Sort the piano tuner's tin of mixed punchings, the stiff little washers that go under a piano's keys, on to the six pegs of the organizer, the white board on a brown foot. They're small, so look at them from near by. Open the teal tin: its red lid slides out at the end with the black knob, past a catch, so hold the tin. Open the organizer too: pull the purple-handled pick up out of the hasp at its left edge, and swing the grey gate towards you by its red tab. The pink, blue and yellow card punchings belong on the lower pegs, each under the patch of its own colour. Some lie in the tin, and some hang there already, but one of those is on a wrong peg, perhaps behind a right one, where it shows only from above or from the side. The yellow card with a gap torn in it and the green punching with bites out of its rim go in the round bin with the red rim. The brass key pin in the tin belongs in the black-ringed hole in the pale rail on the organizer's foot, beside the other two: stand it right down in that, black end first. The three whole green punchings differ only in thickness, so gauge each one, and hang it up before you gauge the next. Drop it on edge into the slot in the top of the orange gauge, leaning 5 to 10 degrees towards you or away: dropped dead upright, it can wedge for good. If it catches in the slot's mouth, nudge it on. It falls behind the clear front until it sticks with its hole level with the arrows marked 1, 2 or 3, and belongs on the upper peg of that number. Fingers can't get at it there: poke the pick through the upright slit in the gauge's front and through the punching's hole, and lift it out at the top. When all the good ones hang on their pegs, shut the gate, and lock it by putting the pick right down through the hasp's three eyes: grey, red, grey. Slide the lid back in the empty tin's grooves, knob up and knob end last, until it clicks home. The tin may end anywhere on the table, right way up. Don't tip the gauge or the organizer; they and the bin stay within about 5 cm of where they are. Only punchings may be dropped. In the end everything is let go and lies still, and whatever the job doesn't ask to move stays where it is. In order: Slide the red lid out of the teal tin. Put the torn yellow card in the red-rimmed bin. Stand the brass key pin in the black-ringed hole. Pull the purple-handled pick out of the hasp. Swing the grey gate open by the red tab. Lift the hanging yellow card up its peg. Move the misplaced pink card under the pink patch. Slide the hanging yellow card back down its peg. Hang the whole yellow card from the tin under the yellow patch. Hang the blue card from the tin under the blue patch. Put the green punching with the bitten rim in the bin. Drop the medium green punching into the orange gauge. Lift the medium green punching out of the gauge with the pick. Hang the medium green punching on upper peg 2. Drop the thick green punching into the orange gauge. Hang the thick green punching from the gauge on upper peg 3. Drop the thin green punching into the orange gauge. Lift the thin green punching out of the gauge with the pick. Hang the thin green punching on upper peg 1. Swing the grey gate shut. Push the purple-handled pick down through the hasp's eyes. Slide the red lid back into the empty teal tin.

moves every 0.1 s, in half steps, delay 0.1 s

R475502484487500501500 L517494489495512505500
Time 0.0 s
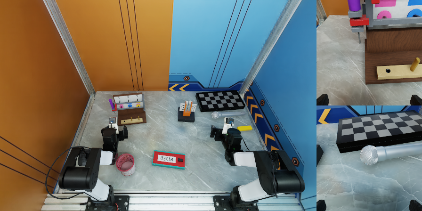C551 R592705375508539592599504489096 L435705377491537593600504508096

R450502466474498504500 L535490479490526508500
R447498463474498504500 L538486476490528510500
R448496459468502505487 L546484471489534512500
R449508453460508505487 L553496467483540512500
R459514456462508504493 L548504468483536512500
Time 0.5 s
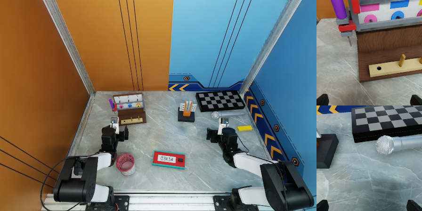C551 R581704370503550587600505494086 L439702374500540592600508497096

R458514449460510505486 L553500467483540512500
R460516444456512504486 L559496468483542512500
R464510451463510502493 L551492475487538511500
R459504447463510502486 L555484474489540512500
R460506442460510503486 L556486470487542511500
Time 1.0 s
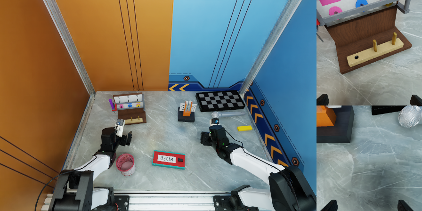C551 R569706362500569573600507494066 L447702368516549586596513475096

R464502451467510503493 L551486473490538510500
R461504448463510502486 L554486471490540510500
R458512441457510500486 L557490468488544509500
R463512448463508500493 L549490472490538508500
R459508446461508501500 L552486469490542506500
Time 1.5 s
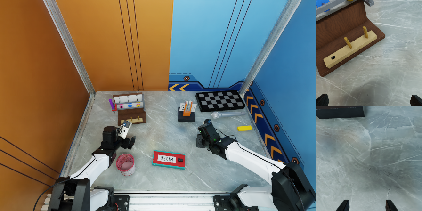C551 R558705354498582557599508492043 L455702363530557576587515454096

R455510438456508502500 L557486464490544508500
R457506447463506502500 L552486469492538506500
R452506442460506503500 L555486465493542505500
R451506435456506502500 L556490462492544506500
R459504446463504502500 L548488468493538505500
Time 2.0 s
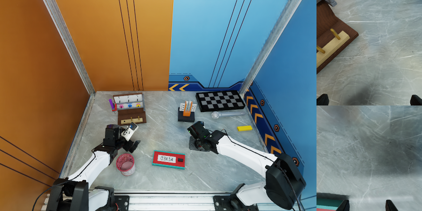C551 R547706346496592538599509490043 L463702358543564564575515435096

R454504442461504501500 L553490467493542505500
R451504435457504500500 L556496463491544504500
R458504443461504499500 L549498466491540502500
R452502440459504501500 L552502463489542502500
R454502434455506500500 L554502459489544502500
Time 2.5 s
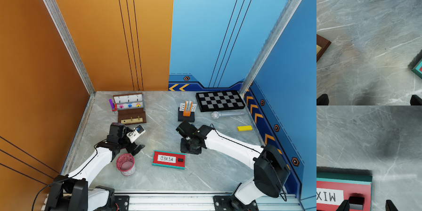C551 R535706338492598518599510488043 L472702353553568550557514419096

R460500442461504499500 L549500464492540500500
R476500453474502498500 L554502459490544500500
R498500463482502496500 L557504456490548500500
R504498472489502493500 L569508450488554499500
R503498478491500494500 L572512447486558499500
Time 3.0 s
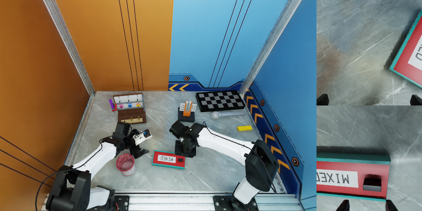C551 R528706331489599503598511486043 L481705347561573531536509407096

R504498482493500494500 L568514446486556497500
R505498487495500495500 L561512448487552495500
R505498489495500495500 L550508454491542494500
R507498489495500495500 L542504460491536494500
R507498489495500495500 L536500467491532494500
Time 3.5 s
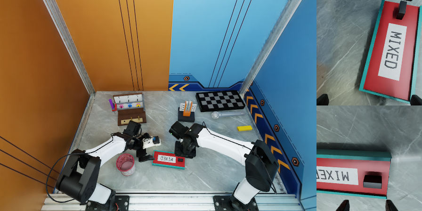C551 R528706330489599502598511486043 L491710339566575507507503400095

R504498491495500495500 L533498473491528494500
R503498495 L529496474493524494500
L525496473493522494500
L524496475491520494500
L521496478491516494500
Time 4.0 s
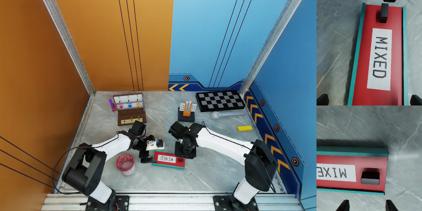C551 R528706329491600500599508486043 L496712336566575497494501400095

L517494477491514494500
L516490477493512494500
L515488479493510494500
L515488481493510494500
L512488484493508494500
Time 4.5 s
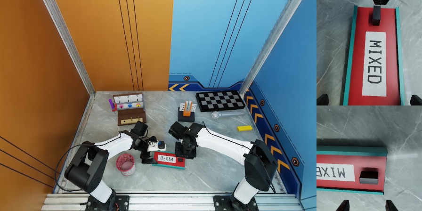C551 R528706329492600499599508486043 L497713335566574493489500401095

L509488486493506494500
L509490486493506494500
L509490486493506494500
L509490486493506494500
L509490490495504497500
L506494493
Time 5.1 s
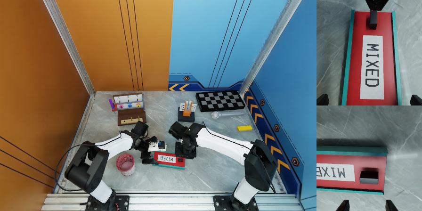C551 R528706329492600499599508486043 L499712334568573491487500401095

L501498494
hold
hold
hold
hold
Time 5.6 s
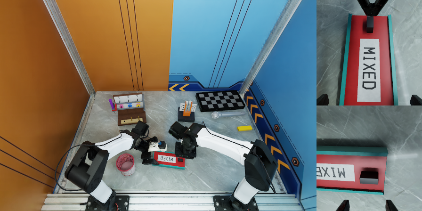C551 R528706329492600500599508486043 L499711333568572489486498401095

R498518502 L506518499
R495534503 L513532499
R498540502 L515540497
R503546497 L511538498
R505542495 L509530504
R505536495 L509526506
R505530495 L505522505
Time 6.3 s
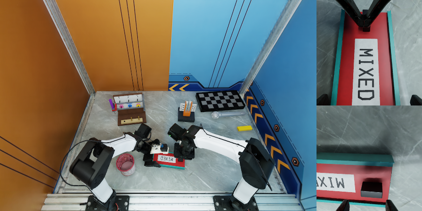C551 R527712330491600500599509486043 L502716332568572487484497401095

R505528495 L501520504
R505528495 L501518504
R508530494 L501518504
R508528492 L498518502
R510524492 L496514501
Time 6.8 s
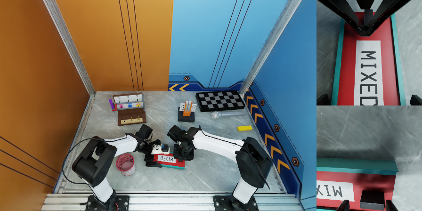C551 R527715330491600501599509486043 L503718332569572488484498401095

R508518492 L494512501
R508516492 L496512501
R510514490 L494512501
R510514490 L495510503
R511514488 L497506503
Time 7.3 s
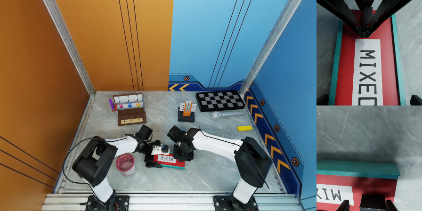C551 R527716330491600501599510486043 L503719332569572488485497401095

R511512488 L497504503
R510510492 L498504502
R505504495
R503502497
hold
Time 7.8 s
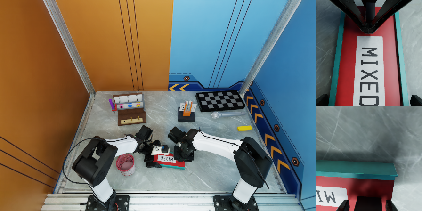C551 R528718329491600500599508486043 L503720332568573489486498401095

hold
R500500500500500500483 L500500500500502498478
R500500500502500500483 L500500500500502498478
R500500500502500500491 L500500500500502500489
L500500498498502500492
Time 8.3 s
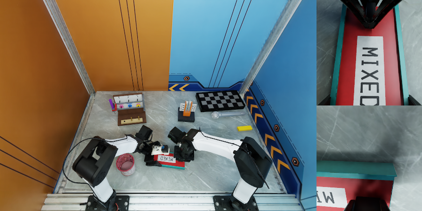C551 R528718329492600500599508486029 L503720332568573489486498401082

L500498498498502500492
L500498498498500500492
R502496498 L500494498
R502492498 L500492498
R504490501500498500500 L500490498500496500490
R505488507500494500500 L501486496500494498490
R506488512500484500500 L501486494500482498490
R504488517500474500500 L500488490500474500490
R503488521500466500500 L500488490500464500490
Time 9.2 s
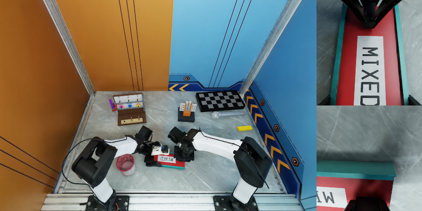C551 R528718329492600499599508489029 L503720331568573491489498401082

R502488527502460500500 L501488494500460500490
R499490533504458501500 L502488498502458500490
R498490534504458501500 L502488500502456500490
R496494534504464501500 L501494504502462500490
R495500532505470503500 L499500506502468500490
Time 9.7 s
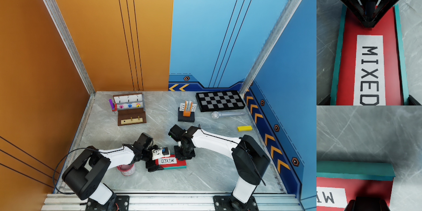C551 R529718331493600496599508509028 L503720328568573504509497400082

R498502526506480501500 L498502510502478500490
R499504524506486501500 L495504511502482500490
R503506521504490499500 L493506511502486500490
R508508520505490497500 L493506511502488500490
R518508521504492493500 L494506509500490502490
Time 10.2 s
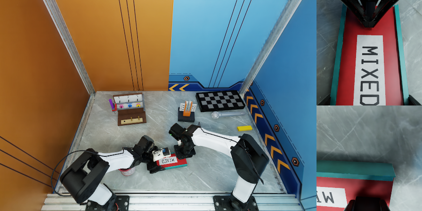C551 R529718332493600496598508516028 L504720328568572510516498401082

R526508520504492491500 L492506508500490502490
R536508523505494487500 L492504506500492502490
R546506525506494483500 L493504505500492502490
R569504528506494483500 L493502505500492502490
R595502532506494483500 L493500503500494502490
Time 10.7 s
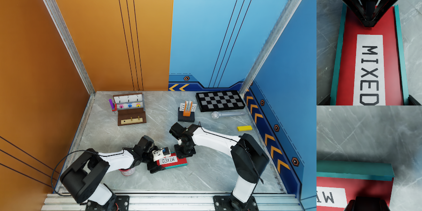C551 R530718334492600496598508518028 L504720328568572511518498402082

R618502531506496483500 L494500501
R628502531506496483495 L494500501
R595500524506494485505 L494500499
R589498522505494489500 L492500498
R595498524505494489500 L492500498
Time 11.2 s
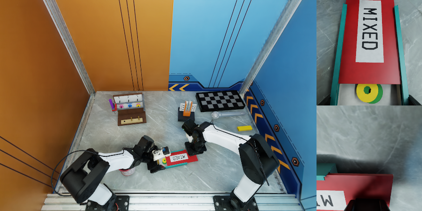C551 R545719338495600497598506518028 L504720329568572512519498402082

R590498521505496489500 L492500498
R599496523505498487500 L492502498
R599494523505496487500 L492502498
R592494521505496487500 L492502498
R590492519505496487500 L493504496
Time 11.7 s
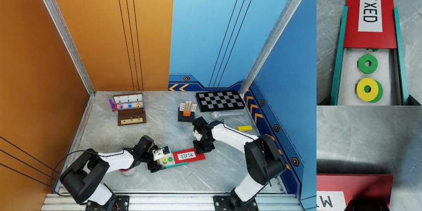C551 R558719340494600497598506519028 L505719329569571513520499402082

R580488518505496489500 L491506496
R588488520505498487500 L491506496
R584488517506498485500 L489506495
R558484513507496489500 L489508495
R540484513508494492500 L491508494
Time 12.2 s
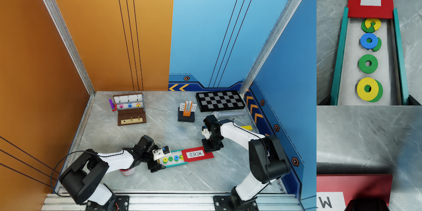C551 R570720343496600496598504518028 L505719329569571513520499402082

R532486511506494493500 L493508494
R526494510505496495500 L493508494
R519500508505496495500 L495508495
R515502507505496495500 L495508495
R515508507505498495500 L495506495
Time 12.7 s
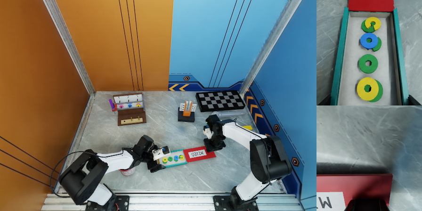C551 R572720343497600497598504519028 L504719329569571513520499402082

R515512507505498495500 L495506495
R515512506504498493500 L495506495
R517510508504498493500 L497506495
R517508508504498491500 L497506495
R517506506502498490500 L497506495
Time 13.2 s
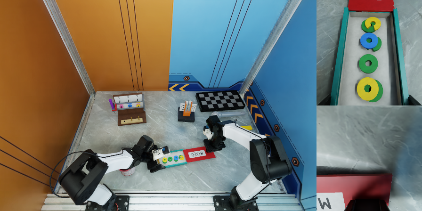C551 R572721343496600497598505519028 L504719329569571513520499402082

R517506506502498490500 L497506495
R519506506502498490500 L497506495
R519506506502498490500 L497506495
R517506506502498492500 L497506495
R518504504502498492500 L497506495
R518506504502498492500 L497506495
R518506504502498492500 L497506495
R518504504502498490500 L497506495
R518504504502498490500 L497506497
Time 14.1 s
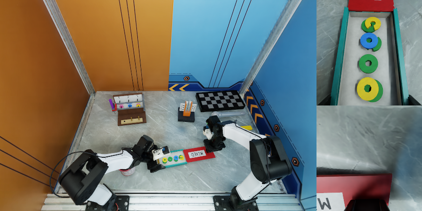C551 R572722343495600498598505519028 L504719329569571513520499402082

R518504504500498490500 L497506497
R518504504502498490500 L497506497
R518504504502498490500 L497506497
R518504504502498490500 L497506495
R518504504502498490500 L498504498
R518504504502498490517 L498504498500500502514
R518504504500498490517 L498504498500500502514
R511500505501498494510 L509492506503500497511
R499496504 L520476521507498489500
R495464505 L520476521507496489500
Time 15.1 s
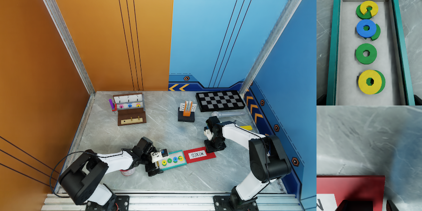C551 R575723344501600499598499520044 L501722326564576510519497402094

R493434505503500507500 L522476521507496489500
R492434506503500507500 L522476521507496489500
R486424515515492514500 L520450521507496489500
R481424520522486519500 L520424521507496489500
R475424529531480528500 L526404520505496495500
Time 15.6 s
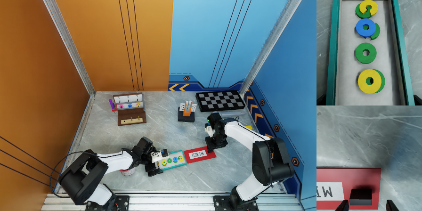C551 R575716346501600502597499522044 L500722326563577509519496402094

R466422539536476531500 L539386527509496496500
R461424544539472534500 L561394537512498503500
R458426550541470536500 L575408538514500511500
R457426552545468537500 L583430542512498519500
R455424551545468537500 L584450544509496525500
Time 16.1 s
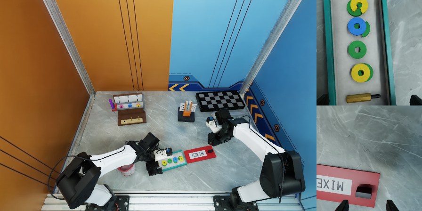C551 R573705351487597520594505535044 L501715323546589502517493402094

R453422551547466537500 L591456552508492527485
R452424547547466537500 L600456558509492525485
R452424547547466537494 L613456563511492523476
R451420544547466537494 L617460564509492523484
R450416546549464538495 L617464564507492524476
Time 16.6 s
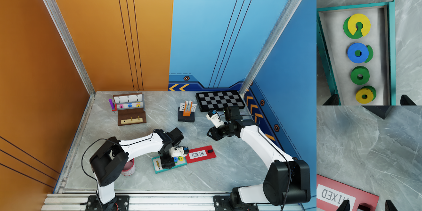C551 R570696360468586539586510550040 L513714327514599497516494401069

R450412546549464538500 L617468562506490526484
R458428531540470532500 L588470547508490512492
R458424531540470532500 L558472524508492500484
R458420531542468532500 L533468508509492490484
R457416535546468533500 L548466515513494478491
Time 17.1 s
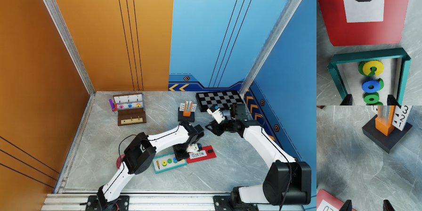C551 R566687367450571549577510563037 L523715332488599493517495402038

R459420534544468533500 L565468521515494471500
R461428528538470529500 L572470525516496467500
R467446517528476523500 L574470527516494467500
R470452514524478520500 L573470529516494467500
R471452510522480519500 L573470531516494467500
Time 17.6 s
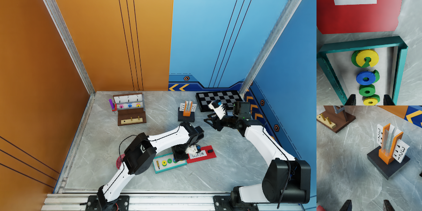C551 R563679373437555555568506573037 L521714330484598492516494402033

R475454511522480519500 L573470531516494465500
R475456509521482517500 L575470531516494465500
R477456509521482517500 L569474530516494467500
R477458509521482517500 L562478526515496471500
R478460507519482517500 L548486521512498476500
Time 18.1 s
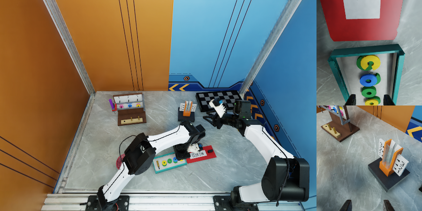C551 R561675375431547555564503577037 L525712332489599495518497402033

R481466502513484513500 L537488517508498481500
R482470498512486511500 L528488513506500485500
R484472496510488510500 L519488508505500489500
R486472497508490510500 L511490505504500493500
R486474497508490510500 L503492503
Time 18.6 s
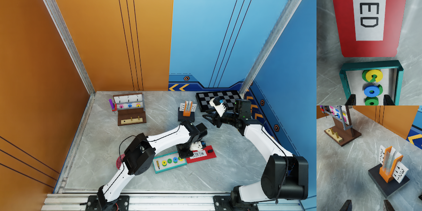C551 R560674376428543555561502579037 L530711334498600499519499402033

R489478495506492508500
R490482498505494505500 L495504497
R494488499 L495506497
R496492499 L495506497
R500494500 L495506497
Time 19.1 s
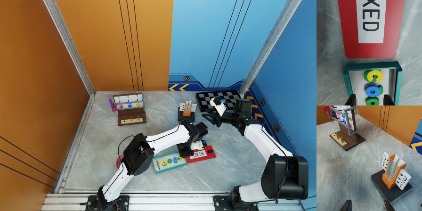C551 R559671376425539553558501581037 L531710335500600500519500402033

R500496500 L495506497
L497504497
L498502500
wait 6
L498508491498492502500
L500514484498482502500
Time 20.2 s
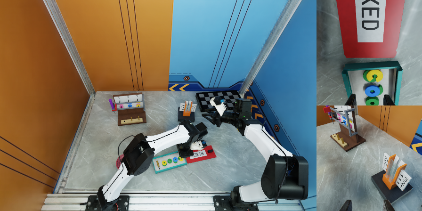C551 R559671376424538553558501582037 L530711334499600500519500402033

L499514485498484502500
L500510490500488500500
L504516499500494498500
L504524501
L503530503
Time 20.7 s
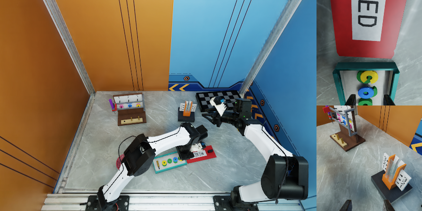C551 R559671376425538553558501581037 L530713332497600498526499403033

L505528503
L507526504
L507524504
L505526503
L505526503
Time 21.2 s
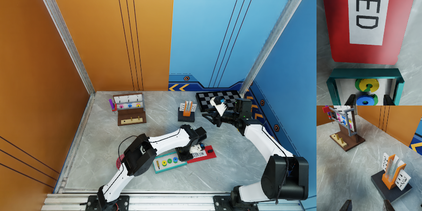C551 R559671376425538553558501581037 L529717332497600498526499403033

L505524503
L503524503
L504522501
L502520500
L502516500
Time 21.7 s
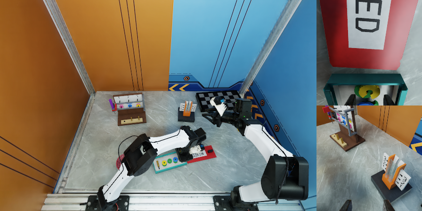C551 R559671376425538553558501581037 L530719332498600499526499403033

L502516500
L502514500
L502514500
L500514500
L500514500
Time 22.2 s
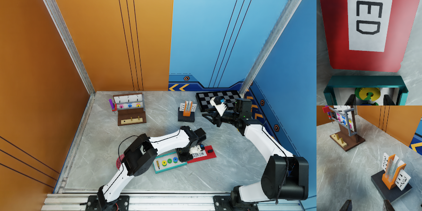C551 R559671376425538553558501581037 L530719332499600499526500403033

L498512500
L500510500
L498510500
L498508500
L498504500
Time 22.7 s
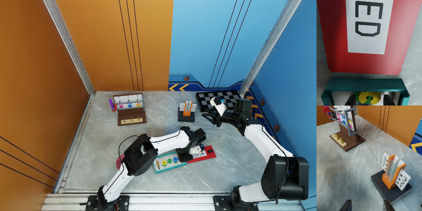C551 R559671376425538553558501581037 L530720332499600499526499403033

hold
hold
hold
L500500500500500500487
L500498500500500500487
L500500500500500500493
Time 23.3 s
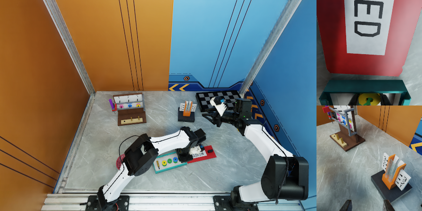C551 R559671376425538553558501581037 L530721332499600499526499403024

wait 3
L500480500
L500460500
L500440500
L500426500
L496442499
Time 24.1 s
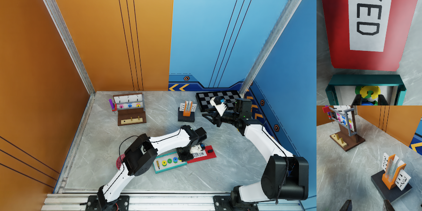C551 R559671376425538553558501581037 L531717332499600499526499403021

L493460496
L491472494
L495474497
L500474500
L502474502
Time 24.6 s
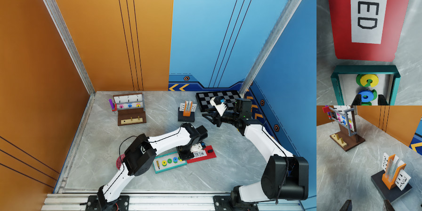C551 R559671376425538553558501581037 L530714332497600498526499403021

L502476502
L502480502
L500484500
L502486500
L502486500
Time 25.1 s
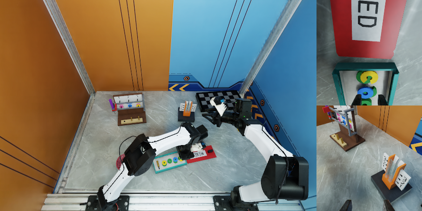C551 R559671376425538553558501581037 L530712332497600498526499403021

L502492502
hold
hold
L502504500
L502504500
L502504500
L502504500
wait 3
L500504502
L500504500
L500504500
L500504500
L496504507500496500500
L493502513
L492502517500494500500
L496502509500496500512
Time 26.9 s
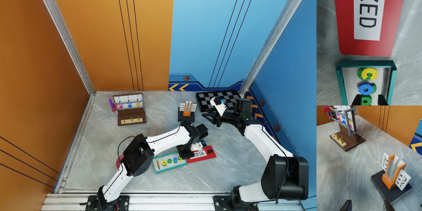C551 R559671376425538554558501581037 L530710332499600499526499404021

L500502502500498500512
L503502497500500500507
L505502495
L505502495
L503502495
L503502495
L503502495
L503502497
L503502497
hold
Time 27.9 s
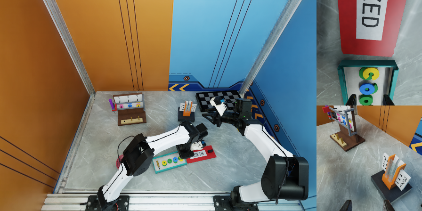C551 R559671376425538554558501581037 L530710333499600499527499404032

hold
hold
hold
hold
L500520500
L500534500
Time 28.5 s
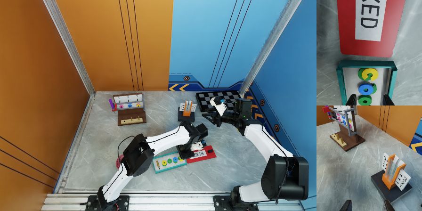C551 R559671376425538554558501581037 L530710332499600499527499404032

L498540498
L497540497
L498536498
L498536498
L497534497
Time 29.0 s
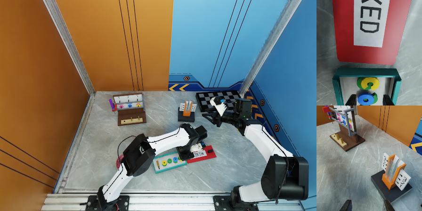C551 R559671376425538554558501581037 L531715332500600500527500404032

L497532497
L495534497
L493536496
L493534496
L493532496
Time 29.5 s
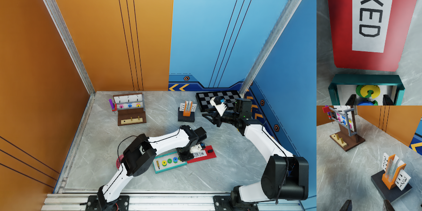C551 R559671376425538554558501581037 L531718333501600500527500404032

L493528496499500506500
L491528496497500505500
L489526495496500507500
L489524495496500507500
L489524495496500507500
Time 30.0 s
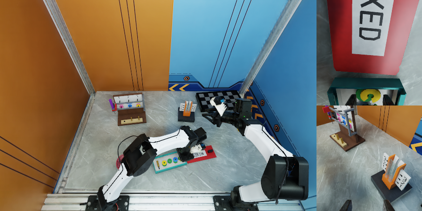C551 R559671376425538554558501581037 L532718333502600501528500404032

L489522495496500507500
L489520495499500506500
L491514496
L494506499
hold
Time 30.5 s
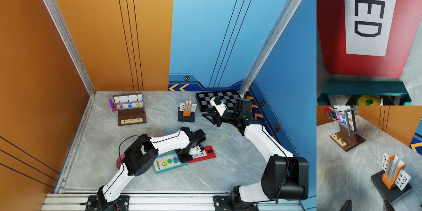C551 R559671376425538554558501581037 L530721332499600499528499404032

hold
L502498500500500500488
L502498500500500500488
L502498500500500500493
L500498500
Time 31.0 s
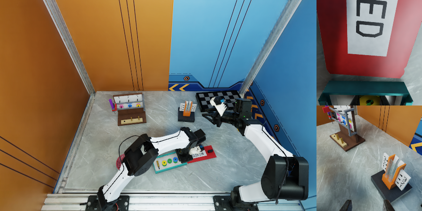C551 R559671376425538554558501581037 L530721332499600499528500404024

L500498500
hold
L500478500500500500506
L500458500
L500440500
L500428500
L497444497
L491462494
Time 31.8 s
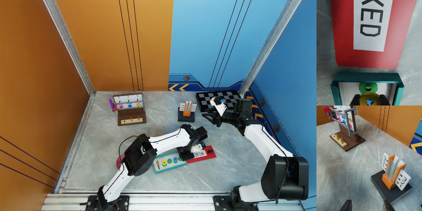C551 R559671376425538554558501581037 L531715333499600500528500404024

L489476493
L493480496
L496480499
L498480500
L500480500
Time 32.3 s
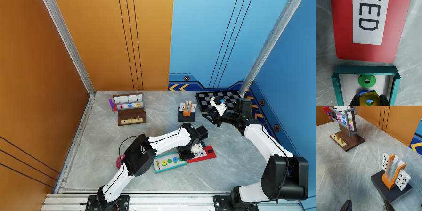C551 R559671376425538554558501581037 L530714332497600499528499404024

L502480502
L502482502
L502484502
L502488502
L502492500
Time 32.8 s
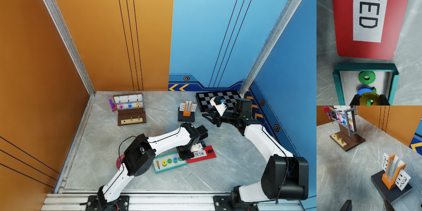C551 R559671376425538554558501581037 L530712332498600499528500404024

hold
hold
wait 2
L472492498
L444484495500496500500
L419476494
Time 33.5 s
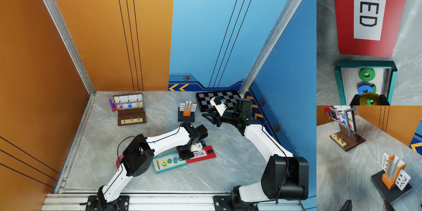C551 R559671376425538554558501581037 L528711331498600499528500404024

L442478503
L445484506
L438494500500500498500
L420496492
L415486495500498500500
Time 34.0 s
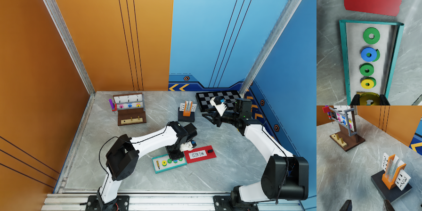C551 R559671376425538554558501581037 L514705329498600499531500405024

L419480496
L417484493
L415492493498502502500
L412494492498502502500
L410496490
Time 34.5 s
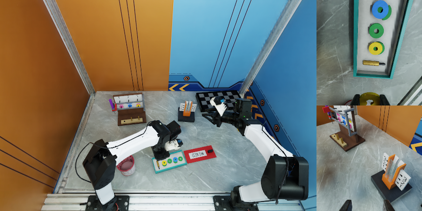C551 R559671376425538554558501581037 L497699327501600501534500406024

L407496483497502505500
L408498481495502505500
L406500481495502505500
L404506482494502507500
L404508480492504506500
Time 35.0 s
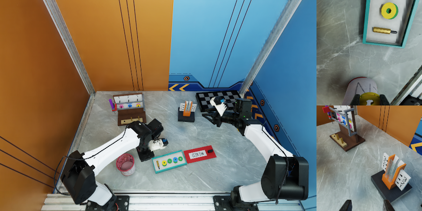C551 R559671376425538554558501581037 L480695325502600502537501407024

L410512479492506506500
L434514483492508506500
L444518483492508506500
L454522485493508505500
L452524487493506505500
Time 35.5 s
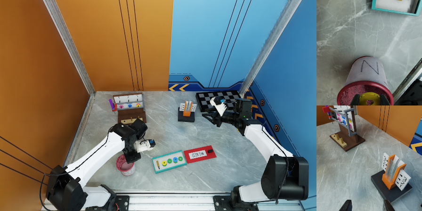C551 R559671376425538554558501581037 L466694323501600502538501408024

L458520488493506505500
L467518490493506505500
L474520490493506505500
L474520488493506505500
L474518488493504503500
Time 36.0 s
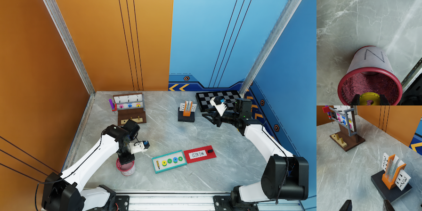C551 R559671376425538554558501581037 L459696322501600502538501408024

L476518490493504503500
L477518491493504503500
L483518492493504503500
L489516493493504503500
L493514494493504503500
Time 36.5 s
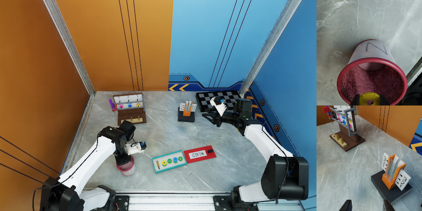C551 R559671376425538554558501581037 L456696321501600502538501408024

L495514495493504503500
L495514495493502503500
L495514495493502503500
L495514495493502503500
L497510497495502503500
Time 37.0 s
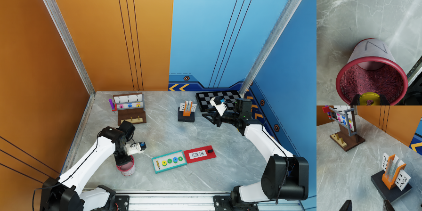C551 R559671376425538554558501581037 L455697321500600501537501407024

L498508498
hold
hold
hold
hold
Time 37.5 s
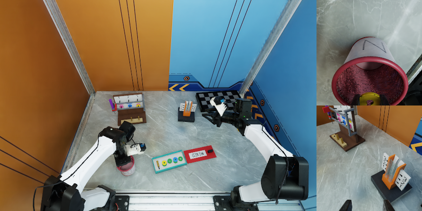C551 R559671376425538554558501581037 L455698320500600499536499407024

L502500502500500500514
L502500502500500500512
L502498502500500500507
hold
L516482504500486500500
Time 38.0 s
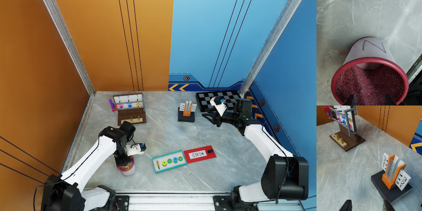C551 R559671376425538554558501581037 L455698320499600498536499407036

L530468505498474502500
L544468506496460501500
L546478504495450503500
L543490500491442504500
L544494498491438504500
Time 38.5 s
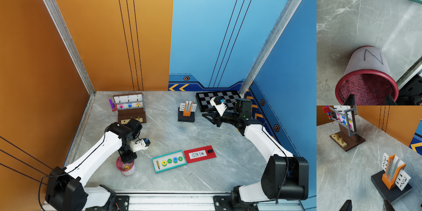C551 R559671376425538554558501581037 L462695322498600497550498413036

L547494501493436503495
L549496501493436503495
L549500501492436500494
L549502501492436500500
L551506501492438500494
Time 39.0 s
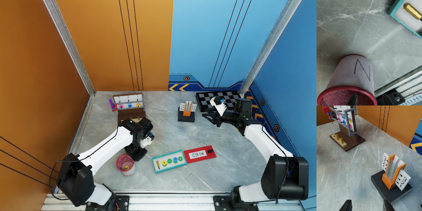C551 R559671376425538554558501581037 L470696323496600492576498435029

L554508504494438501495
L556512507494438501493
L555514509496438499495
L557516511496438499500
L557518511496438499500
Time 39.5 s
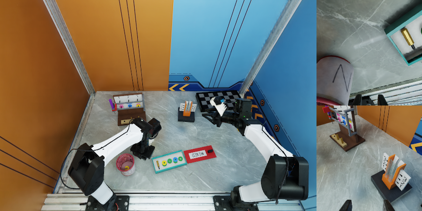C551 R559671376425538554558501581037 L479700324496599487593499463020

L559520511496438499500
L557522511496438499500
L557522511496440499500
L555520511496444499500
L545514510497454497500
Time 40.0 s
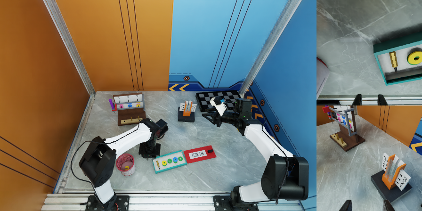C551 R559671376425538554558501581037 L488706326499599483600501496020

L539510509497460497500
L533508508497466497500
L532508505498470500500
L530508503498474500500
L528506502498476500500
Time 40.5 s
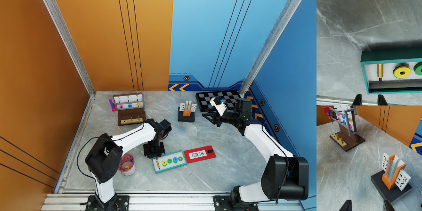C551 R559671376425538554558501581037 L493709327502598482599501517020

L524504503498480500500
L518500502498486498500
L517498498498494498500
L515496495
L514496493
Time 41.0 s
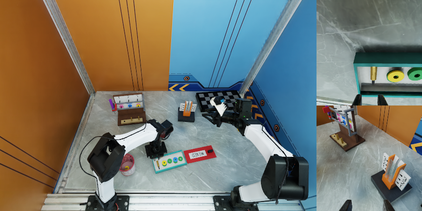C551 R559671376425538554558501581037 L495710327503598482597502524020

L512496494
L509496496
L509496498
L509496498
L509496498
L509496498
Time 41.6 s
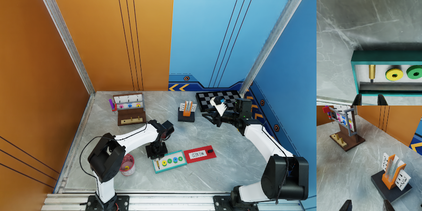C551 R559671376425538554558501581037 L496710327503598482597501524020

L506496499
L504498499
hold
hold
hold
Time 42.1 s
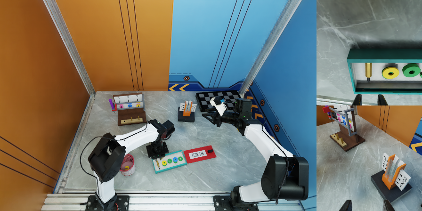C551 R559671376425538554558501581037 L497710327504598482597500525020

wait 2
L496508501513498505500
L496514501529496509500
L493514503529498509500
L493502511523496505500
L497506524519496498500
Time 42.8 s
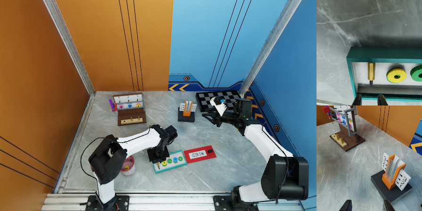C551 R559671376425538554558501581037 L498713324500599486597504524020

L495520521515496497500
L492524517513498499500
L493524515511498498500
L494522515511498498500
L494524515508498500500
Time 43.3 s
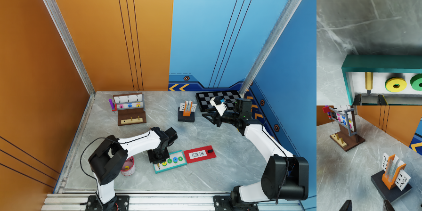C551 R559671376425538554558501581037 L498716325500600490597502525020

L493520513508498500500
L493522513508498502500
L490526510505498503500
L490526510505498503500
L490524510505498503500
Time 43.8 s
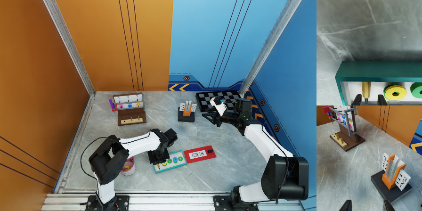C551 R559671376425538554558501581037 L498719325502600492597500526020

L490520510505498503500
L490516510505498503500
L488512508505500503500
L486512507505500503500
L486510507505500503500
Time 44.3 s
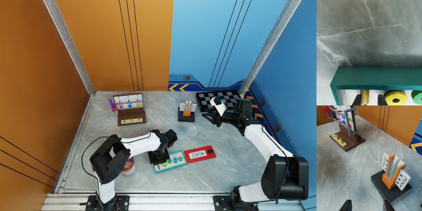C551 R559671376425538554558501581037 L499721325502600492597500526020

L488510508505500503500
L490506508
L494502509
L497500505
L497498503
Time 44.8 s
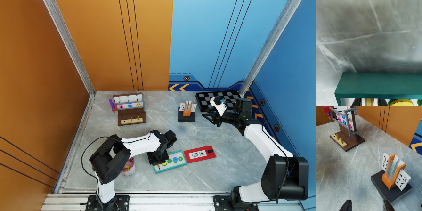C551 R559671376425538554558501581037 L497722326500600494597501526020

hold
L500498500500500500485
L500498500500500500485
L500498500500500500495
hold
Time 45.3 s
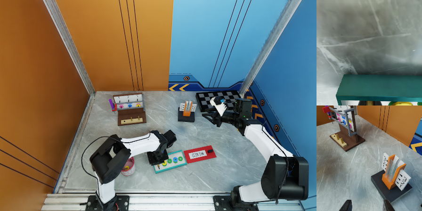C551 R559671376425538554558501581037 L497722326500600494596501526009

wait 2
L500474500
L500452500
L502430500
L504416501
L500434498
L494462492
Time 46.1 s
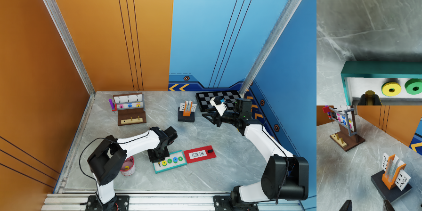C551 R559671376425538554558501581037 L498714327501600495596500526009

L492484492
L494488492
L498488498
L500488498
L502490500
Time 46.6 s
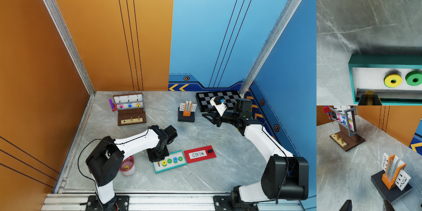C551 R559671376425538554558501581037 L497712326500600494596502526009

L504492501
L502494500
L502494500
L502496500
hold
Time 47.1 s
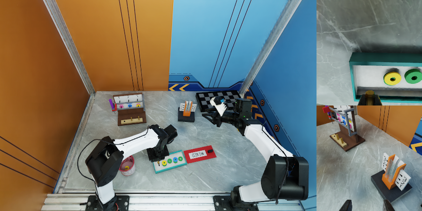C551 R559671376425538554558501581037 L497711326500600494596502526009

hold
hold
L483494521513506497491
L464488539528510494491
L448484556541516493491
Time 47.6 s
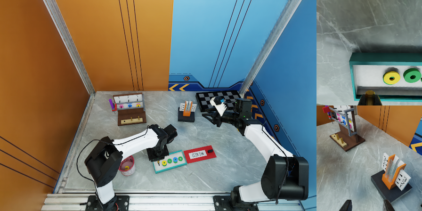C551 R559671376425538554558501581037 L496710327501600496597500525009

L443486563547520492491
L449492570549522493491
L452496573551524493491
L456494576553526494491
L460492577553528494491
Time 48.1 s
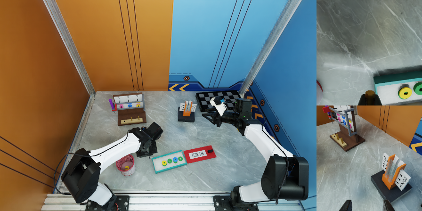C551 R559671376425538554558501581037 L483706336507597521598490515009

L463488580555528492491
L465486582555528492491
L465486582557528493491
L469482583558530491491
L473482582560532489491
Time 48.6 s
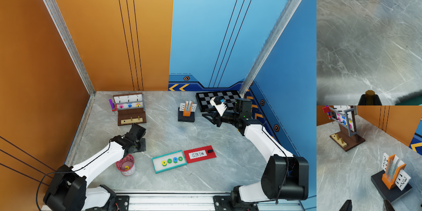C551 R559671376425538554558501581037 L471706347514588546599484500009

L477478581560534487491
L481474582562534488491
L483468582563536486491
L485462583567538487491
L484462580567538487491
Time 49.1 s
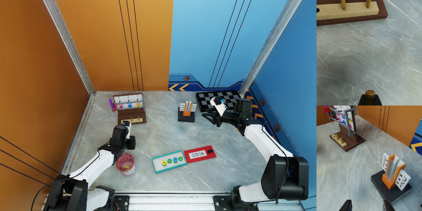C551 R559671376425538554558501581037 L459707358523572566597482485009

L486466579566540488491
L485464575568540489491
L485458573572540490491
L484452568574542490491
L485450564576540493491
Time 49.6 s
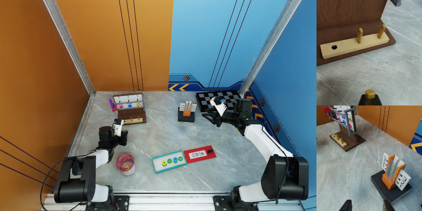C551 R559671376425538554558501581037 L449709370537550578593481469009

L487446557573538494491
L496440544566534497491
L499432539564532498491
L501436531557528501491
L501452523549524501491
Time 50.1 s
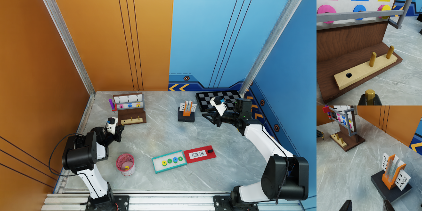C551 R559671376425538554558501581037 L443708380549526583587486453009

L501464515539520501491
L502470509535518500491
L501474506529516500491
L500480500523514499491
L499482496518510500491
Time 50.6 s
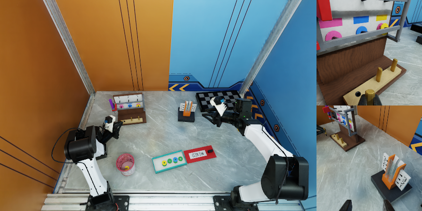C551 R559671376425538554558501581037 L441705385555513583584494446009

L499486494514508501491
L500490492512506501491
L504494493510506500491
L504494493510506500491
L506496493508506500491
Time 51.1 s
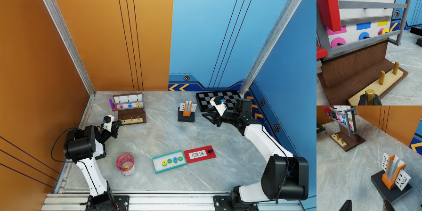C551 R559671376425538554558501581037 L440704385555510583584496445009

L506498491508506500491
L506498491508506500491
L506498491508506500491
L506498493506506499491
L505494495506504501491
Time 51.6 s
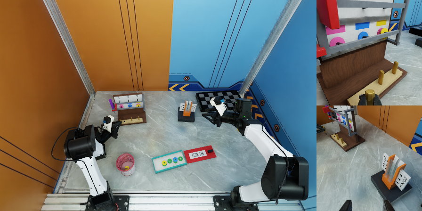C551 R559671376425538554558501581037 L440704385556508582583496444009

L503492497
L503496497
hold
hold
hold
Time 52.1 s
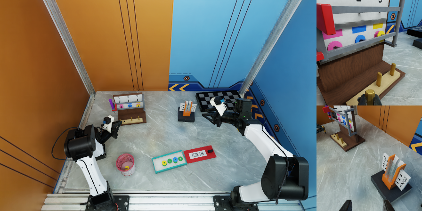C551 R559671376425538554558501581037 L441703384557506582582498443009

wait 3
L506504518502500500491
L511508531
L512508536
L511508540504500501491
L507508534
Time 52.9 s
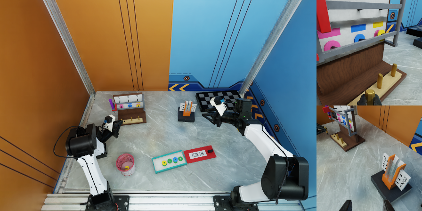C551 R559671376425538554558501581037 L442704387559506581581498441009

L502508535
L504508530
L504504526
L503508523
L501512521
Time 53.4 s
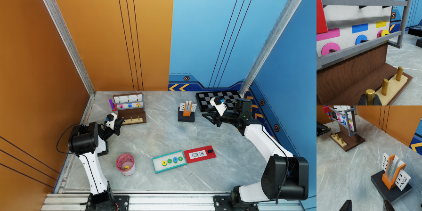C551 R559671376425538554558501581037 L443706391559505581581500441009

L502514519
L502514517
L503508515
L501502515
L501500513
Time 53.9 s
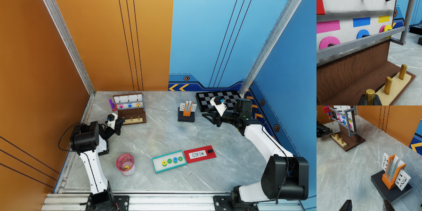C551 R559671376425538554558501581037 L443708392559506581581499441009

L501498513
L502500511
L502500511
L500500508
L499500506
hold
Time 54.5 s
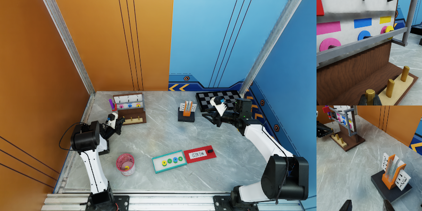C551 R559671376425538554558501581037 L443708394558506581581499442009

hold
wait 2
L496502499
L490504498
L492508498
L494510499
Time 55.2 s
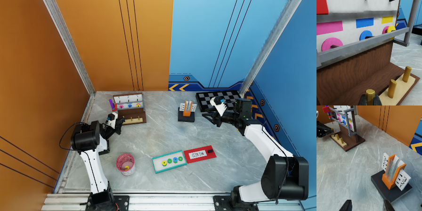C551 R559671376425538554558501581037 L443708394558505582582499442009

L494512499
L494510499
L495514497
L495520497
L500500500500500500491
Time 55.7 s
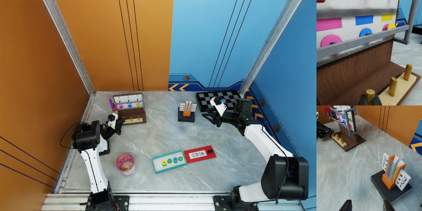C551 R559671376425538554558501581037 L443709394558504582582501442009

L500500500500500500491
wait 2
L496498499
L496494499
L494494499494500499491
L494494499492500498491
L497494497492500498491
L497494497494500499491
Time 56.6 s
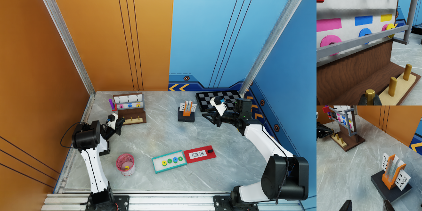C551 R559671376425538554558501581037 L443709394558504581581501442009

L497494497
L497494497
L497494497
L497494497
L497494497
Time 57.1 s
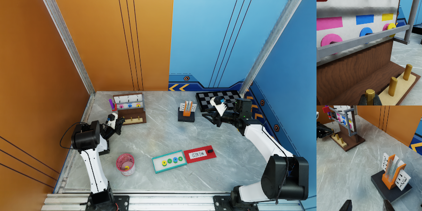C551 R559671376425538554558501581037 L443709394558505581581499442009

L497494497
L498494498
L500496498
L502496498
hold
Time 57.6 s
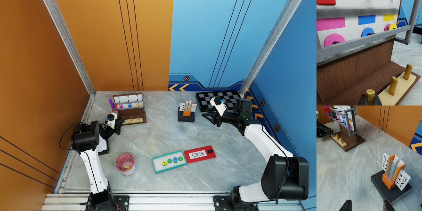C551 R559671376425538554558501581037 L442709394558506582582498442009

hold
hold
hold
hold
hold
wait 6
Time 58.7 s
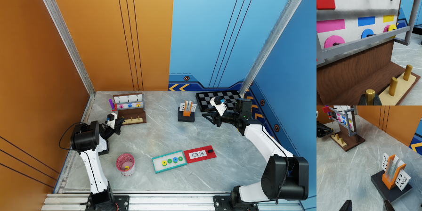C551 R559671376425538554558501581037 L442709394558505582582499442009

hold
L500504500
L500508500
L500512500
L500516500
L500522502
L500530502
L500538502
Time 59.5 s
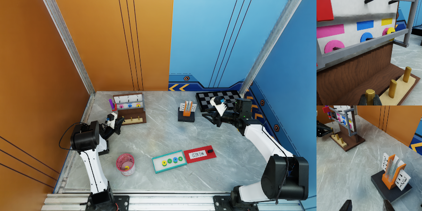C551 R559671376425538554558501581037 L442707394558504582582501442009

L500544502494500499491
L500538502494500499491
L499530504
L499526504
L499526504
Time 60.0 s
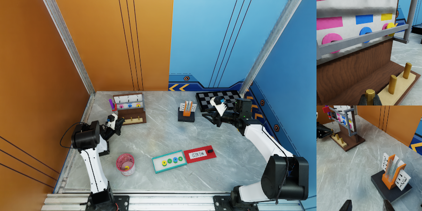C551 R559671376425538554558501581037 L443710393558504581582501442009

L499526504
L499528504494500499491
L500524502494500499491
L500514502
L500504502
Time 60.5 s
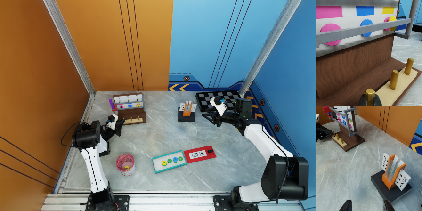C551 R559671376425538554558501581037 L442712394558505581581500442009

hold
hold
hold
hold
hold
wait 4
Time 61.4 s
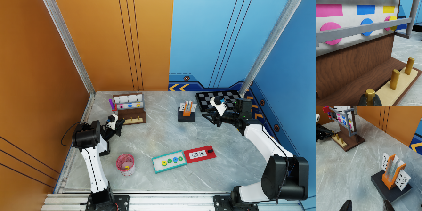C551 R559671376425538554558501581037 L442713394558505581581499442009

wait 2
L500502500500498500514
L500500500500498500513
L498500500500498500511
hold
L488492481
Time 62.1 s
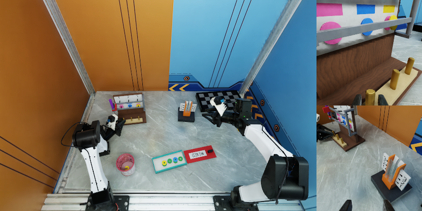C551 R559671376425538554558501581037 L442713394558505581581499442021

L475482464
L468456454498488500500
L466420453502480502500
L480392463501470504500
L483388474499462506500
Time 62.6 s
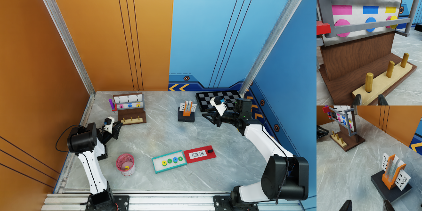C551 R559671376425538554558501581037 L438708387552508585585496448021

L479404485491454504500
L475422492485450503500
L469436501479446501505
L462446506476442499505
L458448513474440498506
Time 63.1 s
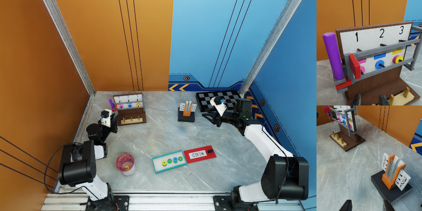C551 R559671376425538554558501581037 L437685384529509595596501471024

L454440522474438496500
L451436526476438497506
L450434523478438497505
L461462510482454498507
L474486496486470499505
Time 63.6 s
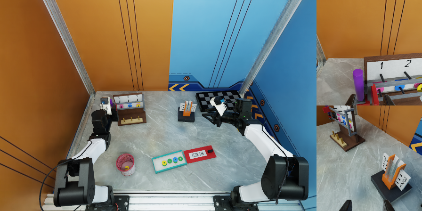C551 R559671376425538554558501581037 L432671391498519598600500502034

L485502486490484498500
L496494489497492497500
L500480492
L501472494507498497500
L501470494509498498500
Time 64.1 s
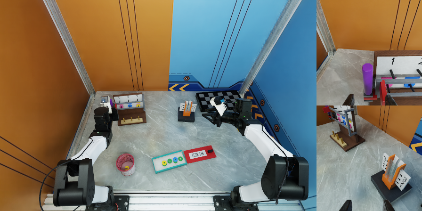C551 R559671376425538554558501581037 L430674391490527596599501510037

L501468496509498498500
L501468496509498498500
L501470496509498498500
L500478498506498499500
L500486500
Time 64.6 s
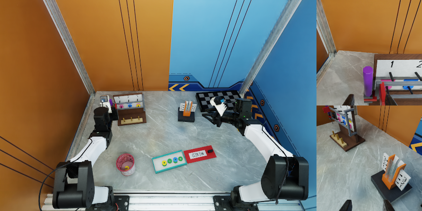C551 R559671376425538554558501581037 L430671390489525596599501511037

L500494502
L500494502
L500496502
hold
hold
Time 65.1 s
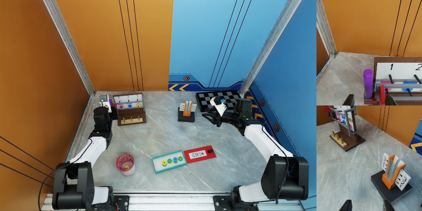C551 R559671376425538554558501581037 L430670390488524596599500512037

hold
L494508519
L489516532500498498500
L485522540
L487528538
L486520534
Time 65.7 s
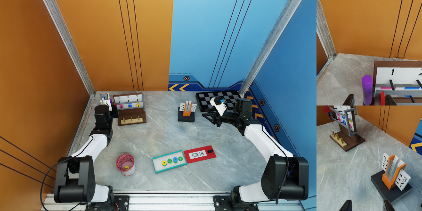C551 R559671376425538554558501581037 L430671394488524596599500512037

L489510532
L492506527
L493510523
L491514521
L491516523
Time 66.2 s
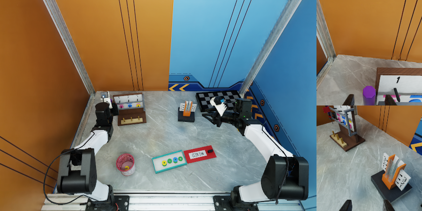C551 R559671376425538554558501581037 L429672399487523596599500513037

L492516519
L494514517
L494514515
L495512513
L494514509
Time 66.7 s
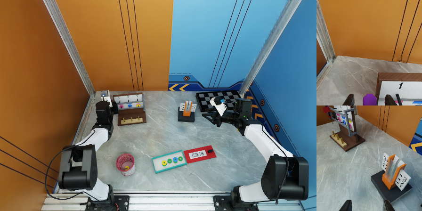C551 R559671376425538554558501581037 L428673401487523596599500513037

L494514507
L495514505
L495514505
L497514505
L499510504
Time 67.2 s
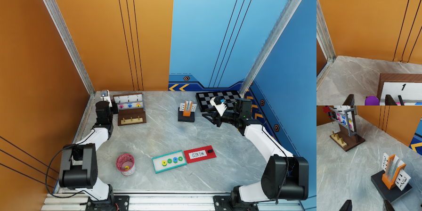C551 R559671376425538554558501581037 L428674402487523596599500514037

L502504502
hold
hold
hold
hold
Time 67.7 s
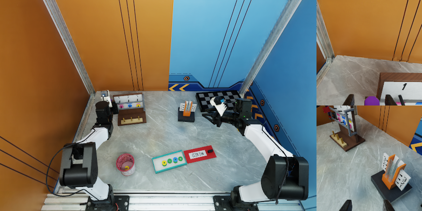C551 R559671376425538554558501581037 L428674402488524596599499513037

L500500498500498500462
L500500498500498500462
L498500498500498500485
L500500498500498500486
L500500498500498500486
L500500498500500500486
L500494498498500500490
L501490496
L501480496
L501470496
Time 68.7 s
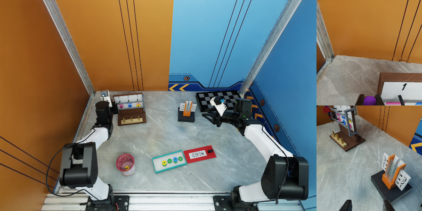C551 R559671376425538554558501581037 L428674402488524596599499513014

L501460494
L501452494
L500450492
L500454492
L500458492
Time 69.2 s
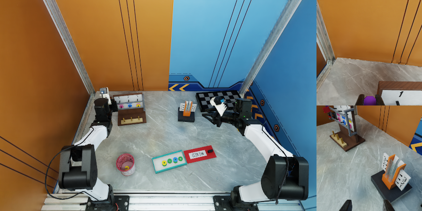C551 R559671376425538554558501581037 L428669403488524596599499513014

L502458492
L500454492496500499490
L500452490
L500440490500500500490
L500434490502500500490
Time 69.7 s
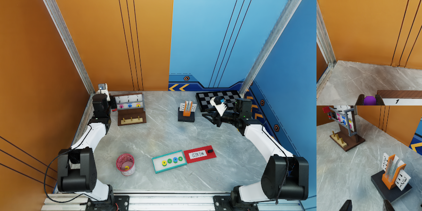C551 R559671376425538554558501581037 L428662403488525596599499513014

L502450492
L502464492
L500482490
L500490490
L502488490
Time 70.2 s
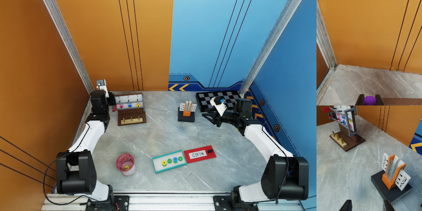C551 R559671376425538554558501581037 L428657403488524596599499513014

L502484490
L502484492
L499486496
L500492498
hold
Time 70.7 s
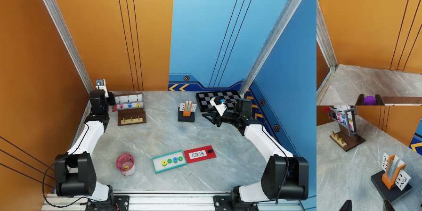C551 R559671376425538554558501581037 L428655402488524596599499513014

hold
hold
hold
R470496495500492502500 L499484485502504500490
R441494491500486502500 L499466469502510500490
R416490489502480502500 L502450455500514500490
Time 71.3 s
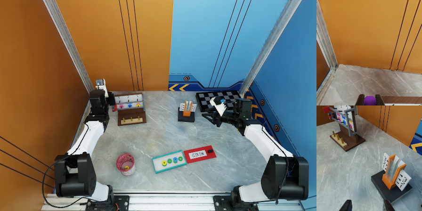C551 R557671375424538552557501582037 L428654401488524596599499513014

R435490495502486502500 L502462466500512500490
R440488503502488502500 L516482475498520502490
R436486504502488502500 L530506484493530503490
R421486503502484502500 L536516486491534502490
R412486498502482502500 L541510483493538503490
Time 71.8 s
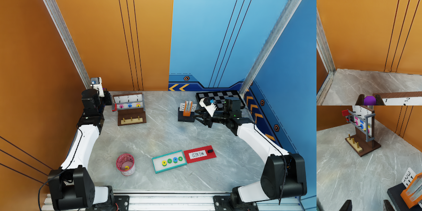C551 R543669372417537542546502589037 L429646395496521598600498505014

R414486501501484504500 L546504480495540503490
R418486502501484504500 L546504480497540503490
R416486501501484504500 L548504480497542503490
R413486503502484502500 L552506479497542503490
R416486501503484503500 L552506479498542502490
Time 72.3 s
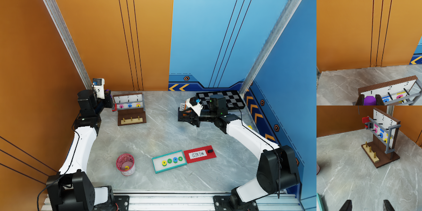C551 R525667370411535529532502595037 L435645391516523596599498484014

R414486501503484503500 L557506476498542502490
R414488501502484502500 L561504475500544502490
R416488501501484504500 L561506475500542502490
R412488498501484504500 L564508473500544502490
R413490496501482504500 L566512472500544502490
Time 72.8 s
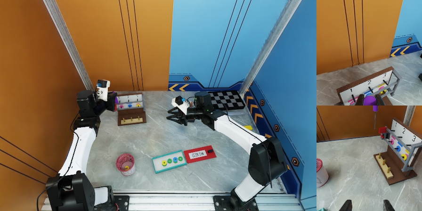C551 R508665368407534517518501598037 L444645388536524590593498463014

R413490496502482502500 L566512470500542502490
R440492501500488502500 L577518466500546502490
R469498501498494502500 L591524461500552502490
R491504502 L598532457500556502490
R495508503 L601542453498558502490
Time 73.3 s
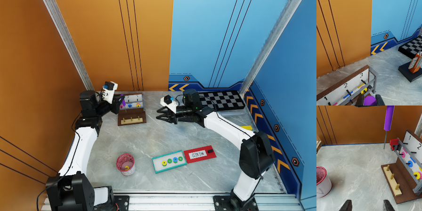C551 R496663367406532509510499600037 L455646383556523580582499443014

R495508503 L574544464496544501490
R495508503 L574552466494544501490
R495506503 L575558466492544500490
R496502501 L568558472490540500490
L570560471490540500490
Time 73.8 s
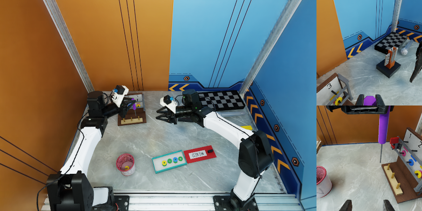C551 R495664367406532509510501600037 L470647377574522563565501424014

L566558470492538500490
L569558469491538502490
L551552475492530500490
L539548480492526500490
L535546481492524500490
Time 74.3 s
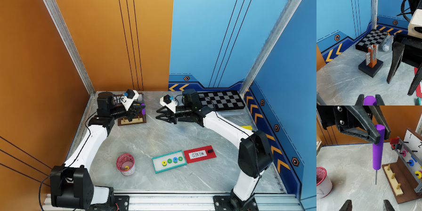C551 R495664367406532509510501600037 L481652373584523549550501413014

L539546480492524500490
L537544482492522500490
L531542482492520500490
L526540485492518500490
L526540485492518500490
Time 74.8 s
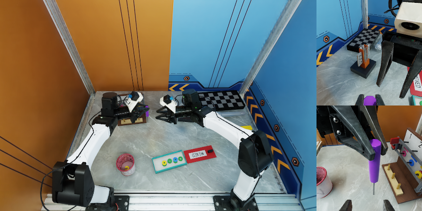C551 R495664367406532509510501600037 L486654371588524541542502409014

L526538485492518500490
L526538485492518500490
L519534488492514500490
L514532491490512500490
L510528492490510498490
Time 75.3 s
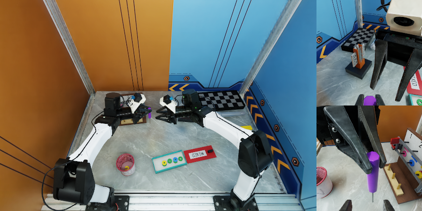C551 R495664367406532508509501600037 L488656370590524537538502407014

L510528492492510498490
L510526492492510498490
L510526494492508498490
L508524494492508500490
L506518493494506499490
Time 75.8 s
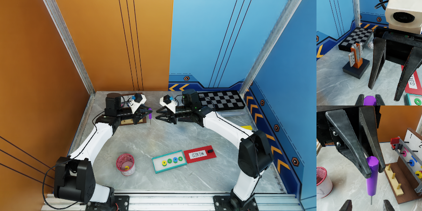C551 R495664367406532508509501600037 L489657369591524534536500407014

L503512495
L501508496
hold
hold
hold
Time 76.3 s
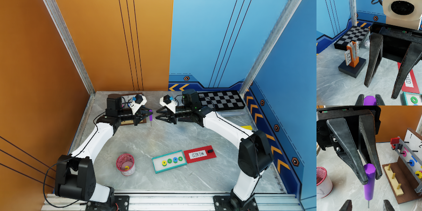C551 R495664367406532508509501600037 L490659368592524532533497406014

R487506503
R476510505
R468514507
R472514508
R479510512
R482504514502506500500
R482502516504506501500
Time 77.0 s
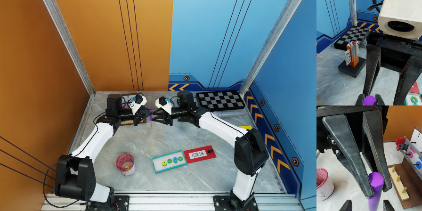C551 R490666366406533506507503600037 L490659368592525531533497406014

R480502514504506501500
R487504513502506500500
R489504514
R489504514
R491502514
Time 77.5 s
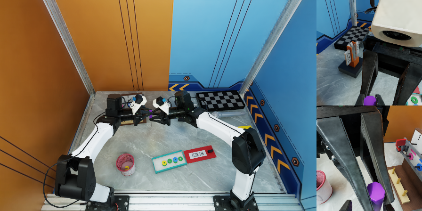C551 R487667367406533506508502600037 L490659368592524532533497406014

R493502511
R497502512
R499500512
R499500512
R499500512
R500502510
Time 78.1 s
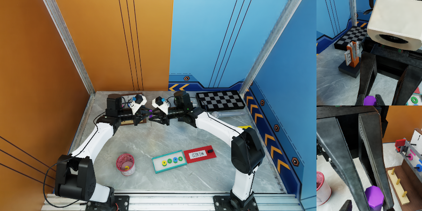C551 R486667367406532507508502600037 L490659369592524532533497406014

R498502508
R499500504
hold
hold
hold
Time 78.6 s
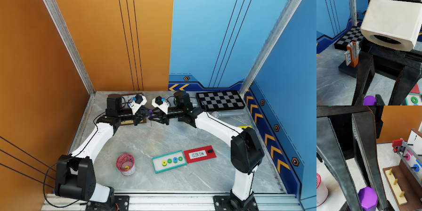C551 R486667368406532509510501599037 L490659369592524532533497406014

hold
R504506501
R505510503
R507512504
R507514504
R506514499
R504514499
R504514499
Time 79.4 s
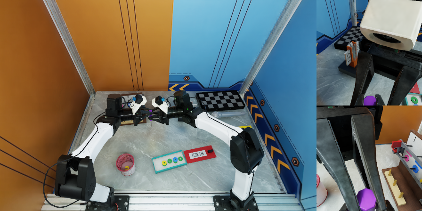C551 R486667369406532509510501599037 L490659369592524532533497406014

R506514499
R506514499
R507512497
R505512497
R505510497
R502504498
R500502498
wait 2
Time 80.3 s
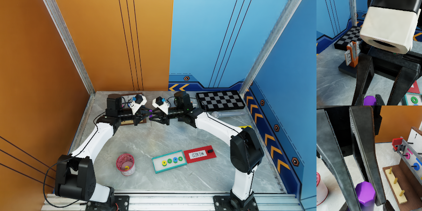C551 R486668369406532509510502600037 L490659369592524532533497406014

hold
R500500500500502500464
R500500500500502500464
R500500500500502500486
R500500500500502498486
R500498500500502498486
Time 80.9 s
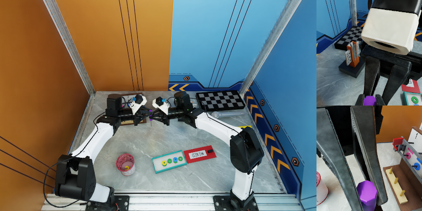C551 R486669368406532508509502600015 L490659369592524532533498406014

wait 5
L500498500500500500522
L500498500500500500522
L500498500500500500518
R498492498
R498488498 L473498492
R498488500503498505490 L444498483500498500500
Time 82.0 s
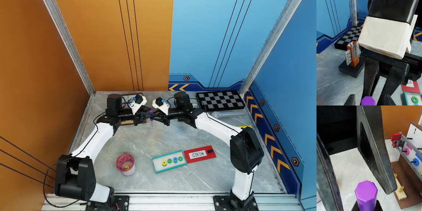C551 R487670369407534510512502599015 L490659369592525532533497406035

R498488500503498505490 L425502485497488503500
R497488497503498505490 L422504482495482505500
R526494504514500501490 L442504487492478506500
R555504509526502496490 L451510497488472508500
R564508506526502494490 L464514504490474508500
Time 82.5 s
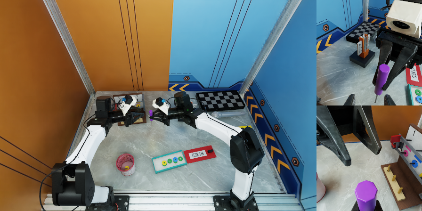C551 R488670369407534511511500599015 L477660369587528542545495411035

R575504513534506493490 L460516511486468507500
R577502513539506492490 L455516516486464509500
R568506509535504492490 L458512515488466508500
R572506516537506490490 L456512514488464508500
R578508520541506491490 L453514516486462509500
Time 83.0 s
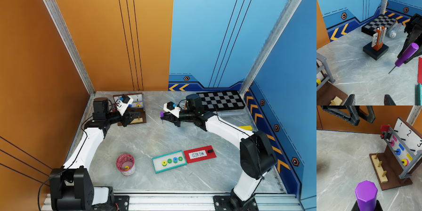C551 R503673371409536520514482597015 L471663372576535554560492420035

R568510516535506490490 L456512514486466507500
R572510516537506490490 L453512516486464507500
R574510517542506489490 L449510517488462509500
R567510513537506490490 L454504514490466508500
R572510516537508490490 L453502516490464508495
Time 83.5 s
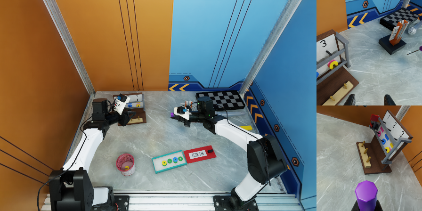C551 R517676374412536531517461591015 L464667375563544564575488435035

R574508517540506489490 L453498518490462508495
R567508513535506490490 L457494517494466509500
R573508515537506490490 L455490518494464509500
R573508513539504490490 L452492522493462511500
R564508508535502492490 L457490519494466509500
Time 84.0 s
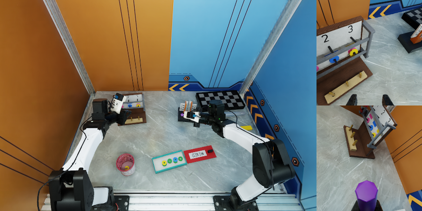C551 R532679377416533543518442580015 L457670378546552572587488453031

R569506512537504490490 L456496521492464508500
R570504510540502489490 L454502522488462509500
R560502506535500492490 L461506520490466508500
R566504507537502490490 L456508521488464509500
R568506507539500490490 L452508520488462509500
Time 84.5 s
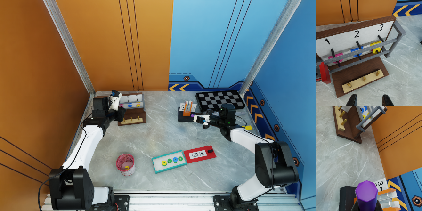C551 R547681381421529554518426565015 L449671382528558576596490473031

R560508506535500492490 L457504519490466508500
R566510509535502490490 L455504518490464508500
R566518509535502490490 L453506518488462509500
R558526507529500490490 L459504519490468510500
R566532509529502490490 L455506518490466510500
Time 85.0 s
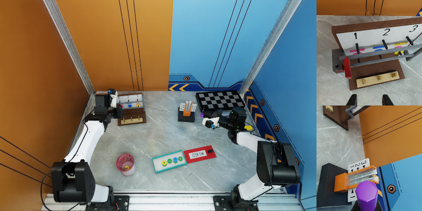C551 R561681383425520563515412545015 L442673386510565575600493493031

R562526508531500491490 L454506514490464510500
R560524508529502490490 L456504514490466510500
R552522506527500492490 L472500508492476506500
R538518503522500493490 L483498502495486505500
R531518501518500494490 L492496498497492503500
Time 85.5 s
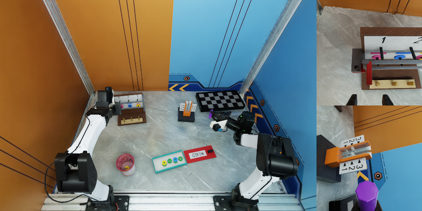C551 R574684386428512569511405528015 L436675389494570571599497511031

R525520498513500495490 L498492500
R523520499509500496490 L500492500
R521522499505500497490 L500492502
R518524500502500498490 L500492502
R518526500502500500490 L500492502
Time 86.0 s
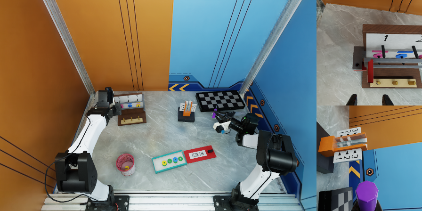C551 R579684386429507570508402517015 L436676389493571571599498512031

R514526501 L500492502
R510522500 L502492502502500502500
R506518499 L503496503
R504518499
R504520499493502503490
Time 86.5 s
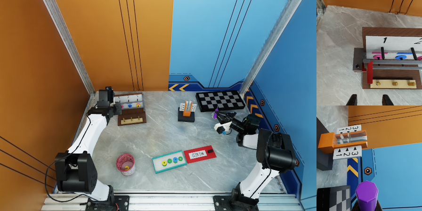C551 R580685386429505570507401514015 L436675389492570571599499513031

R504520501493502503490
R504520501493502503490
R504518501493502503490
R502510498
R500506498
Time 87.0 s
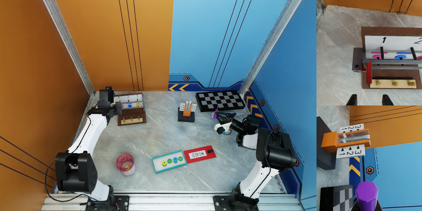C551 R581687386429506570507401515015 L436675389492570571599499513031

hold
hold
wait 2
L495512513
L490522524
L487524528500498500500
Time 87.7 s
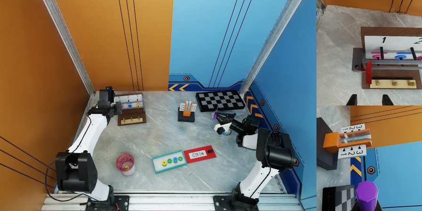C551 R581687386429506570508402517015 L436676389492571570599499513031

L491520531
L489508528
L489502528506498499500
L489500522506498499500
L489500520506500499500
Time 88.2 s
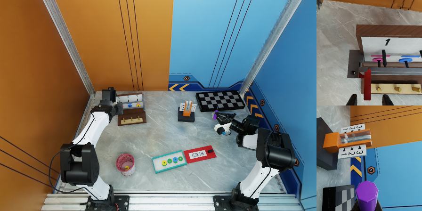C551 R581687386429506570508402517015 L436681393492572569599499513031

L487502520
L489504520
L490506518
L492502517
L493498513
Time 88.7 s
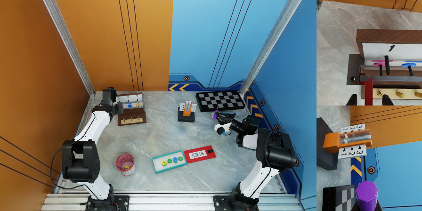C551 R581687386429506570508402517015 L435683396491572569599499514031

L493494511
L494494509
L492494506
L492494506
L495496505
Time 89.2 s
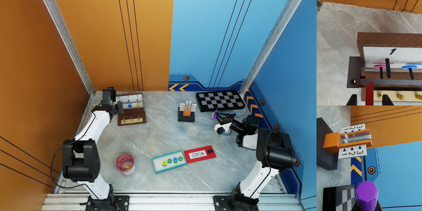C551 R581687386429506570508402517015 L435683397491571570599499514031

L499498504
hold
hold
hold
hold
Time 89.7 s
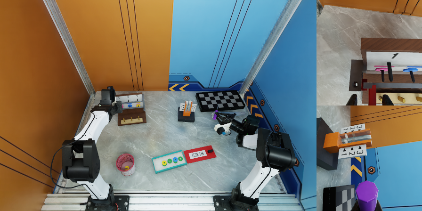C551 R581687386429506570508402517015 L434682397491570571599499513031

L500502500500500500476
L500502500500500500476
L498502500500498500489
L497502497
L498502489499492504500
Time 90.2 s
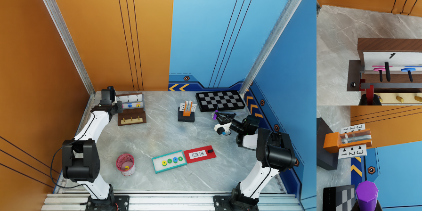C551 R581687386429506570508402517015 L435682397493570571599498512008

L498502481499484504500
L497504458498468508500
L494504437496454507500
L500506418496442507500
L504506409496436507500
L512506404494434509500
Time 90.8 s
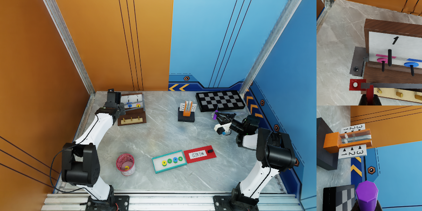C551 R581687386429506570508402517015 L437682391479570568596501529008

L516506403494436509500
L522506404494436509500
L526506405491438510500
L529504410490440510500
L533502411489442512500
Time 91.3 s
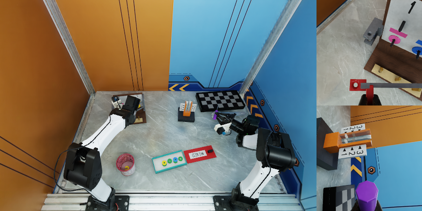C551 R581687386429506570508402517015 L445682378456570556579502561008

L535502420490444510500
L538500425490446508500
L536500451498456502500
L535502473507466495500
L519502480507478497500
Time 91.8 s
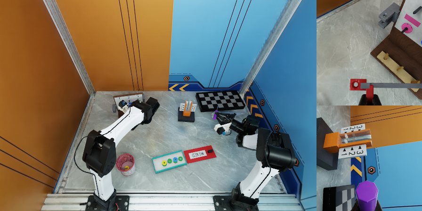C551 R581687386429506570508402517015 L456682371441571539557502582008

L509500486504486499500
L502500490502490500500
L502500492502494500500
L501500494502494500514
L501500494502496500514
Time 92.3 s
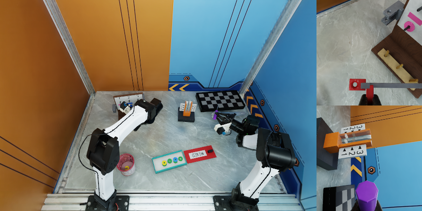C551 R581687386429506570508402517015 L458682370440571538552499585010

L499462494500496502509
L496424489
L486430499494516507500
L475456511496532509500
L465488510491546514495
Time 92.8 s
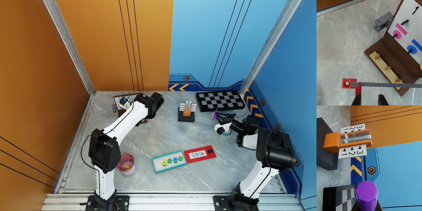C551 R581687386429506570508402517015 L460675373443571541552493585021

L466488523493552511495
L474482535498558508494
L482480543501562504500
L488484544501564506495
L492484545501564504500
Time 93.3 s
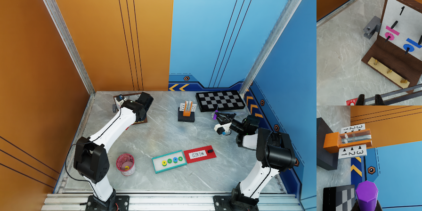C551 R581687386429506570508402517015 L453676376453571552573499568013

L496484546501566504500
L496484544503566505500
L496482542505566505500
L498480543505566503500
L498478543507568504495
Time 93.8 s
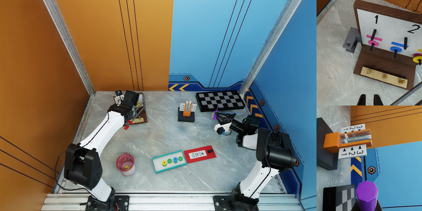C551 R581687386429506570508402517015 L449677384472573563591500541011

L501478541508568502495
L502480537507568504493
L504478536510570502500
L511480525510554502500
L516480518510538502500
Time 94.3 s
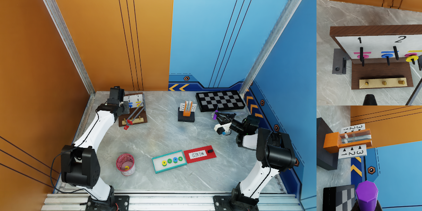C551 R581687386429506570508402517015 L445677391494573568599498510000

L522500511507526504500
L517520508507518504500
L511538507505514503500
L509550504503512503500
L528530502506510501500
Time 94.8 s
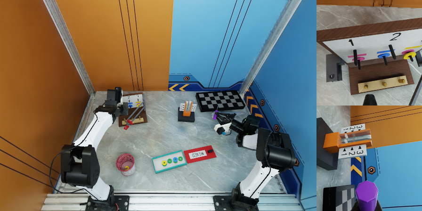C551 R581687386429506570508402517015 L446681392500573569600499501000

L548508499508510502500
L561494475510502500500
L560492452510492500500
L533490456508488502500
L531482454508482502500
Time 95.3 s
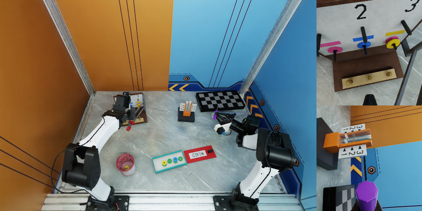C551 R581687386429506570508402517015 L457686388503573569600499498000

L537484453506478501500
L531492456503480503500
L544494453502482500500
L543496454502476502500
L533498462500478502500
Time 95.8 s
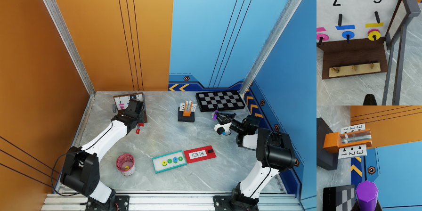C551 R581687386429506570508402517015 L467684382496570571600498507000

L548496470500480502500
L551498483500476502500
L542500489499478504500
L549500493499480504500
L538498496499478504500
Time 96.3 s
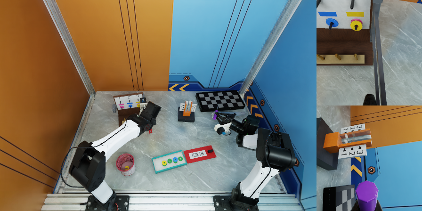C551 R581687386429506570508402517015 L480684378489570570599498517000

L537498500501480504500
L527498498501484504500
L517498498499486506500
L513500499498488508500
L515500499499492506500
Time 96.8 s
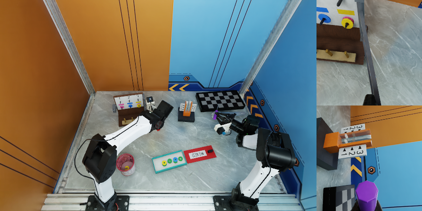C551 R581687386429506570508402517015 L489683379482570569596497527000

L513500499499494506500
L510498500499494506500
L512496503501494506500
L512496501501496506500
L510494500501496506500
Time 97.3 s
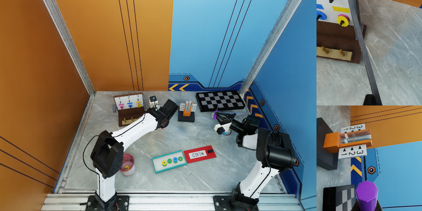C551 R581687386429506570508402517015 L493684381479571567595498532000

L504494499501498506500
L500494498
L497494497
L497494497501500506500
L495494497501500506500
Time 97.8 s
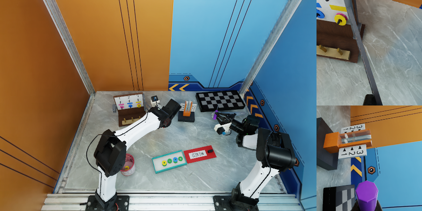C551 R581687386429506570508402517015 L494684381478571567594498533000

L495496497501500506500
L495496497
L494496499
L496498499
hold
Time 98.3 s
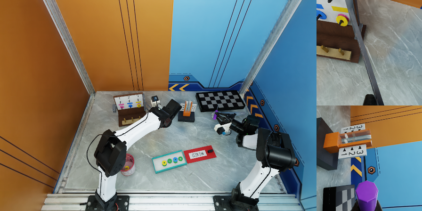C551 R581687386429506570508402517015 L494684381476570567594499534000

hold
hold
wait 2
L470496505504502501500
L442492511506502501500
L425488514508502502500
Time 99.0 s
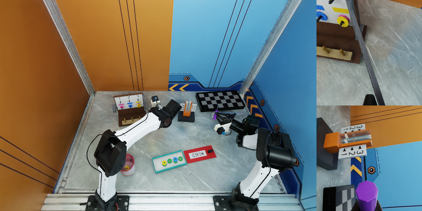C551 R581687386429506570508402517015 L493685380475570567594502533000

L417478532519502498500
L428476547530506496500
L451484544530510496500
L455490553533512497500
L455488562540512497500
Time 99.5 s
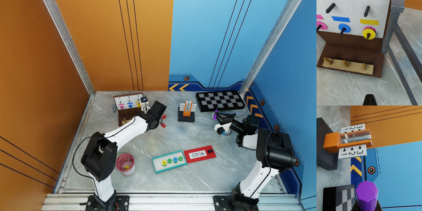C551 R581687386429506570508402517015 L477688385472565571594505533000

L452488565544512498514
L459482571548514497511
L476476568552516497518
L489474567554518498509
L500482562553518500517
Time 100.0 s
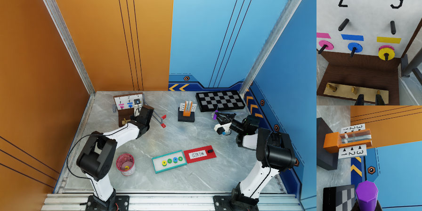C551 R581687386429506570508402517015 L465694393472549582595505529018

L506492557551518499512
L507488541539516499506
L510480535540514497511
L511470533540514497511
L510480529538512496506
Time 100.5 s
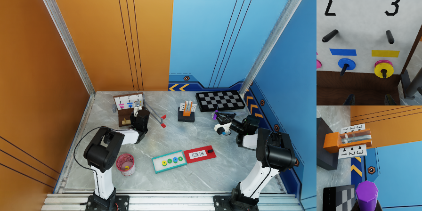C551 R581687386429506570508402517015 L465697401476531592597503524039

L506490520529512498500
L510482510521510497500
L516474504517512496500
L520474501514512493500
L521482499512512494500
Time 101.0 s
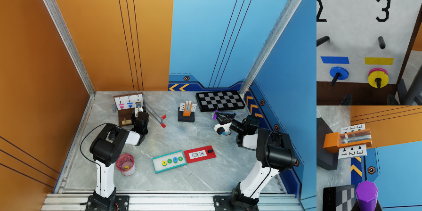C551 R581687386429506570508402517015 L466697404478521595597502522042

L519488496509512496500
L519490496507510495500
L517492496505510495500
L513494497505510495500
L511494498505510495500
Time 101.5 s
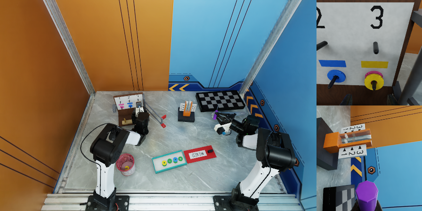C551 R581687386429506570508402517015 L467696404479519596598502521042

L511494498505510495500
L509494498505508495500
L509494498505508497500
L506494499505506497500
L504494501
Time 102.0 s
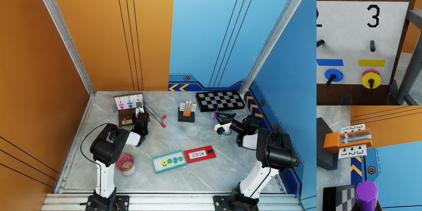C551 R581687386429506570508402517015 L468696404482518597598500519042

L502494500
hold
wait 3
L493502511
L488504518
L486504524
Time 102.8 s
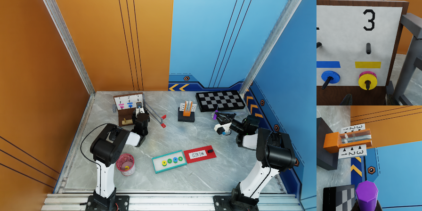C551 R581687386429506570508402517015 L469696404484517597599499517042

L485504529500496500500
L491502531
L495500530
L494504527
L493506521
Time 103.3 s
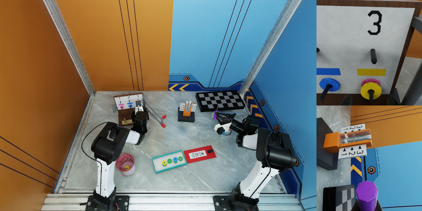C551 R581687386429506570508402517015 L467696407483516597598499518042

L494506519
L496506518
L496504516
L495506513
L495506511
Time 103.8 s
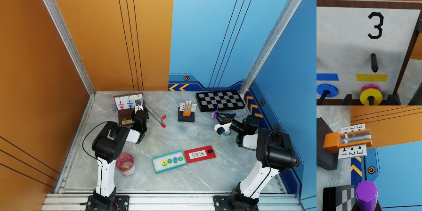C551 R581687386429506570508402517015 L467696409483516597598498518042

L495506511
L495506511
L496506507
L497506503
L500504502
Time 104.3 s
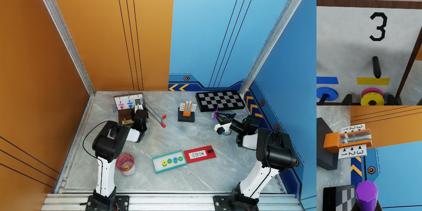C551 R581687386429506570508402517015 L466696410482516597598499518042

hold
hold
hold
hold
L500498500502500500478
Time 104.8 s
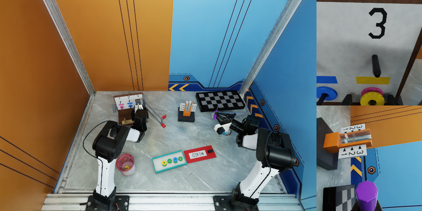C551 R581687386429506570508402517015 L466697411482517597598499518042

L500498500502500500478
L500500500502500500488
hold
hold
hold
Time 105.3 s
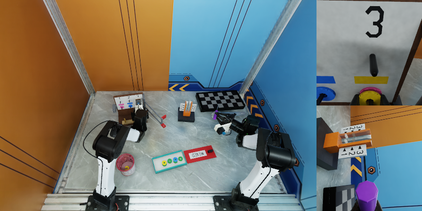C551 R581687386429506570508402517015 L467697411483517597599499517024

L501496494500500500506
L506494491
L508492481
L509490471
L507488461
L506486454
L505488462
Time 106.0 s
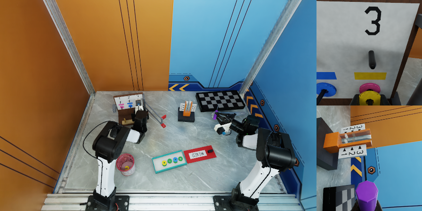C551 R581687386429506570508402517015 L467697409484516597599499517024

L502490474
L504462482506500499500
L506432485514500501500
L514404483520502501500
L521386482526504502500
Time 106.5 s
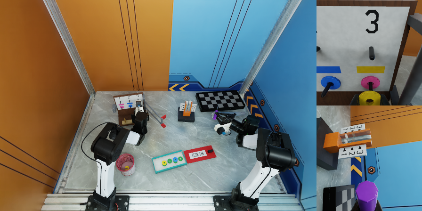C551 R581687386429506570508402517015 L468695406483515597599501517024

L512408484522502501500
L500436490515500499500
L489462493508498500500
L489470493506496499500
L487468493507496497500
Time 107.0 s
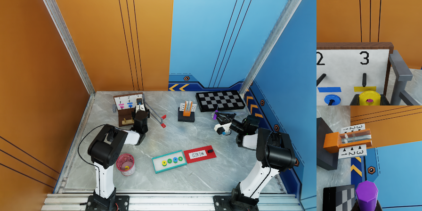C551 R581687386429506570508402517015 L469685405485507599599501515024

L487470493507496497500
L489470493507498497500
L492470492507498497500
L494470492507498497500
L496470491507498497500
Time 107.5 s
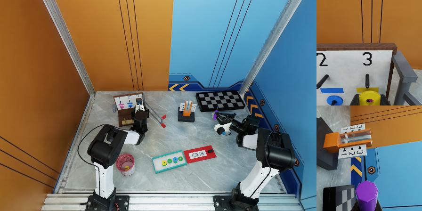C551 R581687386429506570508402517015 L468685406484507598599501516024

L496470491507498497500
L496472491505498497500
L497480493
L499494496
L500506498
L502510498
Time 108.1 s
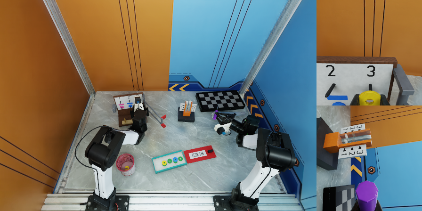C551 R581687386429506570508402517015 L468680405483504598598499517024

L504508501
L504506501
L502508500
L502506500
L502506500
L502506500
L500506502
L500506502
L500504500
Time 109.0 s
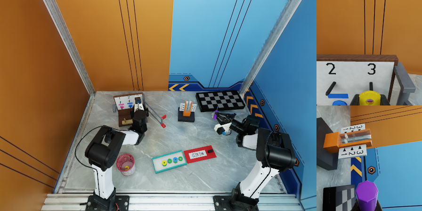C551 R581687386429506570508402517015 L467681405483504598598500518024

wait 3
L501506506
L502510511
L504510511500502498500
L506508512
L503502513
L504496511
L504494511
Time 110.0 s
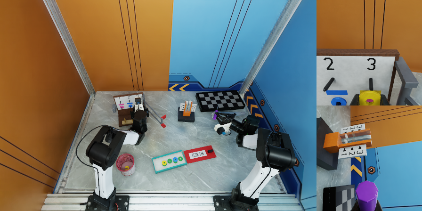C551 R581687386429506570508402517015 L468683405482506598598500518024

L504494511
L502494511
L502496509
L501498506
L501496504
L502494502
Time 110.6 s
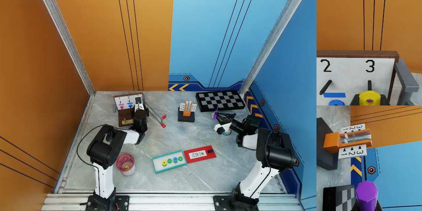C551 R581687386429506570508402517015 L468683406483506598598500517024

L500494500
L500496500
hold
hold
hold
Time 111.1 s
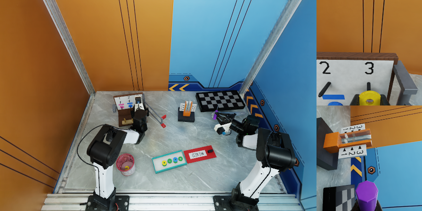C551 R581687386429506570508402517015 L468683406483505598599499517024

hold
L498500502
L497500503
L498500508
L498502510
L499504512
L499508512
L499508512
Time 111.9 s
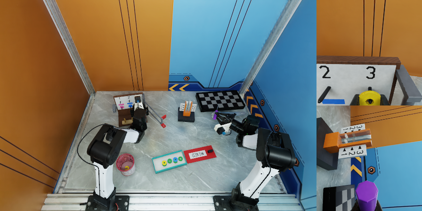C551 R581687386429506570508402517015 L467682408483504598599498517024

L499508512
L500506508
L501506504
L500506502
L500504500
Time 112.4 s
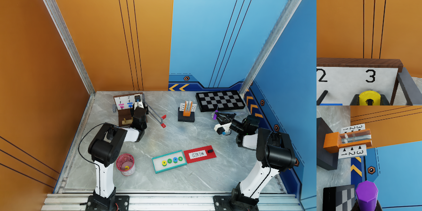C551 R581687386429506570508402517015 L467682410483504598599498517024

L500504500
L500506500
L500506500
L500506500
L500504500
L500504500
L500504500
L500504500
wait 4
L500500500500500500514
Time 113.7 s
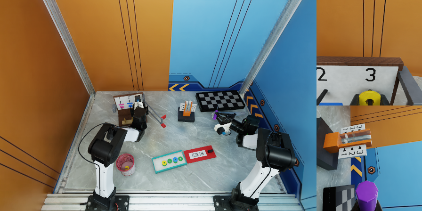C551 R581687386429506570508402517015 L467683410483505598599499517024

L500500500500500500513
L500500500500500500508
hold
L507506479
L514510456
L508532455
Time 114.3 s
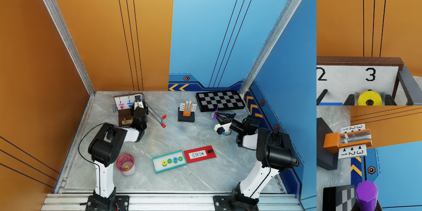C551 R581687386429506570508402517015 L467684409483505598599499517037

L502538464502498500500
L492524480507494497500
L489528487507494497500
L487530487504494499500
L489524487504494499500
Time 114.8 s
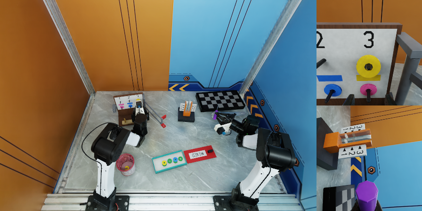C551 R581687386429506570508402517015 L468692405484507598599501516037

L488516489507494497500
L488508489507494497500
L495502487504496499500
L501498486
L506498485504498499500
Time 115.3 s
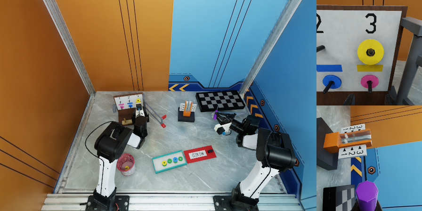C551 R581687386429506570508402517015 L468695405484506598599500516037

L507498485
L507498485
L507502485
L503502486
L501504488
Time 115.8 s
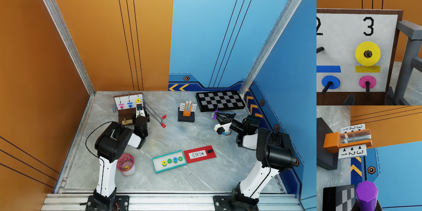C551 R581687386429506570508402517015 L469695404484505599599499516037

L499502487
L501502488
L500504490
L499502494
L498502498
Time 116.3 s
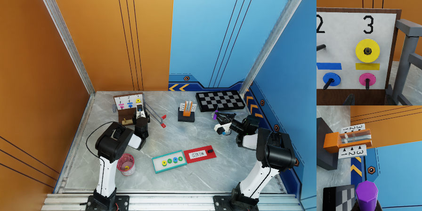C551 R581687386429506570508402517015 L469695403483505598599499517037

L498502498
hold
hold
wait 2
L494504515
L490506526
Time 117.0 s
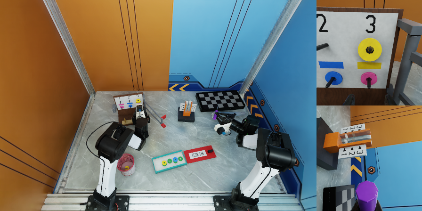C551 R581687386429506570508402517015 L469695403482504598598499518037

L486506534
L487498538
L490492537
L496494534
L500496527
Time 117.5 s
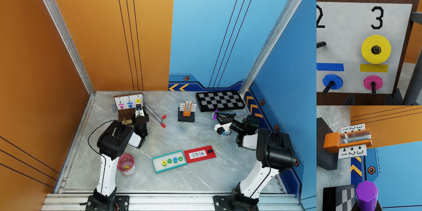C551 R581687386429506570508402517015 L467697407481504598598499519037

L498500526
L496502526
L496502526
L497502524
L497500520
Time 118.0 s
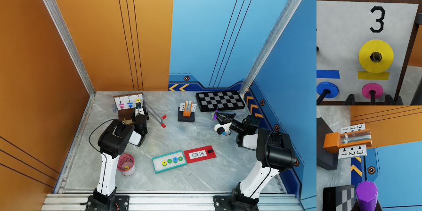C551 R581687386429506570508402517015 L466697410481504598598498519037

L498498516
L499498514
L499500514
L499498514
L499498514
L498498510
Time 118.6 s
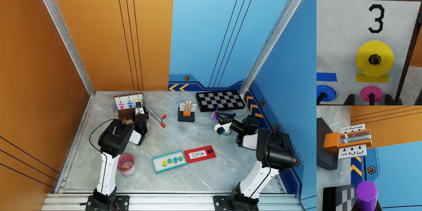C551 R581687386429506570508402517015 L466697411482504598598498518037

L499500506
hold
hold
hold
L500500500502500502483
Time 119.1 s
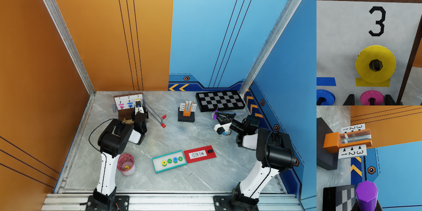C551 R581687386429506570508402517015 L466697412482504598598499518037

L500500500502500502483
L500500500502500500491
hold
hold
hold
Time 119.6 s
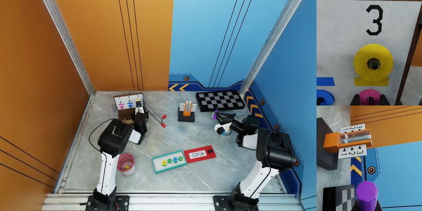C551 R581687386429506570508402517015 L466697412483504598599500517024

L503498497500500498506
L508496494
L508494483
L510492474
L508490463
L508488455
L507488452
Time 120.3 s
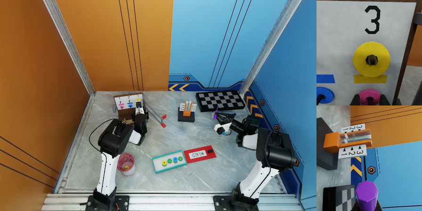C551 R581687386429506570508402517015 L467697411484504599599499516024

L507488452
L505490462
L504492472
L473490475496498499500
L440486474495496497500
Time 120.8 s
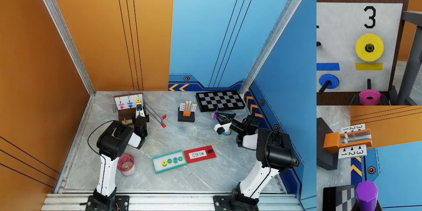C551 R581687386429506570508402517015 L468697406484505599599501516024

L436480475495496497500
L425470479497498493500
L435472479497502493500
L448480476495506493500
L457482480495506493500
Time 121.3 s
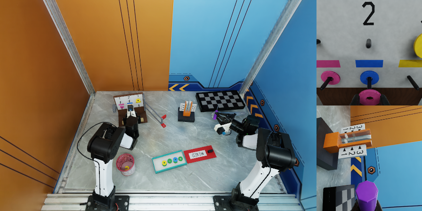C551 R581687386429506570508402517015 L453697403481511597598503519024

L470482481497508493500
L474482480497506493500
L478482481499506494500
L483482484499504494500
L487482485501504494500
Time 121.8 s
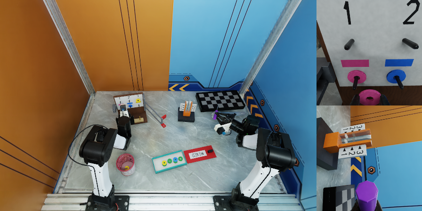C551 R581687386429506570508402517015 L445697401483516597599502517024

L487482485501502494500
L487480485501502494500
L489478487503500495500
L491478488505498495500
L492480488505498495500
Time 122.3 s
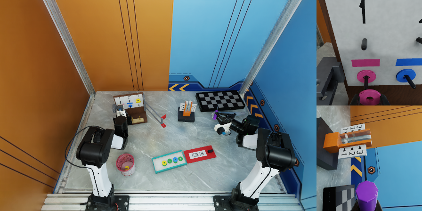C551 R581687386429506570508402517015 L442698400484518597599502516024

L495480487505498495500
L495480487505498495500
L497480487505498495500
L499480487505498495500
L498478489505498495500
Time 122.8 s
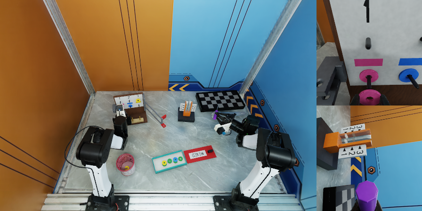C551 R581687386429506570508402517015 L442698400484518597599502516024

L500480492505498495500
L499484496
L501496496
hold
hold
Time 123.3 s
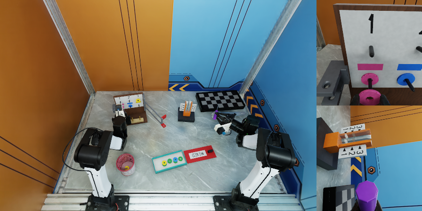C551 R581687386429506570508402517015 L441695399484516597599499517024

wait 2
L501502504502500500500
L504502511505500503500
L506502512
L501504513
L497506514503498503500
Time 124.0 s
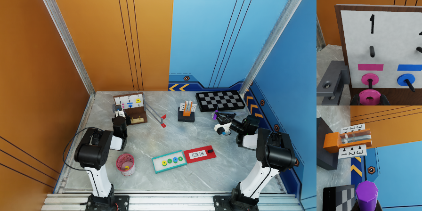C551 R581687386429506570508402517015 L441695399483515597599499517024

L497504514
L499502512
L501500513
L501498513
L499498512
L501500513
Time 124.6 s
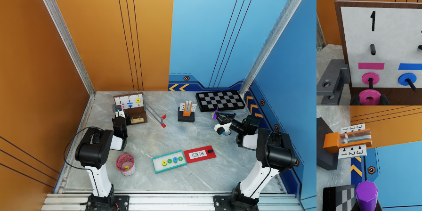C551 R581687386429506570508402517015 L441695399483515597598499517024

L500502508
L501502504
hold
hold
hold
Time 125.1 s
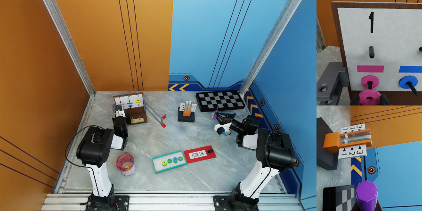C551 R581687386429506570508402517015 L441695401483513598598500518024

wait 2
L499504504
L501504506
L500504508
L500504510
L497502512
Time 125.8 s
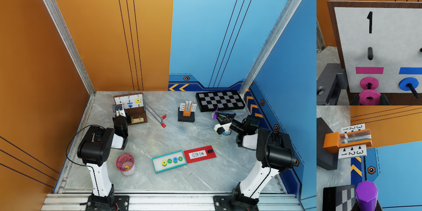C551 R581687386429506570508402517015 L441696402482513598598500518024

L499504512
L497504514
L497506514
L498504510
L499504506
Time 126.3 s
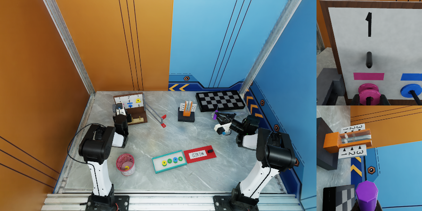C551 R581687386429506570508402517015 L441696404482513598598500518024

L498504502
L500504502
hold
L498504502
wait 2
L502504500
L502504500
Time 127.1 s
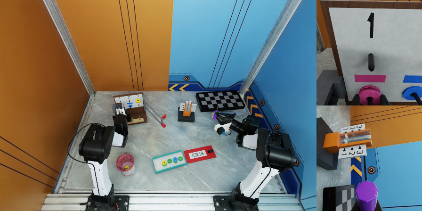C551 R581687386429506570508402517015 L441696405482512598598500518024

L502504500
hold
hold
hold
hold
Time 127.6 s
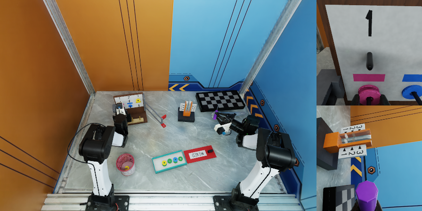C551 R581687386429506570508402517015 L441697405482513598598500518024

hold
hold
L500498500500500500514
L500500500500500500513
L500498500500500500508
hold
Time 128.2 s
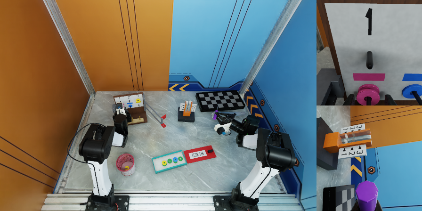C551 R581687386429506570508402517015 L441697405483514598598500518036

L507494479
L515490460
L540476460
L564452472502500498500
L559446485
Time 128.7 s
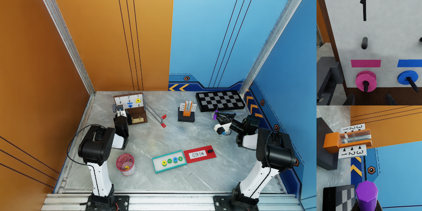C551 R581687386429506570508402517015 L444697401484516597599501516036

L554448496
L551452503498492498500
L550452507498490498500
L568440507499490496500
L576436509497488495500
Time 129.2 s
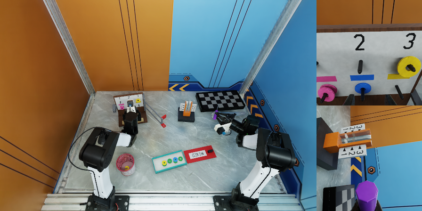C551 R581687386429506570508402517015 L459689403486515598599502514036

L555452502497490497510
L527472492497492497510
L500496484496492499506
L499496485
L499488487
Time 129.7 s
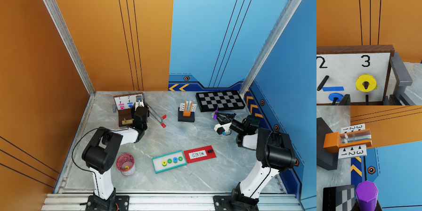C551 R581687386429506570508402517015 L469684405485517597599502515046

L496486489503496497500
L498484489503496497500
L498484489503496497500
L498486489
L498488491
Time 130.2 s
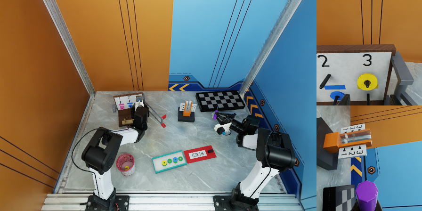C551 R581687386429506570508402517015 L469683404484517597599502516046

L497496495
L498504498
L500508498
L500508498
L502506500
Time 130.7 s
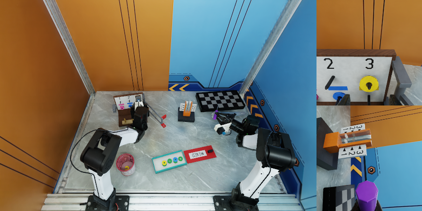C551 R581687386429506570508402517015 L468682403483516597598500517046

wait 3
L497502512
L493502521500500498500
L490504526498498498500
L491504531
L490510533
L493516531
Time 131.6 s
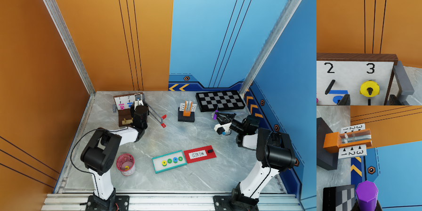C551 R581687386429506570508402517015 L468680405482516597598500519046

L495518530
L499516524
L499514522
L499512522
L497512520
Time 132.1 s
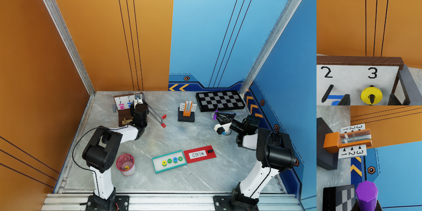C551 R581687386429506570508402517015 L467681408481516597598500519046

L498512518
L499512514
L499512514
L499512514
L499512514
L499510512
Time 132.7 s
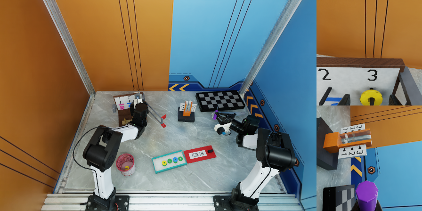C551 R581687386429506570508402517015 L467682409481517597598500519046

L503504507
hold
hold
hold
L500498500502500498474
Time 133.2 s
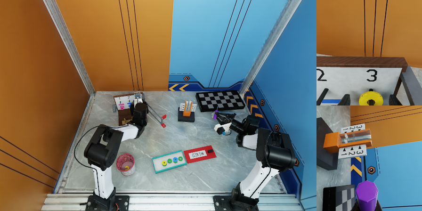C551 R581687386429506570508402517015 L467683410482517597598500518046

L500498500502500498474
L500498500502500498486
hold
hold
hold
L503496497500500498506
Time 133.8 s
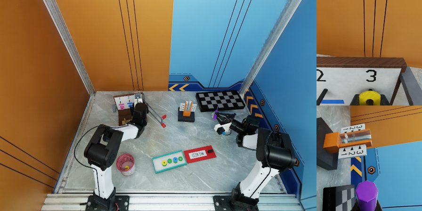C551 R581687386429506570508402517015 L467683410482517597598499518024

L506496491
L508496483
L510494476
L507492469
L507488461
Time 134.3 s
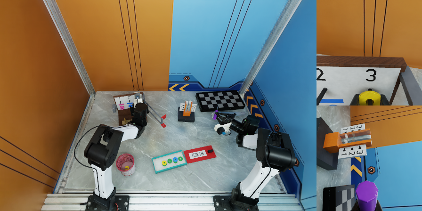C551 R581687386429506570508402517015 L467683409483517597598498518024

L506488464
L504490472
L504518481505500503500
L502538484511500505500
L503542486513500505500
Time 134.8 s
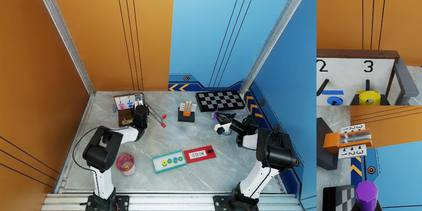C551 R581687386429506570508402517015 L468684406484516597599497517024

L509546490513500505500
L512530491513500505500
L513516489516500504500
L511514488514500503500
L507514487511500505500
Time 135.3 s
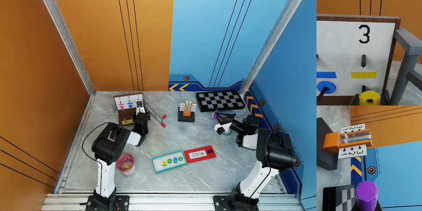C551 R581687386429506570508402517015 L470693406485510598599497515024

L505512489507498504500
L496506491505496505500
L490502491503496505500
L485504493501494506500
L483508494499494506500
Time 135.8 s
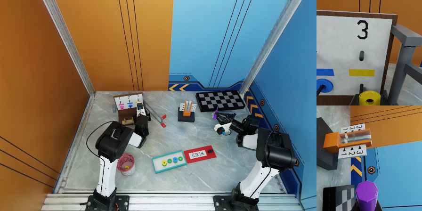C551 R581687386429506570508402517015 L470694406486504599599496515024

L483512494497494505500
L483514494495494505500
L485514493494494507500
L490514491494496507500
L490514491494496507500
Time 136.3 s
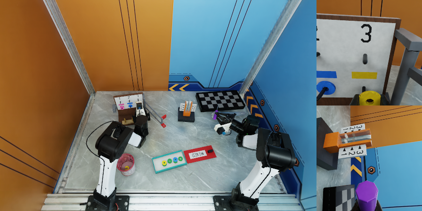C551 R581687386429506570508402517015 L470693406485503599599496515024

L490514491494496507500
L491512494497496505500
L495506497
L497504497
hold
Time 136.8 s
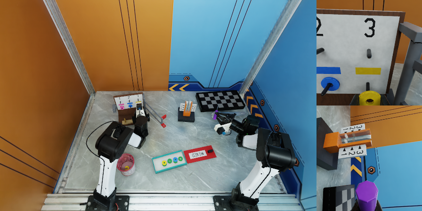C551 R581687386429506570508402517015 L468695405483505598599498517024

hold
hold
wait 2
L501502506
L498504510502500500500
L498504510
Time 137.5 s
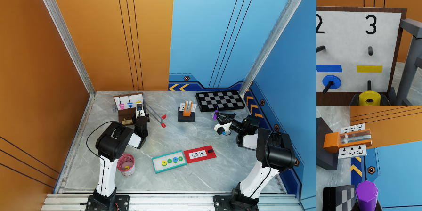C551 R581687386429506570508402517015 L468696405482505598598499518024

L499496512
L501488513
L503482513507502497500
L504482511507502497500
L504484509
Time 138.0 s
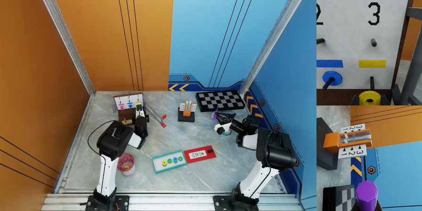C551 R581687386429506570508402517015 L467698405482506598598500518024

L506486510
L506486510
L505488507
L503492505
L502496502
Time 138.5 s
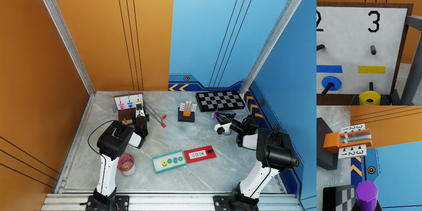C551 R581687386429506570508402517015 L467696406481504598598499519024

L504498501
hold
hold
L502498502
L503500505
L501500506
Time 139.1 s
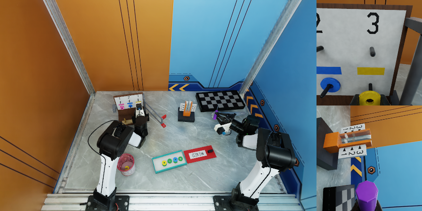C551 R581687386429506570508402517015 L468696407482503598598499518024

L500504508
L497508512
L496510516
L496508516
L496508516
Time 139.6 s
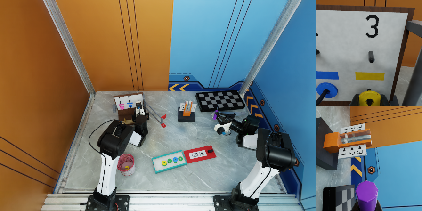C551 R581687386429506570508402517015 L467696409482503598598498518024

L496508516
L497508514
L498506508
L499506504
L500504502
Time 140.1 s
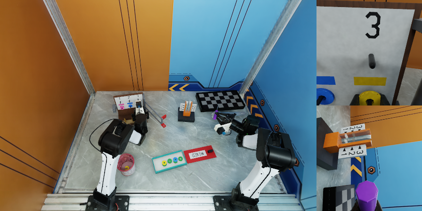C551 R581687386429506570508402517015 L467696411482502598598498518024

L500504502
L500504502
L500504502
L500504500
L500504500
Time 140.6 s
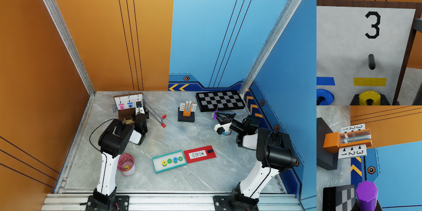C551 R581687386429506570508402517015 L467696411482503598598499518024

L500504500
hold
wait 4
L498502500500500500514
L500500500500500500513
L500500500500500500508
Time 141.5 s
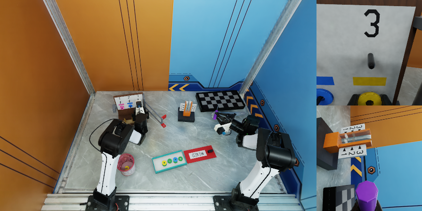C551 R581687386429506570508402517015 L467697412482503598598499518033

L500502498
L508498475
L515492452498502500500
L521496425487504501500
L529480410481508502500
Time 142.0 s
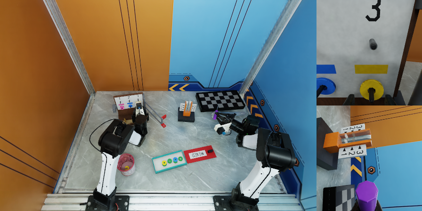C551 R581687386429506570508402517015 L467700408483508598599502517037

L524462432488504499500
L520470433480504497500
L517500426467506501500
L509516432469504503500
L515516425464506504500
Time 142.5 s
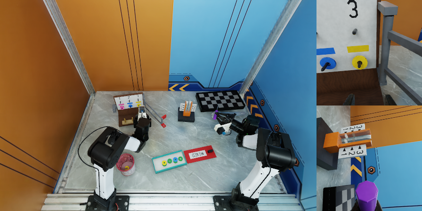C551 R581687386429506570508402517015 L473696395490520597599505509037

L517524418460506505500
L513524427464506504500
L516520422462508504500
L515528415458508505500
L512524429464506504500
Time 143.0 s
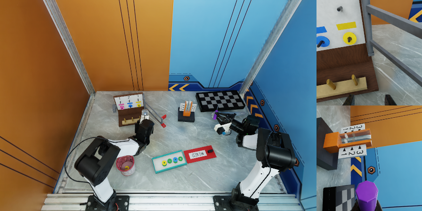C551 R581687386429506570508402517015 L477698383495540592599510501037

L519516424462508504500
L522514421458508503500
L530510413454510504500
L534508405452512503500
L531514402449512507500
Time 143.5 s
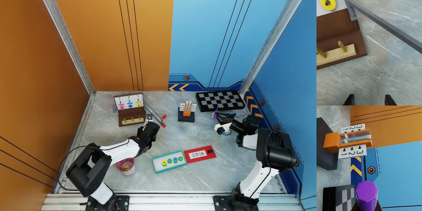C551 R581687386429506570508402517015 L483702370500561579599513490037

L525520401445510508500
L525520401445510508500
L525520401445510508500
L525526401444510510500
L525532399442510513500
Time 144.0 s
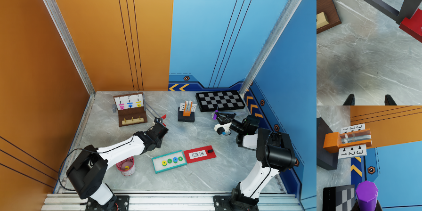C551 R581687386429506570508402517015 L492703355505582557597510476037

L525530401442510513500
L525526401442512513500
L524522405444510512500
L518518412450510513500
L511514425458508511500
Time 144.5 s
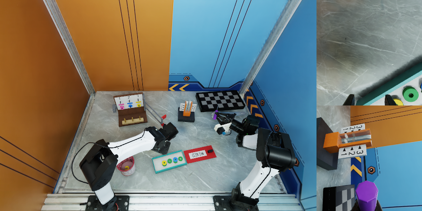C551 R581687386429506570508402517015 L501708341505596527593505464037

L505510433464506512500
L503506443469504511500
L503504449473504510500
L500504455477502509500
L495502458480502508500
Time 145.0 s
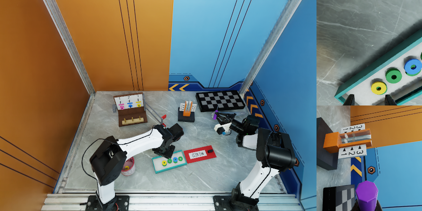C551 R581687386429506570508402517015 L505710333503600509591501459037

L496502462482502508500
L495500466486502509500
L496500470490502508500
L494498472492502508500
L493496476494502507500
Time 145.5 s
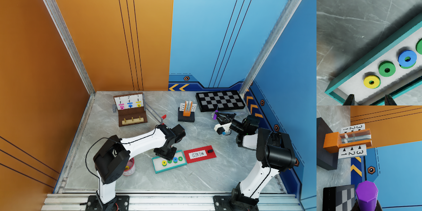C551 R581687386429506570508402517015 L507710330502600502590499457037

L493496478494502507500
L490498479496502507500
L490498481496500507500
L489498483496500507500
L487498485496500507500
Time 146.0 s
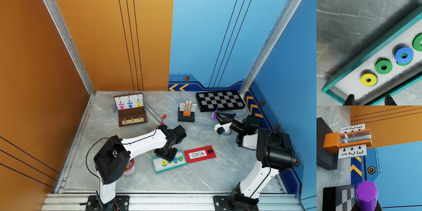C551 R581687386429506570508402517015 L507710329502600501590498456037

L487498485496500507500
L487498485496500507500
L489498487497500505500
L492498490
L495498495
L498498498
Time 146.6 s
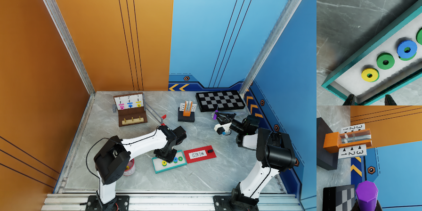C551 R581687386429506570508402517015 L506710327500600499590500456037

hold
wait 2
L502500500502508500500
L502504500502518500500
L502506502500526500500
L501510504500530500500
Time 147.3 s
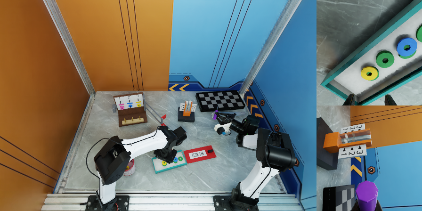C551 R581687386429506570508402517015 L506710326499600499589500454037

L501510504500524500500
L501510504500516500500
L501524504500510500500
L501536504500508500500
L501544504
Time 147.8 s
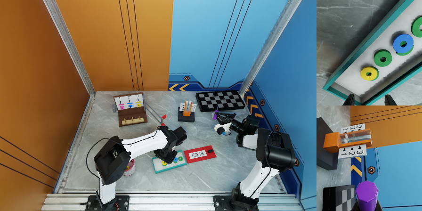C551 R581687386429506570508402517015 L506711326499600499584500445037

L501542504
L503538505
L505532505
L503534505
L503534505
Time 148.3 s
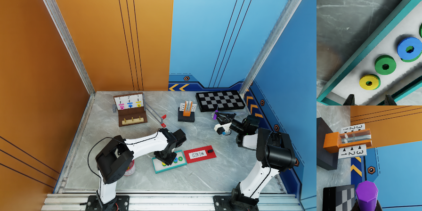C551 R581687386429506570508402517015 L506715326499600498583500445037

L501532504
L501530504
L501524504
L499520504
L500518502
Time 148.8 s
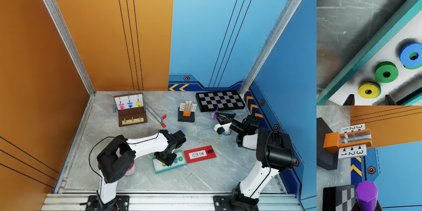C551 R581687386429506570508402517015 L506718327499600499583500445037

L498518502
L498518502
L498516502
L498514502
L500508502
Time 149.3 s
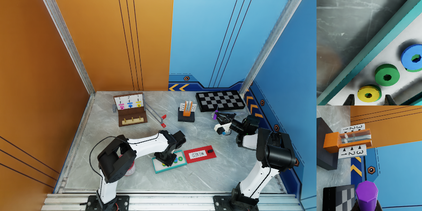C551 R581687386429506570508402517015 L506720327499600498583500444037

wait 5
L498502500
hold
L500504500
L500504500
hold
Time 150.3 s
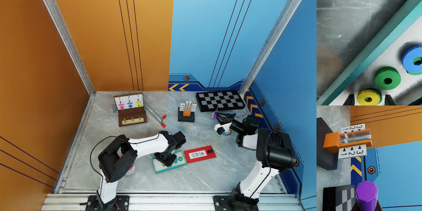C551 R581687386429506570508402517015 L506721327499600498582500443037

hold
hold
hold
L500500500500498500484
L500500500500498500484
L500500500500498500491
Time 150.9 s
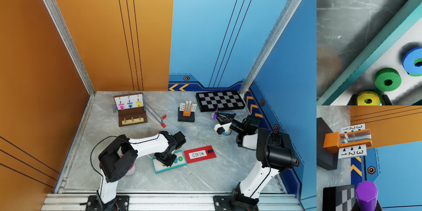C551 R581687386429506570508402517015 L506721327499600498582500443027

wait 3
L500480500500500500506
L500460500
L500440500
L502424502
L500434500
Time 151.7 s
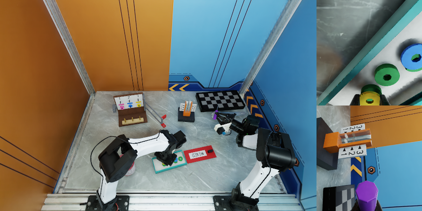C551 R581687386429506570508402517015 L507718327498600498582500443024

L497450497
L495464497
L498468498
L502470500503500495500
L503470503505500495500
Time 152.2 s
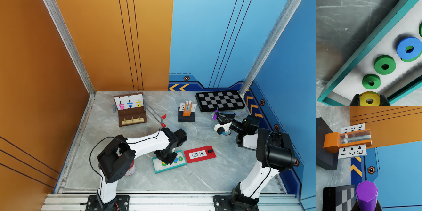C551 R581687386429506570508402517015 L506715326497600497582501443024

L503472503505500495500
L503480503
L500492502
hold
hold
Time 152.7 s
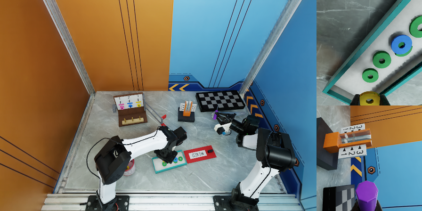C551 R581687386429506570508402517015 L507711327500600499582500443024

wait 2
L481496520513494495500
L462492541529490490500
L448486556540486485500
L451480573550484481500
L463480582552484479500
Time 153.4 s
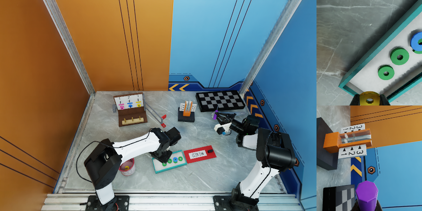C551 R581687386429506570508402517015 L499709330503599510585503447024

L468484585553484481500
L469484589553484481500
L468482593555486482500
L472476596557486482500
L473472599559486483500
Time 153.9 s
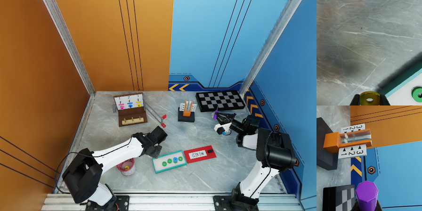C551 R581687386429506570508402517015 L489707341509592538591508459024

L476468603559484483500
L476466605559484483500
L477462610561482483500
L479458610561482483500
L480454612563482486500
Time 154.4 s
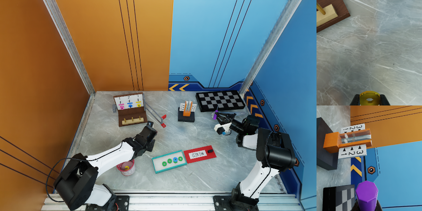C551 R581687386429506570508402517015 L481706356509577564596511473024

L480452614563480486500
L480458614560478487500
L478462612560478487500
L487464583547484490500
L485460583547484490500
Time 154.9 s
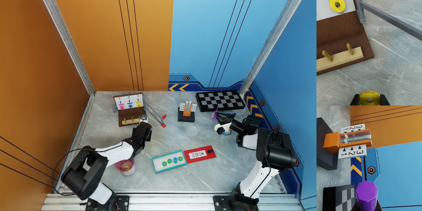C551 R581687386429506570508402517015 L476703374503554584599510490024

L484456589550482489500
L483466574541484491500
L484462580543482491500
L489444584547482490500
L490444582547484490500
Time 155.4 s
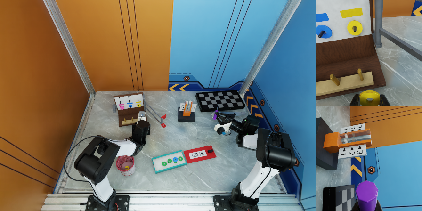C551 R581687386429506570508402517015 L473702386496538592600508501024

L486454571543484491500
L485458558537486492500
L488460553534488493500
L490464545530488495500
L490470537526490496500
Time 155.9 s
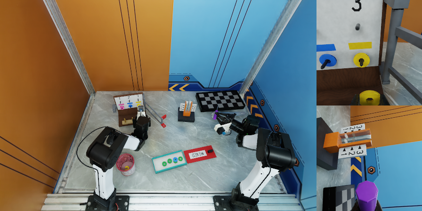C551 R581687386429506570508402517015 L471698398489522597599503511024

L491476531523492497500
L490480526519492498500
L487486522516494500500
L484490517513494499500
L483492512510496500500
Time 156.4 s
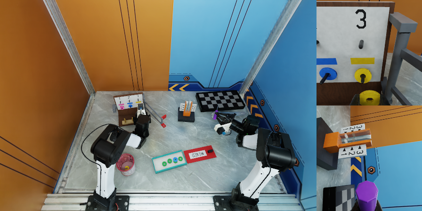C551 R581687386429506570508402517015 L471695402485514598599500515024

L483494512508496500500
L488494509508496500500
L494494509508498500500
L496494509508498500500
L496494509508500500500
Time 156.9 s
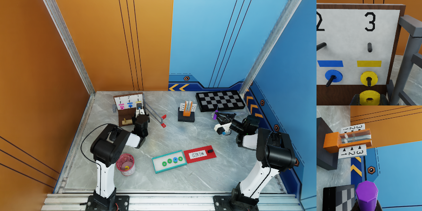C551 R581687386429506570508402517015 L469695402483514598599500517024

L496494509508500500500
L496496507506500499500
L499496504
L503494503
L504494501
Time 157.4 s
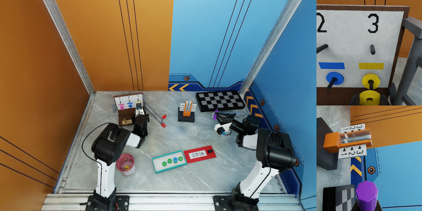C551 R581687386429506570508402517015 L468695403482511598598499518024

L502498500
hold
L502504500
L502504500
L500504500
L500504500
L500504500
hold
L500504500
L500504500
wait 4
L501506504
L500508510
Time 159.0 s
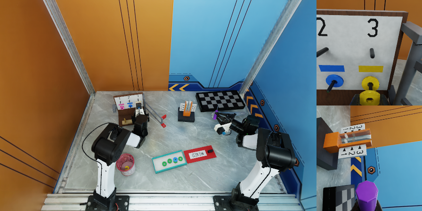C551 R581687386429506570508402517015 L468694404483510598598499518024

L500506510
L500502508
L501498506
L501498504
hold
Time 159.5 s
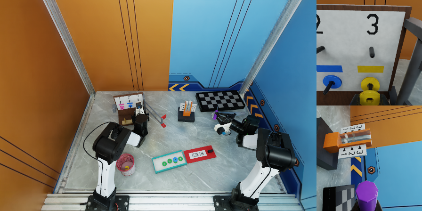C551 R581687386429506570508402517015 L468695405483511598598499518024

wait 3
L502498502
L501498504
L500498508
L500500510
L497504514
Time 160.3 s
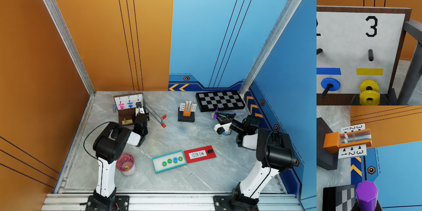C551 R581687386429506570508402517015 L468695406483510598598499518024

L497504514
L497504514
L499504514
L500502510
L501502504
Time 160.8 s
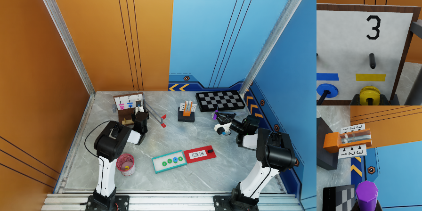C551 R581687386429506570508402517015 L467695409482510598598499518024

hold
hold
hold
L500500500502500502514
L500500500502500502513
L500500500502500500508
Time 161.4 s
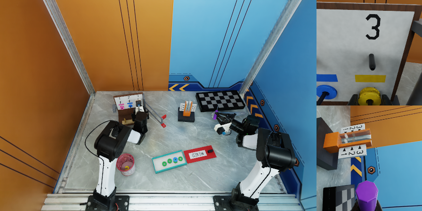C551 R581687386429506570508402517015 L467696410483511598598499518032

hold
L507492477502500500500
L517488453500502500500
L525494426489506502500
L533484411481510504500
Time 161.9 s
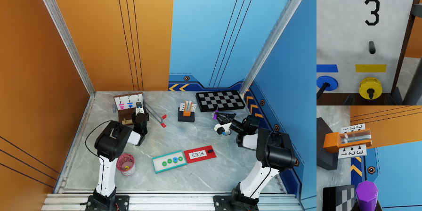C551 R581687386429506570508402517015 L468699406484513598599502516036

L525472428483508502500
L519482426477508503500
L518510420466508507500
L513526425466506507500
L521526419461510508500
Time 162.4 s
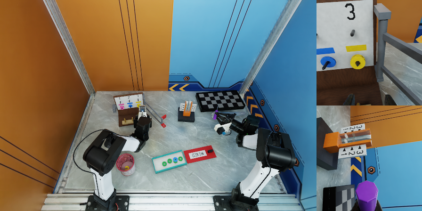C551 R581687386429506570508402517015 L474695393492525597600506507036

L520530414459510509500
L514528421463508508500
L519528416461510508500
L519536410457512511500
L515530424463510508500
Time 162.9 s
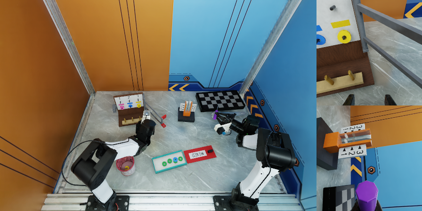C551 R581687386429506570508402517015 L480697380497543590599511497036

L522520423461510508500
L528514422459510507500
L524506438468508505500
L528508431466510507500
L526514424461510510500
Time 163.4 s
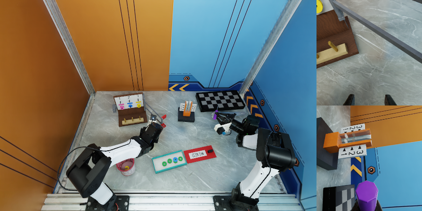C551 R581687386429506570508402517015 L487702368503562578598515485036

L537514418455512510500
L546516414450514511500
L542526413447514515500
L537538412443514518500
L535540410442514520500
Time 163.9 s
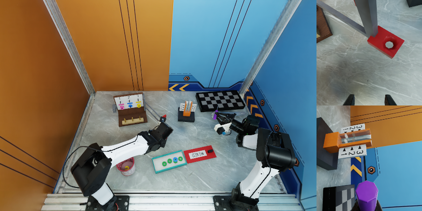C551 R581687386429506570508402517015 L499702357508579561595513471036

L537534412442514520500
L540530413445516518500
L538528414445516518500
L536526416444514520500
L530522423448514519500
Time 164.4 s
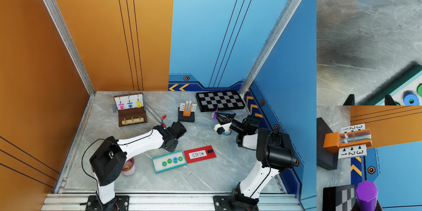C551 R581687386429506570508402517015 L512707346508594533589508455036

L518518432457510519500
L506514438463508516500
L501510443467508517500
L499508449472508516500
L498506454476506515500
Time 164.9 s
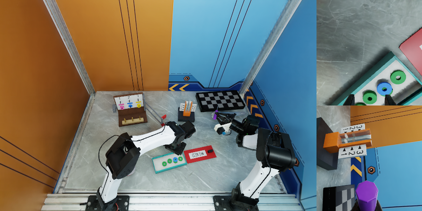C551 R581687386429506570508402517015 L520709339506599512586501449036

L493506457478506515500
L492504461480506514500
L489504467483506512500
L487502466487506511500
L485502466489506512500
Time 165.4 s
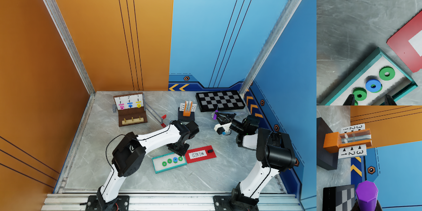C551 R581687386429506570508402517015 L523710336504600503584499446036

L487500468491506512500
L488500471493504511500
L485500474493504511500
L483500478495502511500
L482500479495502511500
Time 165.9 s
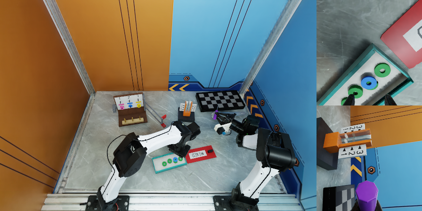C551 R581687386429506570508402517015 L524710334503600502583498444036

L482500481495502511500
L480500481495500511500
L483500484496500509500
L488500489497500505500
L493500494
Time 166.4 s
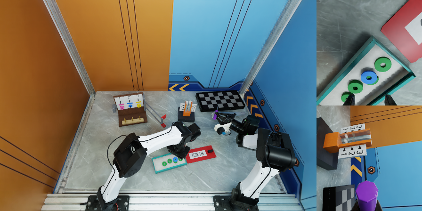C551 R581687386429506570508402517015 L523710332500600500582500443036

L496500499
hold
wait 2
L500504500500510500500
L500506500500520500500
L500510500500528500500
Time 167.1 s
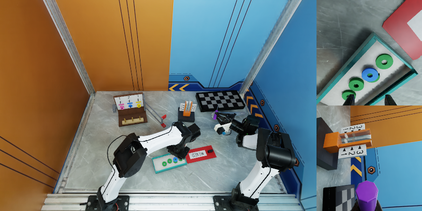C551 R581687386429506570508402517015 L522710332499600499582500442036

L500512500500534500500
L500512500500526500500
L500512500500518500500
L502524500500510500500
L502536500500506500500
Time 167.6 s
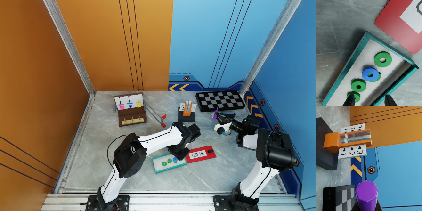C551 R581687386429506570508402517015 L522711331499600499573500432036

L502542502
L503538503
L507534504
L507530504
L505530503
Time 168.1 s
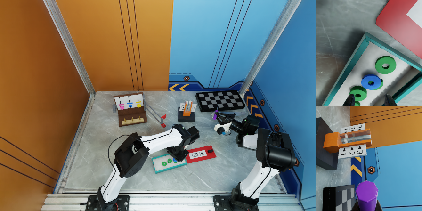C551 R581687386429506570508402517015 L521716331498600498572500431036

L505530503
L505528503
L505526503
L503520503
L503516503
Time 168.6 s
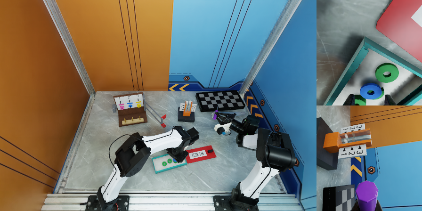C551 R581687386429506570508402517015 L521719331498600498572500431036

L503514503
L502514502
L502514500
L500512500
L500510500
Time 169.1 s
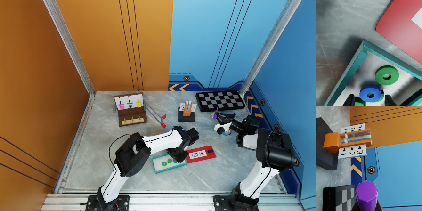C551 R581687386429506570508402517015 L522719331499600499572500431036

L502506500
hold
hold
hold
hold
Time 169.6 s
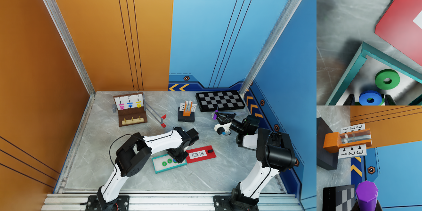C551 R581687386429506570508402517015 L522721332499600499572500430036

hold
L498500500
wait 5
L500500500500500500484
L500500500500500500484
L500500500500500500491
hold
hold
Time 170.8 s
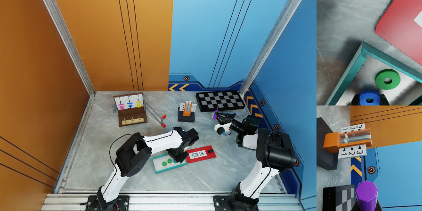C551 R581687386429506570508402517015 L522721332499600499572500430024

hold
L500480500500500500506
L500460500
L500440500
L503424503
L500438500
L497454497
L493468496
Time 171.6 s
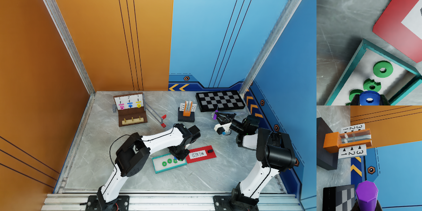C551 R581687386429506570508402517015 L522715332498600498572500430024

L497470497
L500470500
L502470500503500495500
L503470503503500495500
L505472503503500495500
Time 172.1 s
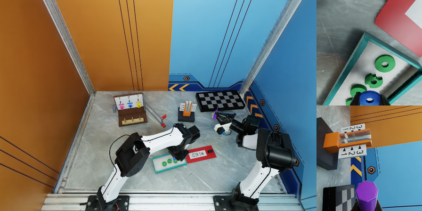C551 R581687386429506570508402517015 L521714331497600497572501430024

L505482503
L500494500
L498504500
L498506500
L498506500
L498506500
L498506500
L498506500
L498506500
L498506500
L498506500
L500504500
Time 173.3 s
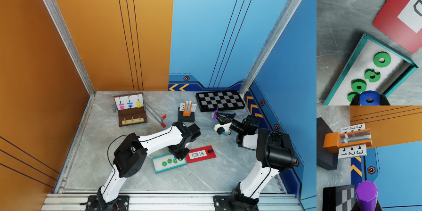C551 R581687386429506570508402517015 L522710332499600499572500430024

hold
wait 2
L479498520513492495500
L456492539527486492500
L459486538527486492500
L463468561537482484500
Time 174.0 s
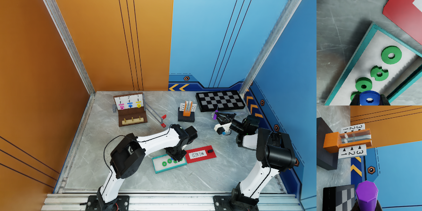C551 R581687386429506570508402517015 L516713331497600501572503431024

L465468574543478481500
L448474576547474482500
L444472584552472481500
L449468589554472480500
L450466591556472480500
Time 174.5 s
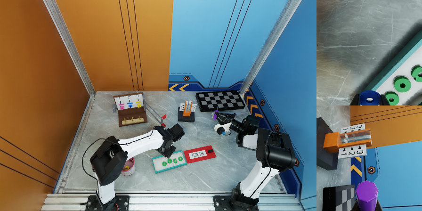C551 R581687386429506570508402517015 L504710340503597522580511441024

L454464594556472478500
L451462596556472478500
L451460598556474478500
L453456598558474480500
L455454598558476480500
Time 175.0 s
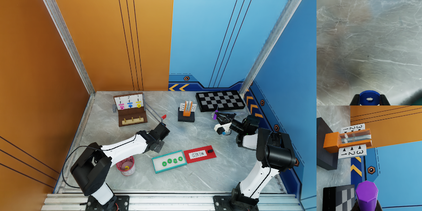C551 R581687386429506570508402517015 L491708352506587548589517458024

L455452598560476481500
L453448600560476479500
L452444602562476479500
L454440602562476479500
L454436602564476480500
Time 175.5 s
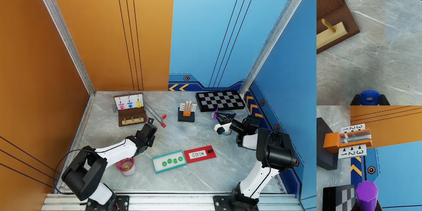C551 R581687386429506570508402517015 L479707365504571570595519476024

L454434602565476478500
L452440602562476479500
L450446601560476481500
L449444599560476481500
L452440594562476481500
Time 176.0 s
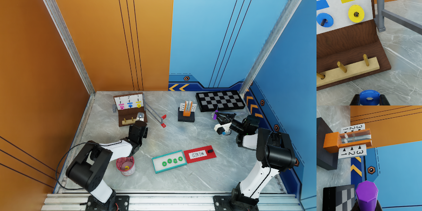C551 R581687386429506570508402517015 L469704381498548588599514495024

L454440584557478482500
L464442568551482485500
L468442558546486486500
L475440554542488487500
L476444550540488489500
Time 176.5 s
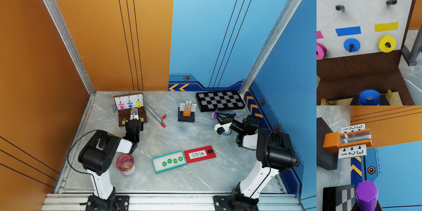C551 R581687386429506570508402517015 L461702393490528595599507508024

L480448545535488490500
L481454537531490491500
L482460533527490492500
L484464527524492493500
L483468523520492494500
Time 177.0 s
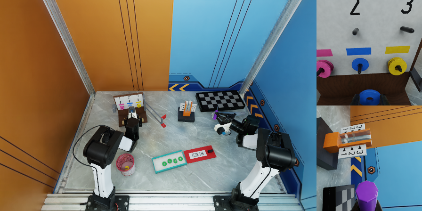C551 R581687386429506570508402517015 L458698399487517598599502513024

L481474518515492495500
L480474516513492495500
L482478516513494495500
L484480515511494496500
L489480514511496496500
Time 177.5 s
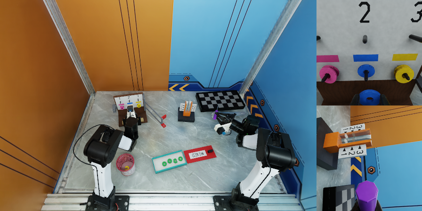C551 R581687386429506570508402517015 L456697400485514598599501515024

L493480513511496496500
L495482513511496496500
L495480513511496496500
L495482513511496496500
L494484509509496496500
L495490505507498497500
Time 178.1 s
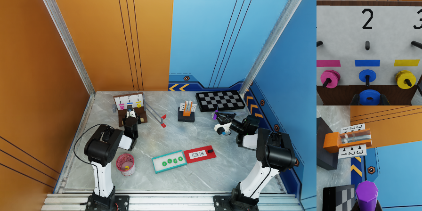C551 R581687386429506570508402517015 L456696401484511598599500516024

L496494501
hold
hold
hold
hold
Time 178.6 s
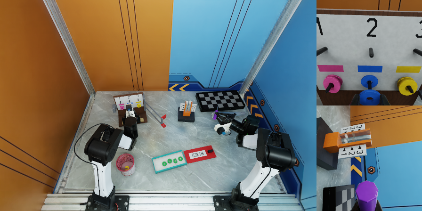C551 R581687386429506570508402517015 L455694401483509598599499517024

L502504500
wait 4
L501502506498500502500
L500506510
L500506510
L496512507
L497510503
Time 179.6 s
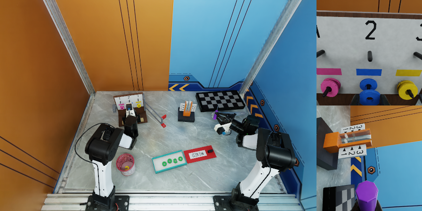C551 R581687386429506570508402517015 L455694403483508598598498517024

L500508502
L502508500
L502508500
L502508500
L502508500
L502506500
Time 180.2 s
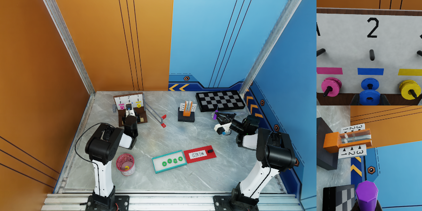C551 R581687386429506570508402517015 L454695403482509598598499518024

hold
hold
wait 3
L502498502
L501500504
L500500508
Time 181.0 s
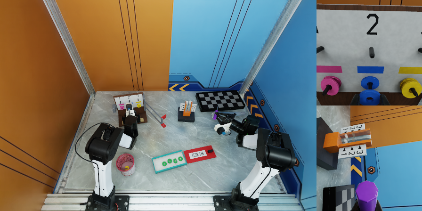C551 R581687386429506570508402517015 L454695403482510598598499518024

L498502510
L497504512
L497504514
L499506514
L499504514
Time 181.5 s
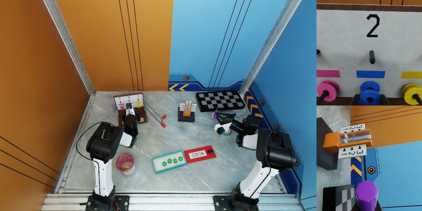C551 R581687386429506570508402517015 L454696406482510598598499518024

L500502510
L499502504
hold
hold
hold
L500502500498500500514
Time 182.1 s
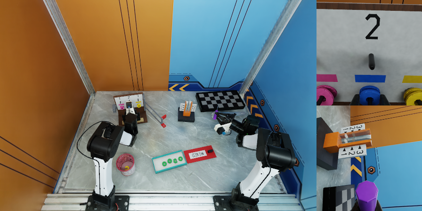C551 R581687386429506570508402517015 L454696407482510598598499518024

L500502500498500500513
L500502500498500500508
hold
L510492476
L519488453498502500500
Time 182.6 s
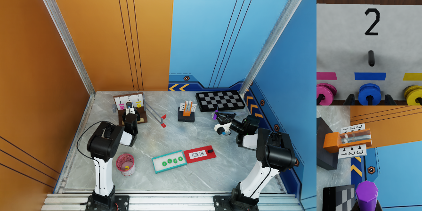C551 R581687386429506570508402517015 L454697407482511598598500518036

L536488432488512508500
L552476424481520512500
L560470427478526517500
L561484430470530522500
L564508428463532526500
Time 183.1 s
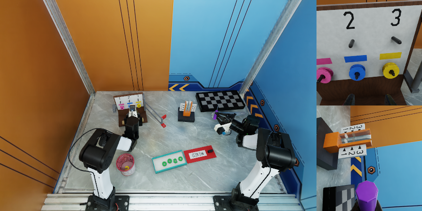C551 R581687386429506570508402517015 L461693396491519598599506508036

L562526426456532529500
L563530422454534529500
L561528422454534529500
L559522423456534529500
L560516426459532528500
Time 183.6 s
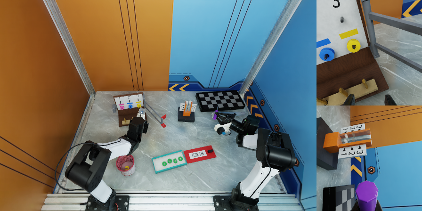C551 R581687386429506570508402517015 L473695384506541591597520484036

L560514426461532528500
L557518423461532528500
L555518422459532528500
L551518421461532528500
L551516421461532526500
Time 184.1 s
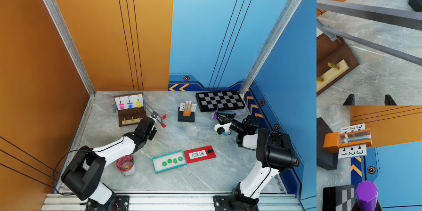C551 R581687386429506570508402517015 L486698372516564575587527458036

L549520421461532526500
L547528420459532528500
L547536420456532531500
L545540418456532531500
L544538416456532531500
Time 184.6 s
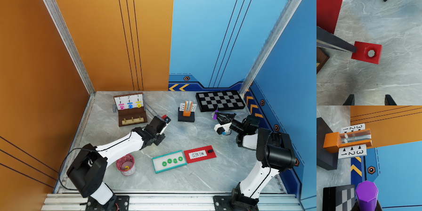C551 R581687386429506570508402517015 L498699360520581556572527436036

L540538413458532529500
L540536415458532529500
L540534415458532529500
L540532415458534531500
L536532416458532529500
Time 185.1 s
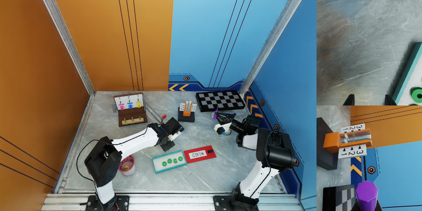C551 R581687386429506570508402517015 L510705348515594531553518417036

L528530420461530528500
L514524429468524525500
L508518438472520522500
L504514446477518519500
L505512452479516518500
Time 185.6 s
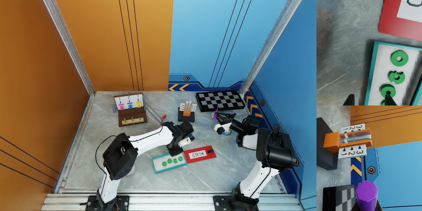C551 R581687386429506570508402517015 L519709339508599511537508408036

L502512457482514516500
L499510461482512514500
L496508462485510513500
L495506466487508513500
L495506468489508512500
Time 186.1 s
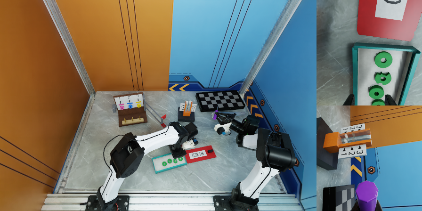C551 R581687386429506570508402517015 L521711335503600503531502405037

L495504470491508510500
L493504470494506509500
L494502472494506507500
L493502476494504507500
L492502480494504507500
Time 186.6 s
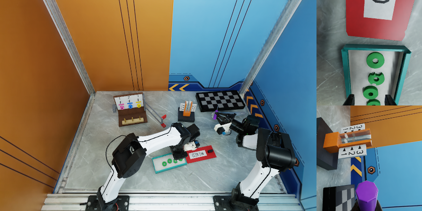C551 R581687386429506570508402517015 L523711333502600501528501404037

L490502481494504507500
L490502481496502507500
L490502481496502507500
L491502484496502507500
L492502490497502505500
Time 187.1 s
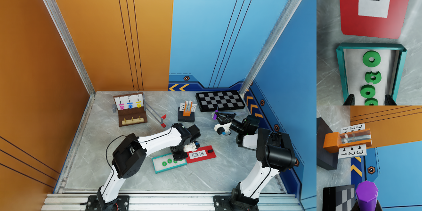C551 R581687386429506570508402517015 L522711331501600500527500404037

L495502497
hold
hold
hold
hold
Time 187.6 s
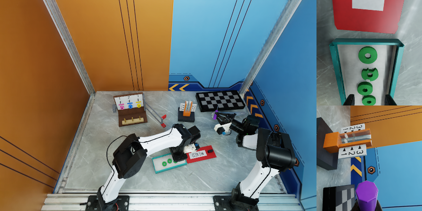C551 R581687386429506570508402517015 L521712330499600499527499404037

L502516500
L502530500500498498500
L502536500
L500540500
L504536501
L504532501
L504528501
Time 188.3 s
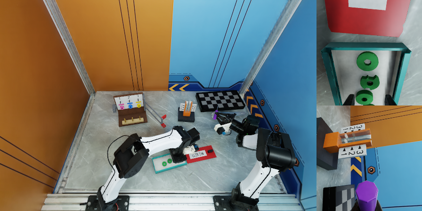C551 R581687386429506570508402517015 L521716330498600499527499404037

L502528500
L502528500
L502526500
L500524500
L500520498
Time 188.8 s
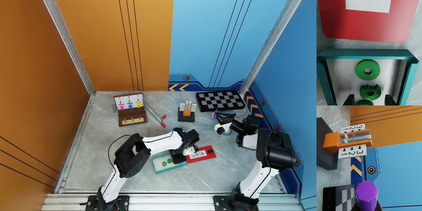C551 R581687386429506570508402517015 L522720330499600499527499404037

L498518498
L500514498
L498512498
L498512498
L498512498
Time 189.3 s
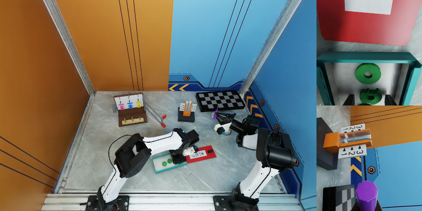C551 R581687386429506570508402517015 L522721330499600499527499404037

L498508498
L500504500
hold
hold
hold
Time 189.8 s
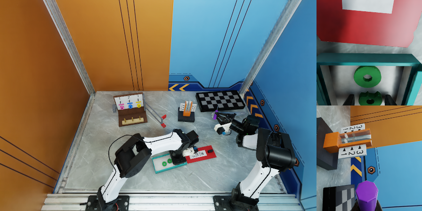C551 R581687386429506570508402517015 L522722330500600499527499404037

hold
hold
L500500500500500502484
L500500500500500502484
L500500500500500502491
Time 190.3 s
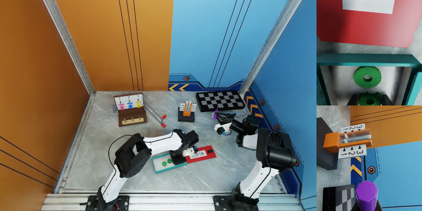C551 R581687386429506570508402517015 L522722330500600499527499404027

hold
hold
hold
L500464500500500500506
L498430500
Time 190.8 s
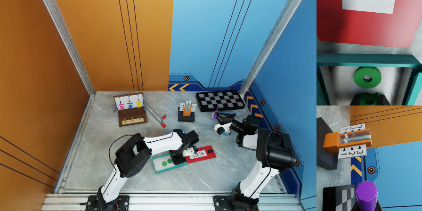C551 R581687386429506570508402517015 L522722330499600499528499404024

L464408498500498500500
L426400493502496498500
L399408485
L392418488502496498500
L401434492
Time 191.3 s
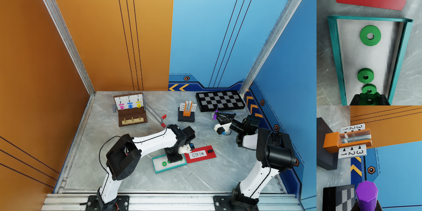C551 R581687386429506570508402517015 L513710328498600498530499405024

L432458493
L428466490502502498500
L424466491
L408462489
L431462495505502495500
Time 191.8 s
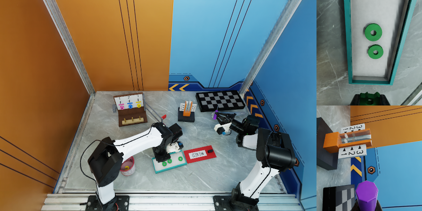C551 R581687386429506570508402517015 L498704326497600497533498405024

L430468492505502495500
L423476488
L405480486
L428478490
L431480488505504497500
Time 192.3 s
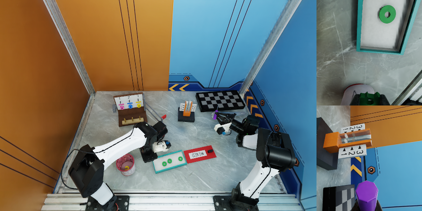C551 R581687386429506570508402517015 L483700325498600498535498406024

L425486487
L411490486
L427488487
L440488486502506498500
L447494488502506498500
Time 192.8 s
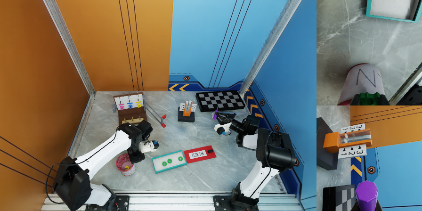C551 R581687386429506570508402517015 L470698323499600498537498407024

L447496488
L454496487502506498500
L464494488504506499500
L470494489504506499500
L472494489504506499500
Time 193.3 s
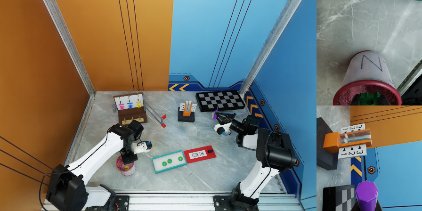C551 R581687386429506570508402517015 L462698322499600498537498407024

L471494491
L472496489
L474496490
L477496491
L483496492
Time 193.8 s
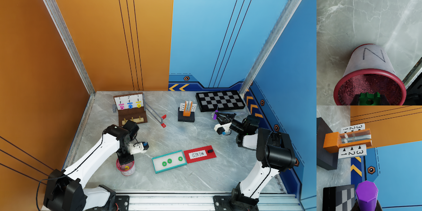C551 R581687386429506570508402517015 L458698322500600498537498407024

L489496493
L492496492
L492496492
L492496492
L491496494
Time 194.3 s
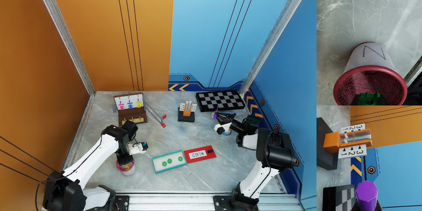C551 R581687386429506570508402517015 L457698321500600498536498407024

L494498499
hold
hold
hold
L500502500500498502514
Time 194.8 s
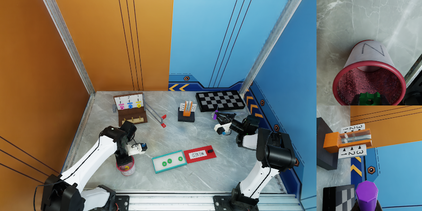C551 R581687386429506570508402517015 L457698321500600499535499406024

L500500500500498502512
L500500500500498500507
hold
L528490502498500500500
L556480505498502500500
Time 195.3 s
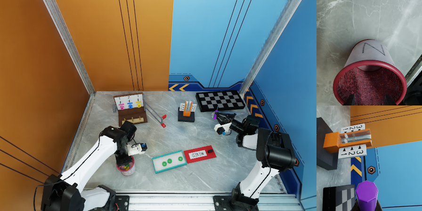C551 R581687386429506570508402517015 L456698321500600499535500406036

L570474508
L579480512502500498500
L582492510
L590502510500498498500
L593512517
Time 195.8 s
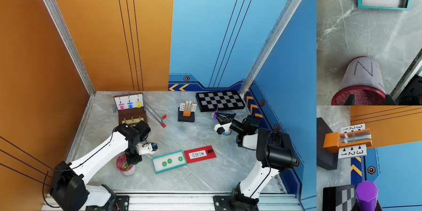C551 R581687386429506570508402517015 L470696321498600497530498405036

L597518524505494495500
L599522525506494493500
L600526527506496493500
L600530527508496492500
L599532527508496492500
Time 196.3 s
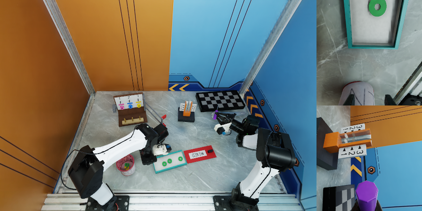C551 R581687386429506570508402517015 L485702322495600496529497404036

L575522521506496491500
L567518521506496491500
L561516520506496491500
L561518518506498491500
L558518515504498493500
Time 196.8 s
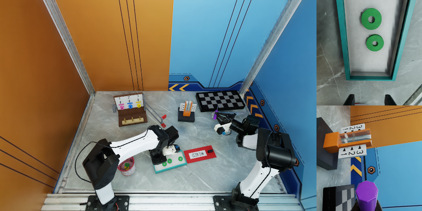C551 R581687386429506570508402517015 L496707325496600497529498404036

L550514515504498493500
L546510515504498493500
L542508512504500493500
L541508509504500493500
L537506510504500493500
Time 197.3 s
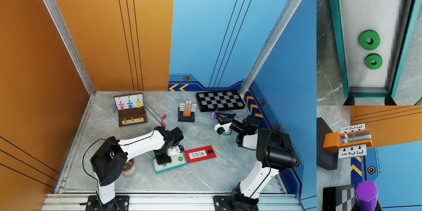C551 R581687386429506570508402517015 L501711326496600498529499404036

L534504506503500495500
L530500503503502495500
L529500500503502495500
L526498502503502495500
L524500503503500495500
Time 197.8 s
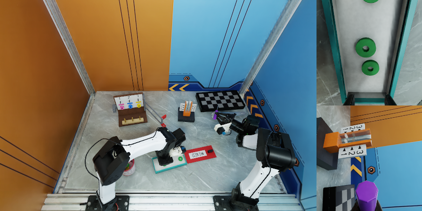C551 R581687386429506570508402517015 L503711325497600498528499404036

L523500505503500495500
L523498507503500495500
L521498507
L521500507
L517500506
L511500505
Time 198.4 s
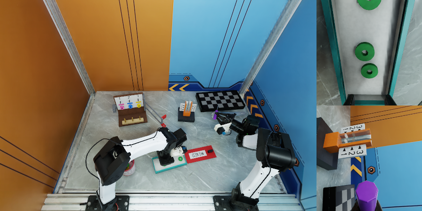C551 R581687386429506570508402517015 L505711325498600499528499404036

L506500501
hold
hold
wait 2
L498518500
L498532500
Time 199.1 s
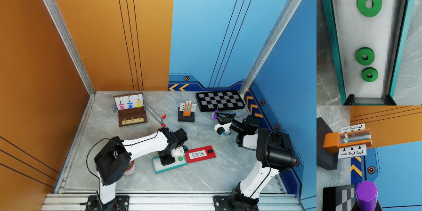C551 R581687386429506570508402517015 L507711326499600500528500404036

L496538499
L493540496
L492536498
L492532500498498502500
L490528500
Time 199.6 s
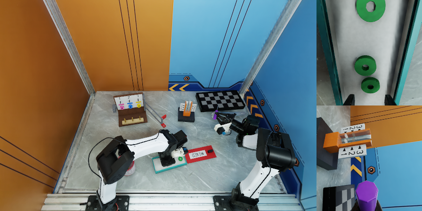C551 R581687386429506570508402517015 L507716326500600500528500404036

L490526498
L491526496
L489526495
L489524495
L489522495
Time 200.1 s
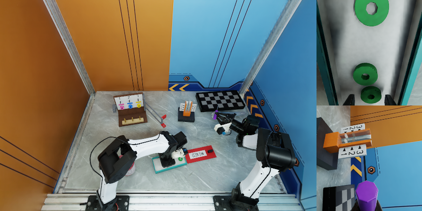C551 R581687386429506570508402517015 L507720326500600500528500404036

L489516495
L489514495
L487512495
L487512495
L487512493
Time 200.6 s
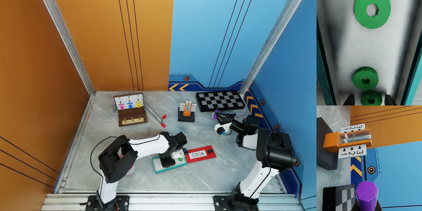C551 R581687386429506570508402517015 L508721327500600500528500404036

L487510495
L492506498
L496502499
hold
hold
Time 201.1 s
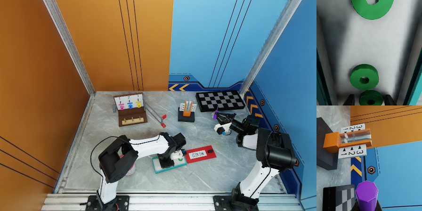C551 R581687386429506570508402517015 L506722326499600499528500404036

hold
L500498500500500498484
L500498500500500498484
L500498500500500500492
hold
hold
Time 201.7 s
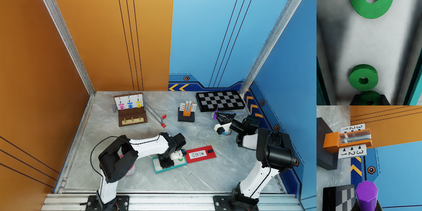C551 R581687386429506570508402517015 L506722326499600499528499404024

hold
L502462500500500498506
L502426502
L514410522510492490500
L526402541521484482500
L528418556530476476500
L530436564534472475500
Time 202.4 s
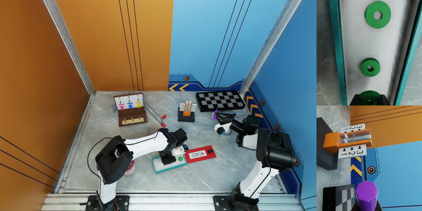C551 R581687386429506570508402517015 L509713329504600503532501405024

L536446574539470472500
L543446582542468469500
L546444586544466467500
L545442588545466465500
L545442590547466466500
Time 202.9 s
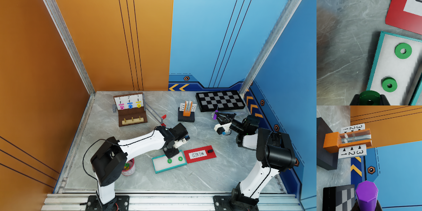C551 R581687386429506570508402517015 L515707339516596522548512413024

L545438592547464464500
L547434591547464464500
L549430589550464462500
L547432589550464462500
L545436588547464464500
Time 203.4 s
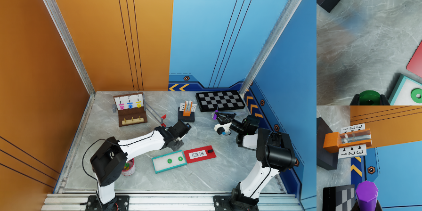C551 R581687386429506570508402517015 L522701352525585546565520427024

L545438590547464464500
L547442591547464464500
L547444591547464464500
L547438591547464464500
L549428591548462460500
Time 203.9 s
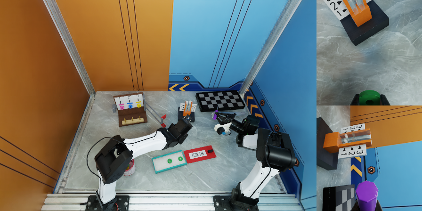C551 R581687386429506570508402517015 L528697366527568568581523445024

L551418592551462458500
L549414591551462456500
L546416586551462458500
L542416584551462458500
L538418576548464460500
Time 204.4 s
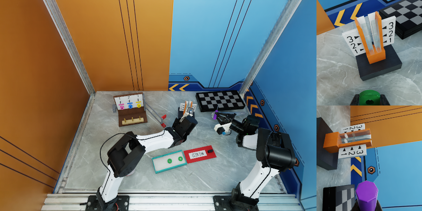C551 R581687386429506570508402517015 L536692382522546586592518467024

L526428555539472466500
L518432547536474469500
L513436542531476472500
L515440542531476472500
L512450538526478477500
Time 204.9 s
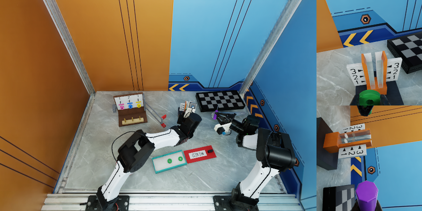C551 R581687386429506570508402517015 L541685392515527595598510482024

L508456528523482481500
L507462514518488486500
L508466502513492487500
L512468494510494490500
L514472493510496492500
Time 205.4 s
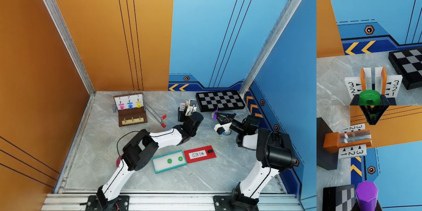C551 R581687386429506570508402517015 L543683395511519598599505488024

L514472493510496492500
L518474492510498492500
L516474493508498492500
L513474495508496492500
L511476498508496492500
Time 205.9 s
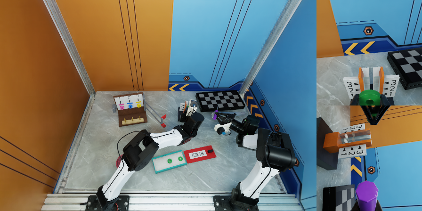C551 R581687386429506570508402517015 L544683394511519598599504488024

L511476498508496492500
L509480498508496494500
L509480498508496494500
L509482498508496494500
L504486499505498495500
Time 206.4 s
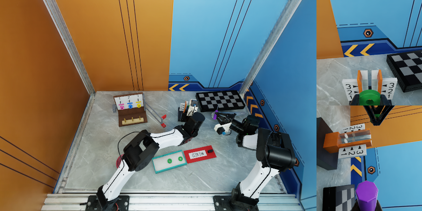C551 R581687386429506570508402517015 L545681394511517598599503489024

L502492500
hold
hold
hold
hold
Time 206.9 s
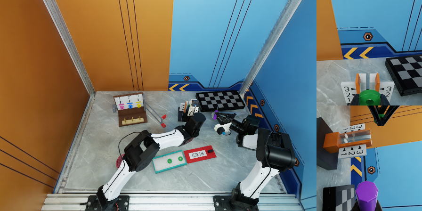C551 R581687386429506570508402517015 L545679394510514598599501490024

hold
L498502526
L495504548500498498500
L497506551
L492512554
L496514546
L502512537498504502500
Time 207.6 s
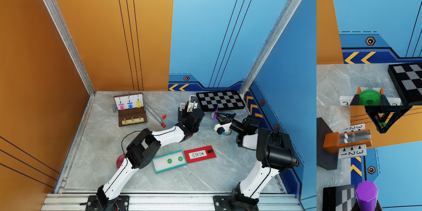C551 R581687386429506570508402517015 L545679402507512599600499493024

L504514530497506503500
L502516525497504503500
L504514517497504503500
L502512511495504503500
L501510506495504505500
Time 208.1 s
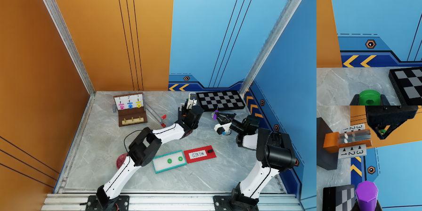C551 R581687386429506570508402517015 L545679407507511599600498493024

L501514506495504505500
L501520506495504503500
L501528506495504503500
L501534506495504503500
L499528506497504503500
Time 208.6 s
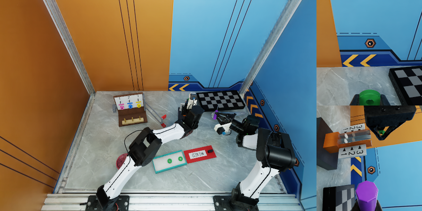C551 R581687386429506570508402517015 L545680407507512599600498493024

L499520506
L497514505
L497514505
L497516505
L497516503
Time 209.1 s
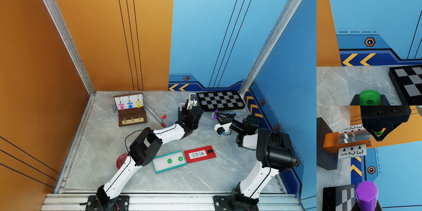C551 R581687386429506570508402517015 L546681407508511599600499492024

L497518503
L498514502
L500508500
L500504498
hold
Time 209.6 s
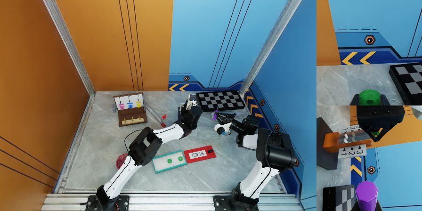C551 R581687386429506570508402517015 L545683408509513599600499491024

hold
hold
hold
hold
L500498500500500500515
L500498500500500500515
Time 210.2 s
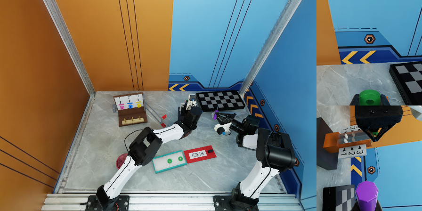C551 R581687386429506570508402517015 L545683408509513599600500491027

R483502476502494500490 L500498500500500500509
R466506449502488498490
R458508433502484498490
R442500429507480497490 L501490478498500498500
R431492433511474496490 L500482455497502497500
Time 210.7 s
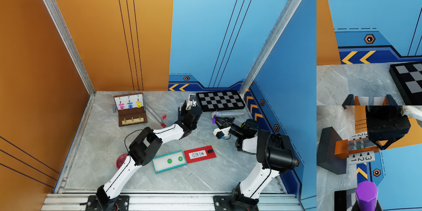C551 R578691380427508568509402520015 L545684408509513599600500491038

R432496439511476496490 L501476443497502495500
R426498454511474496490 L492472445488504489500
R419500469513474499490 L486464454482504479500
R419500477513474499490 L477452468482502473500
R419510496508476500490 L476442472479502468500
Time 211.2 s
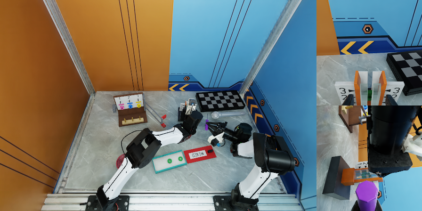C551 R564691371418506557505402517015 L544686400512520597599497488038

R423516513502480498490 L477448474477504466500
R430512527502484498490 L476462478477504468500
R433508542504486499490 L474472478474506469500
R435514551502488500490 L477476476472506469500
R441518552500490500490 L479472475474506471500
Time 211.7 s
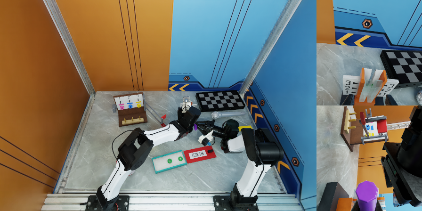C551 R548693374410504544502401514015 L541682396519530594597479488038

R458514531498494500490 L478466470471506465500
R476510513 L475464468468508462500
R487510501496498499490 L471464465464508459500
R488510499 L471462465463508457500
R490510500 L474464461463508457500
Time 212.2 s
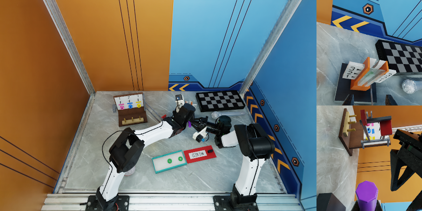C551 R542694378408504540501401513015 L537680392529543586591459490038

R490508500 L474470459461510456500
R494508501 L477472458460510458500
R495508503 L477472458460512458500
R495508503 L477468456461512456500
R496508501 L478466454461512456500
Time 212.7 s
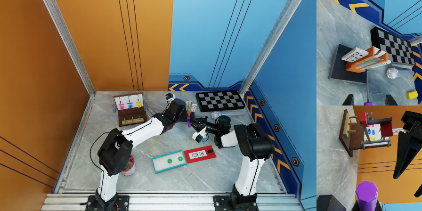C551 R541694378408504539501401513015 L532679388544552573578437498038

R496508501 L480464454462510459500
R496506501 L485464458468510462500
R498504502 L489466460473510467500
R500502502 L493470468481506477500
L494470472482506479500
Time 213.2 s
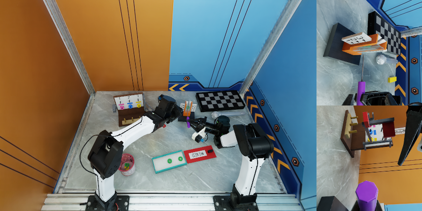C551 R540695378408505539501401514015 L528677383558555560563423510038

L492468472483506478500
L486466472481506477500
L482462471483504478500
L489460477488504481500
L493464478493502486500
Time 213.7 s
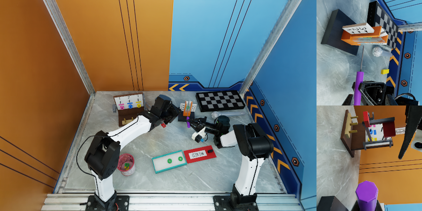C551 R540695378408505539501401514015 L526677381565555553555418517038

L498468483496502491500
L495470485497500493500
L495470487
L494470488
L494472490
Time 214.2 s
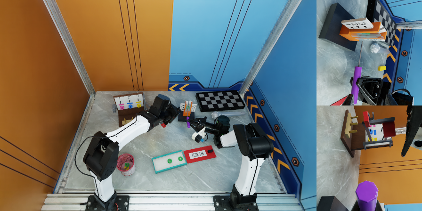C551 R540695378408505539501401514015 L526675379567554550553417519038

L495482493
L498496498
L500506500
L500508500
L500506502
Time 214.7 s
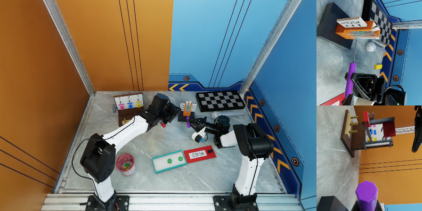C551 R540695378408505539501401514015 L526672378568553551551416519038

L500506502
L500504502
L500504502
L500504502
L500504502
L502504502
L502504500
L502504500
L502504500
L502504500
L502504500
L502504500
L502504500
R505500503 L502504500
R511502507
R514502509498502500490
R512502509
R510500509
R505502507
R503502505
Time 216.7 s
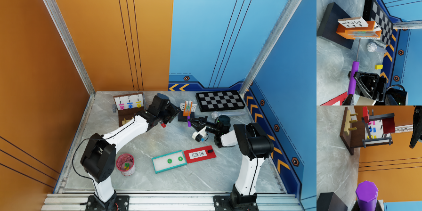C551 R542695379409505540501401513015 L525672378568553551551416519038

R503504503
R504506501
R504506501
R504504501
R502504500
hold
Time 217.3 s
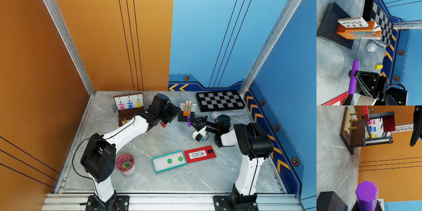C551 R542695380409505540501401514015 L525672378568553551551416519038

hold
hold
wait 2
R501500504
R500500508
R501500513
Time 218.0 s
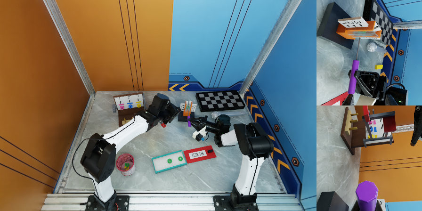C551 R542695380408505540501401515015 L525672378568553551551416519038

R501502515
R501502515
R501504513
R501502506
hold
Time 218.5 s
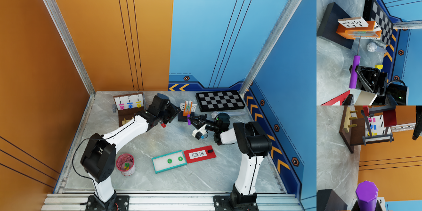C551 R542695383409505540501401514015 L525672378568553551551416519038

R502502502
R501502506
R500502508
R500502508
R501502506
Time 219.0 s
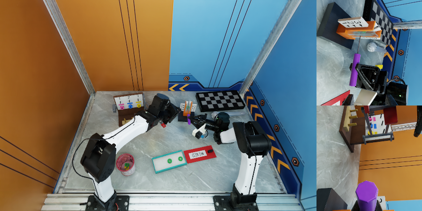C551 R542696384409505540501401515015 L525672378568553551551416519038

R501502506
R502502511
R503502515
R503502515
R503504515
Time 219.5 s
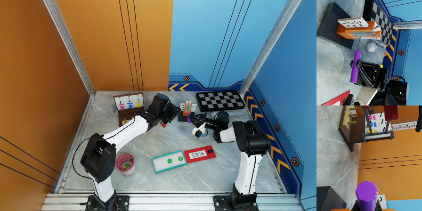C551 R543696386409505540501401514015 L525672378568553551551416519038

R501504515
R501504513
R501504513
R501504515
R501504513
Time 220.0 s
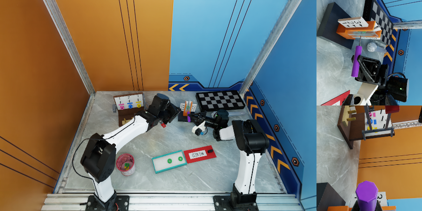C551 R543696389409505540501401514015 L525672378568553551551416519038

R500504508
hold
hold
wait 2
R500494500 L510484521507498487500
R500486500 L520468539510494474500
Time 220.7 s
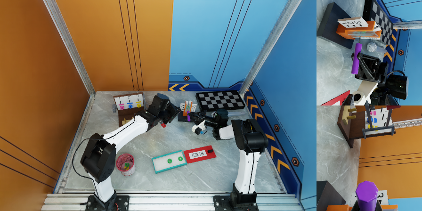C551 R543697391409505540501401515015 L526672378568553551551416519038

R498474500502500500490 L530460556514492464500
R494462499506500501490 L531458562514490458500
R495442497515500499490 L530456566515490454500
R495422497523500499490 L530452568517490451500
R497404497527500500490 L529454570518490449500
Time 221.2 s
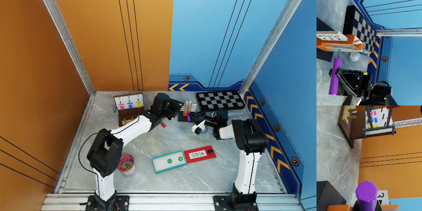C551 R543696391409506540500401515015 L531670388573536558534407514038

R497398497525500500490 L527458570520490447500
R497402497521500499490 L525462571520490447500
R495406497516500500490 L523460571522488448500
R495428495513500499490 L512450554520490457500
R497436495510500500490 L508444527515494469500
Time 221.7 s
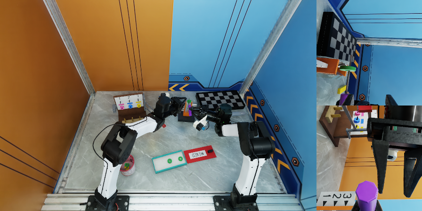C551 R543682391409502540500400504015 L538673400576513564510401508038

R497440495508500500490 L505440507511498478500
R497436495508500500490 L508444500510500484500
R497440493510500500490 L507458497507500489500
R495442493510500500490 L506466499504500491500
R495450493508500500490 L504470499504500493500
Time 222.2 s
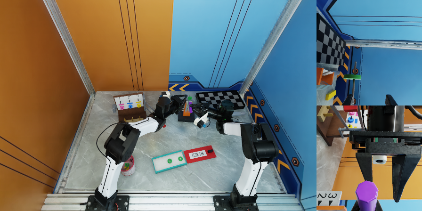C551 R543676391409501540500400502015 L538670402575504566502400503038

R495450493508500500490 L506472499504500493500
R497444493510500500490 L507472497504500493500
R497442493512500501490 L507472497504500493500
R495444493512500501490 L507474497501500494500
R496450491510500500490 L507474497501500494500
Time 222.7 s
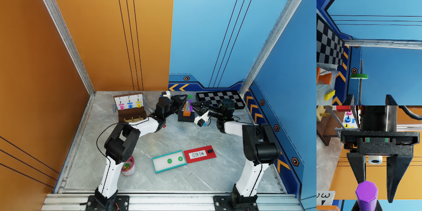C551 R543673392409501540499400502015 L539669402576503565501400503038

R496454491510500500490 L504476499501500494500
R498458491508500500490 L504476499501500494500
R497460493510500500490 L504478499
R496462491510500500490 L502482500
R496462491510500500490 L500488500
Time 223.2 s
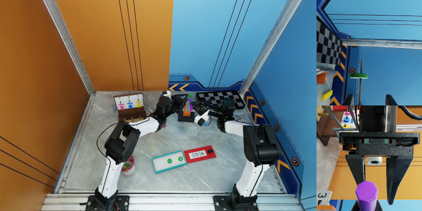C551 R543672392409501540499400502015 L540667402576501565500400502038

R496462491510500500490 L498492500
R497466493508500500490 L498496500
R498480498 L498496500
R498494500 L498496500
R498504500 L498496500
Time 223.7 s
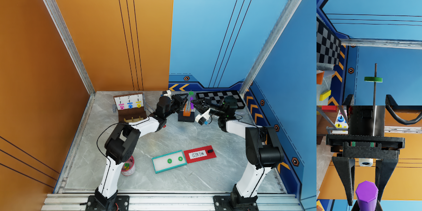C551 R543666391409499540499400497015 L540667402576501565499400503038

R498506500 L498496500
R498504500 L498496500
L498496500
L498496500
L498496500
L500496500
L500496498
L500496498
hold
L498496500
hold
L498496500
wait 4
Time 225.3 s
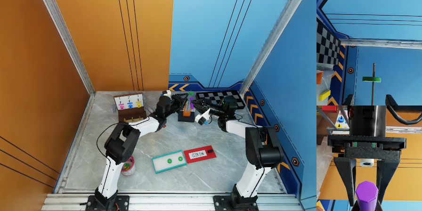C551 R543666391408500540499400497015 L540666402576500565499400502038

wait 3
L512500509
L523496517
L526496522
L527516525
L530552523490500506500
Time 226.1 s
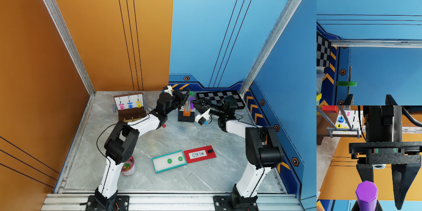C551 R543666391408500540499400497015 L541657403576494565495400497038

L531574526488500509500
L528578523485500511500
L526568520488498509500
L524558520490498508500
L522556519490500508500
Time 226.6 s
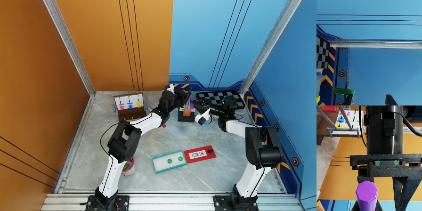C551 R543666391408500540499400497015 L544657406576495565495400497038

L520560519490500508500
L518566519490500508500
L517566516490500508500
L515564514490500508500
L514564511490500508500
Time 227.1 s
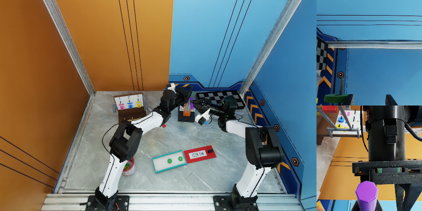C551 R543666391408500540499400497015 L545657407575494565495400497038

L514564511490500508500
L514564511490500508500
L512562509490500508500
L509556504490500508500
R500490500506500501490 L508546502490502508500
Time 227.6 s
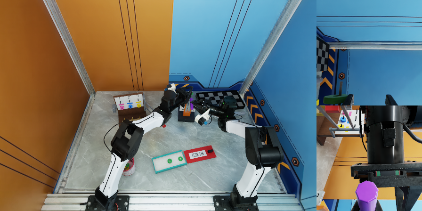C551 R543668391409501541499400501015 L546659408575495566495400497038

R500484500510500500490 L506536499490502506500
R500480500512500501490 L506532499492502506500
R500480500512500501490 L504530499492502506500
R500480500512500501490 L504530499492502506500
R500480500512500501490 L504530499492502506500
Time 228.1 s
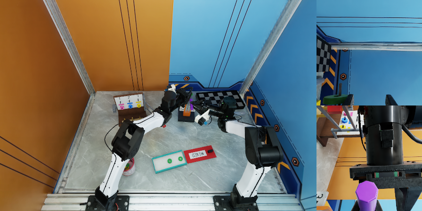C551 R543669391409502541499400503015 L546660409575495566495400498038

R500482500510500500490 L504526499493502505500
R500482500511500498490 L504528499493502505500
R500484500511500498490 L504528499492502506500
R500486498508500500490 L500538502492502506500
R500486498508500500490 L497544503492500506500
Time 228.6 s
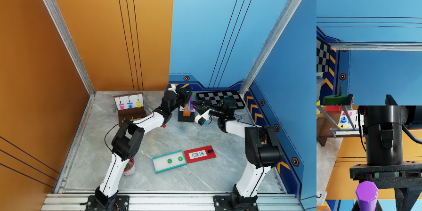C551 R543669391409501541500400502015 L546660409575495566495400497038

R500488498508500500490 L496552507492500506500
R500490498506500499490 L494560509490500506500
R500492498 L493568511490500508500
R500492498 L491574512488500509500
R498492498 L489576512485500511500
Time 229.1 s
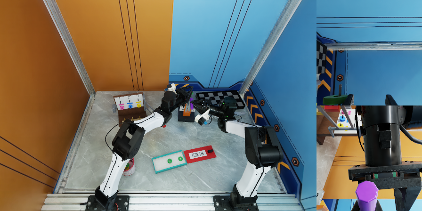C551 R543668391409500541500400500015 L546659409574491566493400494038

R498492498 L489576512485500511500
R498492498 L492576508483500512500
R498494498 L494576509483502512500
R498494498 L496576509483502512500
R498494498 L496576509483502512500
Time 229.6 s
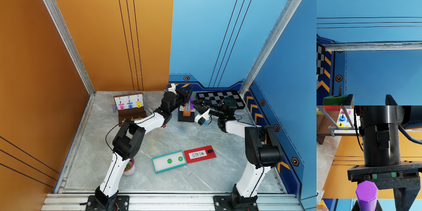C551 R543668391409500541499400499015 L546659409574489566492401493038

R498494498 L498576510483502512500
R498494498 L498576510482502514500
R498494498 L496576509480500514500
R498494498 L496576509480500514500
R498494498 L496576509480500514500
R500494498 L493576511480500514500
R500494498 L493576511480500514500
R500494498 L493576511480500514500
R500494500 L493576511480500514500
R500494500 L495576511480500514500
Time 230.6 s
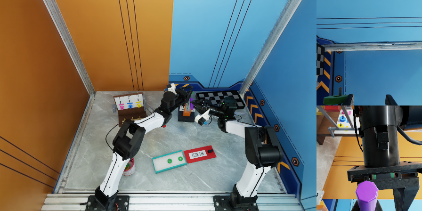C551 R543668391409500541499400499015 L546659410574489566492401492038

R500494500 L493580513480500514500
R500494500 L490584516480500514500
R500494500 L488590518480500514500
R500494500 L490590518480502514500
R500496500 L493590515480502514500
R500496500 L493590515480502514500
R500496500 L493590515478500515500
R500496500 L493590515478500515500
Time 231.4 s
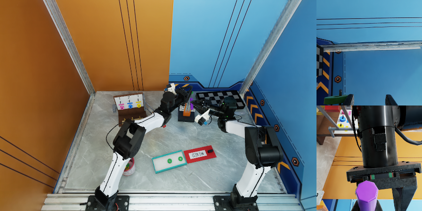C551 R543668391409500541499400499015 L546659410574487566491401491038

R500496500 L493590513478500515500
R500496500 L493590513478500515500
R500496500 L493590513478500515500
R500496500 L493590513478500515500
L493590513478500515500
L493592513478500515500
L493592513478500517500
L493592513478500517500
L493592513478500517500
L493594513476500517500
L493592513476500517500
L494596517476500517500
L493598521476500517500
L493598521476500517500
L491598521476500517500
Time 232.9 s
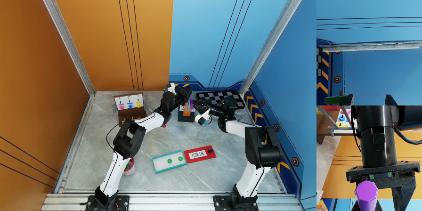C551 R543668391409500542499400499015 L546658410574486565490401490038

L491598521476500517500
L492598519476500517500
L490598518476500517500
R497498497 L490598518476498517500
R497498497 L490598518476498517500
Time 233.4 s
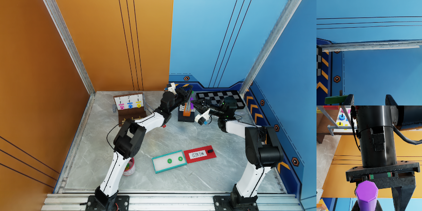C551 R543668391409500542499400499015 L546658410575486565490401490038

L490598518476498517500
L490598518476498517500
L490598518476498517500
L493592515476500517500
L498586510476500517500
L498580508476500517500
L498574508476500517500
L496568509476498517500
L494562509476498517500
L494556507476498517500
L495552505476500517500
L493546503478500515500
L494542501478500515500
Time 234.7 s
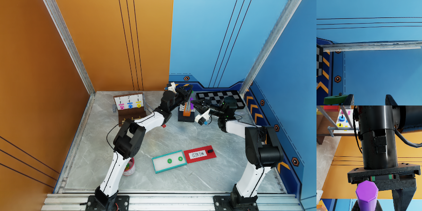C551 R543667391409500541499400499015 L546658411575488565491401492038

L494536499480500514500
L497532497480500514500
L497526497481500512500
R502504502 L497522495483500512500
R502504502 L497518493483500511500
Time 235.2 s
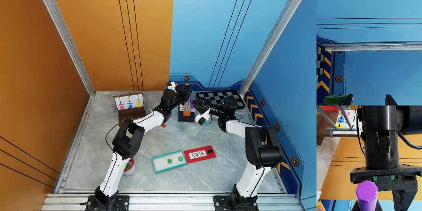C551 R543667391408500540500400498015 L546657411575491566493400494038

R502506502 L498512491485500511500
R503506503 L500508492486500509500
R503508503 L500504490488500509500
R503508505 L501498488488500508500
R503510505 L501494488490502508500
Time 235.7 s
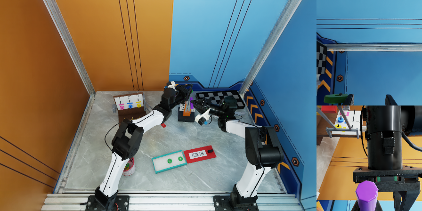C551 R542666390408499540500400497015 L546656411575494566495400497038

R503510503 L501488486490502506500
R503510503 L502484484493502505500
R503510503 L502484484493502505500
R503510503 L500484484495502503500
R503510503 L499486485
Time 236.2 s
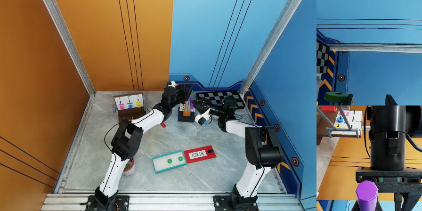C551 R542666390408499540499400496015 L546656411574497567497400499038

R503510503 L499486485
R503510503 L499484485
R503510503 L499486485
R503510505 L501486486
R503510505 L501486488
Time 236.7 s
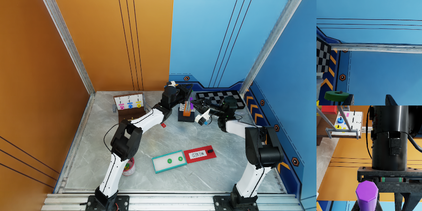C551 R542666390408499539499400496015 L546656410574499567498400501038

R503510505494502501490 L500488492
R503510505494502501490 L499488496
R503510503494502501490 L498490500
R502510502494500501490 L498490502
R500512500492500500490 L498484502505500495500
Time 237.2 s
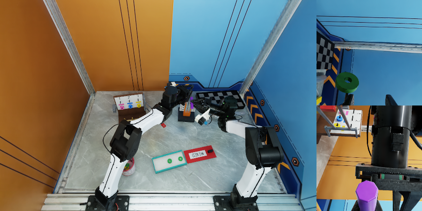C551 R543665391409498540499400494015 L546657409575502566500400504038

R500512500492500500490 L498484502505500497500
R500512500492500500490 L498484502505500497500
R500512500492500500490 L498484502505500497500
R500512500492500500490 L498484502505500497500
R500512500492500500490 L498484502505500497500
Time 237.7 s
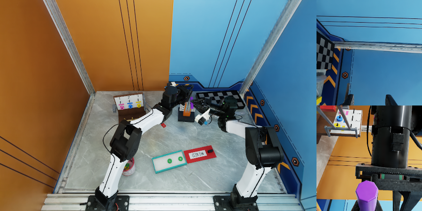C551 R543665391409498540499400494015 L546657409575502566500400504038

R500512500492500500490 L498484502
R500512500492500500490 L498484502
R500510500494500501490 L498484502
R500512500494500501490 L498484502
R500510502 L498484502
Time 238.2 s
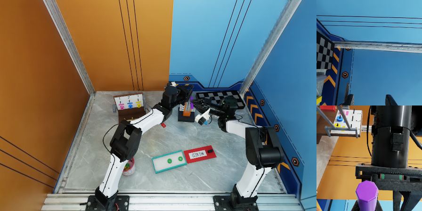C551 R543665390409499540499400495015 L546657409575502566500400504038

R500510502 L498486502
R500510500 L498486502
R500510500 L476480488
R500510500 L454476475
R500510500 L436482473499498504500
R500506500 L425480485497494512500
R500504500 L427494516493490521500
L428518535487488532500
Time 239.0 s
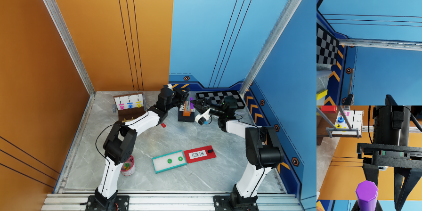C551 R543666390409500540500400498015 L539657404576506565503400506038

R519502515488506508490 L434542546481486539500
R536502529476510515490 L437550549478486544500
R550500540464516523490 L439558550475488546500
R558502550457520525490 L440578554472486549500
R559502557454520529490 L436606555468486552500
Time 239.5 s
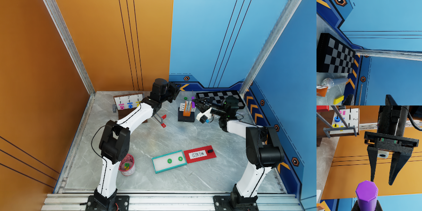C551 R546665392410498543506400508015 L529658412569525568522403513038

R555498558454520529490 L432622554463484555500
R552502559454520531490 L444602537470486542500
R552504559452522530490 L457576519479488530500
R552508561452522530490 L470554504487490520500
R551510563450522530490 L478534505493492515500
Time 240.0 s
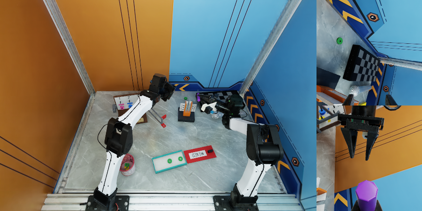C551 R554664400415496553524408531015 L522669419560547565540412527038

R551514565450522532490 L481526510495492511500
R550520567448524531490 L483522511496492509500
R548526566446524531490 L485518511499492506500
R546528568446524531490 L490514510499494504500
R537530570446522531490 L492510506
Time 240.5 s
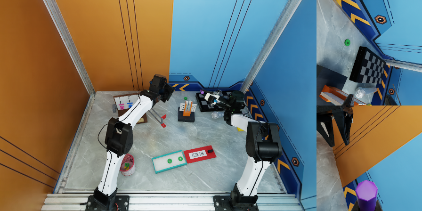C551 R560663410422497563542424549015 L520672419556551565543415530038

R533534571446522531490 L495508505
R526540574446522531490 L497504503
R522546575446522531490
R515552579446522531490
R504556581446522531490 L502496500
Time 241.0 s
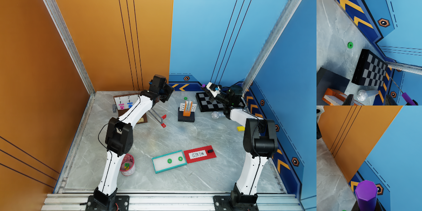C551 R564665422430503571560449561015 L519674420554552566544416531038

R487562583446522529490 L502496500
R479566583448520529490 L502496498
R485558564458518521490 L502496498
R487562565458518521490 L502496498
R488564569458518521490 L502496500
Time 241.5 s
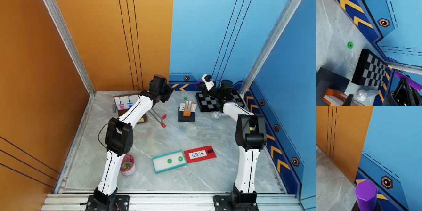C551 R560672436436512576572476565015 L519674420554552566544416531038

R490552561465516517490 L502496500
R484568554467514517490 L502496500
R479580547468512515490 L502496500
R482570541475512513490
R486574527480508508490
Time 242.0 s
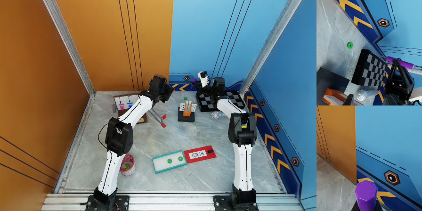C551 R555680446440519578578495562015 L519673420554552566544416531038

R491568514487506503490
R493558513494504501490
R497546512
R498542510
R500538510
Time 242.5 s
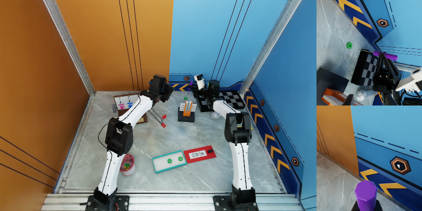C551 R553689447441524577580502560015 L519673420554552566544415531038

R500538508
R501538506
R501542506
R501544504
R501550504
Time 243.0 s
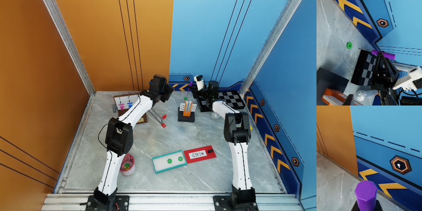C551 R553691448441522578580501560015 L519673420554552566544415531038

R502552502
R502548502
R502540502
R501534504
R501532504
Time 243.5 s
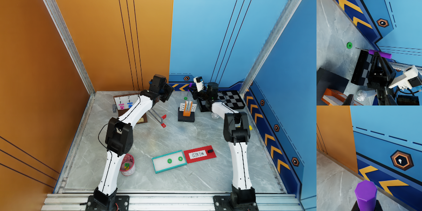C551 R553693448441523578580501560015 L519673420554552566544415531038

R501532504
R501532504
R502530502
R502518502
hold
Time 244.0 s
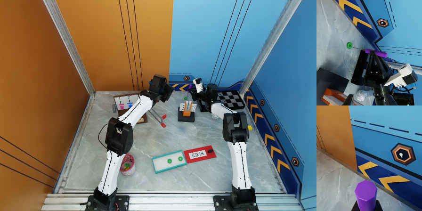C551 R553698448442524578580502560015 L519673420554552566544415531038

R500494500
R500494500
R500496500
hold
hold
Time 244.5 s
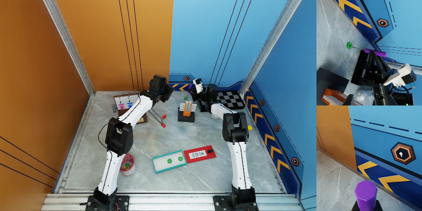C551 R553698449442523578580501560015 L519673420554552566544415531038

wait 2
R500498500
R498500502
R498502502
R495504503
R495506505
R495508505
R495508505
R496508507
R498504508
R498500508
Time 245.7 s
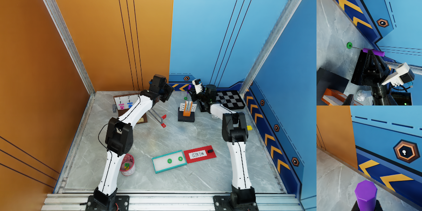C551 R552699448442524578580502560015 L519673420554552566544415531038

R498494508
R500492508
R498492508
R499494506
R499498504
hold
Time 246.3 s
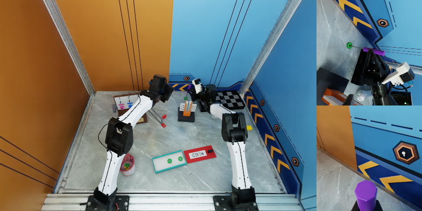C551 R552699449442523578580501560015 L519673420554552566544415531038

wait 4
R500502500
R500504500
R500508500
R500510500
R500510500
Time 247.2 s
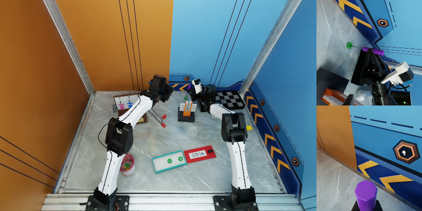C551 R551700449442524578580501560015 L519673420554552566544415531038

R500508500
R500506500
R500508500
R500510500
R500512500
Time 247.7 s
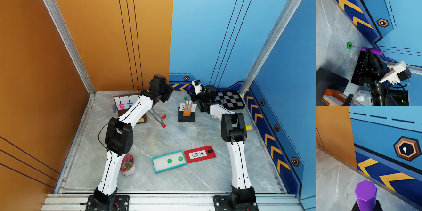C551 R551701449442524578580501560015 L519673420554552566544415531038

R500510498
R500510498
R500510498
R500510498
R500510498
R500510498
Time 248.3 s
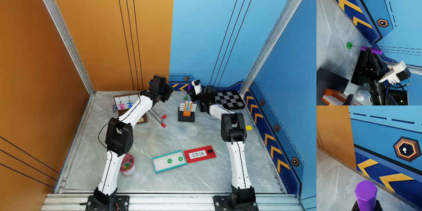C551 R551701450442523578580501560015 L519673420554552566544415531038

R500510498
R500510498
R501510496
R501510496
R501510496
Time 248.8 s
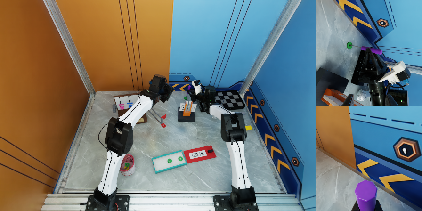C551 R551701450442522578580500560015 L519673420554552566544415531038

R500508498
R500510498
R500508498
R500508498
R500508498
R500500500500500500490
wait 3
R505500497
R510500494
R514500491
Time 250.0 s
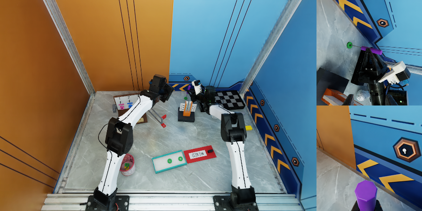C551 R551701450442521578580500560015 L519673420554552566544415531038

R519500490
R520502486
R519502482492502498490
R521502478492502500490
R525502479490502500490
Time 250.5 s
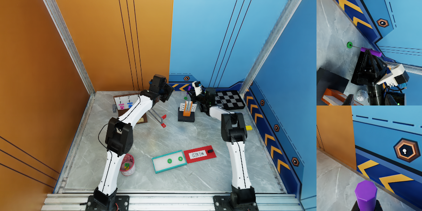C551 R552701448442519579580498560015 L519673420554552566544415531038

R527502480492502500490
R527502480490502500490
R527502480490500500490
R527502482490500500490
R527502482492500498490
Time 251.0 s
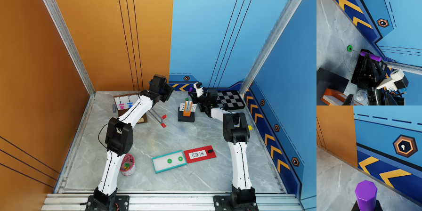C551 R554701445442519579580499560015 L519673420554552566544415531038

R527502480492502498490
R527504480492502498490
R527502480492502498490
R527502480492502498490
R527504480490502498490
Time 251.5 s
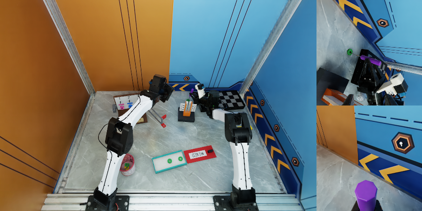C551 R556701442442519579580499559015 L519673420554552566544415531038

R527504480490502498490
R527504480492500498490
R528504478492500498490
R527504480492500498490
R527504480492502498490
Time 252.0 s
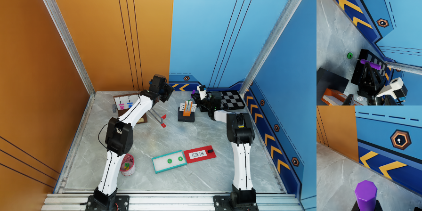C551 R558701439442519579580499559015 L519673420554552566544415531038

R527504480492502498490
R528504478492502498490
R527504480492500498490
R525504479490500498490
R525504479492500498490
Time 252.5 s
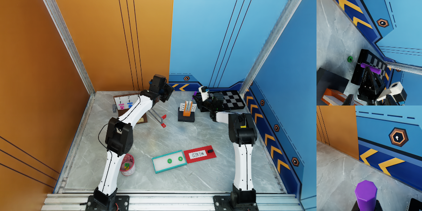C551 R560701436442519579580500559015 L519673420554552566544415531038

R526504477492502498490
R526506477492502498490
R526506477492502498490
R524506477492500498490
R524504477490500498490
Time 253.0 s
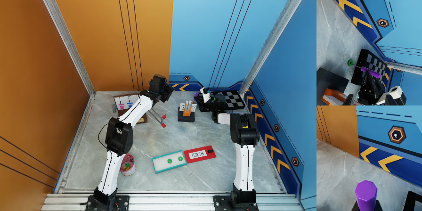C551 R562701433442519579581500559015 L519673420554552566544415531038

R524506477491500496490
R522506476491500496490
R522506476492500498490
R520506476492500498490
R520506474492500498490
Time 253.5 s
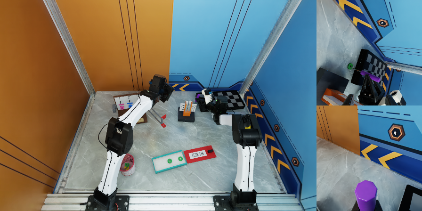C551 R564701430442519579580499559015 L519673420554552566544415531038

R520506474492500498490
R518506473492500498490
R516506475492500498490
R516506475492500498490
R516506475490500498490
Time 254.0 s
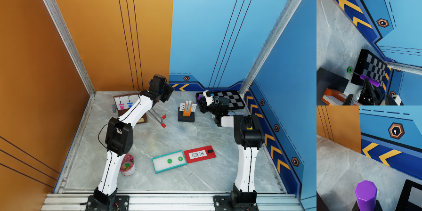C551 R565701426442519579580499559015 L519673420554552566544415531038

R516506473490498498490
R514506473492498498490
R514506473492498500490
R513506472492498500490
R513506472492498500490
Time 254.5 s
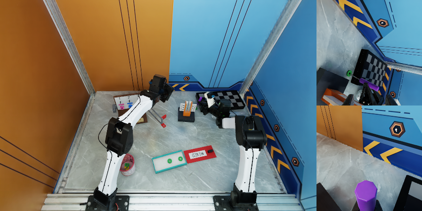C551 R566701423441519579580499560015 L519673420554552566544415531038

R513506472492500500490
R511506478492500500490
R510506484490500498490
R509506490490500498490
R509506490490500500490
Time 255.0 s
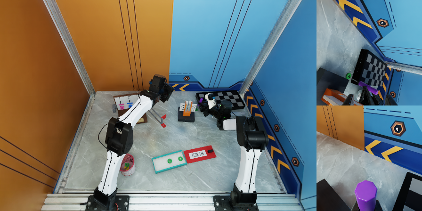C551 R567701420441519579580499560015 L519673420554552566544415531038

R509506490490500500490
R509506490490500500490
R508506492492500500490
R505506495494500499490
R505506497
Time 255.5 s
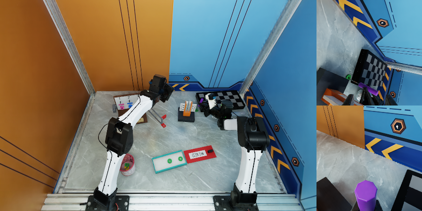C551 R568701419441521578580501560015 L519673420554552566544415531038

R502506498
R502506498
R502506500
R502506500
R502506500
R502504500
R502504500
R502504500
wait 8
R499504487500498500490
R498504475
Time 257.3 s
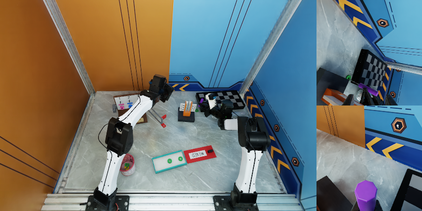C551 R568701419441522578580500561015 L519673420554552566544415531038

R497502467500496500490
R494502462
R492502463498494502490
R489502460498492502490
R487502460497492503490
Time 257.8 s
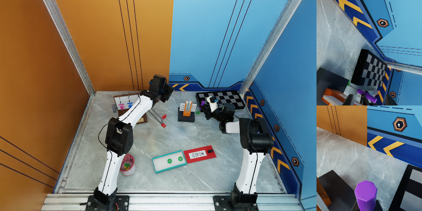C551 R569701413441521578580499561015 L519673420554552566544415531038

R487502460497492503490
R485502460497492503490
R485504460495490503490
R484504455496490501490
R484502453496488501490
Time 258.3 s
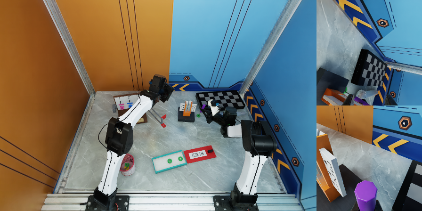C551 R568701406439521577578499562015 L519673420554552566544415531038

R483504451497488503490
R483504451497488503490
R483504451497486503490
R483504451495486503490
R480504452495486503490
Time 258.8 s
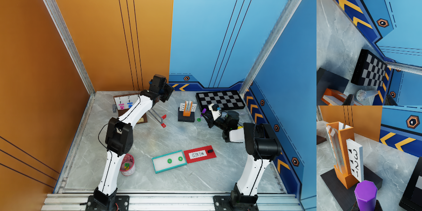C551 R568701398436521574575498566015 L519673420554552566544415531038

R476504451495486503490
R468504452495484503490
R460504450495484503490
R454504450495484503490
R450504452495482503490
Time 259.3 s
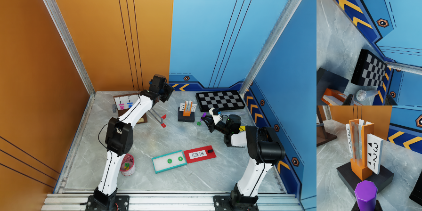C551 R566701390433521571572498569015 L519673420554552566544415531038

R443504454495482503490
R440504456495482503490
R438504455495482505490
R438504455495482505490
R440504456493482505490
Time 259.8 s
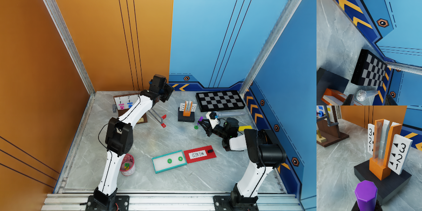C551 R559701383429521567568497573015 L519673420554552566544415531038

R442504456493482505490
R442504456493484505490
R443504454493484505490
R443504454493484505490
R446504457491486504490
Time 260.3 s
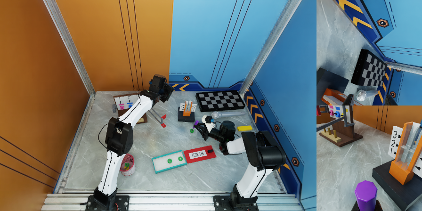C551 R551701376424521561562496578015 L519673420554552566544415531038

R448504459491486504490
R448504459491486504490
R448504457491488502490
R448504457491488502490
R448504457491488502490
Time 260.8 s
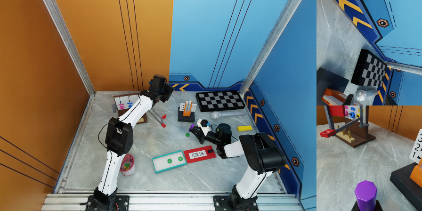C551 R544701369420521556556497583015 L519673420554552566544415531038

R450504458493488505490
R454504461493488505490
R457504464491490504490
R460504468491490504490
R469504474491492504490
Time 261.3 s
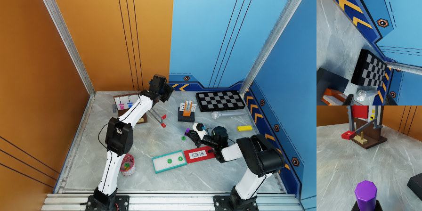C551 R537701363417521551551496586015 L519673420554552566544415531038

R472504477491494504490
R474504478491494502490
R473504475491492502490
R471504475489492502490
R471504475489492502490
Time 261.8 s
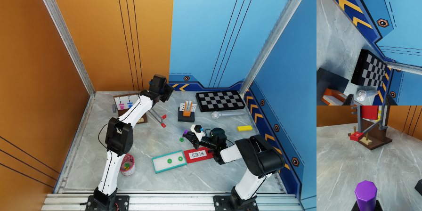C551 R534701361416520550550496587015 L519673420554552566544415531038

R474506478489492504490
R480506481491494504490
R483506484491494504490
R483504486491494502490
R485504486491496502490
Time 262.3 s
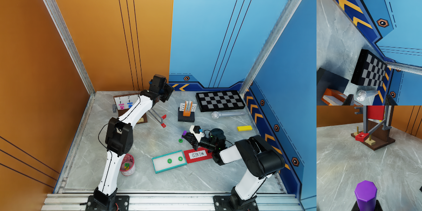C551 R532701359415521548549496587015 L519673420554552566544415531038

R485506486491496502490
R486506489491496502490
R490504490491496502490
R490504490491496502490
R483504484493496503490
R474504478493496503490
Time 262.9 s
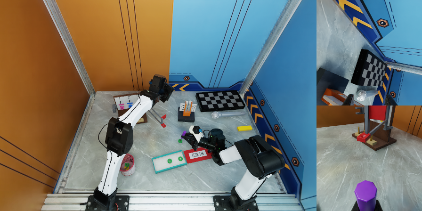C551 R532701359415521548548497588015 L519673420554552566544415531038

R467504472493496503490
R467502472494498501490
R471502475492498500490
R473502475492500500490
R479496483493500503490
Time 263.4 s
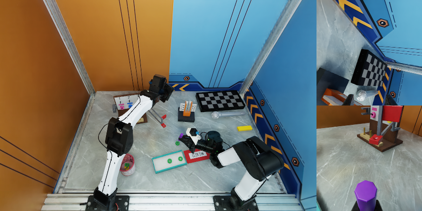C551 R527701355414521546547497588015 L519673420554552566544415531038

R486492489493500503490
R491476494
R493460494
R500450500502500498490 L511508472494506509500
R506440510513500499490 L521514443488512518500
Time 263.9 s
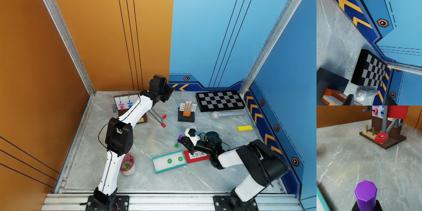C551 R526701352414525545547502588015 L519673420554552566544415531038

R506434518521500499490 L524518430485514521500
R515428532536500494490 L528516412484518527500
R527422543549500491490 L522510403483518531500
R523422542553498492490 L509496418487514528500
R525416543559496491490 L500490418487514528500
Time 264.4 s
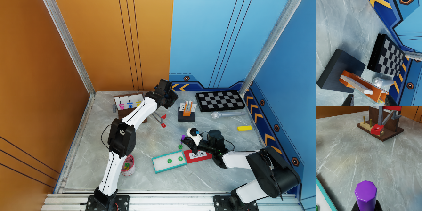C551 R531701353418533547549498587015 L525682408552566553557426536038

R525410545566494488490 L499486414487516530500
R519408543561494491490 L494480427490512524500
R520402546566492488490 L496490419487514528500
R522398546571490487490 L496502411485516531500
R519398543568492491490 L490498426487514528500
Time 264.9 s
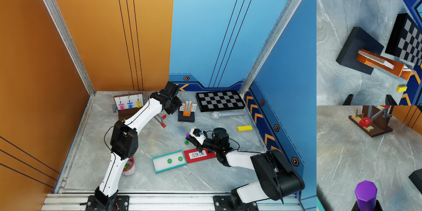C551 R538701356422535552547479586015 L528685396546578542570439536038

R521396544570492489490 L489512422485516529500
R522394546573490486490 L486526417482516535500
R519396543568490489490 L483524430485514529500
R524392547571492487490 L486534427482516533500
R526392547573490484490 L483552422479516536500
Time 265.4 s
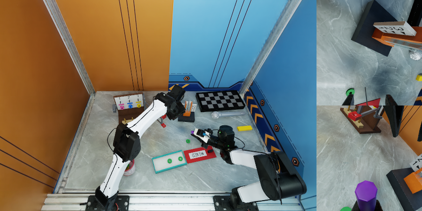C551 R546699361425533557542458580015 L529687383538587531581452533038

R521396542569492487490 L482548436480514532500
R525394545571490484490 L479562430477514536500
R529396546574490482490 L476568427477516540500
R525396545569492485490 L475558437479514536500
R528400547571492484490 L474562433479516536500
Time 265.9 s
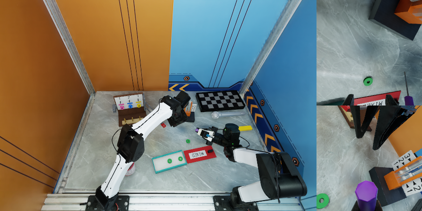C551 R553696365428530562535439571015 L529695373527594519590469530038

R532404548572490480490 L471564430477516538500
R529408546568492483490 L469556439480514534500
R536406549570492479490 L464568434477516540500
R538408550575490476490 L460574431476518542500
R536410547570490479490 L460562440479514536500
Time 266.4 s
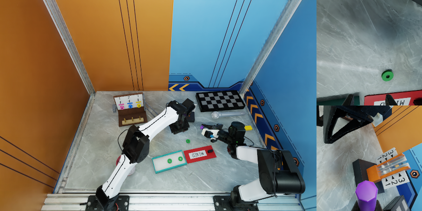C551 R561694370430526566527424558015 L529705364514599508596485524038

R548416552573492478490 L468540450483512529500
R550416552573490476490 L472522461489508522500
R546418550569492475490 L474516469490506518500
R541424546565490478490 L476512472492504517500
R530426538560490481490 L475512474492504517500
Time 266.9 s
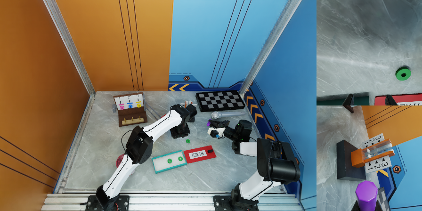C551 R572694377432520571519412543015 L528710359507600503598493519038

R530434538553490483490 L477512474492504517500
R527436533549492484490 L477512474492504517500
R521432532548492486490 L477512474493504515500
R518432529546492486490 L477510476493504515500
R515434526542492487490 L480510481493502513500
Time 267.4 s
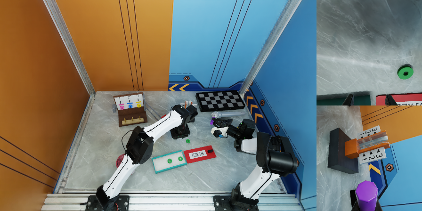C551 R578695381432516571515407535015 L528710358505600502598494518038

R515434526542494487490 L480510481493502513500
R517436526542494487490 L479508483493502511500
R517440524540494487490 L485508484496502509500
R513438524538494488490 L490506490496502507500
R508434520538496488490 L492506492
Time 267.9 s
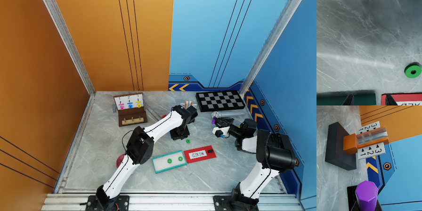C551 R580696382432514571513406531015 L526711357502600500598498517038

R504434517535496490490 L495504495
R502436517535496490490 L498500500
R502438517533496489490
R502438517533496489490
R503442515531496491490
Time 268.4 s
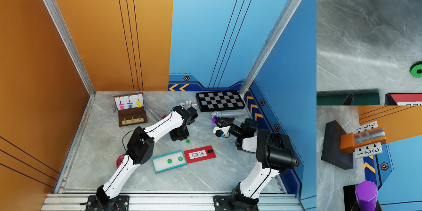C551 R581694383431513572512405528015 L525711356500600499599501517038

R502454509526496494490
R501466504518498494490
R502478502511500496490
R502486502507500497490
R502490500
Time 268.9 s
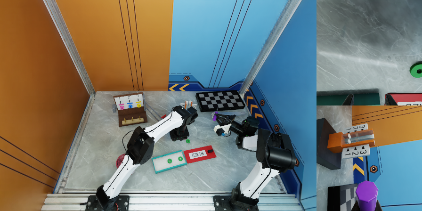C551 R581689385430507571508402518015 L525711356500600499599501517038

R502492500
R502496500
hold
hold
L511500505504514499500
L523502507509528498500
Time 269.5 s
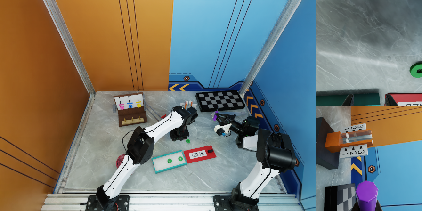C551 R581688385430506571508402516015 L525711356500600499599501516038

L532502511513540495500
L542502514516546493500
L547500519518548492500
L546500523518548492500
L548500525521550490500
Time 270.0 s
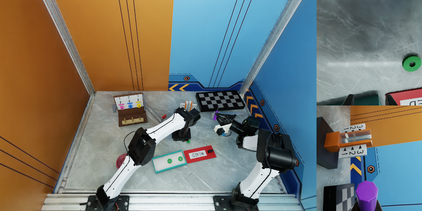C551 R581687385430506571507402516015 L529713355500600504600500493038

L549496528521550488500
L551494528521550488500
L550496526521550490500
L550498526521552490500
L549498528521550490500
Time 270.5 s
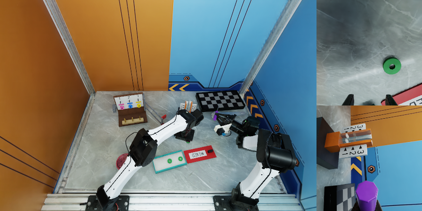C551 R581688385430506571508402516015 L535713358506599511593498464038

L542498524516538491500
L538498521516534491500
L538498521514532491500
L540494522514532491500
L533496516512524492500
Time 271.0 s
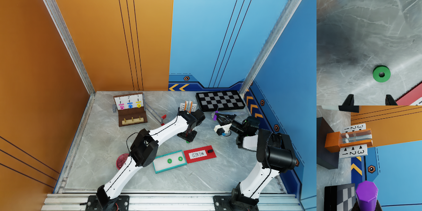C551 R581688385430506571508402516015 L539714360511598515583500444038

L533494510510518492500
L534490504509512490500
L533490501509508490500
L531490499506506491500
L524490501506504491500
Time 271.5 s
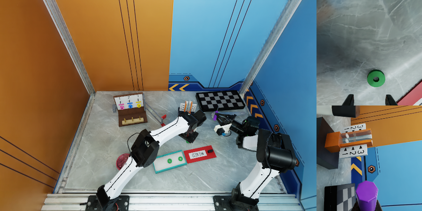C551 R581688385430506571508402516015 L541715360512598516577501436038

L521488505506502491500
L519488508506502491500
L519486508506502491500
L519486508506502493500
L519486508506500493500
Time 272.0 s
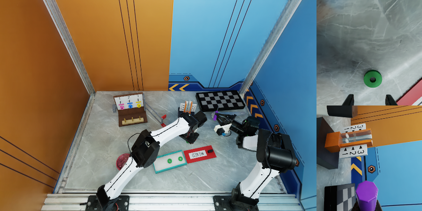C551 R581688385430506571508402516015 L542715359513598516577501436038

L517486508506500493500
L515486507504500493500
L511488507503500495500
L507490504
L503494503
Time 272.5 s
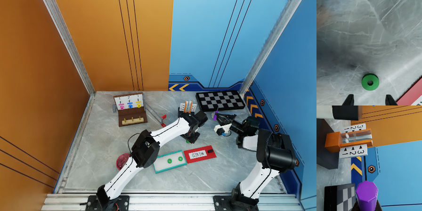C551 R581688385430506571508402516015 L543714360515597518576500435038

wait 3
L500510500
L500520500
L500526500
L497530497
L497530497
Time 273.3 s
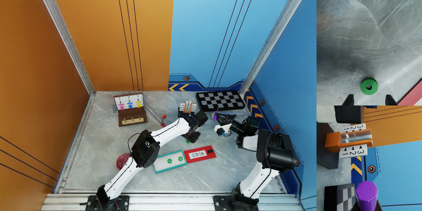C551 R581688385430506571508402516015 L544715361517597519576500435038

L497530497
L497532497
L495530495
L495526495
L495524495
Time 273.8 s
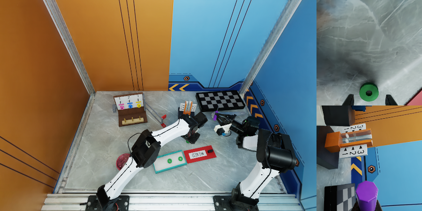C551 R581688385430506571508402516015 L545718361517597520576500435038

L493522494
L493520494
L493518494
L493514494
L493514494
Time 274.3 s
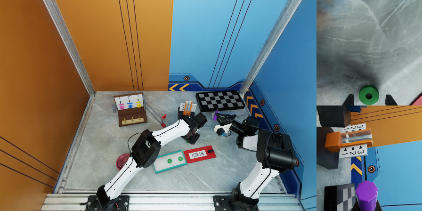C551 R581688385430506571508402516015 L545719361517597520576500435038

L493514494
L495510497
L498504498
hold
L500504500
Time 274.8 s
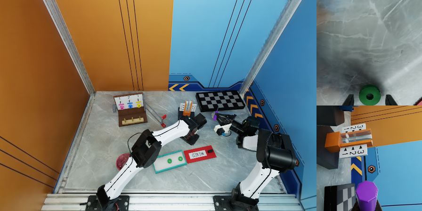C551 R581688385430506571508402516015 L544721361516597519576500435038

L500506500
L500510500
L500512500
L500512500
L502512500
L500514500
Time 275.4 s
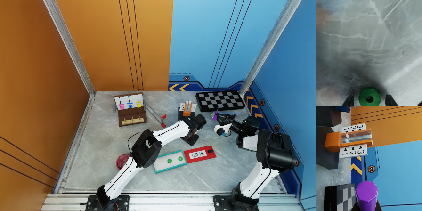C551 R581688385430506571508402516015 L544722361516597519576500435038

L500516500
L498518500
L500518500
L500516500
L500500500
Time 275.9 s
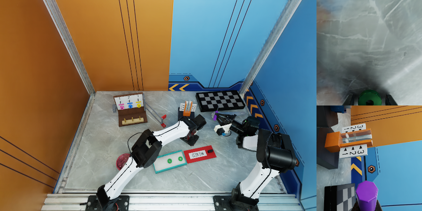C551 R581688385430506571508402516015 L544723361516597519576500435038

hold
L500498500
hold
L500498500500500500482
L500498500500500500482
L500498500500500500490
hold
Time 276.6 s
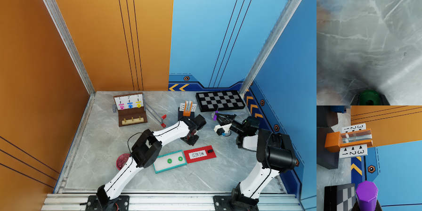C551 R581688385430506571508402516015 L544723361516597519576500435024

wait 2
L495472497500500500506
L488444491
L463434490509494498500
L439424490518490494500
L428420494523488491500
L435418506533484483500
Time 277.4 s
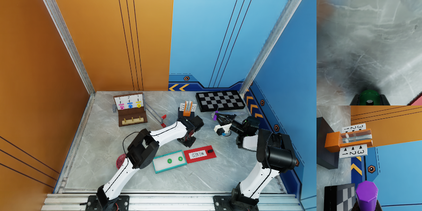C551 R581688385430506571508402516015 L536720356512598518577503436024

L439428515538482478500
L427444514539480480500
L426446518541478481500
L427442522543478481500
L430440521544478479500
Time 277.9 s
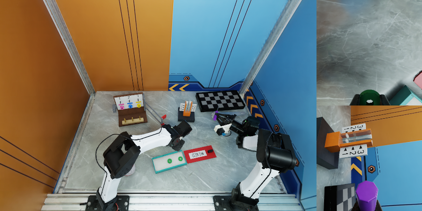C551 R581688385430506571508402516015 L520713351514593535581509443024

L427438522544478479500
L423440523544476479500
L427442524541478481500
L425444530543476481500
L424442536545476482500
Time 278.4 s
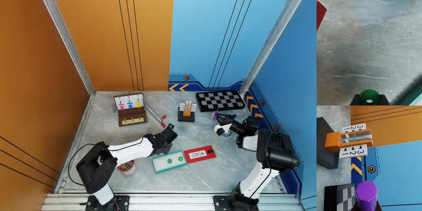C551 R581688385430506571508402516015 L504707350516583554587514453024

L436448537541478483500
L434444545543478483500
L433442550547478484500
L443448544540482487500
L443442551542482487500
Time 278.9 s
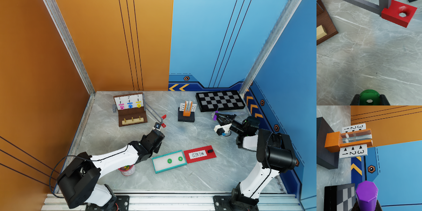C551 R581688385430506571508402516015 L489703355513570571593516468024

L445438559546482486500
L451446552540484487500
L450442558542484487500
L450434565547482484500
L454440557542484485500
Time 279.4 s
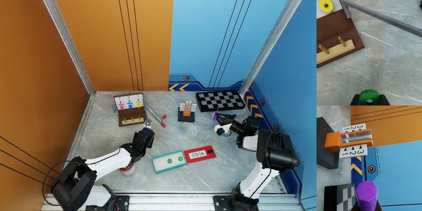C551 R581688385430506571508402516015 L479698363508555583597516480024

L453438561544484486500
L456438568546484488500
L459448560542486489500
L459448564542484489500
L458442568544484487500
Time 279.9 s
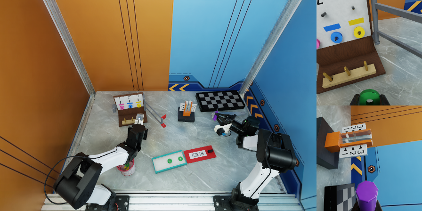C551 R581688385430506571508402516015 L470693375501538592599513493024

L461442563542486487500
L462436569544484487500
L467424574548486486500
L469422573548486486500
L469424565546488488500
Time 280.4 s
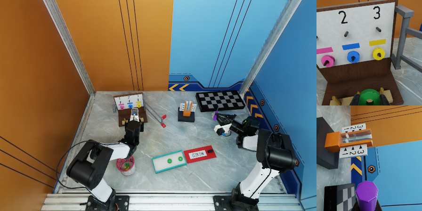C551 R581688385430506571508402516015 L463691387493523597599509505024

L475426554542490489500
L477432546537490490500
L479440536533492491500
L481448529528492494500
L481454522524494495500
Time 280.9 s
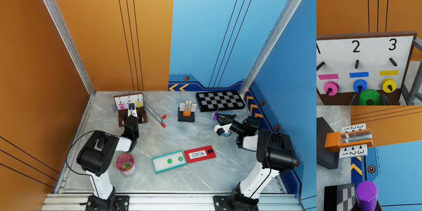C551 R581688385430506571508402516015 L460686397488508599599503512024

L483458521522494495500
L482462516519494496500
L483466511517494498500
L478470505515494497500
L477472503513494497500
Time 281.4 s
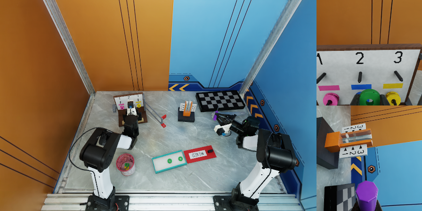C551 R581688385430506571508402516015 L458684400486503599599501514024

L477474503513494499500
L483476502511496498500
L487476503511496498500
L489478502511496498500
L489478502511496498500
L489478502511496498500
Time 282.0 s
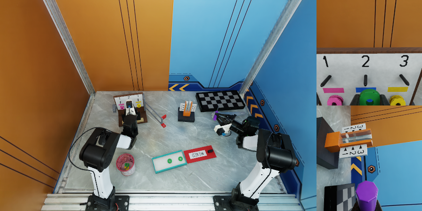C551 R581688385430506571508402516015 L456683401484502599599501516024

L489476502511498498500
L491478502509498498500
L494484501506498499500
L498490500
L500496500
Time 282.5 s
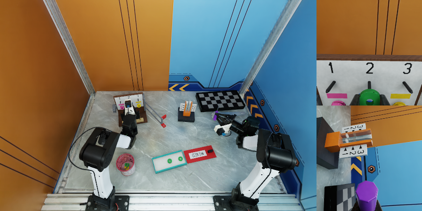C551 R581688385430506571508402516015 L455680401483498598598499517024

hold
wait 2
L499504504
L500508510496500499500
L498510510
L498512510
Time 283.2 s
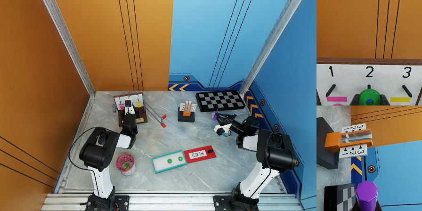C551 R581688385430506571508402516015 L455679402482496598598499518024

L498518508494500501500
L501520506494502501500
L501518504494502501500
L502516502494502501500
L502516502494502501500
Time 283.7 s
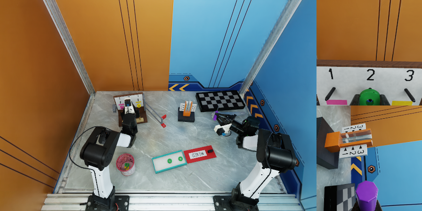C551 R581688385430506571508402516015 L454679403482496598598499518024

L502516502494502501500
L502514502
L502510502
L504506501
L504502501
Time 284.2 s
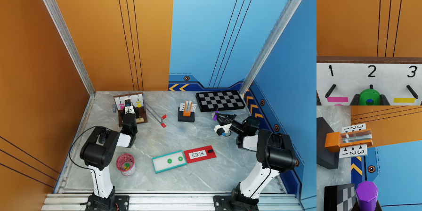C551 R581688385430506571508402516015 L454681403481498598598500519024

hold
hold
hold
hold
hold
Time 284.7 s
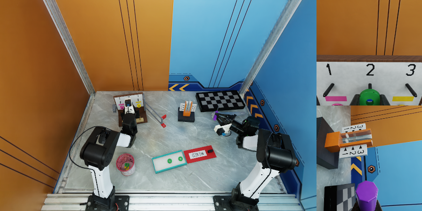C551 R581688385430506571508402516015 L454681403482499598598500518024

L500498502
L501498504
L500500508
L498502510
L497506512
L494506515
L497504514
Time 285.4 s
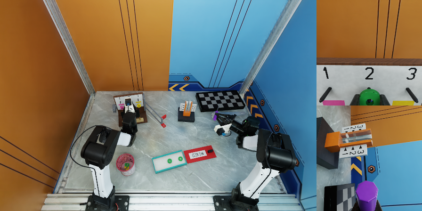C551 R581688385430506571508402516015 L454681405482498598598500518024

L497504514
L497504514
L497506512
L498504508
hold
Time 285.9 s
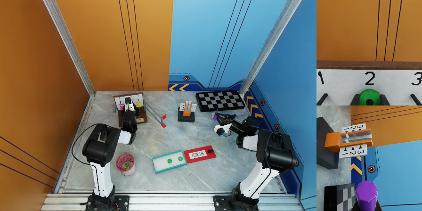C551 R581688385430506571508402516015 L454682408482498598598500518024

hold
hold
L500502500500498500514
L500502500500498500513
L498502500500498500508
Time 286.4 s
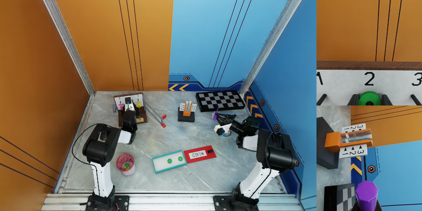C551 R581688385430506571508402516015 L454682408483498598598500517033

hold
L508496475498500500500
L515492452
L531500429485506503500
L545498418477508503500
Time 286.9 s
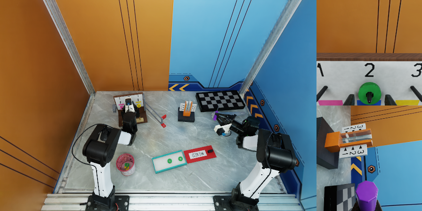C551 R581688385430506571508402516015 L455684405483502599599501517037

L537490437479506501500
L535506438470506504500
L536536434459506507500
L526542442461504508500
L533542436459506507500
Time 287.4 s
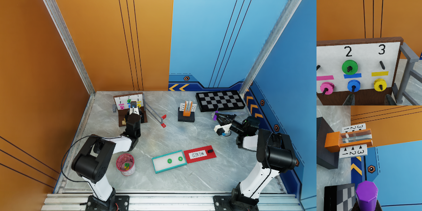C551 R581688385430506571508402516015 L465683394491516598600504509037

L532546431455506508500
L524536440463504508500
L531526437463506508500
L533524436461504508500
L525514446468502505500
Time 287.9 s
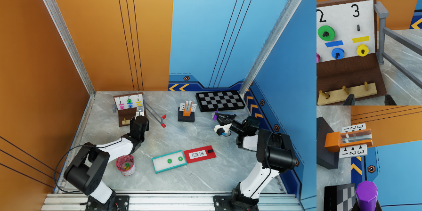C551 R581688385430506571508402516015 L473690384496539592600509500037

L530516439466504507500
L528522432461504508500
L521518443468504507500
L529518435466506507500
L531522427460508505500
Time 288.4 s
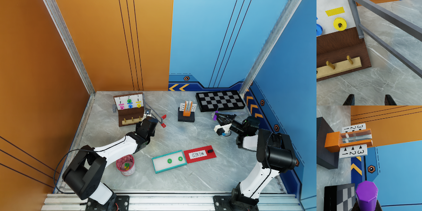C551 R581688385430506571508402516015 L481694374499558582599512493037

L526514440468506505500
L534520434464508504500
L533534428457508509500
L524532438463508508500
L530536433459508509500
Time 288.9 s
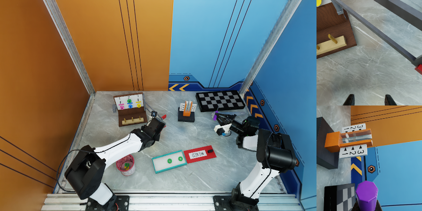C551 R581688385430506571508402516015 L489696365502573569598511485037

L530540425455508510500
L524530438463508508500
L529532429459510507500
L528534422455510510500
L525526436463508508500
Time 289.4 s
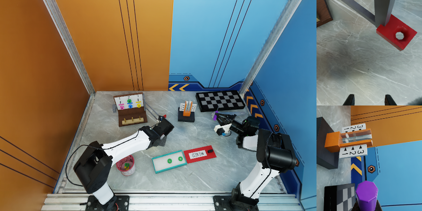C551 R581688385430506571508402516015 L497701355504586550597510477037

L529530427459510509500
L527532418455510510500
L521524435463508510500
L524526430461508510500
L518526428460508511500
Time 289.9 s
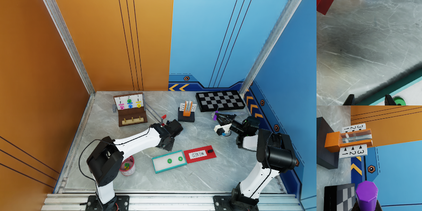C551 R581688385430506571508402516015 L506706346505595530595505469037

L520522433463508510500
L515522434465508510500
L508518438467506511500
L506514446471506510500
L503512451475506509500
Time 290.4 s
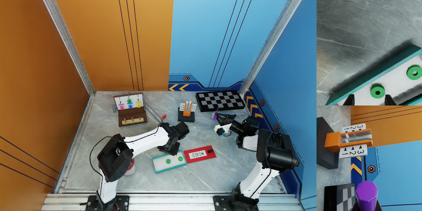C551 R581688385430506571508402516015 L512709338504599512593501464037

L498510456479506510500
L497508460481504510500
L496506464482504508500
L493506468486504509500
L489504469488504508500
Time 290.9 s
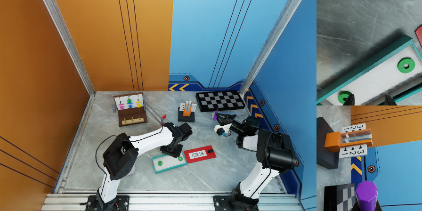C551 R581688385430506571508402516015 L515711334503600504593499462037

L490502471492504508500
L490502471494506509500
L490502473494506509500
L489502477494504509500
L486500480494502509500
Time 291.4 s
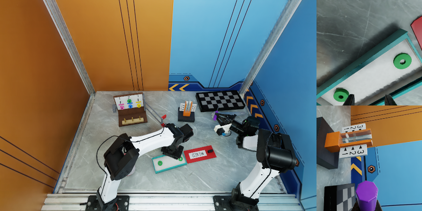C551 R581688385430506571508402516015 L516711332503600502592498461037

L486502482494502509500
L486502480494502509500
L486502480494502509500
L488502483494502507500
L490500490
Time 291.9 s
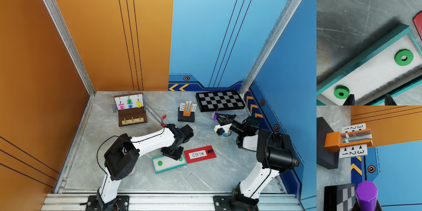C551 R581688385430506571508402516015 L515711330501600500592499460037

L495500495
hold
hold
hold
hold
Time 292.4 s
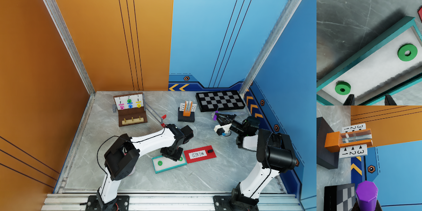C551 R581688385430506571508402516015 L514711329499600499592500460037

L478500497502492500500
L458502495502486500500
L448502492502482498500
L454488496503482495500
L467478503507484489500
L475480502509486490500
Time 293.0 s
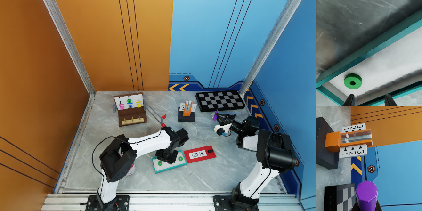C551 R581688385430506571508402516015 L506713326495600496594503465037

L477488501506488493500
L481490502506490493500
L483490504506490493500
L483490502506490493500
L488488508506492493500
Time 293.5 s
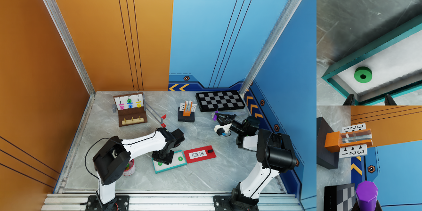C551 R581688385430506571508402516015 L502713325496600497595503470037

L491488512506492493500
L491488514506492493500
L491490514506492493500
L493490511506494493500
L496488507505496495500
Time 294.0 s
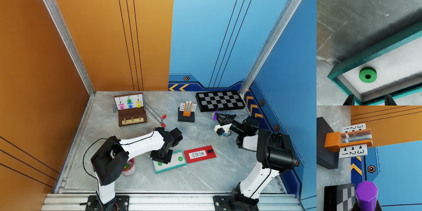C551 R581688385430506571508402516015 L501713326497600497596502473037

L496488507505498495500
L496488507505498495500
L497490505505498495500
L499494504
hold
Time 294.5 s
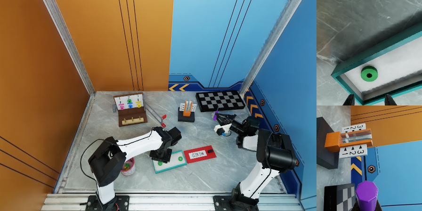C551 R581688385430506571508402516015 L500711326499600499597501474037

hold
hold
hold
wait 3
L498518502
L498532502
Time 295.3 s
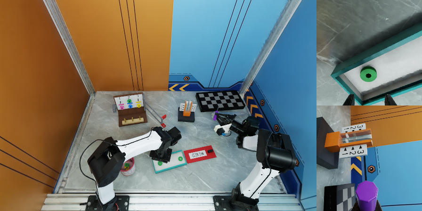C551 R581688385430506571508402516015 L501711326500600499597500475037

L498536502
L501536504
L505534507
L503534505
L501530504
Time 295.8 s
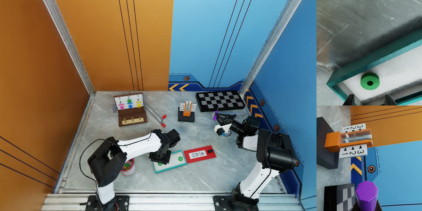C551 R581688385430506571508402516015 L500716326500600500597500475037

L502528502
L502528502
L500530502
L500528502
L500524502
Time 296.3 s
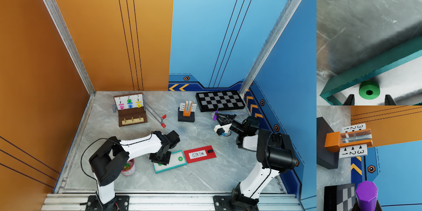C551 R581688385430506571508402516015 L500719326501600500597499475037

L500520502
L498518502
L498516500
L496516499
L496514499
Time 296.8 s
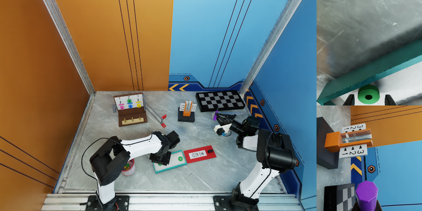C551 R581688385430506571508402516015 L501720327501600500597499475037

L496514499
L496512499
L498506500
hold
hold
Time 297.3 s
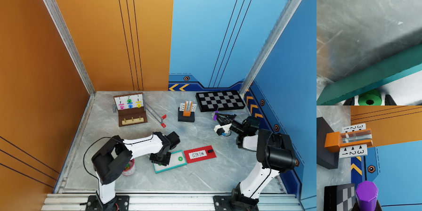C551 R581688385430506571508402516015 L500722326500600499597500475037

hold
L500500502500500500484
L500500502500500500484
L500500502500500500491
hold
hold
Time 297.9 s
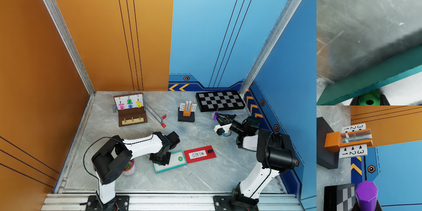C551 R581687385430506571508402516015 L500722327500600499597500475024

hold
L502466500500502500506
L502432500
L516414520513500497500
L530406538526500494500
L535418551539498492500
L541428563545496492500
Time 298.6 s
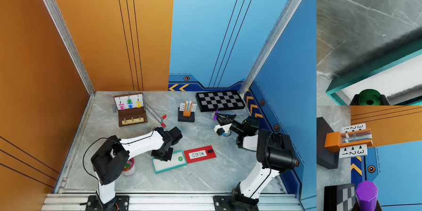C551 R581688385430506571508402516015 L503713331501600505597500475024

L532446546537496492500
L540446556540494489500
L548444568546494486500
L546448558540496487500
L553446563542496485500
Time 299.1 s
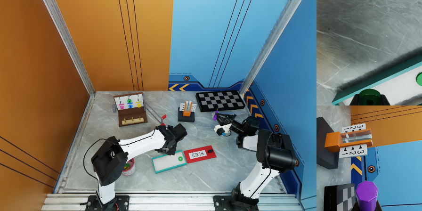C551 R581688385430506571508402516015 L508707340502597526597504477024

L556446570546494486500
L548454558540494487500
L553454563542494487500
L556452568546494486500
L550456559538496486500
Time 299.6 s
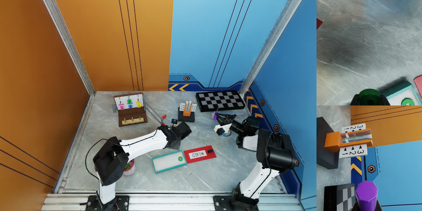C551 R581687385430506571508402516015 L515702350505589546598505479024

L555448564542496485500
L560442571547496484500
L556446560542498487500
L559444563544498486500
L562438568549498484500
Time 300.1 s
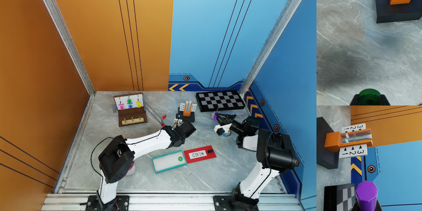C551 R581687385430506571508402516015 L522698361508577563598505482024

L555442556542498485500
L560438561547498484500
L563432566551498485500
L557436554542498485500
L556432560545496484500
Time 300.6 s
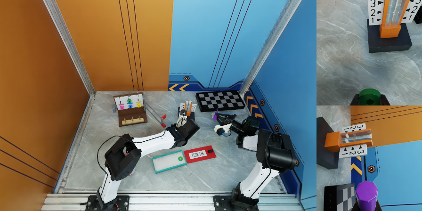C551 R581687385430506571508402516015 L529695371509561578599505484024

L557424566549496483500
L551430557543496483500
L552430559545496482500
L553428557547498482500
L550426552543498481500
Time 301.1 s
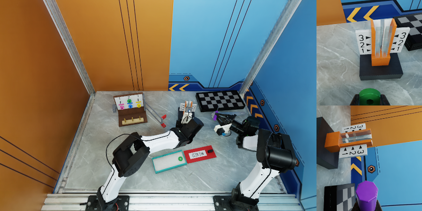C551 R581687385430506571508402516015 L537691381511543589599505486024

L544428549541498483500
L537428543537496484500
L531430542535496483500
L527438535530496484500
L520444529526498485500
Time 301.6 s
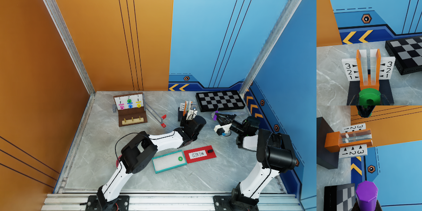C551 R581687385430506571508402516015 L544686389512526596599503487024

L519448525524498487500
L514452518519498488500
L507456516515498487500
L499460514513498489500
L499464514510498490500
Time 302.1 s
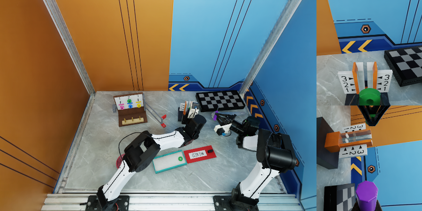C551 R581687385430506571508402516015 L546684392512519598599503488024

L497468514509498490500
L499470512509498490500
L502470509509498490500
L505470505509498490500
L505472505508500492500
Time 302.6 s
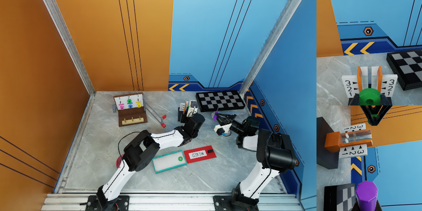C551 R581687385430506571508402516015 L544683394510518598599502489024

L507472504508500492500
L507472504509500490500
L507474504506500491500
L505482503506500493500
L504490501
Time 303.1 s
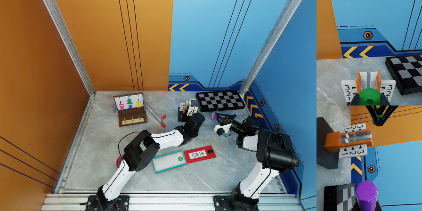C551 R581687385430506571508402516015 L545680394511514598599499489024

hold
L500504498
L500504498
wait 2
L501506523
L502508544
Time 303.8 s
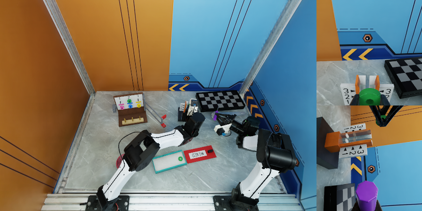C551 R581687385430506571508402516015 L545679395511513599599498490024

L502508546
L500512545
L504512538497504505500
L511510533497506505500
L510512527497506505500
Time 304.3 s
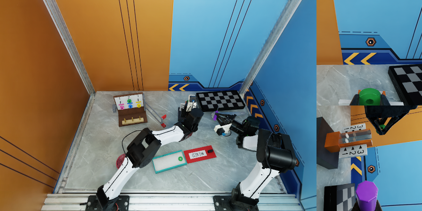C551 R581687385430506571508402516015 L544679403508511599600497493024

L507514522495504505500
L507512516495504505500
L506510510495506505500
L505508503495506505500
L503514503495506503500
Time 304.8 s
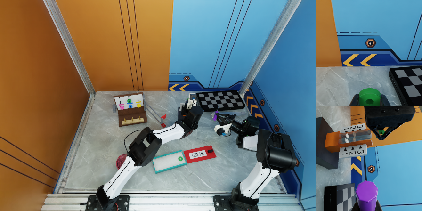C551 R581687385430506571508402516015 L545680407508511599600498493024

L503518503497504503500
L503524503497504503500
L503530505497504503500
L503526503
L503518503
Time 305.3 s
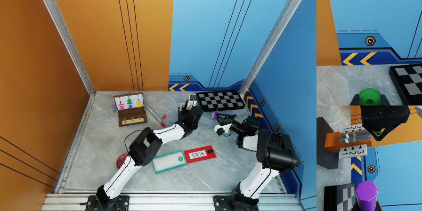C551 R581687385430506571508402516015 L545682407508512599600499492024

L502512502
L502508502
L502510502
L502510502
L502510502
L500510500
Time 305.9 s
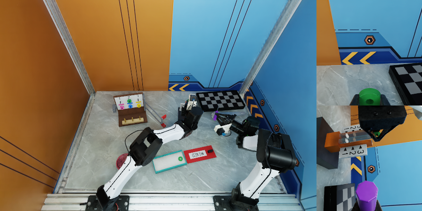C551 R581687385430506571508402516015 L545683407508512599600499492024

L500510498
L500508498
hold
hold
L500502500500500500515
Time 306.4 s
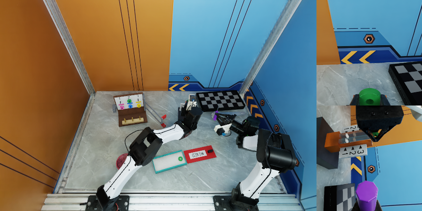C551 R581687385430506571508402516015 L545684407509513599600499491024

L500502500500500500515
R483504474500494500490 L500502500498500500509
R466506449500488500490
R456508432502484500490
R444502430506480499490 L499494477
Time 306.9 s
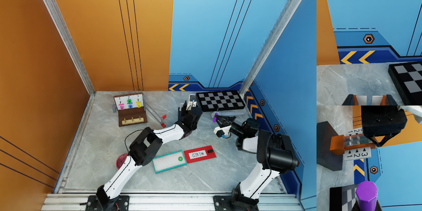C551 R580689381429507571508402519015 L546684407510513599600499490038

R432500431509476498490 L500486455496502499500
R432498439509474498490 L499482442
R424500454509472498490 L492476445486504491500
R417502469509472498490 L486468452480504481500
R417506477509474498490 L479448466482502473500
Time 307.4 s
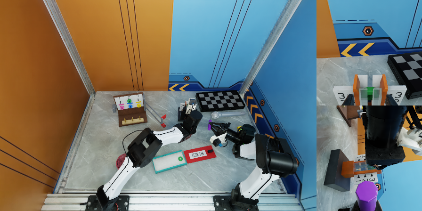C551 R568690370421506561506402517015 L545688401511519598599500488038

R419514494504476499490 L478428470483502465500
R423522513502480498490 L480428473482504461500
R428520527500482498490 L479442477481504465500
R431514542502486498490 L478452479479504466500
R435514551502488498490 L479456477477504466500
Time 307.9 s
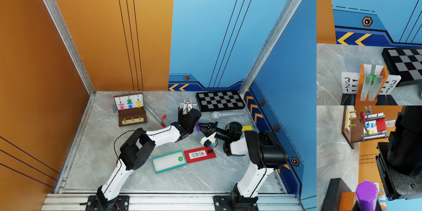C551 R552692371412505547503401515015 L542684396517529594598483487038

R439520550500490500490 L481458475477506468500
R458520531498492500490 L478452472474506463500
R475518513496496499490 L476448470472508459500
R485514501494498499490 L473446467469508456500
R486514499494498499490 L474446463468508454500
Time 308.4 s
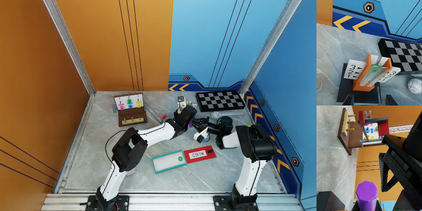C551 R543693377409504541501401512015 L538684393526542587593465489038

R486512499 L478448462466508453500
R490510500 L478452460465510455500
R492510500 L480454461463510455500
R493510503 L479454458463510455500
R493508503 L479452458463510455500
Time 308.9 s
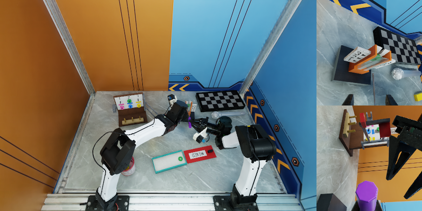C551 R542693377409504541501401514015 L533681388541553575581442497038

R494508501 L480450454465510455500
R494508501 L483450457467510456500
R496506501 L487452460472510461500
R498506502 L492452465475508466500
R500506502 L496454470485506474500
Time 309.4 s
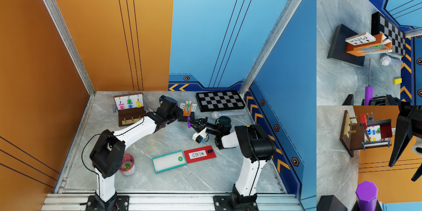C551 R541694377409505540501401514015 L528679383555557561566426509038

R500506502 L496454472487506476500
R500502500 L492452473489506477500
L487448475487506475500
L485446476488504473500
L490448479493504478500
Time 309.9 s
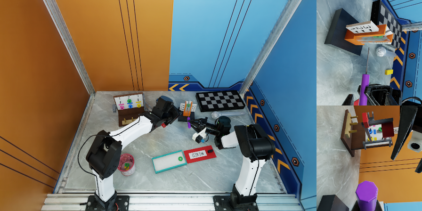C551 R541694377409505540501401515015 L526679380563557552558420517038

L498450483498502483500
L503450486503502488500
L501452488504502491500
L500452490506500491500
L500452492506500491500
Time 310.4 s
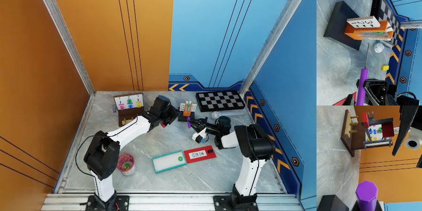C551 R541694377409505540501401515015 L526678379567556549554418521038

L497458493506500493500
L499472494
L500490498
hold
L502504500
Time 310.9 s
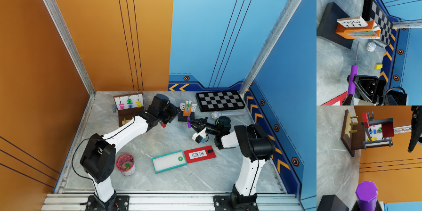C551 R541694377409505540501401515015 L525672378568552551551416518038

L502504500
L502504500
L502504500
L502504502
L502504502
L502504502
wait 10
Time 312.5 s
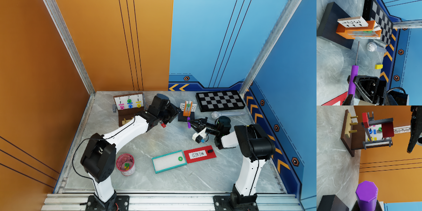C551 R541694377409505540501401515015 L526673378568553550551416518038

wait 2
R505482505
R508464508
R508464508
R506470508
R506490510
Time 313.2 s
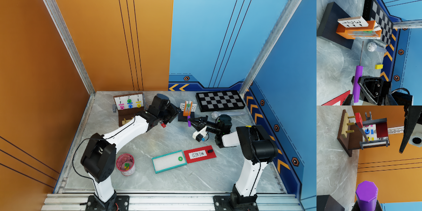C551 R541691378409505540501401514015 L526673378568553550551416519038

R507502514
R507500516
R507502514
R508508508
R509512506
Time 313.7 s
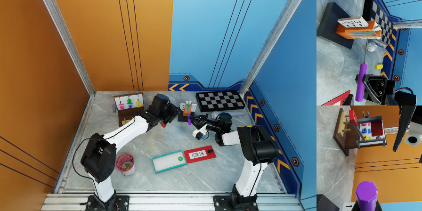C551 R541689379409505540501401513015 L526673378568553550551416519038

R507512506
R507512506
R505512505
R503510503
R502506500
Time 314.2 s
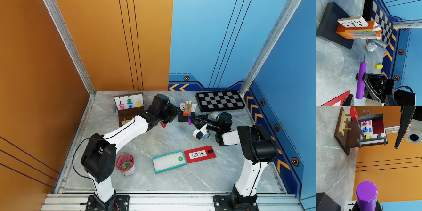C551 R542690380409505541501401515015 L526673378568553550551416519038

hold
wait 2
R501500504
R500500510
R501500515
R501502515
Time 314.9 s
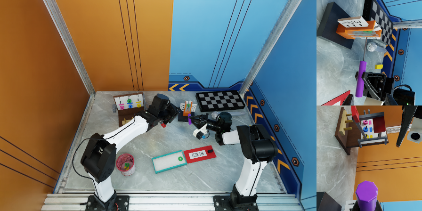C551 R542690381409505540501401515015 L526673378568553550551416519038

R501504513
R501504513
R500502508
R499500504
R500502502
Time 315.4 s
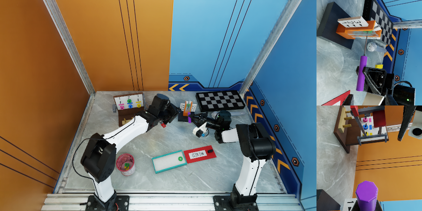C551 R542690383409505540501401514015 L526673378568553550551416519038

R501502504
R500502508
R500502508
R500502508
R501502506
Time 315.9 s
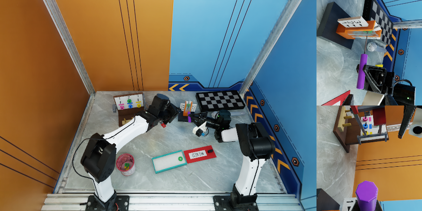C551 R542690385409505540501401514015 L526673378568553550551416519038

R502502511
R503502515
R503504515
R501504515
R501506513
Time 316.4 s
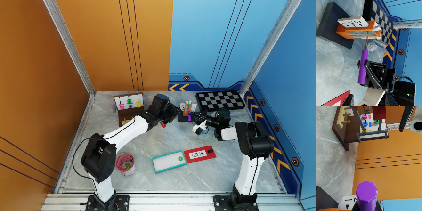C551 R543691387409505540501401514015 L526673378568553550551416519038

R501504513
R501504513
R503504515
R501504513
R500504508
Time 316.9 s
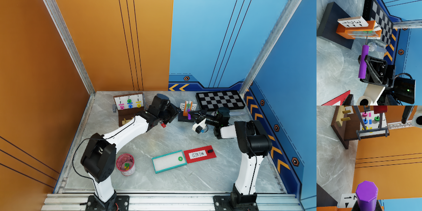C551 R543691390409505540501401514015 L526673378568553550551416519038

hold
hold
hold
R500494500 L510482519505498487500
R500486500 L522466538510494476500
R498476500508500500490 L531456554514492464500
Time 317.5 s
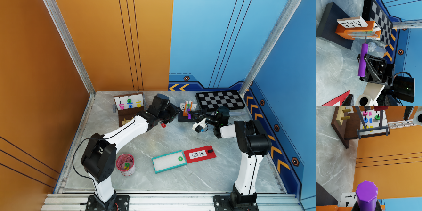C551 R543692391409505540501401515015 L526672379569551551550415518038

R498464498516498500490 L534450565516490456500
R498444498525498498490 L531450571517490451505
R498426498533500497490 L531448573520488449505
R498408498533500499490 L531452573520488447505
R499396496529500498490 L529454570523490446500
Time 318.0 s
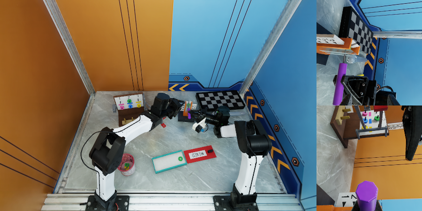C551 R543689391408505540500401511015 L532670390574532559530406514043

R499394496525500500490 L523460569522488448500
R499406496521500499490 L514464563521488452500
R499424496515500499490 L508462553518490457500
R499442496510500500490 L505458532515492469500
R499448494508500500490 L501456515511496478500
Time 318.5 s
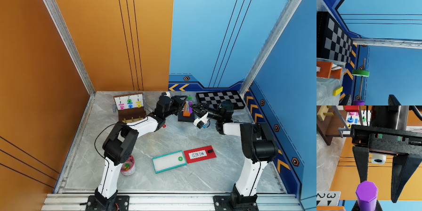C551 R543676391408501540499400499015 L538671401576510565507400507045

R499448494508500500490 L499460504510498484500
R501444494510500500490 L502468500507498489500
R499444494510502500490 L505478497504500491500
R502448492510502500490 L505484497504500493500
R502454492508502500490 L505486495503500495500
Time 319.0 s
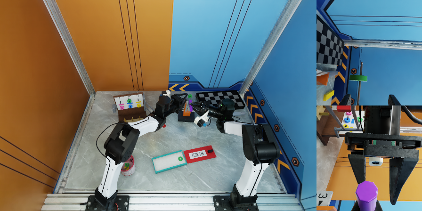C551 R543672391408500540499400499015 L539668402575503565501400503045

R501460494508502500490 L508486494501500494500
R501464496508502500490 L508488494
R501464496510502500490 L505488495
R501464496510502500490 L503488497
R501464496510502500490 L502488498
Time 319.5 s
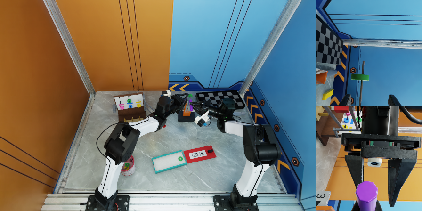C551 R543671391408501540499400499015 L539667402576503565501400503045

R501468496508500500490 L502488498
R500478498506500501490 L502490498
R500492498 L500492498
L500494500
R500504498
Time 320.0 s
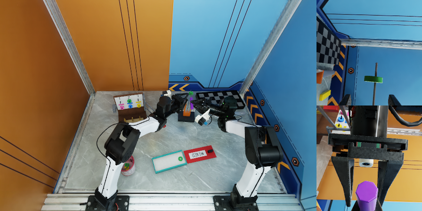C551 R543666391408499540499400494015 L540666402576501566499400503045

R500504498
R500504498
R500506498
R500506500
R500508500
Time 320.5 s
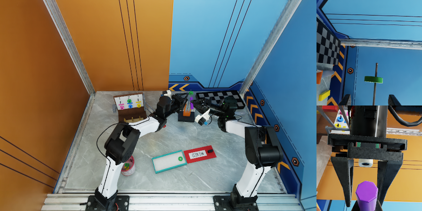C551 R543666391408498540499400494015 L540666402575501566498400503045

R500508500
R500508500
R500508500
R500508500
R500506500
R500504500
hold
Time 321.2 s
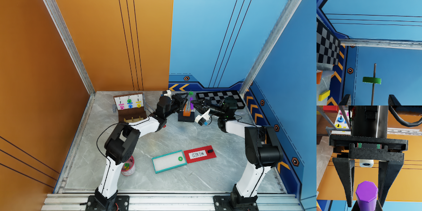C551 R543666390408498540499400494015 L540666402575501566498400503045

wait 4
L503500503
L507502506
L510502509
L514510509
L516522510495500505500
L518532510492500506500
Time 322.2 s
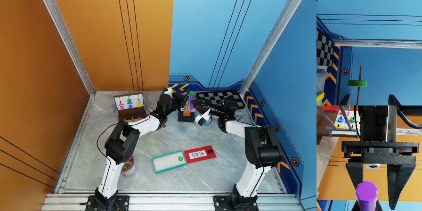C551 R543666390408498540499400494015 L541661403576496565496400499045

L518536510492500506500
L516534512492500506500
L512534509495500505500
L507534506495500505500
L505534505495500505500
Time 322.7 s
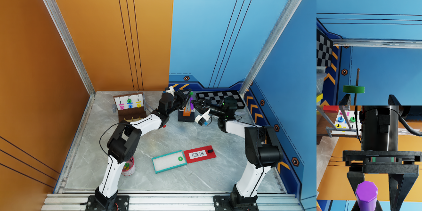C551 R543666390408498540499400494015 L543661404576497565496400499045

L505532503495500505500
L505532503495500505500
L505530503495500505500
L503528503495500505500
L502518502
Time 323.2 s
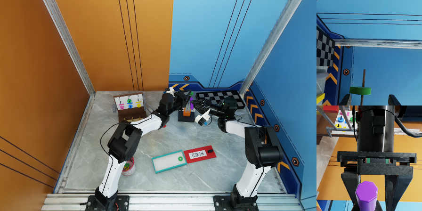C551 R543666390408498540499400494015 L544663404576498565497400501045

L500508500
hold
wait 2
L503500503
L509502506
L512502509
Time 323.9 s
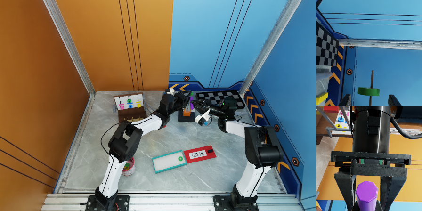C551 R543667390408499540499400494015 L544665405576500565498400502045

L516504510
L514506509498498502496
L514502509
L509502506
L505502505
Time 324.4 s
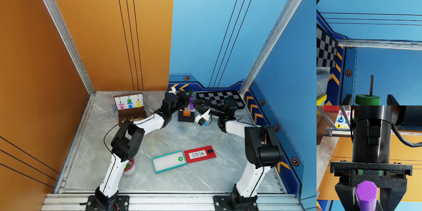C551 R543667390408499540499400495015 L547665406576500565498400502041

L501506504
L499506504
L500504502
hold
hold
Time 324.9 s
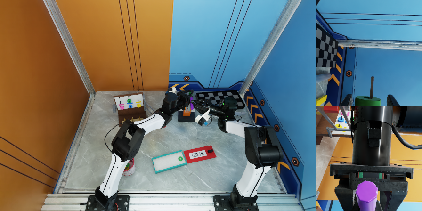C551 R543667390408499540499400495015 L547665406575501566499400503041

L500502502500500500479
L500500502502500498479
L500500502502500498489
hold
L498496502
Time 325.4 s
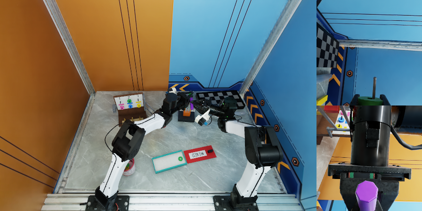C551 R543667390408499540499400495015 L547666407575501566499400503025

L498494502
R495500485 L495494505502500498506
R493500468 L493494511
R492498455 L495496511
R491486449 L495488511
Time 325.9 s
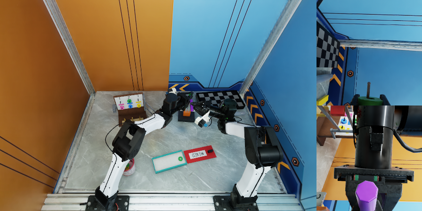C551 R543670388408500540499400497015 L548668407575502566500400503025

R491476449506500499490 L493476513
R489474448508500500490 L491472512
R513494460504508501490 L491480512
R538514470500514502490 L491492510
R547526482497516503490 L490494510
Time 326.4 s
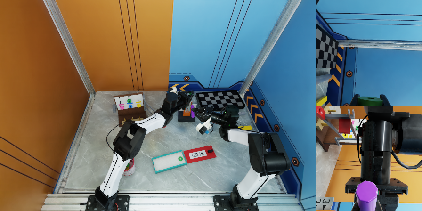C551 R543671379409500541498400497015 L549667408576501565499400502025

R564526498491520504490 L488486509
R571512512495522505490 L490486506
R578510520494524507490 L491488504
R558506515497518505490 L493488503
R556514517493518505490 L477482491501498506500
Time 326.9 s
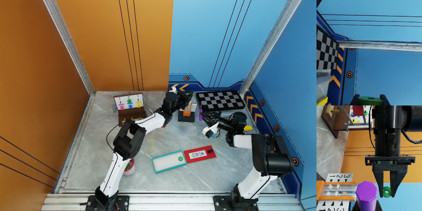C551 R557678379415502553500400504015 L548667409576501566499400502025

R561518518490518506490 L461476481499498514500
R574524519488522506490 L447470470497498520500
R562522516490518506490 L452464468500498516500
R556520515491518504490 L456462469502500519500
R560520516491518504490 L460482470498500526500
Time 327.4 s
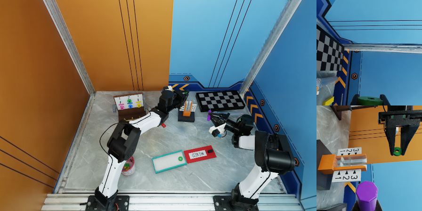C551 R570683382422504563504401511015 L541663408574506567506400502025

R574526519488522506490 L455504471494500534500
R562522516490520506490 L463510475493500529500
R534512512493512505490 L451506470492500535500
R508498508 L440506466493498541500
R499494506 L427504461491498549500
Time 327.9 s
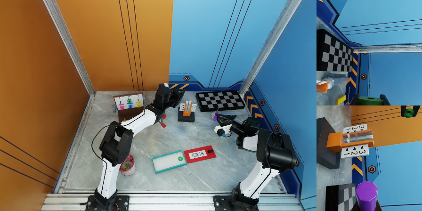C551 R581688384430506571507402516015 L534661405571518568522402503025

R499492504 L419500459492496554500
R499492504 L415504460491496557500
R499492504 L415508460491496557500
R499492504 L415504460493496558500
R499494504 L411500459493494558500
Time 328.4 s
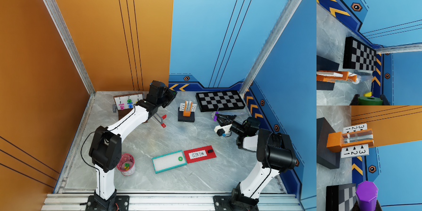C551 R581688384430506571508402517015 L520660401561540568549413506025

R499494504 L411496459493494558500
R497494503 L409496459492494560500
R497494503 L405500460492494560500
R498494502 L402506461492494560500
R500494502 L400512463492494560500
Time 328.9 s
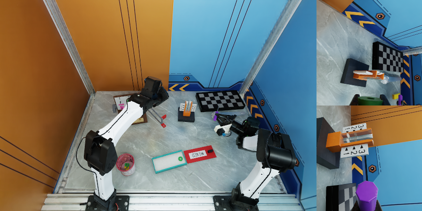C551 R581688385430506571508402517015 L507659397544558569574433509025

R500496500 L399510465492494560500
L398512469492494560500
L398512471492494560500
L396524478492494560500
L397532485494494560500
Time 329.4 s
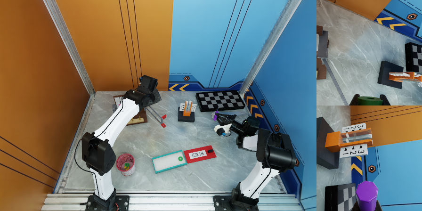C551 R581688385430506571508402517015 L491662395521571567591461513025

L404544499496494554500
L412560507495494550500
L424568511492496543500
L442566520495498532500
L460564524497498524500
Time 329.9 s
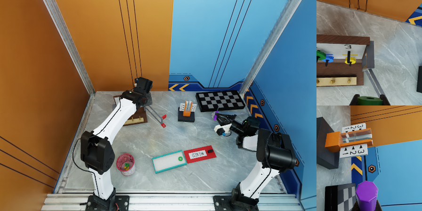C551 R581688385430506571508402517015 L476669397499575567598487515025

L472564522496498518500
L479558518496498516500
L482548514497498512500
L483542511495498511500
L484540509496498509500
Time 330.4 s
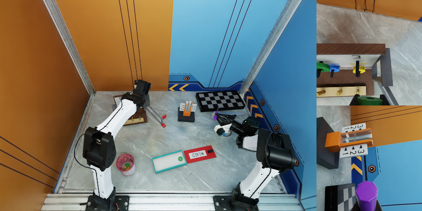C551 R581688385430506571508402517015 L473677402494574567599494515025

L485540505496498509500
L481534502496496507500
L478530497494494507500
L476526497494494507500
L477528495492494506500
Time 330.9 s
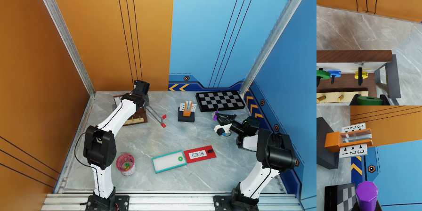C551 R581688385430506571508402517015 L471679404493574567599495515025

L483528494492494506500
L487528493492496506500
L490526491494496507500
L490522491494496507500
L490522491494496507500
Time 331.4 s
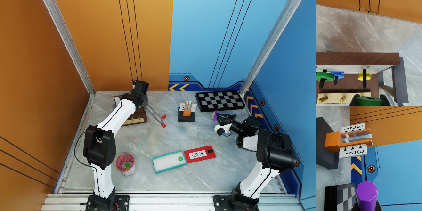C551 R581688385430506571508402516015 L470679404492574567599496516025

L490522490494496507500
L492522490493498505500
L496520491493498503500
L497512493
L497510493
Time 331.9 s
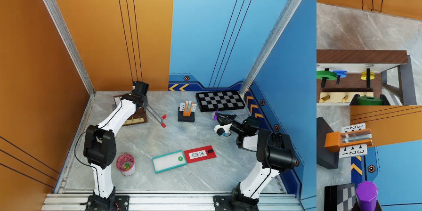C551 R581688385430506571508402516015 L469681404490574566598498517025

L499506494
L499504496
hold
hold
hold
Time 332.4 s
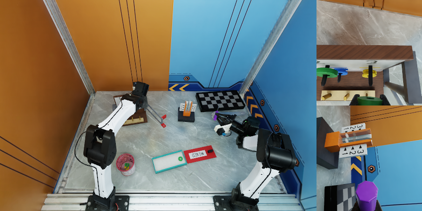C551 R581688385430506571508402516015 L468682403489575565598499517025

hold
L501502506
L502506511
L501510515
L501506515502498500500
L500496516
L498488518
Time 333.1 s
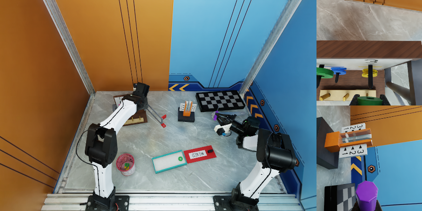C551 R581688385430506571508402516015 L468686403488577563598501518025

L498482518507498497500
L498478516507498497500
L498478516507498497500
L499480514507500497500
L499482512507500497500
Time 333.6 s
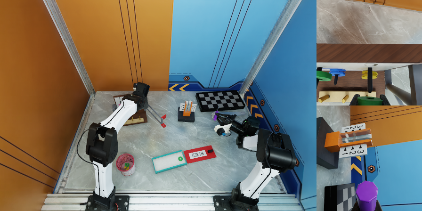C551 R581688385430506571508402516015 L468686404488577563598501518025

L498486510
L502486509
L503488507
L503490505
L503494503
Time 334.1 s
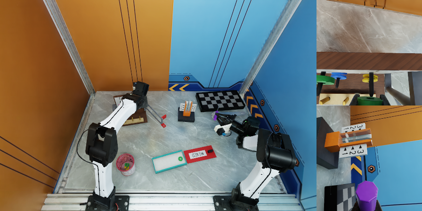C551 R581688385430506571508402516015 L468684405488576564598500519025

L502496500
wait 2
L500500500
L500500502
L499502506
L498502510
L499504514
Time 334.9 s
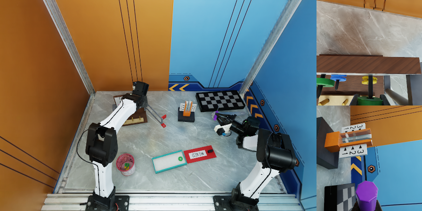C551 R581688385430506571508402516015 L468684406488575565598499519025

L500506516
L498508518
L498508518
L499506512
L500504508
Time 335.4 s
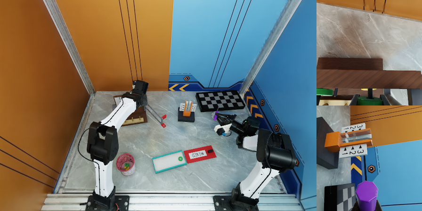C551 R581688385430506571508402516015 L467684409489575565598499519025

L501504504
L501504504
L501504504
L501504504
L502504502
hold
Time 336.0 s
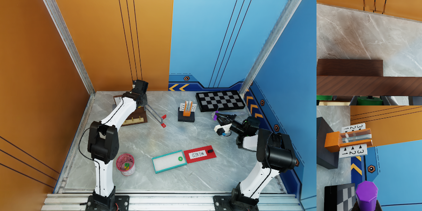C551 R581688385430506571508402516015 L467684409489575565598499518025

hold
hold
L500502500498500500514
L500502500498500500512
L500504498498500502507
L503508495
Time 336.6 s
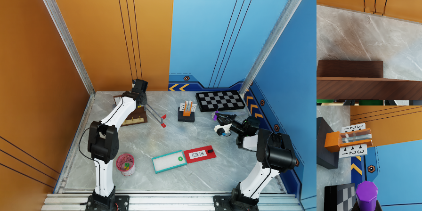C551 R581688385430506571508402516015 L467683410489575565598499519036

L513506472
L520500449496504501500
L530502425491514504500
L546492406488524506500
L550480415491528504500
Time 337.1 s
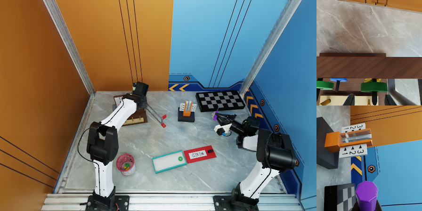C551 R581688385430506571508402516015 L468687405488578562599502516036

L548480415488530506500
L536488414486530509500
L526494422486526509500
L527496416483528511500
L535496410483532511500
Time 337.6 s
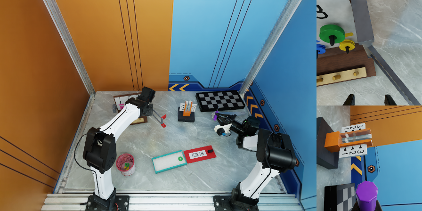C551 R581688385430506571508402516015 L478686391497582557600506497036

L529494416484528509500
L532496413484530509500
L532500413481532510500
L526502422484528509500
L531508419483530511500
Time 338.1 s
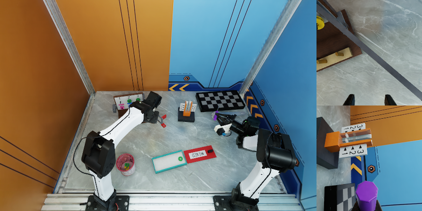C551 R581688385430506571508402516015 L486687378502587548597510477036

L534510415481530510500
L527508426484526509500
L534512424484528509500
L536516424481530510500
L528516432483526511500
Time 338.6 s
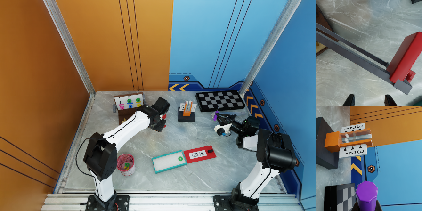C551 R581688385430506571508402516015 L495690367506592539590511459036

L534524430481530512500
L538532433478530514500
L534532442481526512500
L542534440479528512500
L543532438479530512500
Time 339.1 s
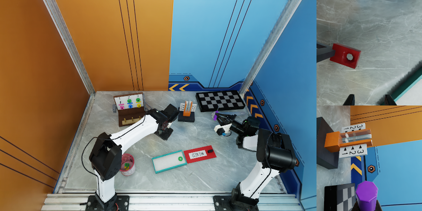C551 R581688385430506571508402516015 L504695356507596528580511441036

L537526447481526510500
L542532442481528512500
L542534440479530512500
L537530447481528512500
L540536443481530512500
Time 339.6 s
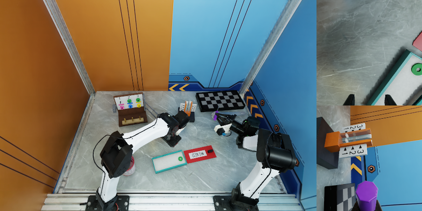C551 R581688385430506571508402516015 L515701348507598518568509427036

L538536443480528514500
L535532446481526512500
L530530449481524512500
L518524455483520512500
L513520460485518511500
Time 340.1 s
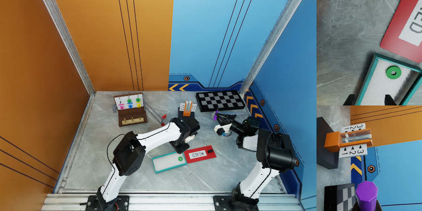C551 R581688385430506571508402516015 L525708341504600508554505416036

L508518463485516511500
L504516466488514509500
L501512469488510509500
L498510471490508510500
L498508473490508508500
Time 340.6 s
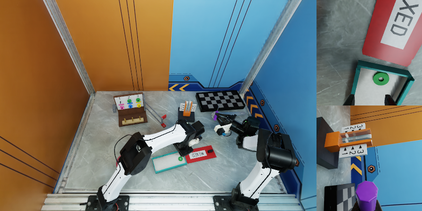C551 R581688385430506571508402516015 L529711337502600503547502411036

L496506472492506508500
L492504472492506508500
L492502473492504506500
L492502473494504507500
L491502477494504507500
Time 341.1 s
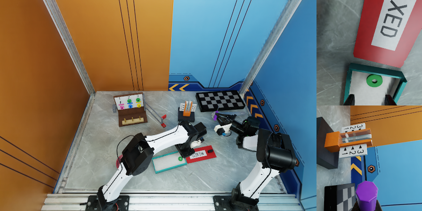C551 R581688385430506571508402516015 L531712335502600502544501410036

L488504479494502507500
L488504483494502507500
L485502484494500507500
L485502484494500507500
L485504484494500507500
L487502485494500507500
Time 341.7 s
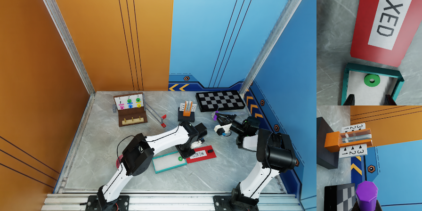C551 R581688385430506571508402516015 L531712334501600501543501410036

L491502488497500505500
L494502490
L497502495
hold
hold
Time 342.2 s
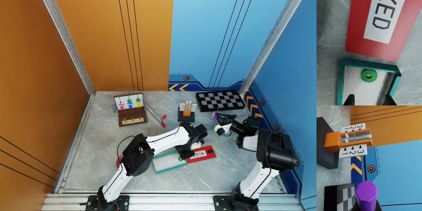C551 R581688385430506571508402516015 L530712333499600500542500409036

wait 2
L498506502500508500500
L498508502500518500500
L500510502500526500500
L503508505500532498500
L505506507500524498500
L505506505501518496500
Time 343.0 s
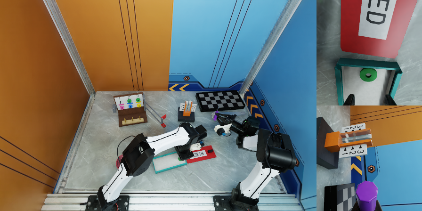C551 R581688385430506571508402516015 L529713332497600499533500406036

L505520505501510496500
L507530506501508496500
L509532506503504497500
L512526509503504495500
L512524509503504495500
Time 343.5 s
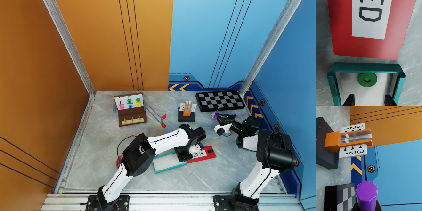C551 R581688385430506571508402516015 L528716332497600498529499404036

L510522510503504495500
L510524509503504497500
L510524509
L510522509
L508518508
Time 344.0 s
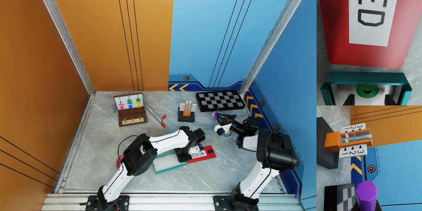C551 R581688385430506571508402516015 L528720332497600498529499404036

L508512508
L508508508
L506506508
L506506508
L505506507
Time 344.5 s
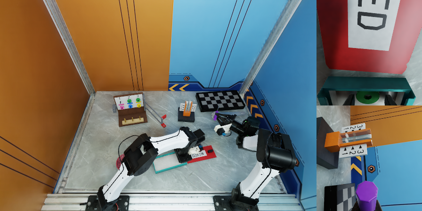C551 R581688385430506571508402516015 L529721332497600498529499404036

L505506507
L503504505
hold
hold
hold
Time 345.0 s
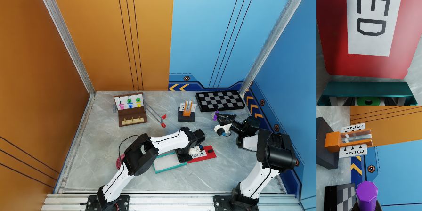C551 R581688385430506571508402516015 L529722332498600499527500404036

L498500500500498500484
L498500500500498500484
L498500500500498500491
hold
hold
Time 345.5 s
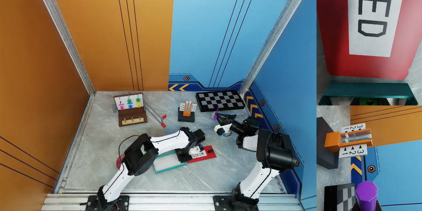C551 R581688385430506571508402516015 L529722333498600500527500404024

hold
L498480498498500500506
L498460498
L498440498
L502422498
L504430501
L500448498
L497464495
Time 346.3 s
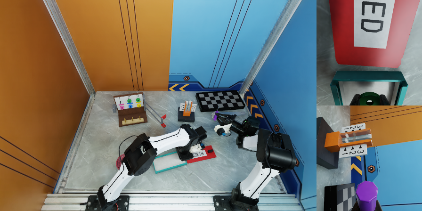C551 R581688385430506571508402516015 L530717333497600499527500404024

L500466498
L504466501
L506466501501500494500
L506468501503500495500
L504474501503500495500
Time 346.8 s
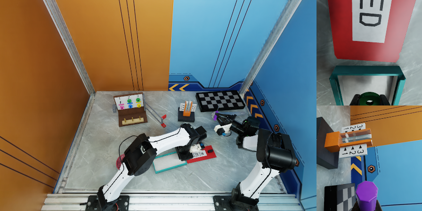C551 R581688385430506571508402516015 L529715332496600498527499404024

L504480501
L504488501
L502496500
hold
hold
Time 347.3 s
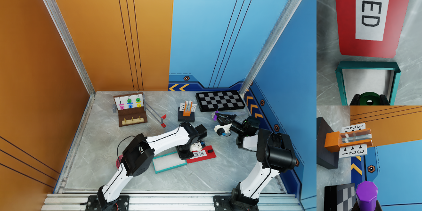C551 R581688385430506571508402516015 L529712332499600499527500404024

hold
L503492521510490492500
L507482543521480482500
L513474560529474474500
L518468574536468469500
L524470583540466468500
L526474584540466470500
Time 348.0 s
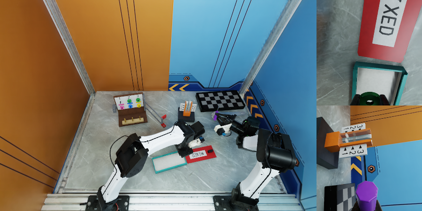C551 R581688385430506571508402516015 L530707338509599510537506407024

L526474582540464470500
L526472586542464469500
L524468585543464467500
L525462588543464465500
L527458590545462463500
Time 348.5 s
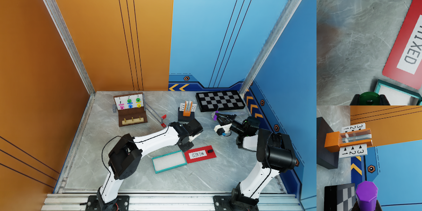C551 R581688385430506571508402516015 L533703348521592532554516417024

L526456592545462463500
L525456590545462463500
L524452592546462461500
L522448591546460461500
L522444591546460459500
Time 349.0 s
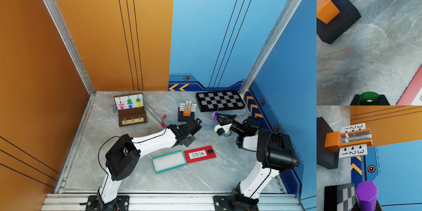C551 R581688385430506571508402516015 L537699360529579555571521433024

L521442589546460459500
L517450588546460461500
L515456586544460461500
L513466585543460463500
L513480585541460464500
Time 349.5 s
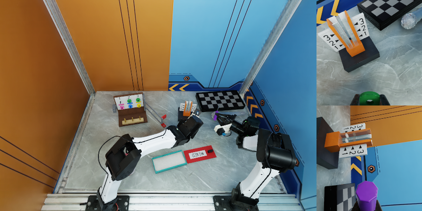C551 R581688385430506571508402516015 L542687372532555577586518452024

L512486583541460466500
L510480582541460466500
L511466578541462464500
L508462565534468467500
L504466556531470470500
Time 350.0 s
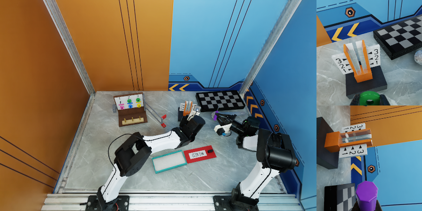C551 R581688385430506571508402516015 L546684383524534591595512470024

L499476549527472473500
L499486547524476477500
L497496540521478480500
L496500536518480484500
L490502533513482487500
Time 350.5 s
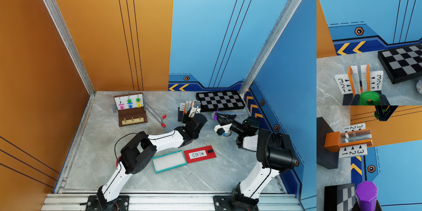C551 R581688385430506571508402516015 L548678389518520596598503481024

L485506531510486492500
L484512527508488494500
L484516527505488495500
L486518524505490497500
L489520520505490497500
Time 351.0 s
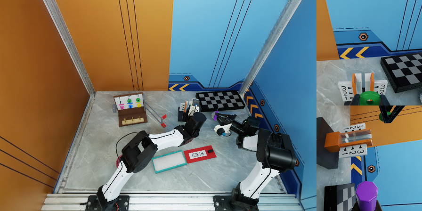C551 R581688385430506571508402516015 L546677392515516598599500485024

L492520517505492497500
L492520517505492497500
L494520515504492499500
L494522515504492499500
L495520513502494498500
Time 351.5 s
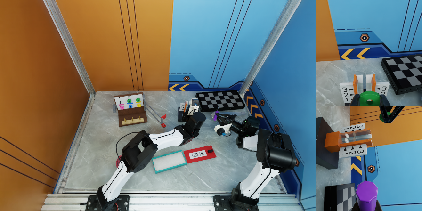C551 R581688385430506571508402516015 L546677393513515598599499487024

L496512509
L497498505
L500492502
L502494498
hold
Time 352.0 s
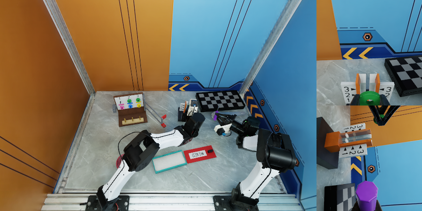C551 R581688385430506571508402516015 L545679394511514598599499489024

hold
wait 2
L503502523
L504502544500500502500
L502508546
L500522545496500507500
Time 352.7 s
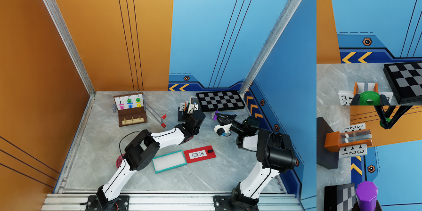C551 R581688385430506571508402516015 L545676398510511599599496491024

L504530538494502509500
L511528531494504509500
L508526527494506509500
L507524522494506509500
L505522515494506507500
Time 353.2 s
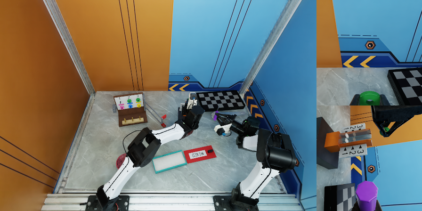C551 R581688385430506571508402516015 L545677405507511599600497493024

L506522510494506507500
L505524503494506507500
L508528502494504507500
L508534502497504505500
L507538504497504505500
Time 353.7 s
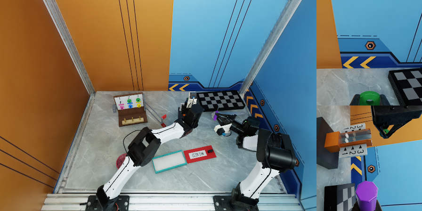C551 R581688385430506571508402516015 L545677407508511599600497493024

L505540503497504505500
L506532501497504503500
L504524501497504503500
L504520501
L504520501
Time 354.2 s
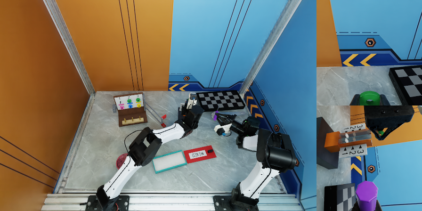C551 R581688385430506571508402516015 L545680407508512599600499492024

L502520500
L502520500
L502520500
L502520500
L500518500
L500510500
hold
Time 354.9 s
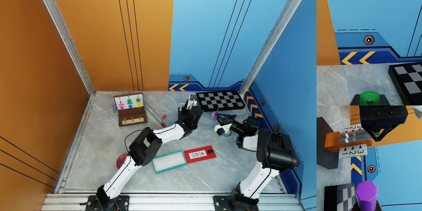C551 R581688385430506571508402516015 L546683407509513599600500491024

hold
hold
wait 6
R485506476500494500490 L500496500500500500515
R468510450502488498490 L500496500500500498515
R459512435502484498490 L500496500500500498509
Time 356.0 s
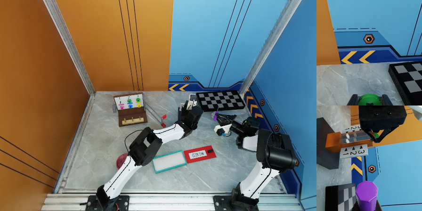C551 R581689383430507571508402518015 L546683407509513599600500491034

R444506432507478497490
R437504434511476496490
R438504441511476498490
R428508457511474498490 L499490477498502498500
R420508472511474498490 L500482455
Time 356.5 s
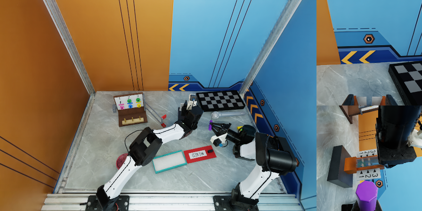C551 R570693371423507563507402519015 L546683407509514599600500491038

R422512482509474498490 L499474442497502495500
R424524499502478498490 L492468445489504487500
R428528518502480498490 L488462452485504478500
R432522530502482498490 L480456463482502473500
R434518545504486499490 L481454467480504469500
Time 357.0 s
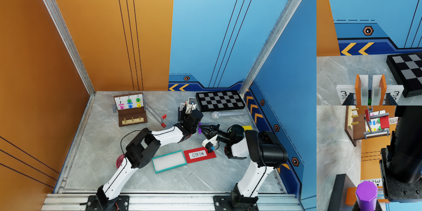C551 R554695369413505548503401516015 L544684400512520597599496489038

R438518554504488499490 L482464469477506468500
R442520555502490498490 L482476473476506472500
R461520536500494500490 L478482472470508469500
R478518515 L474482469467508466500
R489518504494498499490 L473478465463510463500
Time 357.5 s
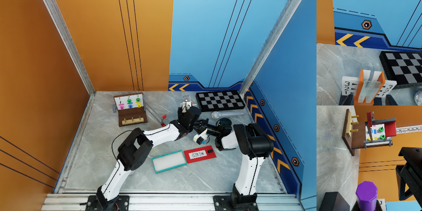C551 R543697376409504540501401512015 L541681396519530593597477488038

R489514502 L474472463462510459500
R491514502 L476474460462512459500
R493512503 L477480458460512458500
R495512505 L477484456460512460500
R497512505 L479484456460512460500
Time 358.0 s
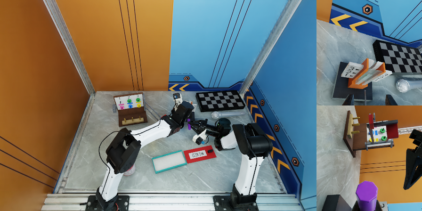C551 R542697376408504539501401513015 L536678391532544584588453491038

R495512505 L480482454460512460500
R495512505 L480480454460512458500
R497510503 L480478454460512458500
R499510504 L480476452460512458500
R502508502 L484476453462512460500
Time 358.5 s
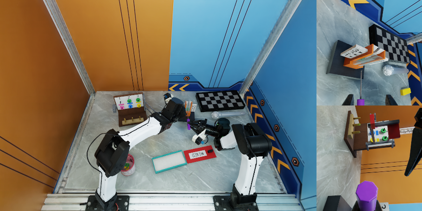C551 R541698376408505539501401514015 L531677386547553571574433501038

L487476456467512466500
L491476459472512469500
L495480466480508479500
L495480468482508479500
L493476470482508479500
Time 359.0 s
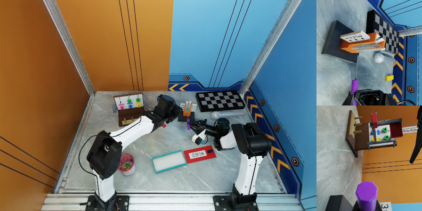C551 R541699377408505539501401515015 L528676382559555559561422511038

L489476469483508478500
L486472470483506478500
L492472473488506483500
L499472479492504488500
L502474482498504491500
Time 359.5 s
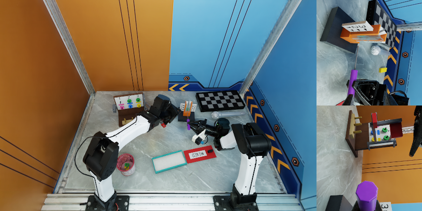C551 R541699377408505539501401515015 L526676380566554552554418518038

L499476485499502494500
L499476487
L497476487
L498478489
L498486491
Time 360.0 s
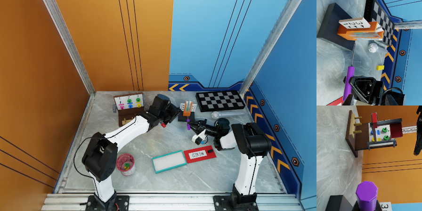C551 R541699377408505539501401515015 L526673379568553551551416518038

L499498496
L500508498
L500510498
L500506498
L502504500
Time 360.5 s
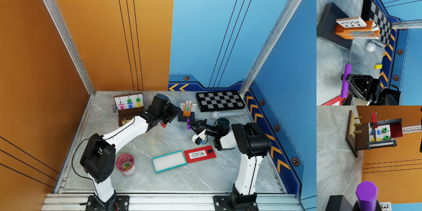C551 R541699377408505539501401515015 L526672378569552551551416518038

L502504500
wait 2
R501502504
R504506509
R505508513
R507510514
R506506510
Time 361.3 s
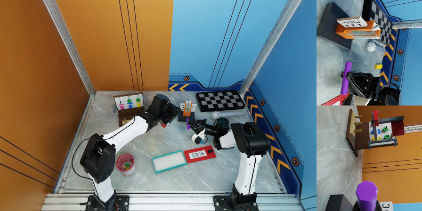C551 R541700378408505539501401515015 L526672378568552551551416518038

R506504508
R505502505
R503502503
R504502501
R502502498
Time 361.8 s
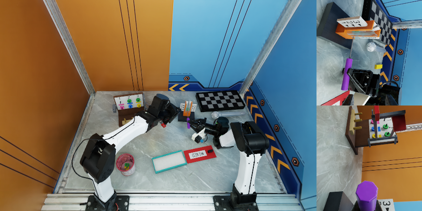C551 R542700380409505540501401514015 L526672378568552551551416518038

R502502498
R502502498
R502504498
hold
hold
hold
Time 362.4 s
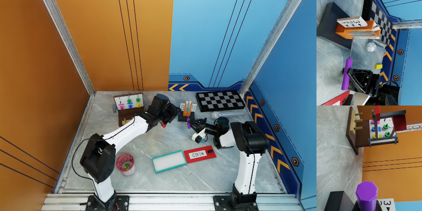C551 R542700380408505540501401515015 L526672378568552551551416518038

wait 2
R501500504
R500500508
R501500513
R501502513
R501504513
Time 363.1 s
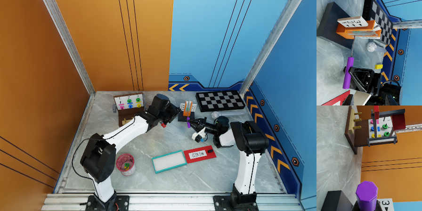C551 R542700381408505539501401513015 L526672378568553551551416518038

R501506513
R500506508
R501506504
R502506502
R501506504
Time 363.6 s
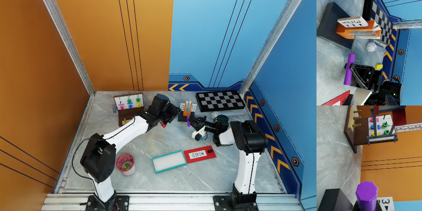C551 R542700383408505539501401514015 L526672378568553551551416518038

R500504508
R500504508
R500502508
R501502506
R502504511
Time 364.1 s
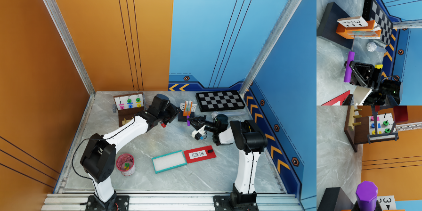C551 R542701385408505540501401514015 L526672378568553551551416518038

R501504513
R503504515
R501504513
R501504515
R501504513
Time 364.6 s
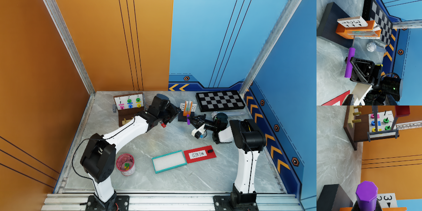C551 R543701387408505540501401514015 L526672378568552551551416518038

R501504515
R503504515
R501504513
R501504506
hold
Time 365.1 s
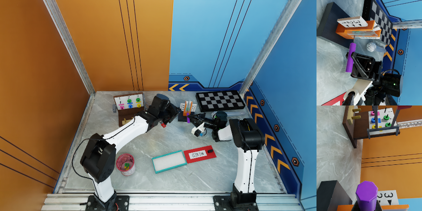C551 R543701390408505540501401514015 L526672378568552551551416518038

hold
hold
R498494500
R498486502
R498476502 L510482519505498489500
R496464501504500501490 L522466538510494476500
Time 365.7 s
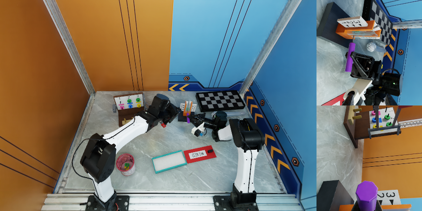C551 R543702390408506540501401516015 L526672378568552551551416518038

R494444499510500500490 L531456554514492464500
R495424497516500500490 L532448565516490456500
R497406497523500499490 L531444569519490451505
R497402497527502498490 L529442570520490449505
R497406497523502499490 L529448570520490449505
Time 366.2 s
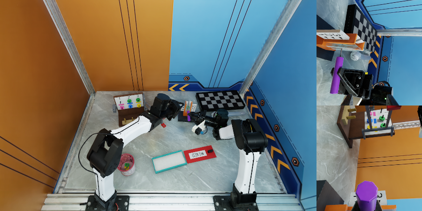C551 R543695391408504540500401511015 L531670388573536558534407514041

R497412497519502498490 L527452570520490447500
R497412497516502500490 L525458571522490448500
R496410499515500499490 L521460570524488448500
R496426499513500499490 L511456552520490459500
R498430498510500500490 L507452524515494471500
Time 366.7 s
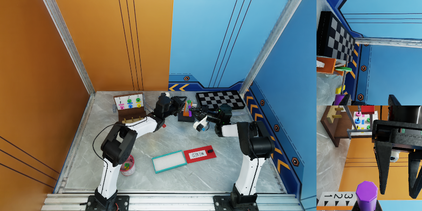C551 R543683391408501540499400502015 L538672400576512564509401508045

R497436495510502500490 L505446505513498480500
R497436495510502500490 L507446497511500486500
R497440495510500500490 L507460497509500490500
R497442497510500500490 L504470499504500493500
R497446497510500500490 L505474497503500495500
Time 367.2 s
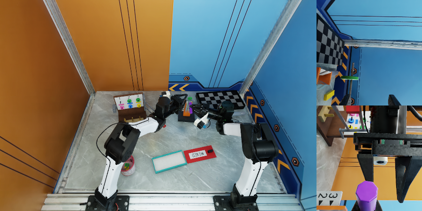C551 R543676391408501540499400500015 L538669402575503566501400503045

R497448495510502500490 L505476497
R497444493510502500490 L505478495
R497442493512502501490 L507478495
R497442495513500499490 L507478495
R497446495512500501490 L505478497
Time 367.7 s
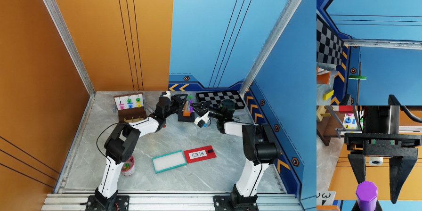C551 R543673391408501540499400500015 L539669402576502565500400503045

R497454495510500500490 L504478499
R495460493510500500490 L502478498
R495462493508500500490 L502478498
R495460493510500500490 L502480498
R497460493510502500490 L500482498
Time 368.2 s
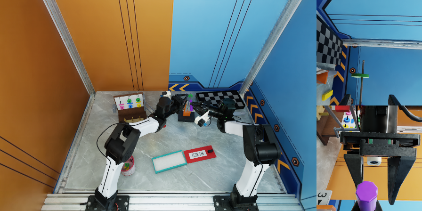C551 R543672391408501540499400499015 L539668402576502566500400503045

R497462493510502500490 L500486498
R498476498506502501490 L498490500
R498494500 L498490500
R498506502 L498490498
R500506502 L498492498
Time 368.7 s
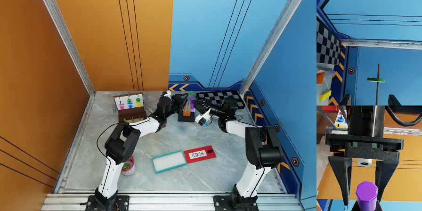C551 R543666390408499540499400494015 L540667402575501566499400503045

R500506502 L498492498
R500506502 L498492498
R498506502 L498492498
R498508502 L498492500
R498508500 L498494500
R500508500 L498494498
R500510500 L500494498
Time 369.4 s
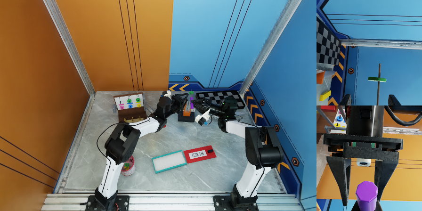C551 R543666390409498540499400494015 L540667402575501566499400502045

R500510500 L500494498
R500510500
R500510500
R500510500
R500508500
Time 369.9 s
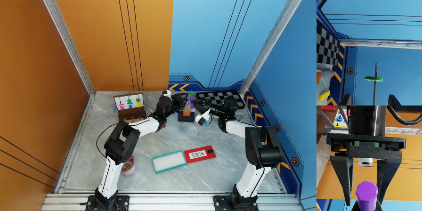C551 R543666390409498540499400494015 L540666401575500566498400502045

R500506500
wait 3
L503502505
L506504508
L510504510
L513510513
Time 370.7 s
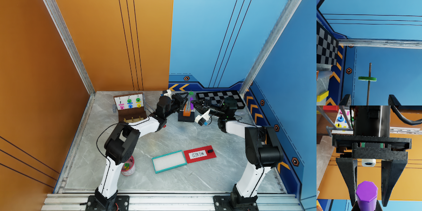C551 R543667390409499540499400495015 L540664402575498566497400501045

L515522516495500503500
L516536518492500506500
L518552521490500508500
L520564521488500509500
L521574523485500511500
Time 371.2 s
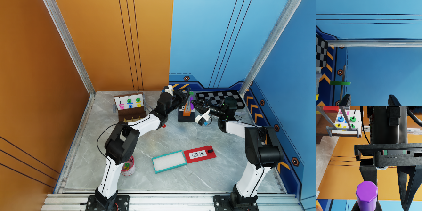C551 R543667390409499540499400495015 L542656403576493565494400496045

L521574523485500511500
L519570523488500509500
L519566523488500509500
L520566521488500509500
L522564521488500508500
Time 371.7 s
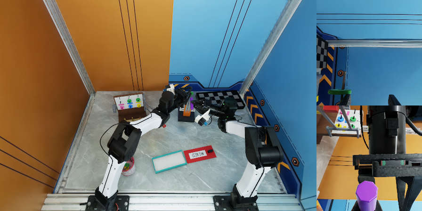C551 R543667390409499540499400495015 L544657405576494565494400497045

L516566518488500508500
L513570515488500509500
L511572513488500509500
L511570513488500509500
L511570513488500509500
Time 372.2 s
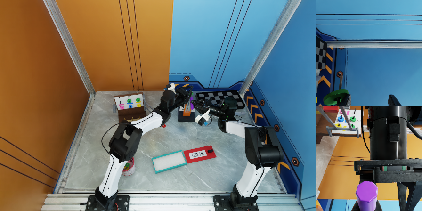C551 R543667390409499541499400495015 L545656406576493565494400496045

L509570512488500509500
L508566508488500509500
R500492498 L507554504490502508500
R499484496508496500490 L506540501492502506500
R497480495511496498490 L504532501493502505500
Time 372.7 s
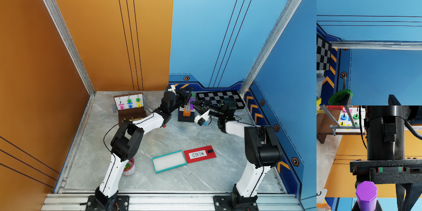C551 R543669391409501542499400500015 L546661407575496566496400498045

R497480493513496499490 L504530501493500505500
R497478493513496499490 L500500500500500500500
R497478493513496499490 L500500500
R497478495513496499490
R497478495510496500490
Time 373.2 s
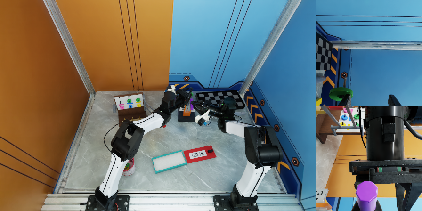C551 R543670391409501542499400500015 L546661408575496566496400499045

R497480495510496500490
R497480497508496500490
R497482497508498500490 L500504500
R497484497506498499490 L500506500
R497486497506498499490 L500506500
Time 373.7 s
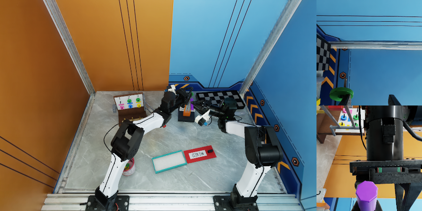C551 R543669391409500542499400498015 L546660408575495566495400498045

R497486497 L500508500
R497486497 L500508500
R497488497 L500510500
R497490497 L500512500
R497492497 L500514500
R497492497 L502514498
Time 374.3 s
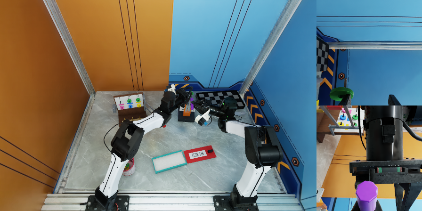C551 R543668391409500541499400497015 L546659408575493566494400497045

R497492497 L502514498495502503500
R497494497 L502516498495500505500
R497494497 L502516498495502505500
R497494497 L502516498495502505500
R498496498 L502516498495502503500
R498496498 L502516498495502503500
R498498498 L502518498495502505500
L502520498495502505500
L502520498495502505500
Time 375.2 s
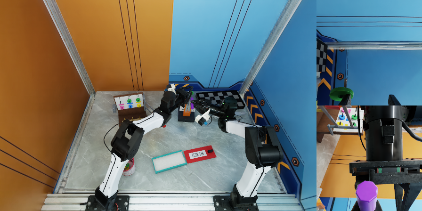C551 R543667391409499541499400496015 L546658408575492566493400496045

L502520498495502505500
L502520498495502505500
R498502498 L502520498495502505500
R498504498 L502518498495502505500
R498506498 L502518498495502505500
R498508498 L502518498495502505500
R498510498502500500490 L500518498495502505500
R498512500 L502516498495502505500
R498516500 L502518498493502505500
R498520500 L502520498492502506500
R498524500500500500490 L502522498492502506500
R498526500 L500524498492502506500
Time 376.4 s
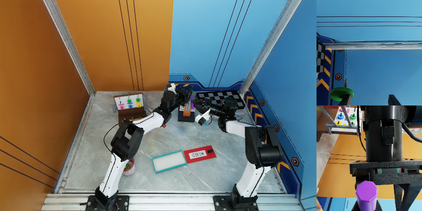C551 R543666391409498541499400493015 L546657408575491566493400494045

R498530500 L500524498492502506500
R498534500500500500490 L502526498490502506500
R498536500 L500526498490502508500
R498540500 L500528498490502508500
R498544502 L502530498490502508500
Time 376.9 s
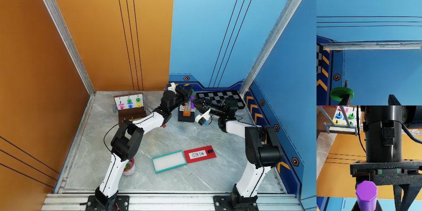C551 R543665391409497541499400491015 L546656408574489566492401493045

R498546502 L500530498490502510500
R498548502496500499490 L500530498490502510500
R498552502 L501532496488502509500
R498552502 L500532498488502509500
R498554502494500499490 L500532498488502509500
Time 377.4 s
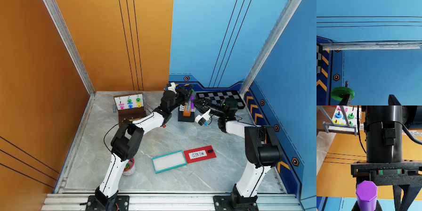C551 R543665391409496541499401489015 L546655408574489566491401493045

R498556502 L500532498490502510500
R498556502494500499490 L501530496490502510500
R498556502494500499490 L500530498490502510500
R498556502492500498490 L500530498490502510500
R498554502492500498490 L500530498490502510500
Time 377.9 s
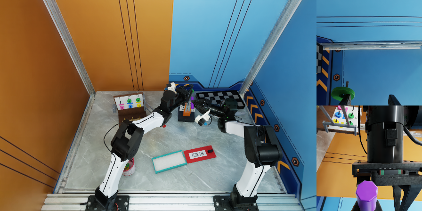C551 R543666391409495541499401486015 L546656408574489566492401493045

R498554502490500498490 L503530497490502508500
R498554502490500500490 L501530496490502508500
R498550502490500500490 L501528496490502508500
R500540502488500499490 L501522496492502506500
R501528504488502499490 L501514496495502505500
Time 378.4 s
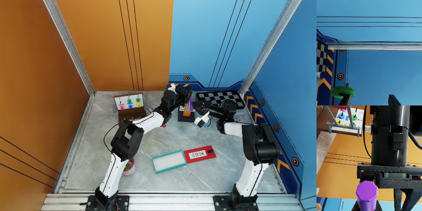C551 R543670390408495540498401485015 L546659408575494566494400497045

R505518507487504501490 L501506496
R506514508489504502490 L501502494
R506512508489504502490 L501498496
R506508508492504500490 L501494496
R506504508494504501490 L501490496
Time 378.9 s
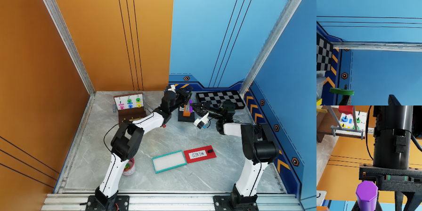C551 R542672390408497539498401487015 L546661408575497566497400500045

R506502508494506501490 L501488496
R506500508496506501490 L501484496
R506500508498506502490 L501484496
R505500507 L501484496
R505500507 L501482496
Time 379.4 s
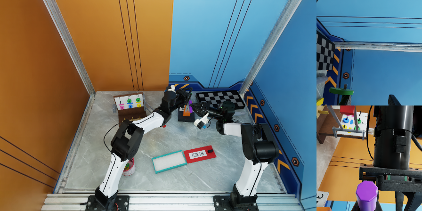C551 R542673390408497538498401489015 L546662408575499566497400501045

R505500505 L501484496
R505500505 L501484496
R505500505 L501484496
R505500505 L501484496
R503500503 L501484496
L500484498
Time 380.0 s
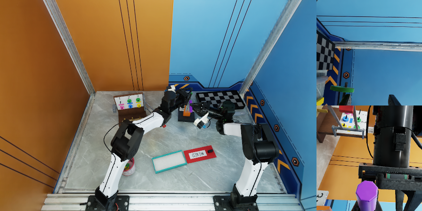C551 R542672390408497540498401489015 L546662408575499566498400501045

L500484498
L498484498
L498486498
L498484498
L498484498
L498484498
L498482498
L499482496
L497482495
L497480495
L497478495
L497478495
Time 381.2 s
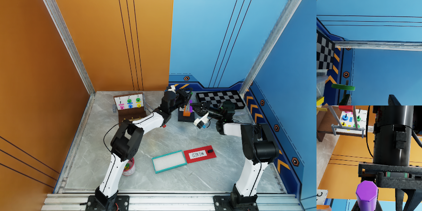C551 R543672390409497540498401489015 L546662408575499566498400501045

L497476495
L497476495
L497476497
L497478497
L497478497
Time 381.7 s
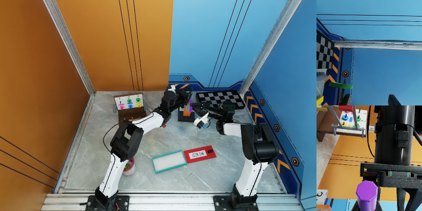C551 R543672390409497540498401489015 L546661407576498565497400500045

L490478498
L484478498503496497500
L482480498
L479486503500494498500
L476488507500492498500
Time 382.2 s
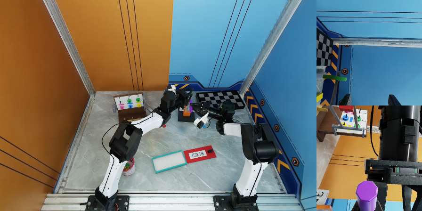C551 R543673390409497540498401489015 L546660405577498564497400500045

L473488508503492497500
L471488510503492497500
L471486510503490497500
L471484510503490497500
L471482510503490497500
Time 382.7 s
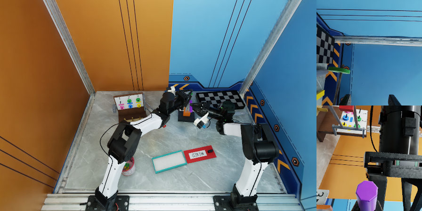C551 R543673390409497540498401490015 L545661403578499563498400501045

L472482514503490495500
L476484517503490497500
L478486517503490497500
L479488518503490497500
L479486518503490497500
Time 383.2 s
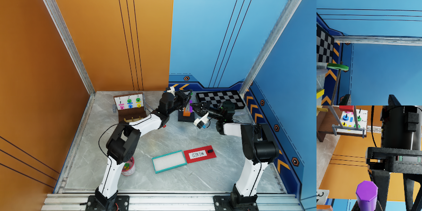C551 R543673390409497540498401490015 L544660402578498563497400500045

L479488518503490497500
L479488518503492497500
L482490516502492498500
L484492515500492498500
L490496508
hold
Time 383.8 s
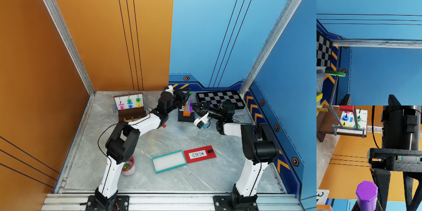C551 R543673390409497540498401489015 L542659404576497565496400499045

hold
hold
hold
L502504498
L502502498
hold
L502502498
hold
L502502498
L502504498
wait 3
L500512502501502506500
L500522502502502511500
L501532504505502515500
L501542506504502519500
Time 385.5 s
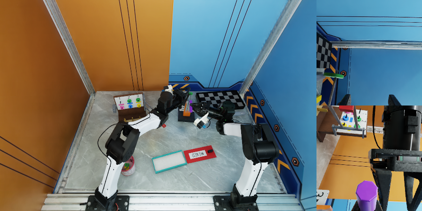C551 R543673390408497540498401489015 L541658404575496566497400498045

L500550508505502522500
L500558508503502523500
L500566510502502525500
L499572512500502525500
L503572515500502525500
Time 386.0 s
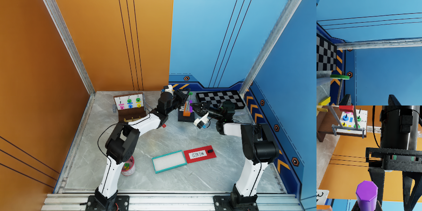C551 R543673390408497540498401489015 L541660404575499566504400493045

L504574517499502522500
L512570517496504519500
L519566517494504515500
L517560514495504513500
L519550515496504509500
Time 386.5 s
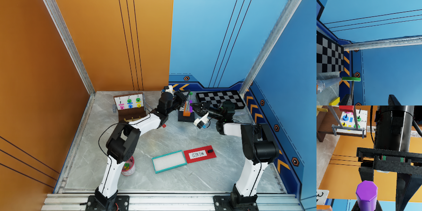C551 R543673390408497540498401489015 L542664405575503566511401492045

L519542515496504509500
L523540517496504507500
L523544517496504507500
L519548515496504509500
L516550512496504509500
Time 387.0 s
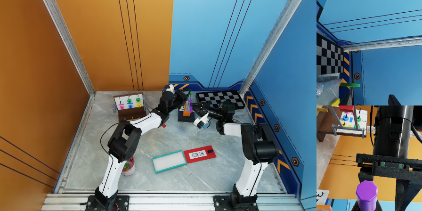C551 R543673390408497540498401489015 L543664407575502566511401491045

L514548509496504509500
L515544507496504509500
L515544507496504507500
L514542509496504507500
L511540507496502507500
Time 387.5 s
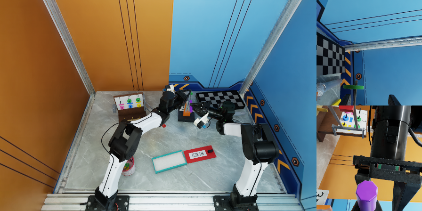C551 R543673390408497540498401489015 L544666408575504566512401492045

L507528504497502505500
L502508500
L500494500
L500490500
L500492500
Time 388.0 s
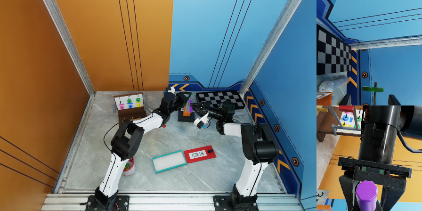C551 R543673390408497540498401489015 L545671408576508565515401494045

L500494500
L500496500
L500496500
L498496500
L498496500
L500496500
L500496500
hold
L498496500
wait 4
L502498502
L503498505
L506498510
L508498512
L509506512
L511522513
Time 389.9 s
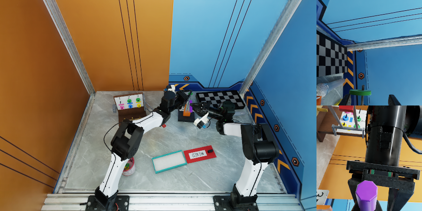C551 R543673390408497540498401489015 L545666409576504565513401491045

L511532513493498505500
L511532515493498505500
L510530510493500505500
L509530506493500505500
L505530503493500505500
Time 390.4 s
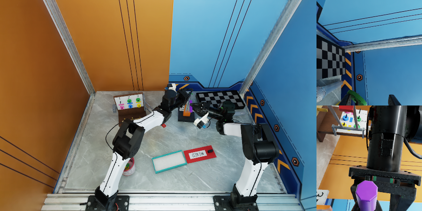C551 R543672390408497540498401489015 L546666411576503565513401490045

L505530503493500505500
L505530503493500505500
L505530503493500505500
L505528503493500505500
L504520501
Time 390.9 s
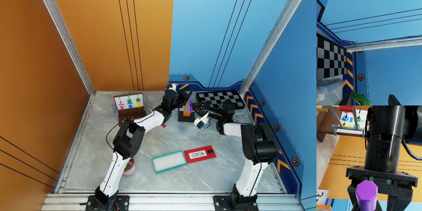C551 R543672390408497540498401489015 L547668411576505565514401492045

L502508500
hold
L500494500
L500496500
hold
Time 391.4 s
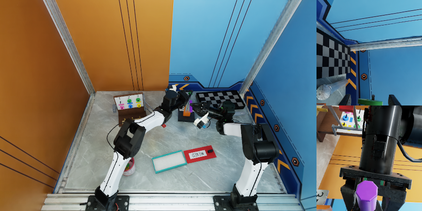C551 R543672390408497540498401489015 L547670411576508565515401494045

hold
hold
hold
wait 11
L500498500502500498475
L500496500502500498475
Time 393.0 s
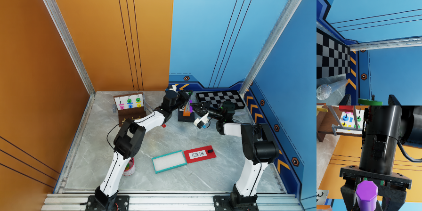C551 R543672390408497540498401489015 L547670411576508565515401494039

L500498500502500498487
hold
hold
L500504500
L500506500498500502506
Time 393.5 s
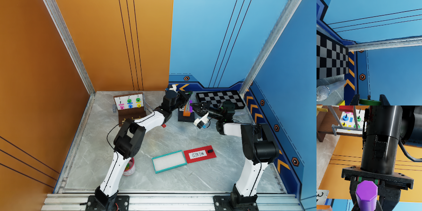C551 R543672390408497540498401489015 L547669411576506565514401492024

L500506500
R499502485 L497506503
R497504469 L492506508498498502500
R496504456 L493506511
R494504454 L495504511
R497508448493502505490 L498502510
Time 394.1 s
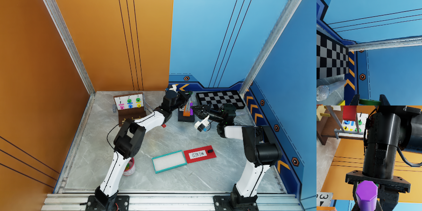C551 R543674385408498540498400490015 L547669411576506565514401492024

R501510443484506509490 L496502509
R507506459476510515490 L469488499498498508500
R511494478471514518490 L443478489496496516500
R513488497473514518490 L427470485497494520500
R517490498469516518490 L407456485500494527500
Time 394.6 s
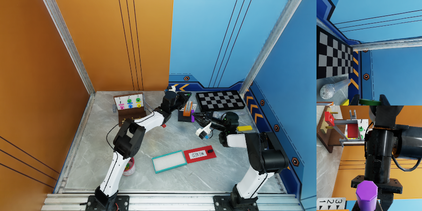C551 R544675376410498544503400501015 L545673411575511565519402496024

R517492498467516519490 L399442485505494530500
R517496498469514518490 L409456485503496531500
R519500498465514519490 L407476483500496537500
R521504499463516520490 L408494481497496540500
R521504499463516518490 L413504478493498539500
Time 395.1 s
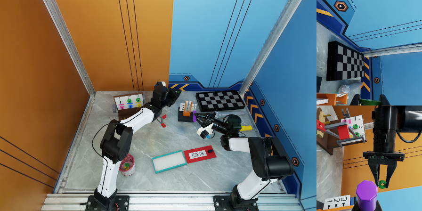C551 R546673373413497550513402516015 L528666410569522569534406496024

R522502501463516520490 L406500479495496540500
R524504501461516520490 L400496479496496542500
R524508501461516518490 L409496477495496538500
R525510500461516520490 L403498476497496540500
R525510500459516519490 L399504475496494542500
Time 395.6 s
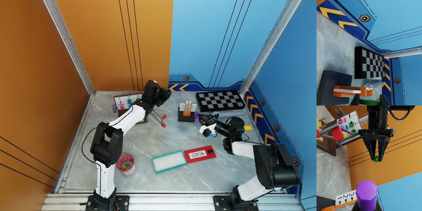C551 R549671371417498556524408531014 L513668409560538570553416500024

R522514501461516518490 L405506476495494540500
R522512501459516519490 L399506477495494542500
R523514499458516521490 L395506476496494544500
R523516499459516519490 L403504476497494540500
R523516499459516519490 L399502475497494540500
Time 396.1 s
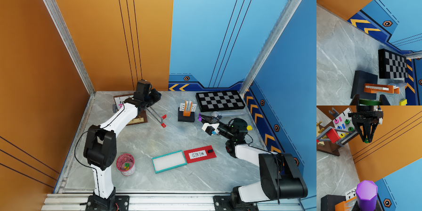C551 R552670369422500562535418545015 L498671408548553570571429504024

R525514498459516519490 L398504472496494542500
R523516497461516518490 L404506472497494540500
R523518497459516519490 L398510472496492542500
R523520497456516521490 L396512472496492544500
R523520497459514519490 L401510473495494540500
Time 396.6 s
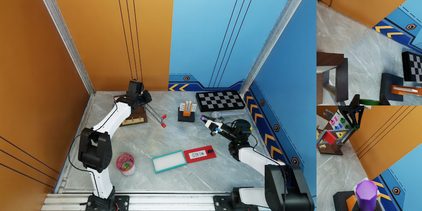C551 R555669368426505567546431556014 L483673406534562571584446507024

R523520497459514519490 L389514473494490544500
R522520495457516519490 L377524472491488547500
R520520494459514517490 L390526471492490543500
R522514495459514519490 L398518469494492544500
R523514497459516519490 L398510469496494544500
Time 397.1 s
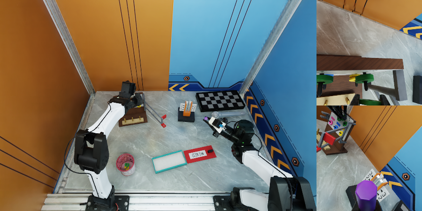C551 R558670365430512571557448564014 L466678405516570570593466512024

R521510499463514518490 L404502472497494540500
R518502500467514517490 L405500474497494538500
R518496502470512516490 L416500475498494534500
R516494502474512515490 L424500472497496532500
R516494504476510513490 L434494477498496528500
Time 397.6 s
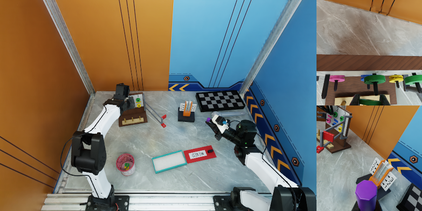C551 R561672363434520573565467568014 L452683403500573568598486514024

R512496503481508512490 L437490481500494525500
R511494507486508509490 L451488483500494518500
R514492503481510512490 L463484483501496513500
R516486500478512514490 L471478485502496509500
R519484498476512515490 L471478485503496507500
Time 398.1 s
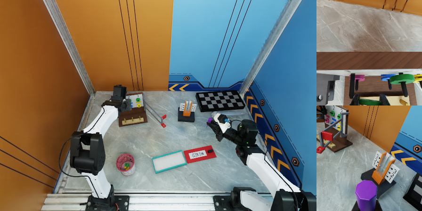C551 R563673362436525573570479568014 L446685402492574567599496515024

R519486498474512517490 L473476486503494505500
R517492496469512518490 L471478485503494505500
R518494494467512517490 L473476486503494505500
R511494496475510513490 L473476486503494505500
R506494499484506509490 L476476486503494505500
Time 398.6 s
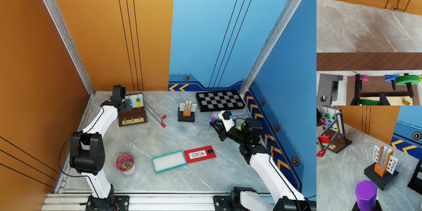C551 R566671361439530573576495565014 L445685401492574567599497516024

R503498503490504506490 L476476486503496505500
R503496505495502505490 L478476487503496503500
R503492507 L482480488
R503492507 L490488490
R503490507 L497502493
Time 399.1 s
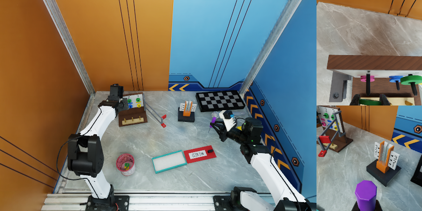C551 R566671360439532573577500564014 L442681401489572569598497518024

R503492505 L501512494
R501498504 L501512496
L500508498
R498504500 L502506500
L502504500
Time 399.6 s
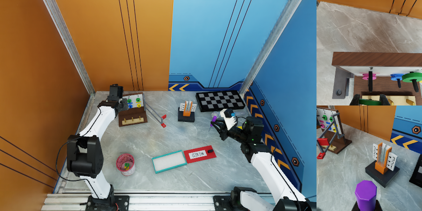C551 R567670361440532573577501563014 L441682400489572568598498518024

L502504502
hold
L502504502
hold
hold
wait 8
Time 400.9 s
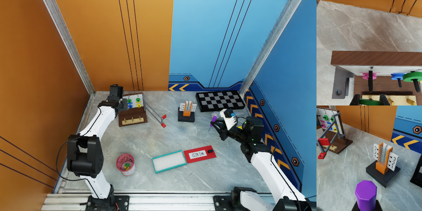C551 R566670361439532573577501564014 L441682400489573568598498518024

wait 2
L501500504502500500500
L500500510
L500500510
L499498512
L500492510
L500486510506500501500
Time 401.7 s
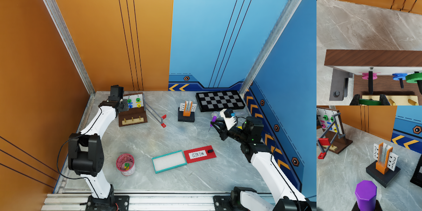C551 R566670361439532573577501564014 L441684400489574566598499518024

L500484510506500501500
L500484508506500501500
L500486508
L499488506
L499490504
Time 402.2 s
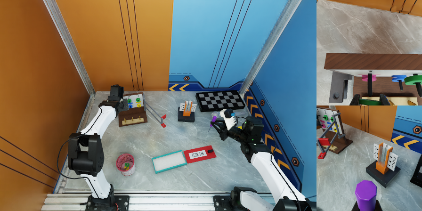C551 R566670361439532573577501564014 L441683401489573568598498518024

L500494502
hold
hold
hold
hold
L498502502
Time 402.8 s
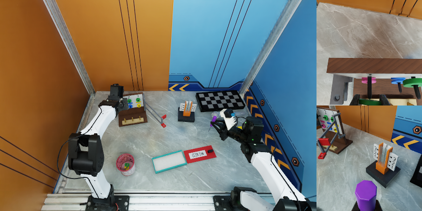C551 R566670361439532573577501564014 L441683401488572568598499518024

L497504503
L498504508
L497504512
L497506514
L497506514
L494504515
L494504515
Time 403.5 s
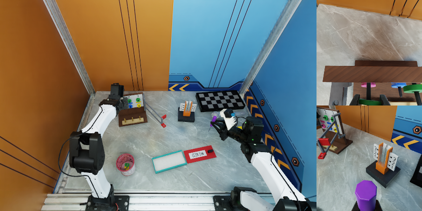C551 R566670361439532573577501564014 L441683403488572568598499518024

L495504511
L497502505
hold
hold
hold
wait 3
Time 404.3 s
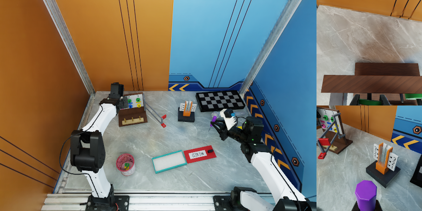C551 R566670361439532573577501564014 L441683405488572568598499518024

hold
hold
hold
hold
hold
L502502500500500500514
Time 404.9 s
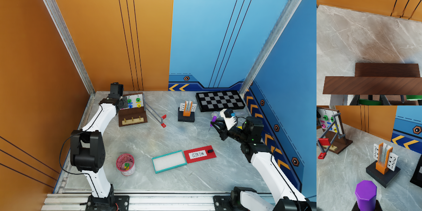C551 R566670361439532573577501564014 L440683405488572568598499518024

L502500500500500500513
L502500500500500500508
hold
L509496479
L515494460
L519490443
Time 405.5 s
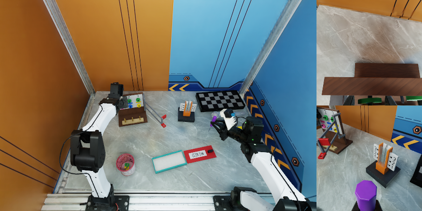C551 R566670361439532573577501564014 L441684405488572568598499518037

L520480431500502500500
L545466447502502498500
L565468459498504500500
L577482470494504501500
L580486475489504502500
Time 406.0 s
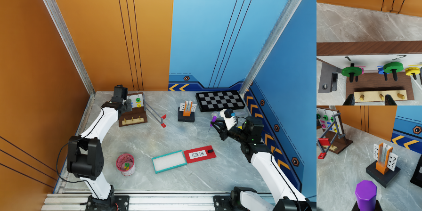C551 R566670361439532573577501564014 L450681398492572569599498513037

L574488482489502502500
L571498484487500503500
L572508482483500504491
L574508480483502504491
L570506481483502504494
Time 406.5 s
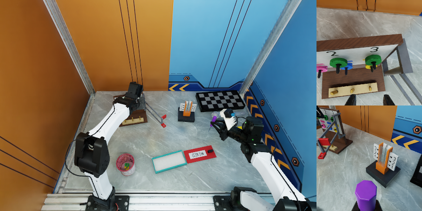C551 R566670361439532573577501564014 L468676398498574567600497505031

L570504479485502505490
L570504479482500506490
L568506479482500506495
L569508477482502508491
L567510476482502508491
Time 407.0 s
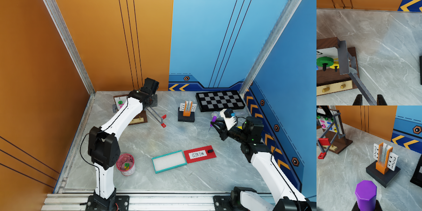C551 R566670361439532573577501564014 L487673399504577564600496499017

L565510476482502508495
L559518476484502509489
L553528475483500511490
L526530475485498511500
L505526479487496511500
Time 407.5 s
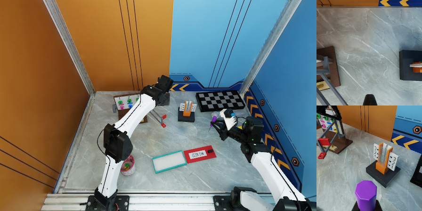C551 R566670361439532573577501564014 L503672399508580560600496493000

L485536478490494510500
L483542484492494508500
L485556486494494507500
L486548489499494504500
L473516482504494501500
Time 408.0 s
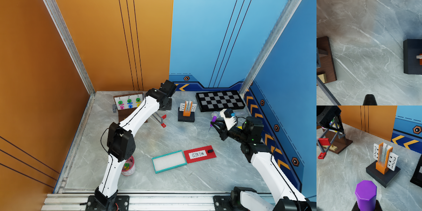C551 R566670361439532573577501564014 L504684396504585553600500492000

L461482475509492498500
L447456461513490495500
L435456450513488497500
L424468448511486498500
L415480450508484502500
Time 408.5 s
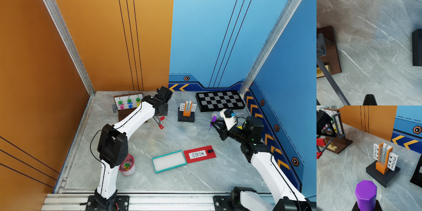C551 R566670361439532573577501564014 L498686390504584555600499494000

L407488458506482501500
L399490465505482503500
L400490473505482503500
L400492481503484505500
L406492489503486505500
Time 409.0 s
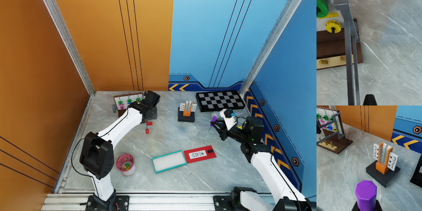C551 R566670361439532573577501564014 L482684384501582557600498503000

L411494494503490505500
L418494500503490505500
L421494505503492503500
L425494514503492503500
L428494518503492503500
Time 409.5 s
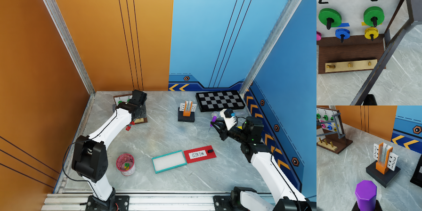C551 R566670361439532573577501564014 L467684387496581559599498510000

L437492525503492503500
L449494525503492505500
L461494528503494503500
L475496521
L479496520
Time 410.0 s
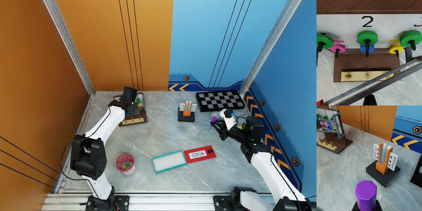C551 R566670361439532573577501564014 L457684392492580560599498515000

L481496518502496502500
L483496521
L483498519
L484498515
L484498515502496502500
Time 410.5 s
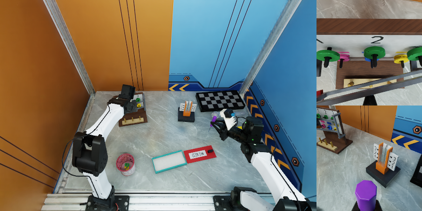C551 R566670361439532573577501564014 L454684396491580560599498517000

L482498514
L485498511
L486498507
L489498504
L492498500
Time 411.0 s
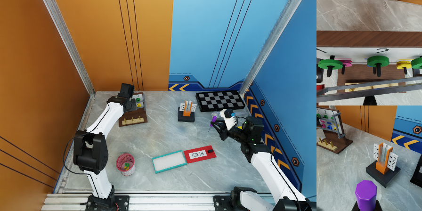C551 R566670361439532573577501564014 L453684398491579560598498517000

L492498500
L492498500
L494498501
L494498501
L496498501
L496498501
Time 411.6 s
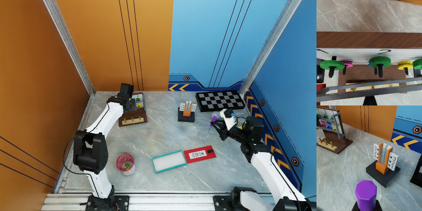C551 R566670361439532573577501564014 L453684398491579560598498518000

L496498501
L496498501
hold
hold
hold
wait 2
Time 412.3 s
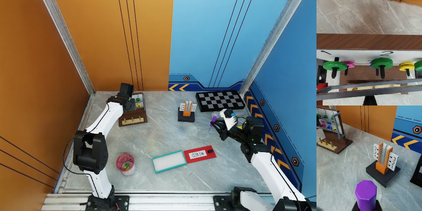C551 R566670361439532573577501564014 L452683398490579560598499518000

L502500502
L501500504
L500502508
L498502508
L498502508
L501502506
L501504506
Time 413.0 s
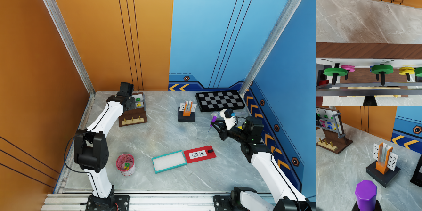C551 R566670361439532573577501564014 L452683400489579561598499519000

L501504506
L501504504
L501504504
L500500500
hold
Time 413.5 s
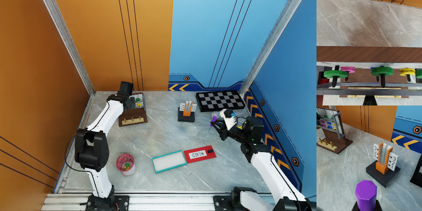C551 R566670361439532573577501564014 L451683400489579560598500518000

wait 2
L510486476502506498500
L520474449507512497500
L523466435509514496500
R470500504500494500490 L526456438512520494500
R439500507500488500490 L531452456516526491500
R415500511500482500490 L533468464516530491500
R433502513498486500490 L529486470510526492500
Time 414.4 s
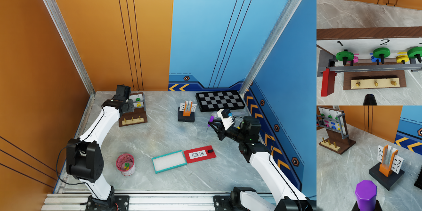C551 R561671361436532570574500568014 L452678393494575566599498512000

R440494521500490500490 L533484473512528492500
R433482524504488501490 L531478474514530491500
R414476526504484501490 L529474470517534489500
R435480522504490501490 L526474475514528491500
R437482523503490503490 L530472476517530489514
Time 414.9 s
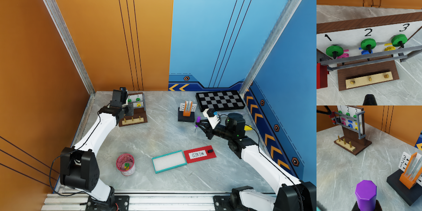C551 R546673362428534560564501576014 L454676389505571570600495498000

R431484523503488503490 L533476473517532489509
R412484525503484503490 L532478466517534489506
R432482521503488503490 L531478472514528491500
R432480519503490503490 L532472475516530491509
R428480520503488503490 L535476473516532491509
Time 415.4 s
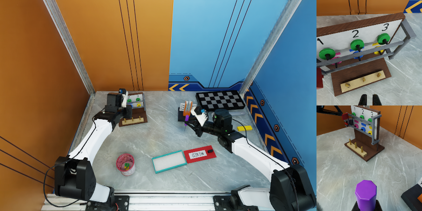C551 R533673364422534553556502583014 L456673386517564574598492484010

R409484522503482503490 L532478466519536490505
R430488519502488500490 L531478470514530491500
R430490517502488500490 L533474471516532491510
R424488518502486502490 L535472471519534490510
R407488520502482502490 L535476465519536490505
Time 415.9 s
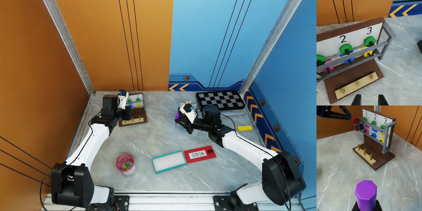C551 R519672367417533545548501588014 L458671383529558576595491470024

R429494515502486502490 L532478468514530491500
R427494512500486502490 L536474467516532491509
R421492513502484502490 L537474465517534489509
R402490515502478502490 L536476461519536490505
R424496507500482500490 L532478466514532491500
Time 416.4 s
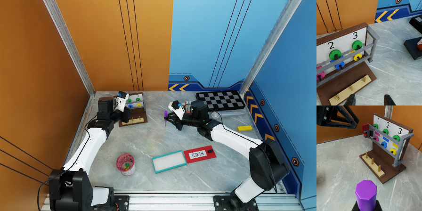C551 R504671370413532537539500592014 L460668380542550576590491457035

R425502503498482500490 L537476465516534491500
R421504503496480499490 L537476463519536490500
R404504507497476497490 L536476457519538490500
R424510499497480497490 L534478461516532491500
R433514497497480497490 L535474463516532491500
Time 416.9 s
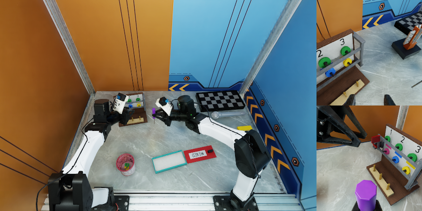C551 R489669373409531527529500596014 L462666378554543573582492444035

R439516496495482497490 L533478462514530491500
R434512501497482497490 L531482462514530493500
R439514496497482495490 L529484464512528492500
R449516490495484495490 L529484464512526492500
R457518492495486495490 L526484465510522494500
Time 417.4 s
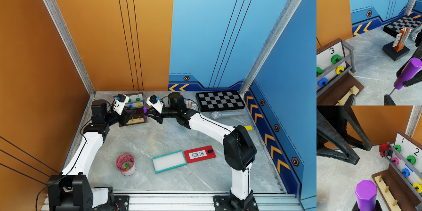C551 R479669375407531520520499598014 L464663376563536569575494434035

R467518492495490497490 L524488467508520494500
R476520490495492497490 L524486467510522494500
R482520490495494497490 L525486465510524492500
R484516490495494497490 L525486461512528492500
R486516491497494497490 L528484459512530492500
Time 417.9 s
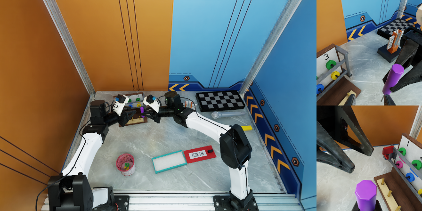C551 R476669375406531517518500598014 L465662374568532566570496429035

R485516493497494497490 L528482459512530492500
R485514493497494497490 L527488463510524494500
R487514493497496497490 L524492467505518495500
R491510494 L521496470503514495500
R497504497 L519496471501514496500
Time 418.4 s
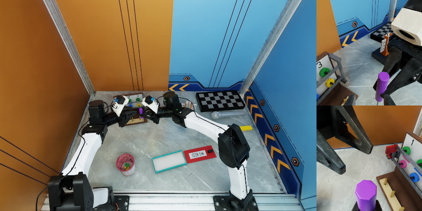C551 R474671374407532514516501599014 L467660372574527562564498424035

L519498471501512496500
R502496502 L516496473501512496500
L514498476501510496500
L512498484500508498500
L508502492
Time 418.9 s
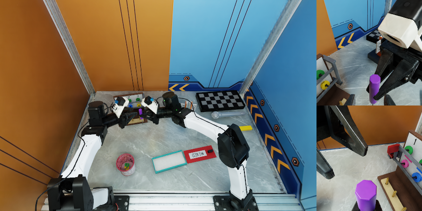C551 R473671373407533514515501599014 L468659369577525559561498421035

L503502497
hold
hold
hold
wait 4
R502500502500492500490 L503506505498508500500
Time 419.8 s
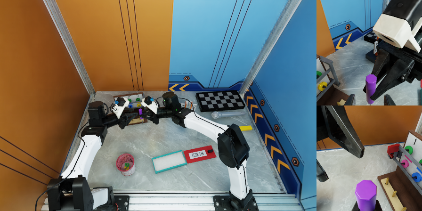C551 R473671373407533514515501599014 L469659369578525558560498420035

R502500502500484500490 L508506508498516500500
R500502500500478500490 L511508513498524500500
R506508499498474498490 L513504515500528500500
R507514495497472497490 L513500513502530498494
R506514491497470497490 L512498511502530498494
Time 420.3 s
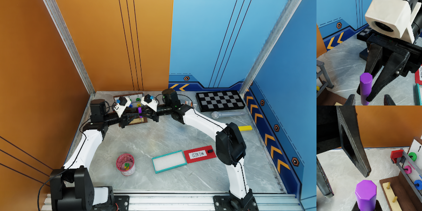C551 R473669374405531505505500600014 L471661370584526548551497414034

R505516487497478497490 L506498508500522498500
R505516487495486497490 L501498504500514498500
R507514487495492497490 L498498500500506498500
R506512493494496499490 L497496503
R503510497 L497494505
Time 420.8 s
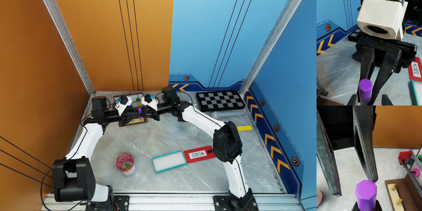C551 R473670373405532495495500600014 L472662370588526540542497409029

R504508499 L496496507
R504510501 L496496507
R504510501 L499496506
R502510500
R500508500
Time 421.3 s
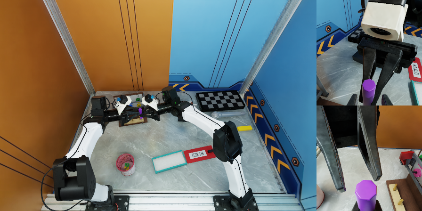C551 R473670373405531494494501600014 L472661371589525539541497409029

R500508498
R500506498
R500504498
R500504498
R500504498
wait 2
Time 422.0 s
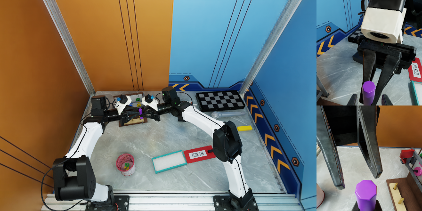C551 R473671373405532494494501600014 L472661371589525539541498409029

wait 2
L508502502
L516504504500502500500
L515504506
L517506508
L516504510
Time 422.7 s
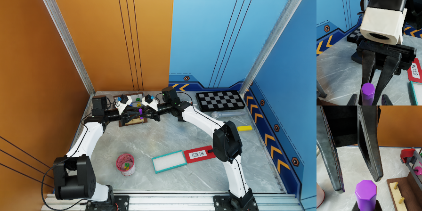C551 R473671373405532494494502600014 L473661371589525538540496409029

L514502509
L514504511
L513506513
L511508513
L508508510
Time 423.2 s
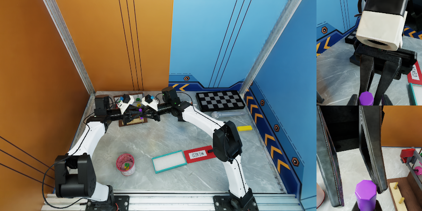C551 R473671373405532494494502600014 L476661372590524537539496408029

L504506509
L503506507502496502470
L503506507502496502470
L503506503502498502485
L503506503502498502485
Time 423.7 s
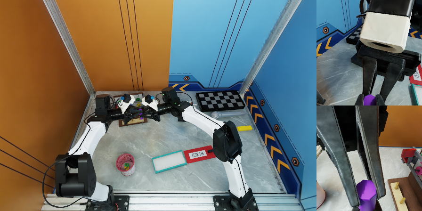C551 R474671373405532493493503600014 L476661373589524538540497408015

L503506503502498502485
L502506502
R501500504 L502506500
L500506500
L500506500
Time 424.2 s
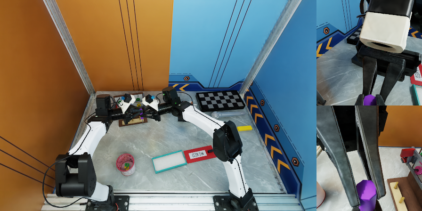C551 R474671373405532493494502600014 L476661373589524538540497408015

R499498504 L500506500
R499498504 L500504500
R500496502 L500504498
R498496502 L500504498
L500504498
R498496502 L500504498
R498496502
L500504498
R498496500 L500504498
R498496500 L500504498
R498496500
R498496500
R498496500
R498496500
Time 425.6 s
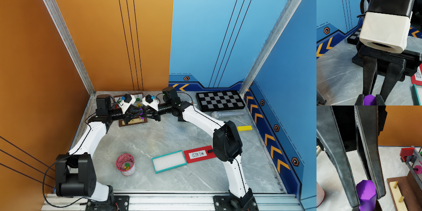C551 R474672373406532494494502600014 L476662373589524539541498409015

R498496500
R498496500
R498496500502500500523
R500494500502500500523
R500494500502498500518
R501498496 L495484503
R521498497 L495480505
R543498500 L495480503
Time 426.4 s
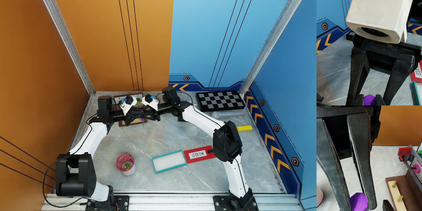C551 R474672374406533495496503600036 L477665373588527538541497409015

R545502502503510503500 L474482498501498496490
R542506504503522505500 L450482495502496498490
R525498508506534510500 L437486504500482502490
R506484520509542512500 L444488514500472508490
R494478525511546513500 L458486521501466513490
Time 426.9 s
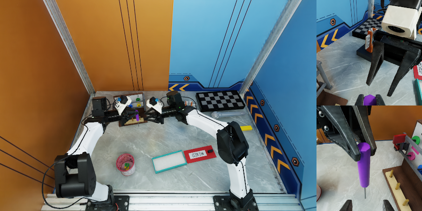C551 R479676374406533505506504600036 L470665374585528544547495412015

R488480524511548513500 L460492532499458514490
R490482524511550513510 L452498538497452514490
R498484528509552512510 L447500543497448514490
R504480526508538510506 L441496542499444512490
R512474519508526508500 L437490541500444508490
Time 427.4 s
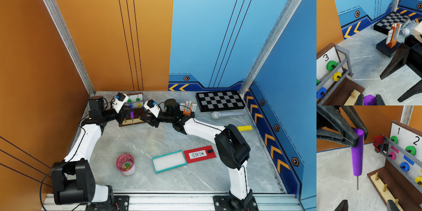C551 R475678377409529531532501595046 L462665379570537561566498425015

R515472514507514506500 L434484538505442507490
R515480506505510503500 L432478538507442506490
R514484501503506503500 L431474533507442504490
R513486497 L427468531510442502490
R511488496 L426464526513442499490
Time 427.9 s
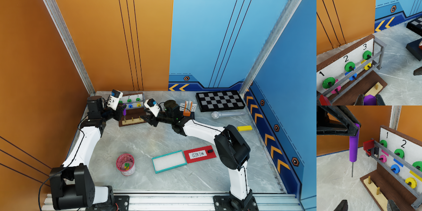C551 R476677379411526538540500592046 L451664385545542579587501450015

R506490499 L425460522515440499490
L424458518517440498490
R502504500 L425452514519442496490
R500508500 L424450507520442494490
R500506500 L425448503522442493490
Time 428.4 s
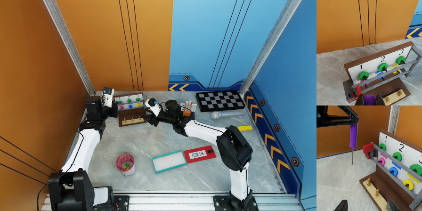C551 R477674379411524539540499592046 L439661388517539590598503480015

R500504500 L427446506524442493490
R500504500 L428446508525444491490
R500504500 L446454522522454493490
R500504500 L463460535520464494490
R500504500 L482468543517476496490
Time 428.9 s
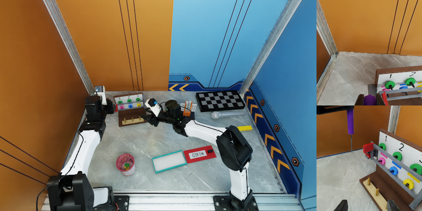C551 R477675379411524539540499592046 L429657389491533594600501510015

R500504500 L492470545517484498490
L496468536517488498490
L496462526516490500490
R500504500 L497462524516492500490
L497464524516492500490
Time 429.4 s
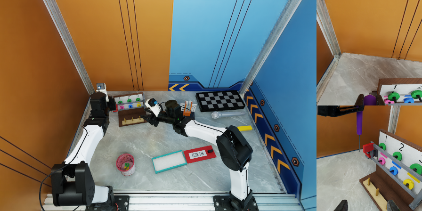C551 R477675379411524539540499592046 L428658394485533593599501516015

R500504500 L498468528515494499490
L502472529513494499490
L502470529513494499490
L501468521515494497490
L498468516515494497490
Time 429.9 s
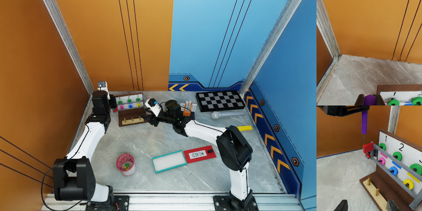C551 R477675379411524539540499592046 L429658398484532593599501516015

L495468511515494499490
L495470511513494499490
L496470509513496499490
L496470509513496499490
L498474510511496498490
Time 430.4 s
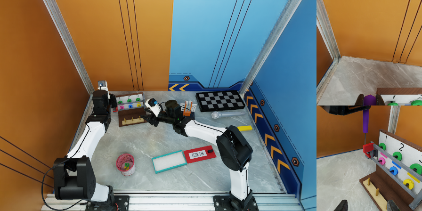C551 R477675379411524539540499592046 L429657399484530594599500517015

L498480508508496500490
L499490504
hold
hold
L500504498
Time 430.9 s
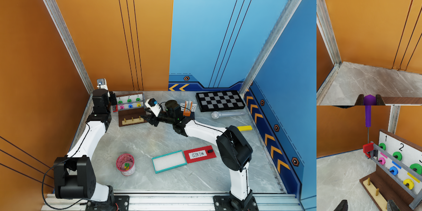C551 R477675379411524539540499592046 L429653400482526595598499519015

L500506498
L500504498
L500506498
L500504498
L500504498
L500506498
L500504498
L500504498
L500504498
L500504500
L500504498
L500504498
L500504498
L502508498
L505508497502502500490
L505512497
L507508497504502499490
L506496499508500500490
L506492501508500500490
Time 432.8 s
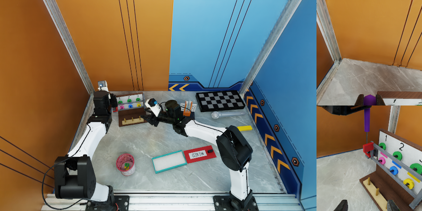C551 R477675379411524539540499592046 L429657399482528594598500519015

L504494501508500500490
L500494500508500500490
L498494500506500499490
L498492500
L498492500
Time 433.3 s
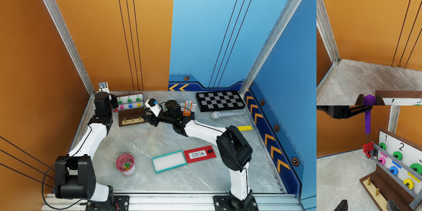C551 R477675379411524539540499592046 L430658399483526595598499518015

L498492500
L500492500
L500492500
L500492500
L500494500
L500496500
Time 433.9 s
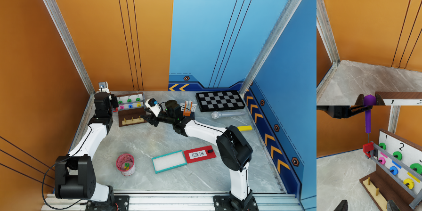C551 R477675379411524539540499592046 L430658399483525595598499518015

L500496498
hold
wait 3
L496498499
L492500500500498500490
L494504501
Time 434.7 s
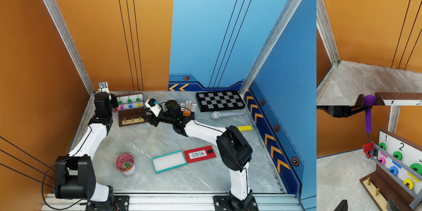C551 R477675379411524539540499592046 L430657399483524595598499518015

L494508501
L494514501
L494514501
L493516503
L493518503
L493522503
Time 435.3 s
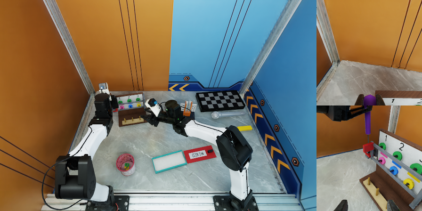C551 R477675379411524539540499592046 L430659399483524595598499518015

L495524503
L495526505
L495526505
L495528505
L494532507
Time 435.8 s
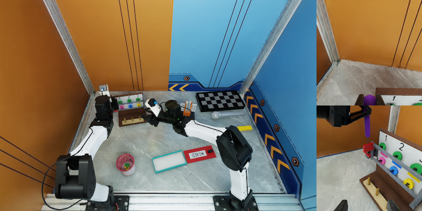C551 R477675379411524539540499592046 L430661398483523596598498518015

L494534507
L494536507
L494540509
L494542509
L494544509
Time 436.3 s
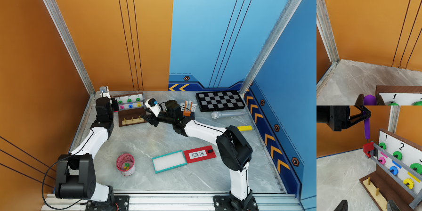C551 R477675379411524539540499592046 L430663398483522596598498518015

L494542509
L494540507
L494542507
L494542507
L494544507494498501490
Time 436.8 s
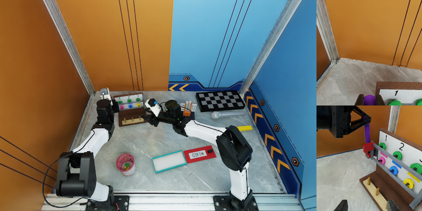C551 R477675379411524539540499592046 L430666398483522596598498518015

L494544507494498501490
L494544507494498501490
L494542507494498501490
L496538507494498501490
L496532507494498501490
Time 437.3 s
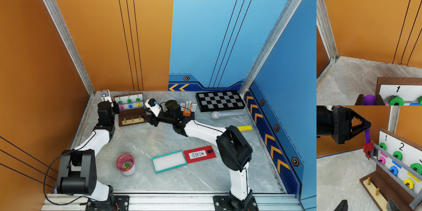C551 R477675379411524539540499592046 L430669398483522596598498518015

L494528507494498501490
L494526507494498501490
L494526507494498501490
L495526505494498501490
L495522505
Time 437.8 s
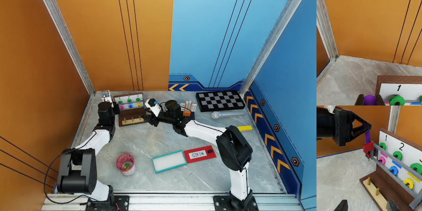C551 R477675379411524539540499592046 L430671399483522596598498518015

L495512503
L496504501
L496500499
L496500499
hold
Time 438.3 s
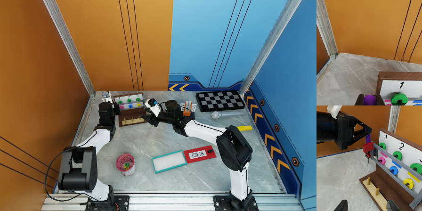C551 R477675379411524539540499592046 L430673399482524595598499519015

hold
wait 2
R527510492492506492500 L500500500500500500523
R555520484483512486500 L500500500500500500523
R564522480481514483500 L500500500500500500519
R579502477481518483500
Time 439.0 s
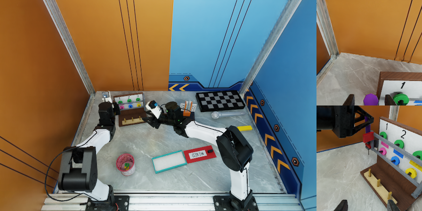C551 R480681377414532539542503591046 L429673399482524595598499519037

R583482478483522486500
R573480478484520488500
R575492476480520487500
R582506476475522484500
R575510476477520484500
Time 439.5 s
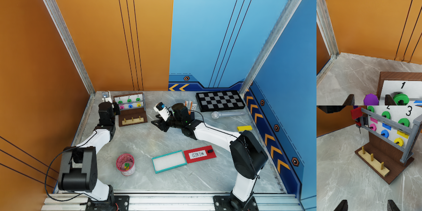C551 R493684373422546543552508585046 L429673399482524595598499519037

R580508473477520483500 L506494481
R585508470475522482500 L513490460500502500500
R575506470479518485500 L517488455
R581510469477520484500 L527482445500510500500
R584514466475522482500 L540488441498516502500
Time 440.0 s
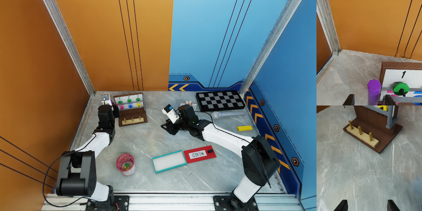C551 R507688369434561544563513577046 L429673394481525595598499520037

R575512468477520484500 L541504446493518503500
R579512467475520482500 L556518445488528506500
R584512464473520482500 L568528446486536509500
R577512466477518483500 L566530452486536509500
R582512463475520482500 L571530449486540509500
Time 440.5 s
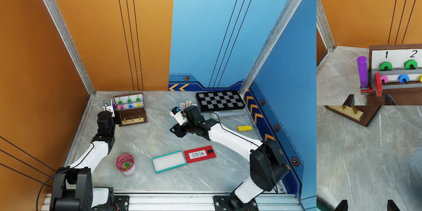C551 R520693365447574541573515567046 L435674384490527596600501510037

R585516460474520480500 L574532447485544511500
R574514462477518483500 L567530450486540509500
R579514459475520482500 L572532447486542509515
R584516456474520480500 L576534444484544509515
R577512460477518483500 L570534446486540509508
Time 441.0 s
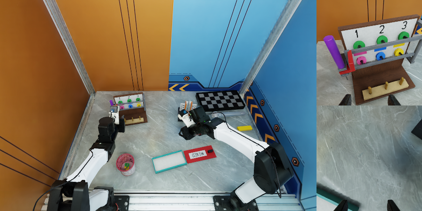C551 R533698360460585534581516556046 L445679376508534594599506490047

R581514459476520480500 L571534442486542509515
R584516454474520480500 L572538438483542511515
R575512458477518483500 L564534445486538509508
R580512455476520480500 L569536442484542509515
R583514451474520480500 L570540436483542511515
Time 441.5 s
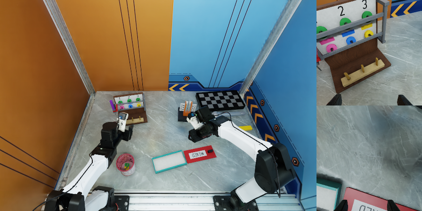C551 R547702356474594524589513544046 L456685367525542587595509469069

R574512455477518483500 L563536441486540509507
R579514452476518480500 L566536435486542509515
R581518449472518479500 L564538435484542509515
R572516453474516480500 L561534440486538507508
R579520450472518479500 L564536435484540509500
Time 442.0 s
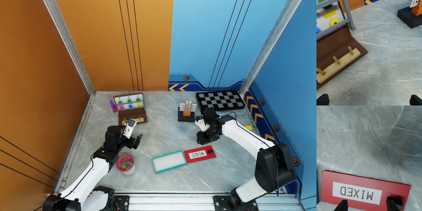C551 R560706351487598514594508532046 L466690358540550577585510449094

R582528447468518476500 L565538431484542509500
R575526449470516479500 L557532437486538507500
R553518459477510484500 L558534433484540507500
R530506466484506490500 L561536430484542509500
R518500473489504493500 L556534435484538507500
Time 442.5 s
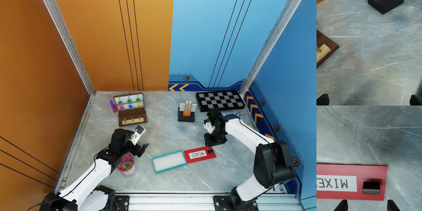C551 R572710347497600503597502522046 L477696349552558563573509432094

R516500477491504496500 L556538433484540509500
R516500477491504496500 L557540431482540508500
R515500479491504496500 L552534436484536507500
R513500478491502496500 L554532434484538507500
R511500478490502498500 L554530436484538507500
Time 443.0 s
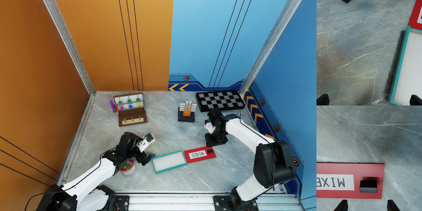C551 R573710347498600503598501521046 L486702339560565546556507418094

R511498478492502498500 L553528438484538507500
R509498477492502498500 L547520445487534505500
R506498481492502498500 L541506456491528502500
R504498484 L539500464494526501500
R504498493 L534500467494522501500
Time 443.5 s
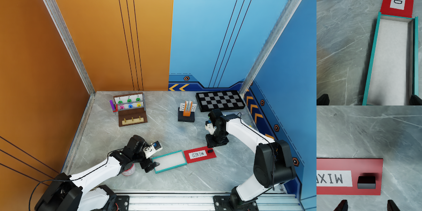C551 R574710345499600499598501520046 L494709331563571530541502409094

R501498496 L529498470494520501500
L525498471494518499500
L524496475494518499500
L522496476494516499500
R500496502 L522492476494516499500
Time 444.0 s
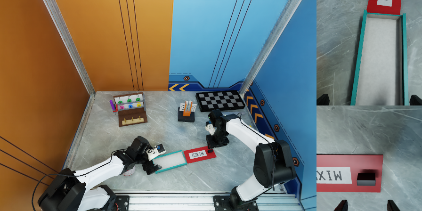C551 R574710344500600498598501520046 L497710328564573524535501406094

R500496502 L519490478497514497500
L517490477497514497500
L515490479497512497500
L513492480497512497500
L512492482497510497500
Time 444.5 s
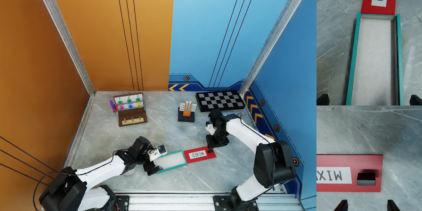C551 R574710344499600498598501520046 L499710327564573522532501405094

L512492482497510497500
L512490482497510497500
L512492484495510497500
L509492488497508497500
L506494491498506500500
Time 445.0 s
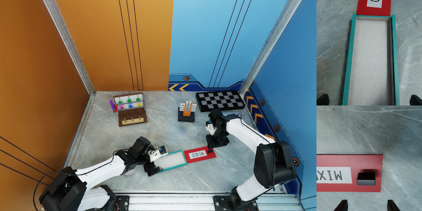C551 R574710344499600498598501520046 L500710325565573520529500404094

L502498492
L501500496
hold
hold
hold
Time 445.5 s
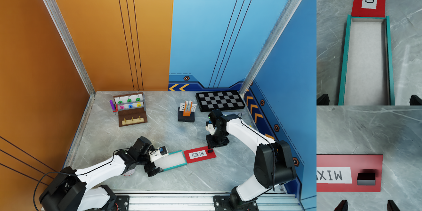C551 R574710344499600498598501520046 L500710324566573517527499404094

R498520500 L505514507
R495536497 L510526510
R495542495502498500500 L512530511500500498500
R494542499 L514528511
R494538507 L513524507503500495500
R494534509 L509526504
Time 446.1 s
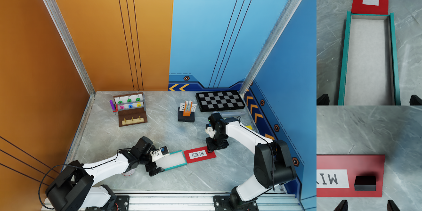C551 R574715342499600498598501520046 L502713326565574517527498404094

R492530506 L506524499
R493532505 L506520501
R493532503 L506520499
R496536501 L504522499
R496532499 L501520496
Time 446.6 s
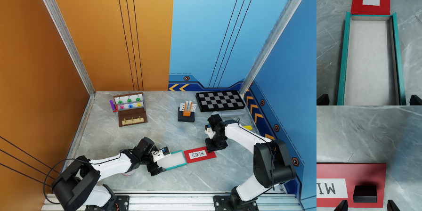C551 R574718343499600501598501520046 L504716327566573517526499403094

R496528499 L498518498
R496526499 L498516498
R496524499 L498516498
R497522497 L497516497
R497520497 L495514497
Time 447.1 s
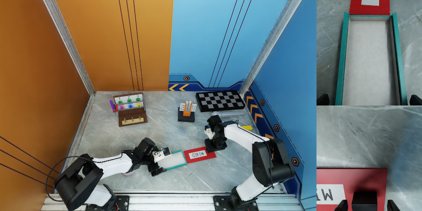C551 R574720344499600501598501520046 L505717327567572517525499403094

R497518495 L493514496
R497518495 L493514496
R497518495 L493514496
R497516495 L495512497
R497508497 L498506500
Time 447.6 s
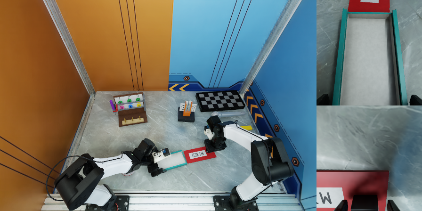C551 R574721343499600500598501520046 L504719326567573516526498403094

hold
hold
hold
hold
hold
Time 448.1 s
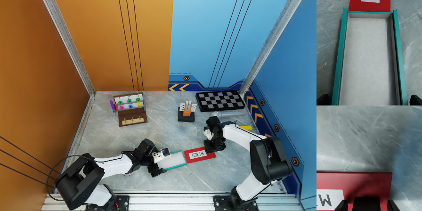C551 R574722343499600499598501520046 L504719326567572517526498404094

hold
R500500500500500500476 L498502500502500502478
R500500500500500500476 L498502500500500502478
R500500500500500500488 L498500500500502502488
R500500500500500500495 L498502500500502502491
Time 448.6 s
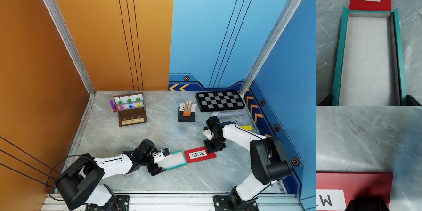C551 R574722343499600499598501520027 L504719326567573517527499404082

R500500500500500500495 L498502500500502502491
R500500500500500500495 L498500500500500502491
R502490500500500500505
R504482501
R504476501
R504474501
R500472510502496500500
R496470516504492501500
R492470519504490501500
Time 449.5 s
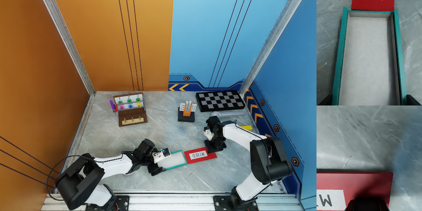C551 R574721342500600498598501521027 L504719326566573517527498404082

R492474517504488501500
R493480511502490500500
R497486505500492500500
R497488503
R497490505
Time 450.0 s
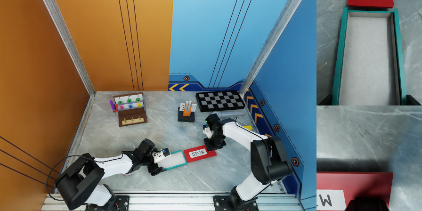C551 R573719344500600499597500524027 L504719326566573517527498404082

R496490507
R498490508
R499492506
R500494502
hold
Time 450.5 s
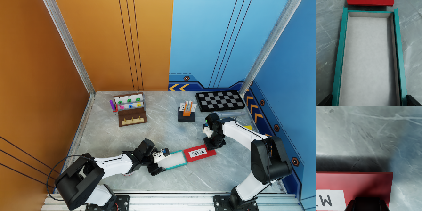C551 R573718345500600499597500526027 L504719326566573517527498404082

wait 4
R496498501
R492500500
R488500499
R486500499
R486500499
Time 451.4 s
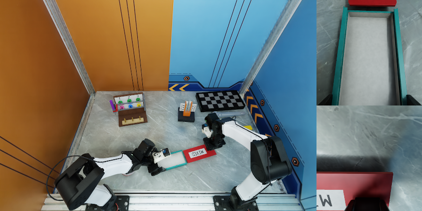C551 R572717345500600499596500528027 L504719326566573517527498404082

R486500499
R490506500
R494510501
R496510501
R498510502
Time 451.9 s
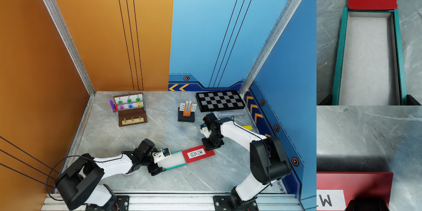C551 R570717344500600499596500528027 L504719326566573517527498404082

R498510500
R498510500
R498510500
R498510500
R498508498
R499506496
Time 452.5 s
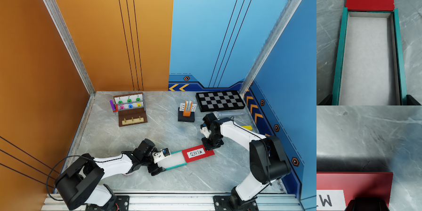C551 R570718345500600499596500527027 L504719326566573517527498404082

R501506496
R501504494
R501504496
R501502496
R501502496
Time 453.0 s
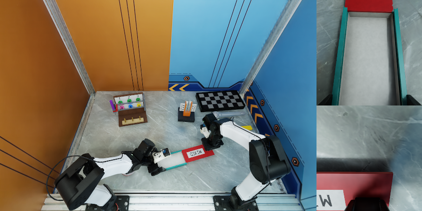C551 R570718345499600499597501526027 L504719326566573517527498404082

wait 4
R497500497
R493500496
R489500495
R489500495
R487498495
R485498494
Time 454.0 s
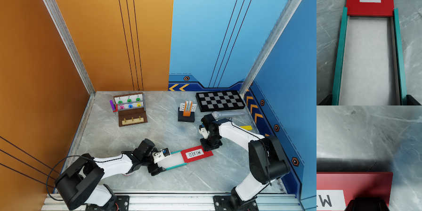C551 R568719344499600499596501527027 L504719326566573517527498404082

R487498495
R489498495
R488496497
R488496497
R492496498
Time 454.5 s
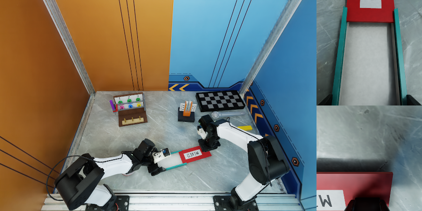C551 R565719343499600499596501527028 L504719326566573517527498404082

R496496499
R500496500
R500496500
R500496502
R500496502
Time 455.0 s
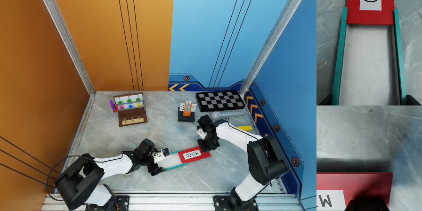C551 R564719343499600499597501526028 L504719326566573517527498404082

R500496502
R500496502
R502496502
hold
hold
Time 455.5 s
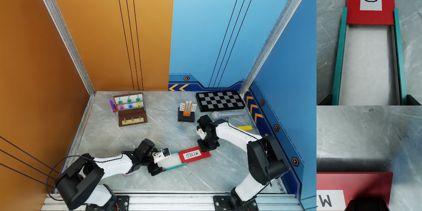C551 R564718343500600499596500526028 L504719326566573517527498404082

hold
R472498496501500506500
R445498488497500512500
R420498482496500516507
R409498477496502519500
R405498474495504523500
R401496475494504527500
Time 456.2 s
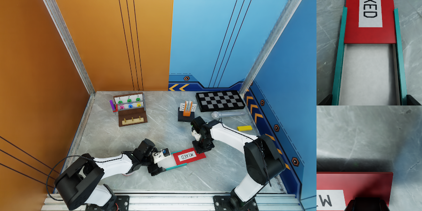C551 R555718340499600498596501528028 L504719326566573517526498403082

R395494476493504529509
R386492476492502533500
R383492473492502535500
R390492477492504533500
R412492482491504531500
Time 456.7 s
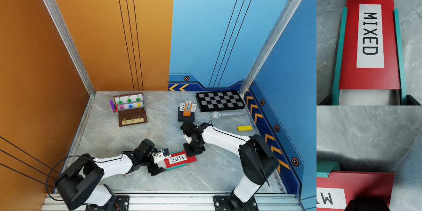C551 R542718336493600497596507527029 L504719326566573516526498403082

R424494485492502527500
R431494486492502525500
R427492485493500529500
R427490485493500531500
R429488486492500535500
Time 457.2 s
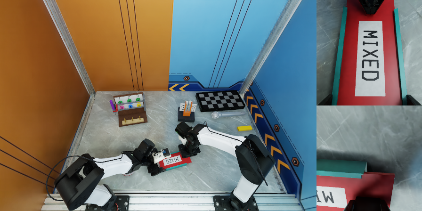C551 R535718334490599496596511526029 L504719326566573516526498403082

R435488489490498533500
R435488489492498533500
R433486489492498535500
R429486488492498537500
R425484487491498539500
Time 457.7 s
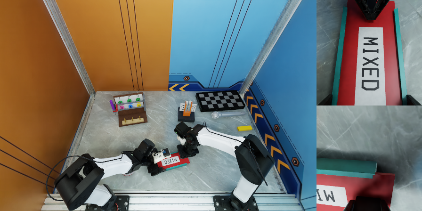C551 R532718333486599495596515525029 L504719326566573517526498403082

R425484487491498539500
R433484489492498535500
R439484490492498533500
R441484489493496531500
R443484491493496531500
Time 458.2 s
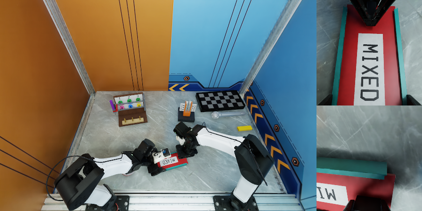C551 R530718333483598494595518524030 L504719326566573517526498403082

R443484491493496531500
R443486489493496529500
R446486492493496529500
R457486492494498525500
R463486493495498523500
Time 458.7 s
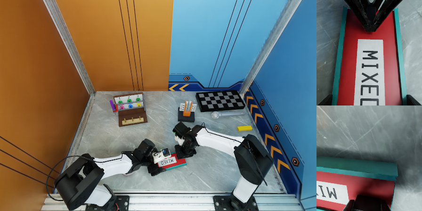C551 R528718332479598493595522524030 L504719326566573517526498404082

R463486493495498523500
R476490499496498516509
R489492502498498508500
R501496504500498502514
R514498509501498496500
R518500510503498495512
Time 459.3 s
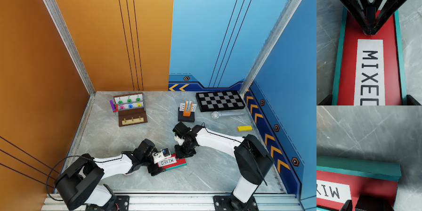C551 R527718332477597492594524524040 L504719326566573517526498404082

R524502510505500489505
R526502510505500489500 L502500500500502498514
R529504509503500486500 L502500500500502498514
R529504509503500486500 L502500498500502498510
R531504509503500486500 L507492497501504496500
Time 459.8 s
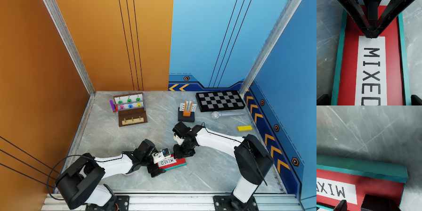C551 R525717332475597492593526525048 L503720326565574518528499404094

R531476507503500486500 L509490498501504494500
R528446504503500488500 L506490499501504494500
R541418507502500492500 L507472497501504494500
R559402509501502494500 L509452498501504496500
R578406508499502494500 L506442499
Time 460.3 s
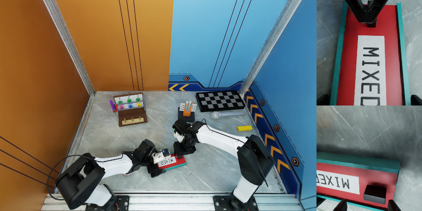C551 R527710335477597494594524526048 L503720326565574517527498404094

R585416503498500491500 L508436502
R583434496496498491500 L504446499
R560460489494496490500 L492444492
R540478485495496493500 L483438492
R522490485497496493500 L485442494
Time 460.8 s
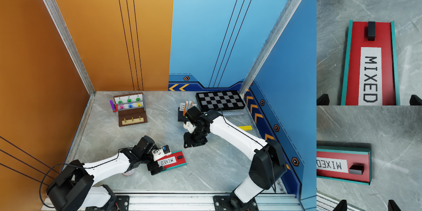C551 R538696339478597495594523524048 L503710326566573518527499404094

R517492488 L481450494
R514492491 L480464489
R514492493 L478466489
R512492494 L483462492
R509496496 L487464493
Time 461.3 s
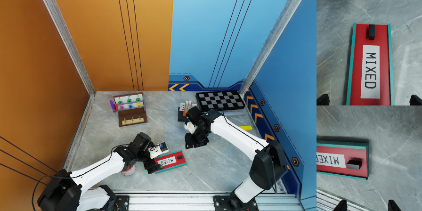C551 R540695337479598494594522526048 L500703326565574518528498404094

R505500497 L489466493
L491468494
R500504498 L491466496
L493466496
L497470497
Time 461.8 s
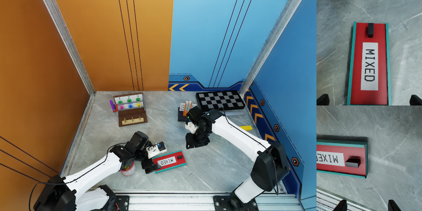C551 R540695337480598494594521526048 L497700325565574517528498404094

L500476498
L502478500
L502478500
L502478500503502495500
L503478503503502495500
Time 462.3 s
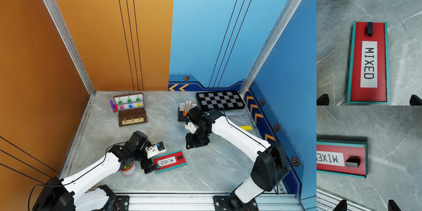C551 R540695337480598494594521526048 L496699324565575517528497404094

L503480503503502495500
L504488501
L500496500
hold
hold
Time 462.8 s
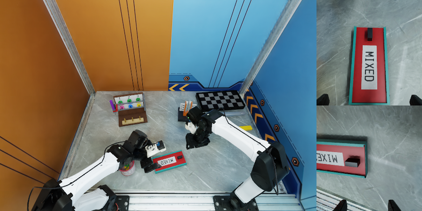C551 R540695337480598494594521526048 L497697325567573517527498404094

hold
hold
hold
hold
hold
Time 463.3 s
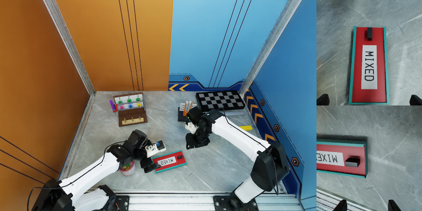C551 R540695337480598494594521526048 L497697325567573517526498404094

hold
hold
hold
hold
hold
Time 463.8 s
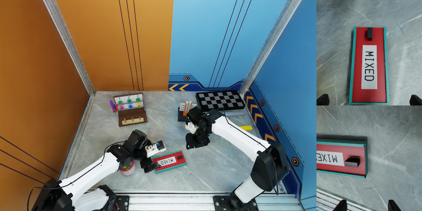C551 R540695337480598494594521526048 L497697325567573517526498404094

hold
hold
hold
hold
hold
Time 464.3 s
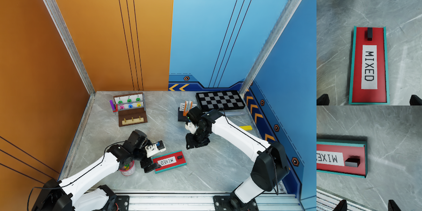C551 R540695337480598494594521526048 L497697325567573517526498404094

done
